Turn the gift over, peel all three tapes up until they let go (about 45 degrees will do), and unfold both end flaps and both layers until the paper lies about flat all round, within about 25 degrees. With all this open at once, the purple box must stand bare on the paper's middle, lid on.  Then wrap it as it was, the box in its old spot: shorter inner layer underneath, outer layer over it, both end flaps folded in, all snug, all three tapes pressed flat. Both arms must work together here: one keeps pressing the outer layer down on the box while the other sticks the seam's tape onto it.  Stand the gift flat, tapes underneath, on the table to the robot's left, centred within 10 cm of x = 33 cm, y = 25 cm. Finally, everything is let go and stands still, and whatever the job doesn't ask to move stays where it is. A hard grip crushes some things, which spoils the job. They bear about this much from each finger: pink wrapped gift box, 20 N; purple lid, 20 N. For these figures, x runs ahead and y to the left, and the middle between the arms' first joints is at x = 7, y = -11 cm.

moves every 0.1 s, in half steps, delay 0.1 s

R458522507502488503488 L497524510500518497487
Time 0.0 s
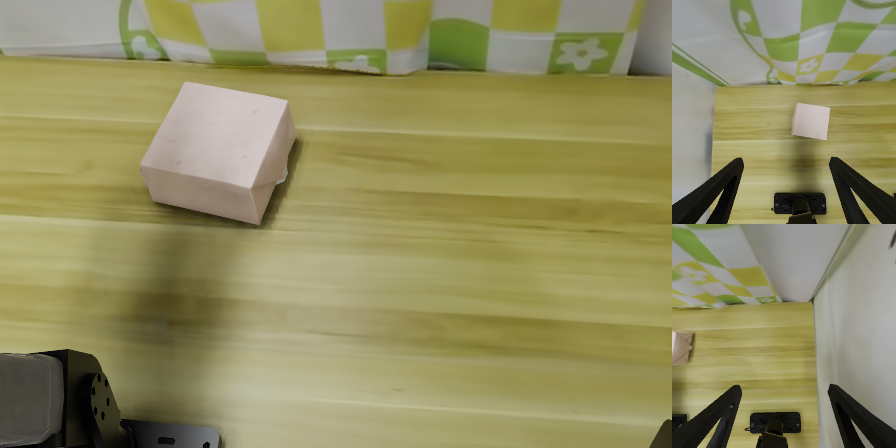C559 R577561328505589546599501487092 L441559343504586551599503488093

R414542516504478505488 L495548519500536493487
R379554520508468507482 L496568528501550489480
R371542523516470508488 L502566536506562485486
R378534528522474509482 L510562543511570484480
R379532533523476510488 L511560544512572483487
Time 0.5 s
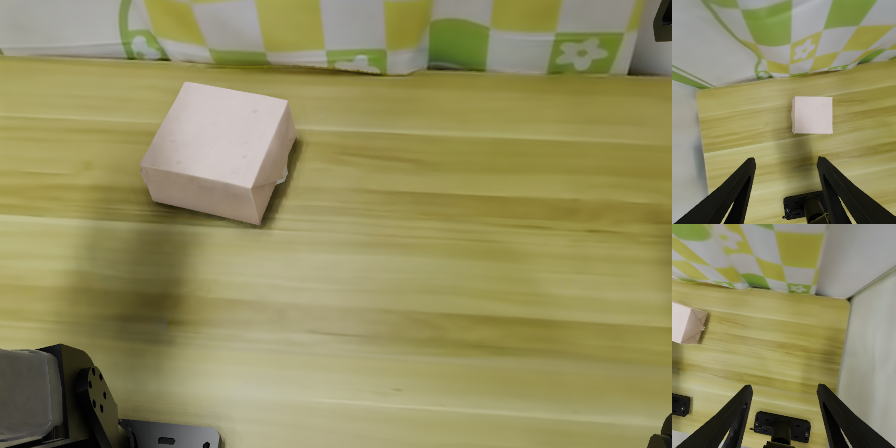C559 R557574329492590542600505508066 L437571345516588544596497471064

R380534537521476511482 L513560543514574482480
R379534540521476511488 L512560539514572482486
R378534541523476513482 L511562534514572482480
R374538543521474514487 L513562530513572480487
R371544546518474514482 L512562526511570479480
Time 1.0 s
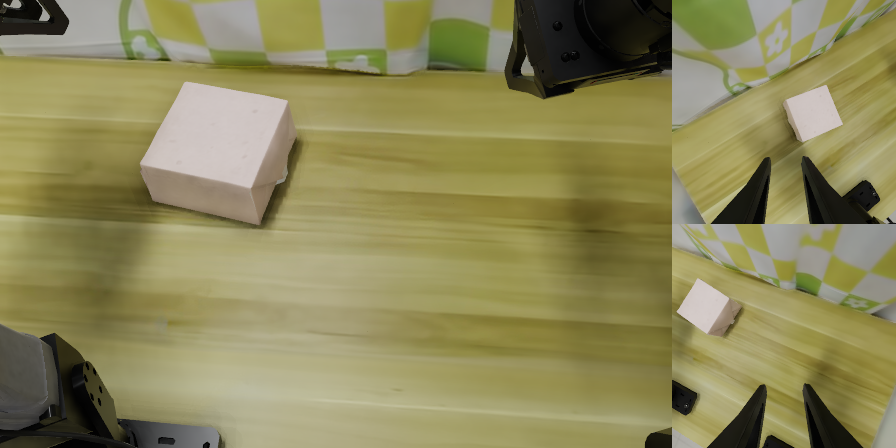C559 R534585332478587543595509530040 L436585352537586534579490440035

R368548548517472515488 L509560525511568479486
R364546546517472515482 L511552524514562479486
R363542545518470517488 L515548516511558479493
R368548541516472518485 L522552503507546480490
R375556538515472519490 L526556498504538479494
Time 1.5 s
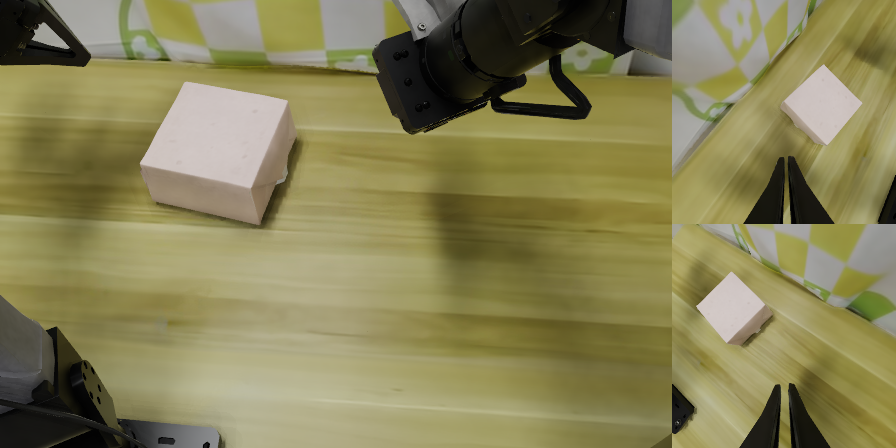C559 R507600338464584541585511551005 L435603359554582517547487413003

R400580531512480516500 L531564491502524483500
R419598526511488514500 L537576489501514484500
R445566520510494513500 L531556488502508486500
R461522518511496511500 L524528499503504488500
R469480522513498513500 L518504504503502488500
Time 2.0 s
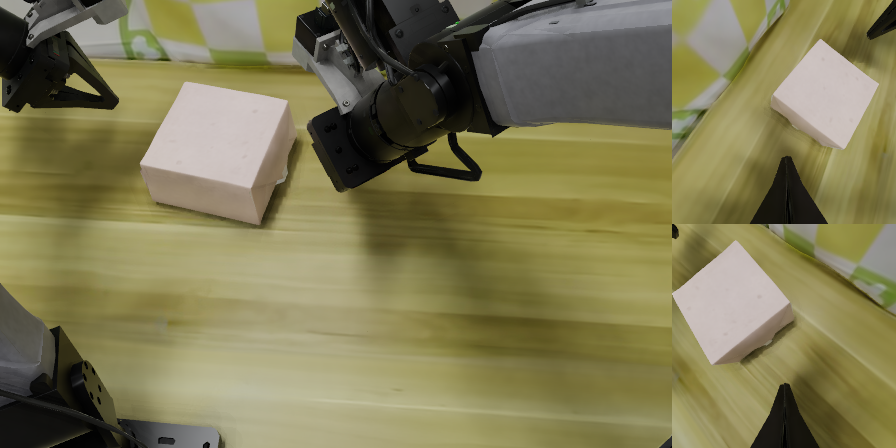C559 R494620340459583537579513559000 L438617357558580511536486408000

R475476517511498511500 L518496501500502487500
R482482509507498510500 L521496494497502487500
R485484507504498509500 L521496494496502485500
R487488503502498506500 L520498493496502488500
R492492499 L516498491496502491500
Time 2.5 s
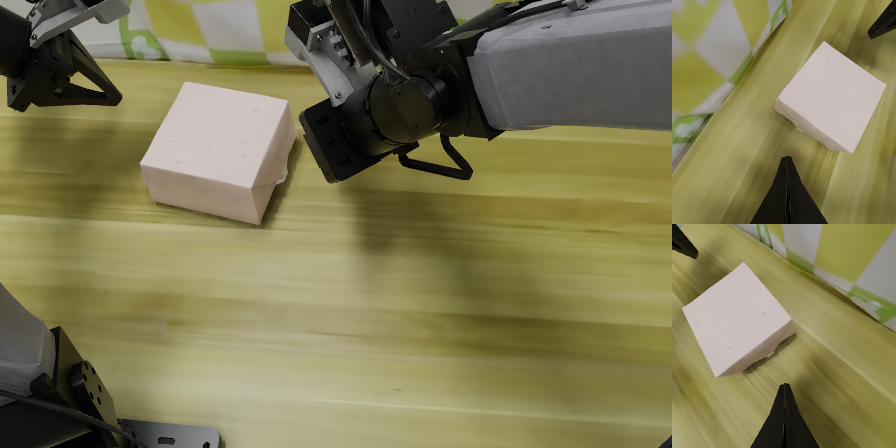C559 R492618343455579542579513560000 L438617359560579513535489407000

R493494498 L510496490495502494500
R494496499 L506496488495500496500
R497496500 L503498490
R498496501 L501500494
R498496501 L499500496
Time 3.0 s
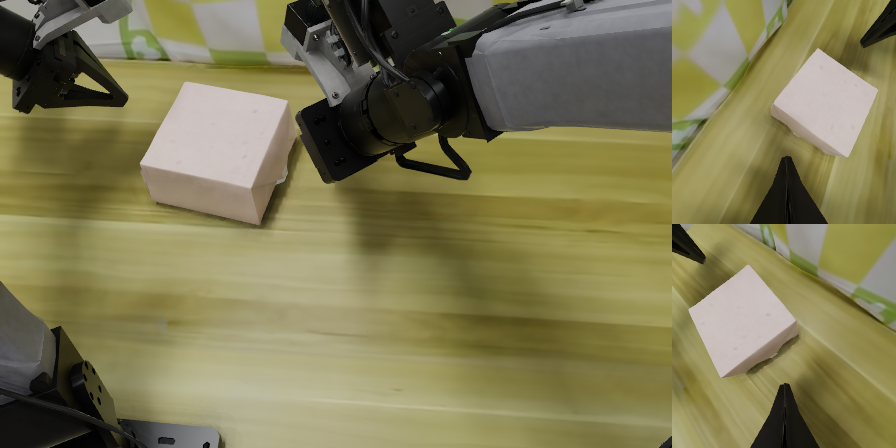C559 R491618342454579541578514561000 L440616358563577512534486407000

R500496503
R500496503
R500496503
R500496503
R500496503
R500496503
R500496503
R500496503
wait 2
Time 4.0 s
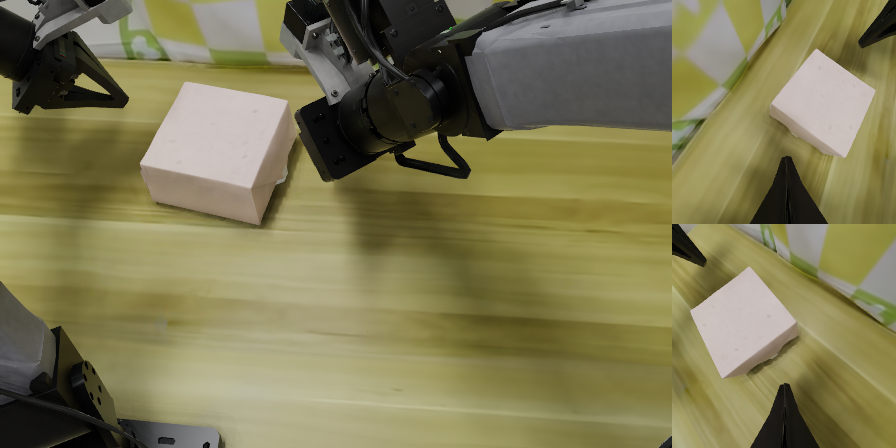C559 R491617342454578541578514561000 L440616358563577511534486407000

hold
hold
R493512500 L505514496
R484522499 L510528493
R478532501 L511536494
R472542503 L510538503507500502500
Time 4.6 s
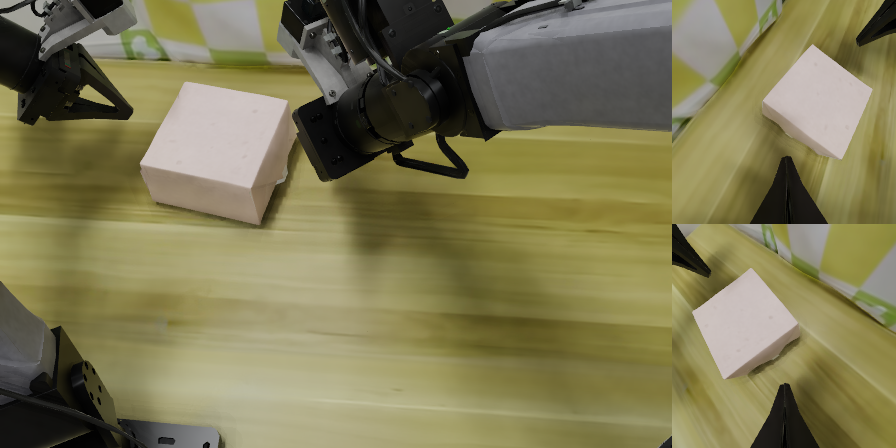C559 R489617342453578541578515561000 L441619355564576508534481408000

R475544507 L506532511511500504500
R479538509 L505530514511500504500
R486526511 L502518519514500505500
R493518510504504499500 L499508521512500503500
R488514514503506498500 L506502518511500504500
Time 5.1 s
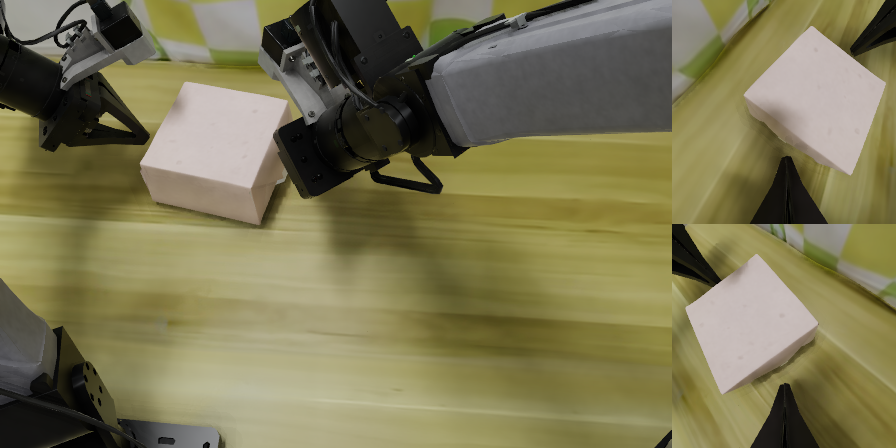C559 R485623342452579539576516562000 L444626353564576507534481408000

R479514516503504498500 L517500512511500504500
R472516516502504496500 L527500509510500503500
R472518516502506496500 L529492511512498503500
R477510515504504499500 L522480516514498502500
R477504513504502502500 L521476511512500499500
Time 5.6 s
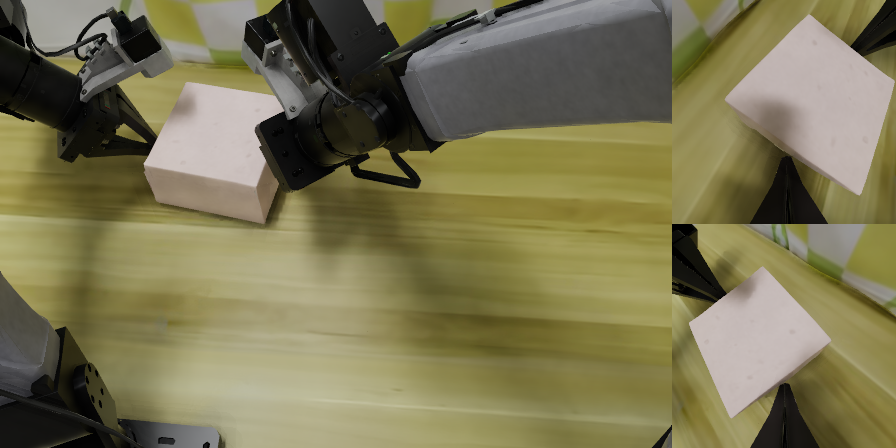C559 R481623344452578541577515562000 L447629351563577506534480408000

R470498508505498506500 L525476506508502494500
R469498506505498506500 L525476503507502492500
R466494506506496508500 L528476501506502491500
R462492506507494510500 L532474498504502489500
R458488507507494512500 L536474498504502489500
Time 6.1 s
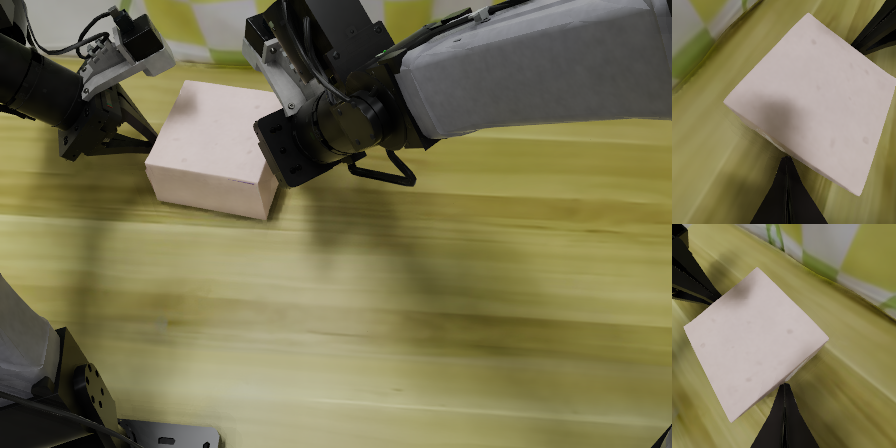C559 R481623345454578542578514560000 L447629352562578508535481408000

R452484509508492514500 L539474495503504488500
R449482509509492516500 L541474494502504486500
R450482508509492516500 L541474494502504486500
R449482506509490516500 L541474494502504486500
R449482506509490516500 L539474495502504486500
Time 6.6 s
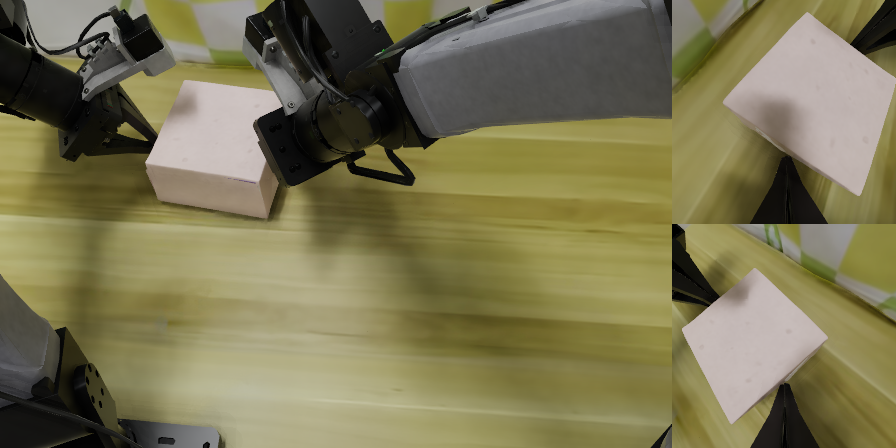C559 R481623345454578542579514560000 L447629352562578508536481409000

R449482506509490516500 L539474495502504486500
R449482506509490516500 L541474494502504486500
R449482506509490516500 L541474494502504486500
R451482505509490516500 L539474495502504486500
R449482506509490516500 L541474494502504486500
R450460503511494517500 L548464491501508484500
R450440501510496520500 L556454487499512483500
R456424496511498521500 L566446484498516481500
R460408490514498525500 L577438482497518480500
R473402478515514526500 L597434476496532478500
R483404465516528528500 L615430470497544477500
R501428449511538527500 L632430465496554475500
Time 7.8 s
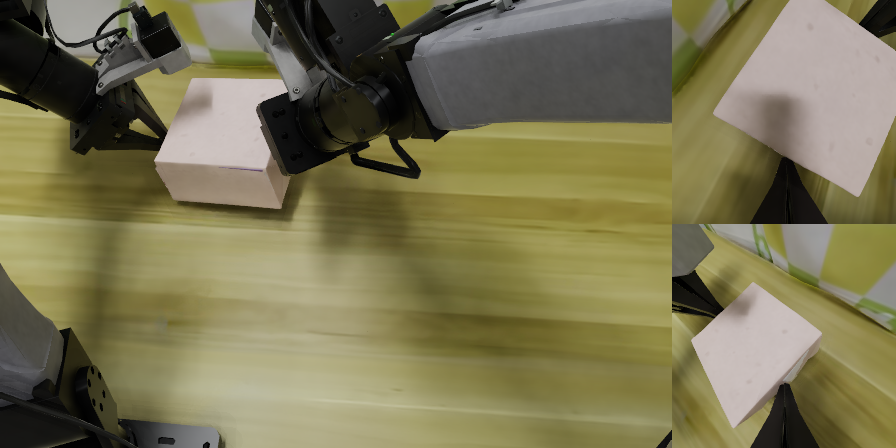C559 R484616345458577549585513552000 L452627352560580502528482406000

R516462435503544523500 L642436459491556472500
R522484433499546521500 L646442454485558471500
R521486436500548523500 L645450446481556472500
R522488440501550524500 L649454438478556471500
R525488451504554525500 L649456428474556472500
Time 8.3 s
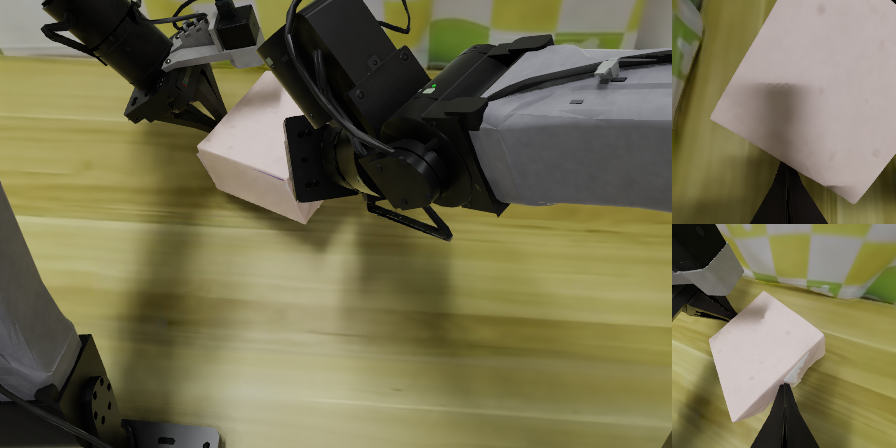C559 R495611333476575561597512522000 L469624352555582485493486401000

R532492460508558524500 L648460420471558475500
R542492470511564521500 L645466409464558480500
R554494481516570518500 L631470402462556484500
R563496490518576514500 L619474399460554488500
R561498504520564510500 L584478405460540490500
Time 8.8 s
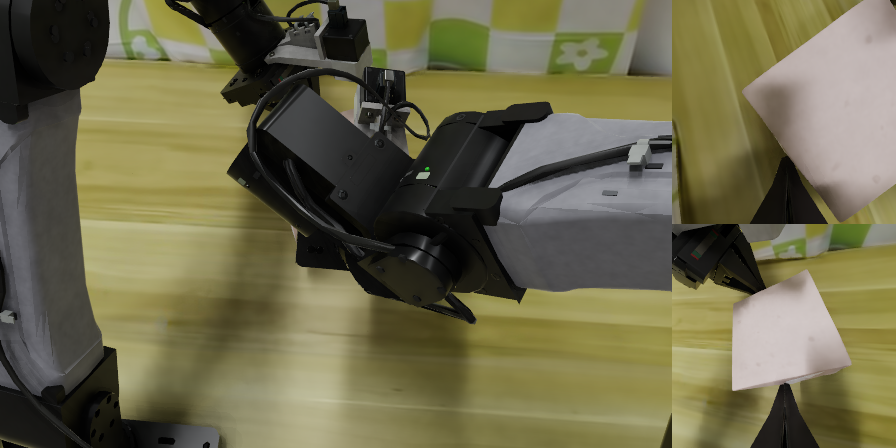C559 R500614318489579560598518495000 L494624351548581467456490411000

R559500515522550503500 L554482413460524493500
R554506524523538497500 L526488422462514496500
R552510528525532493500 L517492427463510498500
R552514528524528489500 L516494429466510498500
R546518528524526489500 L520498431469510499500
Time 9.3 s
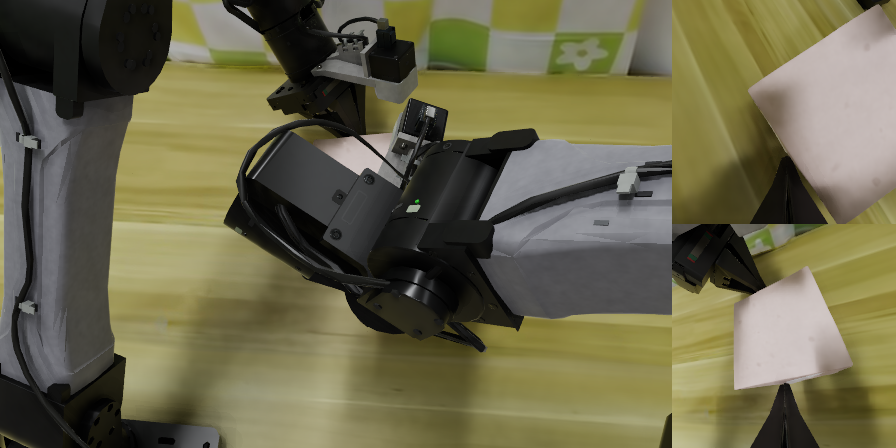C559 R503617314496580560594523476000 L502627347545579458445488418000

R549518518521520484500 L515496451474508499500
R554520509515516481500 L510496470482508499500
R560522499512512476500 L506498488488506497500
R563524490508510474500 L502500503495506496500
R557520492506508475500 L501498502496504498500
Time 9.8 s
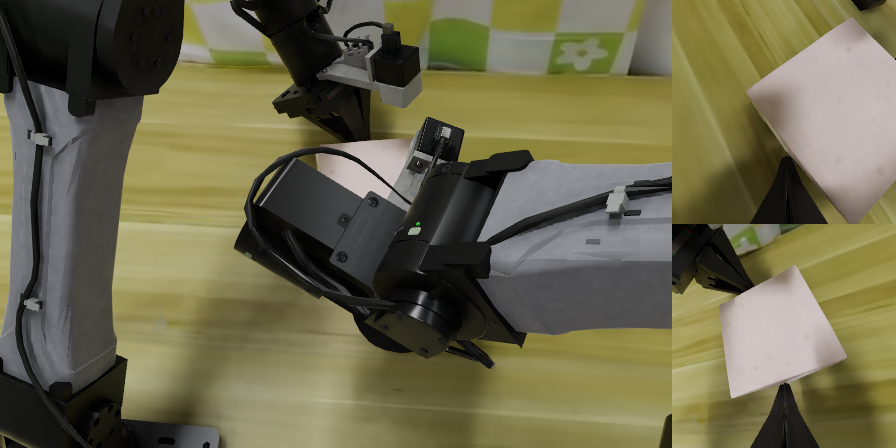C559 R506620313500580560593522472000 L503628347544578456443486419000

R554516494506508475500 L501496502
R549514498506506478500 L503494500
R548516496506504478500 L504496502
R546516495503504478500 L504496502
R546516495503504478500 L504496502
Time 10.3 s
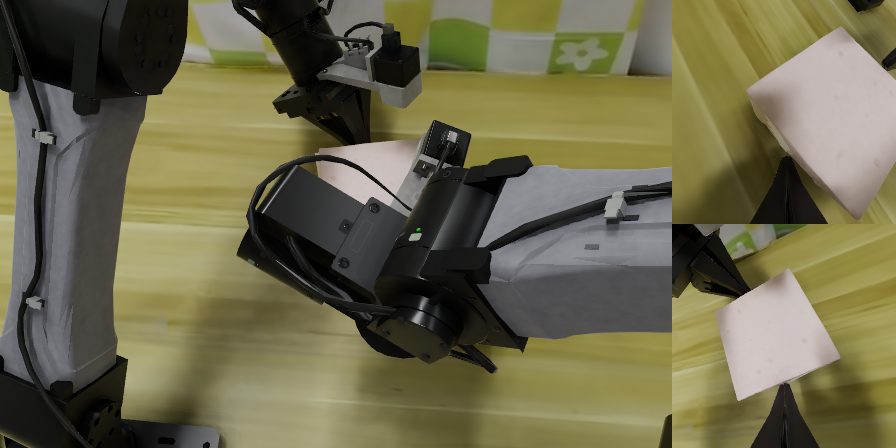C559 R507620313502579562593521470000 L503629347543578454442485420000

R542514496503504480500 L503496500
R532510496503502485500
R517504499501502492500
R506500501
hold
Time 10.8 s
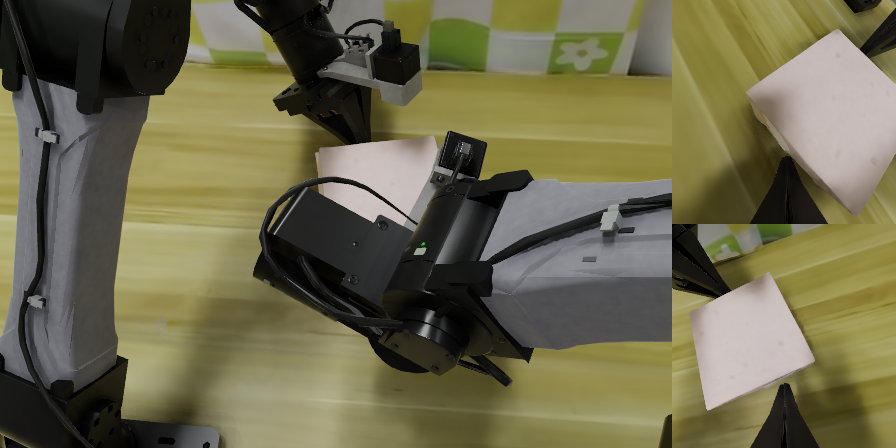C559 R513622312510577563594513469000 L503628347543577454441485420000

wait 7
R496498501
R496498501
hold
R496498501
R496498501
R496498501
R496498501
R500504493 L497498510
R503512485 L493496518
R509518478500496500500 L489494521
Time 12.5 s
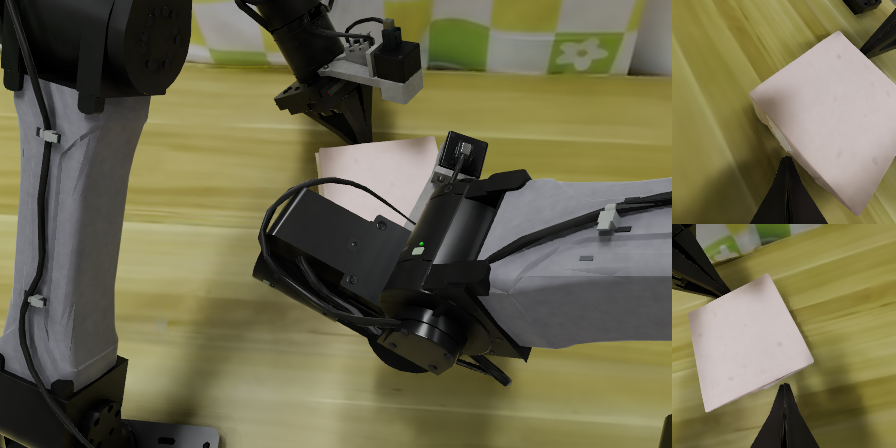C559 R513622312510577563594513468000 L504628348544577454441486420000

R515524471500494497500 L482494519500500500500
R542520466504466489500 L450492521502486493500
R557508466508438484500 L424492523509476486500
R563494480513416480500 L410492514515468481500
R549486495513402477500 L418476518530464477500
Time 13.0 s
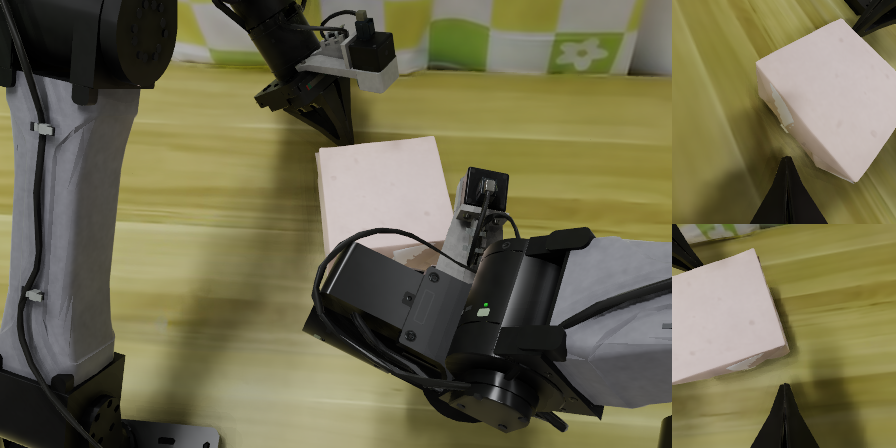C559 R521625305505577564598507484000 L496630350549574454448483416000

R536494518515396471500 L443464508543466474500
R529504531517388467500 L462466499549466475500
R516508538520378464500 L469476489549464478500
R506506544523368467500 L469482489549460482500
R492498552529356472500 L473484488552458485500
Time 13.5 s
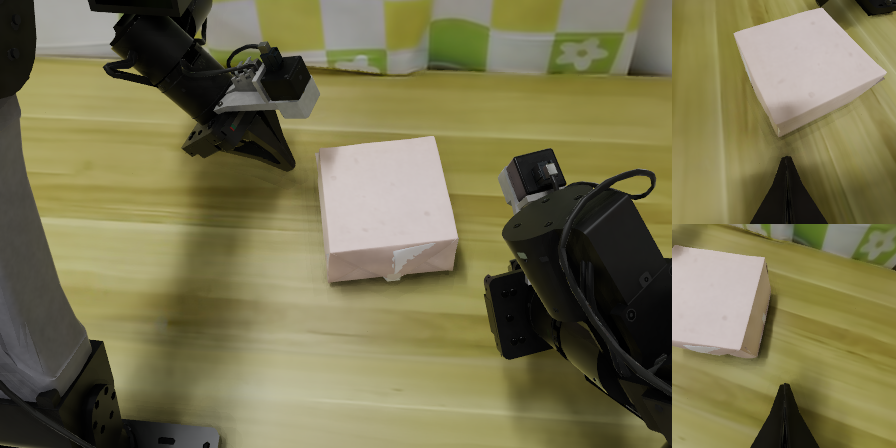C559 R536624310487575565596493528000 L483628342565572477468499405000

R481490560539346478500 L477482490554458489500
R468486570545338486500 L486480488555454490500
R459474582552334493500 L491480489554448491500
R434452608562336508500 L514480482544432492500
R418444626567342522500 L535480480538416494500
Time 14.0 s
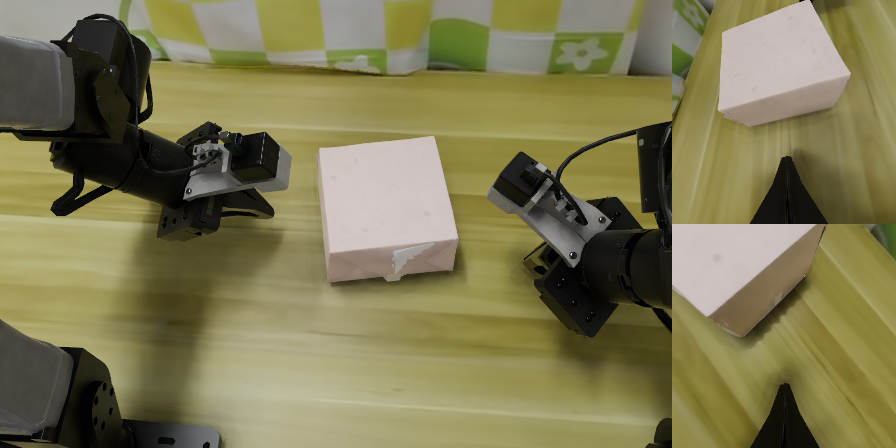C559 R540631317461582543561488578000 L479628328570571511495520402000

R425450596560378522500 L533476507531432494500
R442454549551420521500 L511468547525446491500
R459458499537456519500 L488466577521456491500
R470468490523474517500 L489476559519470495500
R476472491517482515500 L492476546522480496500
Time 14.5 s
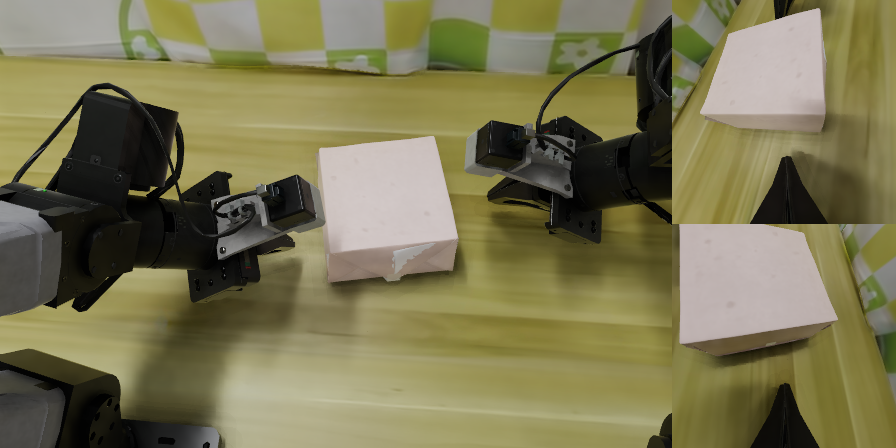C559 R534628332437572530514472595000 L484629321565570531519525405000

R478474491513486513500 L494476542522486496500
R481478492510490513500 L497476532522490496500
R487484493506494511500 L499478528518494497500
R492492493502498509500 L501482522516498498500
R495498494 L503488513510500497500
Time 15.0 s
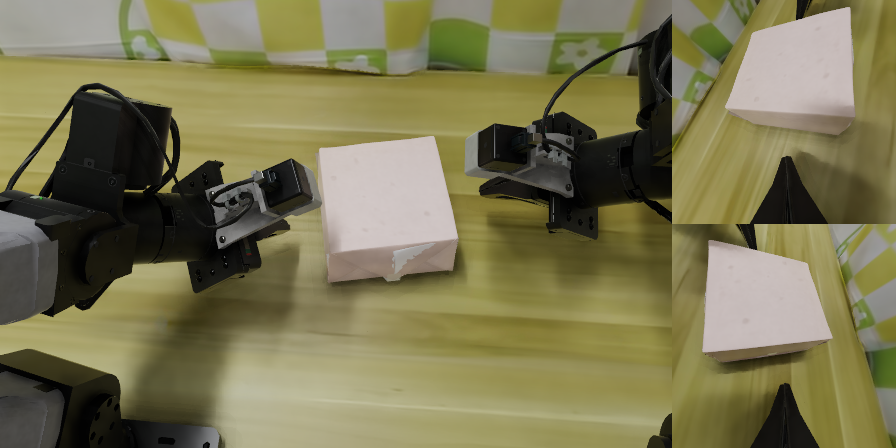C559 R531625331431566529508467594000 L483627325562567540526530409000

R498500497 L500492507506502498500
L501496502
hold
L505498496
L505500496
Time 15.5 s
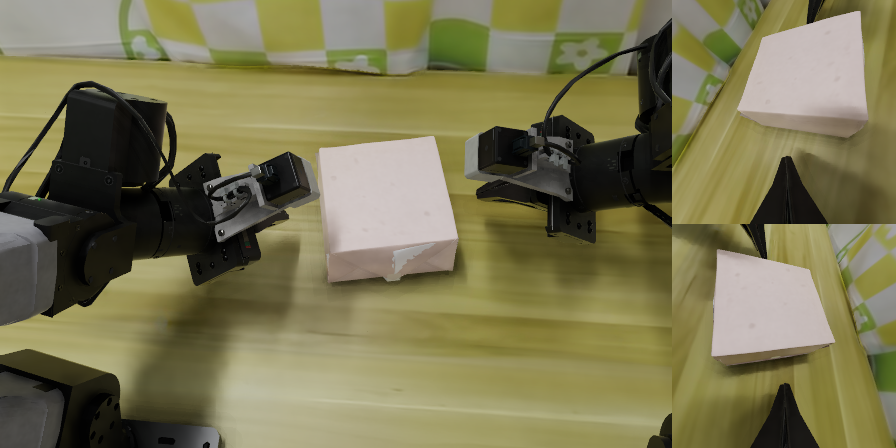C559 R530625331430565529508467594000 L482626327562565543528533410000

L503500498
L503500498
L505500496
L503500498
hold
R486506501508494494500 L517504499506508505500
R470510500514486492500 L531506504512512509500
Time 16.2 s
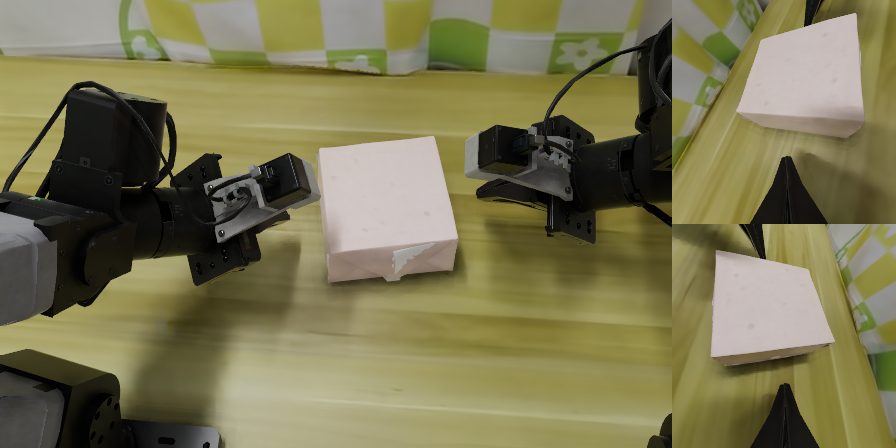C559 R530625331430565529509468594000 L483626327563565543527534410000

R463514501520482490500 L539510508515516513500
R465514507521484489500 L529512515518510514500
R475512509520488487500 L520506523520506513500
R483508511514490492500 L515494523518502507500
R488504507509494496500 L511490521515500503500
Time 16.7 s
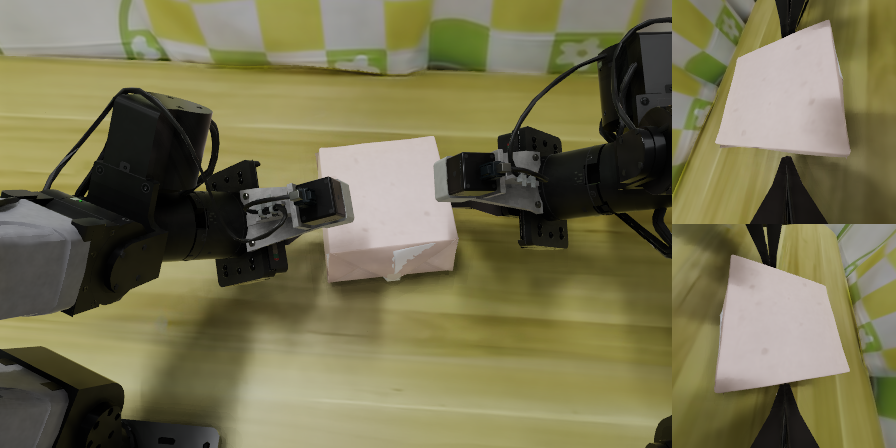C559 R523626330429564528499459591000 L490628326565565539514541410000

R491504504506494498500 L510486520511498501500
R486502498504494499500 L513484517510500497500
R481502495501492502500 L518480517509502496500
R478500491501490504500 L522476516510504493500
R480500490498490504500 L521476514510504493500
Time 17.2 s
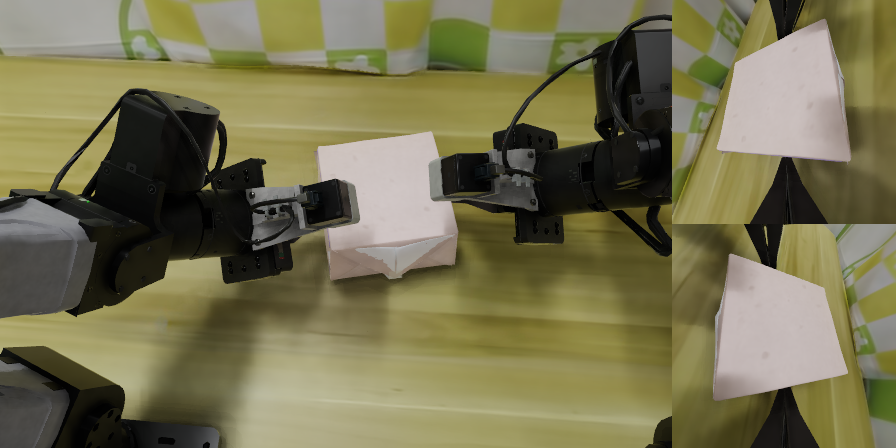C559 R523626331429564530498456590000 L491628327565565541513543411000

R479502489498490504500 L521476514510504493500
R480502487498490504500 L521476514510504493500
R480502487498490504500 L521476514510504493500
R480502487498490504500 L521476514510504493500
R480502487498490504500 L520476513510504493500
R480502487498492504500 L520476513510504493500
R480502487498492504500 L520476513510504493500
R479480486481494517500 L521456511494502479500
R478458481462498532500 L523436507479500463500
R475438481447500543500 L526418505465500448500
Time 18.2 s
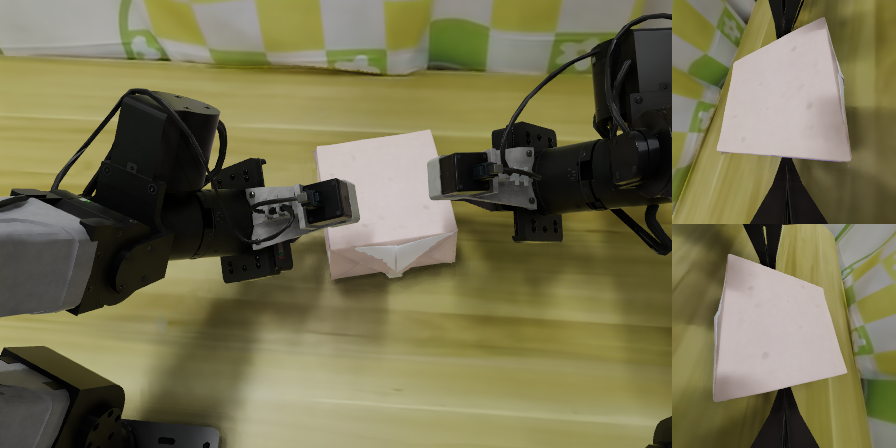C559 R523625331429564529499457590000 L491627327565564540514541410000

R475426481436502551500 L530404502459500440500
R478430474429502555500 L531402494456504436500
R478434464423502557500 L532404486453506435500
R478444461415510550500 L531412484444500440500
R480452460407514543500 L528420484434496447500
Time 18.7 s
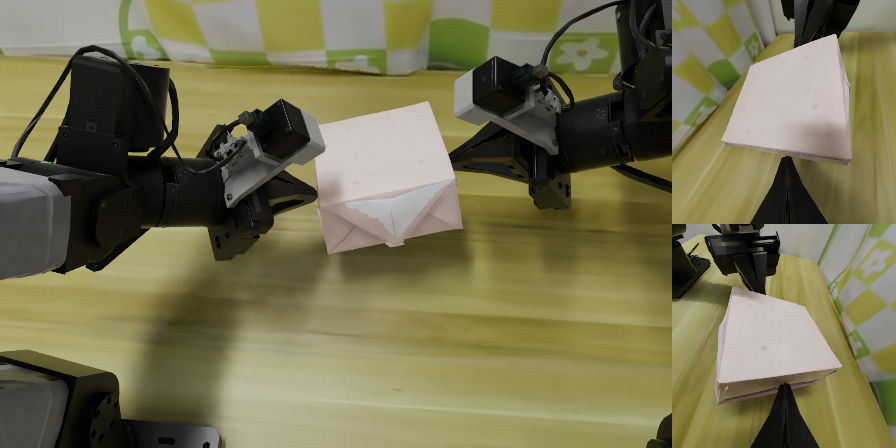C559 R522613333416551517511485598000 L491618328579552531530511405000

R480460465401520538500 L528430484425492452500
R482466466396522535500 L526434485419490454500
R482468466392524533500 L525442483414490457500
R483468468392524533500 L522444483412490457500
R481468469392524533500 L522446483412490457500
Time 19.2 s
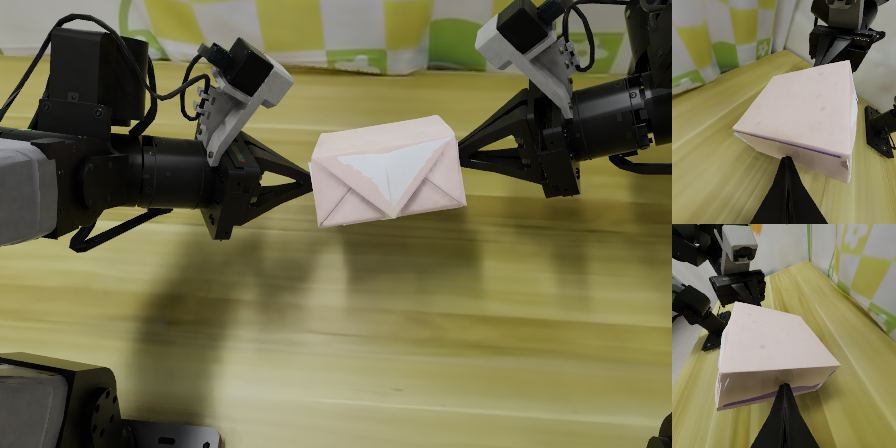C559 R522608330411545509526534590000 L491612328586546523542464417000

R482470471392526530500 L523450480410490458500
R483472475394528526500 L523454480409488464500
R484472479395530520500 L523454480408486469500
R485474481395532515500 L521456481408484475500
R485478484396532512500 L520460480406484479500
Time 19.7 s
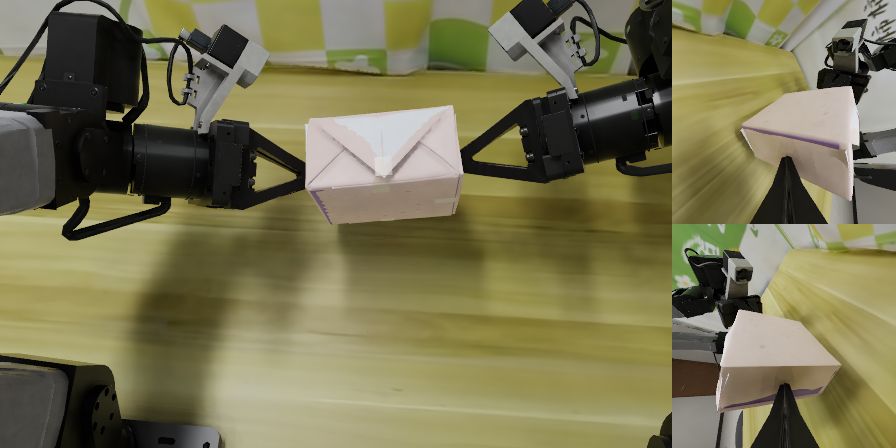C559 R522607327409541503536577553000 L491609327589542517545423454000

R486480485396532509500 L520466477403484481500
R488482484396532506500 L520468477403484481500
R487486483397530504500 L519472478402482484500
R487492480396530502500 L520474480402482484500
R487500480398532498500 L520478480403480489500
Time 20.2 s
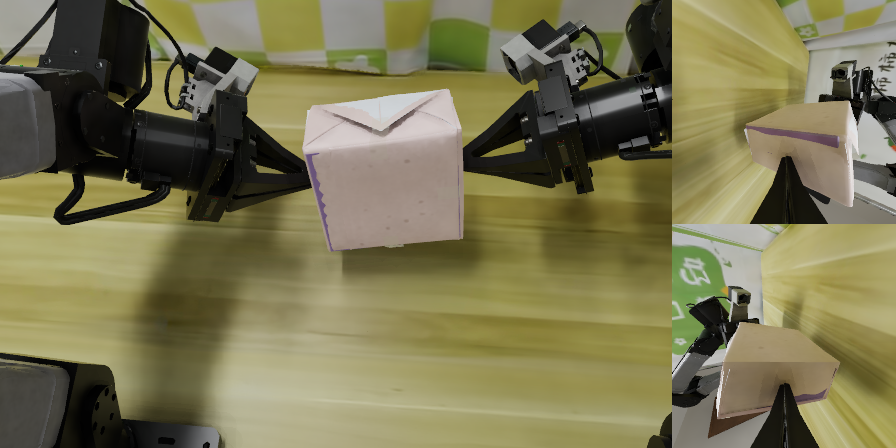C559 R522605327409541502541591497000 L491609326589545509545411508000

R487504480400532494500 L521480479406478492500
R487510480402534484500 L523484477407474501500
R486516478406536479500 L524490479410472511500
R483518478409538474500 L525496481412470517500
R481518479414538473500 L525500483413470519500
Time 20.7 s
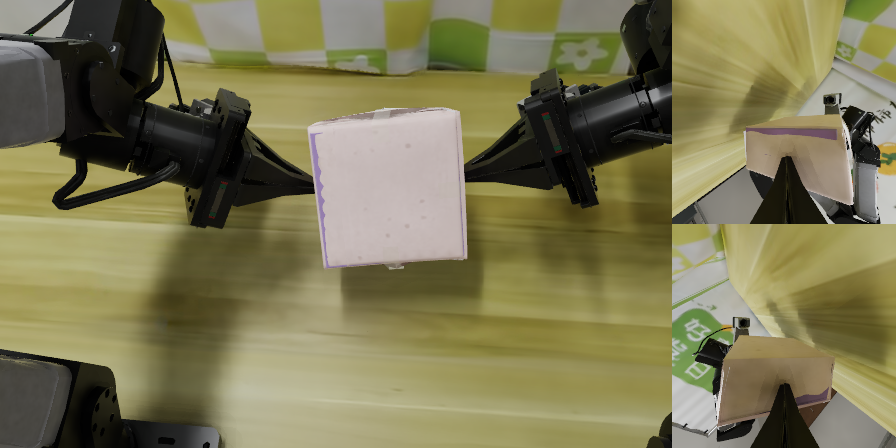C559 R523609325413550499541570441000 L491611325584554503542430558000

R479518479418538472500 L527506482415470520500
R477522480419538474500 L528508481417470520500
R475524484441530475500 L528514481436476521500
R471526489459524476500 L529518482453480521500
R469532496472518476500 L532522483464486522500
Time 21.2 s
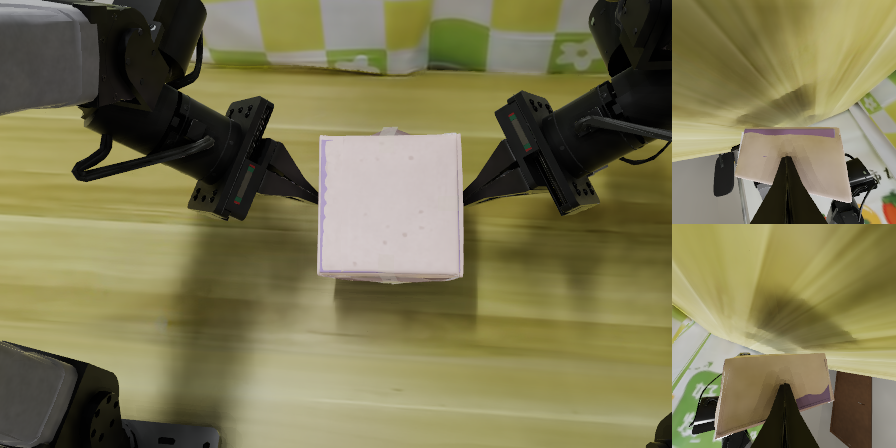C559 R523616323428569493535527410000 L491617324571570495536469588000

R469536499479516476500 L536524488471488522500
R470540500482514476500 L538524491476490521500
R468544502483512478500 L540520497479490521500
R474532499487508487500 L534508499484494512500
R479522496489504496500 L526498498487496503500
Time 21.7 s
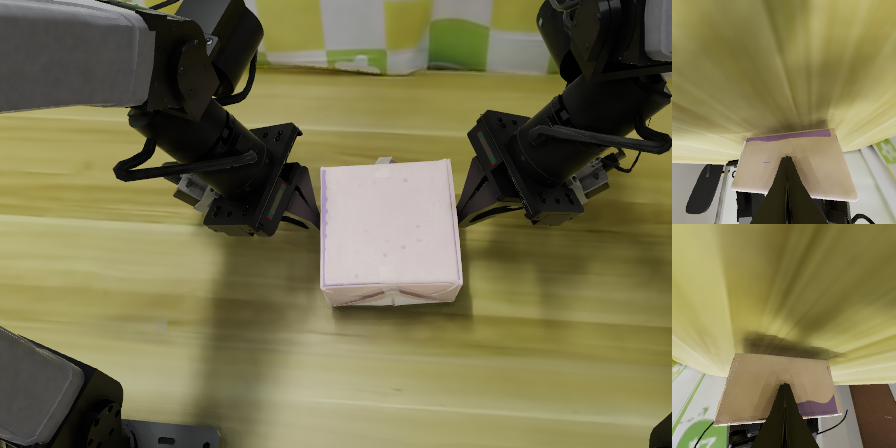C559 R524624322447584491529508405000 L490627322552585491532490594000

R482510496491502504500 L518490494491498494500
R489508496494498505500 L511488491492500496500
R495510494492498503500 L506490491490500497500
R501512494494498502500 L499492488490498500500
R508514494494498499500 L491494489490498500500
R514516495493498498500 L489498489490498503500
R512516493493498498500 L490498487490500503500
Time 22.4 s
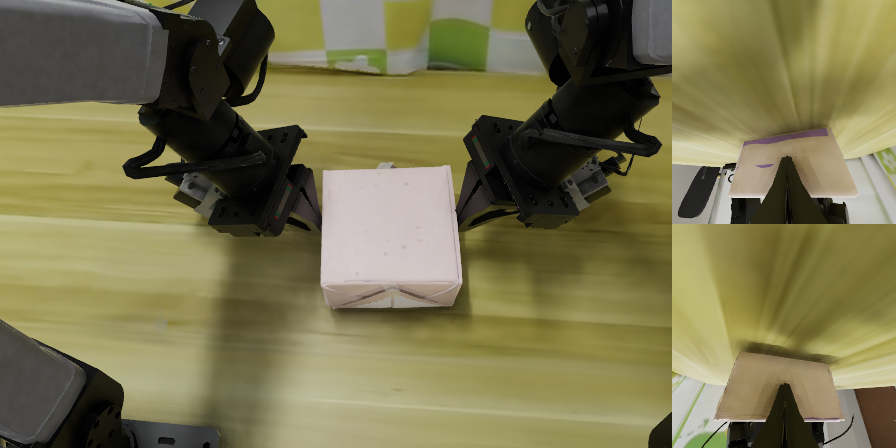C559 R524626323450586491527506404000 L490628323550586491531493595000

R511516491493498498500 L490498487491500504500
R511516491493498498500 L492498486491500504500
R511516491493498498500 L492498486490500503500
R510516493493498498500 L492498486490500503500
R510516493493498498500 L492498486491500504500
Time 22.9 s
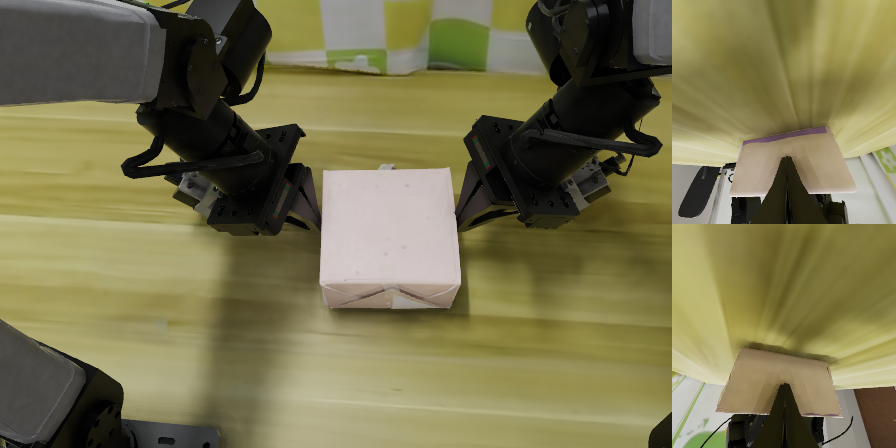C559 R524626322449586491528506404000 L490628323551586491531492595000

R508514491493498498500 L492498486491498504500
R507510492495498496500 L491500489491498504500
R505504494 L493502490494498505500
R505502494 L495502494
R505502494 L498502497
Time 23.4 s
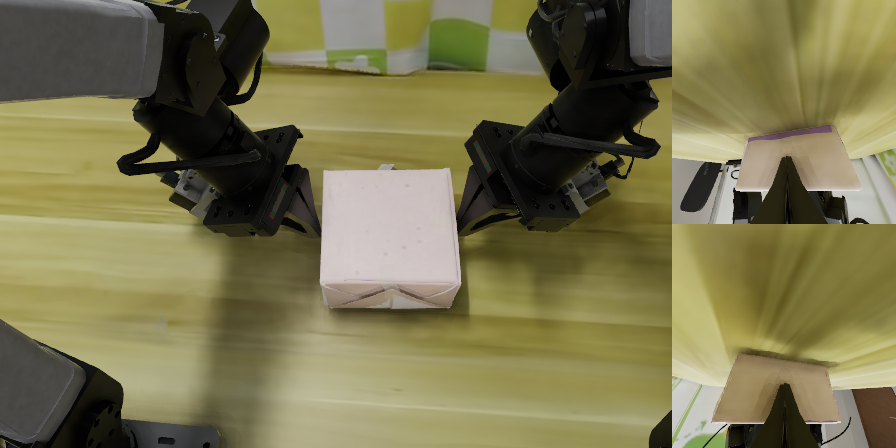C559 R525627322450586489529505404000 L490627321550586488531495595000

R504502495
R504502495
R505502496
hold
hold
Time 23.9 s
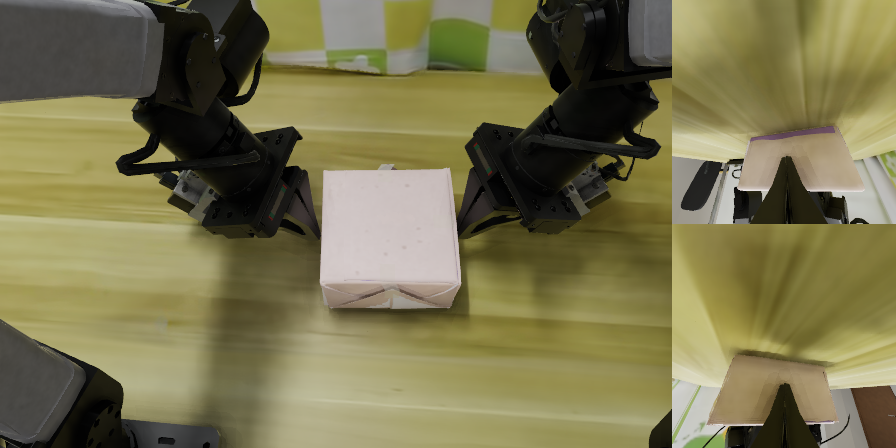C559 R525627321450586488529503404000 L489627321550586487531497595000

hold
hold
hold
hold
hold
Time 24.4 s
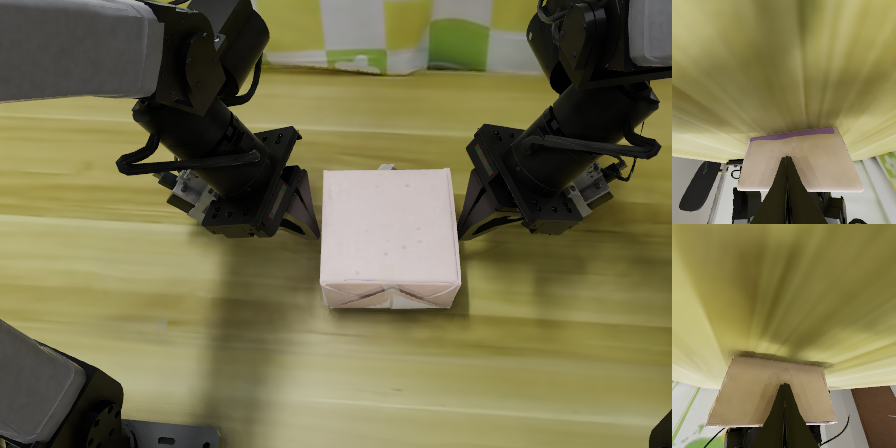C559 R525628321451586488529503404000 L489627321549586487530497595000

hold
R508494501 L488498501
R520490503 L478496501
R527484499503498500500 L470492498503506498500
R527478499504494499500 L466486496506510495500
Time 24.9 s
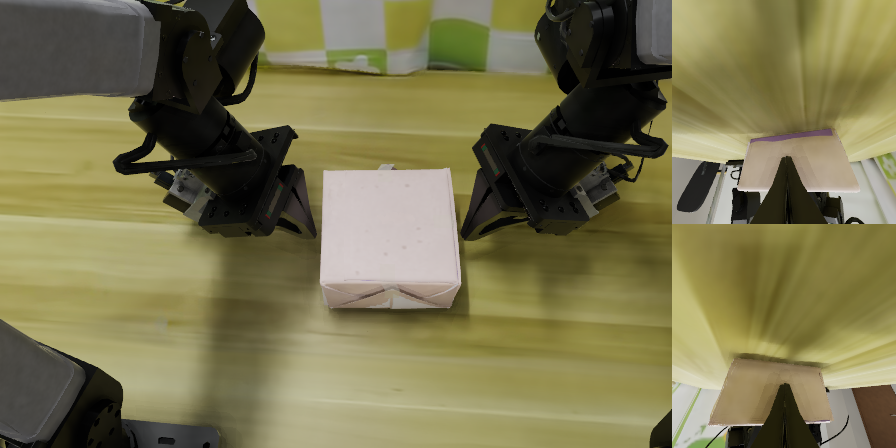C559 R527628321451586487528502404000 L488627321549586488529497596000

R520458490521468494500 L473468488526532485500
R515438483537444489500 L478448481545554473500
R505424481552426485514 L492438476559570465500
R496418478558416483506 L502444466562578463500
R474432472551410478511 L515460463563580464500
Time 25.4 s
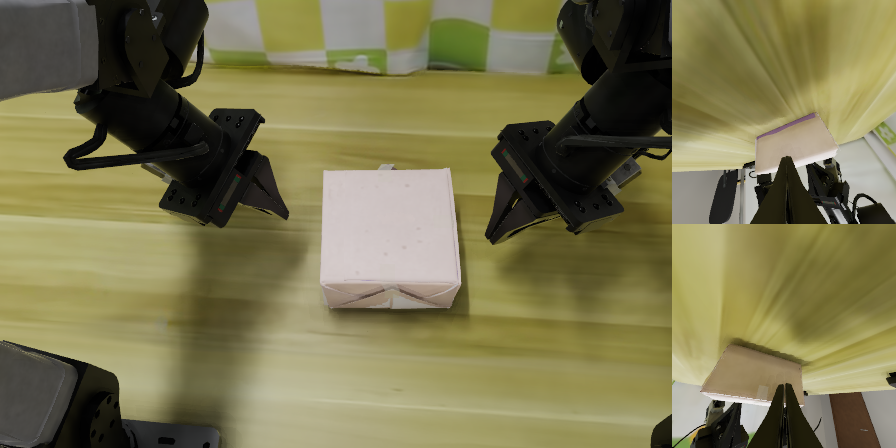C559 R531622317458590488550511414006 L482620323555584496546474585000

R460446470544410472507 L523466467566580464500
R448456472540410467519 L532472476572580465500
R445456477540414467513 L538472484578578463500
R449464486538424471512 L545482490572568465500
R452470497535436473507 L553486497566560467500
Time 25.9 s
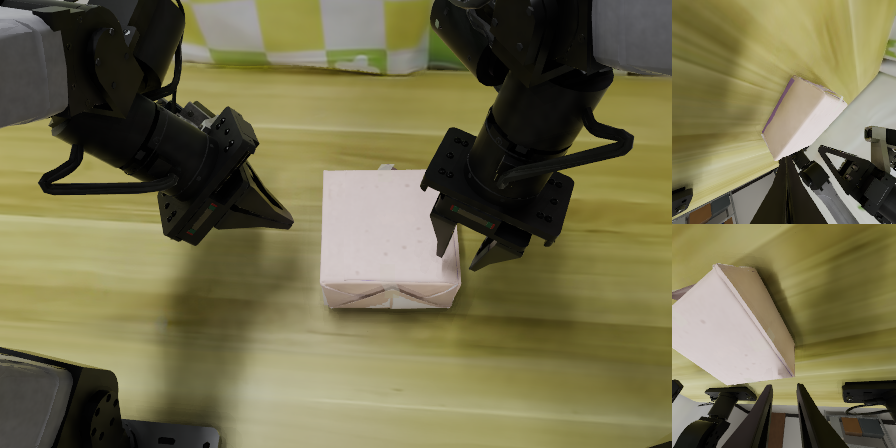C559 R520615308481598489591513461028 L485616319566575497569441543000

R457484503527452479500 L561496501558550473500
R456496508519464483500 L565502503552542475500
R456510511512472483500 L549500505540528480500
R452512509511474484500 L532496508528518481500
R463502511511482491500 L519490511521510484500
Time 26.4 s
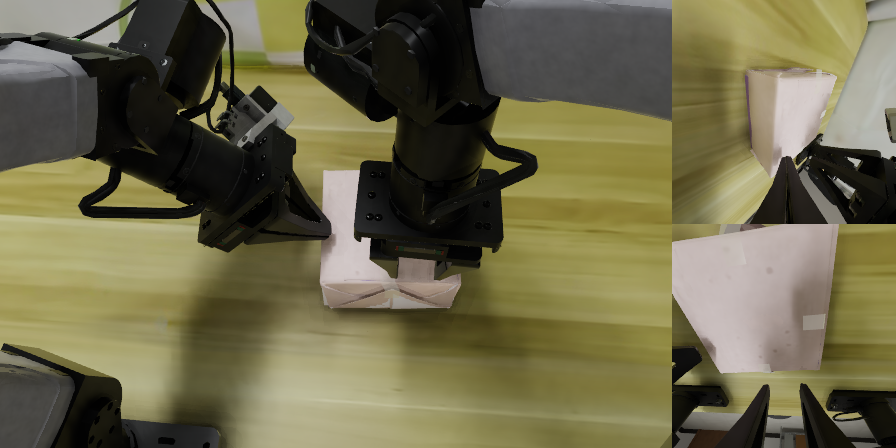C559 R512615306496600494599503490033 L494617317571570496570429510000

R478492514513488497500 L514492505515508486500
R488486517511494501500 L511494501511508489500
R488486517510496503500 L510496497510508490500
R487486515510496503500 L509494498508508491500
R488486514510498503500 L507494500507506492500
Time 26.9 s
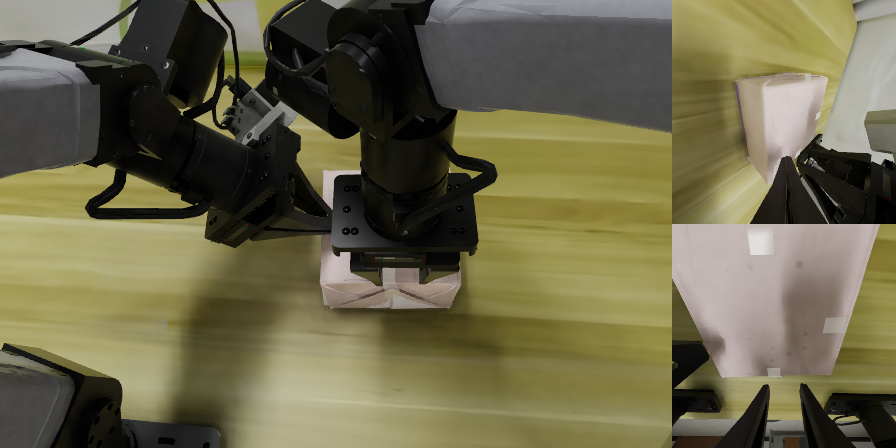C559 R509617305502600495600498497033 L495617319574567498567426504000

R490490510508498504500 L504494502506502495500
R492494506505498504500
R494494505
R494494505 L500496500
R494494505
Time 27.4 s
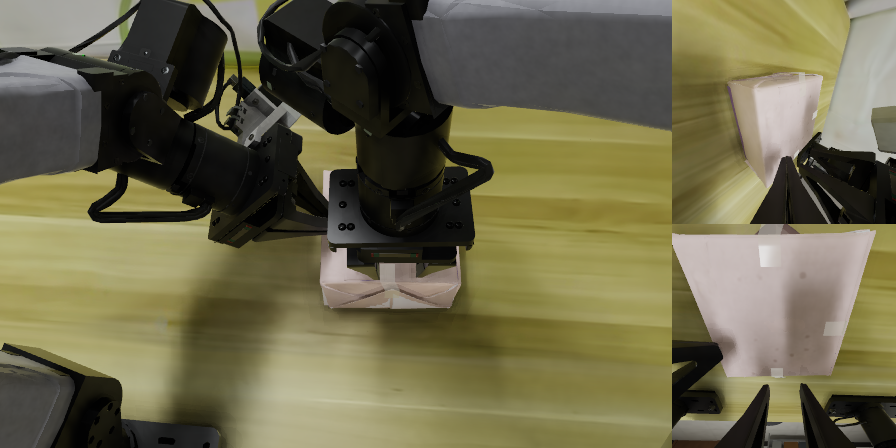C559 R508616306502600497600498498033 L496617319576565499565424501000

R494496505
R494496505
R495496504
R497496502
R498496501
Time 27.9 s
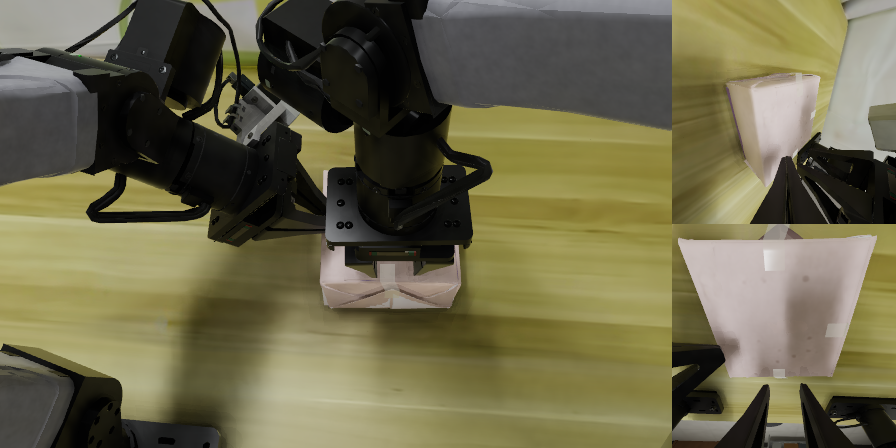C559 R508616307501600498600499498033 L496616319576565500565424500000

hold
hold
hold
hold
hold
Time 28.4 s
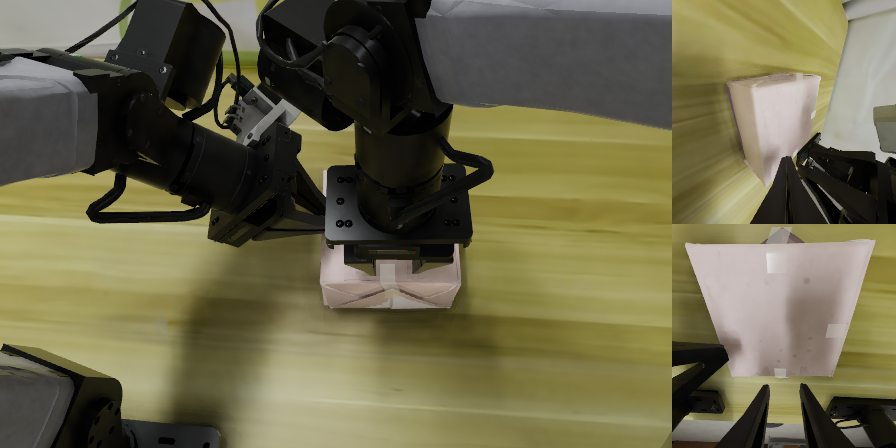C559 R507615307500600499600500498033 L496616319576565499565424501000

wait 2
R498506504 L499508506
R497510510 L501512512
R495516514 L504518515
R497520515 L505524516
R497520512 L503522513
R499526508 L500520510
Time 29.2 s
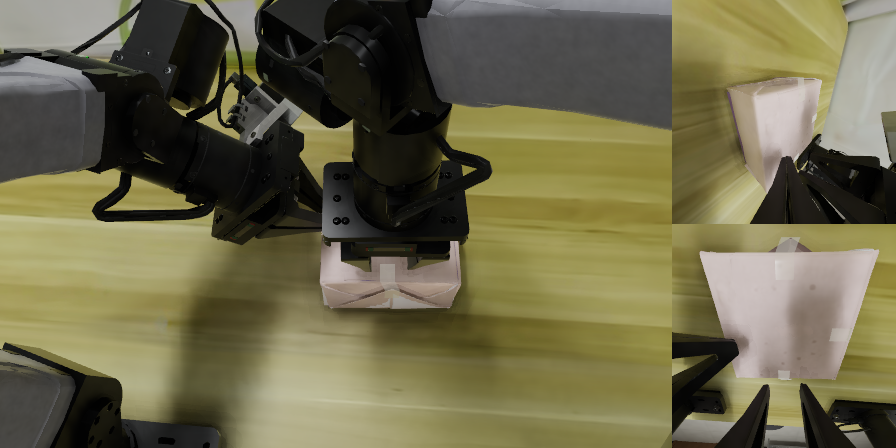C559 R506615308498600501600502500033 L497617320576565500565424500000

R502532506496502495500 L499518506
R504538505495502494500 L498520504
R506538501494502492500 L497518502
R510538497491502492500 L495520504
R512536496491502492500 L495522504
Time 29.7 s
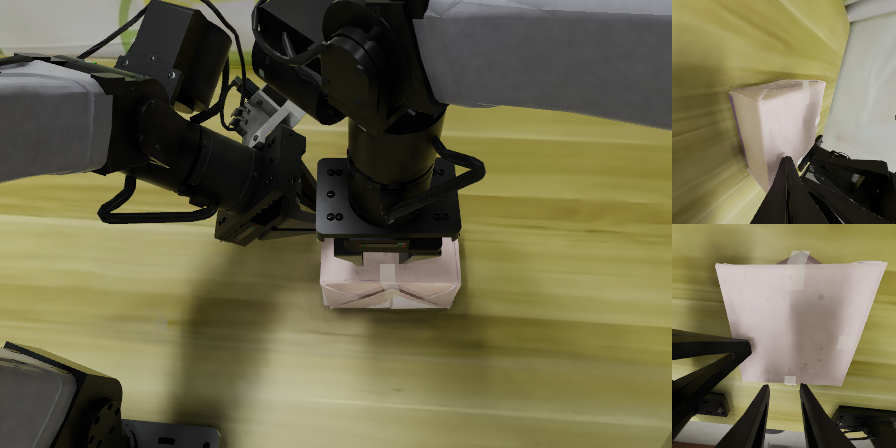C559 R505616310496600503600504500033 L497619320576565500565424500000

R514534495491502492500 L495522504
R515534493491502492500 L495516504
R515534493490502490500 L495516504
R514530492491502492500 L495516504
R510520493495500494500 L495516504
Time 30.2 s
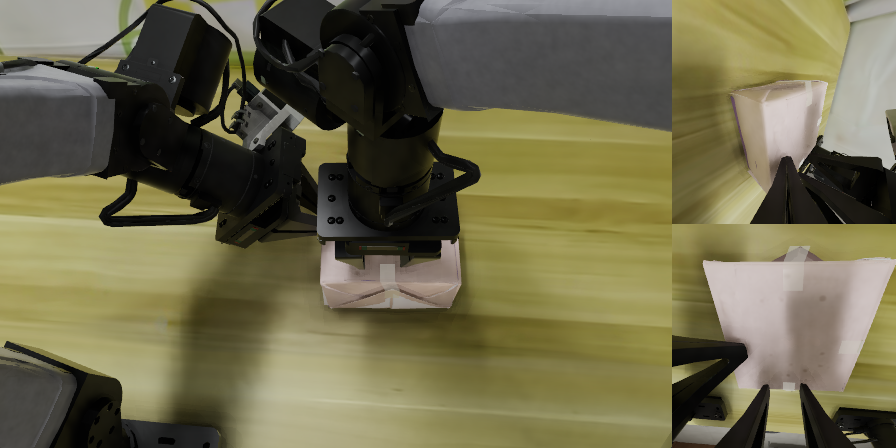C559 R505619310498600501600502499033 L497620321577564500564423500000

R506508495 L494516502
R505504496 L494514502
R505504496 L494514502
R505504496499500498495 L494514502498500507500
R505504496499500498495 L494514502498500507500
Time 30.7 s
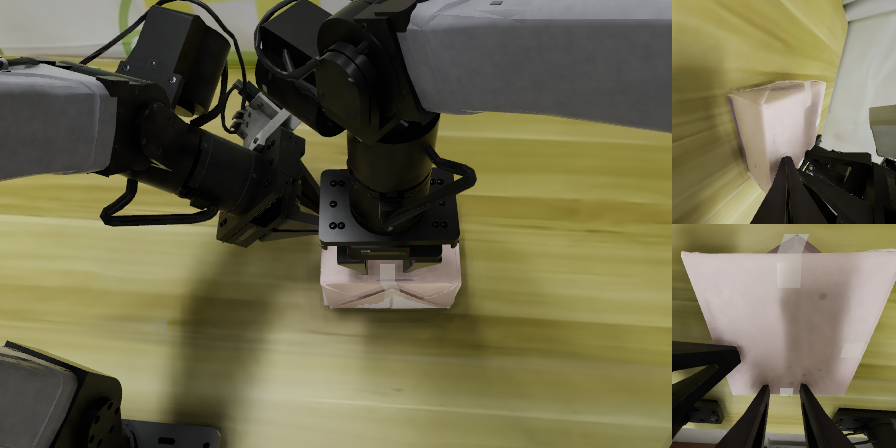C559 R506620309499600500600501499033 L497620321578563499563422500000

R505504496499500498495 L493514500498498507500
R505504496499500498495 L493514500498498507500
R505504496499500498495 L493514500498498507500
R505504496499500498495 L493514500499498508500
R505504496499500498495 L493514500499498508500
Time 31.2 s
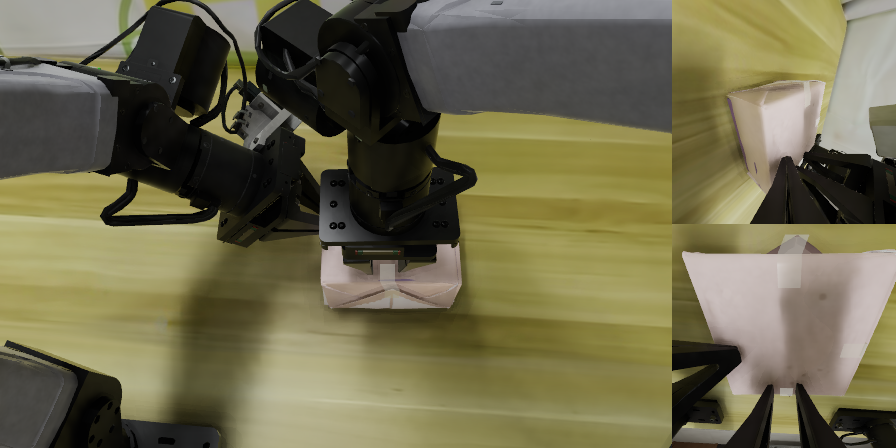C559 R506620309499600500600501500024 L497620321578562499562422499000

R505504496499500498495 L493514500499498508500
R505504496499502498495 L493514500498498507500
R504504495499502498495 L493512500498498507500
R504504495499500498495 L493512500498498507500
R504504495499500498495 L493512500498498507500
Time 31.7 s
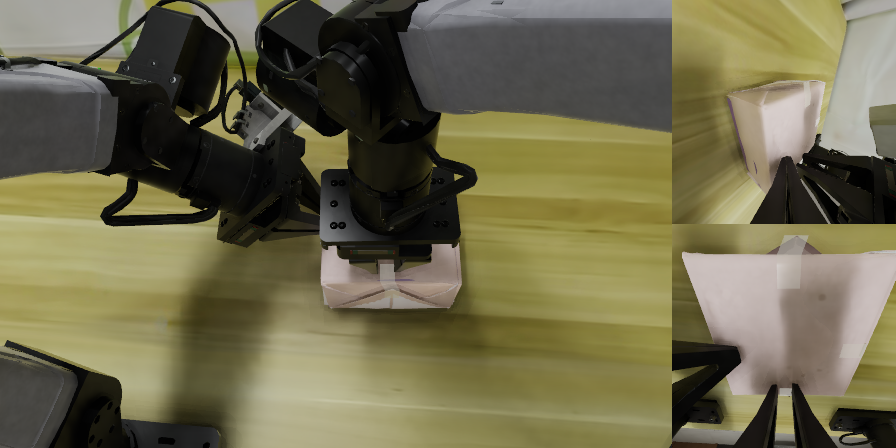C559 R506620310500600500600500500016 L497620321578562499562422499000

R502504496499502498495 L493512500498498507500
R502504496 L493512500498498507500
R502504496 L493512500498498507500
R502504496 L493512500498498507500
R501496494513500500500 L493512500498498507500
R501488494527500499500 L493512500498498507500
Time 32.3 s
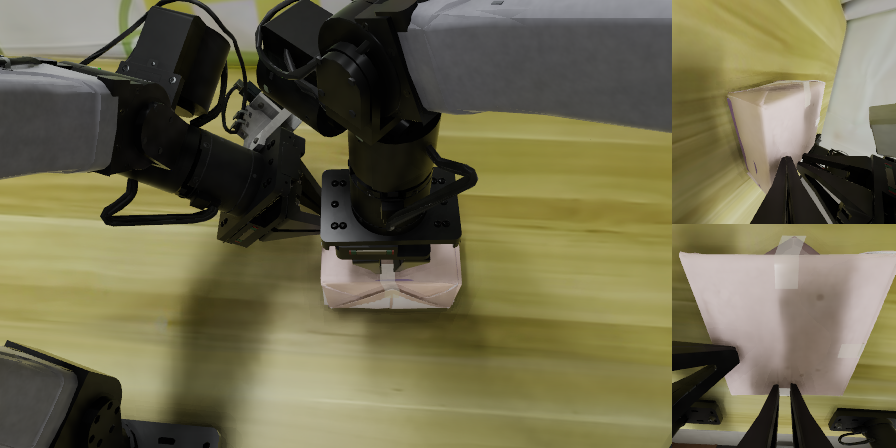C559 R506620310500600500600500500013 L497620321578562499562422499000

R504486495542502498500 L493512500498498507500
R504484495550502497500 L493512500498498507500
R504484495553504497500 L493512500498498507500
R504486495554504499500 L493512500498498507500
R505486494553504500500 L493512500498498507500
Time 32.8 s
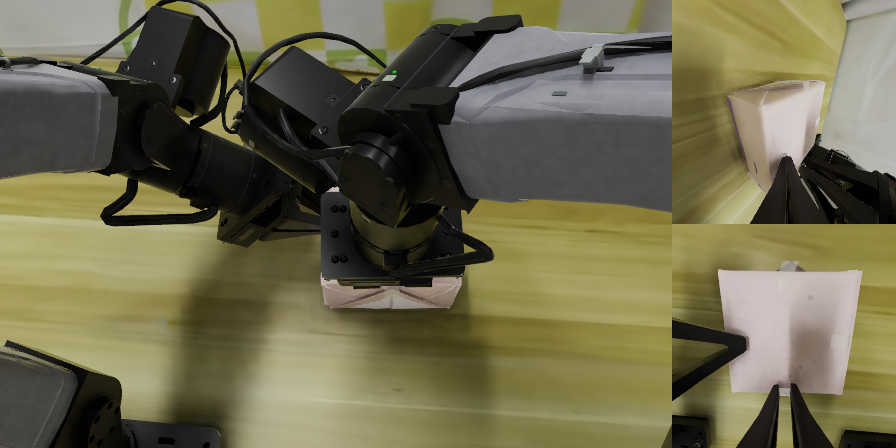C559 R506618309500596528600500500013 L497620321578562499562422499000

R505488494553504500500 L493512500498498507500
R505488494553504500500 L493512500498498507500
R504488492553504500500 L493512500498498507500
R505490494551504501500 L493512500498498507500
R505492494551504501500 L493512500498498507500
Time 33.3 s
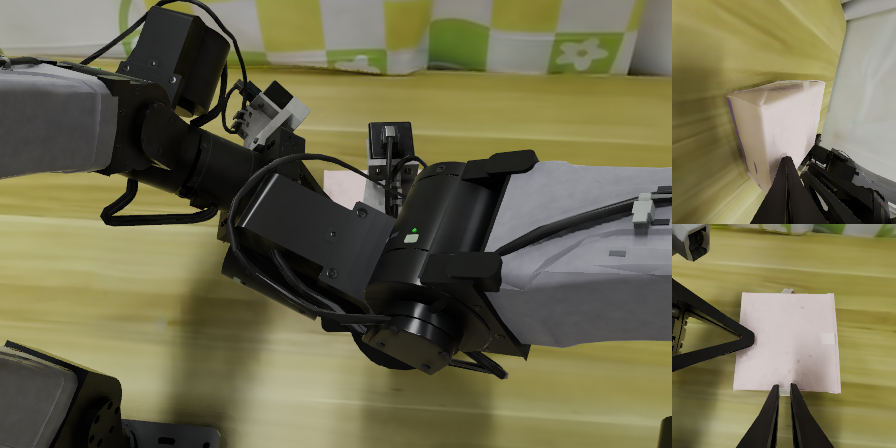C559 R506617307500580560600499500013 L497620321578562499562422499000

R505492494551504501500 L493512500498498507500
R505494494552504503500 L493512500498498507500
R505494496537504502500 L493512500498498507500
R504494502523504500500 L493512500498498507500
R504496505508504501515 L493512500498498507500
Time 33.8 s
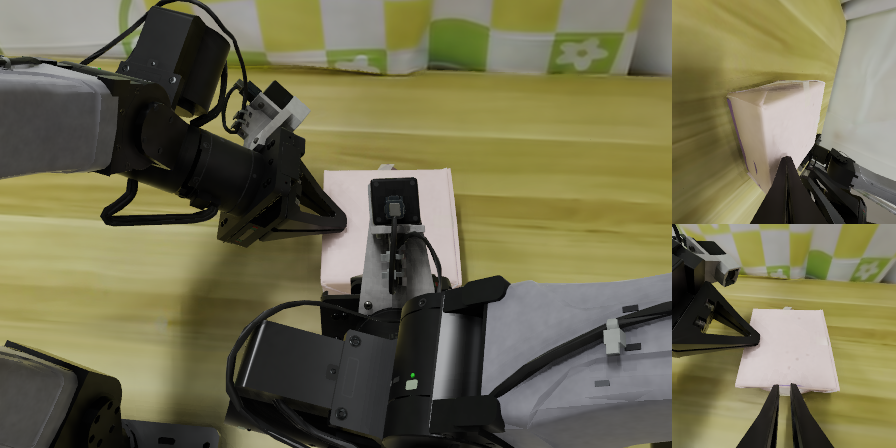C559 R506616306500559581600499501013 L497620321578562499562422499000

R504498502506504501515 L493512500498498507500
R503496500504504502509 L493512500498498507500
R498490501505504504500 L493512500498498507500
R497488502505502504500 L493512500498498507500
R497488502 L493512500498498507500
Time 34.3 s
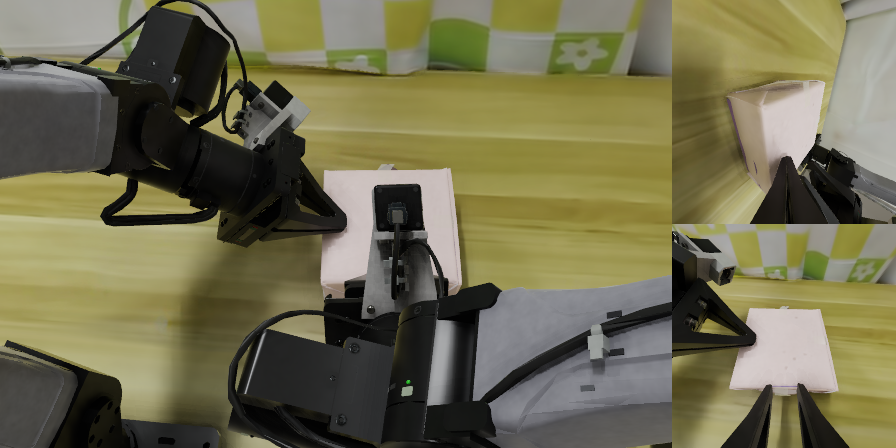C559 R507617306501558581600499500027 L497620321578562499562422499000

R498486504488500501500 L493512500498498507500
R498482507474500502500 L493512500498498507500
R495478506460500503500 L493512500498498507500
R491476504451498505500 L493512500496498508500
R490482497445492504500 L493512500496498508500
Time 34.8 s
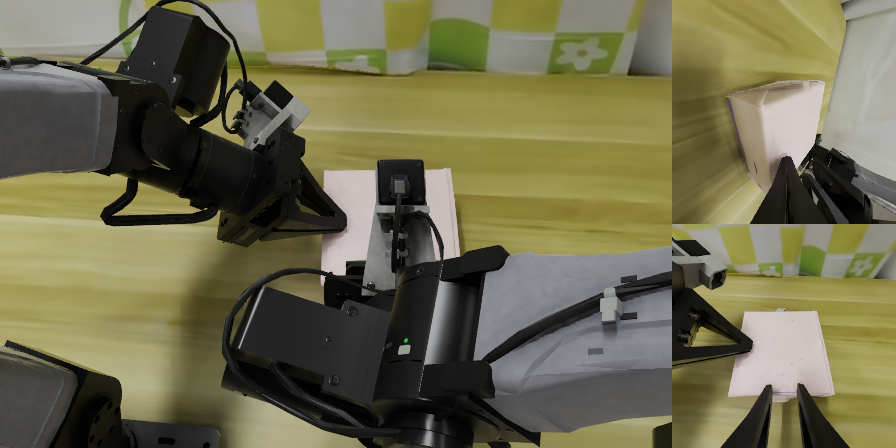C559 R507615308504565576600499496027 L497620321578562499562422499000

R494490492443490501500 L493512500498498507500
R494494492441488502500 L493512500498498507500
R491496494440488503500 L493512500496498508500
R489502496440486503500 L493512500496498508500
R488512497438486502500 L493512500496498508500
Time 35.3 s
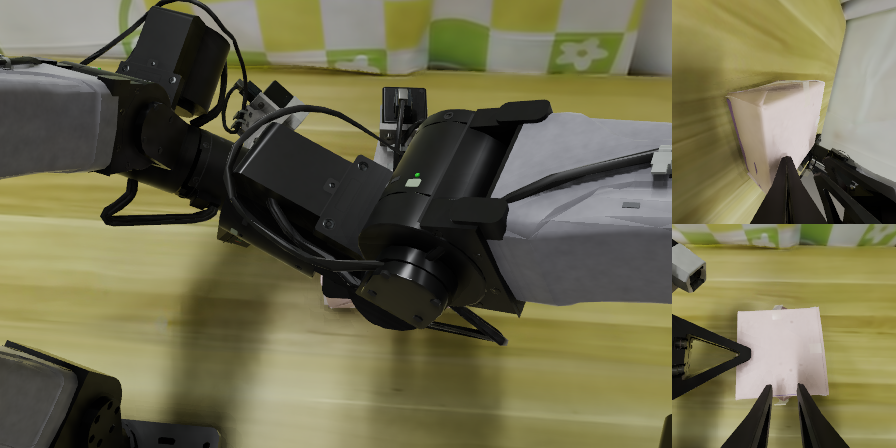C559 R508612312504584554600499493027 L497620321579562499562421499000

R487514487452484504500 L493512500496498508500
R485510487456486506500 L493512500496498508500
R486506488458486507500 L493512500496498508500
R482500496459490509500 L493512500496498508500
R484502499459492509500 L493512500496498508500
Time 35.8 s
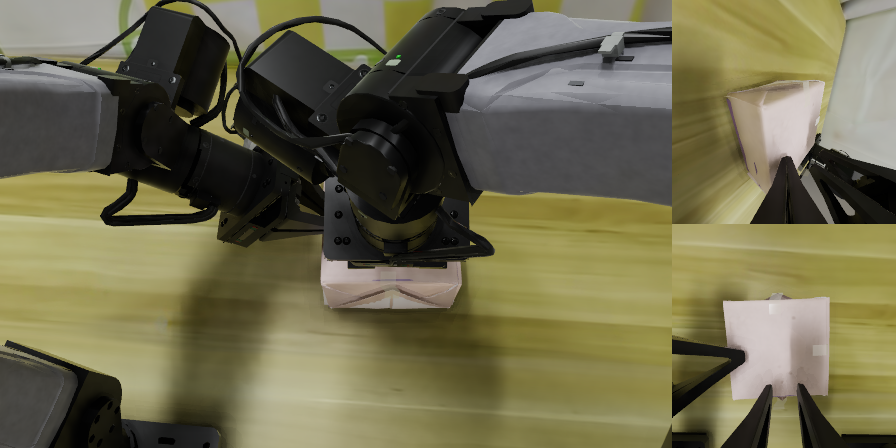C559 R508614313505595532600497495027 L497620321579562499562421499000

R486502495456490508500 L493512500496498508500
R485500494459490509500 L493512500496498508500
R486498491467490510500 L493512500496498508500
R485496484477490510500 L493512500496498508500
R487494483484490509500 L493512500496498508500
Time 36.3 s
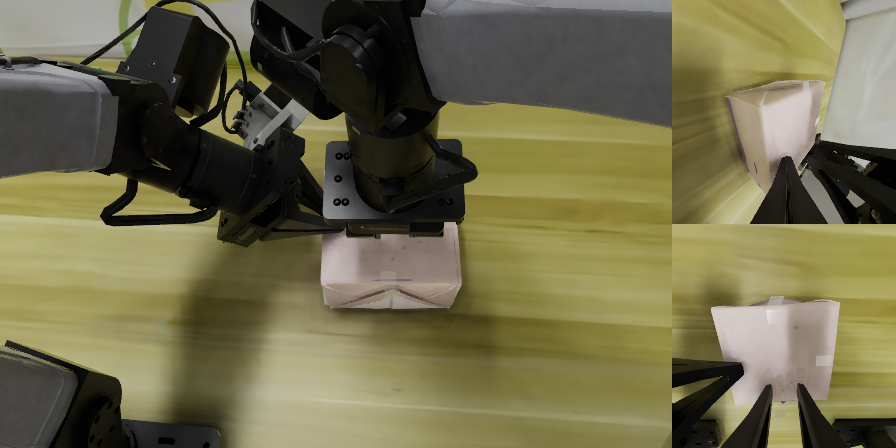C559 R508616316505599514600496496027 L497620321579562498562421499000

R487494487486492508500 L493512500496498508500
R486494491489494509500 L493512500496496508500
R486494491490494510500 L493512500496496508500
R488494494493496508500 L493512500497498510500
R494498495494498505500 L493512500496496508500
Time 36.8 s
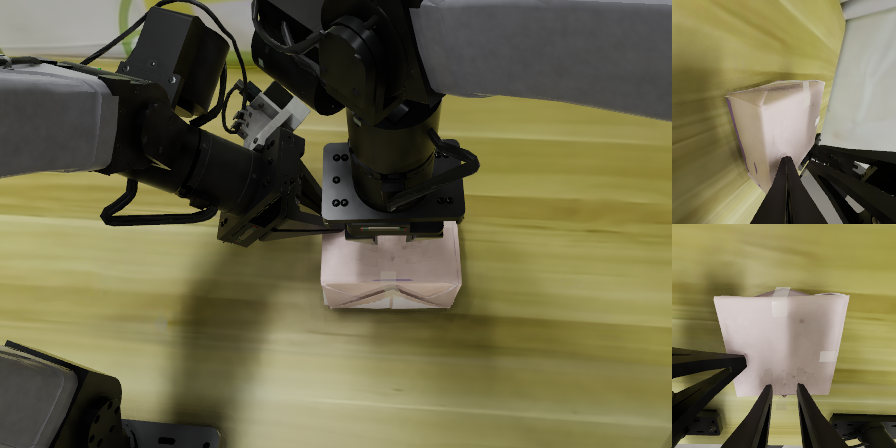C559 R507615314502599510600498499027 L497620321579562498562421499000

R493496498 L493512500496496508500
L493512500496496508500
L493512500497498510500
L493512500496498508500
L493512500496496508500
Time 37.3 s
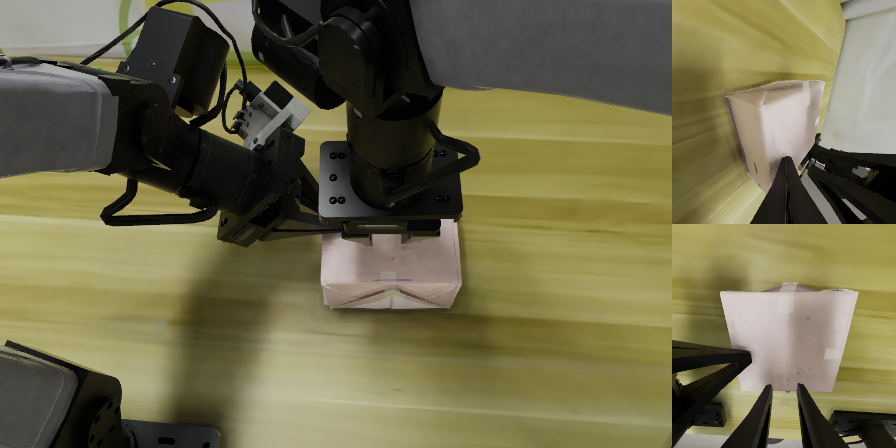C559 R506615314500600507600500499027 L497620321579562498562421499000

L493512500497496510500
R503514500502500499494 L493512500497498510500
R504526499502500499494 L493512500496496508500
R503526498502502499488 L493512500496496508500
R504526495502500499488 L493512500496498508500
R502520476503500500490 L493512500497498510500
R502516456503502500493 L493512500496496508500
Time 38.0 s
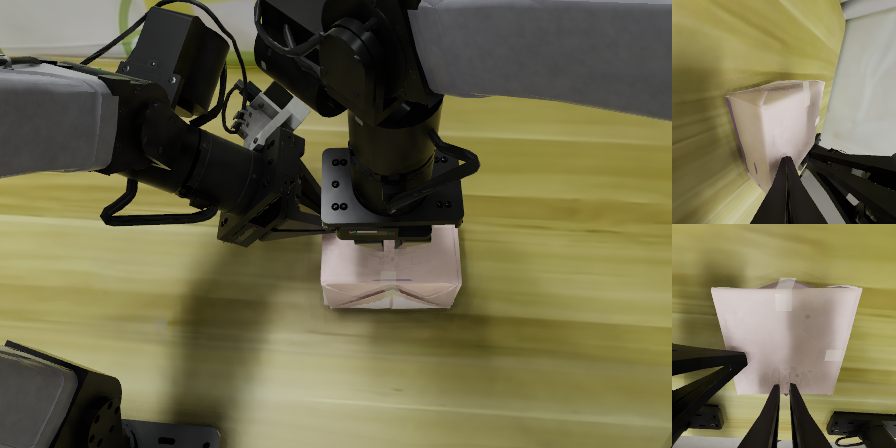C559 R507617313501600507600499499010 L497620321579562498561421499000

R501512442504502502495 L493512500496496508500
R495500438506504505500 L493512500497498510500
R496510442508506507500 L493512500497496510500
R498524448508508507500 L493512500496496508500
R498540458518508507500 L493512500496496508500
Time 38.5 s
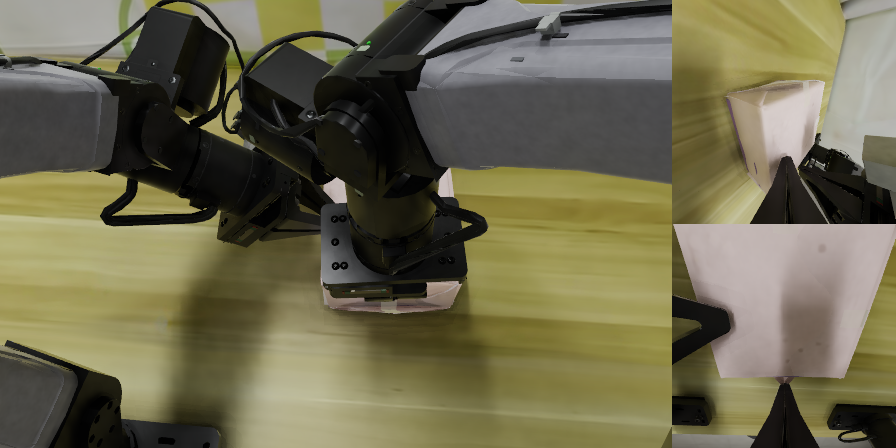C559 R507620302503600505600497502000 L497620321579561498561421499000

R497546470529508508500 L493512500497498510500
R493542488529506508500 L493512500496496508500
R490538507526508511500 L493512500496496508500
R487520520521510511500 L493512500496496508500
R492510519517508509500 L493512500496498508500
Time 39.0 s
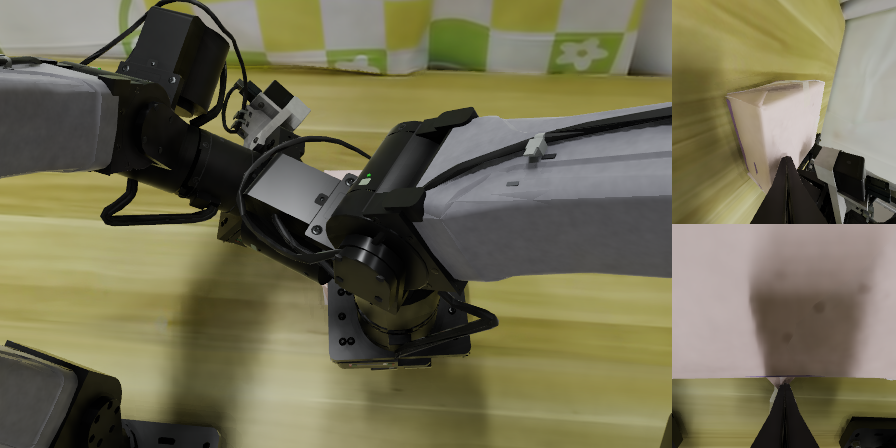C559 R508630294504599510600496502000 L497620321579561499561421499000

R513502517513506507500 L493512500496498508500
R538500516511504504500 L493512500496496508500
R549486515510502503500 L493512500496496508500
R546468518511500504500 L492512499496496508500
R531440514504498502500 L492512499496498508500
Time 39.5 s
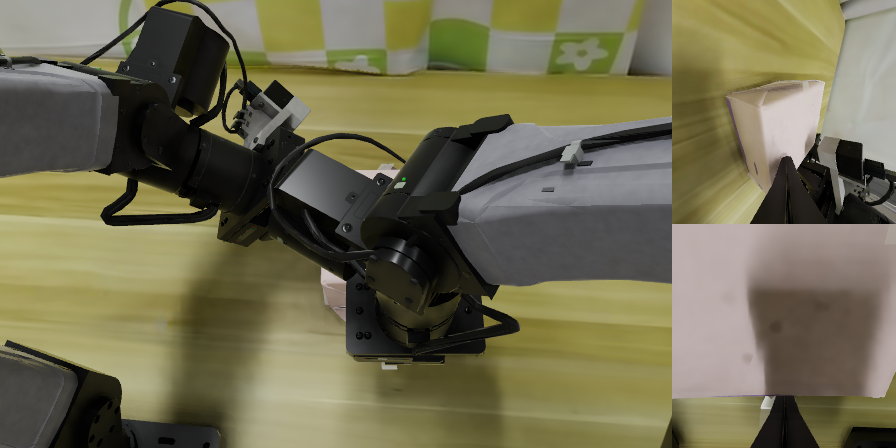C559 R511630296501599513600500498000 L497620321579561499561421499000

R528424507496498498500 L492512499496496508500
R514416509510498497500 L492512499496496508500
R503418510527496499500 L492512499497496510500
R500434530537496499518 L492512499496496508500
R494442558543500497518 L493512500496496508500
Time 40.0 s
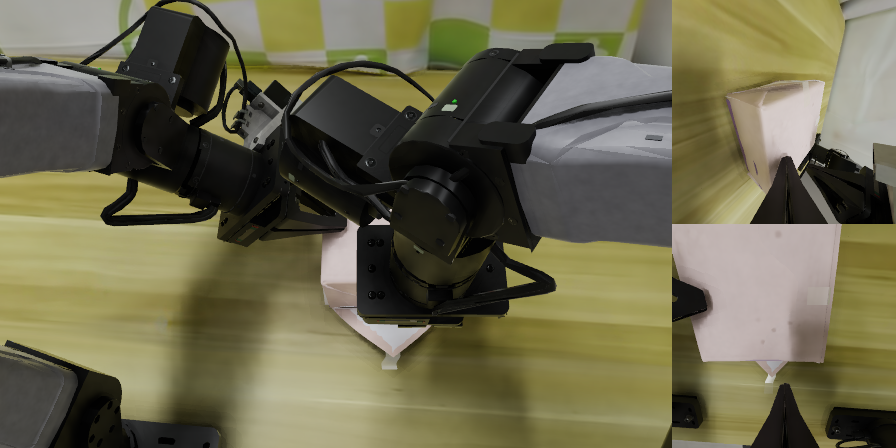C559 R512617299499598518600501500003 L497620321579561499561421499000

R493456563538504496512 L492512499496496508500
R488468577537504499516 L492512499496496508500
R485480589536504498515 L492512499496496508500
R478486600537502499507 L492512499496496508500
R474488611540502502500 L492512499496496508500
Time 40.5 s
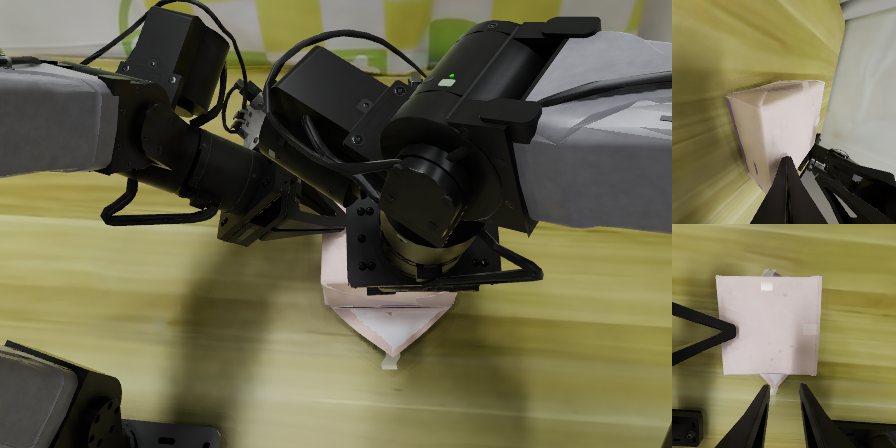C559 R511613308503595532600497500033 L497620321579561499561421499000

R474488608541500504500 L492512499496496508500
R477488598539500505500 L492512499496496508500
R479486587536498505500 L492512499496498508500
R482492575534498504500 L492512499496496508500
R487498563531500504500 L492512499496496508500
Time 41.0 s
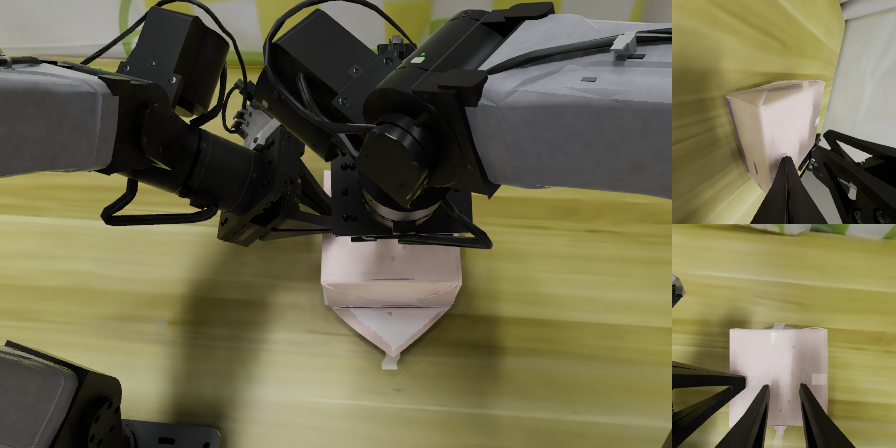C559 R508614322502590544600498500033 L497620321579561499561421499000

R492504552527502502500 L492512499496496508500
R499508541523502500500 L492512499496496508500
R501510534520502500500 L492512499496496508500
R503510533520502500500 L493512498496498508500
R504508532520504500500 L492512499496496508500
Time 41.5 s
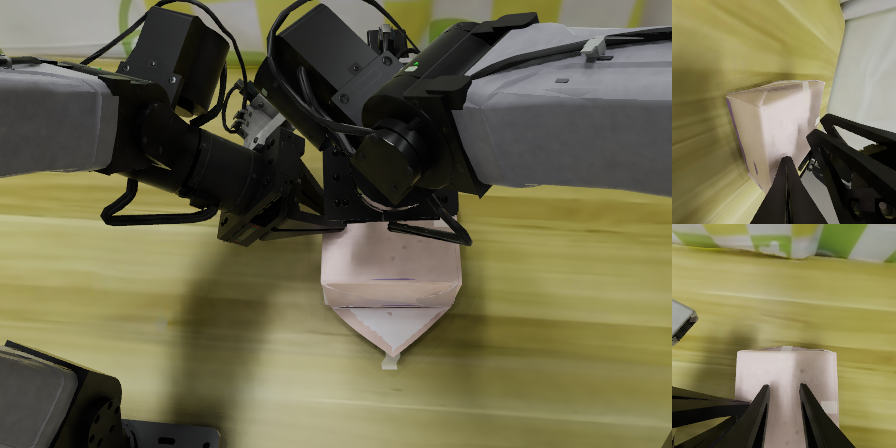C559 R507616328500586551600499501033 L497620321579561499561421499000

R504510532520504500500 L492512499496496508500
R505506526517504499500 L492512499496496508500
R504502522516504501500 L492512499496496508500
R505498519514504502500 L492512499496496508500
R505498516513504500500 L492512499496496508500
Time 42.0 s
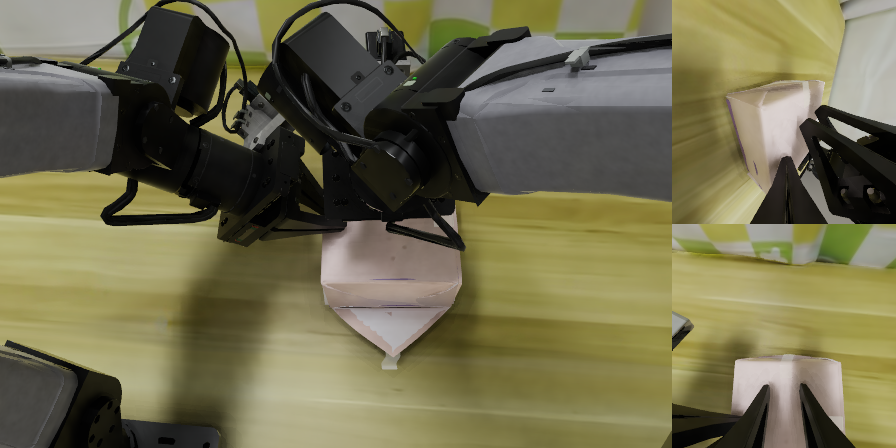C559 R506617330500584554600499501033 L497620321579561499561421499000

R507498515512504499500 L493512500497496510500
R508500514512504499500 L492512499496496508500
R507498512510504500500 L492512499496496508500
R504498509508502501500 L492512499496496508500
R499494508506502501500 L492512499496496508500
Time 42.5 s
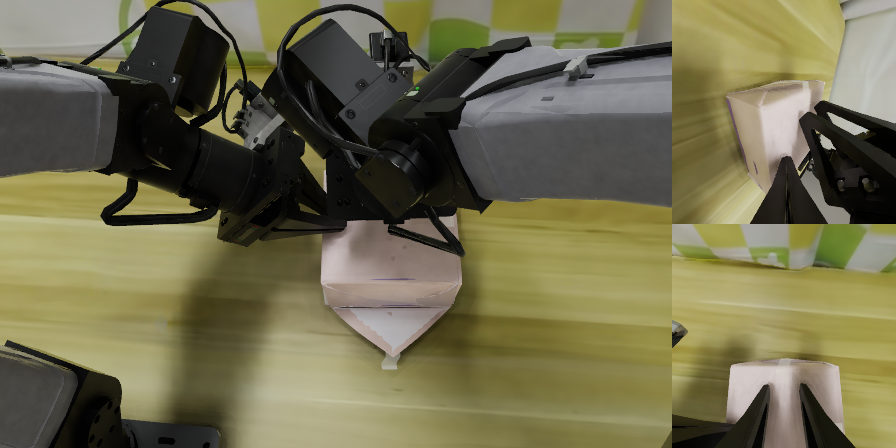C559 R507618332501582557600499500033 L497620321579561499561421499000

R498494504 L493512500496496508500
R498494501 L492512499496496508500
R497496500 L492512499496496508500
R497496500 L492512499496496508500
R497496500 L492512499496498508500
R497496500 L492512499496496508500
R497496500 L492512499496496508500
R497496500 L492512499496496508500
R497496500 L492512499496496508500
L492512499496496508500
L492512499496496508500
L492512499496496508500
L492512499496496508500
L492512499496496508500
L492512499496496508500
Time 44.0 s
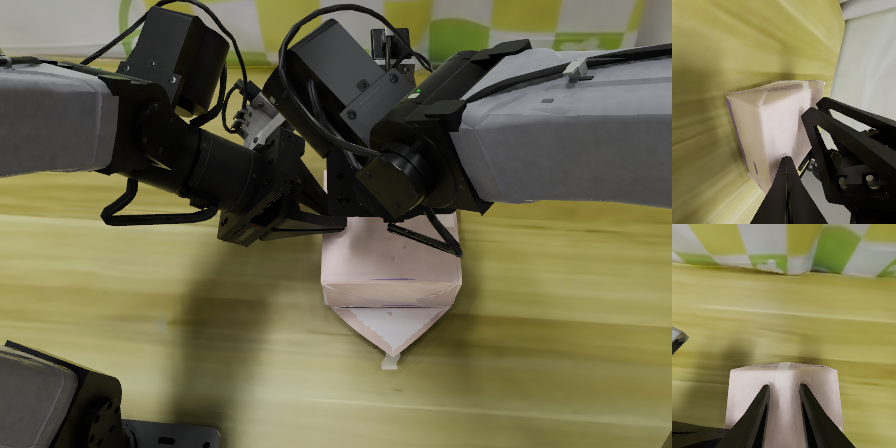C559 R507617333502581559600499499033 L497620321579561499561421499000

L492512499496496508500
L492512499496496508500
L492512499496496508500
L492512499496496508500
L492512499496496508500
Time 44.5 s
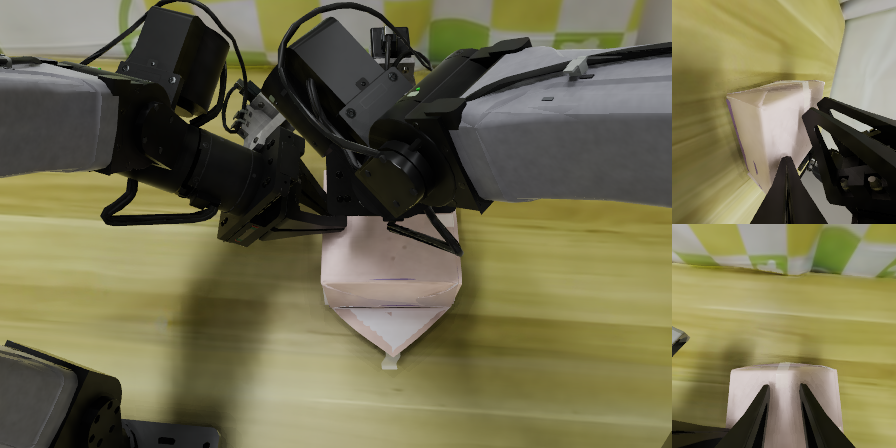C559 R507617333502581559600498499033 L497620321579561499561421499000

R500506500 L492512499496496508500
R500512500 L493512498496496508500
R499514498 L492512499496496508500
R499520498 L492512499496496508500
R500526500 L492512499496496508500
R500530500 L492512499496496508500
R502530499 L492512499496496508500
R504532495 L492512499496496508500
R505532494 L493512498496496508500
R505530494 L492512499496496508500
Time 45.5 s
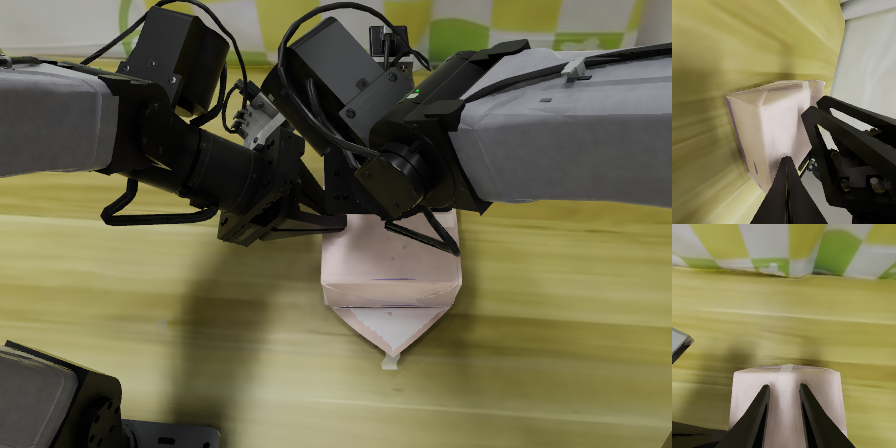C559 R507617333501580560600500499033 L497620321579561499561421499000

R505530494 L492512499496496508500
R505530494 L492512499496496508500
R505524494 L492512499496496508500
R505518496 L493512498496496508500
R506518495 L492512499496496508500
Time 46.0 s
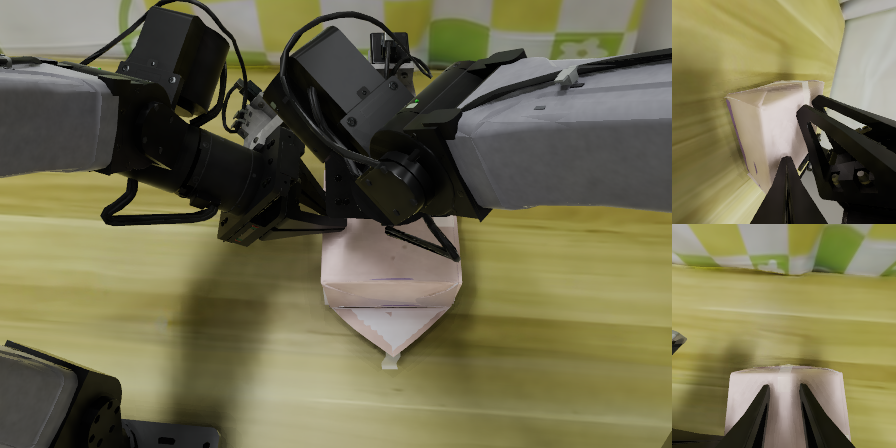C559 R507619333501580560600500499033 L497620321579561499561421499000

R505516494 L492512499496496508500
R504516492 L493512498496498508500
R506516491495498496495 L493512498496498508500
R507516492495498496495 L493512498496496508500
R507516492495498496495 L493512498496498508500
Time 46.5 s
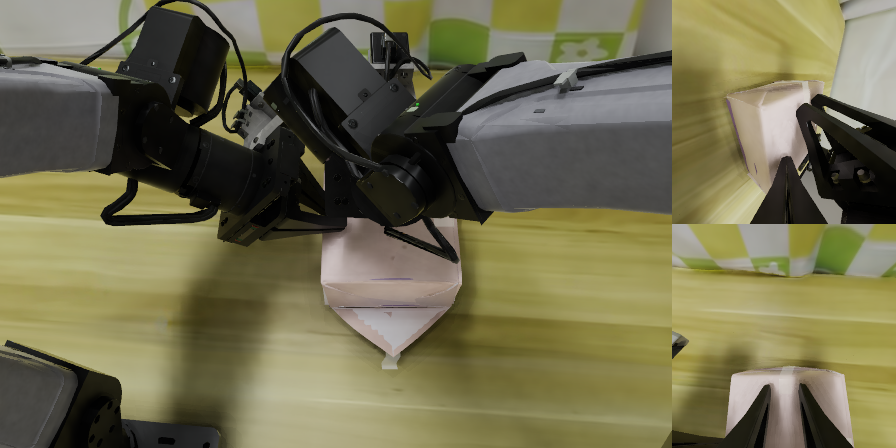C559 R506619334500579561600501499030 L497620321579561499561421499000

R507516490494498495495 L492512499496496508500
R507516490494498495495 L493512498496496508500
R509516488492498493495 L493512498496498508500
R509514488492498493495 L493512498496498508500
R510514487494498495495 L493512498496496508500
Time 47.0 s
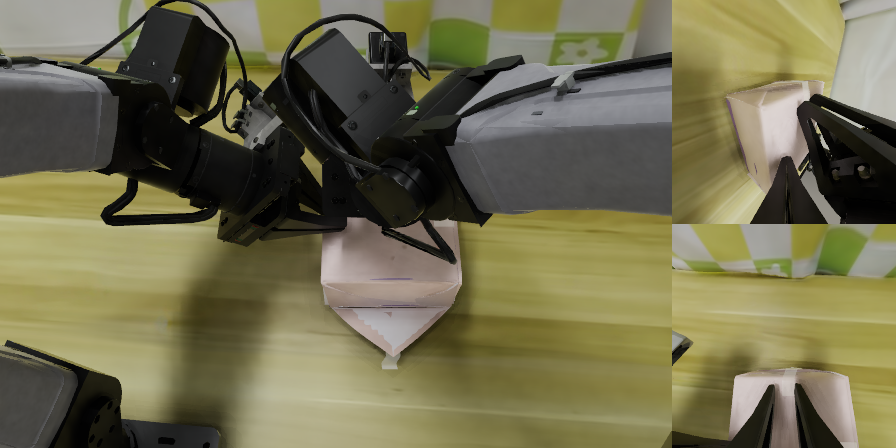C559 R506619334499579562600502499022 L497620321579561499561421499000

R509514488494498495495 L493512498496496508500
R507514487494498495495 L493512498496498508500
R507514487494498495495 L493512498496498508500
R507514487492498496495 L493512498496498508500
R507516487492498496495 L493512498496498508500
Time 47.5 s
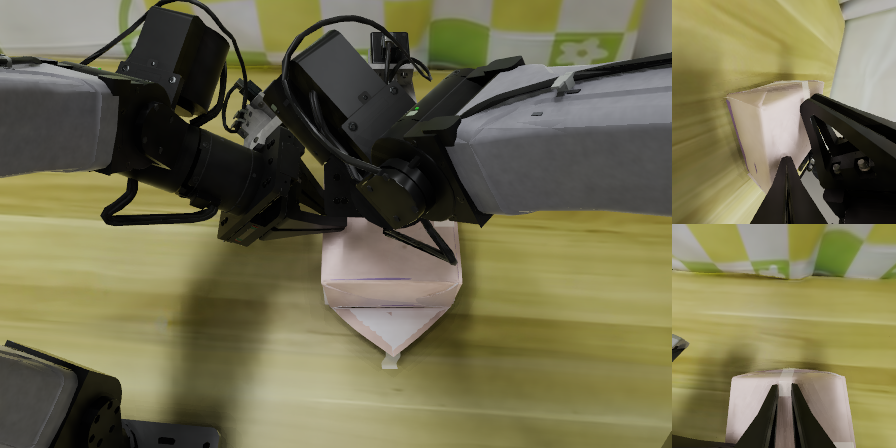C559 R506619334500578562600501498015 L497620321579561499561421499000

R505516486492498496500 L493512498496496508500
R505516486490496497500 L493512498496496508500
R505516486490498497500 L493512498496498508500
R505516486490498497500 L493512498496498508500
R503508490480496497500 L493512498496496508500
R504500495470496498500 L493512498496496508500
R502496496456496498500 L493512498496498508500
R502496496446496499500 L493512498496498508500
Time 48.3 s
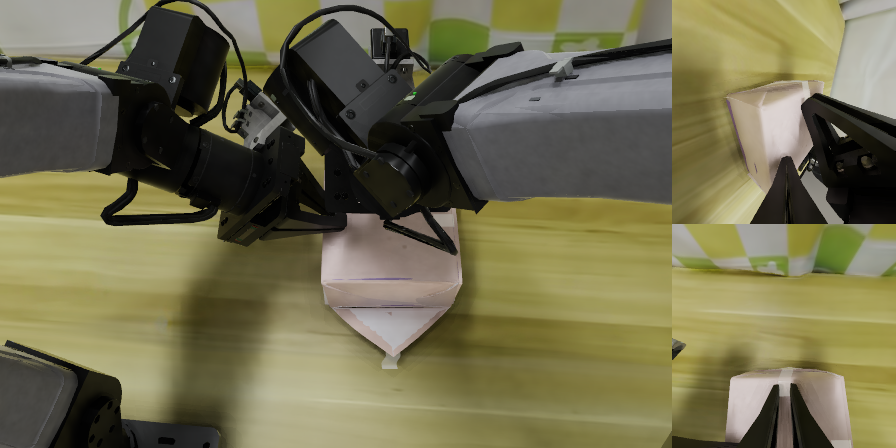C559 R507619334501582557600500498013 L497620321579561499561421499000

R504496495442496499500 L493512498496496508500
R504496495440496501500 L493512498496496508500
R504496495440496501500 L493512498496496508500
R504496495440496501500 L493512498496498508500
R502496493440496501500 L493512498496498508500
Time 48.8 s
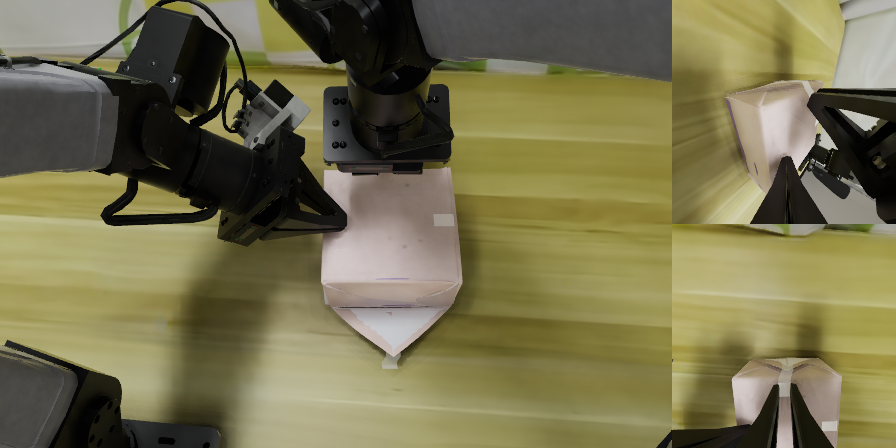C559 R507617336501597525600499498013 L497620321579561499561421499000

R502496493441496502500 L493512498496498508500
R502496493441496502500 L493512498496496508500
R502498493441498502500 L493512498496496508500
R502496493441498502500 L493512498496496508500
R502488476434498503500 L493512498496498508500
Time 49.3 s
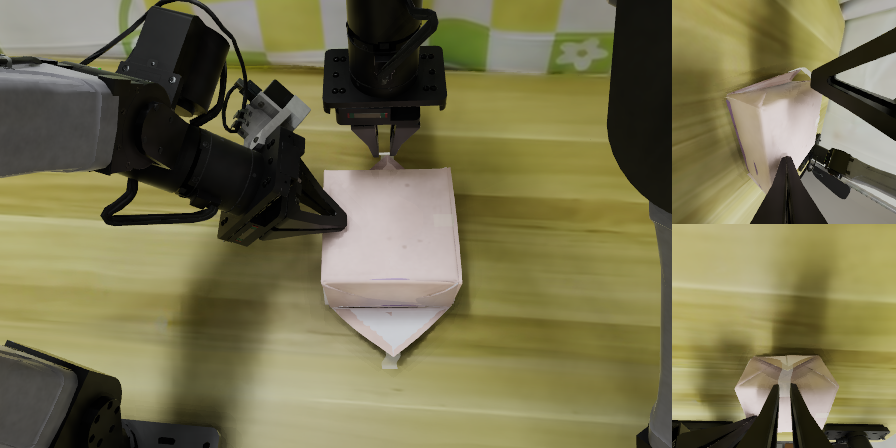C559 R507618340501600497600498498013 L497620321579561499561421499000

R502480456444496503500 L493512498496498508500
R504476446457498503500 L493512498496498508500
R505472441470498503516 L493512498496498508500
R503472442473498501516 L493512498496498508500
R503476452478496501509 L493512498496498508500
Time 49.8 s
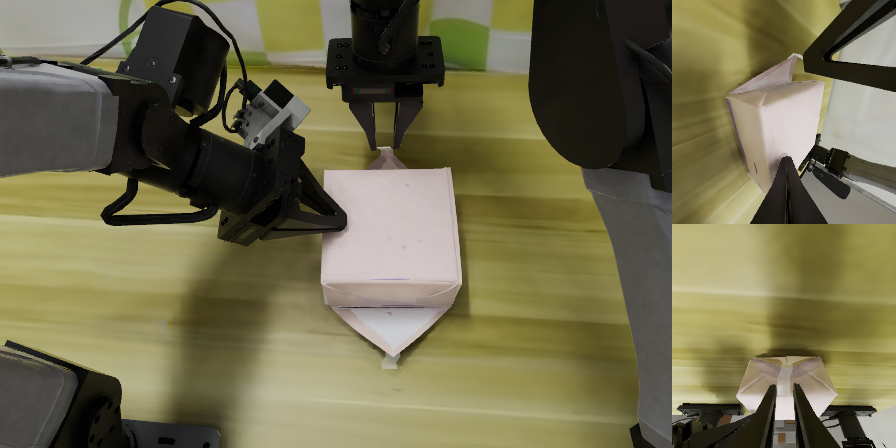C559 R507619342500597476600499497024 L497620321579561499561421499000

R500480467484496502500 L493512498496498508500
R499482478490496503500 L493512498496498508500
R497484487 L493512498496498508500
R498478491513498500500 L493512498496498508500
R500470493530500500500 L493512498496496508500
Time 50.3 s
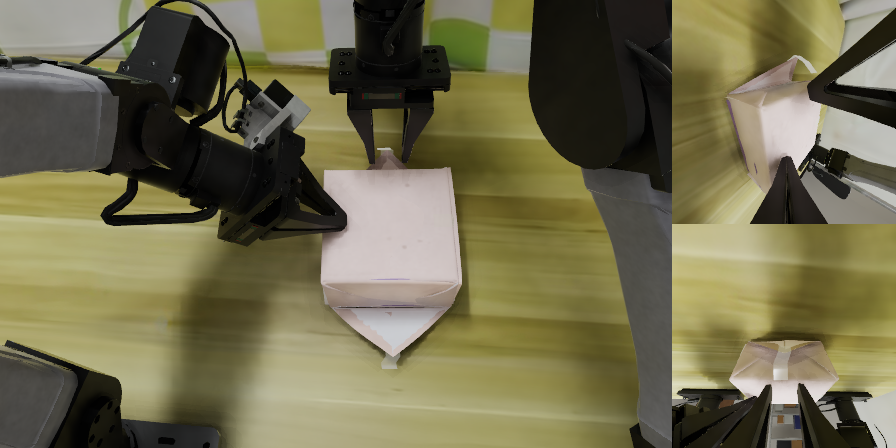C559 R508618337500595468600499498028 L497620321579561499561421499000

R499470483543500500500 L493512498496498508500
R498464494555502503500 L493512498496498508500
R495466516554504504500 L493512498496498508500
R493480528549508505500 L493512498496498508500
R496494531542508503500 L493512498496498508500
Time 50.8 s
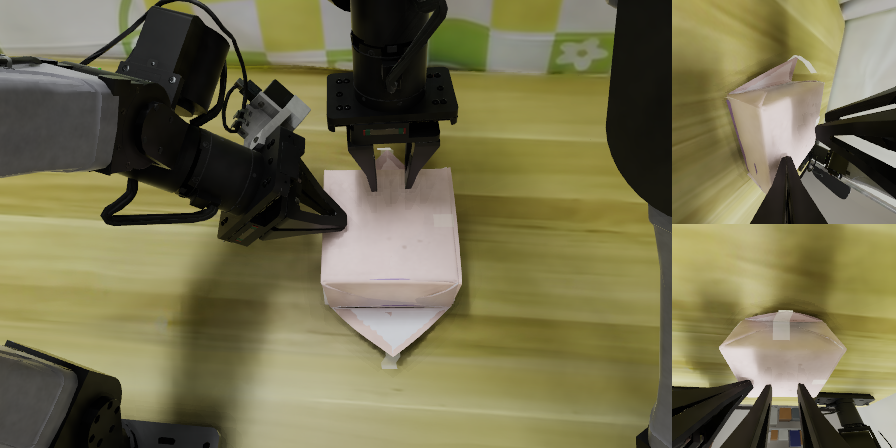C559 R507615328501598479600499502028 L497620321579561499561421499000

R499500521538508501500 L493512498496498508500
R495490524538506504500 L493512498496498508500
R495484524539508505500 L493512498496498508500
R495482524539508505500 L493512498496498508500
R497484525536508505500 L493512498496498508500
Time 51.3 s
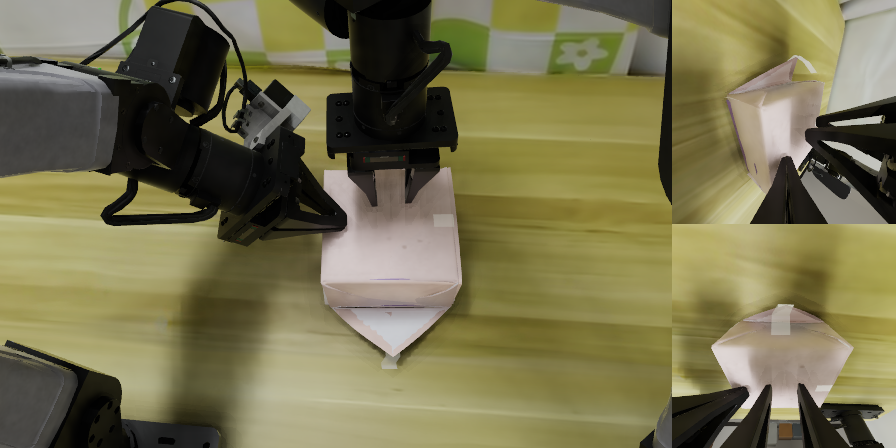C559 R508617325502599488600498502028 L497620321579561499561421499000

R495482529531506504500 L493512498496498508500
R496482534528508504500 L493512498496498508500
R497482535526508505500 L493512498496498508500
R497482532524506505500 L493512498496498508500
R499482531524506505500 L493512498496498508500
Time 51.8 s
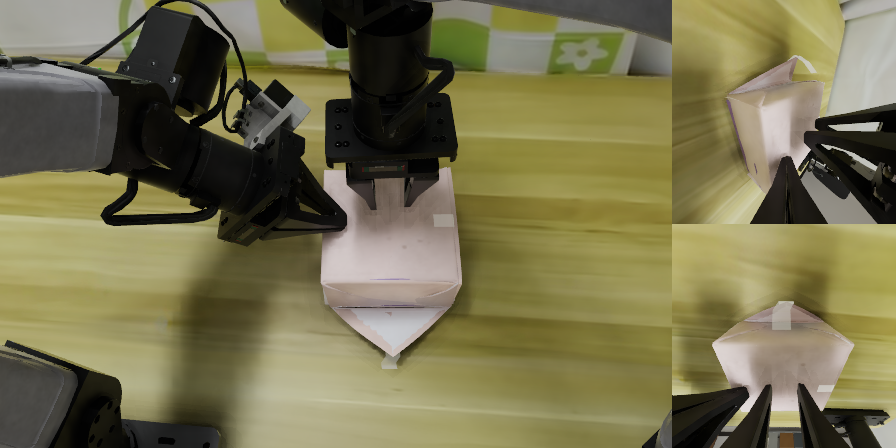C559 R507617325502600493600498501028 L497620321579561499561421499000

R498482527521504504500 L493512498496498508500
R496488521515504503500 L493512498496498508500
R497496512508502501500 L493512498496498508500
R498502507 L493512498496498508500
L493512498496498508500
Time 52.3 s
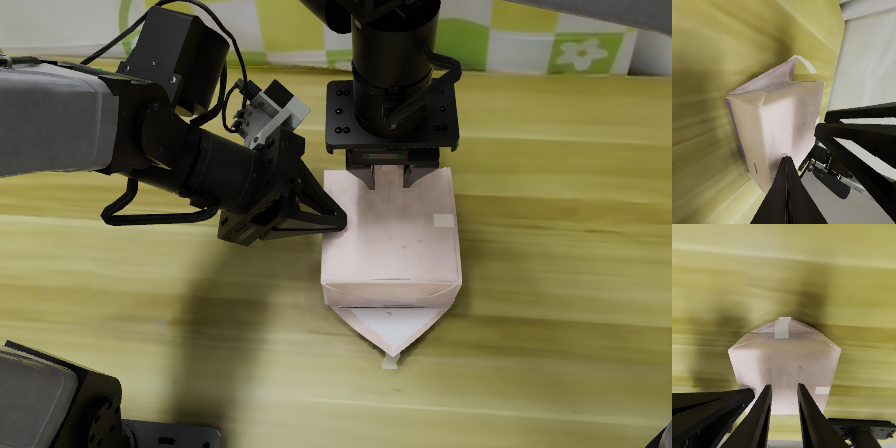C559 R507615329500600503600500498028 L497620321579561499561421499000

L493512498496498508500
R500504497 L493512498496498508500
R500504497 L493512498496498508500
L493512498496498508500
L493512498496498508500
L493512498496498508500
L493512498496498508500
L493512498496498508500
L493512498496498508500
R499514498498500501494 L493512498496498508500
R499526498498500501494 L493512498496498508500
R498524501498500501488 L493512498496498508500
R494516509500500503488 L493512498496498508500
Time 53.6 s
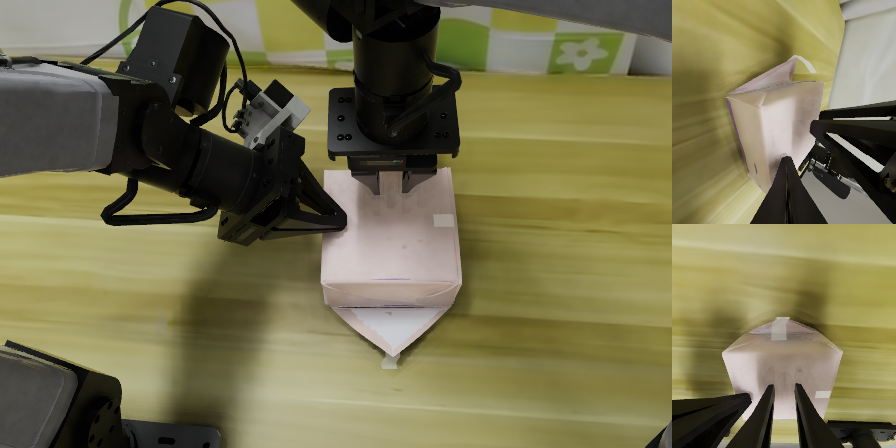C559 R508617328501600502600499498021 L497620321579561499561421499000

R493510533500500503490 L493512498496498508500
R496508554498500501493 L493512498496498508500
R495510569498500501495 L493512498496498508500
R498506577 L493512498496498508500
R503520566 L493512498496498508500
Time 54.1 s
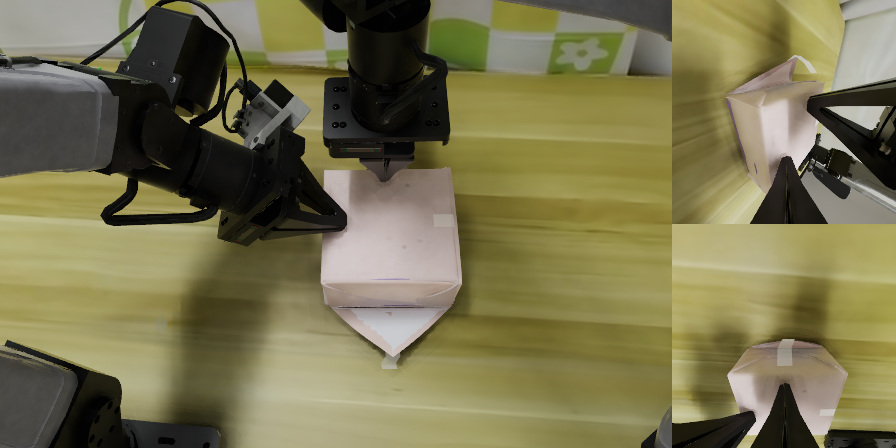C559 R507619335500600504600500498000 L497620321579561499561421499000

R502534559 L493512498496498508500
R503552543494496499500 L493512498496498508500
R499560541 L493512498496498508500
R495556536 L493512498496498508500
R494554532 L493512498496498508500
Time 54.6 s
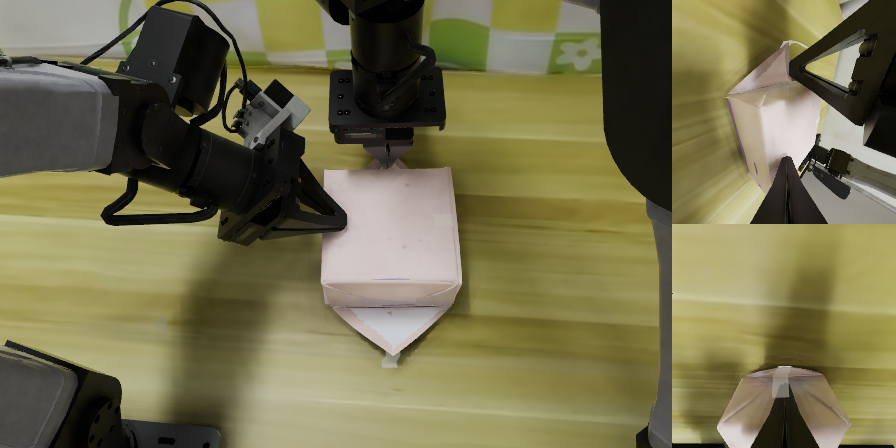C559 R508626343502600501600498498000 L497620321579561499561421498000

R495540524 L493512498496498508500
R499530516 L493512498496498508500
R519522508498486501500 L493512498496498508500
R540520502497472500500 L493512498496498508500
R549506498497458500500 L493512498496498508500
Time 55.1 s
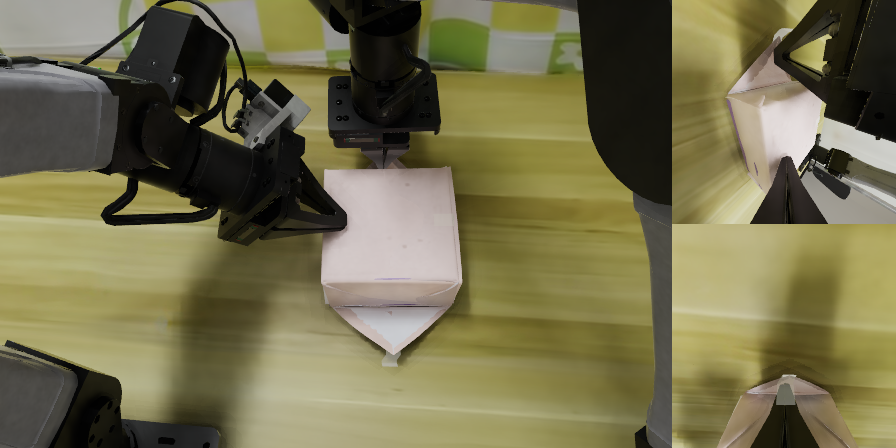C559 R508631345501600503600499502000 L497620321579561499561421498000

R546480500501450502500 L493512498496498508500
R528442501502444503500 L493512498496496508500
R517416499502442503500 L493512498496498508500
R510408497502442506500 L493512498496498508500
R509408498500442510500 L493512498496496508500
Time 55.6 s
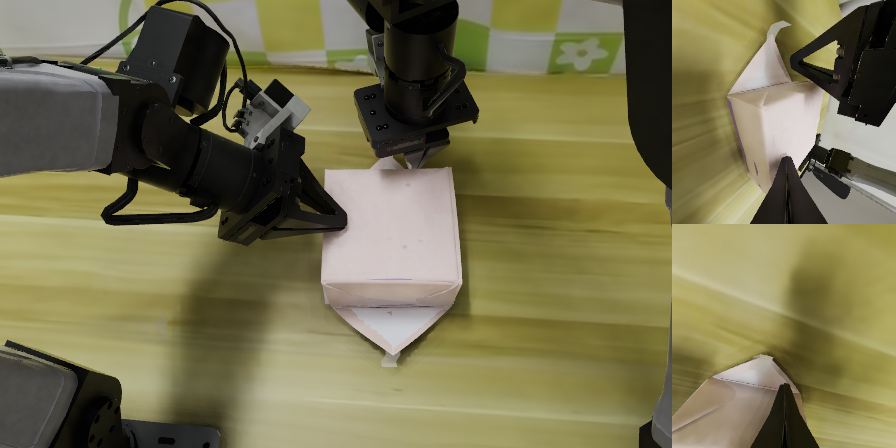C559 R515628344502600501595498530000 L497620321579561499561421498000

R511416491500442513500 L493512498496496508500
R511424484498442517500 L493512498496496508500
R507436477499442518510 L493512498496498508500
R504444472500442520510 L493512498496496508500
R503456465501444522516 L493512498496496508500
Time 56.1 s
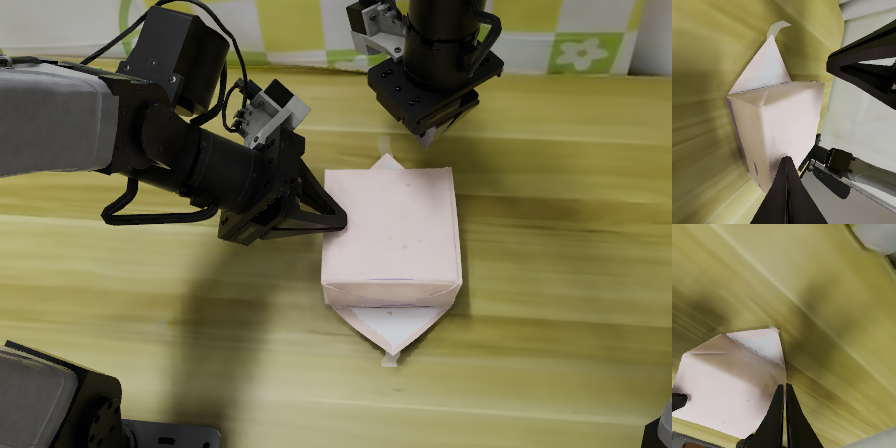C559 R517617343497600502580502560007 L497620321579561499561421498000

R506468455501444522510 L493512498496496508500
R506476452500444523515 L493512498496498508500
R503476458503442523510 L493512498496498508500
R498478464507442525509 L493512498496496508500
R494480462509444525500 L493512498496496508500
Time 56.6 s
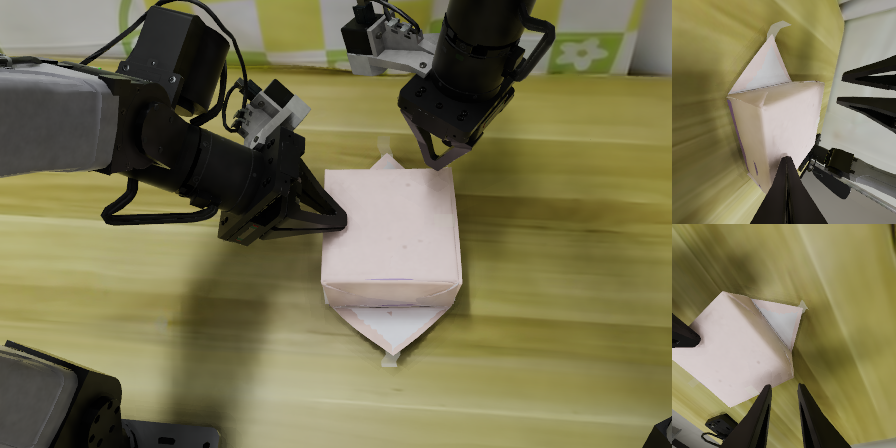C559 R520614334488599499556508582030 L497620321579561499561421498000

R492486460512444526500 L493512498496498508500
R491488462516444528500 L493512498496496508500
R487492467516446528500 L493512498496496508500
R485492474516450528500 L493512498496498508500
R482490486514460525500 L493512498496498508500
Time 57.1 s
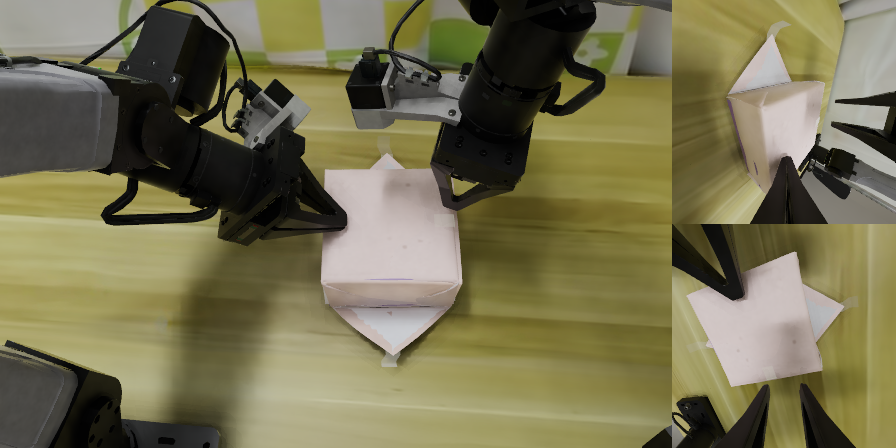C559 R522615325480598497526508596033 L497620321579561499561421498000

R481494492513468523500 L493512498496496508500
R482496496511476521500 L493512498496496508500
R484498495510480520500 L493512498496496508500
R483496498509482518500 L493512498496498508500
R482496499509482518500 L493512498496496508500
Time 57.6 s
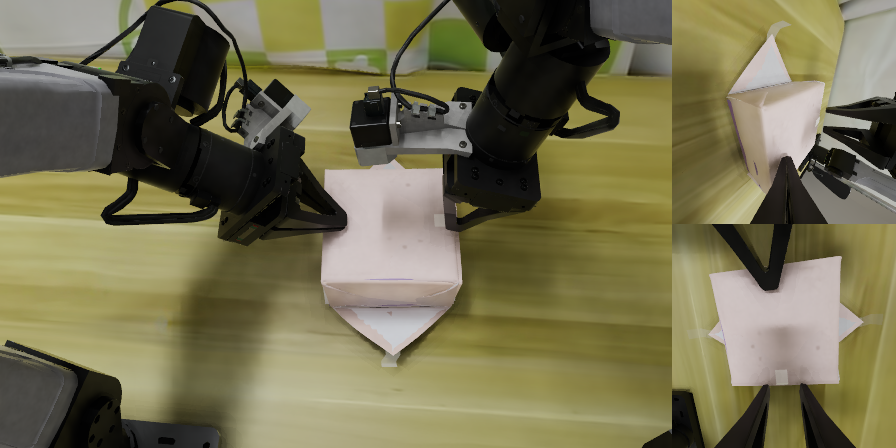C559 R521617321475597497509505599033 L497620321579561499561421498000

R482496499509484518500 L493512498496496508500
R484492499508488517500 L493512498496498508500
R485486504507492515500 L493512498496496508500
R485486504504496515500 L493512498496498508500
R485486504503498513500 L493512498496498508500
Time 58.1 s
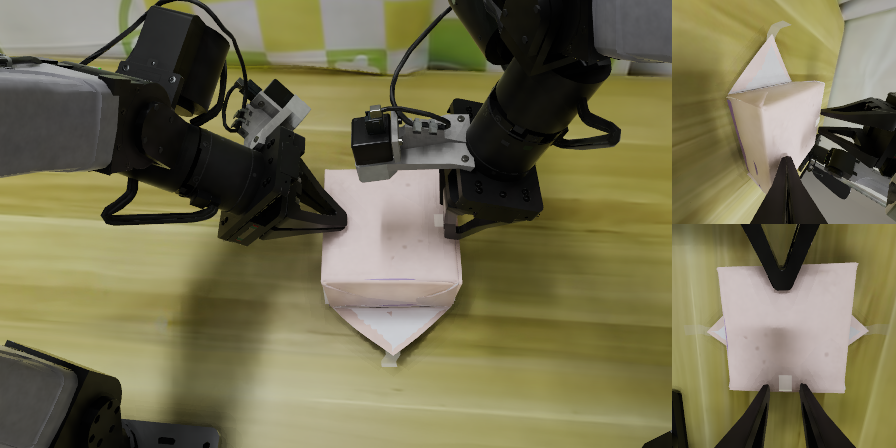C559 R521619320473596498502503600033 L497620321579561499561421498000

R487486503503498513500 L492512496496496508500
R487486503503498513500 L493512498496498508500
R490488503503498510500 L493512498496498508500
R494490502502498509500 L493512498496498508500
R496496501 L493512498496496508500
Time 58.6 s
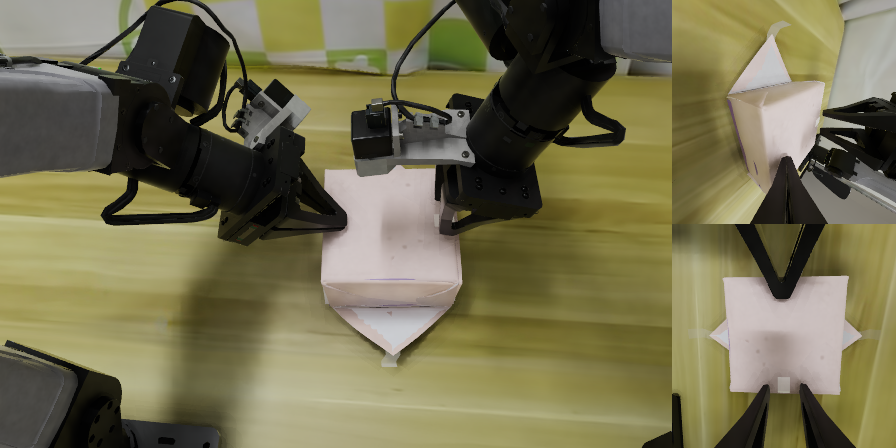C559 R519617321468595499501502600033 L497620321579561499561421498000

L493512498496496508500
L493512498496496508500
L493512498496498508500
L492512496496498508500
L493512498496496508500
R500506500 L493512498496496508500
R497512500500498497500 L493512498496498508500
R498512501 L493512498496496508500
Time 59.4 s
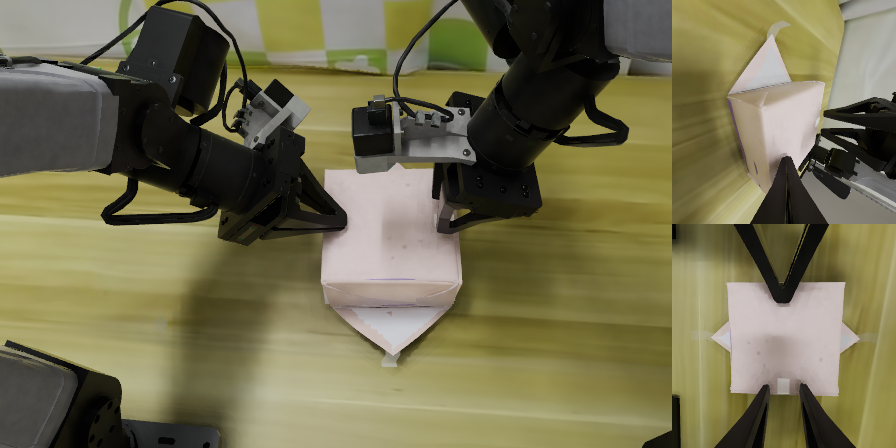C559 R519617321466594499500502600033 L497620321579561499561421498000

R498514501 L493512498496496508500
R501520502 L493512498496498508500
R501524502 L493512498496498508500
R501518502 L493512498496496508500
R500514503 L493512498496496508500
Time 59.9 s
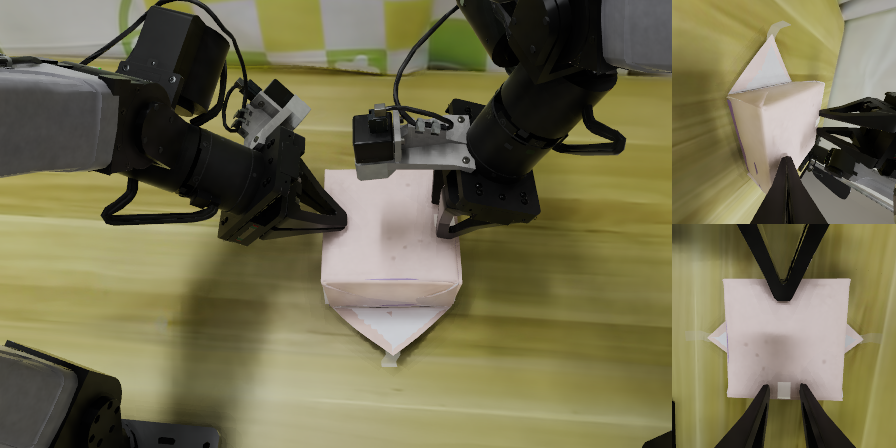C559 R519619321466594499500501600033 L497620321579561499561421498000

R503514500 L493512498496498508500
R503514500 L493512498496498508500
R503514500 L493512498496496508500
R503514500 L493512498496496508500
R503514500 L493512498496498508500
R503514500 L493512498496496508500
R503512500498500497495 L492512496496498508500
R503512500498500497495 L493512498496498508500
R503514500498500497495 L493512498496498508500
R503514498498500497495 L493512498496496508500
R503514498496500495495 L493512498496498508500
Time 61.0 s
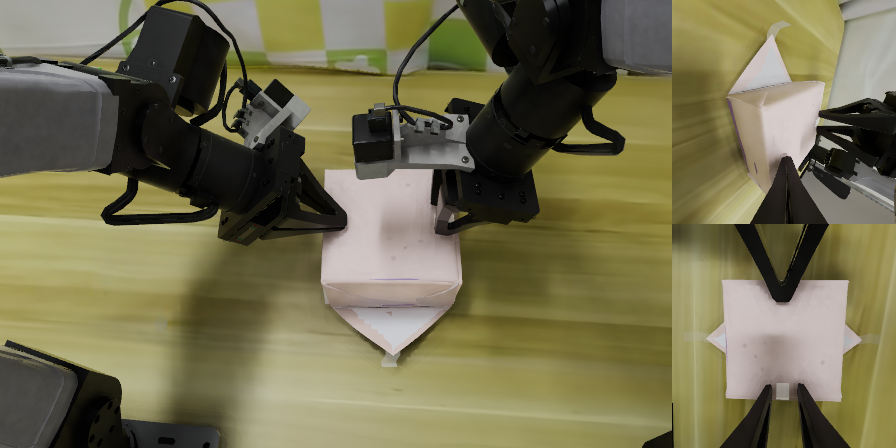C559 R519619321465594500500501600027 L497620321579561499561421498000

R504514499496500495495 L493512498496498508500
R504514499496500495495 L493512498496498508500
R504514499496500495495 L493512498496498508500
R504512499496500495495 L493512498496496508500
R506512498496500495495 L493512498496496508500
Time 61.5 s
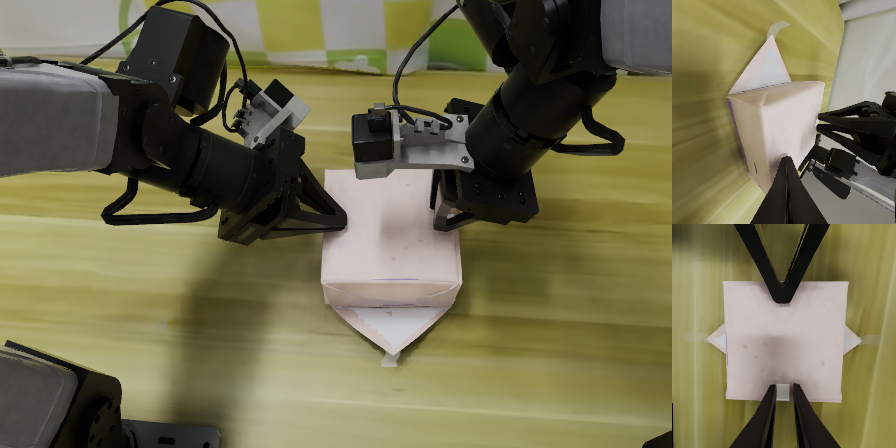C559 R519619321465594499500501600019 L497620321579561499561421498000

R506512498496500495495 L493512498496498508500
R504512499496500495495 L493512498496498508500
R506512501498500494495 L493512498496496508500
R506512501 L493512498496498508500
R505512504 L493512498496498508500
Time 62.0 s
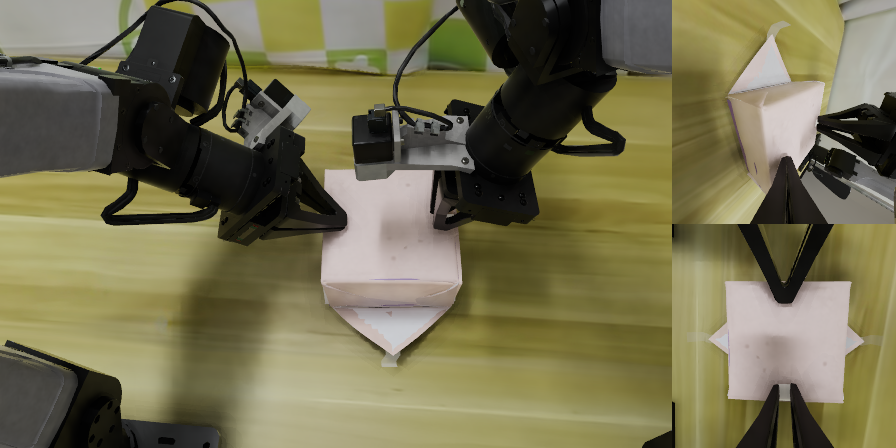C559 R519619320465594499500501600013 L497620321579561499561421498000

R505512504 L493512498496498508500
R507506502499500508508 L493512498496498508500
R507498502499500521500 L493512498496498508500
R504494499500498536500 L493512498496496508500
R506492501500498543500 L493512498496498508500
R507492500501498547500 L492512496496498508500
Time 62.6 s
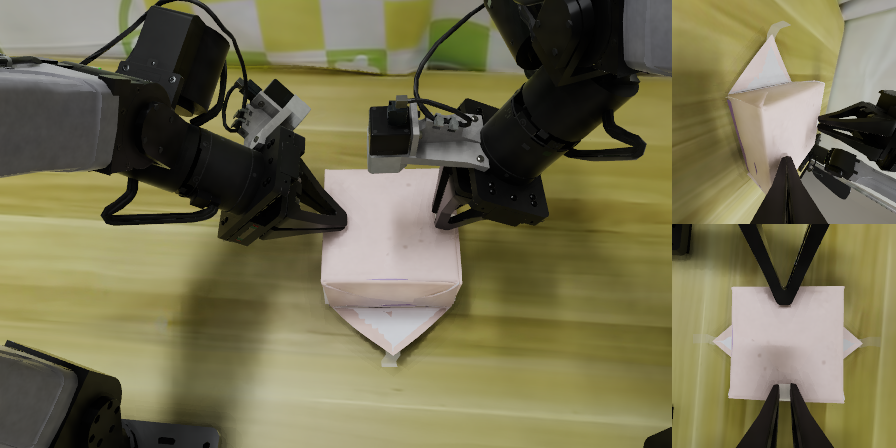C559 R519619320454589498500503600013 L497620321579561499561421498000

R504492499501498547500 L493512498496496508500
R504492499502498549500 L493512498496498508500
R504492502504498548500 L493512498496498508500
R507492502503496550500 L493512498496496508500
R507492502503498550500 L493512498496496508500
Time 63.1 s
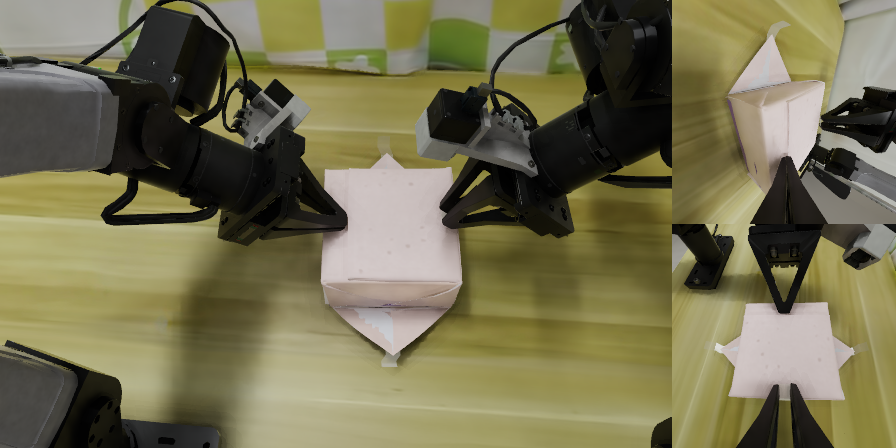C559 R520618320427569498500503600013 L497620321579561499561421498000

R508492501503498550500 L493512498496498508500
R511492501502498549500 L492512496496498508500
R512492503502498549500 L492512496496498508500
R514492502502498549500 L493512498496498508500
R511494501503498533500 L493512498496498508500
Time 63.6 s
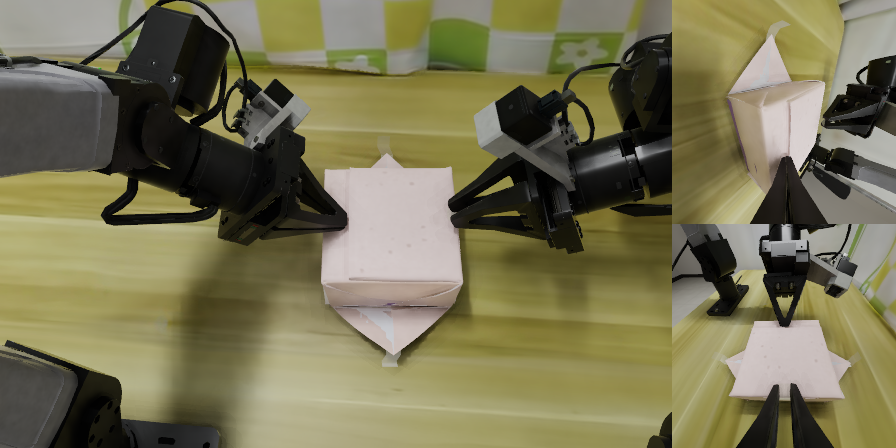C559 R522617321408539499500503600013 L497620321579561499561421498000

R507494502504496515500 L493512498496498508500
R504496502504496502500 L493512498496498508500
R504496502 L493512498496498508500
R504496502 L493512498496498508500
R504496502 L493512498496498508500
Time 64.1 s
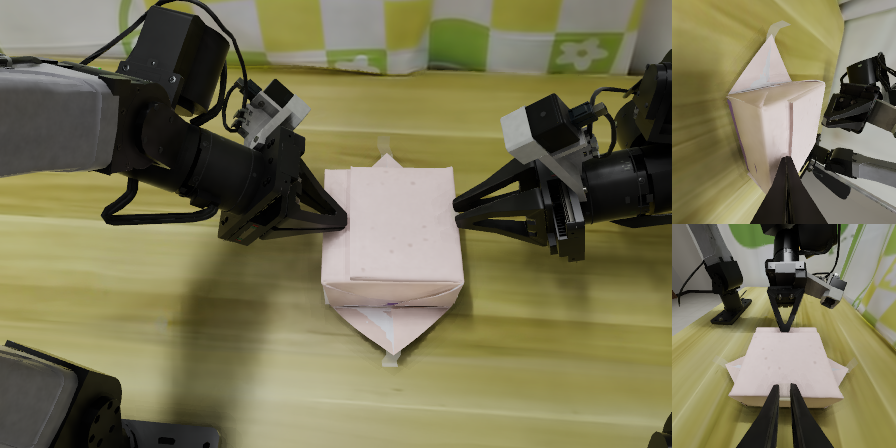C559 R522617320404528499499500600013 L497620321579561499561421498000

R504496502 L493512498496498508500
R503496500 L493512498496498508500
L493512498496498508500
L493512498496498508500
L493512498496498508500
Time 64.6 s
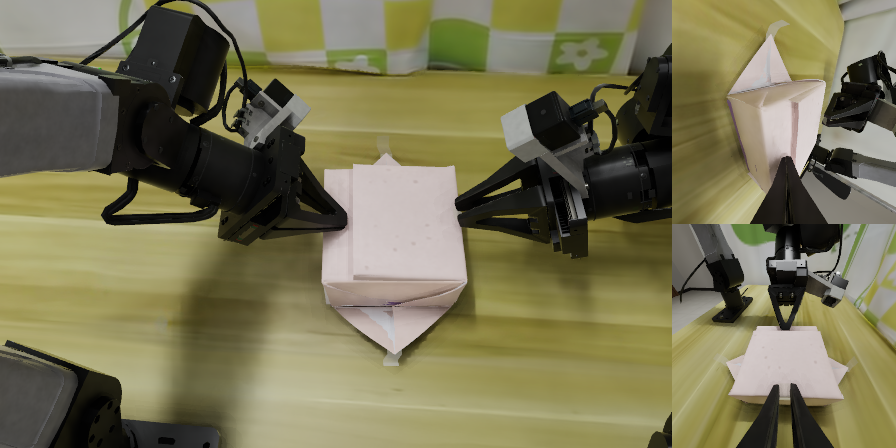C559 R523617321405530498498500600013 L497620321579561499561421498000

L493512498496498508500
L493512498496498508500
R498496501 L493512498496498508500
L493512498496498508500
L493512498496498508500
L493512498496498508500
L493512498496498508500
L493512498496498508500
L493512498496498508500
L493512498496498508500
L493512498496498508500
R499498498498500501514 L486512495496496508504
R500498500501500502513 L479512496496496508500
R507490500502500486507 L474512495496496508500
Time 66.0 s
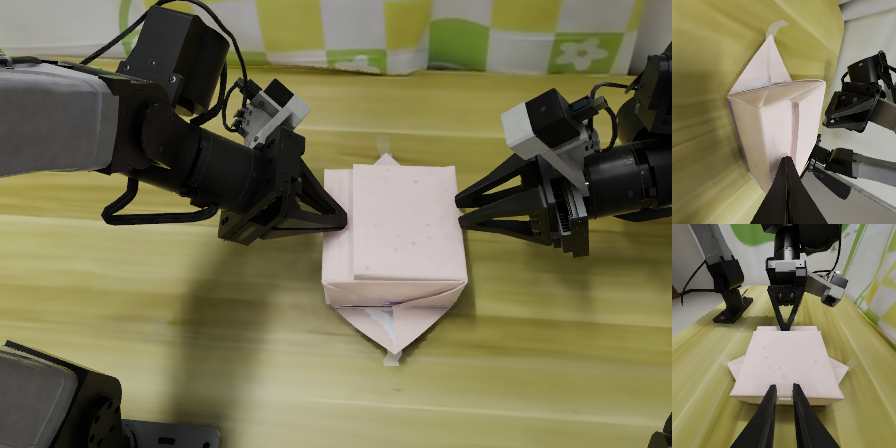C559 R523616321405530498498502600022 L497620321579561499561421498000

R518484501503500468500 L468512494496494508500
R524476502505500454500 L465512494497496510500
R527468502509498443500 L464514492497496510500
R510470500505498441494 L463514491497498510500
R494476495500498444494 L464514490497498510500
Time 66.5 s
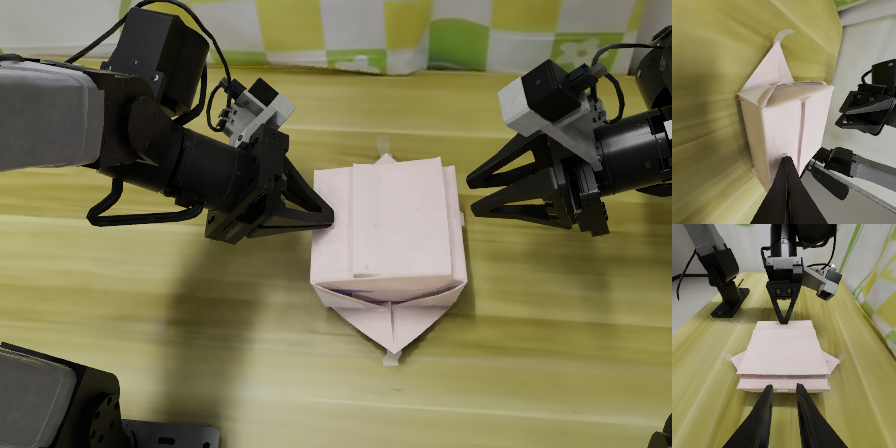C559 R525611322411545499500502600025 L494619322580560500560420499000

R488486494500500454488 L471516489496500511500
R487498500501502462489 L476514488496500511500
R489506506503504468491 L480514487496500511500
R489508511509504473494 L480514487496500511500
R490504520515504476495 L480514487494500509500
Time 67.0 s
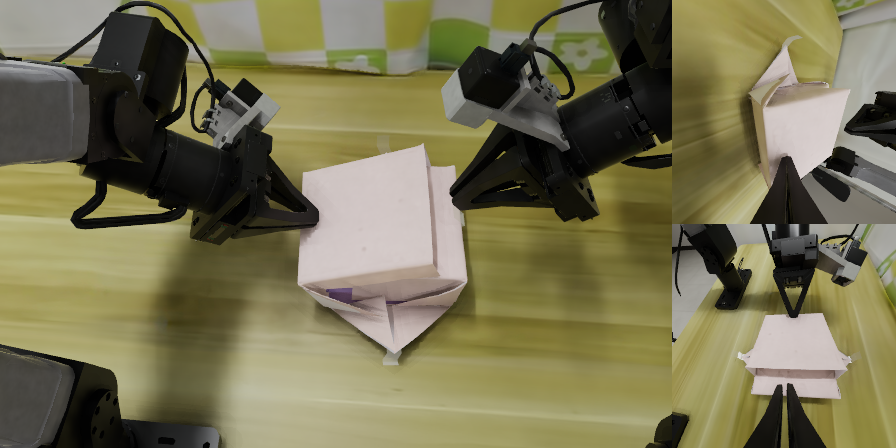C559 R520608318423563492498510600004 L491620322580561502561420499000

R492500526520504480500 L480514487494500509500
R493498528522502483500 L483512488494500509500
R498496530525502486500 L482512486494502509500
R502492532527500489504 L479512486494502509500
R503492530527500492500 L479512486493502508500
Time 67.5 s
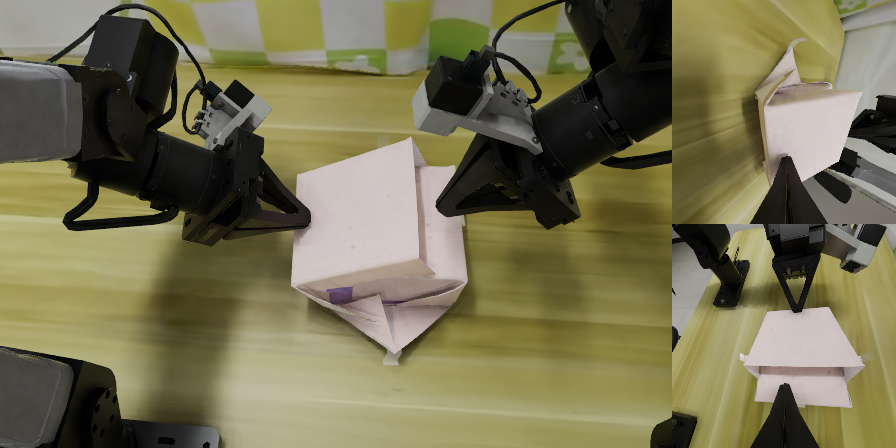C559 R518610317427568491500513599000 L488620322579562503562421499000

R503492530527500492500 L486508485495502506500
R502490529525500493500 L493504488494504505500
R503490528525498493500 L497502487495504504500
R504490525524498495500 L501496489494504499500
R501496522518498497500 L501496489494504499500
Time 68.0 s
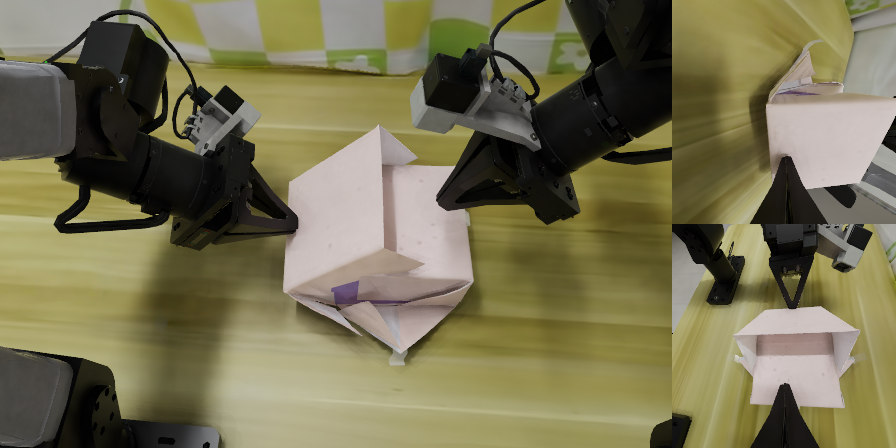C559 R518609319429570495500508600000 L486622322576565503565424500000

R501498514512498499500 L503496488494504499500
R499500508507498500500 L503494490
L505490496
L507486502
L508486507504500495500
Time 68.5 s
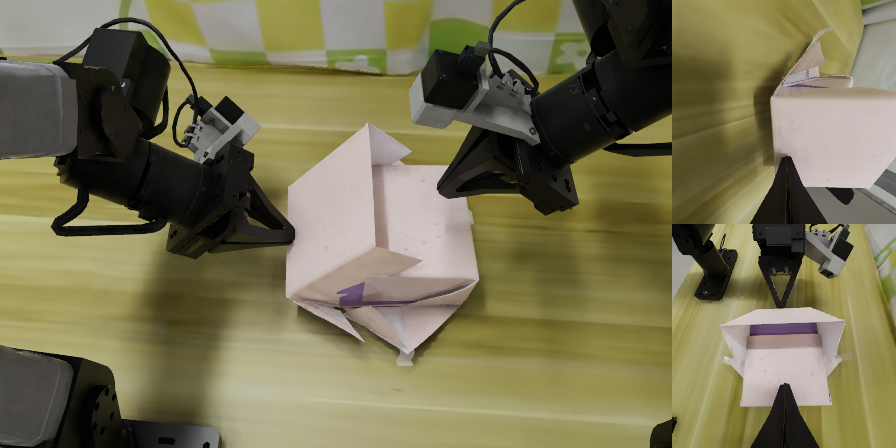C559 R519609321430572499500502600000 L485624320574567499567426503000

L507486510505500494500
L506488508505500494500
L506488508504500495500
L508490507504500495500
L506492505
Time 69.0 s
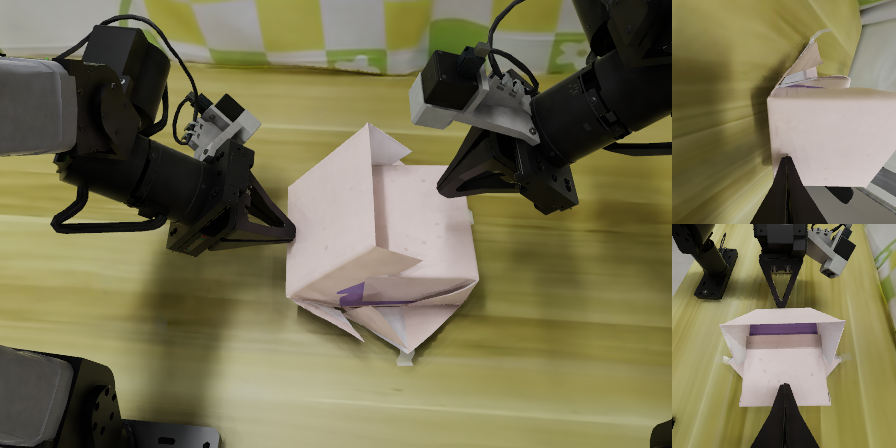C559 R519609321430572499500501600000 L485623320575566499566425502000

L502496503
L501496502
hold
hold
hold
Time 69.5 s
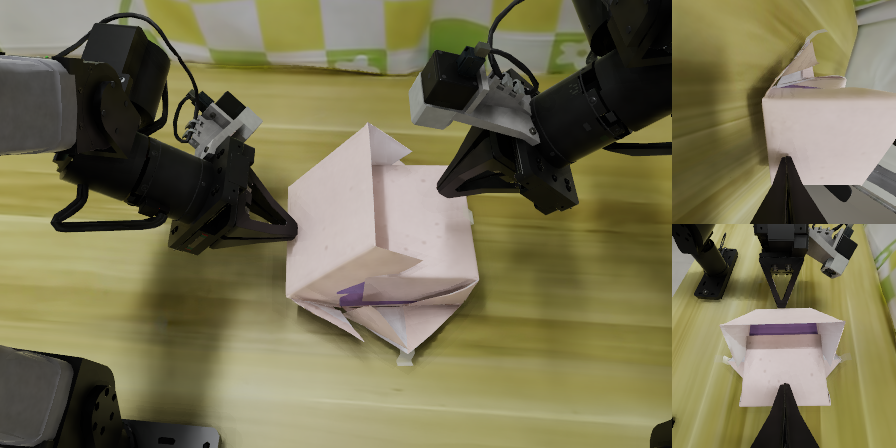C559 R519609321430572499500501600000 L485622320576565499565424502000

L474484502
L448470502502500503500
L446468499
L439468486499506508500
L434470470494508512500
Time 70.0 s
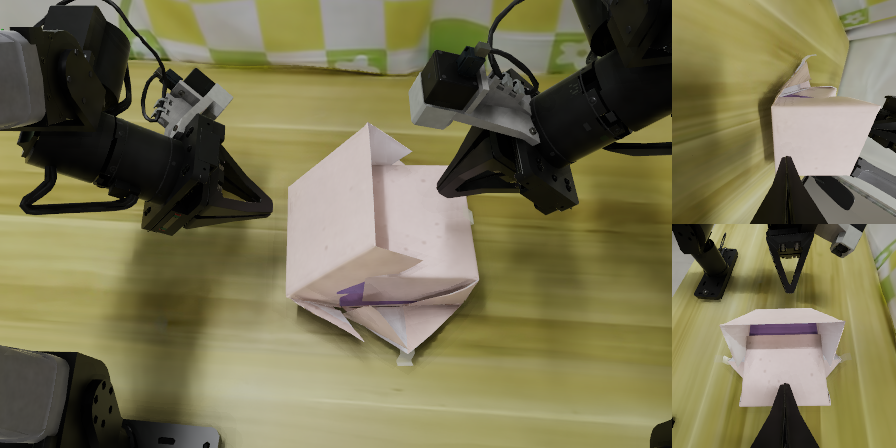C559 R519609321430572499500501600000 L479618325576565505565424501000

L421466470492508516500
L439478466491510517500
R486502498499500498500 L437488460488512517500
R469502499498500497500 L429494456483512518500
R459504499498502494500 L411492463483508518500
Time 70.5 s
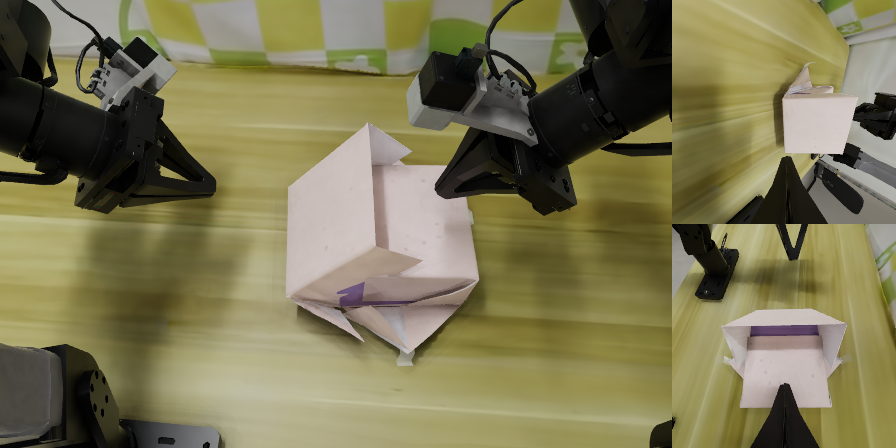C559 R517609321430572498498501600000 L466610326571570508570429499000

R458506507500506490500 L409504464484510515500
R461506515501510489500 L413518459482514509500
R462506519503510488500 L415526455482514506500
R475504524503512490500 L444520457482516503500
R472500526504512489500 L446518459484516502500
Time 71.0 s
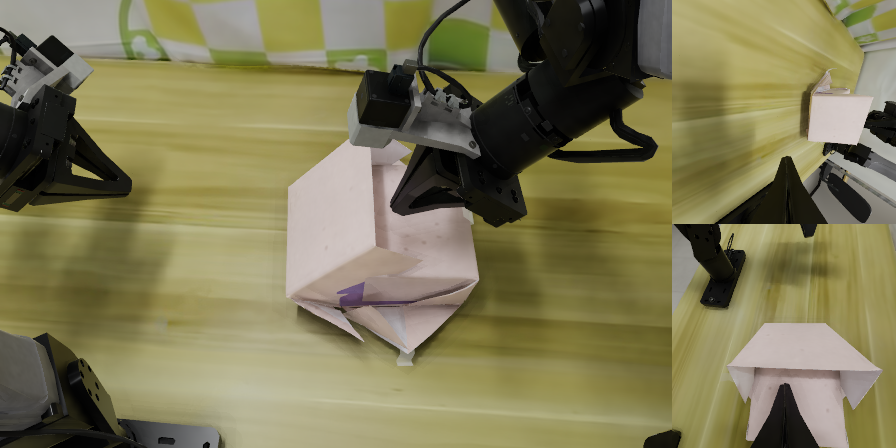C559 R508609318434574494495504600000 L447611326565575510575434502000

R468500527503510488500 L441520462486516501500
R457502523503508488500 L425528464484512499500
R468506524501510489500 L444524463483512498500
R468516524500512487500 L448522462483514498500
R465520524498512484500 L442520461483514498500
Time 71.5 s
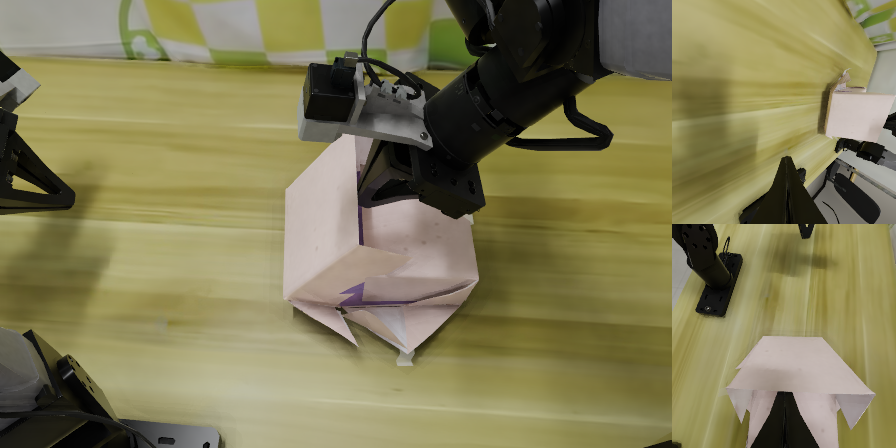C559 R500607318437577496495502600000 L433615326563577509578437500000

R454520525499510483500 L428522462482512496500
R465518527499510486500 L450520461482512493500
R456522528501512482500 L484512459481512492500
R443526528502512476500 L510504460481512489500
R425530524501510472500 L516500462481510489500
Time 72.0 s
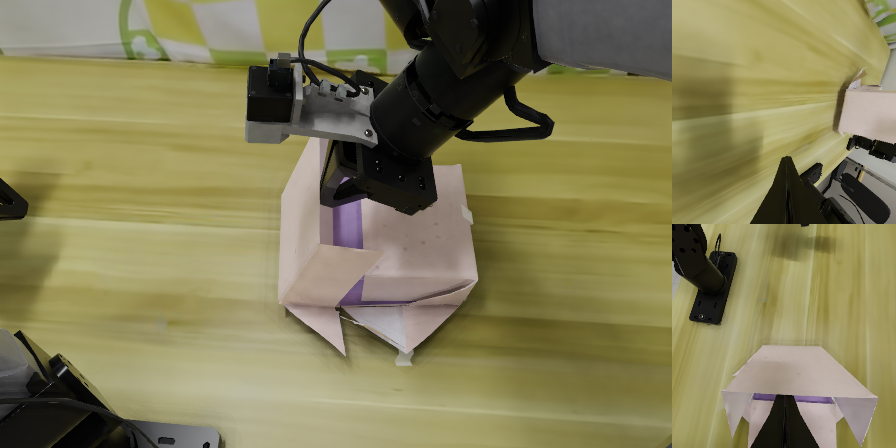C559 R492607318443582496495502600000 L421619326560579509580440499000

R424536523500512467500 L515500463481510489500
R436548521499516466500 L515500463481508489500
R445556520499516463500 L515500463481508489500
R452566517498516461500 L516498468483506491500
R455570517500516460500 L512496476486504491500
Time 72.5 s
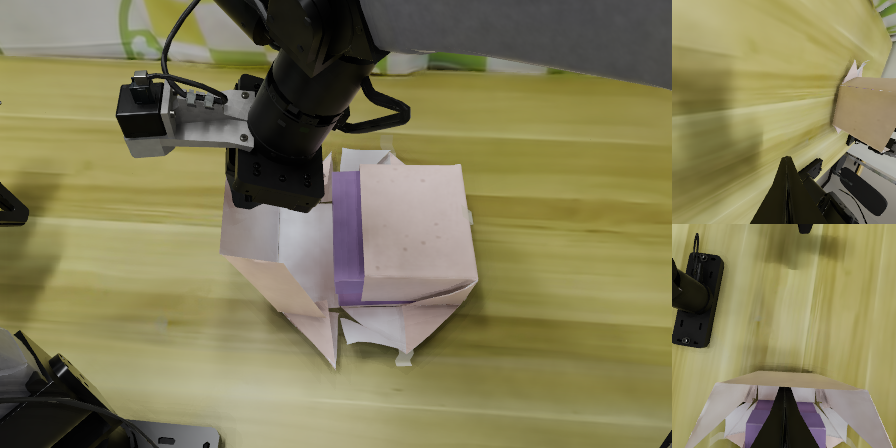C559 R474609319455589497494501600000 L421619323561579505579439499000

R462574516500514460500 L509494483491502494500
R471574515501514462500 L506496491495500496500
R489562516500512470500 L502498496
R498560514499512473500
R501558514501512474500
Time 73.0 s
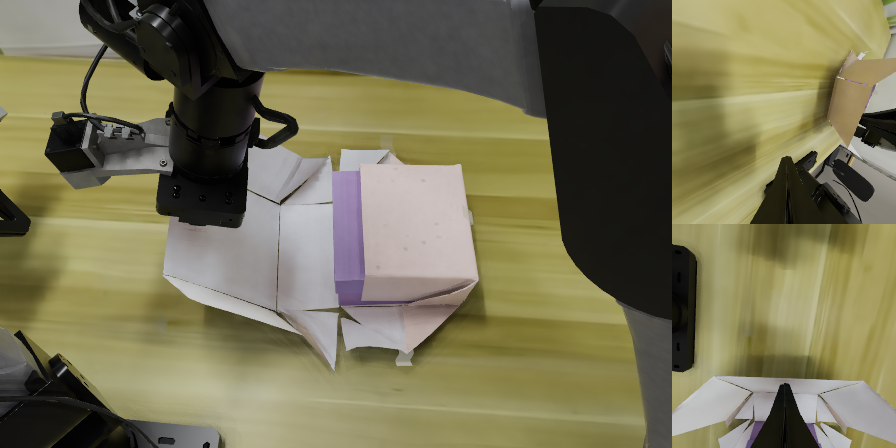C559 R463616320469595497495501600000 L423618321564577500577436501000

R495558514502510476500
R497558510500508477500
R502556509500508480500
R504554512501508482500
R505554514501508482500
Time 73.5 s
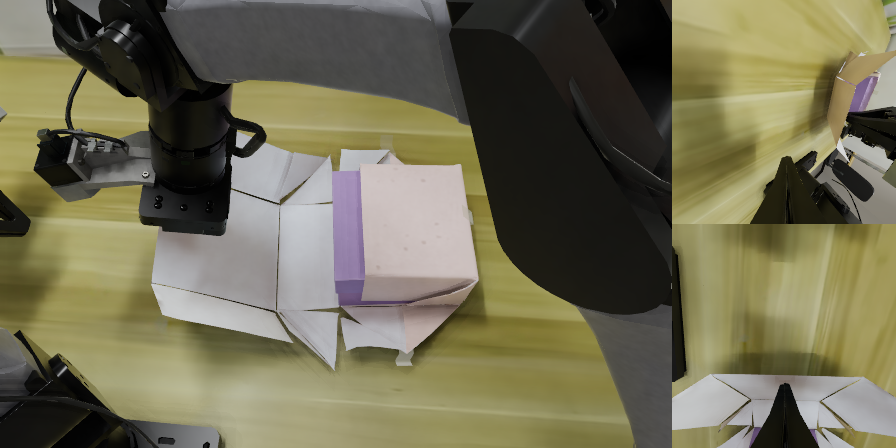C559 R461620320475597498497501600000 L423618321564577500577436501000

R504554512501508482500
R503554510501508482500
R504552509499506483500
R507546510501506484500
R510542510502506486500
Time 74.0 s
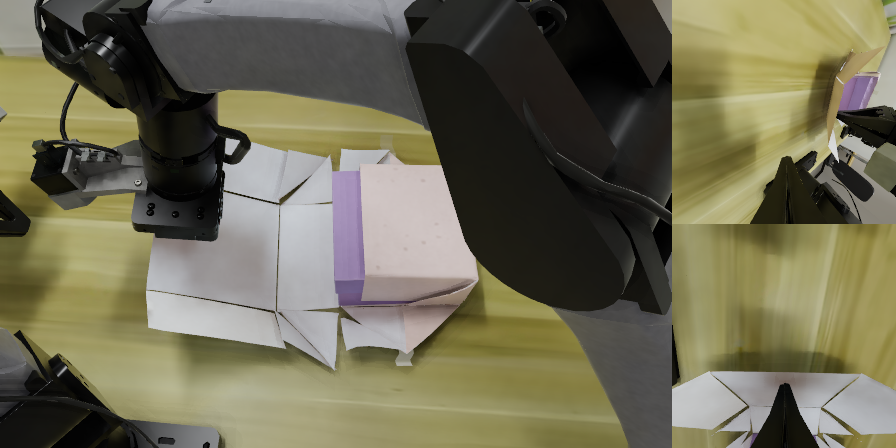C559 R459623320478598498497501600000 L423618321564577500577436501000

R513540510502506486500
R512540509500506487500
R512540509500506487500
R510534507500506490500
R508522507501504492500
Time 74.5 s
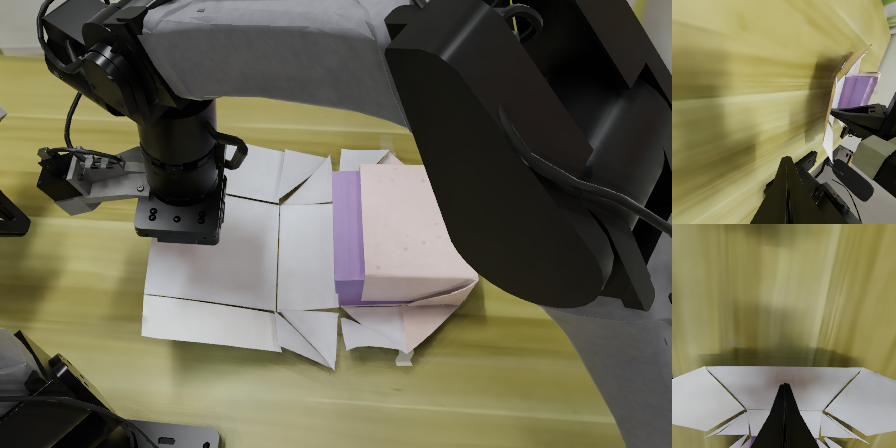C559 R460626321482598498498502600000 L423618321564577500577436501000

R504508505
hold
hold
hold
hold
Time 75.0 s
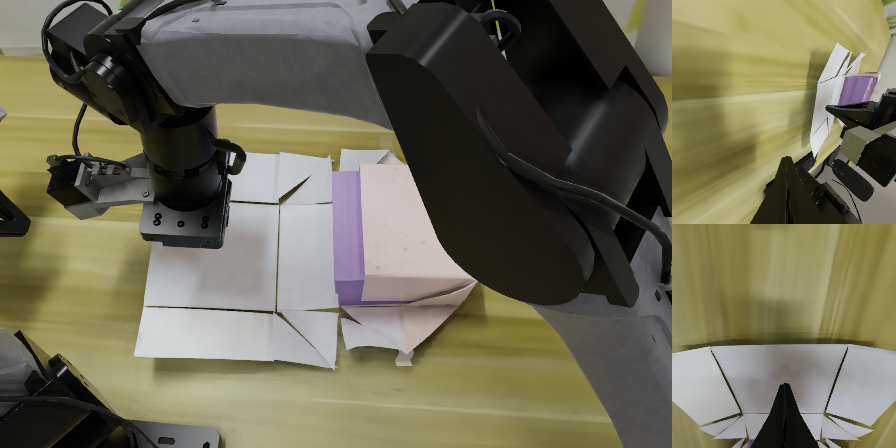C559 R461628321484599499500501600000 L423618321564577500577436501000

hold
hold
hold
hold
R504482499499500506500
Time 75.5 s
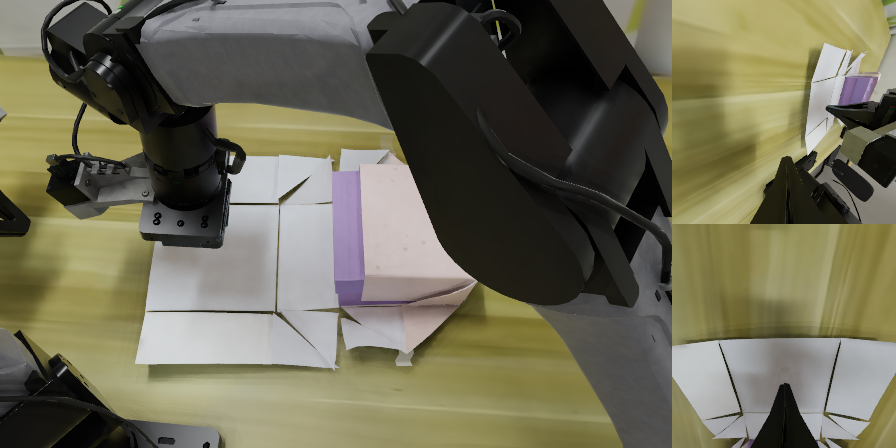C559 R461628321484599499500501600000 L423618321564577500577436501000

R510466500499500511500
R527442499501500517500
R543420497500500523500
R557402502502498529500
R557394509506498534500
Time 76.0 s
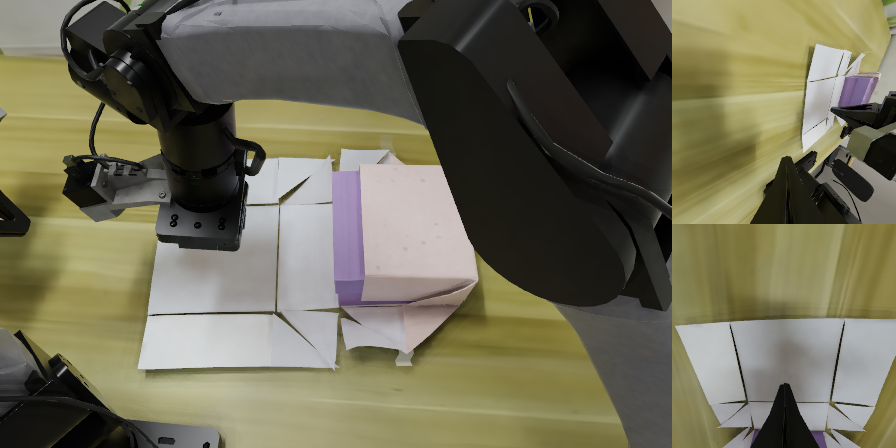C559 R466625320484599497501503600000 L423619321564577500577436501000

R558408506504496532500
R562432503502494529500
R568448503502492529500
R572456505502492529500
R572458505506490531500 L530490500500500497500
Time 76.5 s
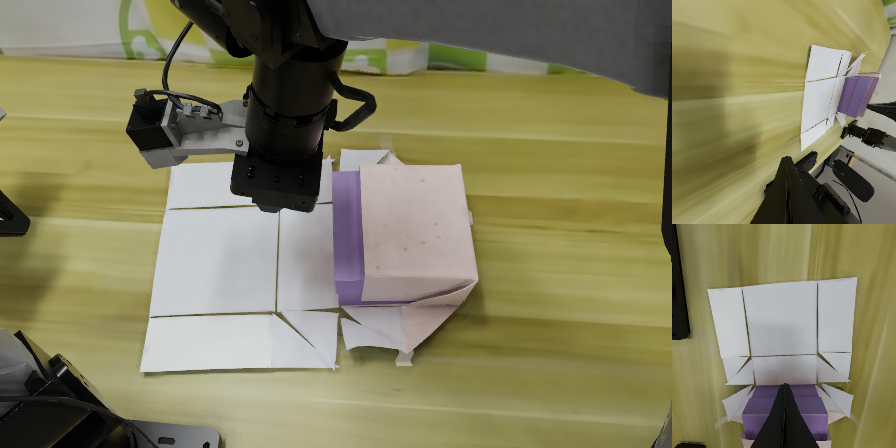C559 R482614322474597497504504600000 L423619321564577500577436501000

R569458508507490532500 L558480501501500494500
R565462506507488532500 L577470502
R565470506508488537500 L583462507505500496500
R566480504509488538500 L583460507504498495500
R565486503510488540500 L580464506502496493500
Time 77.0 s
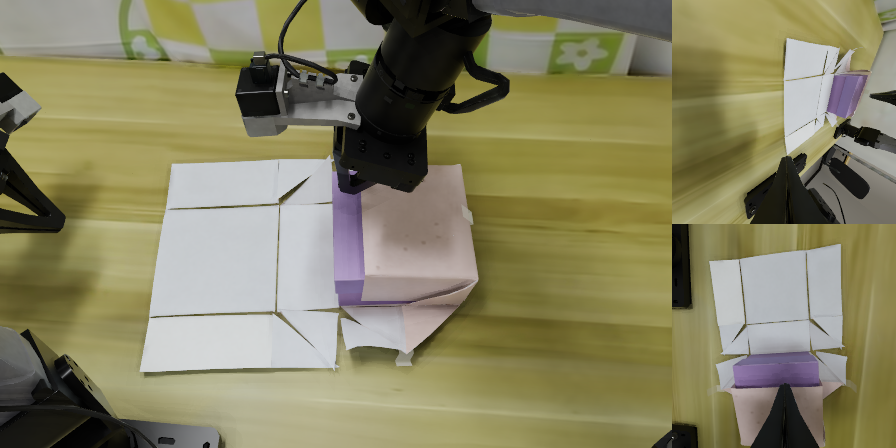C559 R500612325464593496505506600000 L434615320566575499575434500000

R560486507512488541500 L583470507501496492500
R559488508513486543500 L586472507501496492500
R558490506513486543500 L584474508502496493500
R541498501515486539500 L586482510502494493500
R524508495517486535500 L587488511502492493500
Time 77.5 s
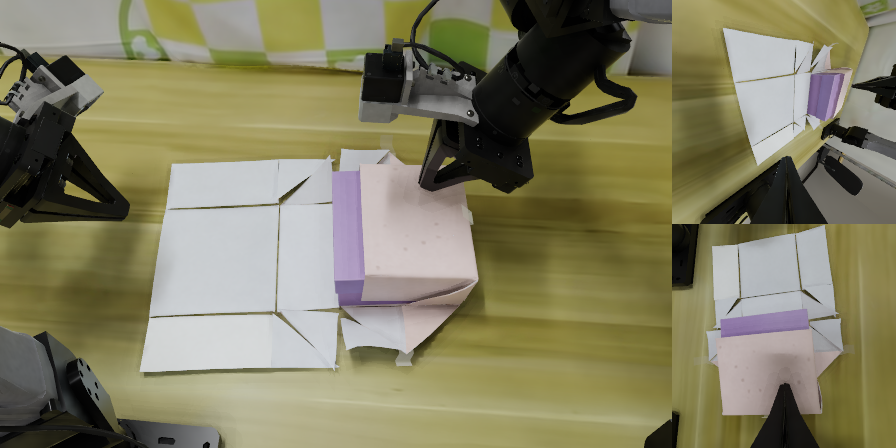C559 R517615328449586496507508599000 L451610319569573497573431499000

R511514491516486531500 L585494513502492493500
R498504494514488525500 L583496517504492495500
R492492499513490520500 L586498520505492494500
R489490499511492517500 L583500522505492494500
R489492496507494515500 L585500525507490492500
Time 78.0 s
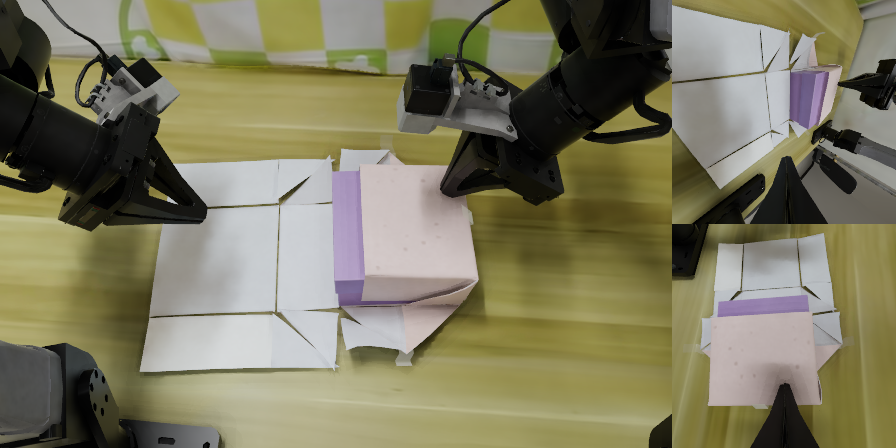C559 R521618327441581497502504600000 L469611318570571495571429500000

R491494494505496514500 L588500529508490494500
R492494493504496512500 L586498527510490493500
R494494495503498510500 L577500532510490493500
R495492496503498508500 L567502534510488493500
R496492498 L557502535511490491500
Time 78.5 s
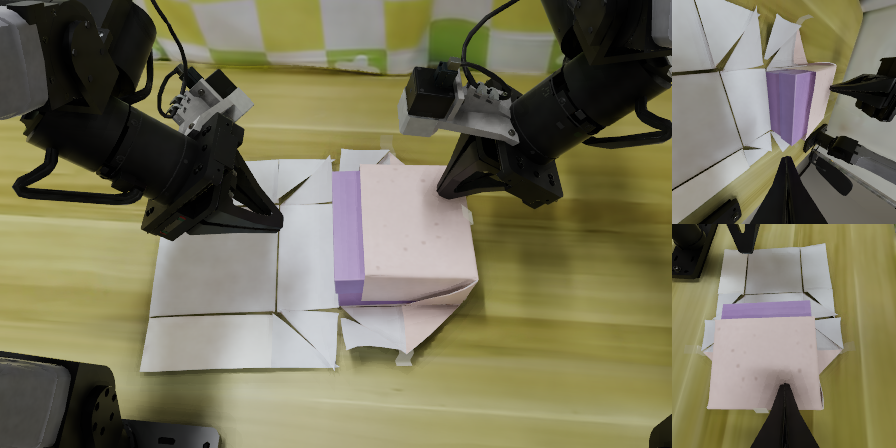C559 R520618327438578497499503600000 L484613317571570494570429503000

R499494498 L547498532512492493500
R500494500 L537498532515494493500
R501494502 L529500531516496495500
R501494502 L523504527515498496500
R501496502 L522504526515498496500
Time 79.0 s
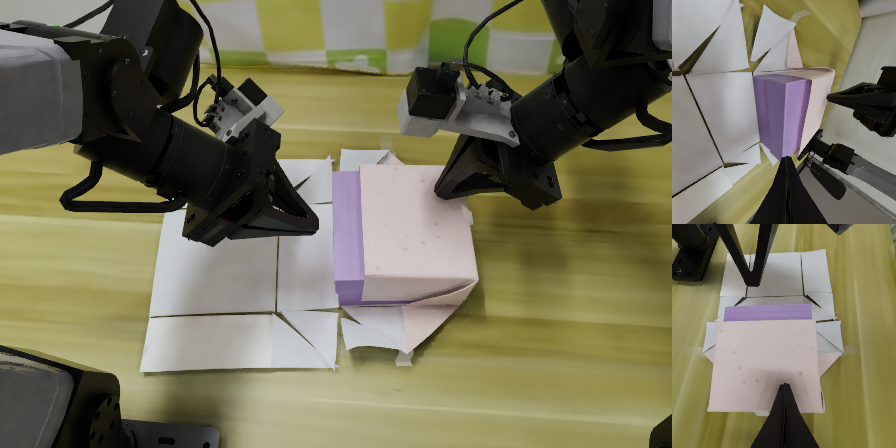C559 R519618327436577497499503600000 L491616318573568496568427506000

L521506524514500499500
L520510523513500500500
L518508524513500500500
L513508523513500500500
L510506523513500500500
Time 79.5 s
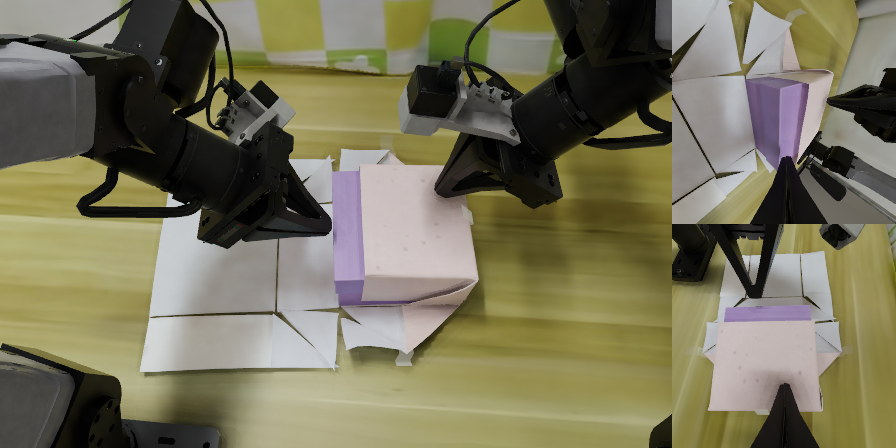C559 R519617327436577498499502600000 L494617318574567497567426506000

L509504521511500501500
L507502520511500501500
L506502518511500501500
L506502518511500501500
L505502516511500501500
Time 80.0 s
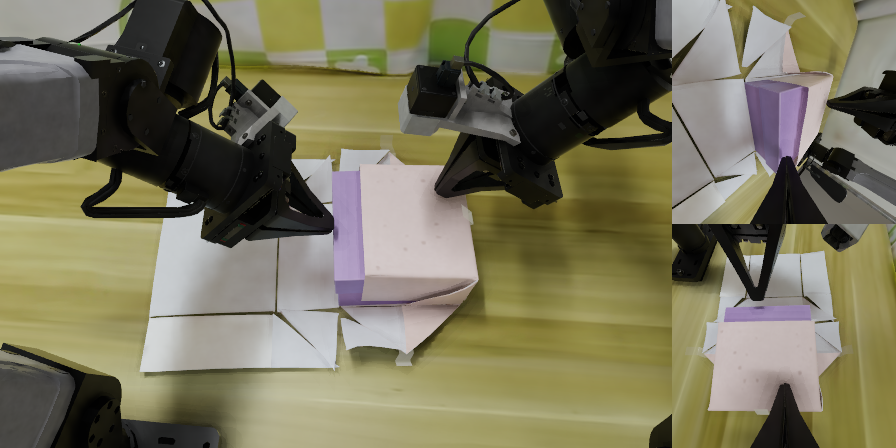C559 R519617327436577498499502600000 L494617319574567498567426505000

L503502513507500502500
L502502509
L501500504
hold
L501496502
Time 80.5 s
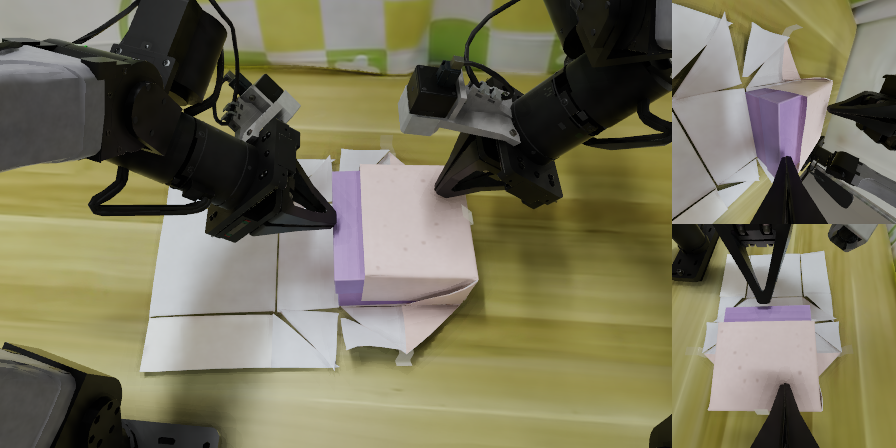C559 R519617327436577498499502600000 L495618321573568500568427502000

hold
L501496502
L501496502
hold
hold
hold
hold
L501496502
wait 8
R506504498 L506506498
R511510494 L513514497
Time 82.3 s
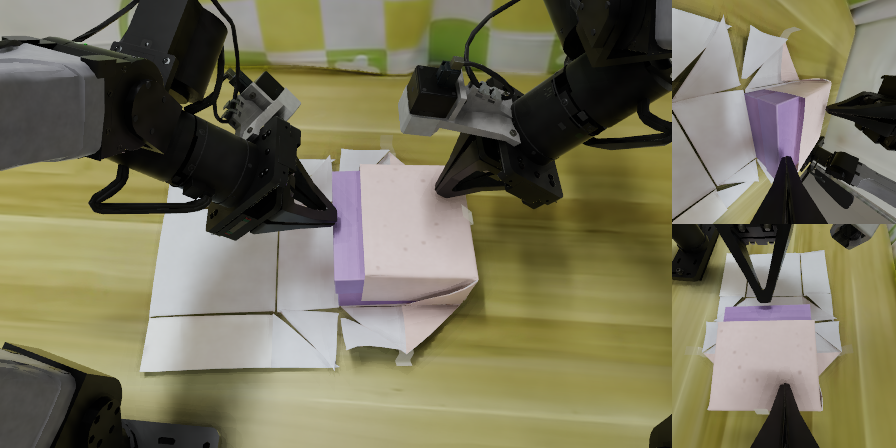C559 R520617327436577498499502600000 L495618321573568500568427502000

R509518496 L512518499
R505526494 L504522502
R500522493 L496526501
R501518494 L493530498
R508516494 L491530494
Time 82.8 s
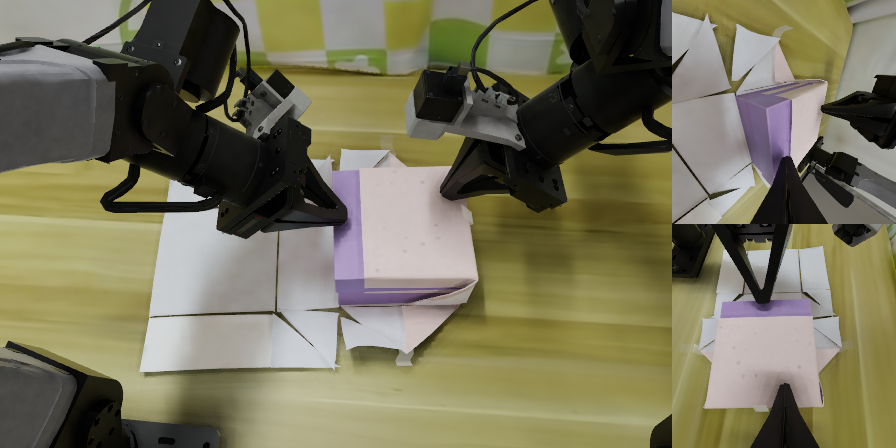C559 R521618327436577499500501600000 L497618321574567500567426501000

R518518494 L491526494
R522518493 L492522493
R523518490 L494522495
R517520487494498499500 L492522493
R517520482492498499500 L492522493
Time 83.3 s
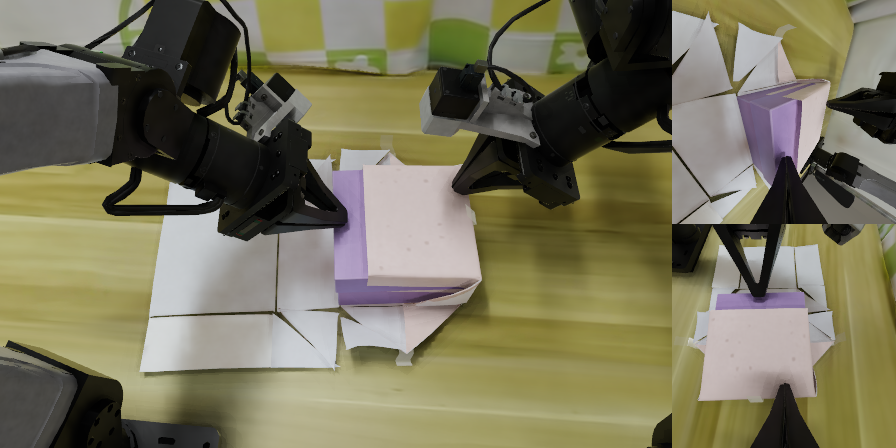C559 R524618329436577502501498600000 L497619321574567500567426501000

R517520479492496499500 L494518495
R517520479490496500500 L496512498
R510520477489496499500 L495512496
R505520476487496500500 L495510496
R501520474487496500500 L494510495
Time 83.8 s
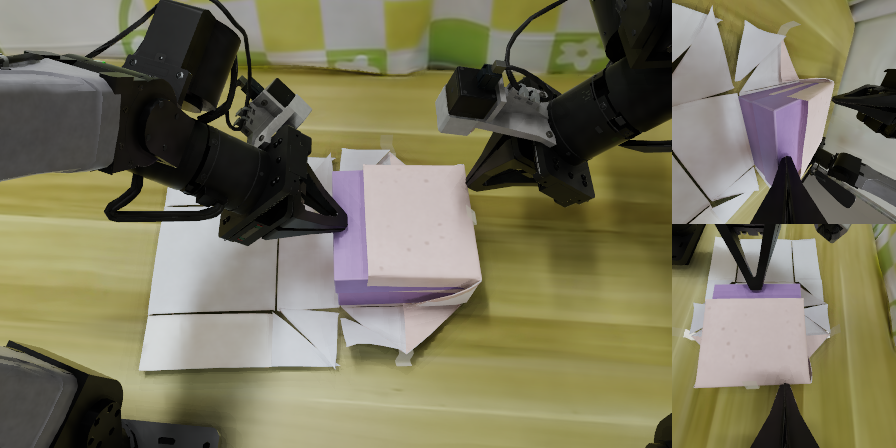C559 R527619329436577504501496600000 L497620321575567500567425500000

R499520476486498501500 L494510495
R499518476486498501500 L494508495
R499518476486498501500 L494508495
R500518477487498500500 L494508495
R501512484490498500500 L494508495
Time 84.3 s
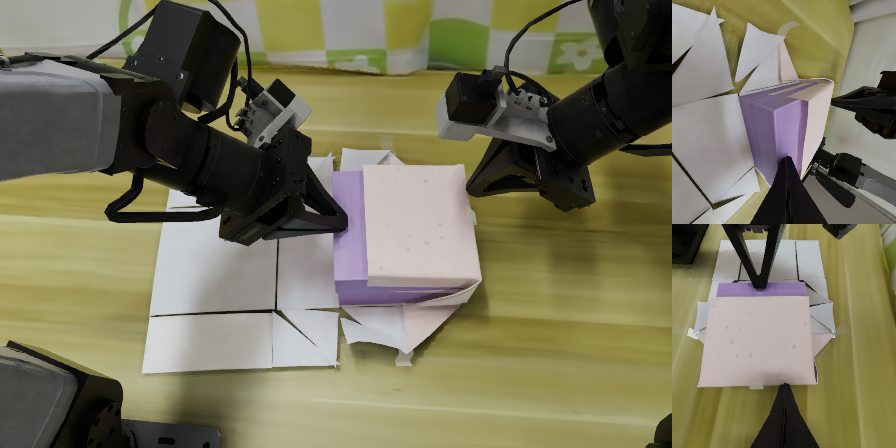C559 R527620328436577501500498600000 L497620321575566501566425500000

R500506490 L494508495
L494508495
L494508495
L494508495
R500498503 L494508495
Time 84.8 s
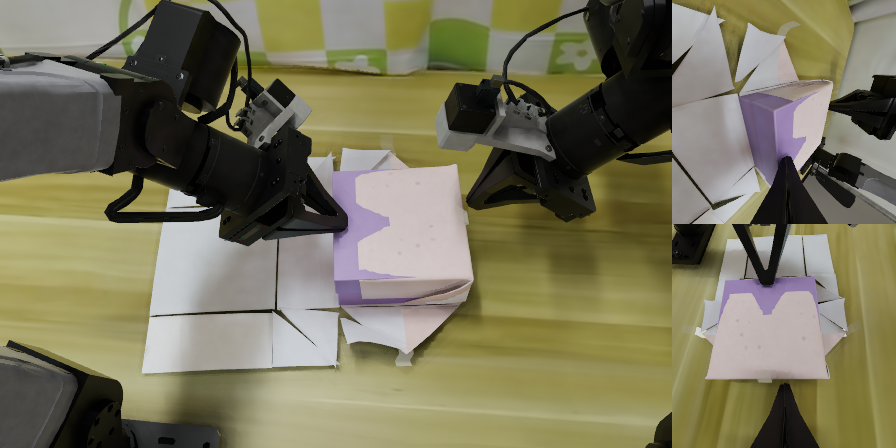C559 R527621326437577498499502600000 L497620321575566500566425500000

R500498503 L494508495
R500498503 L494508495
R500498503 L494508495
L494508495
R500498503 L494508495
R500498503 L494508495
R500498503 L494508495
L494508495
L494508495
L494508495
L494508495
L494508495
R500488503 L494508495
R500478503 L494508495
R500470503 L494508495
R499460506 L494508495
R500456503 L494508495
R501454502 L494508495
R484462499 L494508495
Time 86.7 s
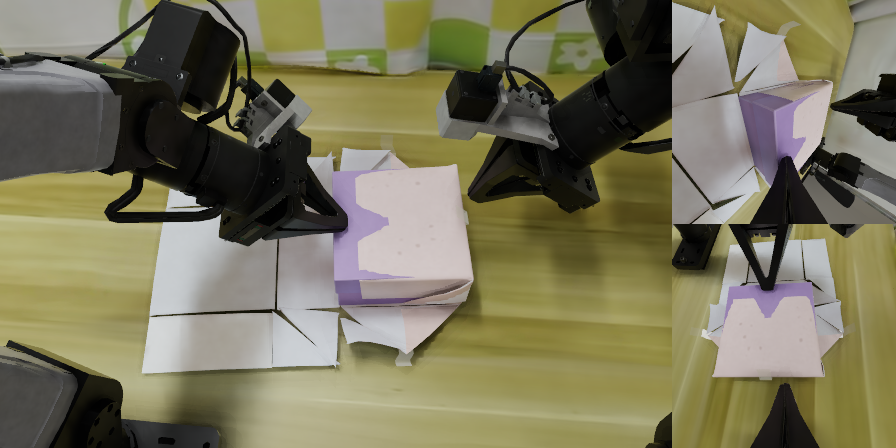C559 R527618326437577496499504600000 L497620321575566500566425500000

R467468500 L495508494
R456476501 L495508494
R445480504506502501500 L494508495
R463492511508504501500 L495506494
R479502516510506500500 L495508494
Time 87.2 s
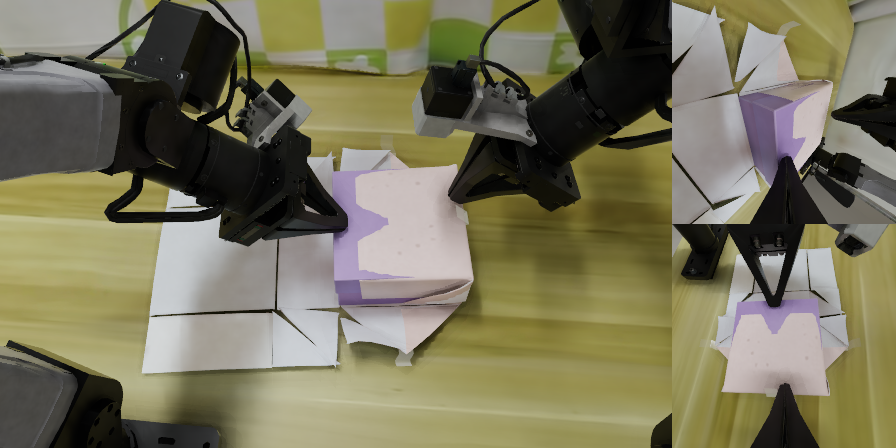C559 R521616325437577494497506600000 L497620321575566500566425500000

R493510513510506500500 L495508494
R493514508507504500500 L495508494
R495518506507504500500 L495506494
R495520506507502500500 L495506494
R496516505506502501500 L495506494
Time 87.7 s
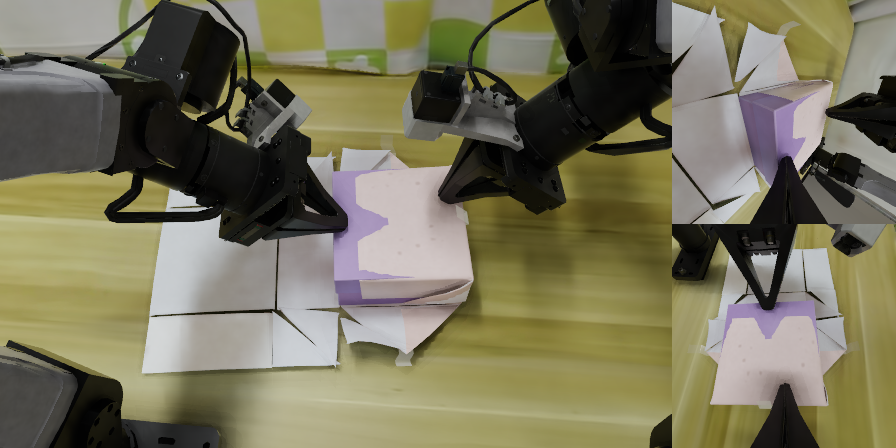C559 R520618326436577497499504600000 L497620321575566500566425500000

R498514504 L495506494
R508516504505502496500 L496506495
R517516502504502495500 L496506498
R521518501 L496506498
R524518502504500495500 L498504497
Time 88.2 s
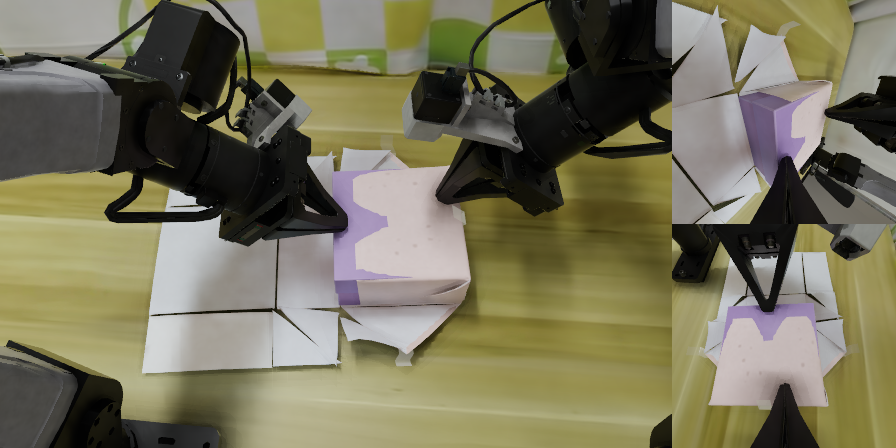C559 R520618326435576497499503600000 L497620321575566500566425500000

R526518501504500495500 L498504497
R526520498502500493500 L496504498
R528520497502500493500 L496506498
R526520495500498493500 L496506495
R520522493500498493500 L498504497
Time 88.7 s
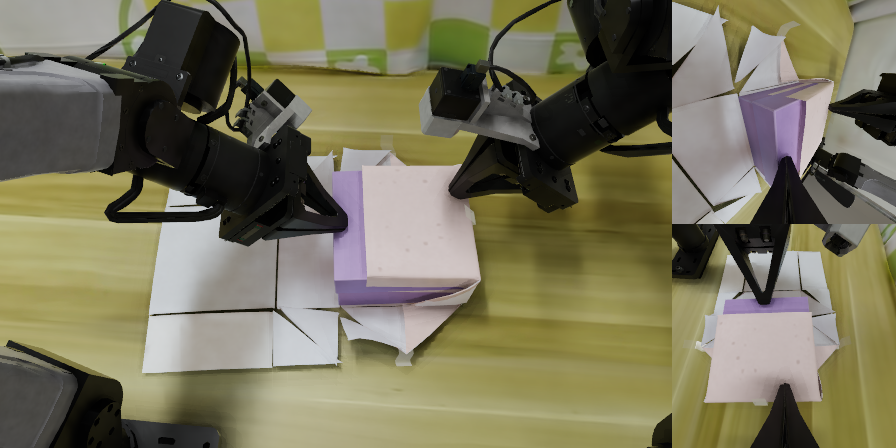C559 R523618327434575500500501600000 L497620321575566500566425500000

R513520490497498492500 L496504495
R509520488497498492500 L496504498
R509520488494500492500 L496504498
R509520488494500492500 L498504497
R509520488494500492500 L496504495
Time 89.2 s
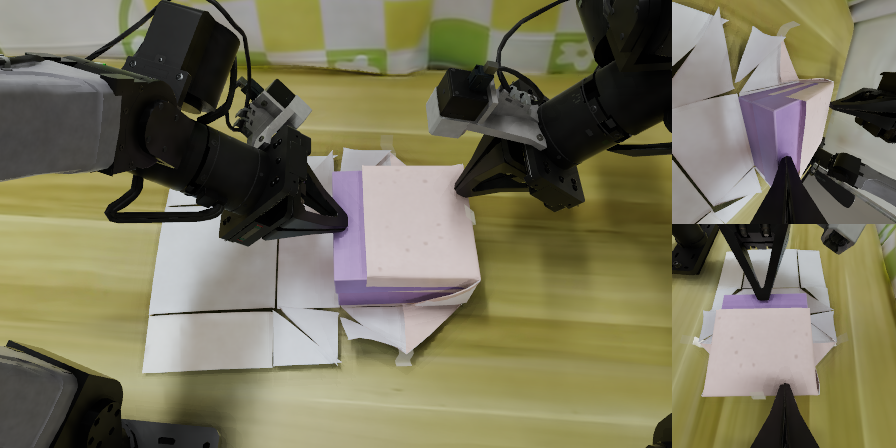C559 R524618328434575500500499600000 L497620321575566500566425500000

R509520488495500494500 L496504498
R509518488495500494500 L496504498
R507516490495500494500 L496504495
R507516490495500494500 L496506495
R507516490495500494500 L496506495
R507516490495500494500 L495506496
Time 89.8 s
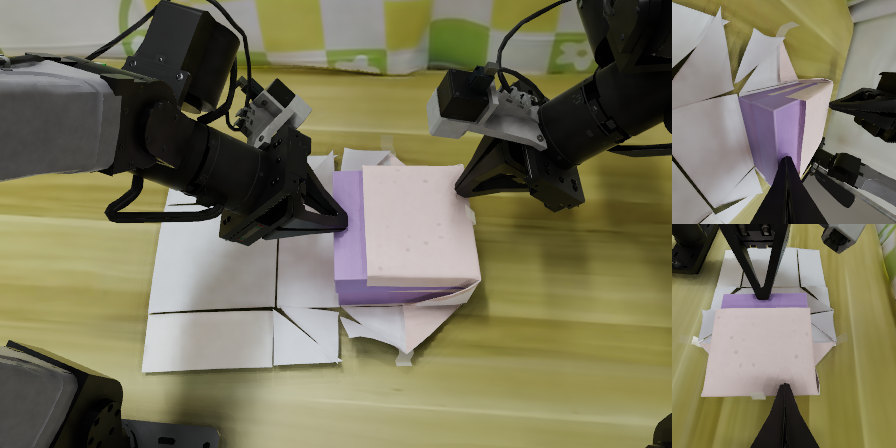C559 R524619328434575501500499600000 L497620321575566501566425500000

R509516488494500495500 L499500496
R511516489495500494500 L502498496
R511516489494500495500 L513498497
R511516489494500495500 L523498497
R511516489492500493500 L532498498
R511516489492502493500 L536498500
R511516489492502493500 L535496503
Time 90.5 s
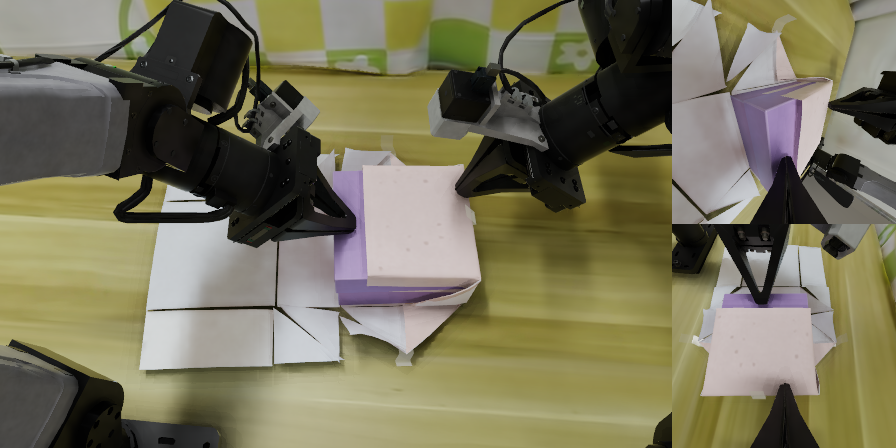C559 R524619328433575501499498600000 L500620320575567500567425501000

R511516489492502493500 L536494508
R511516489492502493500 L534484509
R510516490492502493500 L534476509
R506506488494500492500 L542468506510508503500
R503494488494500492500 L550460507515518503500
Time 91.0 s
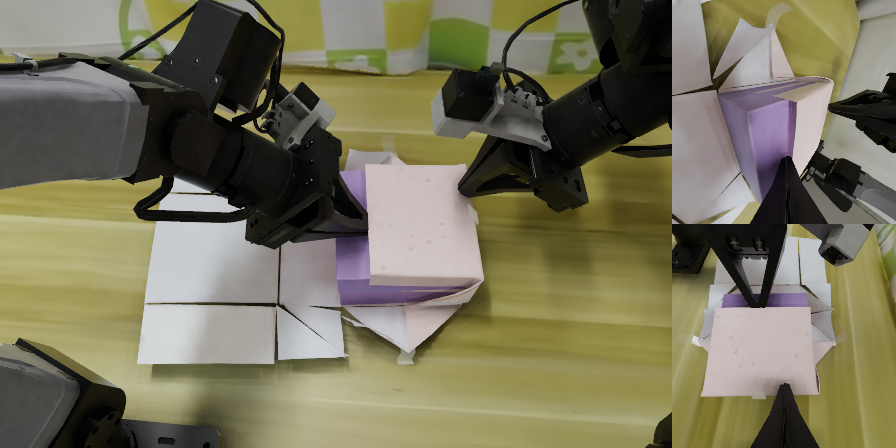C559 R525619328433575501500499600000 L503620320572569500569428503000

R536470488481516495500 L563458507529530508500
R565448483468530497500 L576454507540542510500
R593432479457542503500 L577452509548552506500
R601418488455550507500 L571452516551554504500
R596436487453552508500 L566454520554558501500
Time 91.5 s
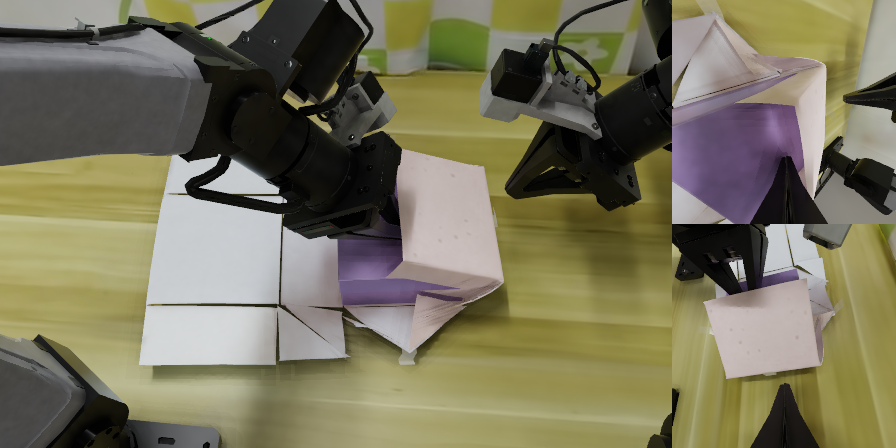C559 R538615326436577500516514598000 L512620318561579497577439479000

R588462480449552509500 L565456519553560500500
R584484478448554507500 L569456515553564500500
R589492485448556505500 L569456515553564500500
R592492492451556502500 L573458512550566499500
R595494495451556502500 L573460512547568499500
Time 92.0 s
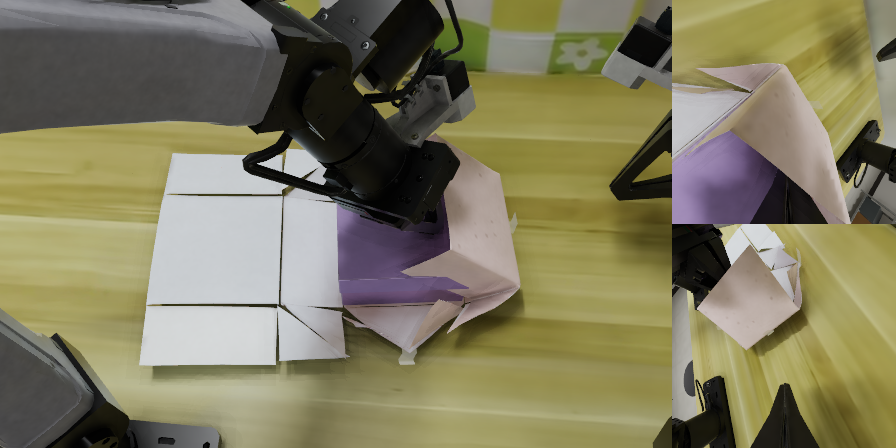C559 R559613323435576499548543577000 L519620319552586497568457440000

R595496495451558502500 L575464513543568500500
R595496495450558501500 L574466511541568501500
R596496497450558501500 L573468507540570502500
R598496496450558501500 L572472505540570502500
R596498494448560502500 L575476506535566506500
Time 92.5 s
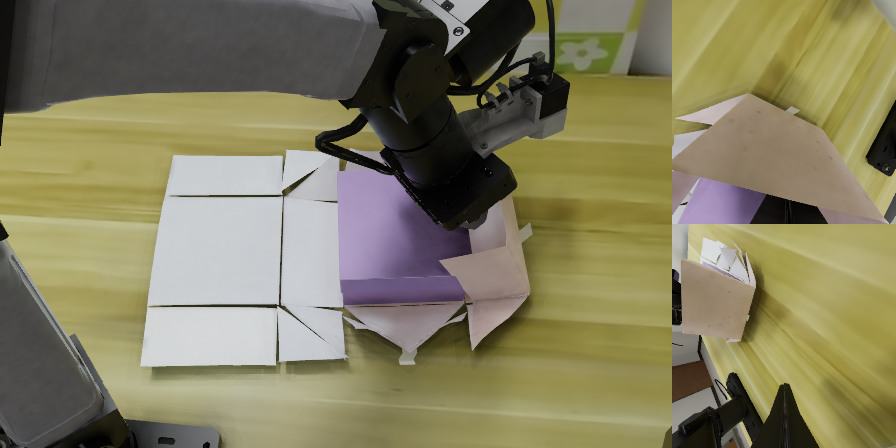C559 R581618322436576499570560539000 L529620320542591498541479411000

R597498491446560501500 L580476506532560506500
R562490495461544502500 L589480505526554508500
R526482498475526504500 L590486502522548509500
R497476500486514505500 L588490500513534510500
R491474504492508503500 L582494498507522512500
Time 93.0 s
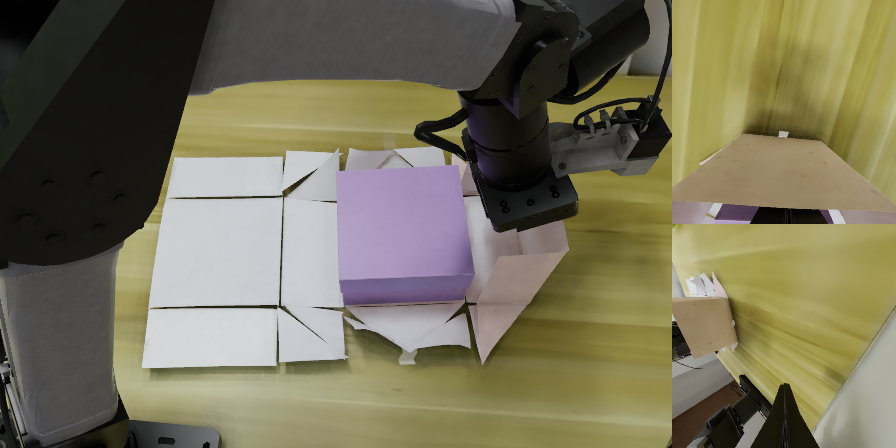C559 R596621320436577499577564503000 L541623321529596500512497401000

R493476508497506502500 L574498498504512512500
R494476509 L568502496501508512500
R494480509 L558508493499506508500
R494484509 L550510492498504507500
R494488505 L538498491
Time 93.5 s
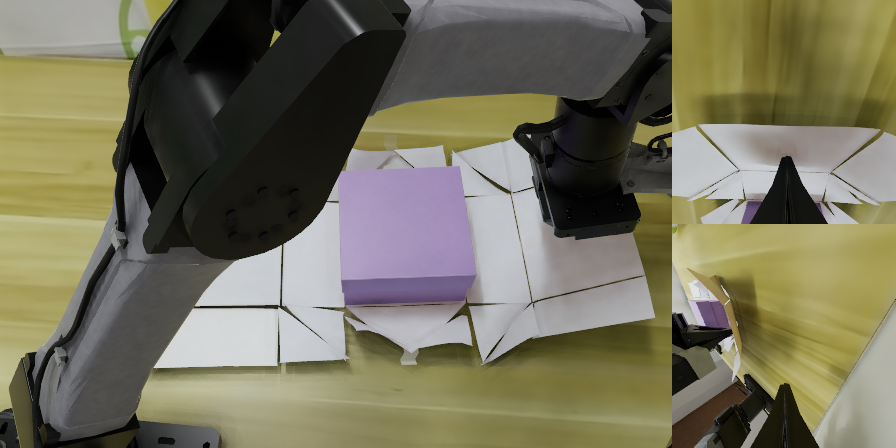C559 R596619321436577498577564500000 L552630322516599501505500400000

R494490502 L531486491
R494490502 L528474491498500491500
R494490499 L532470493497500487500
R494492499 L535470493499500486500
R496492498 L535470493499500486500
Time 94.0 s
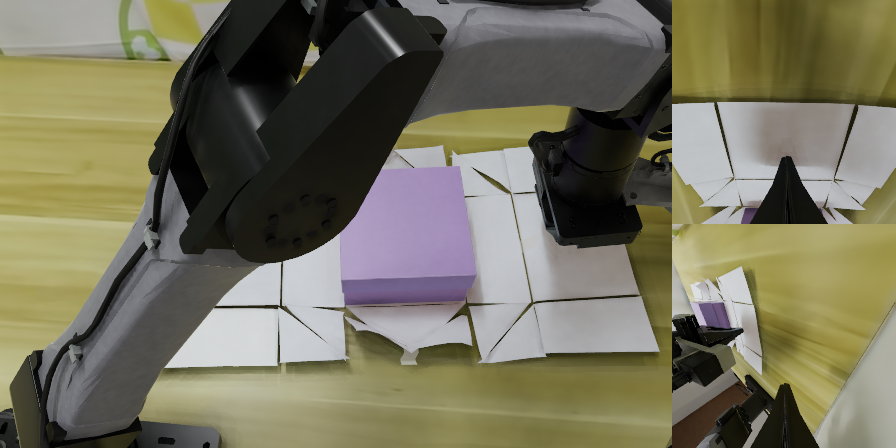C559 R596619321436577499577564499000 L552632322511599501504500400000

R496494498 L532474493497500487500
R498494497 L524480492497500490500
R496494495 L515488493497500492500
R496494495 L506496495
R496494495 L506496498
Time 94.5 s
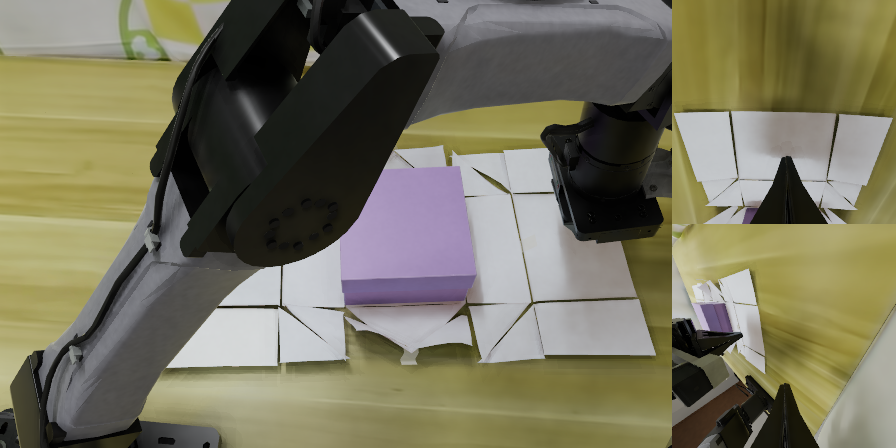C559 R596619321436576500576564499000 L555630321515599501504500400000

R496494495 L504496499
R496494495 L503496500
R496494495 L504496502
R496494495 L501496502
R496494495
R496494495
R496496495
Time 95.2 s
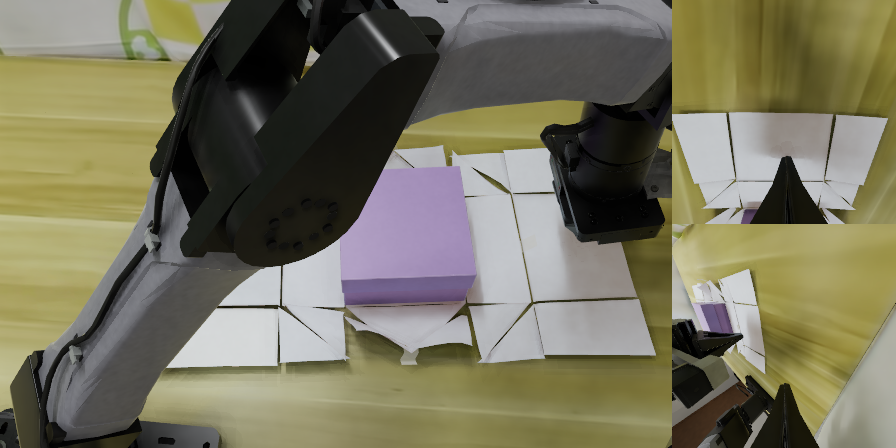C559 R596619321436577500577564499000 L556629321516599500504499400000

R496496495
R496498495
R496498495
R496498495
R496498495
R496498495
R496498495
R495498496
R495498496 L501496502
R496498495 L501496502
R496498495 L491468502501500492500
R496498495 L478442501501500484500
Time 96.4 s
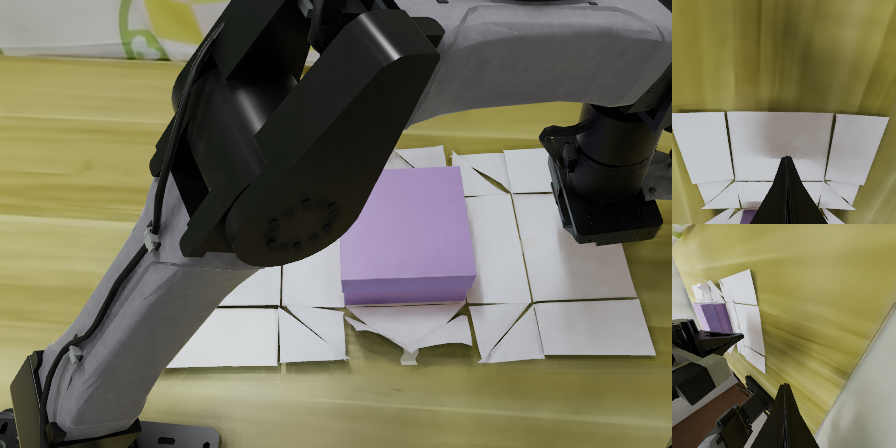C559 R596618321436577500577564500000 L555630321515599499504499400000

R495498496 L481442502501500484500
R496498495 L474440505498488484500
R496498495 L459450512493476488500
R496498495 L457476510491476494500
R495498496 L453470511490468493500
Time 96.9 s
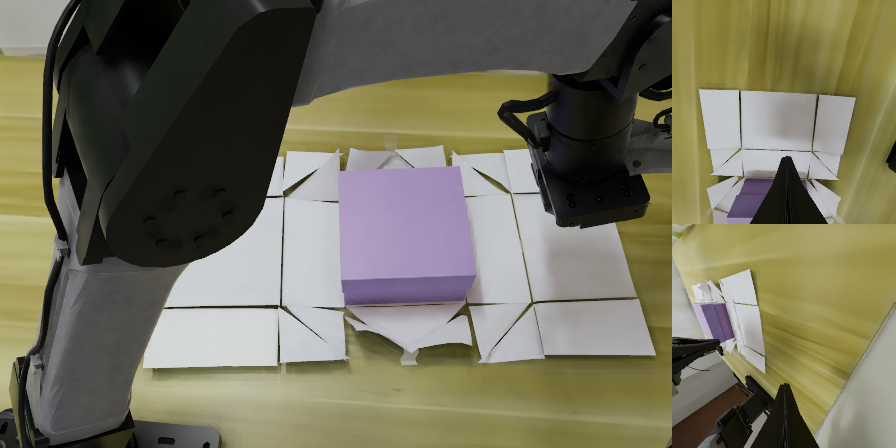C559 R596618321436577500577564500000 L548618319523597500509498400000

R495498496 L448466507487462490500
R496498495 L454474502487468493500
R496498495 L452470507487462490500
R496498495 L448474507486458491500
R495498496 L440486503480452490500
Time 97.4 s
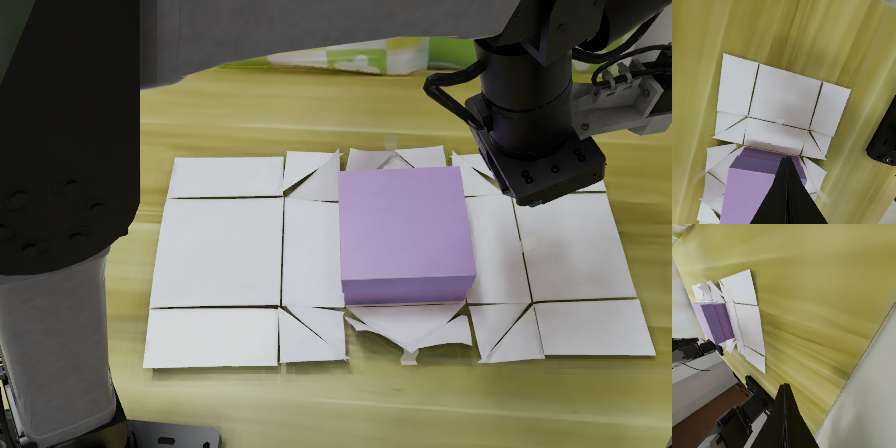C559 R596618321436577500577564500000 L538611320528596500529492405000

R495498496 L448488507477450487500
R496498495 L458494507476448485500
R496498495 L464498505475450484500
R468496497497500492521 L471502505476454485500
R438492497498500481521 L475502507479460486500
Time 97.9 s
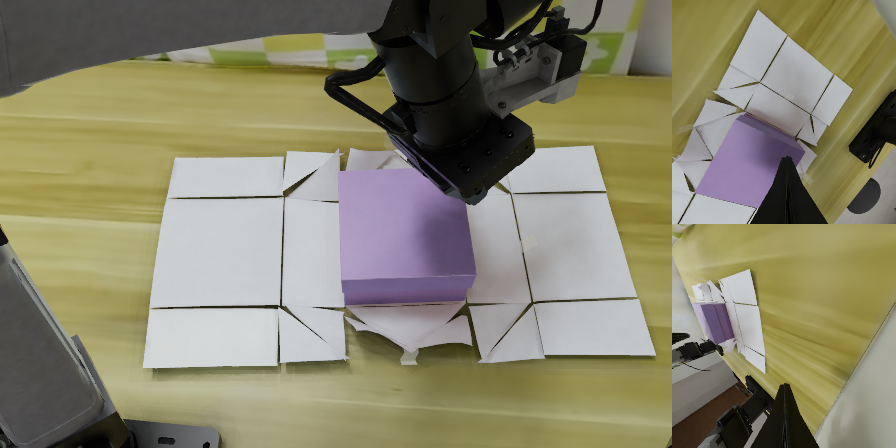C559 R595618321436577500577564499004 L525609320533594498555479419000

R418492502498500468513 L480502507482464486500
R459502522506502465500 L490502507487474490500
R480518536513506457521 L488502507487474490500
R483534543515508451521 L486502508486472488500
R469536542516508445510 L476504508484468489500
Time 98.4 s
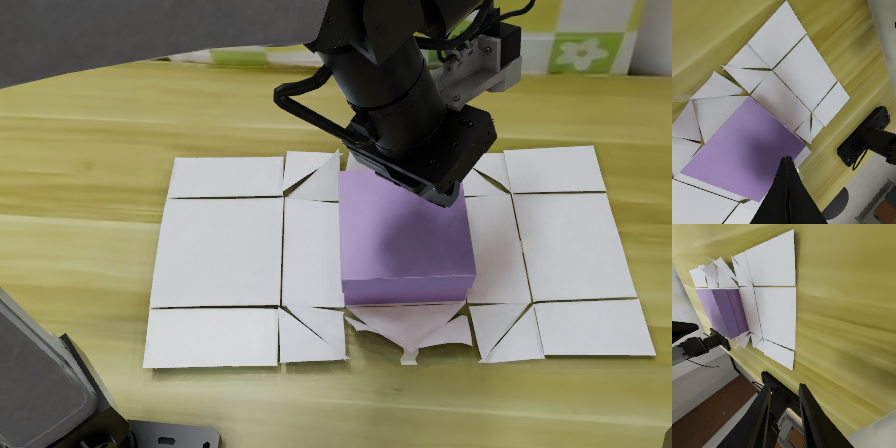C559 R576612315440580491580560498036 L520609319539592497568469434000

R489528554521506451500 L486500508488476491500
R497538562524510446509 L482500509486472488500
R496556564522512440509 L473504508482464486500
R492576562522508430505 L459506509478456484500
R500580573527508427500 L459502509477452483500
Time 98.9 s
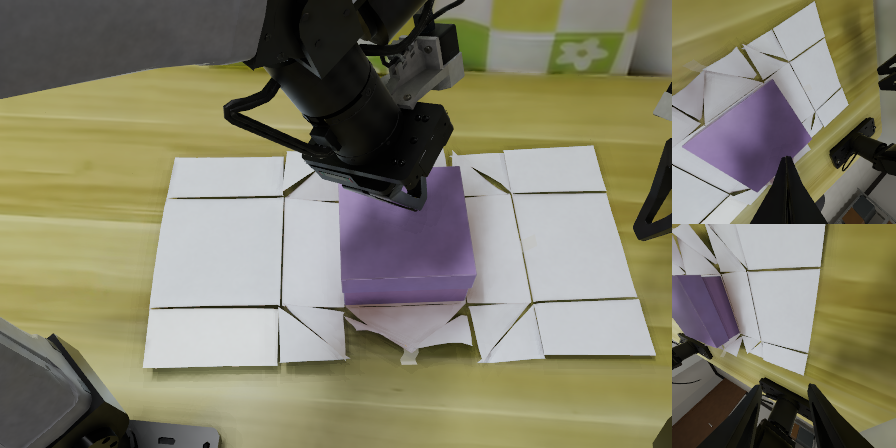C559 R563616311460591485592540501050 L512610319544590497578460452000

R522588584533514442500 L466504508477452483500
R531590590536518458500 L473506508477454483500
R535566594537516472500 L488506507482468486500
R533544596537512479500 L494520509480470487500
R529530591535510483500 L497530510481470489500
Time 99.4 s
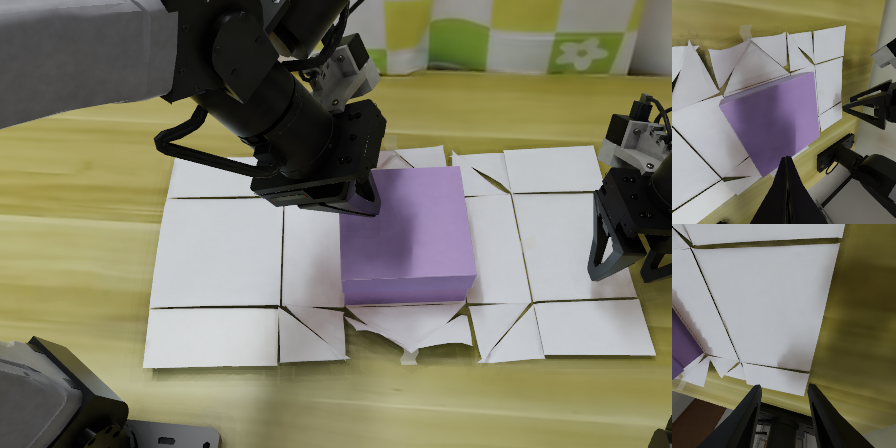C559 R559627310481597485598520501050 L504612319551586499584450480000

R525526582531508484500 L493536510481470489500
R524524575527506487500 L497532510486476491500
R523524573527506487500 L504520515491484489500
R521520570526504488500 L509516516496488491500
R517514565525502491500 L508516514497490492500
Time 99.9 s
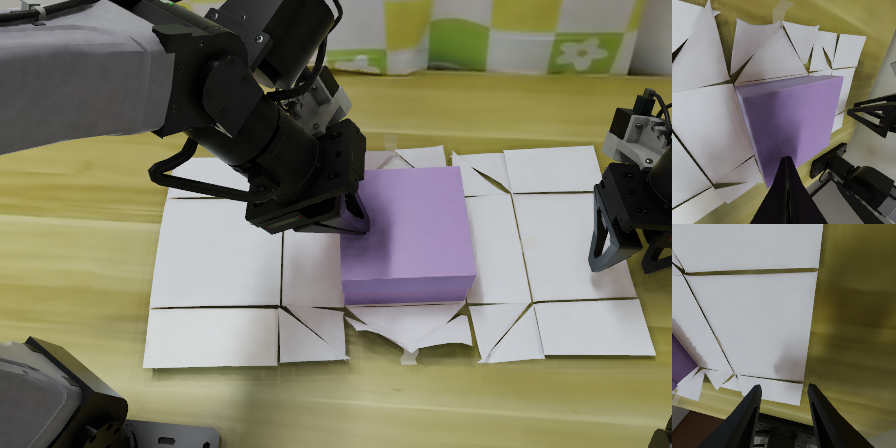C559 R561629313484598488599516499050 L502618319554584499584446497000

R512510559525502493500 L507518512496494495500
R510506553524500495500 L506520511496496495500
R507502545520500497500 L506522511
R504502535516500498500 L503524508
R503502523512500499500 L503520508
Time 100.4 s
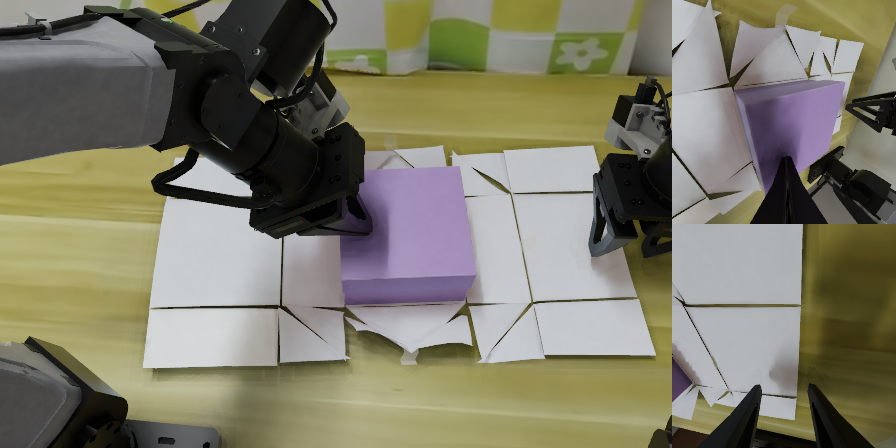C559 R563631318487599495599513499050 L503620319556583501583444499000

R501500514507500500500 L503518508
R500500507 L503516508
L502518506493498500500
L501518504493498500500
L498516504
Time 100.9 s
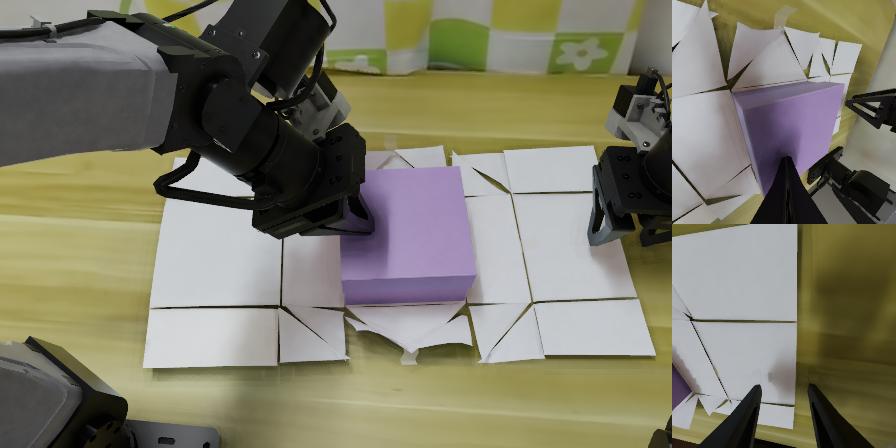C559 R563631321488599499599512499050 L503620320558582501582442499000

L497516502496498505500
L494516502496498505500
L493514500498498507500
L493514500498498507500
L491514502498498507500
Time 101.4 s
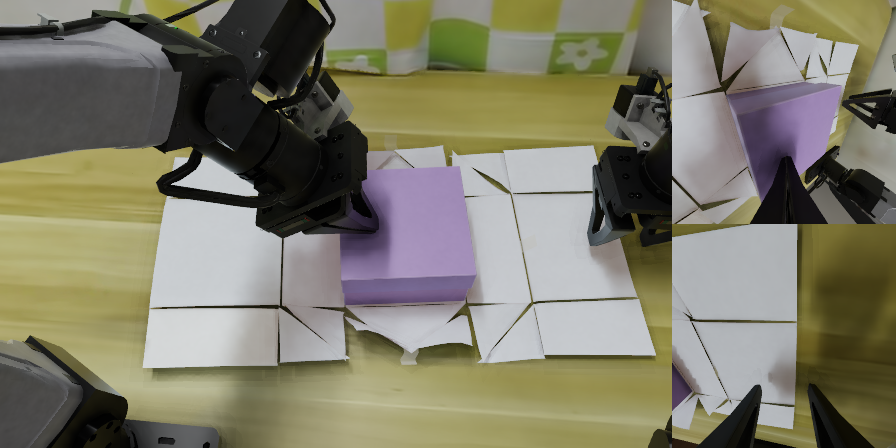C559 R563631321488599499599512499050 L504620320559581500581441500000

L494504502498498507500
L496492505498496507500
L498482507498496507500
L499474508498496507500
L475470507500496513500
L448472505502498519500
L426482502501500524500
L416488499502502526500
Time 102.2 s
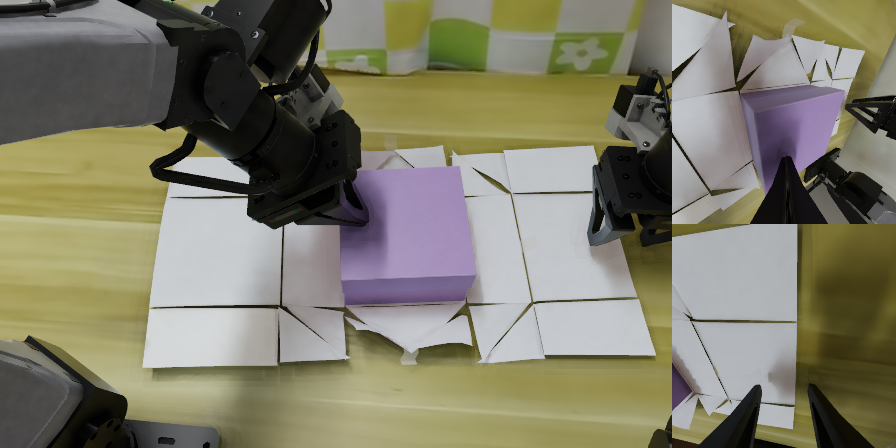C559 R563631321488599499599512499050 L500619322554584499584446505000

L435510494506506521500
L455532494508508517500
L474528492506508511500
L481538495504506509500
L488538507508506507500
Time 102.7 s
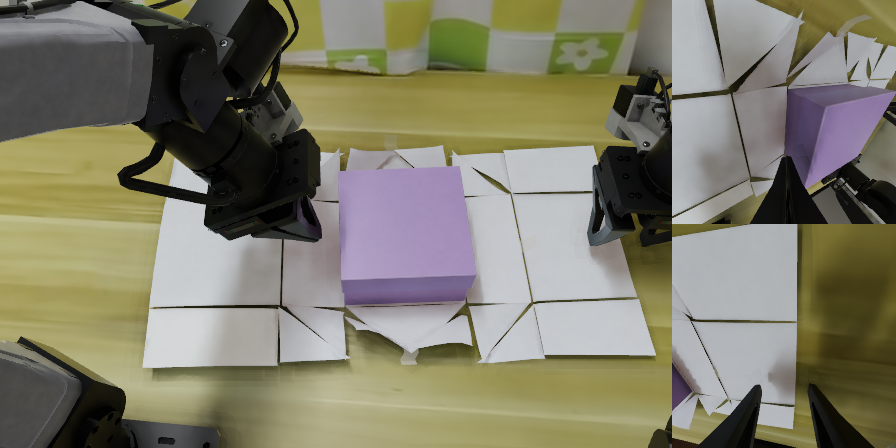C559 R563631321488599499599512499050 L490624320544590498590456506000

L488544507508504507500
L490532507506504505500
L494522512510504503500
L498518514508504501500
L497520510508504501500
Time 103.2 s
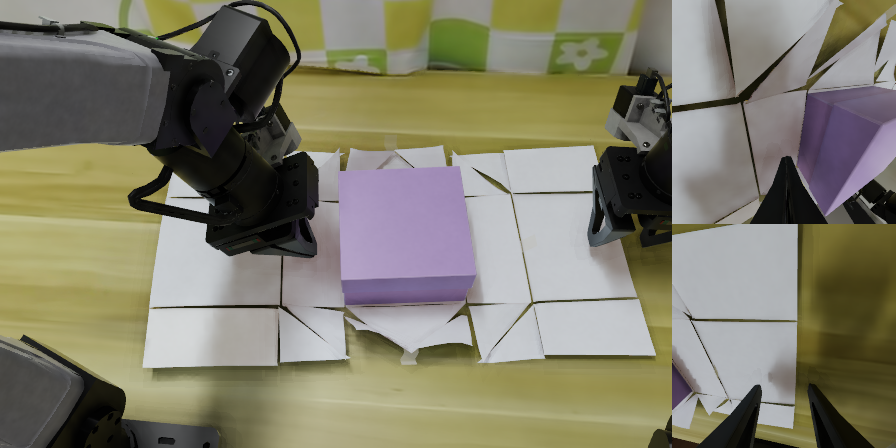C559 R563631321488599499599512499050 L489631320542591498591458505000

L496520508507504502500
L496516508507504502500
L499516508506504501500
L498518507506504501500
L496518505506504501500
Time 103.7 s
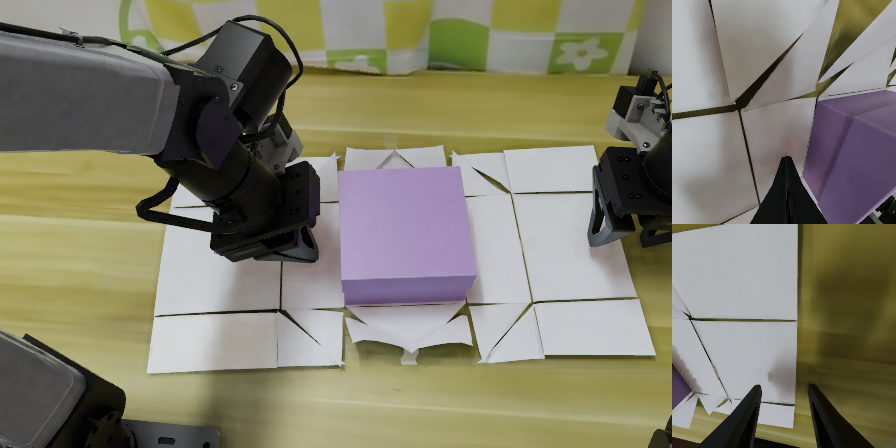C559 R563631321488599499599512499050 L489635321542591499591458505000

L496512505506504501500
L495512504504504502500
L495512504505504504500
L495512504505504504500
L495512504505504504500
L495512504505504504500
L495512504505504504500
L495512504505504504500
R498504501 L495512504505504504500
R498514504499498498500 L495512504505504504500
R496522505 L495512504505504504500
R495528506500496497500 L495512504505504504500
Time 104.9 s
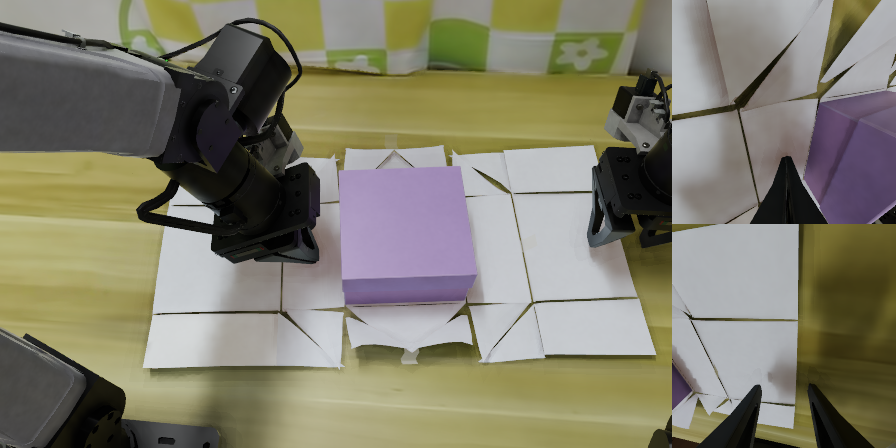C559 R563631321487599498599513499050 L489635321543590499590458505000

R496526508 L495512504505504504500
R499524508 L495512504505504504500
R499524508 L495512504505504504500
R499524508 L495512504505504504500
R492524506 L495512504505504504500
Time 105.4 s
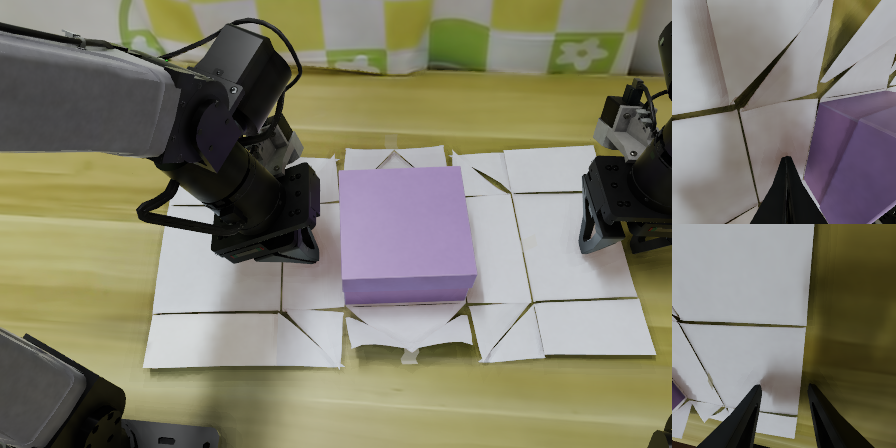C559 R562634321488599497599512501050 L489635321543590499590457505000

R486526505 L495512504505504504500
R481526502 L495512504505504504500
R477524503 L495512504505504504500
R470522503 L495512504505504504500
R464520502502502506500 L495512504505504504500
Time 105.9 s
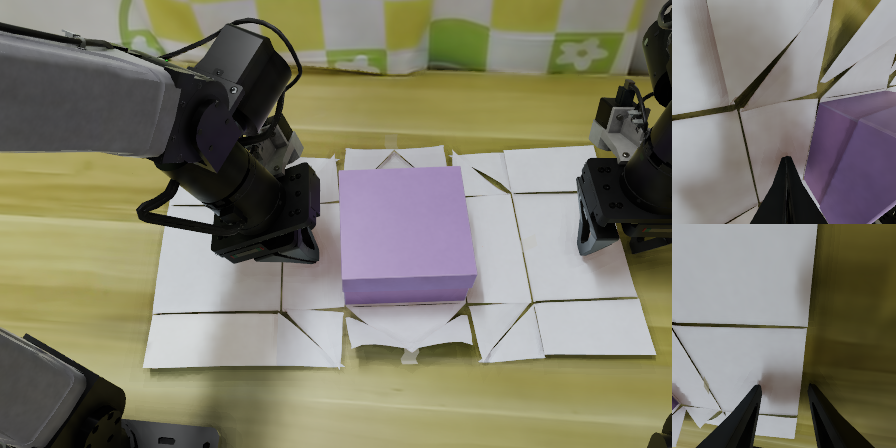C559 R562635321493600497600507501050 L489635321543590499590457505000

R460520500502502509500 L495512504505504504500
R457520500503502510500 L495512504505504504500
R463514501503502513500 L495512504505504504500
R466506498503502513500 L495512504505504504500
R469498499503502513500 L495512504505504504500
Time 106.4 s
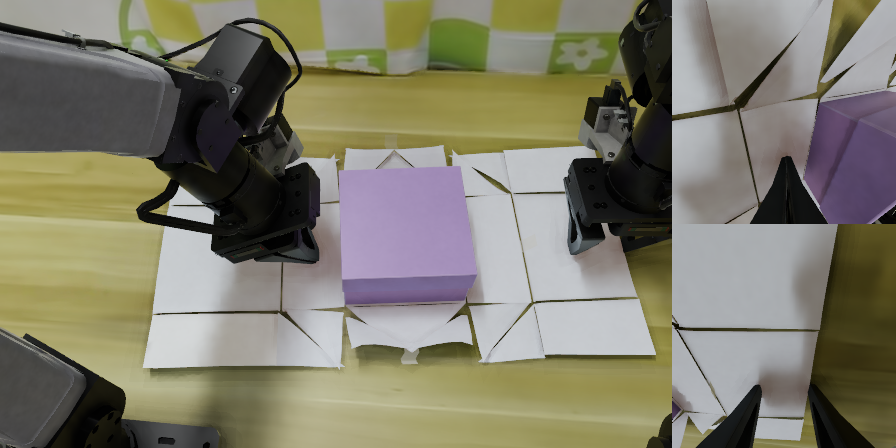C559 R560635321496600497600504501050 L489635321543590499590457505000

R470494500504500515500 L495512504505504504500
R471476502503500520500 L495512504505504504500
R470460500503500528500 L495512504505504504500
R468444502504500535500 L495512504505504504500
R468432502505500539500 L495512504505504504500
R463434501504498545500 L495512504505504504500
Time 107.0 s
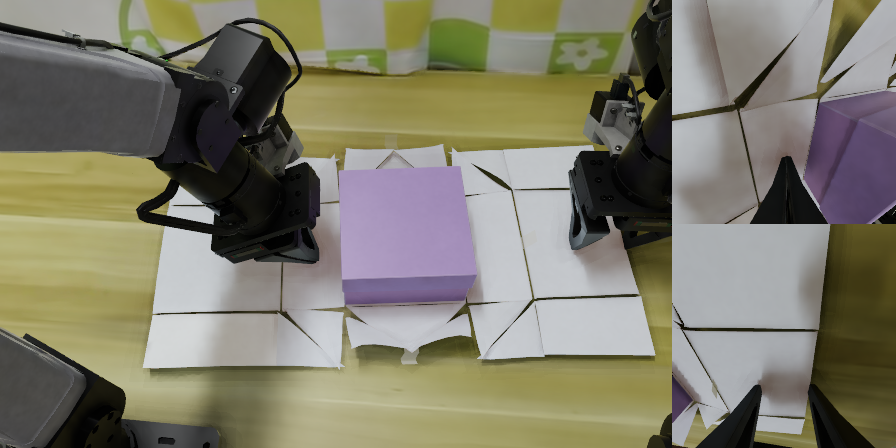C559 R559633321492600497600508499050 L489635321543590499590457505000

R460440500504496548500 L495512504505504504500
R454446500505496552500 L495512504505504504500
R450446501506496554500 L495512504505504504500
R446446501505496556506 L495512504505504504500
R440444501505496559506 L495512504505504504500
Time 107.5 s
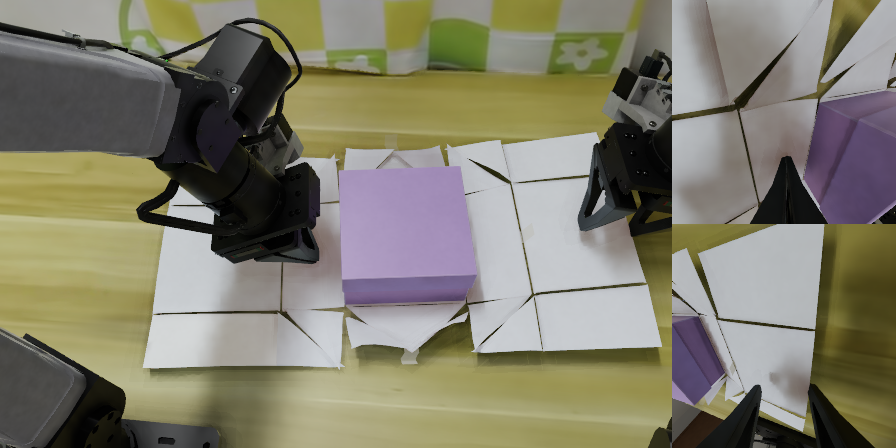C559 R558625321472596497596528498052 L489635321543590499590457505000

R436444501503496560505 L495512504505504504500
R433442501503496563500 L495512504505504504500
R428438502503496566500 L495512504505504504500
R424434500502496569500 L495512504505504504500
R440434501502498562500 L495512504505504504500
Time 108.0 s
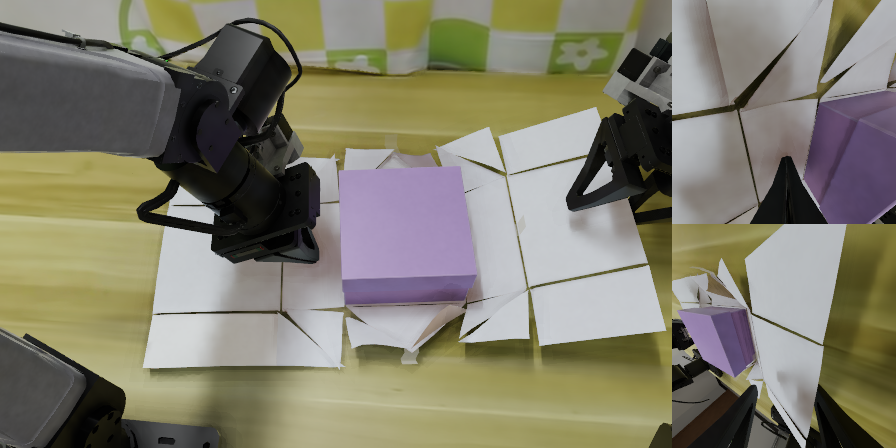C559 R552617321449586497586551499059 L489635321543590499590457505000

R452436504503500556500 L495512504505504504500
R462452504503502543500 L495512504505504504500
R470468503503502530500 L495512504505504504500
R478478504503502520500 L495512504505504504500
R481484505504502515500 L495512504505504504500
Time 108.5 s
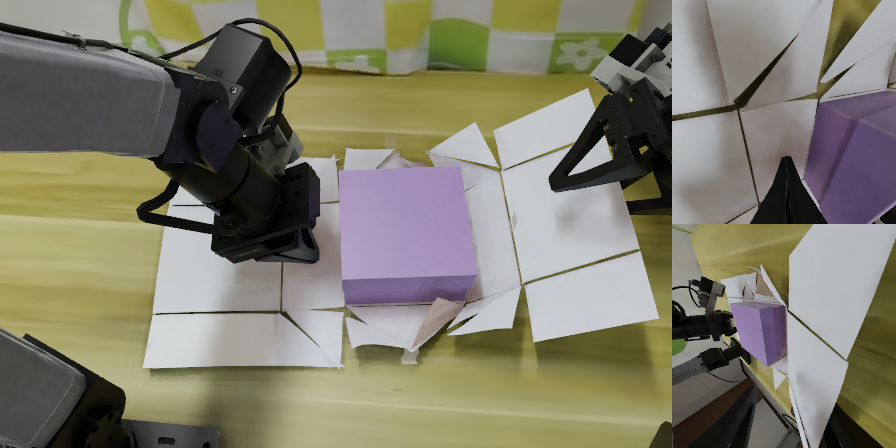C559 R546611321431572497572569500059 L489635321543590499590457504000

R482490503503502513500 L495512504505504504500
R482492503501502512500 L495512504505504504500
R500500500500500500500 L495512504505504504500
L495512504505504504500
L495512504505504504500
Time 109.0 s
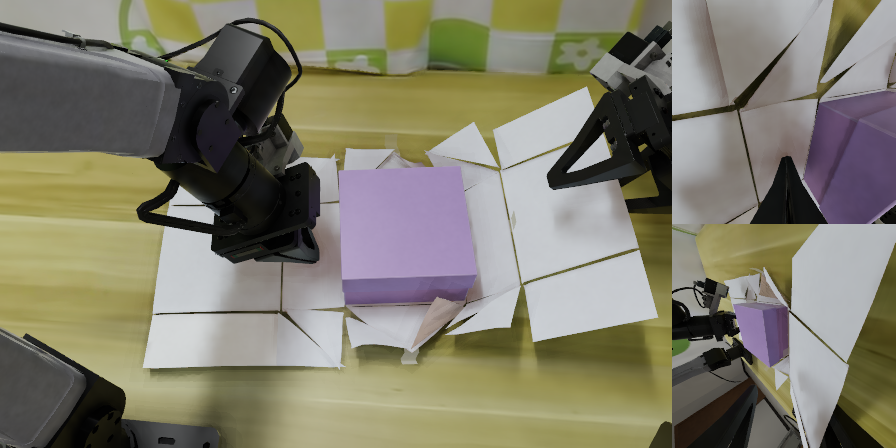C559 R546611321430572497572570500059 L489635321543590499590457504000

L495512504505504504500
L495512504505504504500
L495512504505504504500
L495512504505504504500
L495512504505504504500
L495512504505504504500
L495512504505504504500
L495512504505504504500
L495512504505504504500
L495512504505504504500
R474480502500500497500 L495500504505504504500
R452460504501500492500 L492486503505504504500
R455460504504500492500 L492486503505504504500
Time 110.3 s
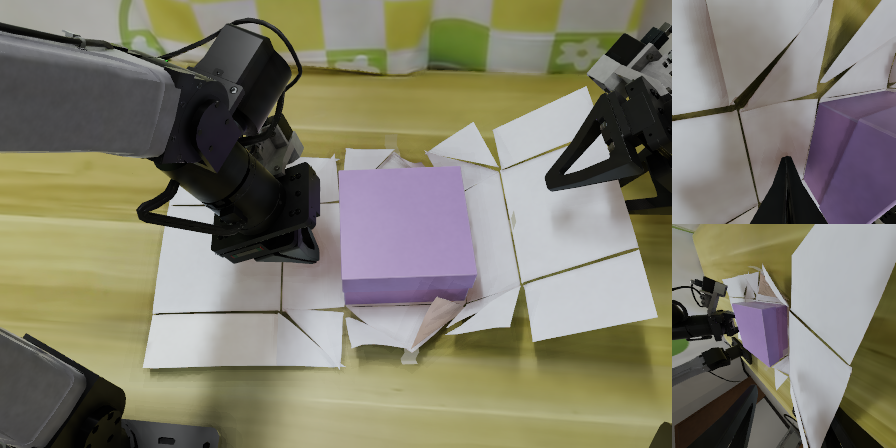C559 R544611321431572495572569499059 L489635321543590499590457504000

R456444511509504488500 L492474503505504504500
R454440515509508486500 L492460506505504504500
R464450515507508487500 L492460506505502504500
R453456514508506484500 L476448508506502505514
R447464516507510482500 L458444504506504511514
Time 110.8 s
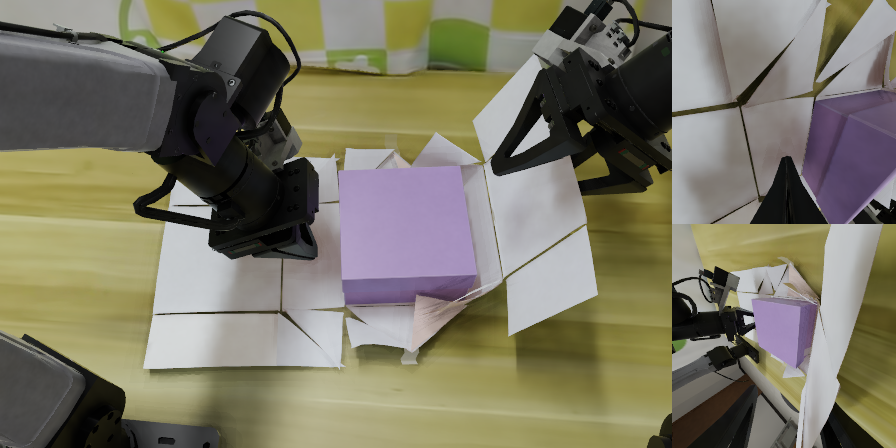C559 R532603320435575493576566502059 L489633321542591499591458504002

R455470517508508484500 L460448503506504511509
R449472519512508486510 L450448498504506515518
R444474523513512485510 L440448493502506516517
R452476527515510486505 L444454493502506516509
R442482527516510485500 L438458492503508518511
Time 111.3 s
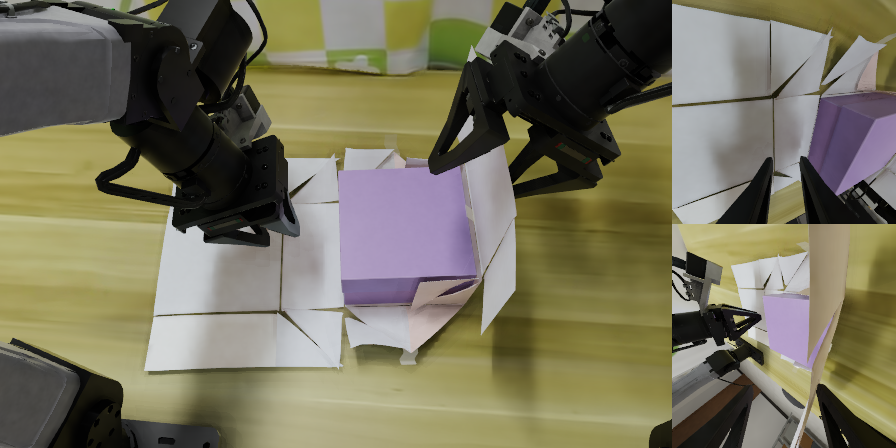C559 R520600318441580489581559500068 L480627323537593501593463506030

R439490532518512484500 L430462488501510522511
R453492534517512487500 L441468489501508517506
R451504535519510488500 L431472490502508519500
R450518541519512488500 L423478488501510522500
R453538541517510487495 L409482489502508526507
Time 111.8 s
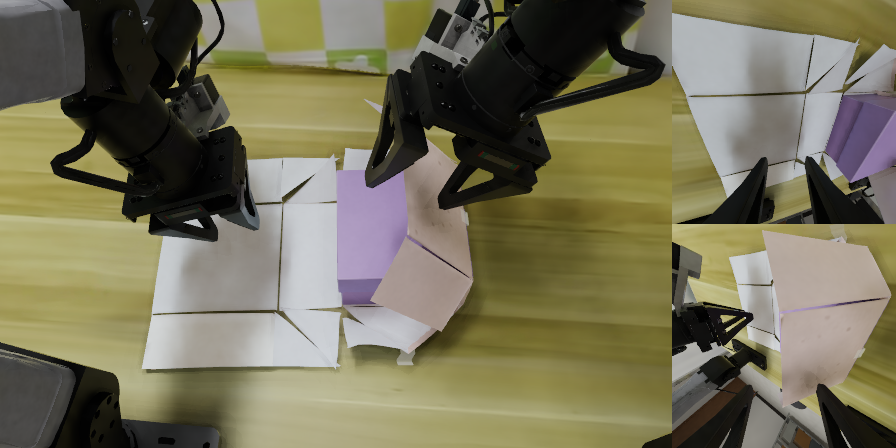C559 R509601317448585490585552501068 L469624322528596500596472506041

R460556536514508489495 L407484491502510529507
R481546537513510490500 L434484490503512523500
R496550534511510491488 L447494490502512519500
R499546531512508493494 L456506491502512516500
R499540526512506493494 L463506491501508512500
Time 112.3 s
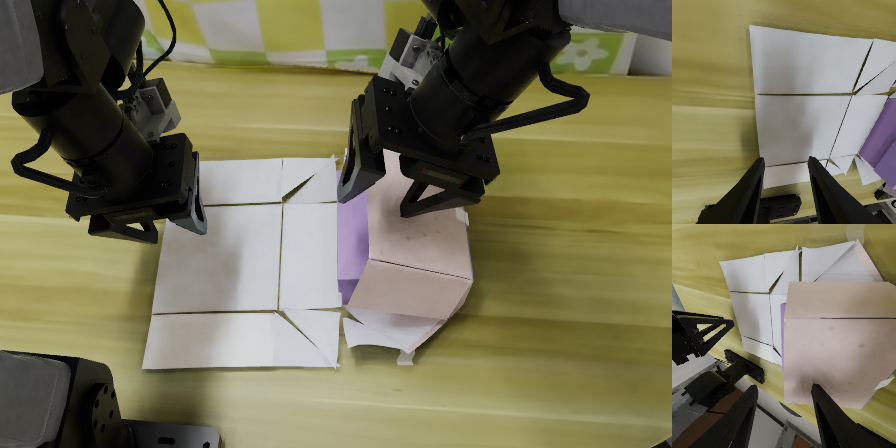C559 R503608318453588493588548501056 L456625322517599500598483506048

R501536524511504494489 L476516488500508510500
R501528524511504494494 L485522494500508507500
R503528523511504494495 L490526497502508506500
R504528522511504494500 L492524499501506504500
R503526520509504496500 L493520500501506504500
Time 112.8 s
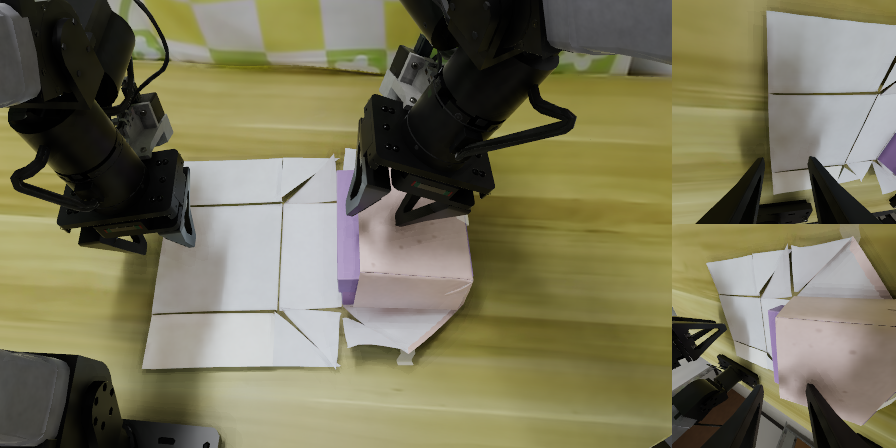C559 R504613319454589493589546500045 L453629321514599500599486504048

R501522522509504496500 L493512500502504503500
R501522522509504496500 L493506500502504503500
R503526520509504496500 L493502498
R505530519509504496500 L493500498501504504500
R505528519508504497500 L494500495499504506500
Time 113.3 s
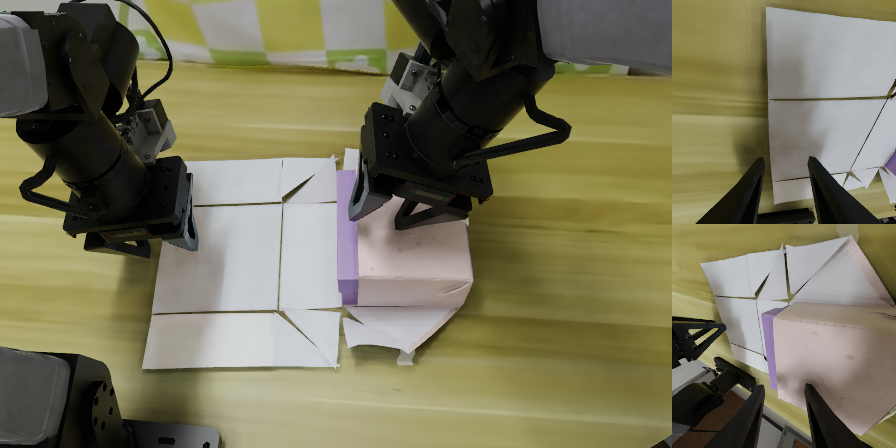C559 R504615319455589494589545500044 L453631322514599501599486504048

R503520520509504498500 L492500493498504504500
R503516520510502497500 L495500494
R503516520510502497500 L495498494
R503516520509504498500 L497498492
R503516520509504498500 L498498494
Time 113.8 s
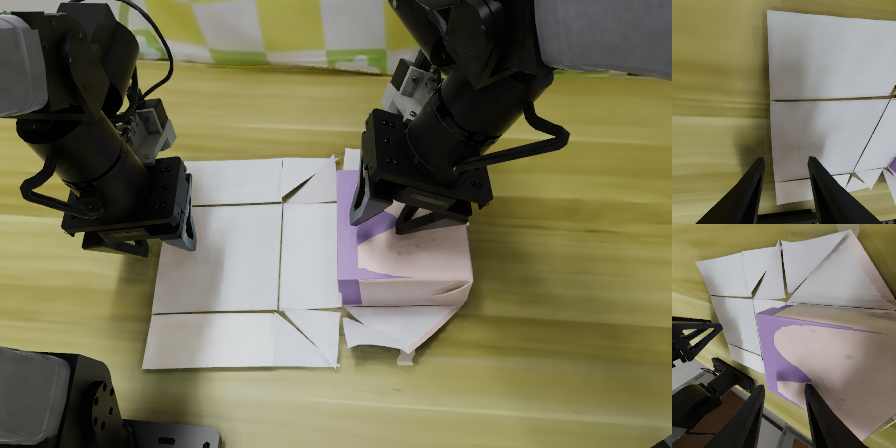C559 R504616319455589494589545500043 L452632322513599501599487502048

R502516519509504498500 L500498493
R502516519509502498500 L500498493
R502514519509502498500 L501498494
R502514519508502497500 L499498496
R502514519508502497500
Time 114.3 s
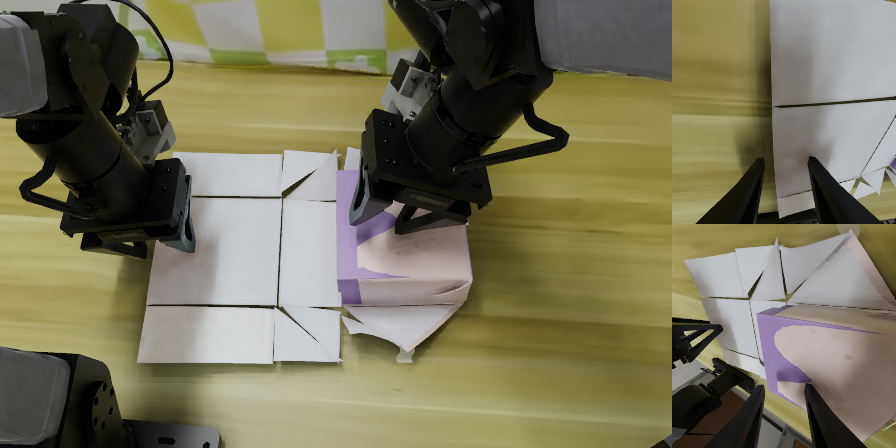C559 R504617319455589494589545500043 L452632321512599500599488502048

R502514519508502497500
R501514517508502497500
R502514516508502497500
R502514516508502497500
R502514516508502497500
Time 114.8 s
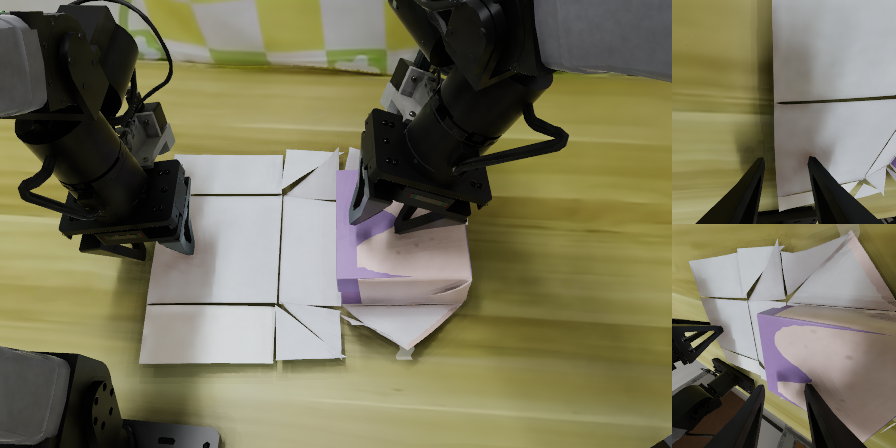C559 R504617319455589494589545501043 L452632321512599499599488502048

R502514516508502497500
R503514518508502497500 L501504502
R502514516508502497500 L502512503
R502514516508502497500 L504520502
R502514516508502497500 L504528502
R502514516508502497500 L505528506
R502514516508502497500 L507526510
R503514518508502497500 L509524511
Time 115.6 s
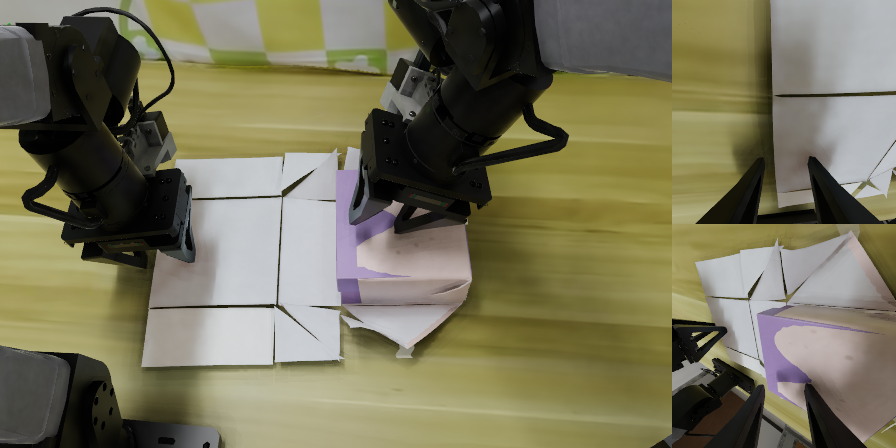C559 R504617319455589494589545501043 L452634320512599498599488502048

R502514516508502497500 L509524511
R502514516508502497500 L514524512
R502514516508502497500 L521524511
R502514516508502497500 L526524511
R502514516508502497500 L530524507
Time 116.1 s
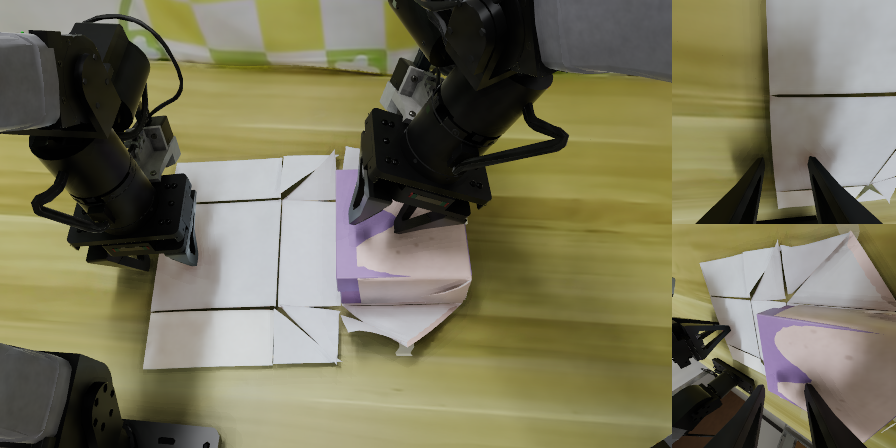C559 R504617319455589494589545501043 L452635320510600499600490502048

R502514516508502497500 L535522506501498494500
R502514516508502497500 L539522508501498492500
R504514515508502497500 L543518507501498489500
R504514515508502497500 L545516506500498487500
R504514515508502497500 L542508506500498487500
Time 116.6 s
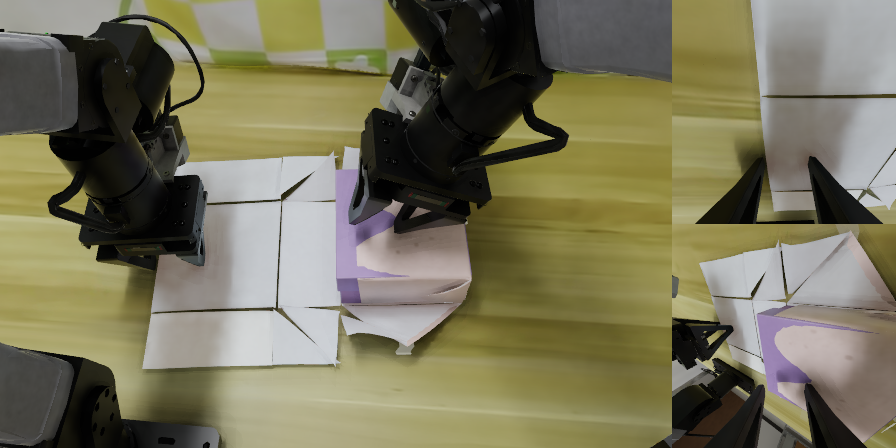C559 R504617319455589495589545501043 L454636320506600500600494501048

R502514516508502497500 L536504505500498487500
R504514515508502497500 L534498504499498486500
R504514515508502497500 L535496506501498484500
R504514515508502497500 L534480509501498479500
R504514515508502497500 L537462509501498472500
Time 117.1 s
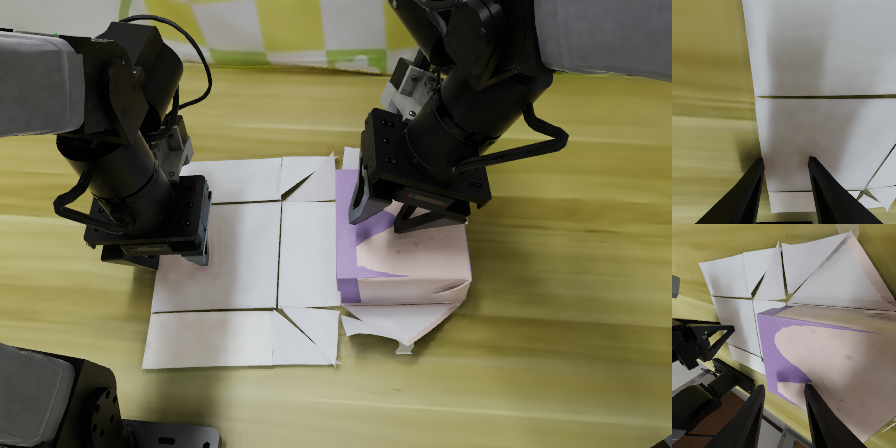C559 R504617319455589495589545501043 L454636320505600500600495501048

R502514516508502497500 L537448509502498466500
R504514515508502497500 L539438508501500462500
R504514515508502497500 L543440507502502456500
R504514515506502498500 L548446506502504450500
R504514515505502496500 L552448505504506446506
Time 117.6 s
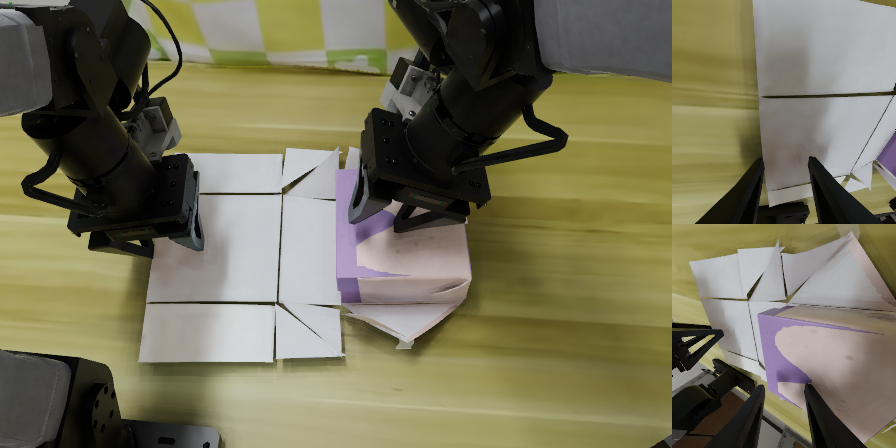C559 R504617319454589495589546501043 L455629320515599500599485505048

R503514513505502496500 L558446506505506444506
R503514513505502496500 L560442507505508444505
R503514513505502496500 L562438505505506441500
R504514515505502496500 L568430506505506438500
R504512515505502496500 L572424505506506435500
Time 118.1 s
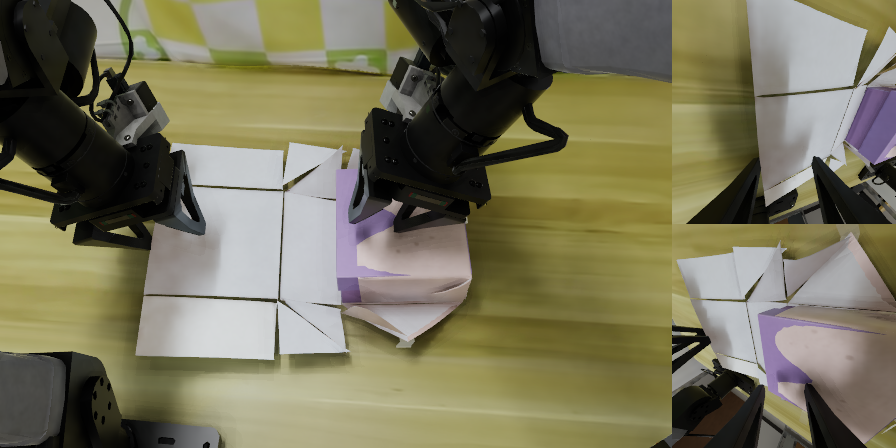C559 R504617319454589495589546501043 L457623321534594500594466506056

R503514513505502496500 L578418506506508432500
R503514513505502496500 L582416505506506430500
R503512513505502496500 L586414504506506425506
R503512513505502496500 L591412503506506422506
R501512512505502496500 L585424505505504431500
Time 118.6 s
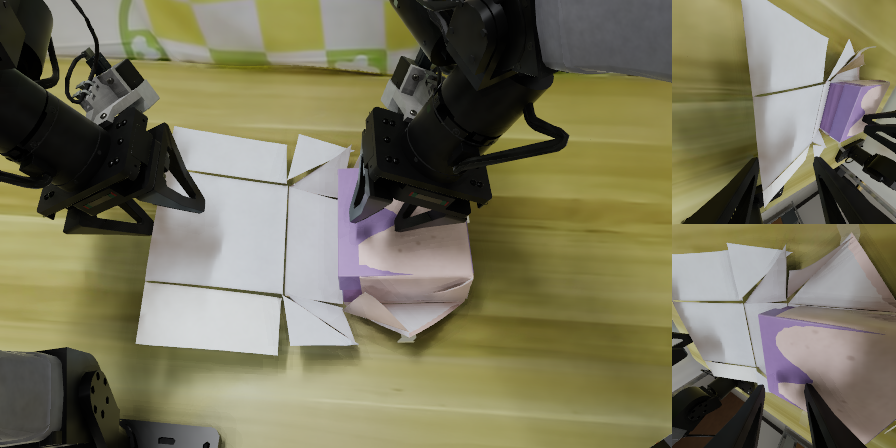C559 R504617320455589495589545501043 L459615321550587501586450505061

R501512512505502496500 L578438503504504439500
R501512512505502496500 L574448504501504446500
R501512512 L571452504501502449500
R500512510 L568452503501502449500
R500512510 L565452503499502450500
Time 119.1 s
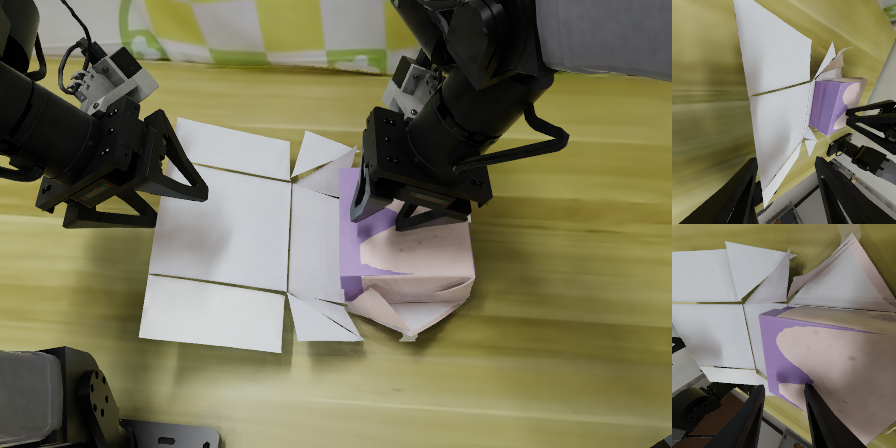C559 R504617320455589496589545500043 L462611321558581502581442503063

R500512510 L500500500500500500500
R500512510 L500500500500500500500
R500512510
R500512510 L507494502
R500512510 L507494502
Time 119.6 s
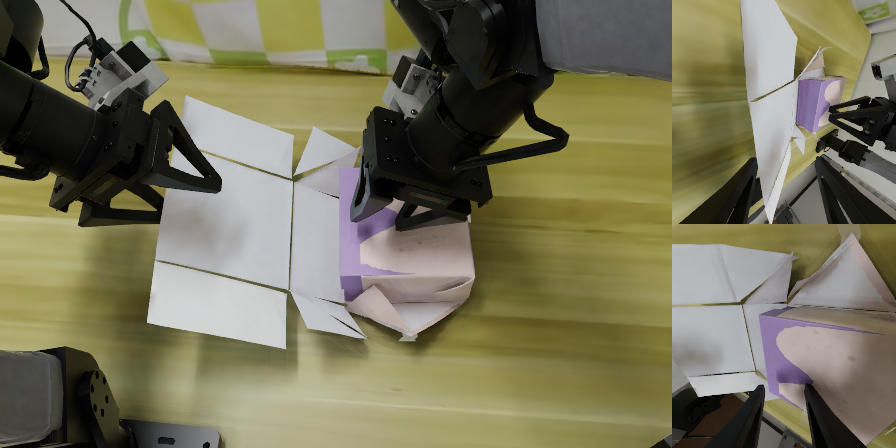C559 R504617320455589496589545500043 L465609321564577502577436502063

R500512510 L507496502
R500512510 L507494502
R500512510 L507494502
R500512510 L507496502
R500512510 L507496502
R500512510 L507496502
R500512510 L507496502
R500512510 L506496501
R500512510 L504498502
R500512510
R500512510
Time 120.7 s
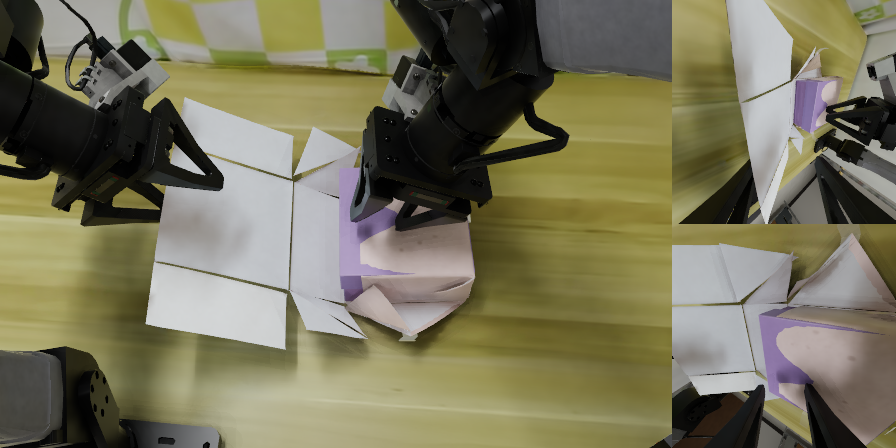C559 R504617320455589496589545500043 L466609321565576502576435502063

R500512510
R524498512505502496494
R549482511506502495494
R570470509505502494488 L525486503
R586458504505502494488 L549470505501504502500
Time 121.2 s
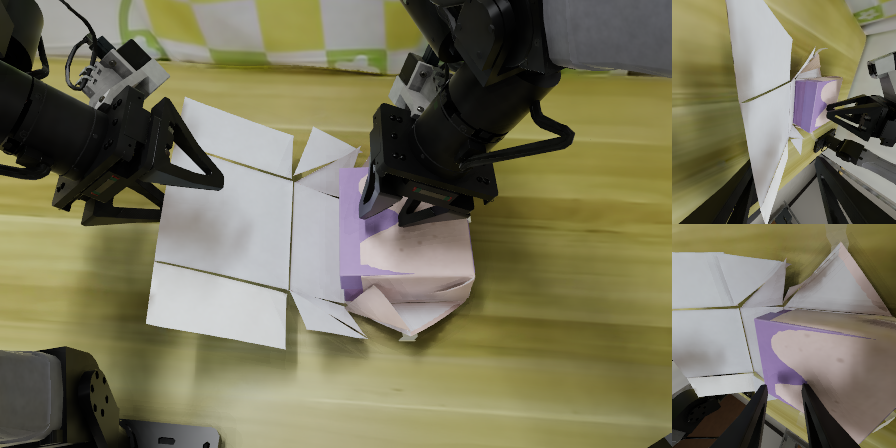C559 R507617321456590497590544499035 L466608321566575502575434502063

R566458494505498496488 L546470508
R565458490506494498488 L541464517
R573462490506492498488 L537462522501494502500
R583462490506492498490 L545458523
R591468491506492498492 L557452525505498504500
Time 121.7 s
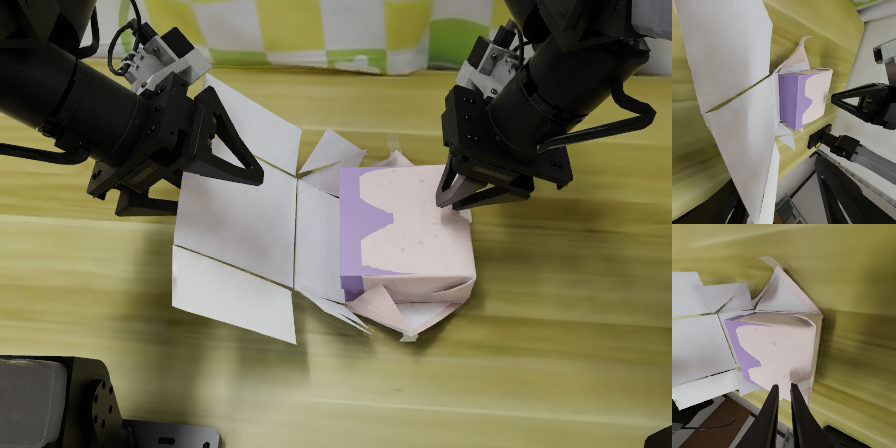C559 R522614323458591498591542495012 L476604319565576497576435499063

R589472487506488498494 L562448525505496504500
R560476487506488498500 L545460526505494504500
R527498487505488496500 L548466526505492506500
R503520488505488494500 L555470526506490508500
R497522487505490494500 L547476525506492508500
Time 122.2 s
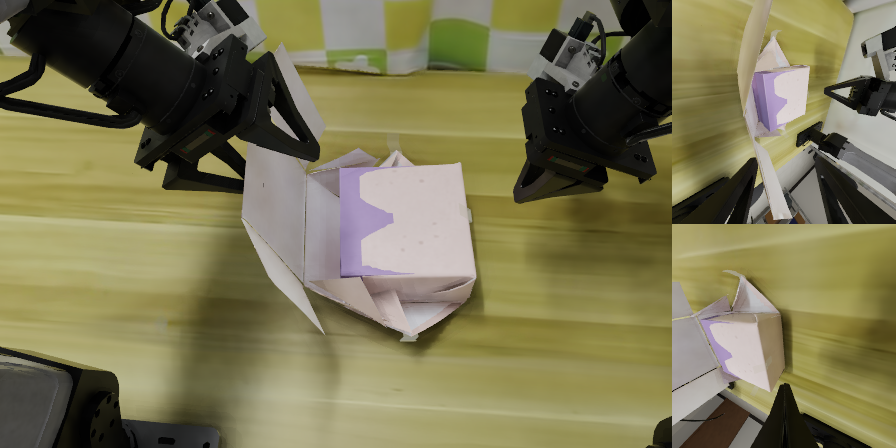C559 R536614323459591498591541495000 L488596319565576493576435498063

R499512496506492495500 L555480529508490507508
R500496507509494496500 L560486532507488510508
R502490509509496498500 L556490533509490508500
R502490506508496497500 L565496536509488508500
R501490504506496498500 L570504539509486508500
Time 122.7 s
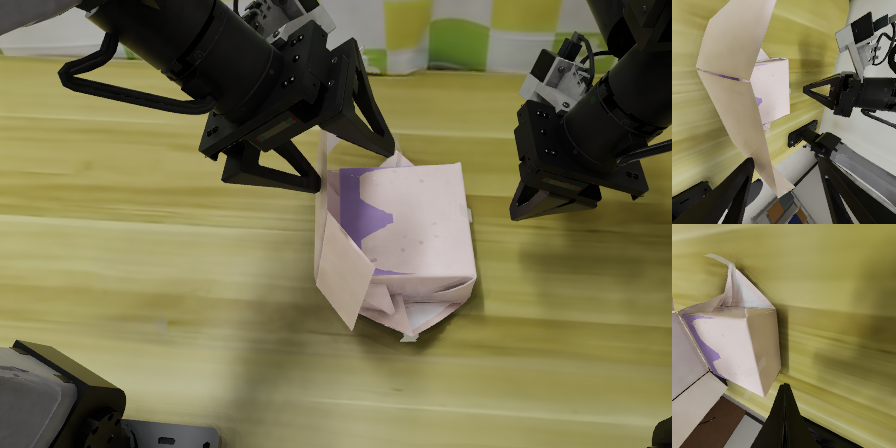C559 R535618321461592497592539497000 L501593317563577491577437496070

R501490504506496498500 L559504541510486507500
R498490504504498499500 L564510541511486504500
R498490504 L570516545511486501500
R499490506 L557512545513488500500
R501490504 L553522543514488495496
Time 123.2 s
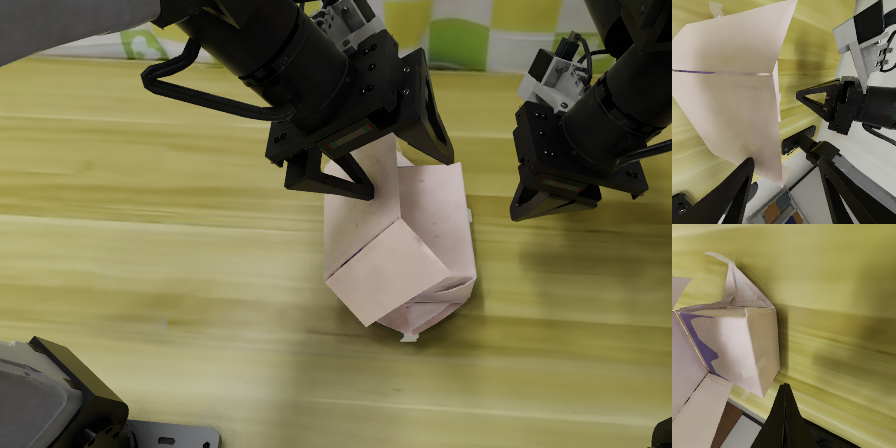C559 R536618321462592497593538499000 L512596316560579490580440498070

R501492504 L544530544516488491500
R501494504 L536550540513488490488
R500496503 L527566532510490490488
L516558533510492490488
L511542534510494490488
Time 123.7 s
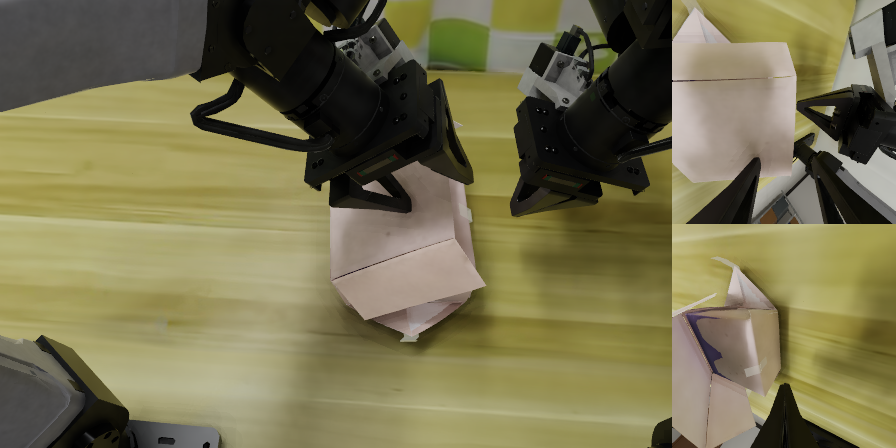C559 R535617322462592499592538499000 L517604317563577493577437500055

L507528535511494491488
L500528533511496491488
L492532529510496493488
L488534527508496494488
L488530527510498493488
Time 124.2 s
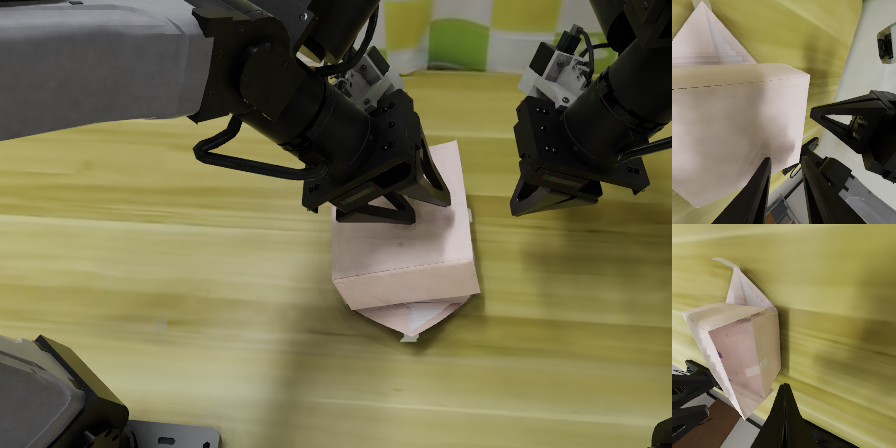C559 R535617322462592499592538499000 L515611318565575494576434501032

L488528527511500491488
L488528524512500493488
L490526523511500494489
L494520522511500494491
L498518524511500494494
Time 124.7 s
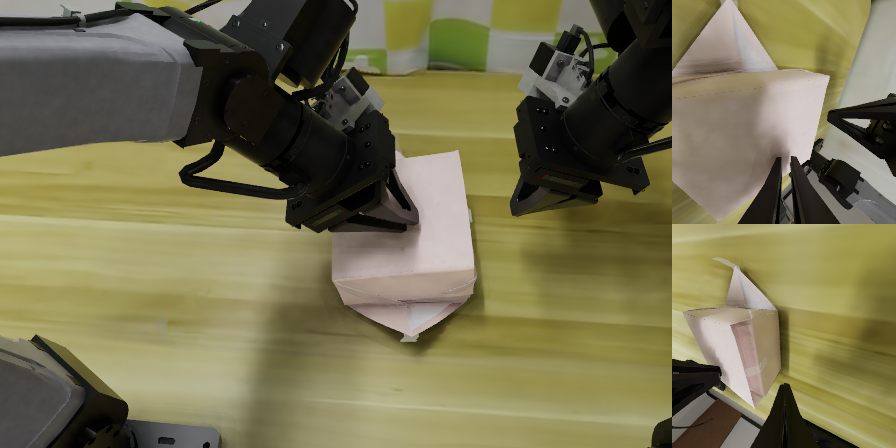C559 R535617322462592499592538499000 L512616319567574494574433502009

L498520524510500497495
L499520521510500497500
L499524521509500498500
L499526521509500498500
L499526521507498500500
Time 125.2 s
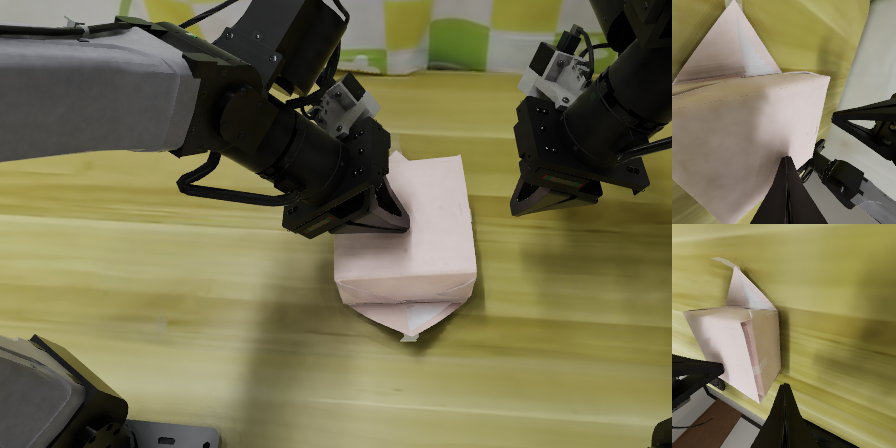C559 R535617322462592499592538499000 L511618319568573495573432500000

L500520520507498500504
L500514520509498498500
L499514518507498500500
L499514518507498500500
L497514520506498501500
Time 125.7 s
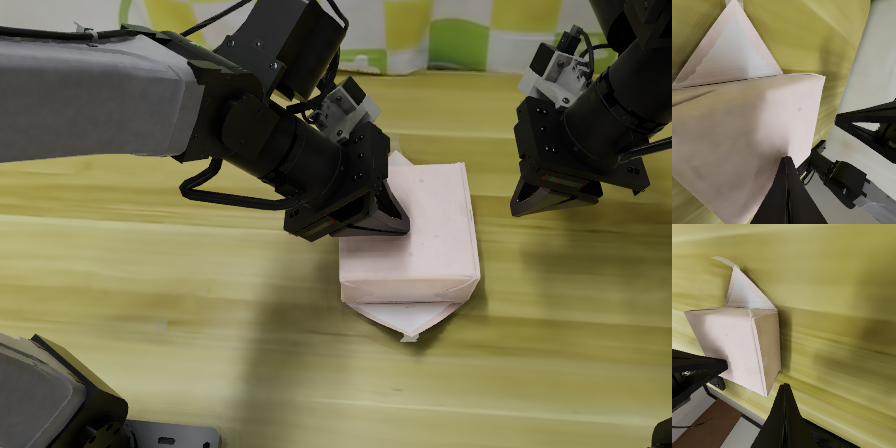C559 R535617322462592499593538499000 L511620319569572495573431500000

L497514520506498501500
L497514515507498502500
L494512512505498504500
L493512508504496505500
L492512506502496506500
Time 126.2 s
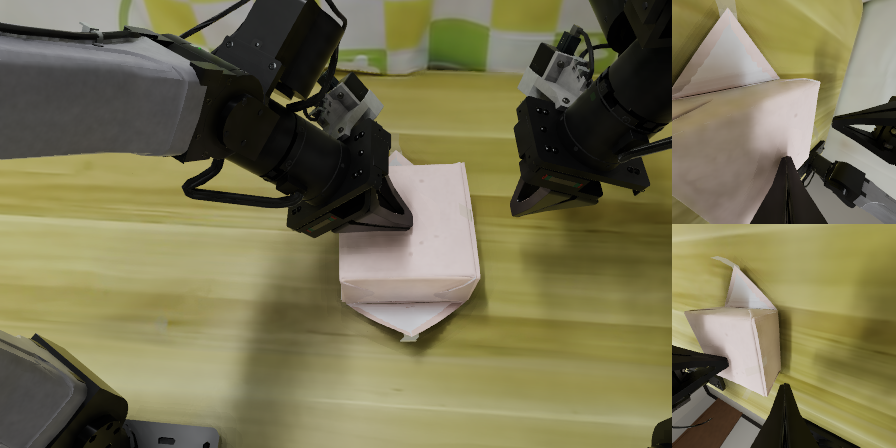C559 R535617322462592499593538499000 L512620321571571496571429498000

L492512503500496507500
L492510503499496506500
L492510503499496506500
R481498502500498500500 L492510503499496506500
R461498505500496500500 L492510503499496506500
R446498506500494500500 L492510503499496506500
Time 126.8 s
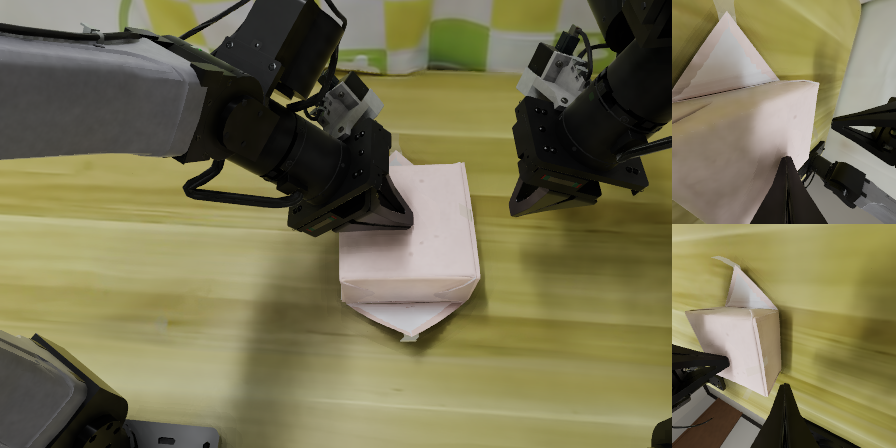C559 R534616321462592498592538500000 L512620321571570496570429497000

R449502509 L492510503499496506500
R463508511 L491510502499496506500
R470512513 L491510502499496506500
R474516515 L491510502499496506500
R472516516 L491510502499496506500
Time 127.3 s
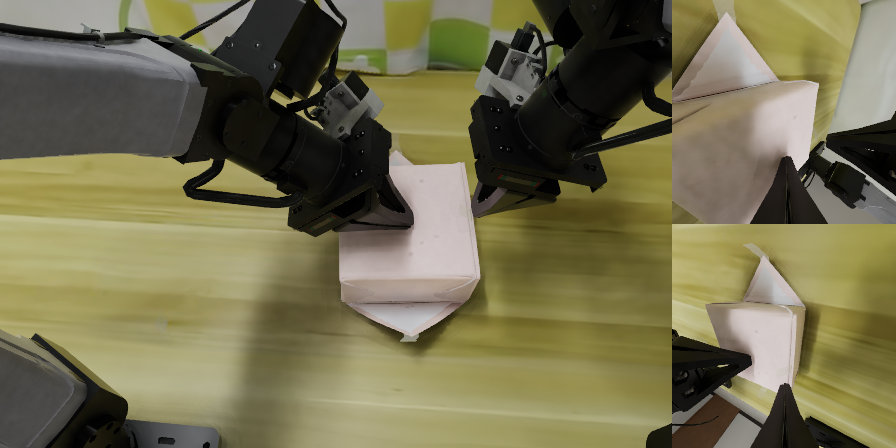C559 R526615320462592497592538503000 L512620321571570496570429497000

R481516517 L491510502499496506500
R489516519 L491510502498496507500
R496518518 L491510502498496507500
R495524516 L491510502498496507500
R497532515 L491510502498496507500
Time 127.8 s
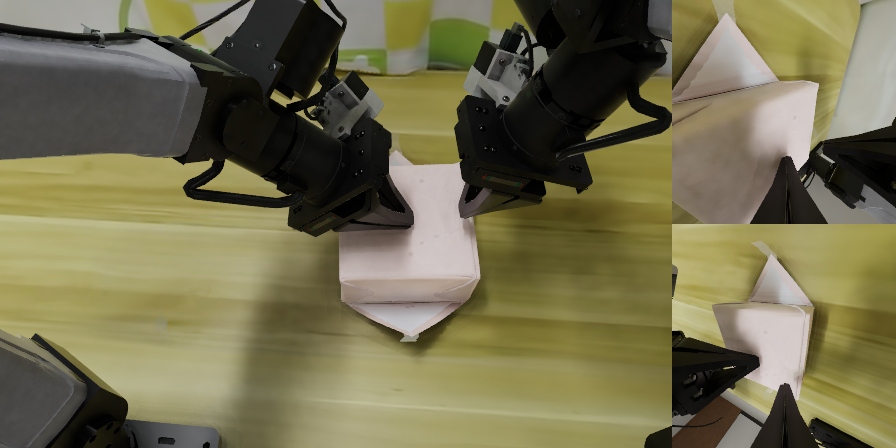C559 R523614320461592497592539502000 L512620321571570497570429497000

R497532515 L491510502498496507500
R499538511 L491510502498496507500
R499542508 L491510502498496507500
R499542506 L491510502498496507500
R500542500 L491510502498496507500
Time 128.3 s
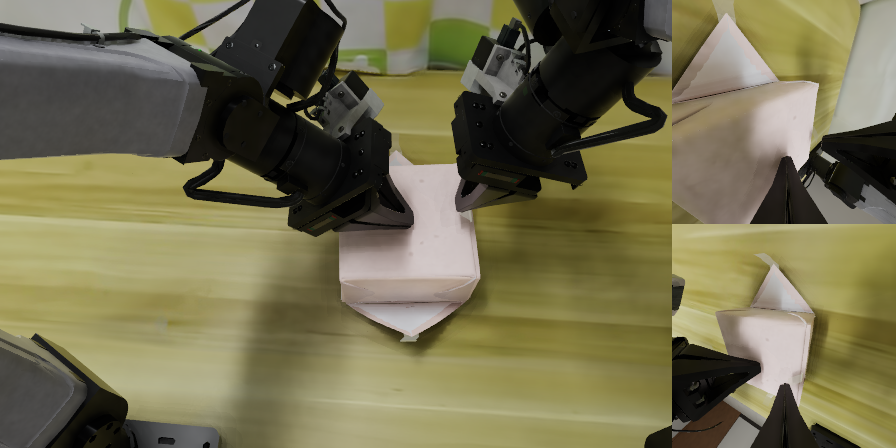C559 R523615322461592499592539503000 L512620321571570497570429497000

R502538499 L491510502498496507500
R502536496 L493510500498496507500
R502536496 L491510502498496507500
R502536496 L491510502498496507500
R502532496 L491510502498496507500
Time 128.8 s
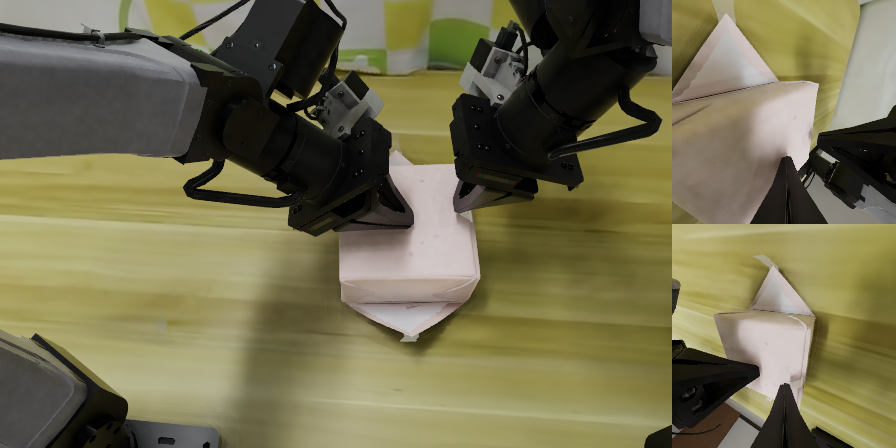C559 R522616323460592499592540503000 L512620321571570497570429497000

R505526496 L490510500498496507500
R508514497 L492510499498496507500
R510510497 L492510499498496507500
R509508496 L492510499498498507500
R509508496 L492510499498498507500
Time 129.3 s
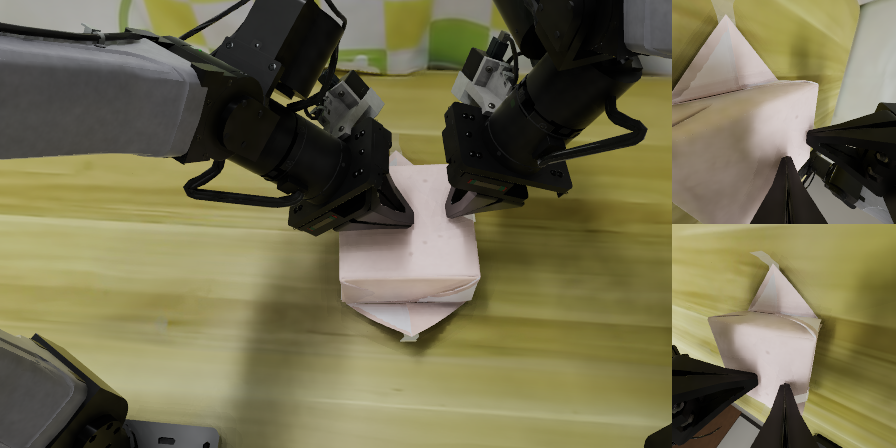C559 R521619323460591498591540503000 L512620321571570497570429497000

R509508496 L492510499498498507500
R508498497 L492510499498498507500
R505490496 L492510499498496507500
R502482496 L492510499498496507500
R503472498 L492510499498498507500
R502466499 L492510499498498507500
R502460499 L492510499498498507500
R512462499 L492510499498498507500
R520464500 L492510499498496507500
R530470500502498506500 L492510499498496507500
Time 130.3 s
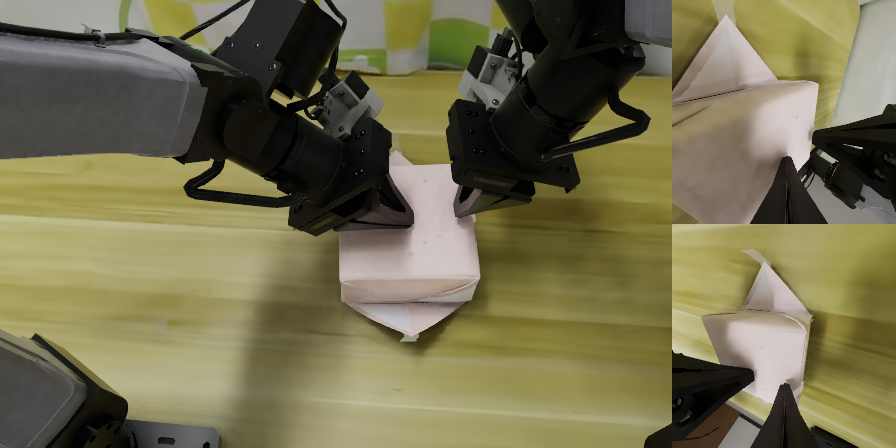C559 R523618322464593497593536501000 L512620321571570497570429497000

R537472499505496506500 L492510499498498507500
R516480498505494506500 L492510499498498507500
R491486494505492506500 L492510499498498507500
R477488493505494506500 L492510499498498507500
R472490493505496506500 L492510499498498507500
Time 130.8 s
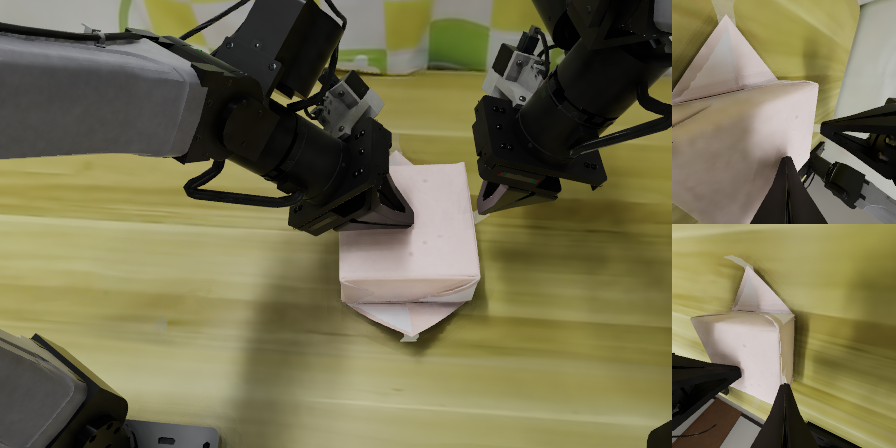C559 R528618323464593497593536500000 L512620321571570497570429497000

R472486496505496506500 L492510499498498507500
R478480504506498508500 L492510499498498507500
R483478508507500510500 L492510499498498507500
R484484509507500510500 L492510499498498507500
R484490509507500510500 L492510499498498507500
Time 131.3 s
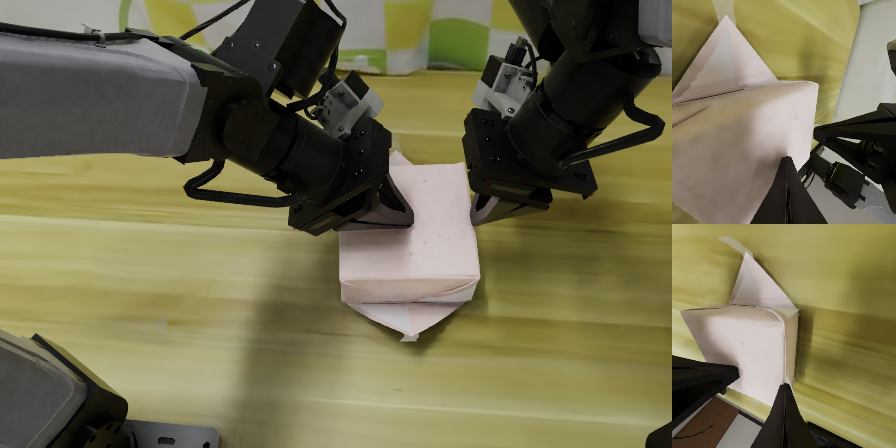C559 R527619321466594495594534501000 L512620321571570497570429497000

R483490508507500510500 L492510499498498507500
R485496507506500508500 L492510499498498507500
R485502507506500508500 L492510499498498507500
R485502507506500508500 L492510499498498507500
R485502507506500508500 L492510499498498507500
R485502507506498508500 L492510499498498507500
R486502505505498506500 L492510499498498507500
R486502505503498508500 L492510499498498507500
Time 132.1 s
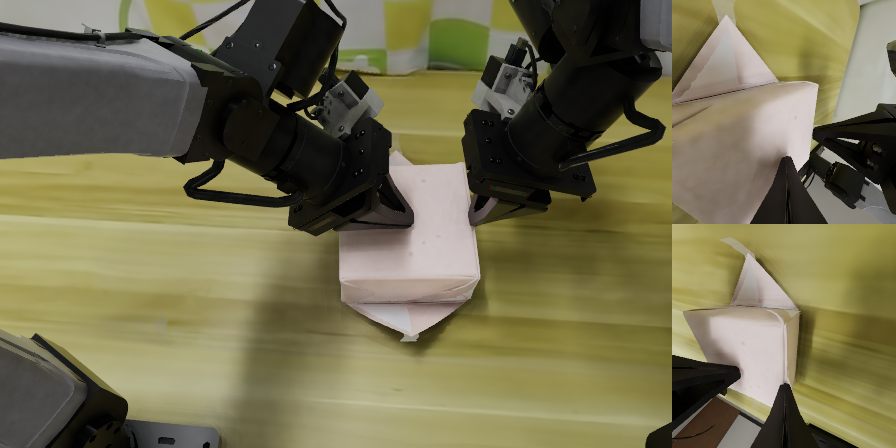C559 R526619321465593496593535501000 L512620321571570497570429497000

R486502505505498506500 L492510499498498507500
R486502505505498506500 L492510499498498507500
R486502505503498508500 L492510499498498507500
R486502505505498506500 L492510499498498507500
R485488507505498506500 L492510499498498507500
R484472505505498506500 L492510499498498507500
R482458506505498506500 L492510499498498507500
R479444509505498506500 L492510499498498507500
R479430509506498508500 L492510499498498507500
R479420509504500509500 L492510499498498507500
R495428504504500509500 L492510499498498507500
R510436500503500508500 L492510499498498507500
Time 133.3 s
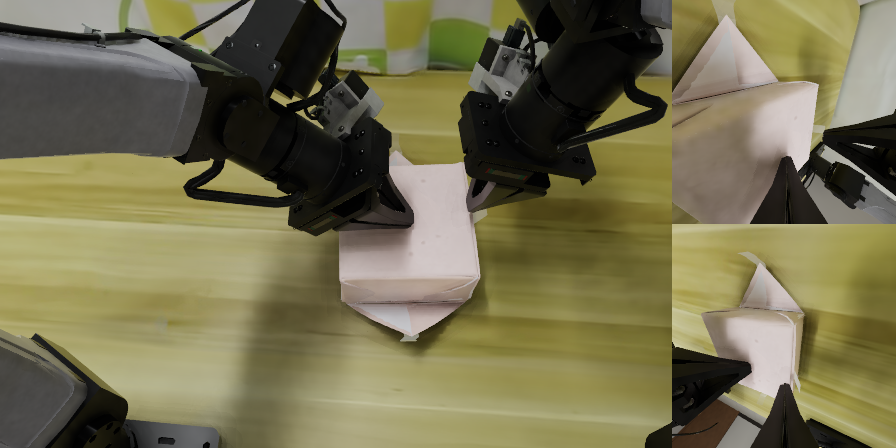C559 R525615323465594497594535502000 L512620321571570497570429497000

R532450498503498508500 L492510499498498507500
R541454501507498510500 L492510499498498507500
R531456504510496510500 L492510499498498507500
R514468502510492510500 L492510499498498507500
R503478500510490510500 L492510499498498507500
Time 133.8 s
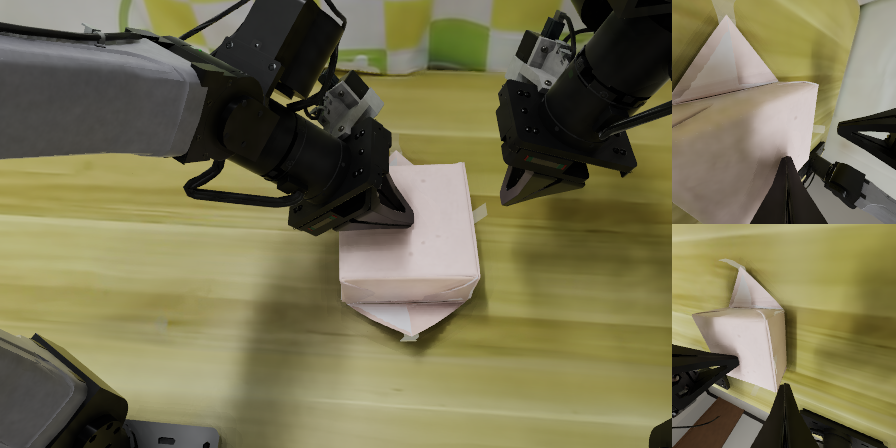C559 R533614323466594495594534497000 L512620321571570497570429497000

R500484500510492510500 L492510499498498507500
R499490498509494511500 L492510499498498507500
R496492501510494510500 L492510499498498507500
R492490509513494510500 L492510499498498507500
R489490511513496510500 L492510499498498507500
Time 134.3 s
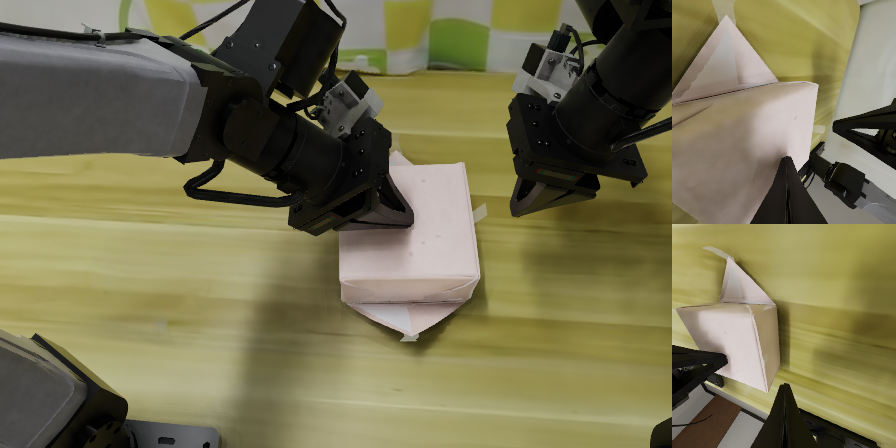C559 R535616321466594493594534499000 L512620321571570497570429497000

R490490513513496510500 L492510499498498507500
R490490513513496510500 L492510499498498507500
R490486513511496511500 L492510499498498507500
R490482513511496511500 L492510499498498507500
R490480513510498510500 L492510499498498507500
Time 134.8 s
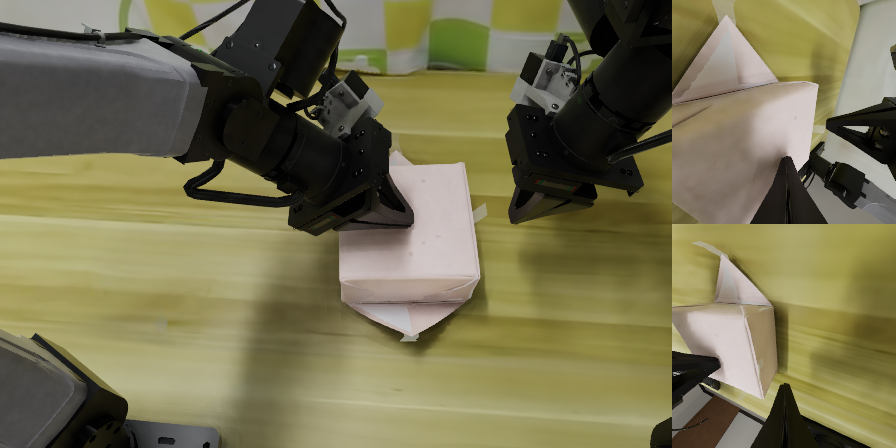C559 R535619321466594494594534500000 L512620321571570497570429497000

R489480511510498510500 L492510499498498507500
R487478510509498511500 L492510499498498507500
R487478510509498511500 L492510499498498507500
R486478508507498510500 L492510499498498507500
R488480507507498510500 L492510499498498507500
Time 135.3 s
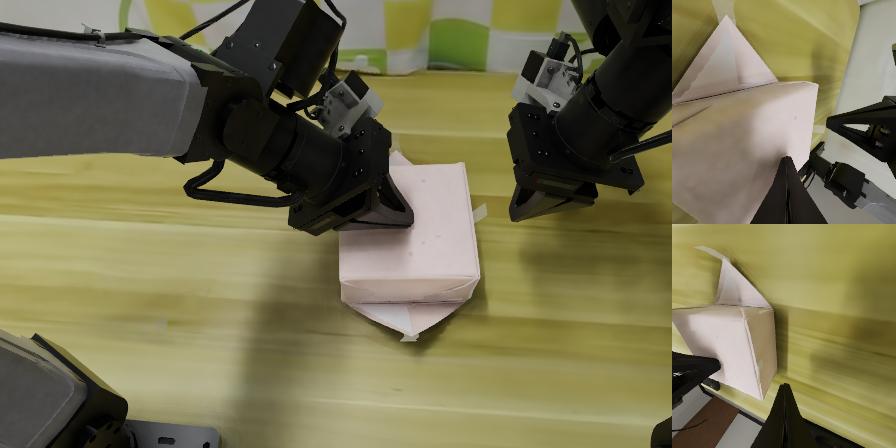C559 R535619321465594495594535501000 L512620321571570497570429497000

R490480507508498507500 L492510499498498507500
R493484508506498505500 L492510499498498507500
R496488508 L492510499498498507500
R498494507 L492510499498498507500
R499494506 L492510499498498507500
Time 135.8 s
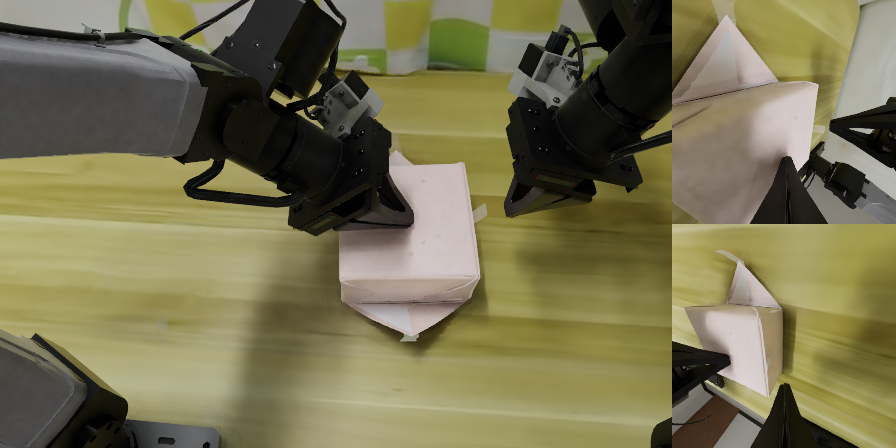C559 R534617322462592497592538503000 L512620321571570497570429497000

R501496504 L492510499498498507500
R501498504 L492510499498498507500
L492510499498498507500
L492510499498498507500
L492510499498498507500
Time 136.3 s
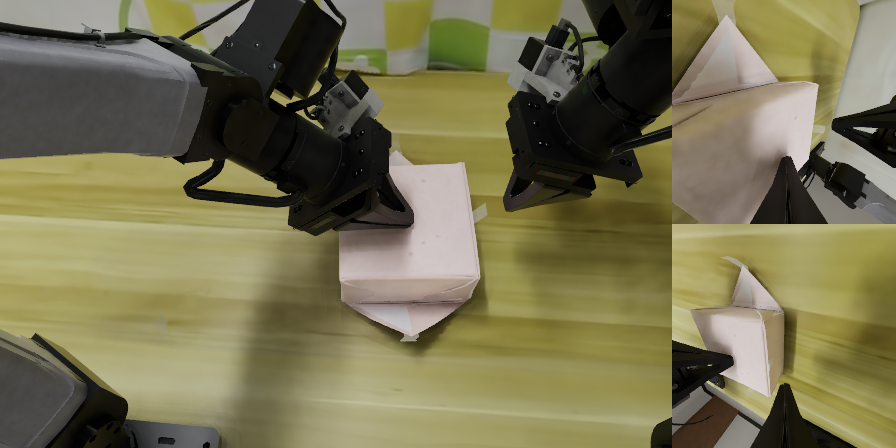C559 R534616323462592498592538503000 L512620321571570497570429497000

L492510499498498507500
R496510501 L492510499498498507500
R489518506 L492510499498498507500
R482518506 L492510499498498507500
R479520506 L492510499498498507500
R473514501 L492510499498498507500
R470508498494502499500 L492510499498498507500
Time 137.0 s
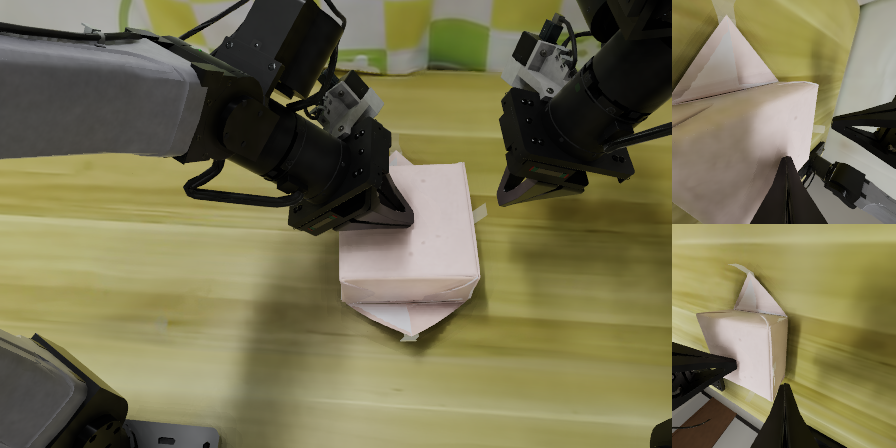C559 R532616324461592500592539505000 L512620321571570497570429497000

R473508498493504498500 L492510499498498507500
R476506501493504498500 L492510499498498507500
R481508502496506498500 L492510499498498507500
R480512500495506496500 L492510499498498507500
R482516499493504498500 L492510499498498507500
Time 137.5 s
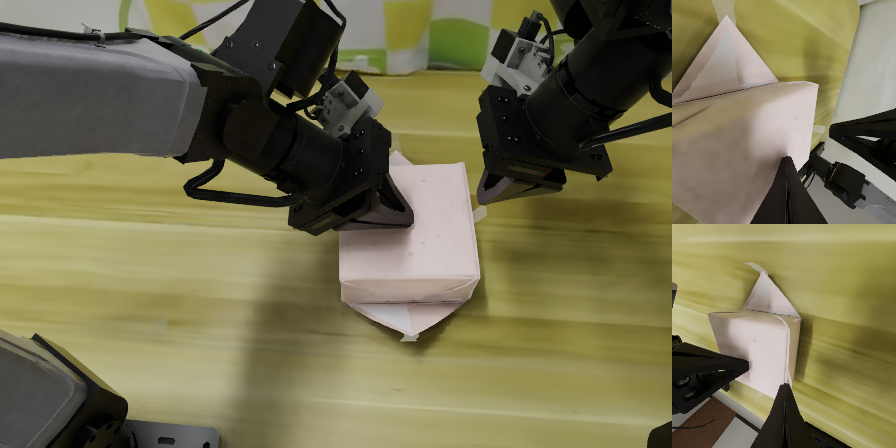C559 R528615324461592499592539505000 L512620321571570497570429497000

R483516498493504498500 L492510499498498507500
R490516500495504496500 L492510499498498507500
R491516502495504496500 L492510499498498507500
R494516502495504496500 L492510499498498507500
R497516502495504496500 L492510499498498507500
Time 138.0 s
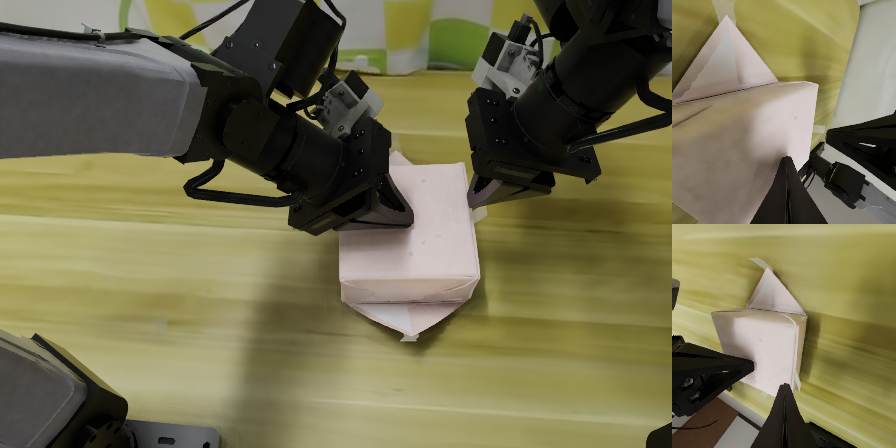C559 R526615323461592499592539504000 L512620321571570497570429497000

R497516502 L492510499498498507500
R497516502 L492510499498498507500
R498514501 L492510499498498507500
R501508502 L492510499498498507500
R503504500 L492510499498498507500
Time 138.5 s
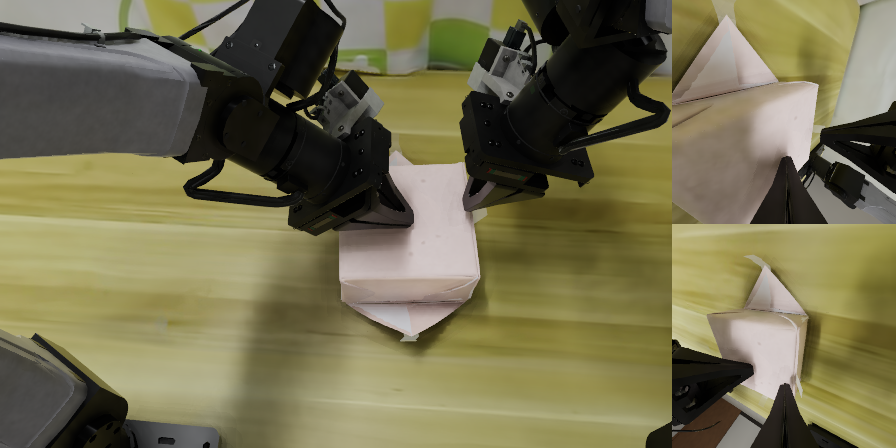C559 R525616323461592497592539502000 L512620321571570497570429497000

R503504500 L492510499498498507500
R503504500 L492510499498498507500
R502504499 L492510499498498507500
L492510499498498507500
L492510499498498507500
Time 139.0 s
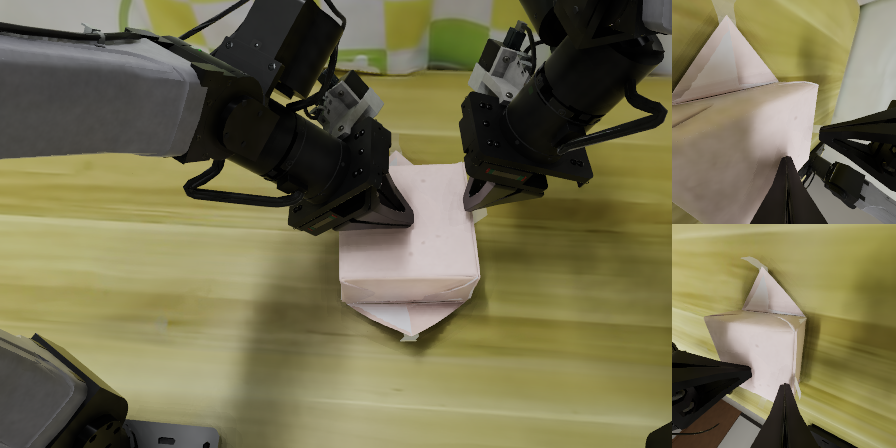C559 R525617323462593497593538502000 L512620321571570497570429497000

L492510499498498507500
R500492497 L492510499498498507500
R500486497 L492510499498498507500
R500480497 L492510499498498507500
R500474497 L492510499498498507500
R515478493 L492510499498498507500
R527482489 L492510499498498507500
R543488487 L492510499498498507500
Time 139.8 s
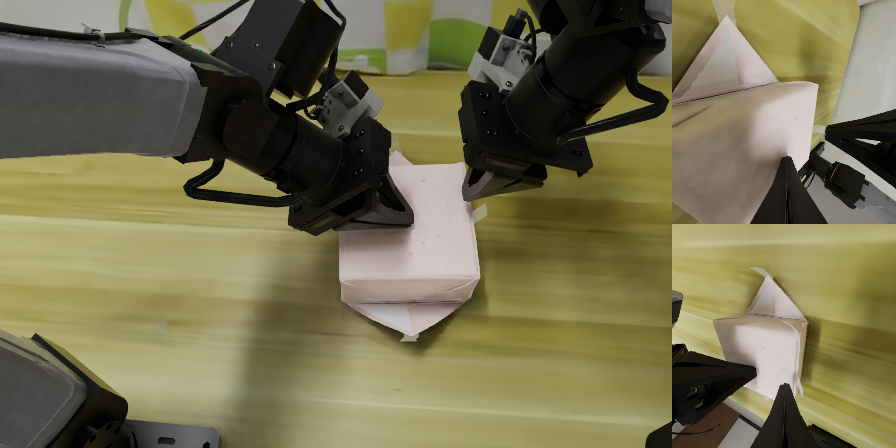C559 R525615325462593499593538502000 L512620322571570497570429497000

R553488490 L492510499498498507500
R541500488 L492510499498498507500
R526512485501492502500 L492510499498498507500
R512526483498492501500 L492510499498498507500
R508540481498494501500 L492510499498498507500
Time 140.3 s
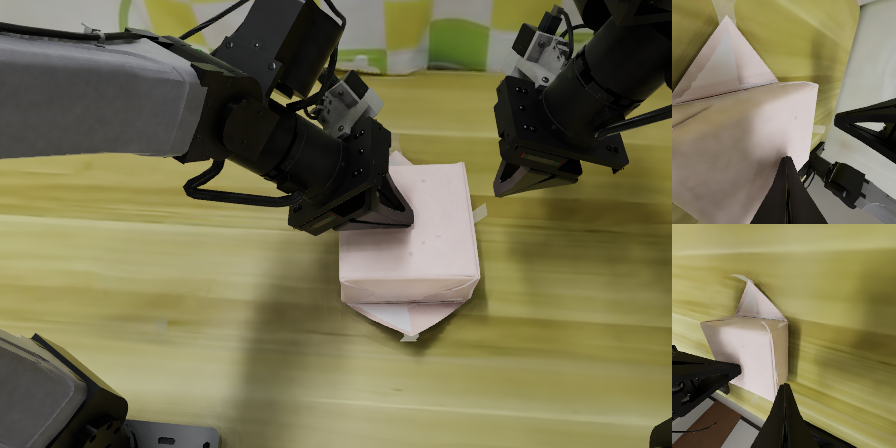C559 R532615326463593499593537500000 L512620322571570497570429497000

R503532485 L492510499498498507500
R504522489 L492510499498498507500
R495512494 L492510499498498507500
R487510490 L492510499498498507500
R483508488 L492510499498498507500
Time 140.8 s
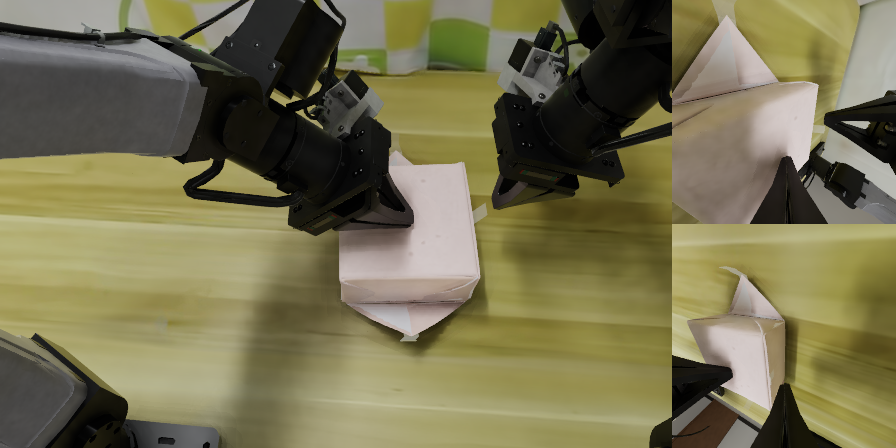C559 R532618325463593500593537502000 L512620322571570497570429497000

R479506486 L492510499498498507500
R482502486 L492510499498498507500
R483500488 L492510499498498507500
R487498490 L492510499498498507500
R486498491 L492510499498498507500
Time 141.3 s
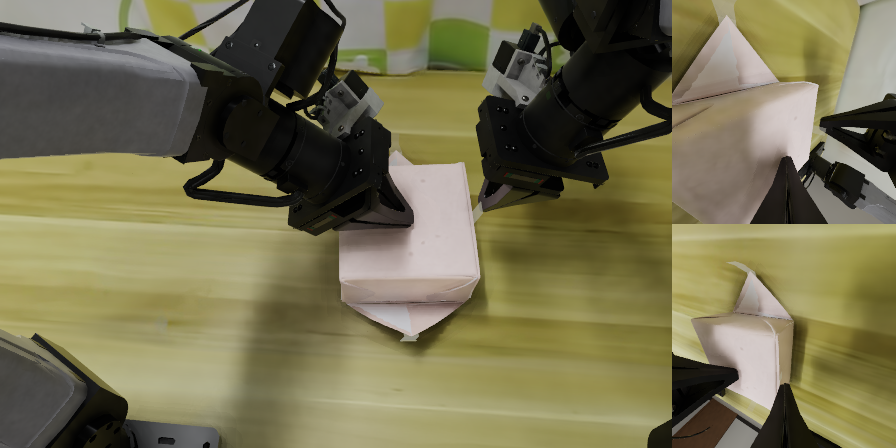C559 R529619324463593499593537503000 L512620322571570497570429497000

R482496493 L492510499498498507500
R484496495 L492510499498498507500
R481494495 L492510499498498507500
R478494497 L492510499498498507500
R480494497 L492510499498498507500
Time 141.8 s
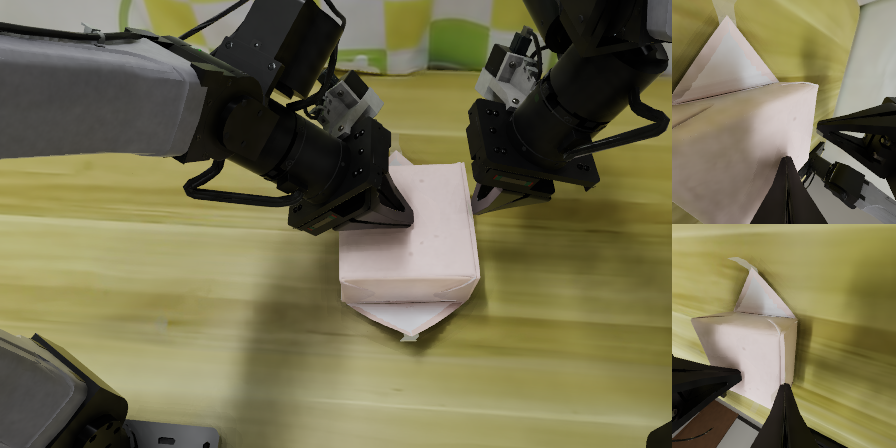C559 R527619324464593498593536502000 L512620322571570497570429497000

R483494498 L492510499498498507500
R488494497 L492510499498498507500
R490494497 L492510499498498507500
R490494497 L492510499498498507500
R490494497 L492510499498498507500
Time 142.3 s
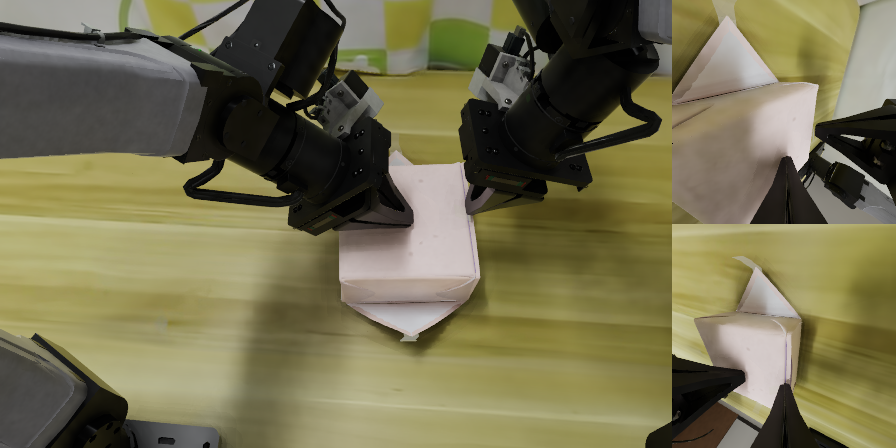C559 R526619323464593499593536502000 L512620322571570497570429497000

R492494499 L492510499498498507500
R492494499 L492510499498498507500
R493496498 L492510499498498507500
R496496498 L492510499498498507500
L492510499498498507500
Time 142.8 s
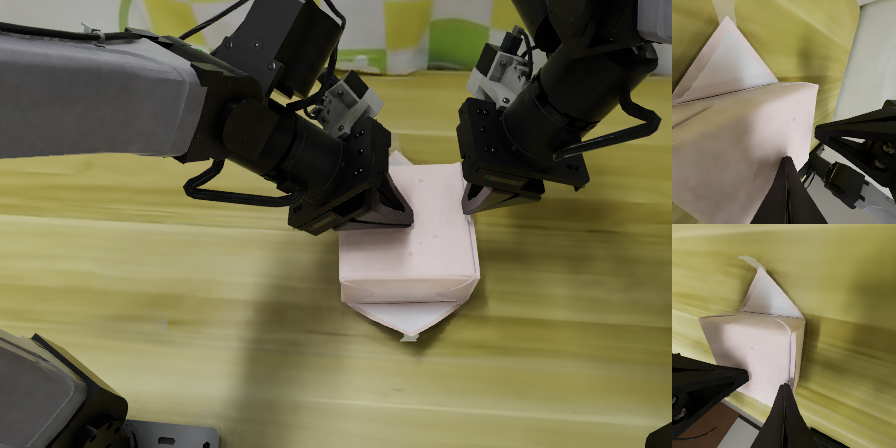C559 R525618323463593498593537502000 L512620322571570497570429497000

L492510499498498507500
L492510499498498507500
L492510499498498507500
L492510499498498507500
R499500498 L492510499498498507500
R498500497 L492510499498498507500
R495500496 L493510498498498507500
R494500495 L492510499498498507500
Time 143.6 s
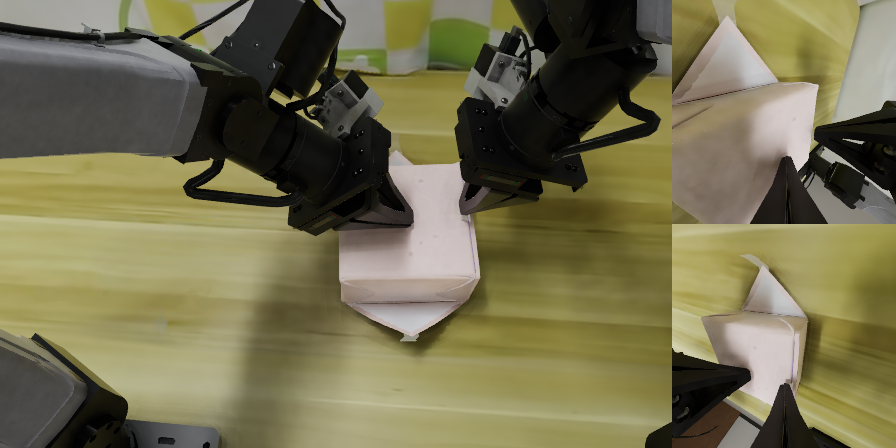C559 R524618323462592498592538502000 L512620322571570497570429497000

R496506495 L492510499498498507500
R498510497 L492510499498498507500
R502514499 L492510499498498507500
R502520496 L492510499498498507500
R502520496 L492510499498498507500
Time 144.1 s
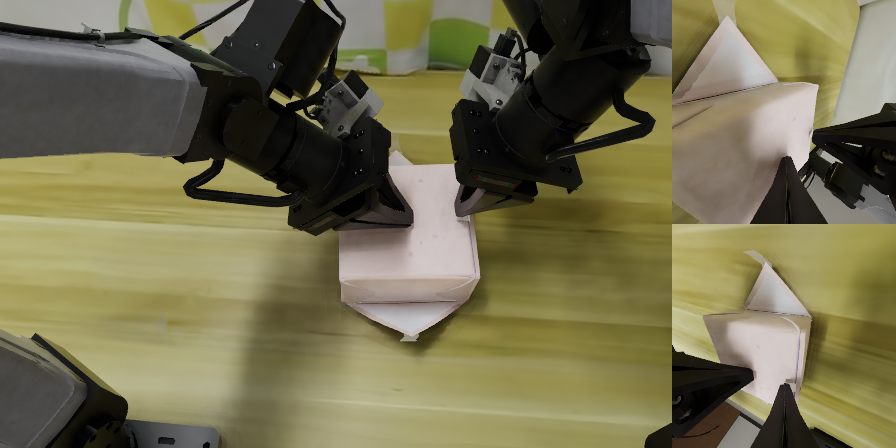C559 R523618323462592497592538502000 L512620322571570497570429497000

R504520492 L492510499498498507500
R506518491 L492510499498498507500
R506518491 L493510498498498507500
R506518491 L492510499498498507500
R506518491 L493510498498498507500
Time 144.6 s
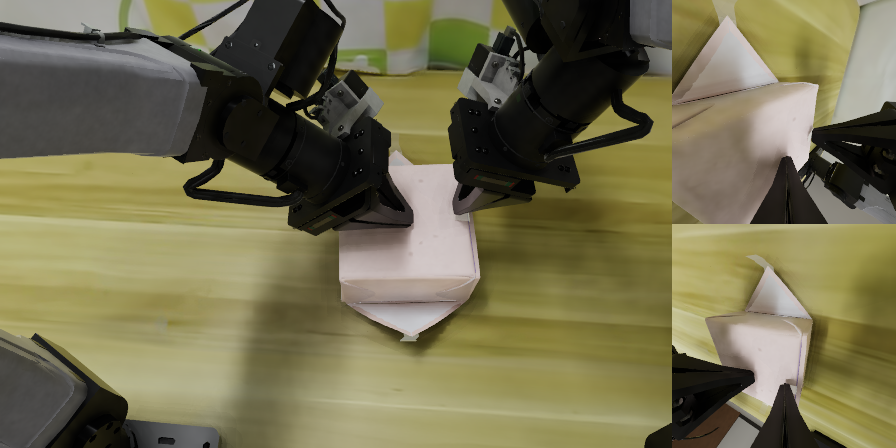C559 R523618323461592499592539503000 L512620322571570497570429497000

R506516491 L493510498498498507500
R508514491 L492510499498498507500
R508514491 L492510499498498507500
R505500494 L494492499498498507500
R504484495 L496476501498498507500
R502472499 L498460501499498506500
R498458504 L501446502
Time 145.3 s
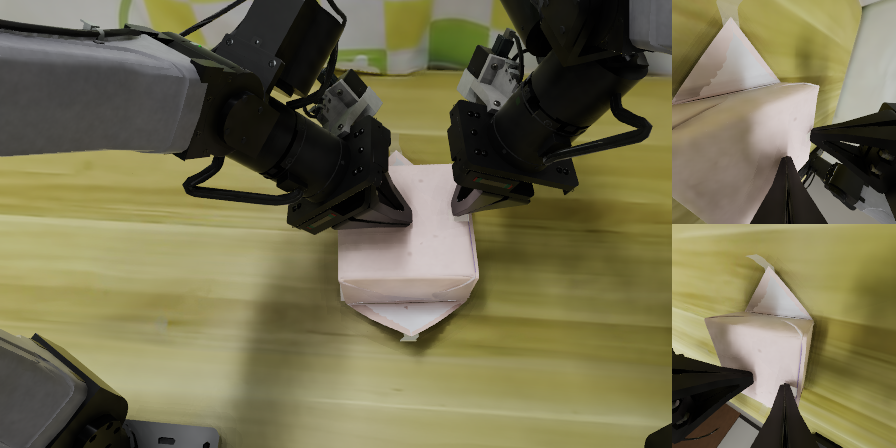C559 R523618323461592499592539503000 L512620322570572497572430498000

R499452521501482502500 L494444479520518510500
R501454534505466506500 L486440458541538514500
R502464546506446511500 L481436442556554517500
R505474549505432514500 L480436435565564519500
R503478550508422517500 L474446434566566520500
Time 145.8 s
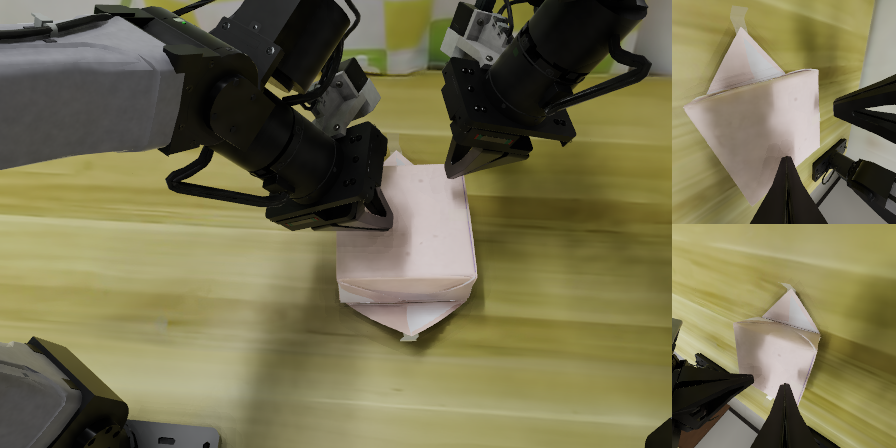C559 R521612331459591496589541518000 L507616318558581503580444477000

R501478547510416520500 L470458432564568524500
R494482542513416523500 L472472428562568528500
R490486540514416525500 L477480427562566531500
R486494541518418527500 L490488427558568533500
R482498542522418529500 L499490433554568534500
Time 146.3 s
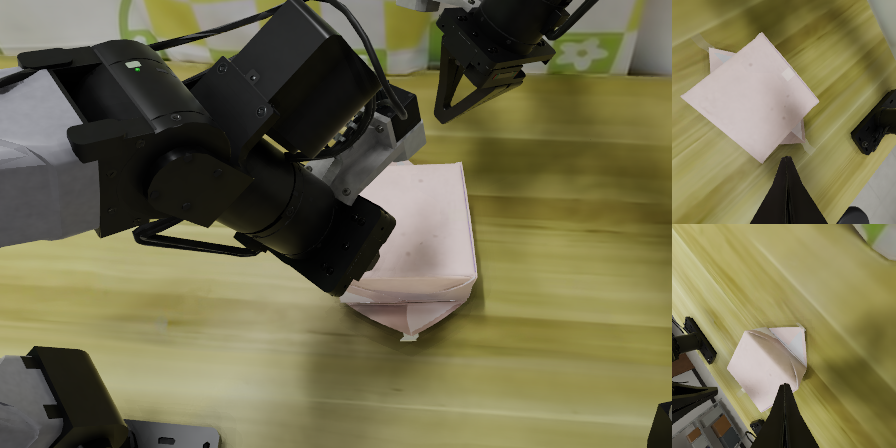C559 R520610345454587485566545560000 L503612305545588515566478428000

R479504541526420531500 L510496437552566535500
R476508544527422532500 L517498439552564535500
R475518539523428530500 L522498443550562535500
R472526536519434528500 L528494448550562532500
R473544523505450524500 L536506455549546521500
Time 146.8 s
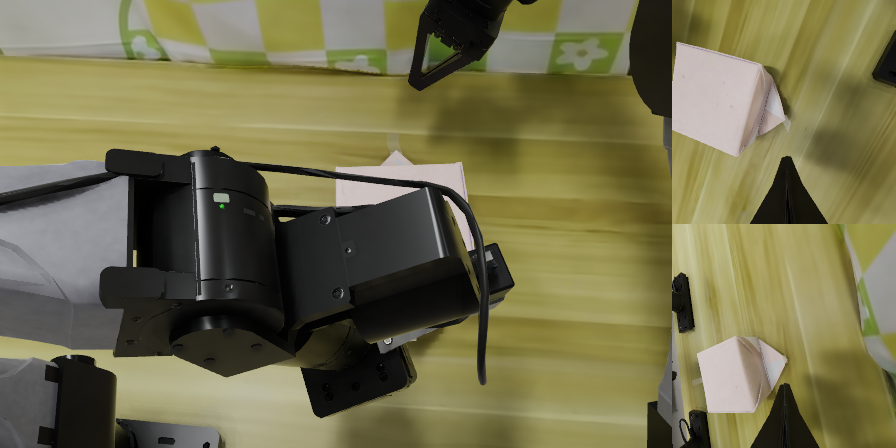C559 R515614358449584479525537590000 L504617290527592527525520405000

R475556514495466516500 L543524457547532512500
R478560494486480511500 L538538474537516499500
R481556482480488507500 L537546489527504489500
R488546474478492507500 L531540504514496482500
R493542475478494504500 L534534504504494479500
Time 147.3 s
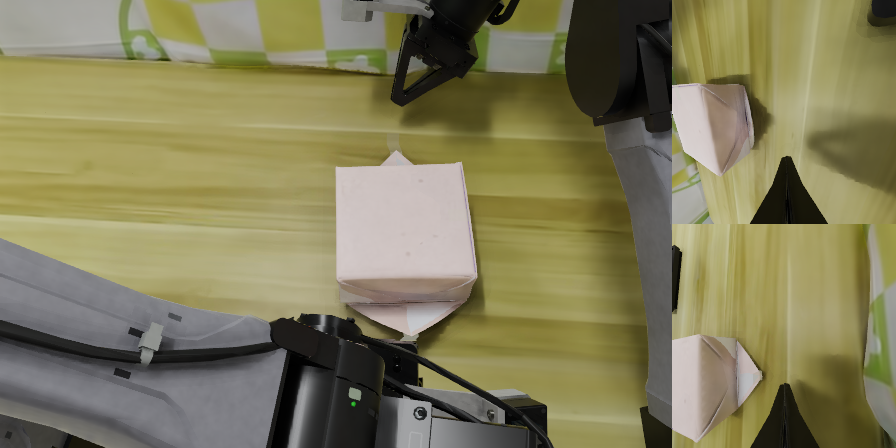C559 R511627363448580471507538592000 L507628285520586547499548412000

R496526478481496505500 L534514499497496477500
R497510480485496504500 L533498490494498479500
R497496482489498506500 L530488490494498482500
R496492485491498504500 L524488489493498485500
R498492484491498504500 L521488489493498488500
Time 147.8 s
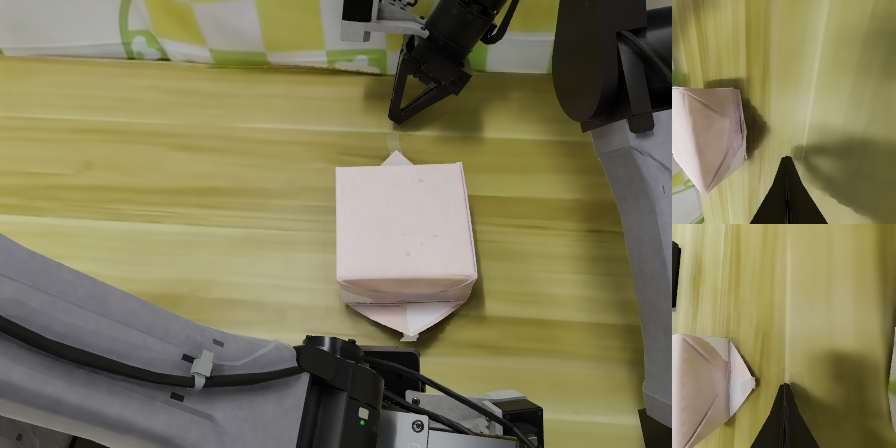C559 R511632362448579467506542590000 L509632286523584550502551414000

R498494484491498504500 L519488488493498488500
R499494486491498504500 L516490491494498489500
R500496490492498503500 L513490490494500492500
R500500493494498502500 L511490491494500492500
R502504493 L510490490495500494500
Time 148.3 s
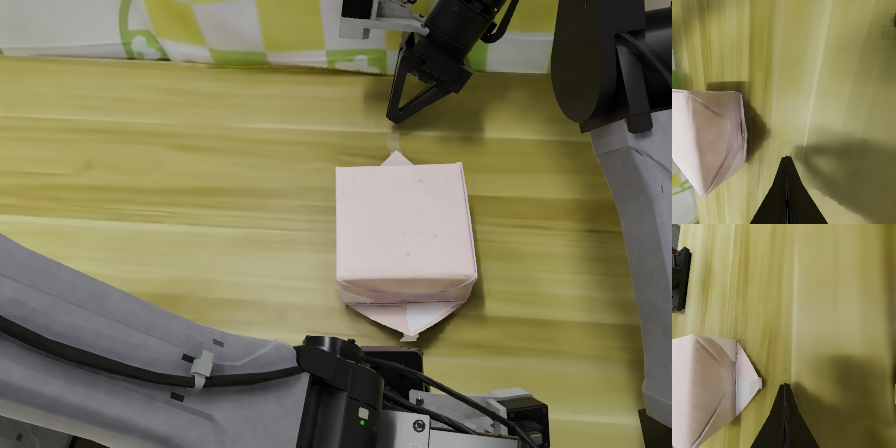C559 R510630361447577464504544589000 L510632286525583549504550414000

R502506496 L508492491496500495500
R502504499 L507494492
L506496495
L505496496
L503496498
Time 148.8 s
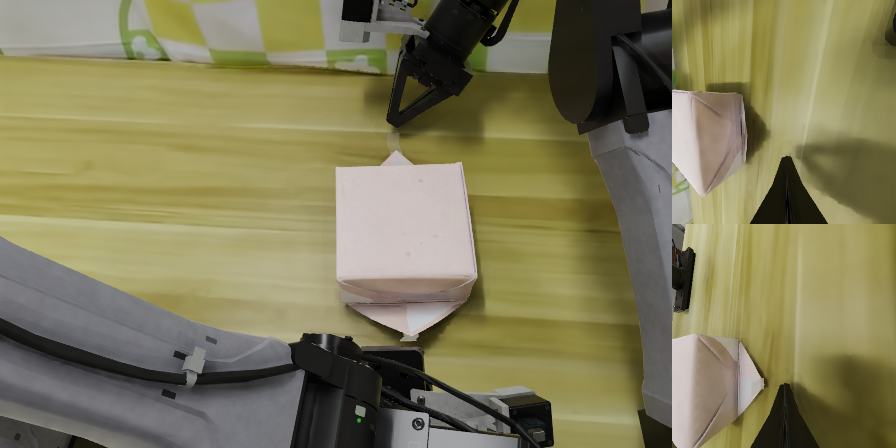C559 R510631360447576463504546589000 L511631286526584548506549413000

hold
hold
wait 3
R500510487492504499500 L499502516
R501518472483506498500 L500502530500496500500
R501518459484506499500 L503502540
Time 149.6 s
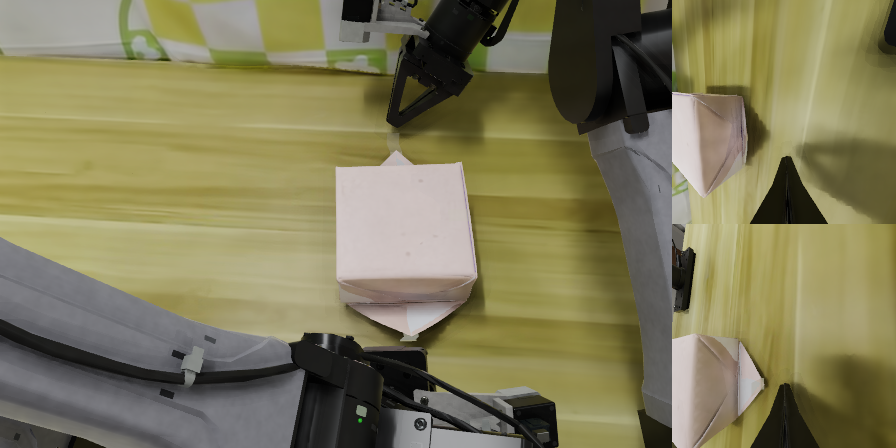C559 R510631359447575462504547588000 L511631286526584548506548413000

R500512454489504499500 L504502548
R499492466 L504500545
R500500500500500500505 L500500500500500500500
R500500500500500500505 L500500500
R498498517504500499505
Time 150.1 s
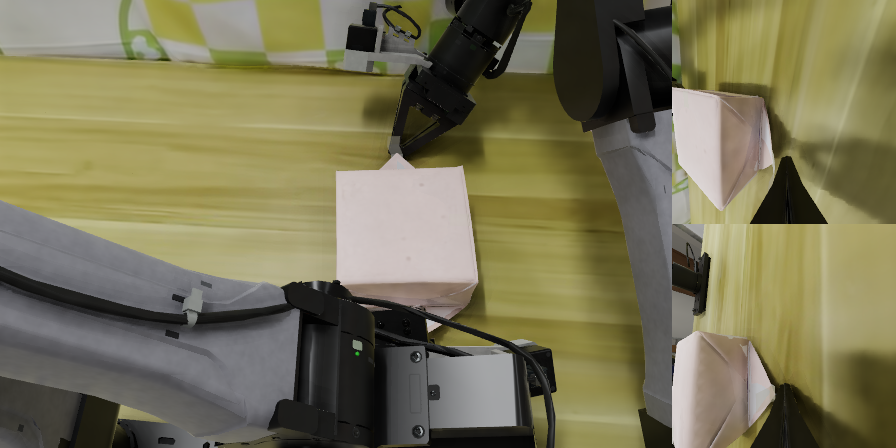C559 R510634352445570455505557582000 L512630292526584548510547413000

R502498499499500498505 L496502508
R503498498499500498505 L494502509
R503498498499500498505 L494502509
R503498498499500498505 L493504508
R502500496499498498505 L493504508
R500498497499498498505 L495504506
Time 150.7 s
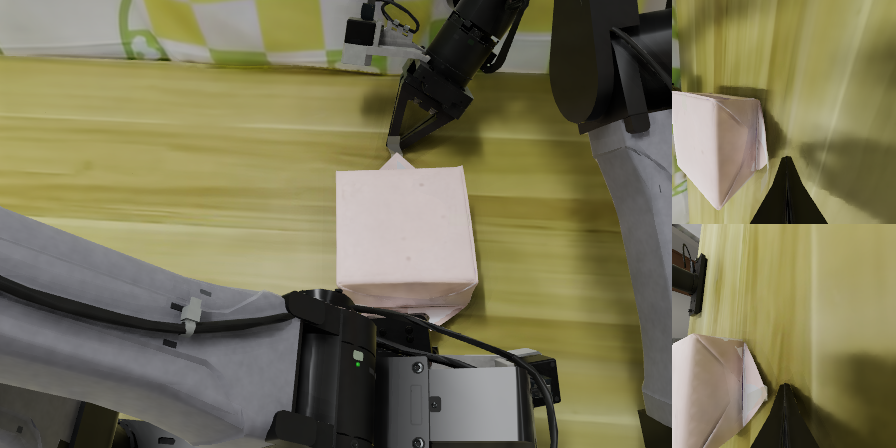C559 R510634354444570456505556583000 L512629291527584548510547412000

R503498498499500498505 L495504504
R502500499499500498505 L495504504
R502500499500500497505 L497504502
R502500499499500498505 L498502501
R502500499499500498505 L497502500
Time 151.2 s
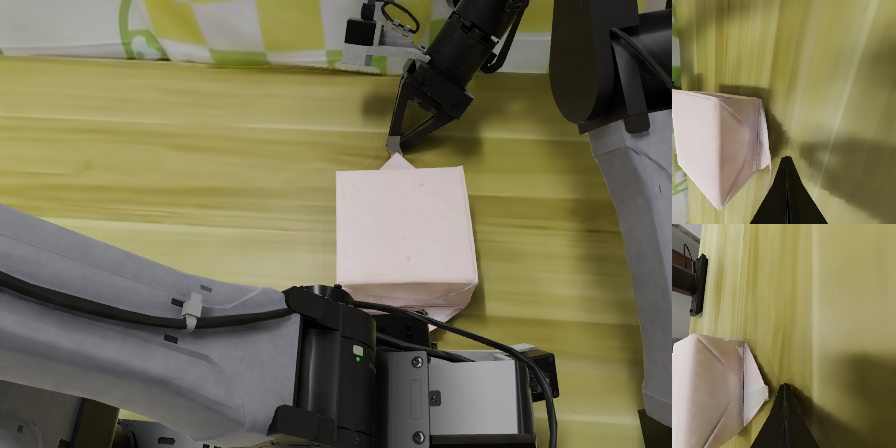C559 R510634354445570455505556582000 L512629292526584548510547413000

R502500499500500497505
R501500502502500499505
R501500502502500499505
R503494500506500495505 L497504510
R507488500511500491505 L495508519501502504500
R506486491510500493505 L493506528
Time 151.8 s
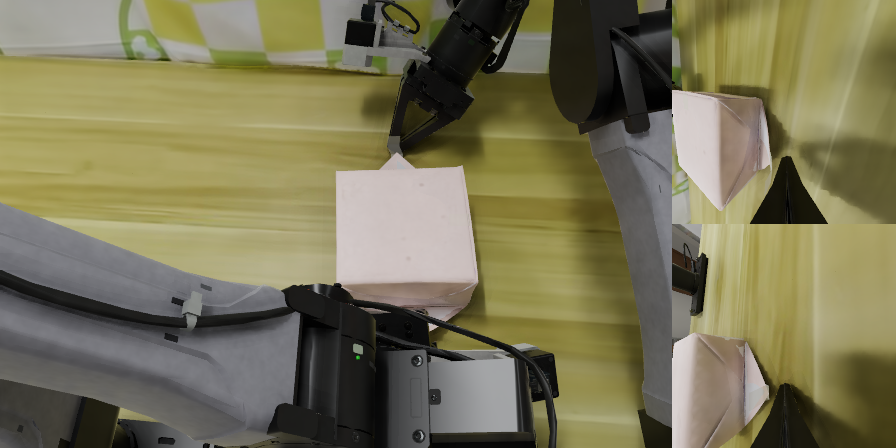C559 R510634353445570455505557582000 L512630293526584549510548413000

R505484486512498493505 L495506529
R501478489515498496505 L497500525
R499472488515498496505 L503494523
R496462491514498499505 L506488521498506497500
R494452489516498501505 L510480520498504494500
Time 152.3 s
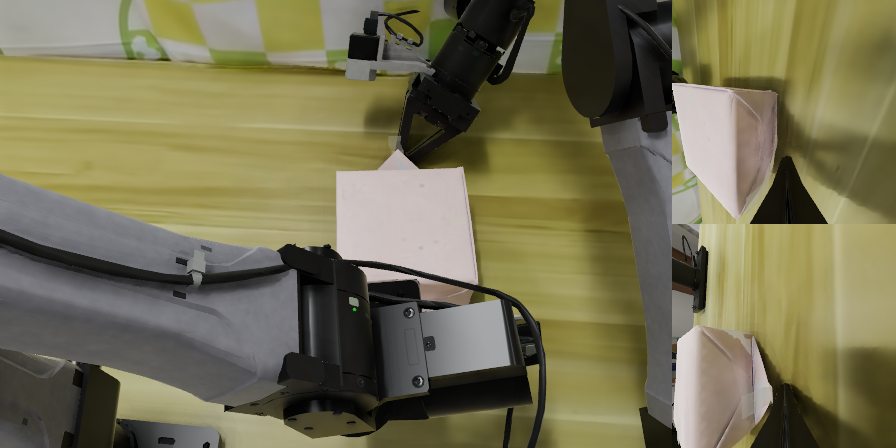C559 R512634348448571453507559581000 L509630299521585549508549413000

R493444485516500501505 L515470519498504491500
R494440479516500501505 L516464518500504490500
R494446482516500501505 L515466513498504491500
R493454485514500502505 L509472508498504494500
R494464489514500502505 L506478505499504496500
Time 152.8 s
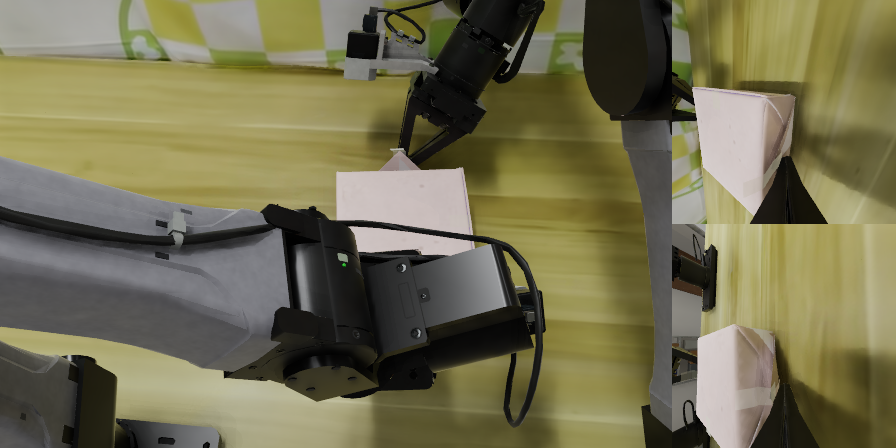C559 R512628343448572453507558581000 L510626303522584549508549413000

R494468492514500502505 L504480502
R494470495514500502505 L504482502
R492462503515500503505 L506476498498500494500
R493456508515500503505 L507472492498500494500
R493460508514500502505 L507474492498500494500
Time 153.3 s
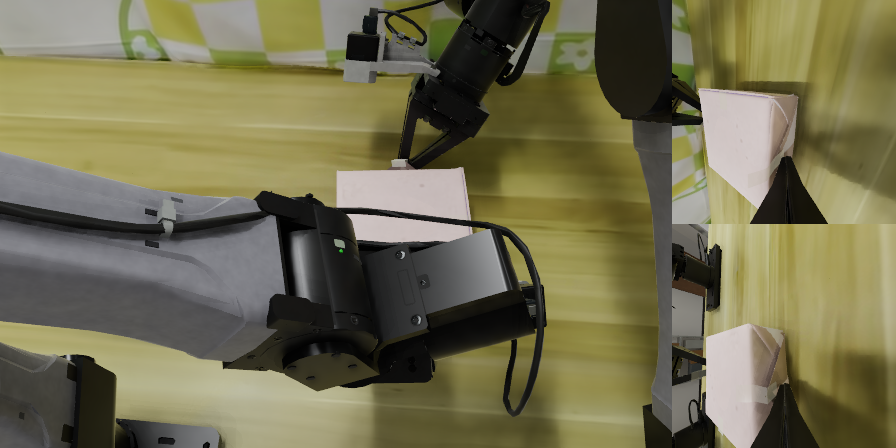C559 R512627340448572453507558581000 L510625304522584549506549413000

R493462508514500502505 L505480494498500494500
R493462508512500503505 L504486495498500494500
R493462508512500503505 L504488495498500494500
R493462508514500502505 L506488495500500493500
R493462508514500502505 L508488494498500491500
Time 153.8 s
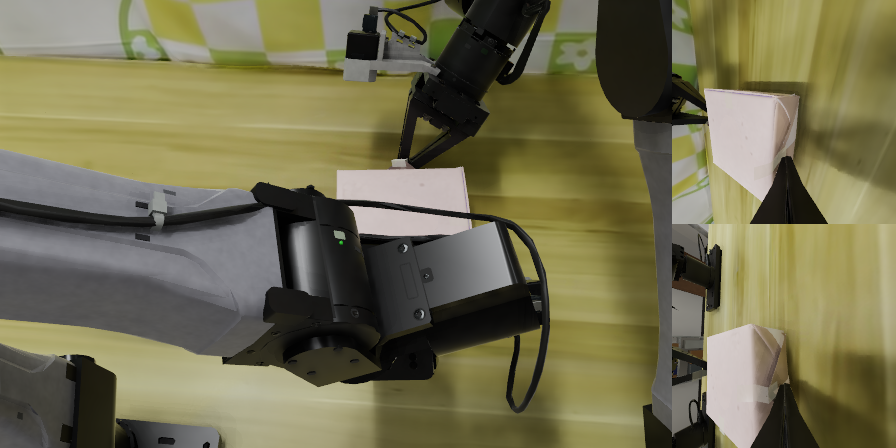C559 R512626340448572454507557582000 L510623304521585549506549413000

R495466506512500503505 L506490495500500493500
R496480505508500501505 L505494496
R500496503503500500505 L503498498
R500506500500500500505
R500508500500500500505
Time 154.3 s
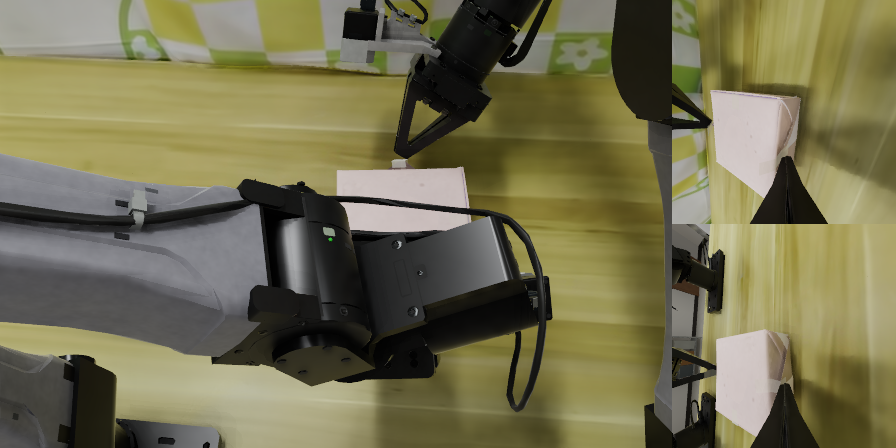C559 R511621341448574458506553585000 L511622304524584549507549413000

R500506500500500500505
R500508500500500500505
R500506500500500500505
R500506500500500500505
R500506500498500501505
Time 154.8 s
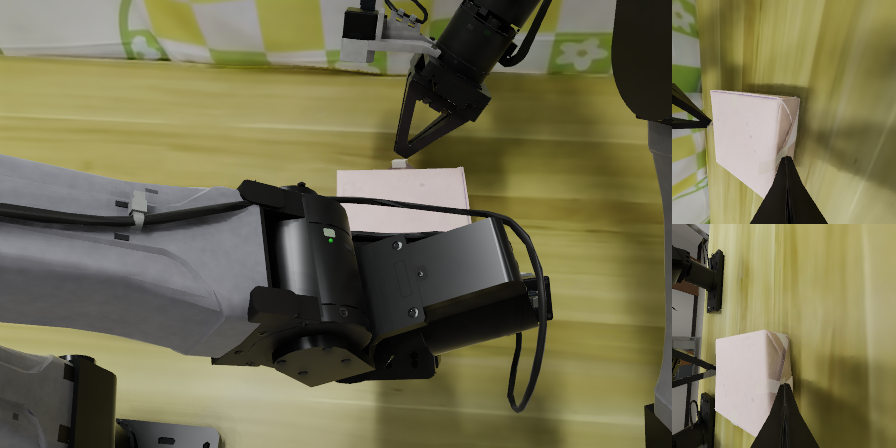C559 R511621342448574458506552585000 L511622303524584549508548413000

R500506497497500500505
R500506497497500500505
R500506497497500500505
R500506497497500500505
R500504497497500500505
R500504497497500500505
R502504499497500500505
R502504499497500500505
R500504500497500500505
R500504493498500501505
R500504487498500501505 L500500503499502498500
R501504484498502501505 L498498504
R497498487501502502505 L496498505499502498500
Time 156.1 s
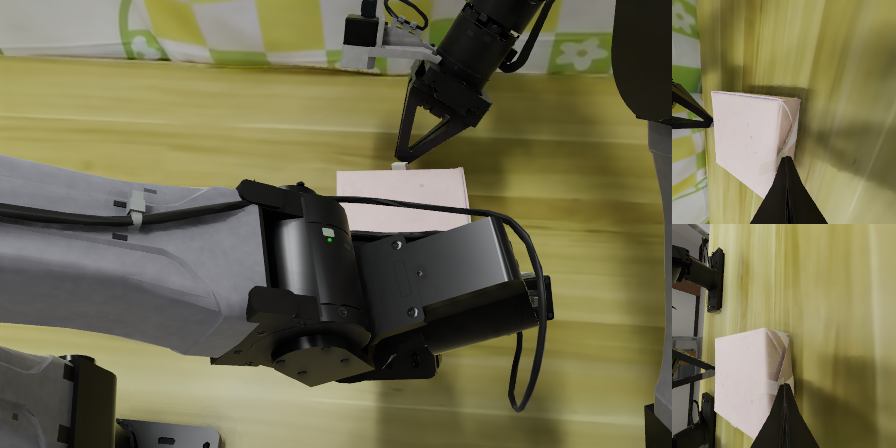C559 R511622340448574457507554584000 L511621303525584548508548413000

R498482497505502504505 L494494505
R494466502508500504505 L494488505
R494454502508500504505 L490484507
R496448501508500504505 L490482510
R495448494508500504505 L490484520499500506500
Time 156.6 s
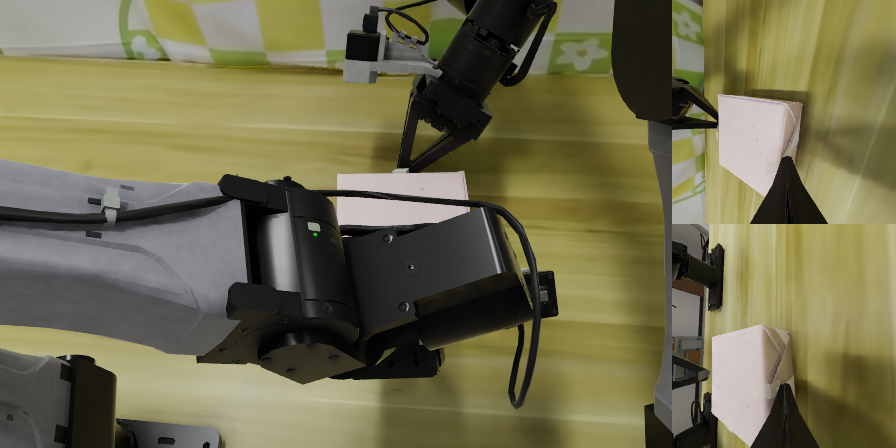C559 R512624338448573455507556583000 L512620303528584547508547412000

R495448486508500504505 L493484528
R496452478508500504505 L493490530502500506500
R497460472505500504505 L493492530505502506500
R495468476502500503505 L494494525505502506500
R496470478498500501505 L493492528506498505500
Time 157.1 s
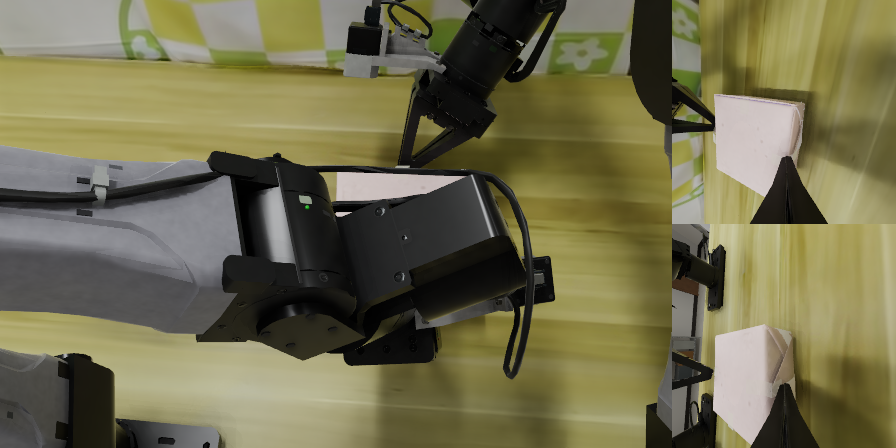C559 R512622337447574459506552585000 L511619304528585544507544410000

R496476478496500501505 L495496526508496504500
R495482476496500501505 L495502526511496504500
R495486476496500501505 L497508525511496504500
R495488476496500501505 L495514526511496504500
R496482478496500501505 L495514526511496504500
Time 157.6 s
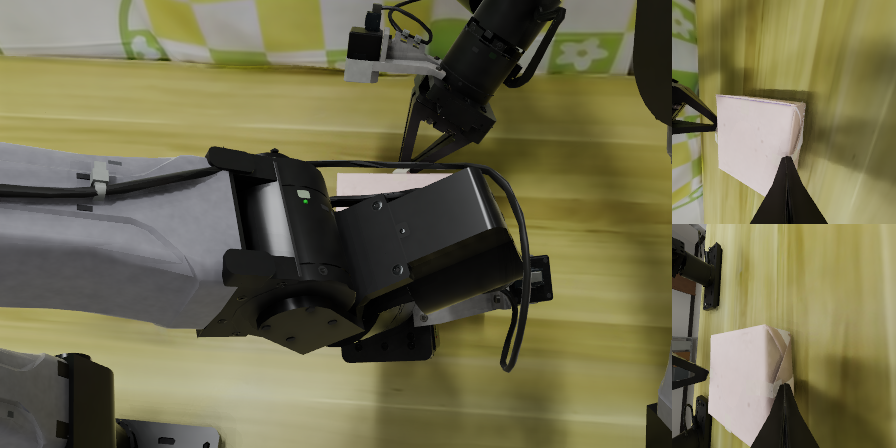C559 R512623337447575460507551586000 L511619304528586543506543410000

R496478478494500502505 L494512525511496504500
R496476478494500502505 L492512526509496506500
R496474478494500502505 L492512526509496506500
R496474478493500500505 L492512526509496506500
R496474478494500502505 L491512524509496506500
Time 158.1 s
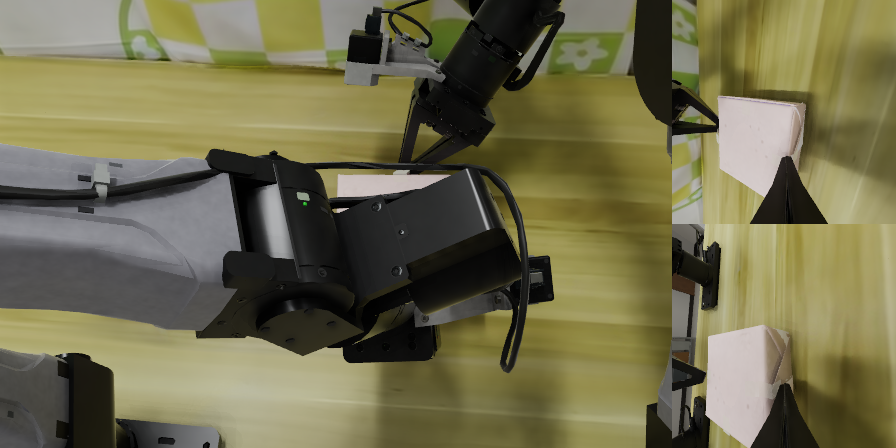C559 R512624338447575460507550586000 L512620305529586543506543410000

R496476478493500500505 L491510524509494506500
R497476477493500500505 L490512523509494506500
R496478478493500500505 L490512523508494507500
R497484477490500500505 L488510524509494508500
R497486477490500500505 L488510524509494508500
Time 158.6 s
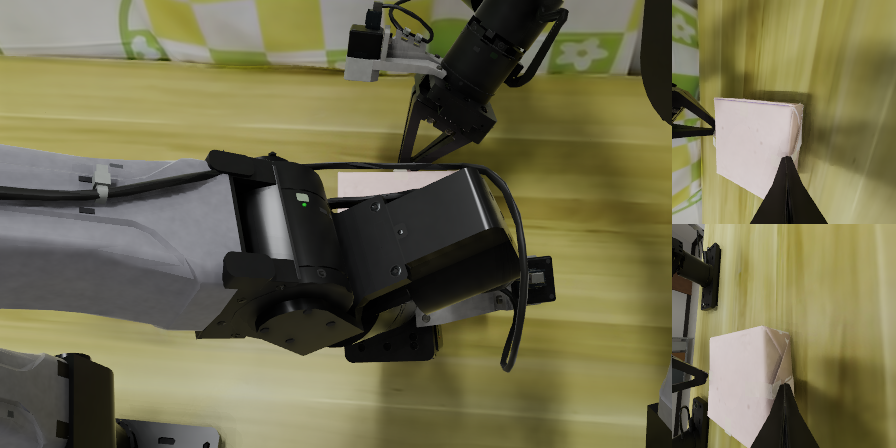C559 R512623338447576462507549587000 L512620305530585543506543410000

R496488478490500500505 L487510525509494508500
R496488478490500500505 L487510525509494508500
R497492490490500500505 L489510519509494508500
R497496500490500500505 L491512512510494507500
R497500512490500500505 L492512506510494507500
R497504522490500500505 L494512502509492508500
R497516532490500500505 L493510498509492508500
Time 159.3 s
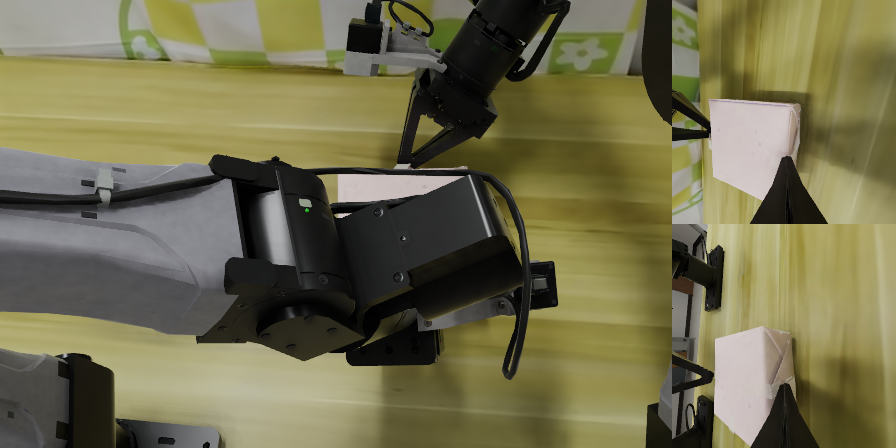C559 R512620338447575461507550586000 L513620304530585544505544410000

R500530543493500500505 L494510492506492508500
R500518546498500501505 L490500490503494508500
R498500547502500503505 L487488490500496507500
R500484536505500504505 L482480496500496507500
R501480524505500504505 L481472502500496507500
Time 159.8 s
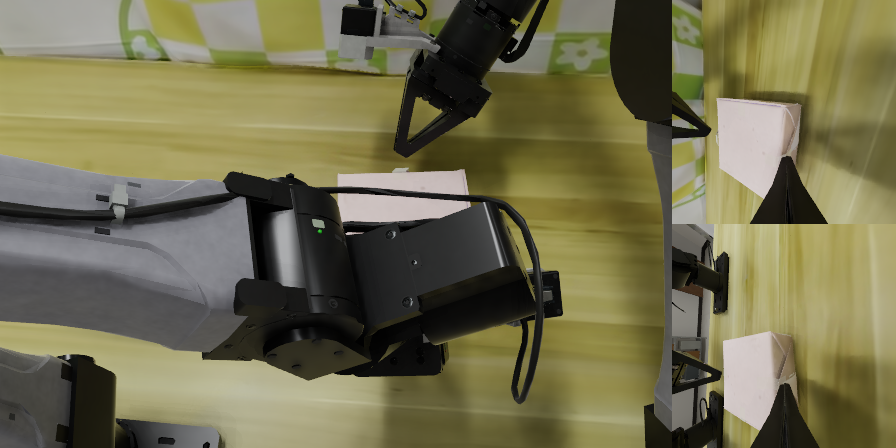C559 R511618341448573456507555583000 L513620303528584547507547412000

R503496513505500504505 L485472504
R503502510508500504505 L486478505
R500504513511500504505 L486486505
R500504510511500504505 L488488507502498506500
R498500514515500506505 L487488510
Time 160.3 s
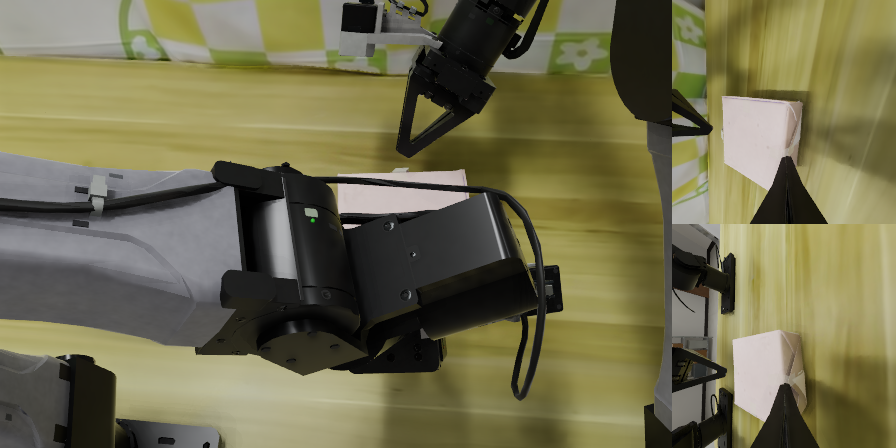C559 R511617338449572453508559581000 L512618303528584547507547412000

R498498517518502507505 L489488511
R498498524518502507505 L490488510
R497502532520502507505 L492488506
R496504538520502507505 L492488503
R496506538520502507505 L492488503
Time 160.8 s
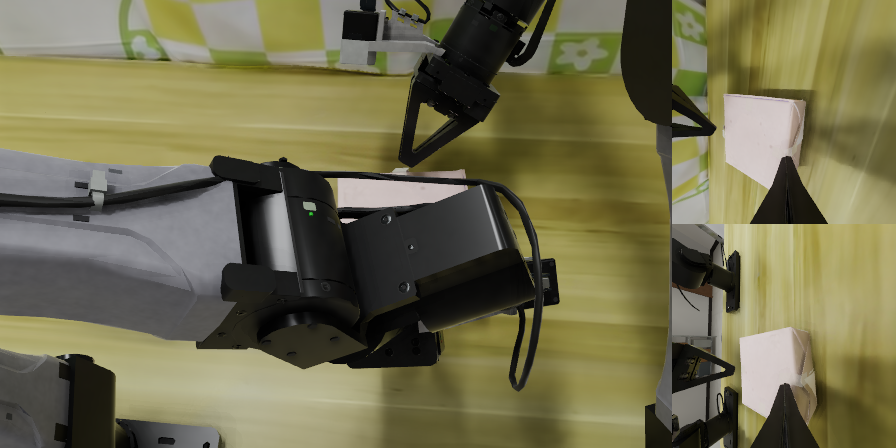C559 R512616335449571451508560580000 L512618304527584547508547412000

R495504539520502507505 L492488503
R495506539520502507505 L492490503
R495504536519502505505 L494492502
R499502531516502505505 L494498502
R499500526512500503505 L496500501
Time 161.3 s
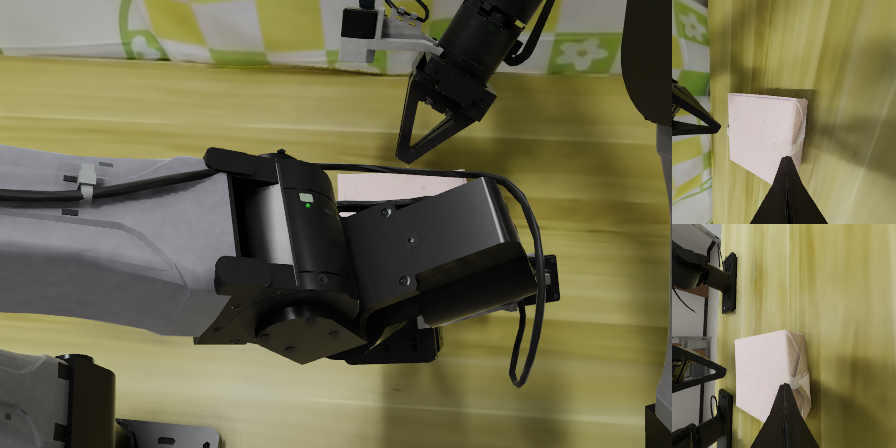C559 R511616337448572454507557582000 L511616304526584547507547412000

R499498516510500503505
R499498511506500501505
R500498507503500500505
R501498504503500500505
R501498502500500500505
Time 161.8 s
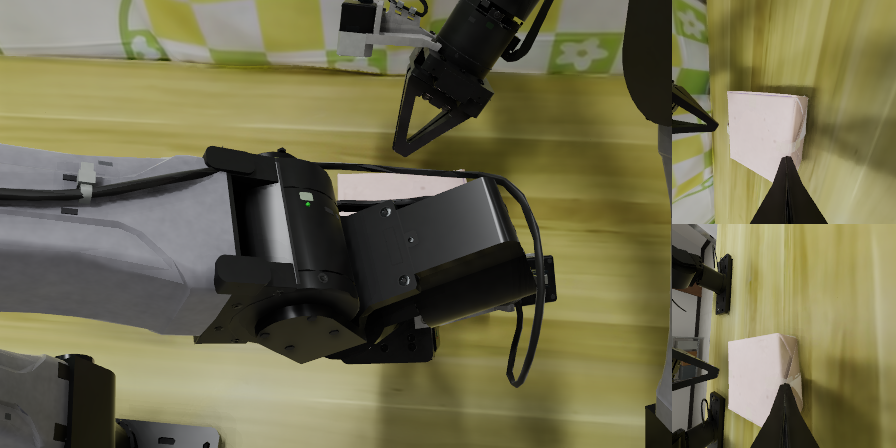C559 R510617339447574458506553584000 L510616304525584548507547412000

R503500500500500500505
R502500499500500500505
R503500488500500500505 L502500506
R505502476500500500505 L504502512
R505504464497500500505 L505504516
R505508461496500498505 L508504514
R504512469496500498505 L512506509
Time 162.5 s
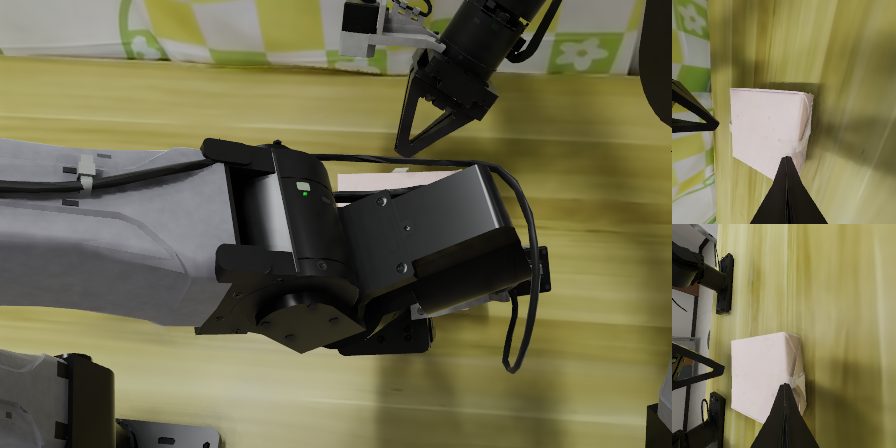C559 R511615337447574459506552585000 L509616307524584548507548413000

R501514479496500498505 L515504503
R499514486496500498505 L516504501496504495500
R500520487494500499505 L516512498496502495500
R502524486494500499505 L516516498496502495500
R502528486493500498505 L516522495496502495500
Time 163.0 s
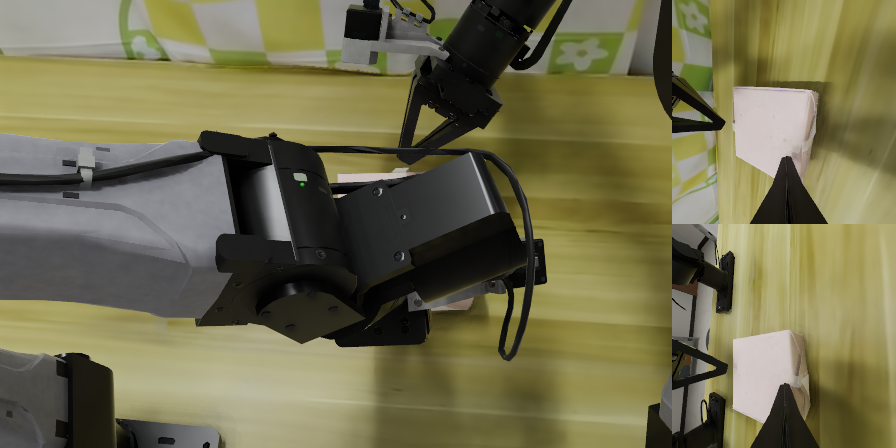C559 R511615335447574460506551586000 L509616308524584549507549413000

R499530486493500498505 L514528495495502496500
R500532487493500498505 L511534494
R501536484493500498505 L507542492
R501532484492500499505 L503542490494502502500
R501528484492500499505 L500540490494502502500
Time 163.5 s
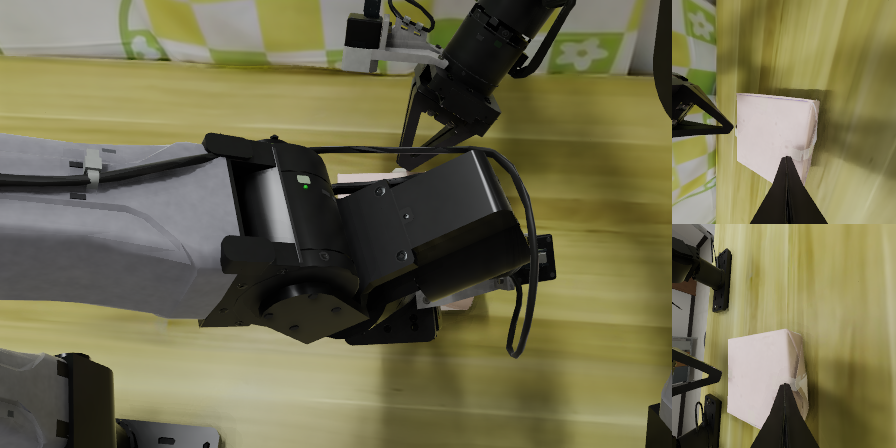C559 R511618335446575460506550586000 L511616308526583550509549413000

R500524487492500499505 L501534492494502502500
R501524484490500497505 L501532492494502502500
R501524484490500497505 L500532490494502502500
R501522484490500497505 L498532491495502504500
R500520487493500498505 L498528491495502504500
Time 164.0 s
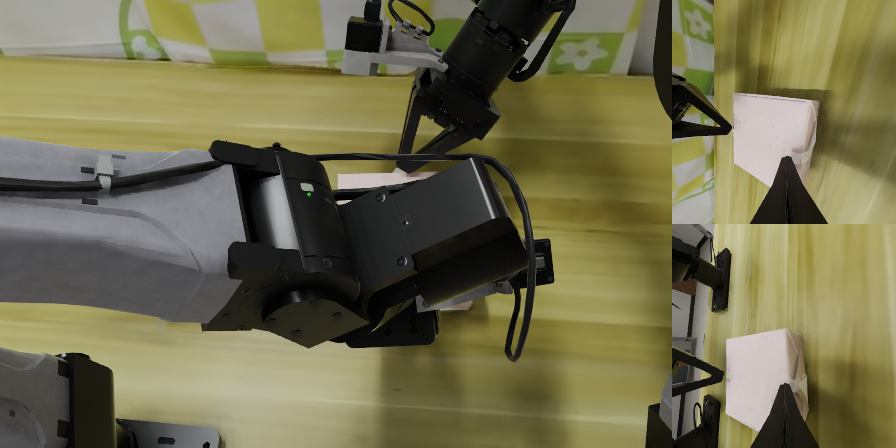C559 R511618335446574460506550586000 L511618308526583549508549413000

R501518489493500498505 L502516493
R504518492495500496505 L500516493
R504518492494498495505 L497516492
R504516492495498494505 L494514492495502504500
R504516492495498494505 L494514492495502504500
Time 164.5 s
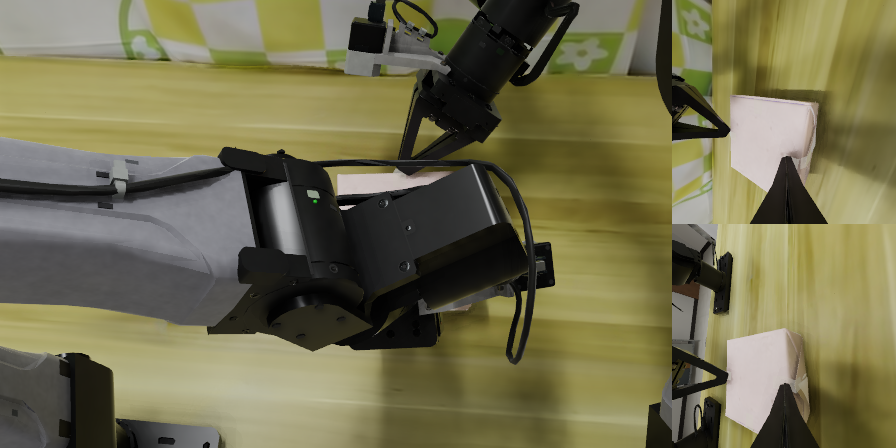C559 R511619335444573460506551586000 L512619309527583550509549413000

R504516492495498494505 L494514492495502504500
R502506493495498494505 L494514492495502504500
R499492496495498494505 L492514493496502505500
R499482498495498494505 L491514492496502505500
R497470500495498494505 L491514492496502505500
R496474491495498494505 L491514492495502504500
R494486479495498494505 L491514492496502505500
R496492478492498493505 L491514492496502505500
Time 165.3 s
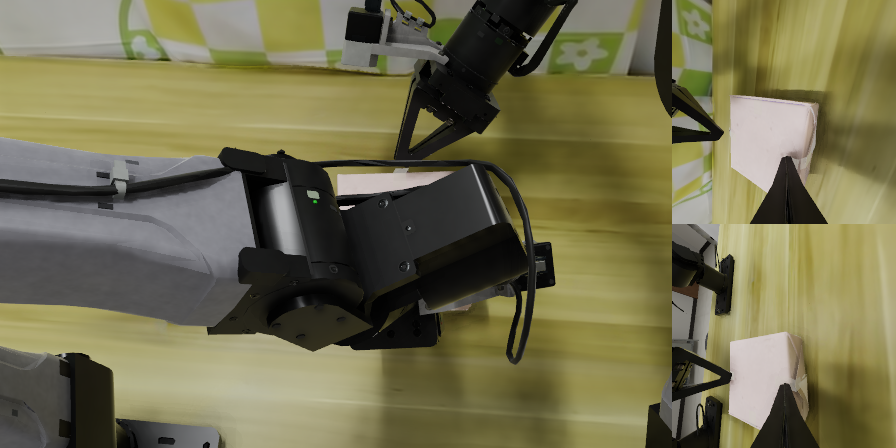C559 R510616335445573461506551586000 L512619309527583550509549413000

R498492481494498495505 L491514492496502505500
R500494487496500495505 L491514492496502505500
R501500489496500495505 L491514492496502505500
R501506489496500495505 L491514492496502505500
R501508494499500496505 L491514492496502505500
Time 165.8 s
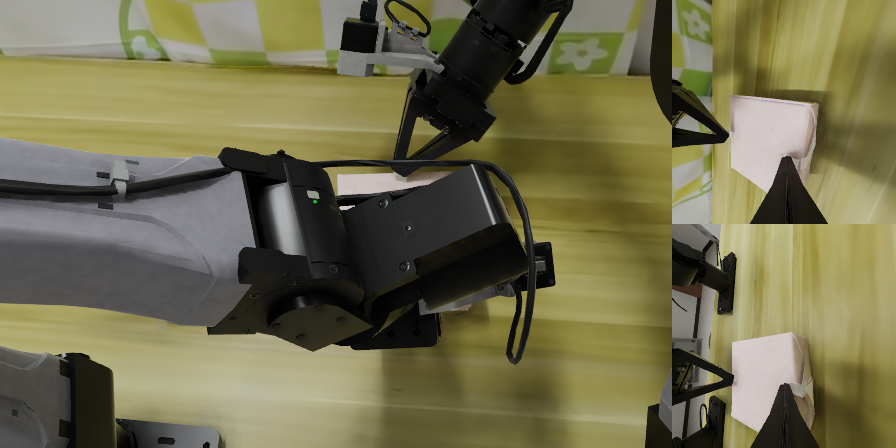C559 R510617333445573459505553585000 L512619309527583550509549413000

R500506497499500496505 L491514492496502505500
R499510498502500496505 L491514492496502505500
R499514498502500496505 L491514492496502505500
R499516498502500496505 L491514492496502505500
R500514500501498494505 L491514492496502505500
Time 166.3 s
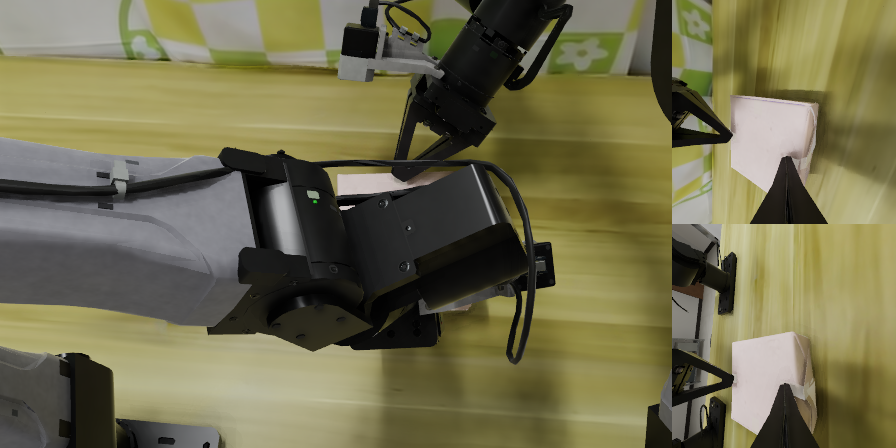C559 R510618333445572458506554584000 L512619309527583550509549413000

R503514500501498494505 L491514492496502505500
R503514500502498493505 L491514492496502505500
R503514500502498493505 L491514492496502505500
R503514500502498493505 L491514492496502505500
R503514500502498493505 L491514492496502505500
R503514500502498493505 L491514492496502505500
R503514500502498493505 L491514492496502505500
R504502499502498493505 L494498495496502505500
R506490501502500493505 L495482496496500505500
R507478500502500493505 L497468500496500505500
R510466500502500493505 L498452501495498504500
R531460491499520483505 L477454510477480490500
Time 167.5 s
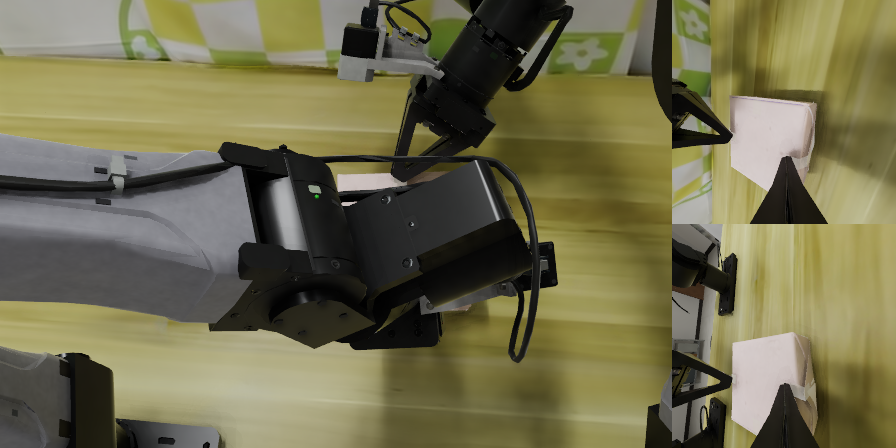C559 R510618332444572458506554584000 L512618308527583548508548413000

R552454483498538471505 L452460519458460474500
R572454472498556461505 L430466521442444464500
R584460478499568453505 L430466511436440456500
R580478486493574452505 L436476499431442452500
R574492491489578453505 L438486492426444453500
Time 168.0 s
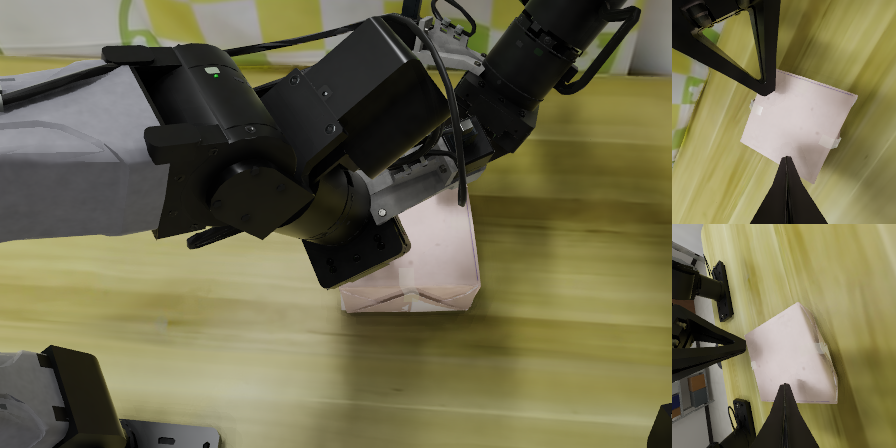C559 R519611326447579469535553577000 L502612317530588536543521412000

R562502495481580459505 L451496482428440459500
R552506498475580464505 L463500475429436466500
R541504504470582470505 L478500469429430474500
R534504504466582476505 L484500472430424481500
R530502502465584477505 L484500482429418486500
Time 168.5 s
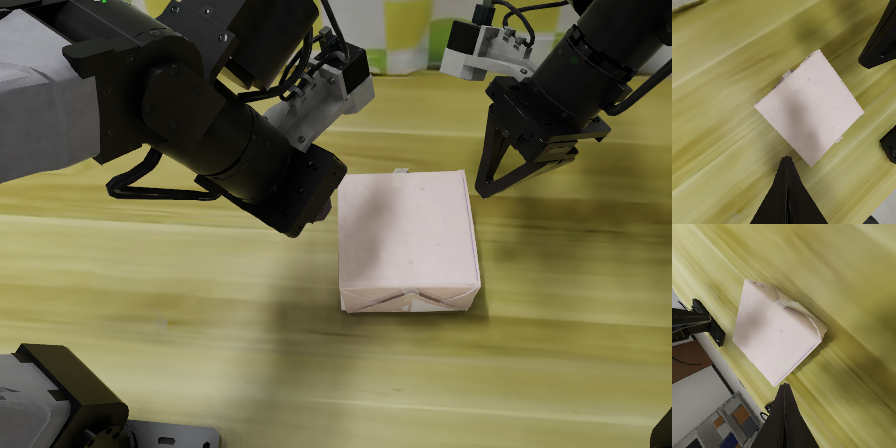C559 R528612323452585478574553541000 L492613319539591517577478440000

R528502501464584480505 L487492490433414488500
R527500499464584480505 L488490494434410490500
R526500501464584480505 L488490494434410490500
R524500502463584481505 L488492494433410491500
R524502502464584482505 L487492493433410491500
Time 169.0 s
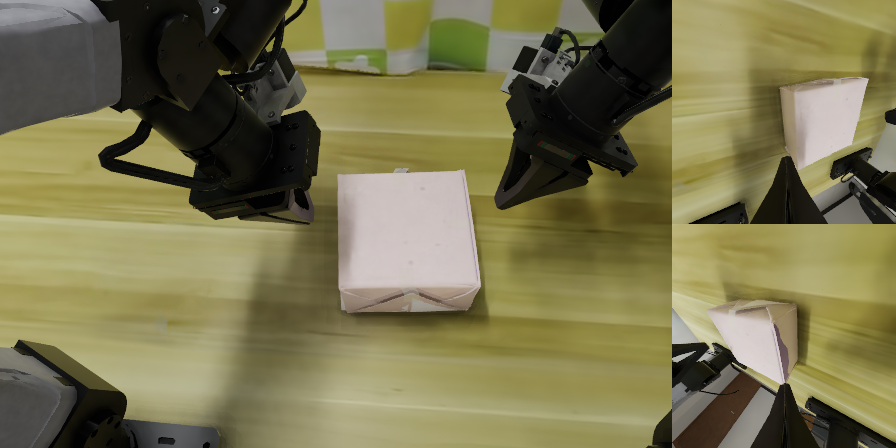C559 R532614321451585480587547486000 L489615320539592503592461499000

R523502500464584482505 L488492491433410491500
R522502499464584482505 L488492491433410491500
R520500500464584482505 L490490493433410491500
R521500501463586485505 L491490494431410492500
R516498505476562488505 L497486492448436492500
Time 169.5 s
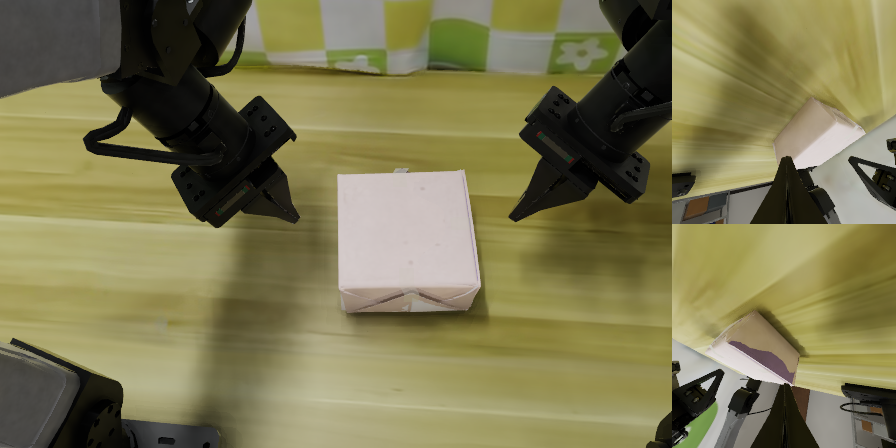C559 R535616319450585482571529436000 L485618322545589494573468561000

R510494507488540491505 L503482488465460494500
R504490509498520494505 L506478485479480496500
R503490508501512494505 L505480484485490497500
R503490508502508496505 L503480485488494497500
R503492508503506498505 L502480486489496499500
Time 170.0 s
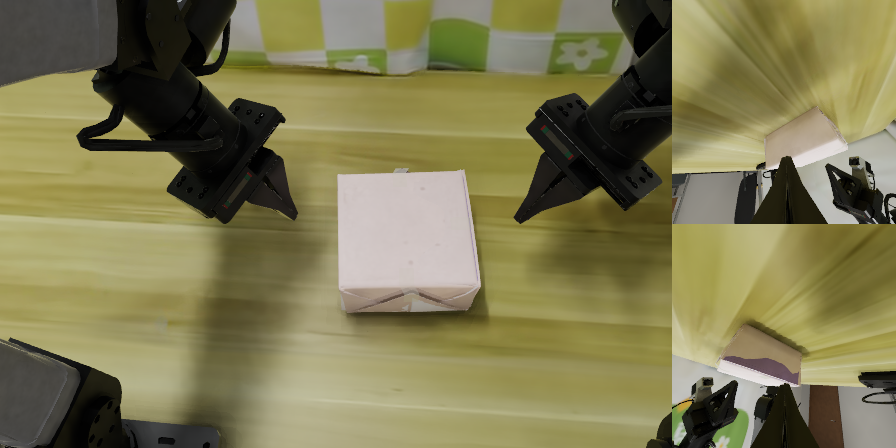C559 R537617319449585484557519420000 L485619322548587491557477579000

R505492506503504498505 L500484487492498499500
R504494505503502498505 L499488488493500500500
R504496505503500498505 L499494488
R504498505502500499505 L498496494
R502500503502498499505
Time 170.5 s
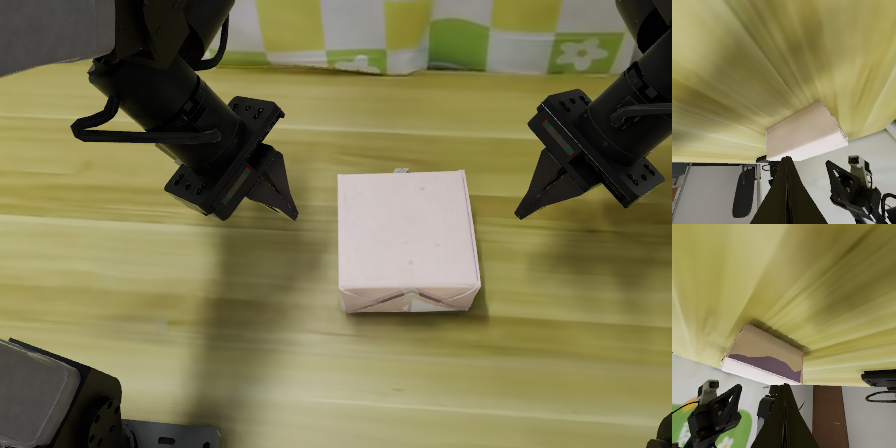C559 R537616320449585486555520419000 L485616320549586487556480581000

R502500503502498499505
R502500503502498499505
R502500503502498499505
R502500503502498499505
R502500503500500497505
R502500503502500499505
R502500503502500499505
R502500503502500499505
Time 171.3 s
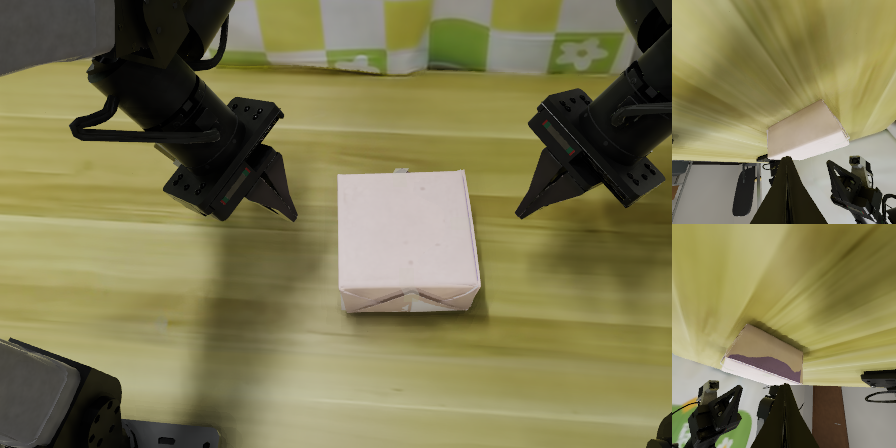C559 R537616320450586486556520419000 L485616320549586487556481581000

R501500502500500500505
R497516502493510498505 L507516502496488501500
R491532502486522495505 L513534500488476501500
R486548498479532496505 L518548501482466503500
R486562491474538495505 L520562497476460505500
R481570485468540494505 L523566497475458507500
R479570486466540496505 L523566500475458507500
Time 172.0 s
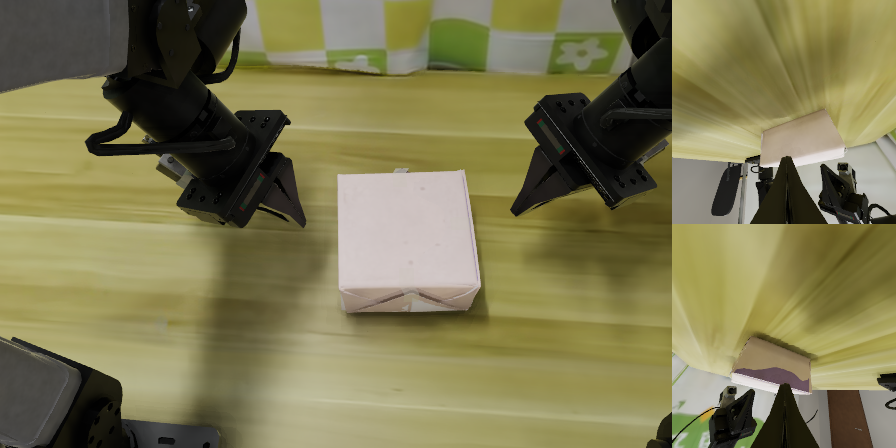C559 R536619322450586491544515411000 L487621320549586488543488589000

R485556487472530496505 L516550501482468503500
R489544486479518499505 L510536503490478503500
R479532483484510499505 L516526501496488501500
R467528480486506501505 L525524496497494502500
R458528474486504501505 L532526493495496504500
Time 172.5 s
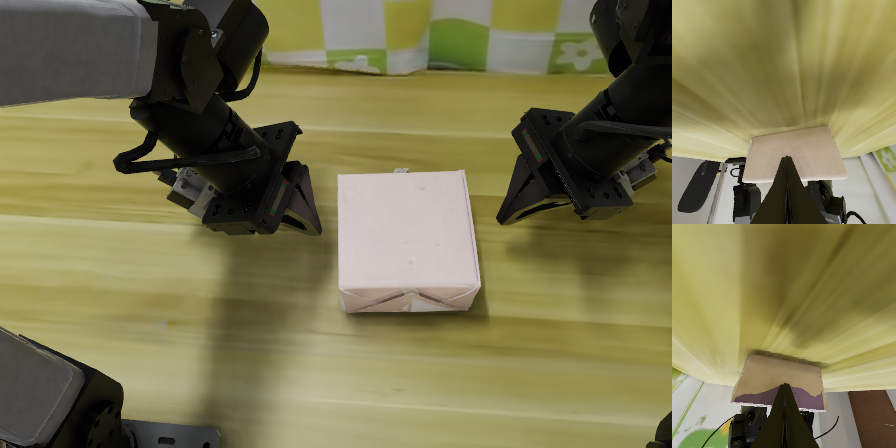C559 R534625323451587491531508405000 L490625321550586489530495595000

R459526476486504501505 L532526493495496504500
R469524476486504501505 L522524499495494504500
R476520478488504504505 L518516504500496500500
R479518479488504507505 L516512508500496497500
R477516477486502508505 L519508508502498496500
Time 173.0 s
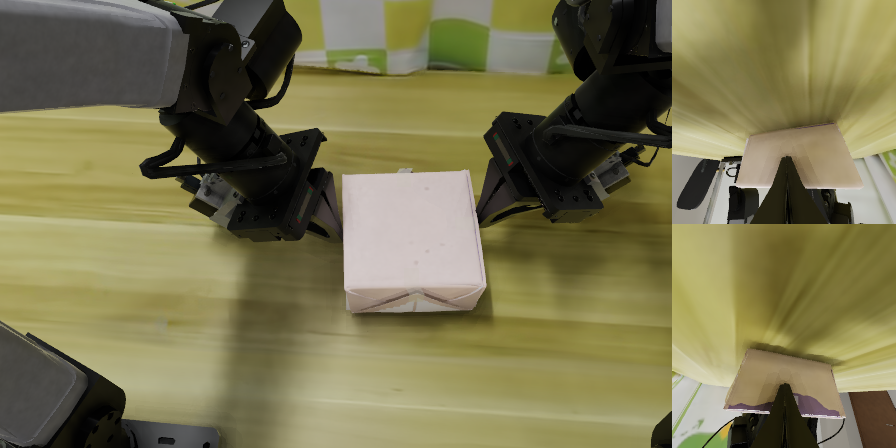C559 R529626323451587491531508405000 L495626320550585487529497596000

R475514477487500510505 L522506509502500493500
R469512476487500513505 L527502509506502491500
R466510476488498514505 L531500511506502488500
R466510476488498514505 L533500513506504488500
R466510476488498514505 L530500512506504488500
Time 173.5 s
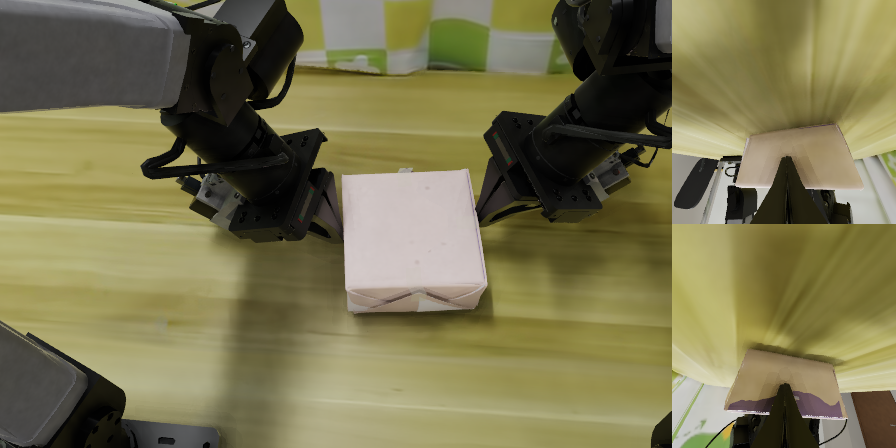C559 R529626324451587492530508405000 L495626319550586487528498596000

R466510476488498514505 L530500512506504488500
R466510476488498514505 L530500512506504488500
R465510474488498514505 L530500512506504488500
R465510474488498514505 L531500514506504488500
R468508474488498514505 L530498512507504487500
R468508474488496514505 L531496514507504487500
R468508474488496514505 L531494514509504488500
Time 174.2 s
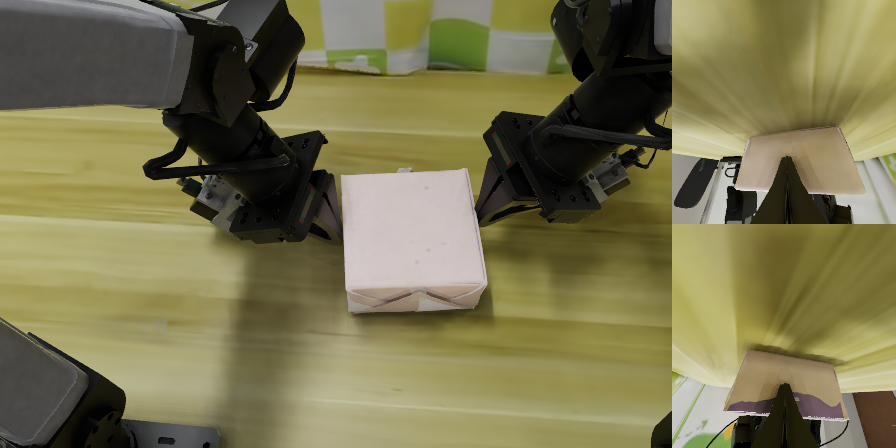C559 R529626324451587492529508405000 L495627319550586486528499596000

R468508474488496514505 L531494514507504487500
R457486477492490529505 L524474515513506475500
R447464477496486541505 L517452515516506462500
R437444480499480554505 L510432513522508450500
R431426482499478561505 L509414511525512441500
R432414487501476564505 L510408507527516437500
R430412488501476567505 L510412497525520438500
R417420488511466567505 L497424487535524443500
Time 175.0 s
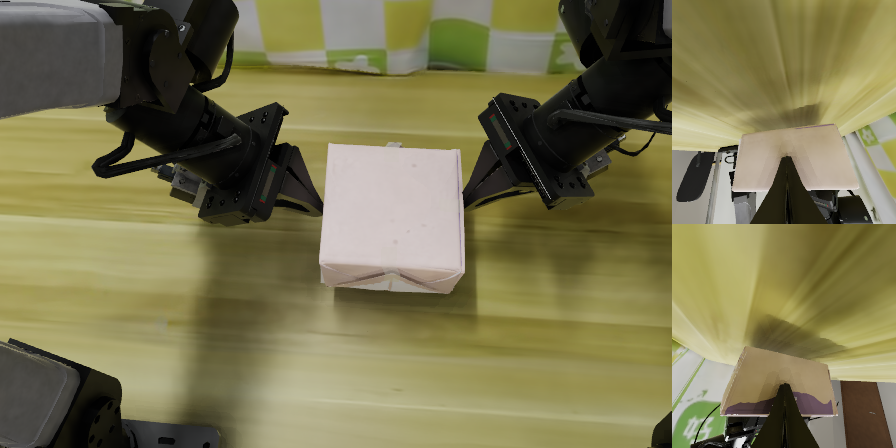C559 R524619325438578491536519409000 L491619324564576496525484596000

R408428492522458569505 L484432482547526449500
R396434499535450569505 L469442479559528455500
R391438506545444569505 L460452480565530460500
R390440511552442568505 L456458478568532463500
R392442517558442569505 L455462474570532464500
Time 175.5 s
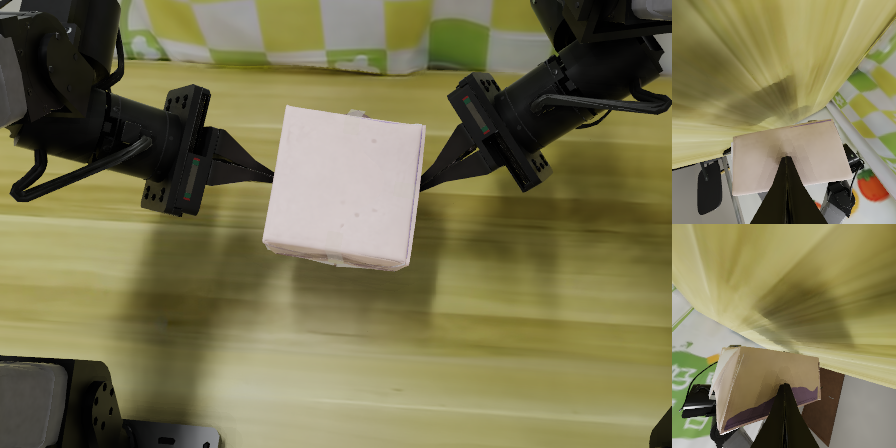C559 R512612325423562484551544427000 L480610327577562514524451584000

R394446523562444568505 L457466470571532468500
R399452527566446566505 L459474466569532472500
R402462527569448563505 L462484466567532486500
R404466526572450561505 L465482471572528498500
R404472526575450558505 L464476480578526506500
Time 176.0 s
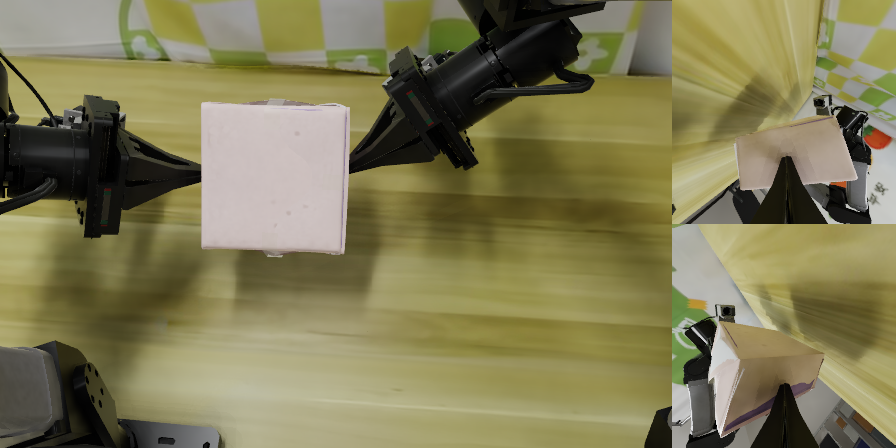C559 R497608329416548474555577467000 L465608327583548527530420552000

R401474523578450559505 L463478485579524510500
R401476518578448559505 L461484489577522512500
R403478514577448557505 L463486491575520513500
R401478513574448557505 L463486491575518513500
R402480510575446556505 L462484494575518513500
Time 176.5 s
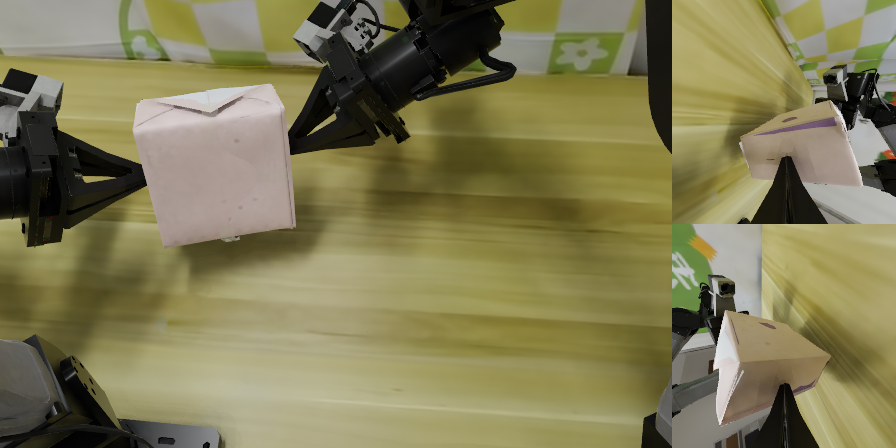C559 R483609335415543469539590521000 L452608328579546540547412508000

R402486507574446554505 L464486495573518517500
R407492503575446551505 L466486498571518521500
R410502498573448550505 L470488498569516530500
R411508493574448547505 L472492499562516535500
R410512491572448545505 L472498499559516541500
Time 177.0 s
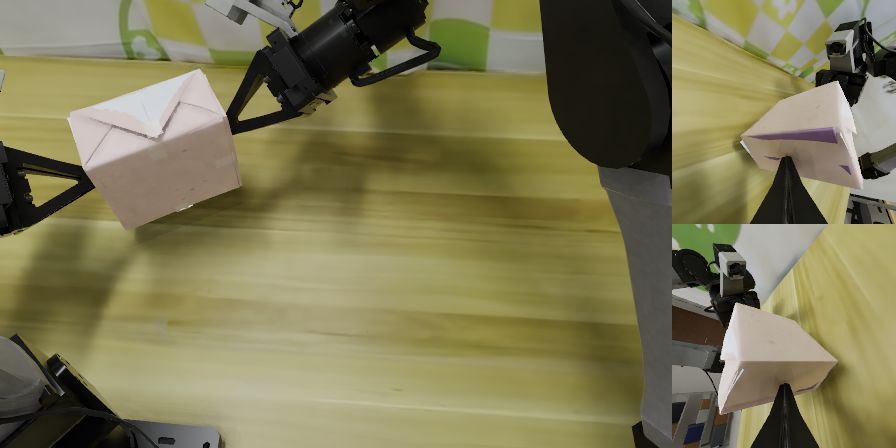C559 R468609341416541465508573568000 L440609329574543552564430467000

R406514489576446543505 L467504503560516545500
R403516486577446542505 L467508503558516549500
R403520479576446540505 L467512503557514552500
R408528475574446537505 L471518502556516553500
R412534471574448534505 L478524501554516554500
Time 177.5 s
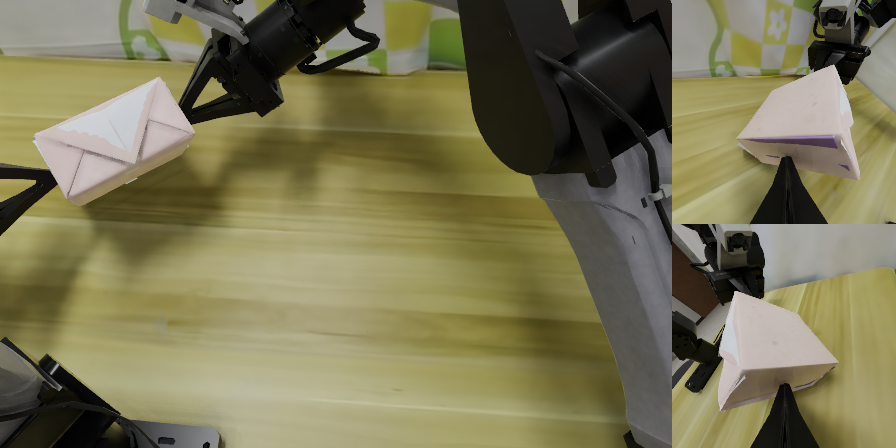C559 R456612347418544464476530592000 L429611331562546564578472444000

R424548467571454524505 L493536498541516554500
R435556461568458516505 L502546496529516558500
R438562462568462513505 L506550498525516562500
R440570458569464510505 L507554502520514563500
R445580454568466506505 L511560504519516561500
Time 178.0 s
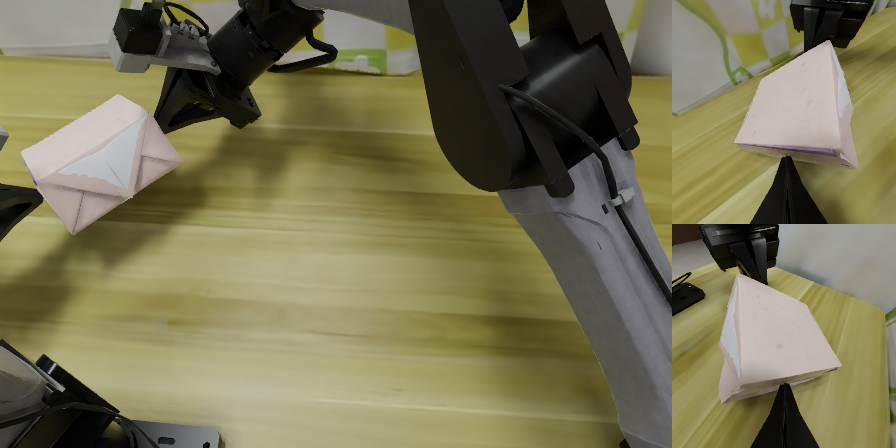C559 R449620349422556471457487589000 L423620330546555569575517437000

R443568455569466508505 L510560507519514561500
R448532465553472510505 L506540505514510542500
R457502473537478512505 L506520501510508523500
R465486474521482511505 L506512495503506508500
R476484478514486509505 L507512490500504503500
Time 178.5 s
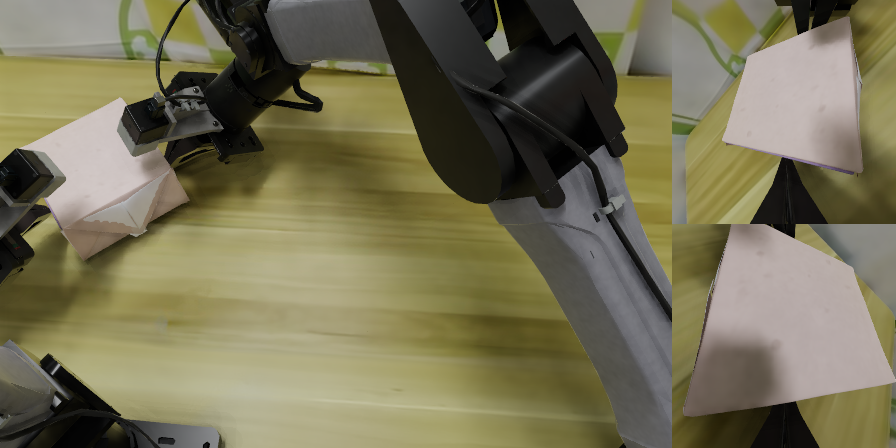C559 R447634350427566483449463577000 L420627331530563572562545436000

R483482485510490507505 L506514485
R490484490508492507505 L502514483497500500500
R495486496508494504505 L498516481494498499500
R502488506508498504505 L495514481494498499500
R502486506507498502505 L499514483493498498500
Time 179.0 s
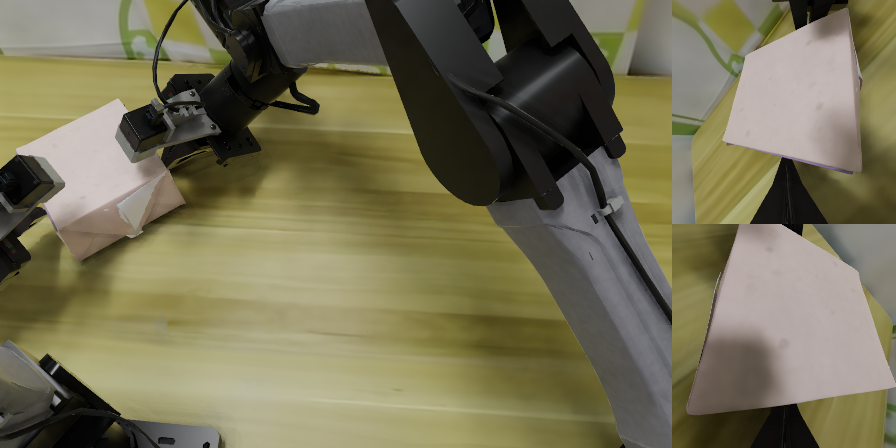C559 R447634350427566484447460575000 L419628331528563572560548435000

R502488506505498504505 L503514485493498498500
R502486506505500504505 L506512488495500496500
R502488506505500504505 L504512489495500496500
R502488506505500504505 L504512489495498496500
R502488506505500504505 L504510489495498496500
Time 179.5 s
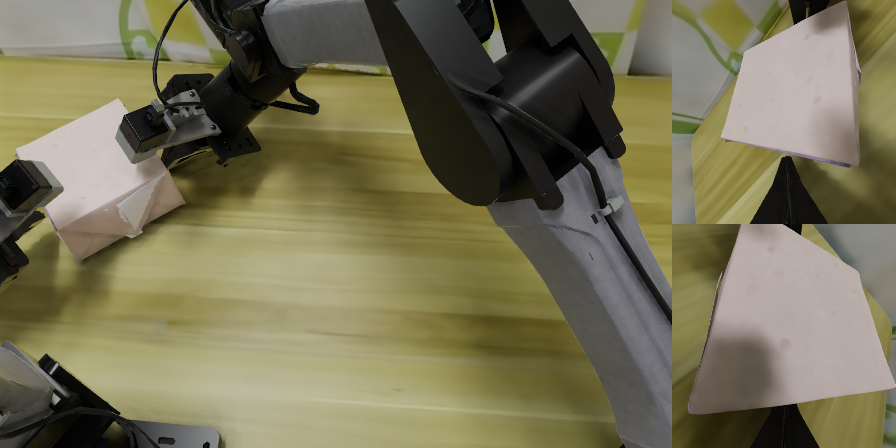C559 R447634350427566484447460574000 L419628330528563572559548435000

R502488506505500504505 L504508489495498496500
R501488504504500502505 L506508491495498496500
R500488503504500502505 L504508492
R500488503503500500505 L504506495
R500490503503500500505 L502506496
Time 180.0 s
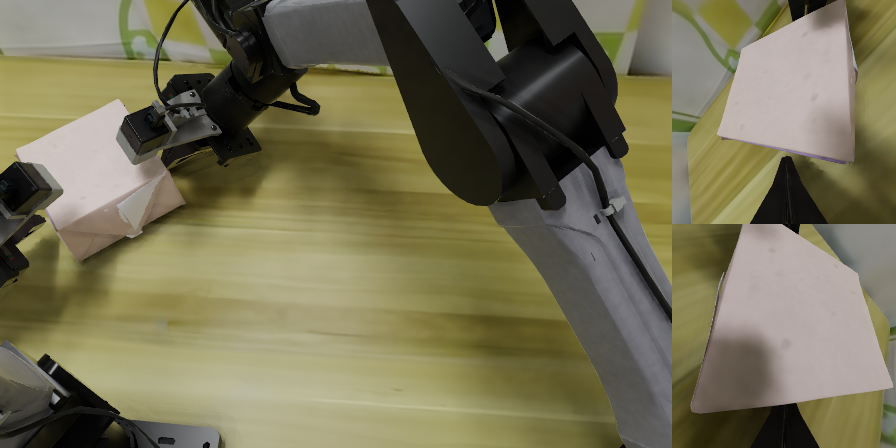C559 R447634350427566484447458574000 L419629329528564571560546435000

R500494503501500502505 L503504498
R501498502500500500505 L503504498
R500500500500500500505 L503502498
R500500500500500500505 L503502498
R500500500500500500505 L503502498
R500500500500500500505
R500500500500500500505
R500500500500500500505
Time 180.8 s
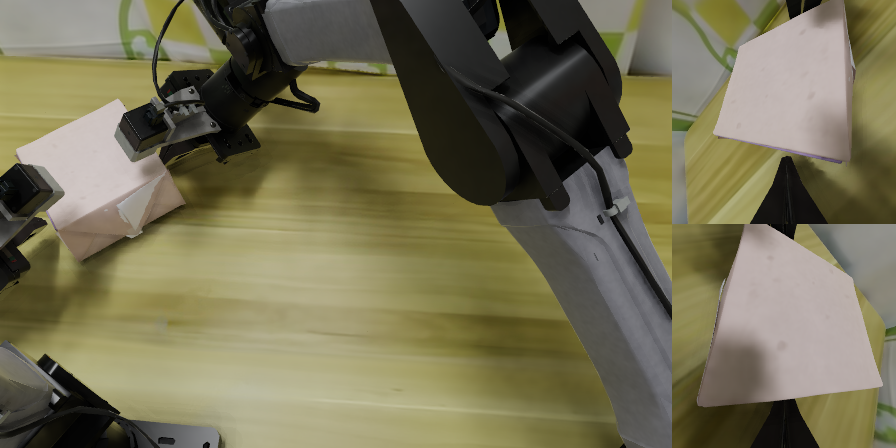C559 R447633350426566485447457573000 L419629329528565571561545435000

R500500500500500500505
R508492507 L494492495
R515484513 L486484488
R521474517 L479476486
R526466521 L474466489
R524434522501510494510 L474436492499496506514
R522408519500518490510 L478412491493486508510
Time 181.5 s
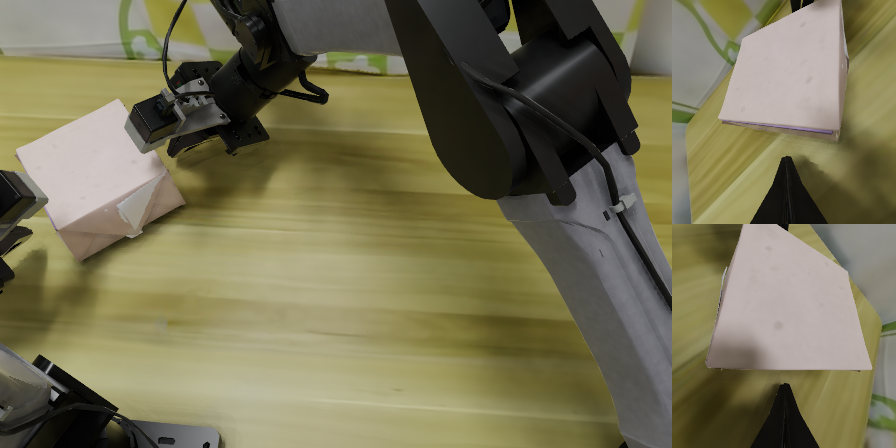C559 R450631352427567486447457573002 L416628325527566570563543435002

R518386517501526484515 L480390490487476510516
R519378521501534482510 L477384487483468508508
R523388520499538478516 L482390483478464501515
R527404512495540474511 L485396481476462498511
R518448501490530477540 L493430485482472496540
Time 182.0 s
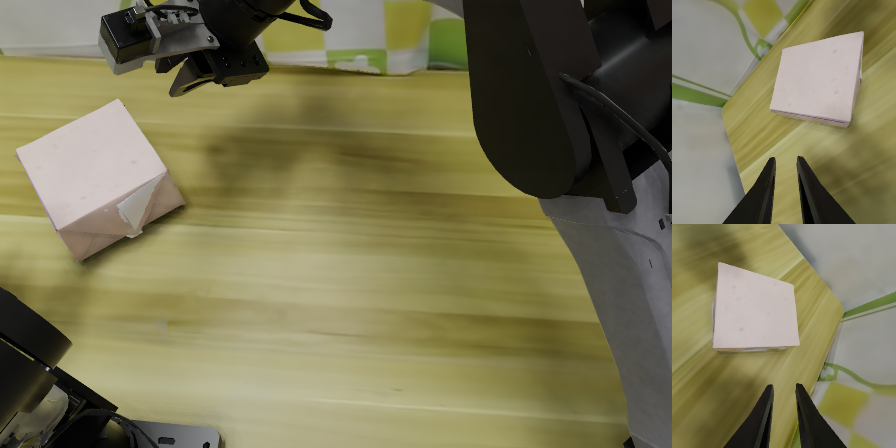C559 R453608358430571502456455578027 L410608324511572569568546442027

R514484492489520483540 L499460488489480496540
R511512489487512487540 L503486490492488496540
R508518491490508490525 L500488497496492498526
R504512492491506492514 L495482504500496503515
R501510494494506495500 L495480506
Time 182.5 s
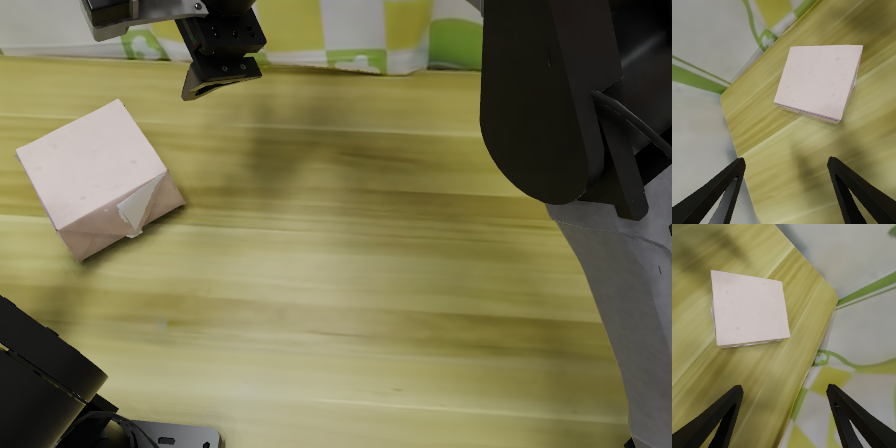C559 R455602359435576507460458582089 L411603321507576564574539445089

R499506496495504496500 L493480508505498506500
R496504498 L493482508505500506500
R497502500 L495488504
R497502502 L495494504
R497504502 L497498502
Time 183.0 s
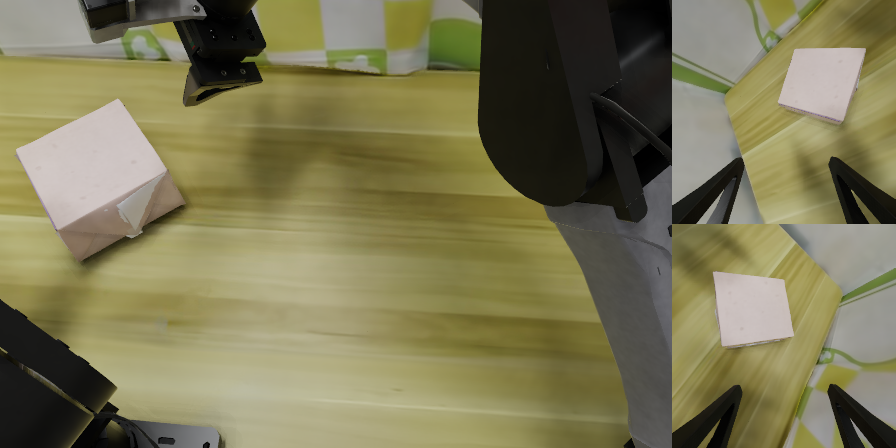C559 R456603358437577506461462584092 L410601322505576565575540447092

R498508501
R498508501
R500510500
R500510500
R500510500
R500510500
R500510500
R500510500
R500508500
R500508500
R500508500
R500508500
R500508500
R500508500
R500508500
R500508500
R500506500
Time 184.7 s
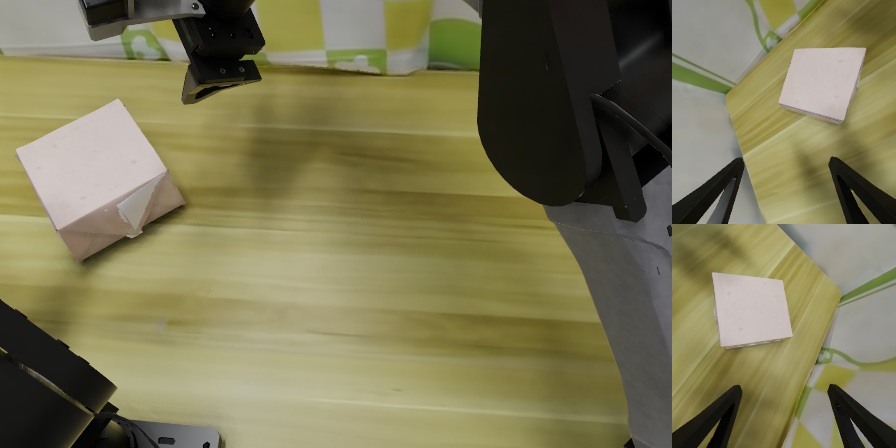C559 R455603358437577506462461584092 L410601322505576565574540447092

R500504500
hold
hold
hold
hold
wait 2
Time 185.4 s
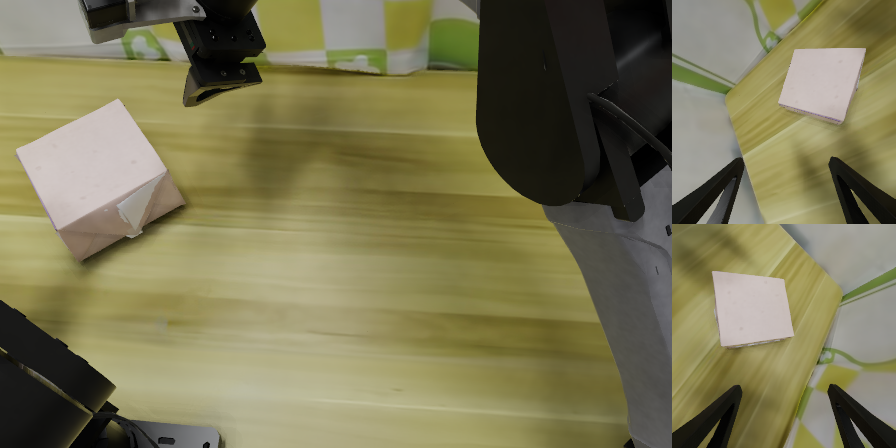C559 R455603358437577506461462584092 L410601322506576565574540447092

hold
hold
hold
hold
hold
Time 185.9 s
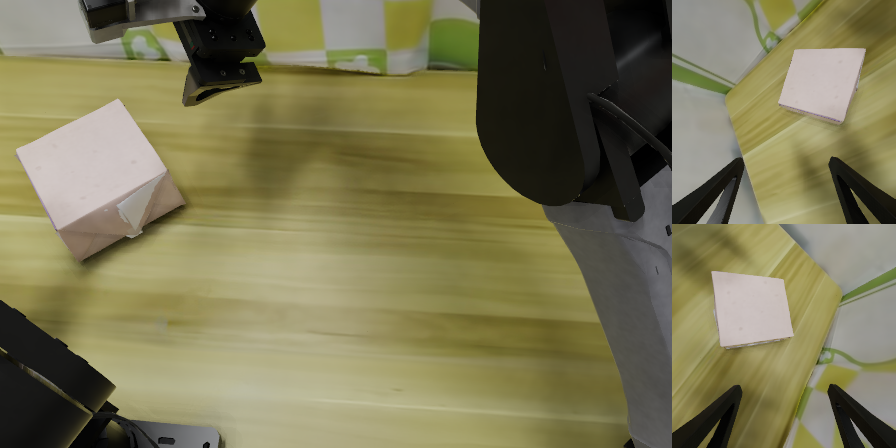C559 R455603358437577506462462584092 L410601322506576565574540447092

hold
hold
hold
hold
hold
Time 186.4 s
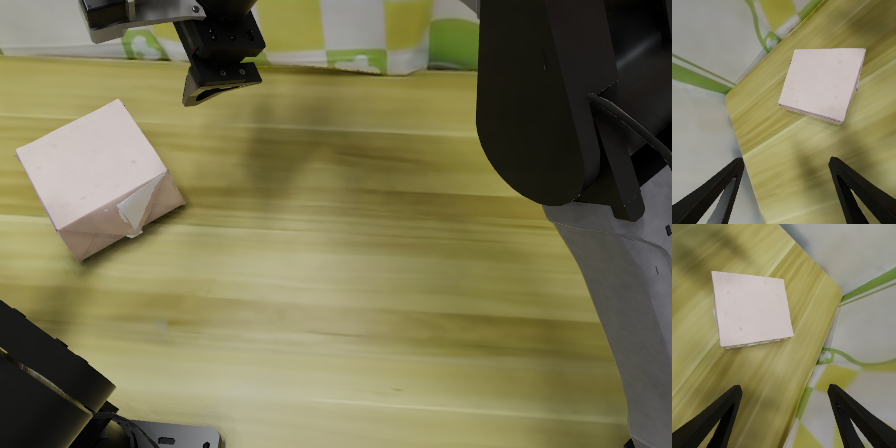C559 R455603358437577506462462584092 L410601322506576565574540447092

done
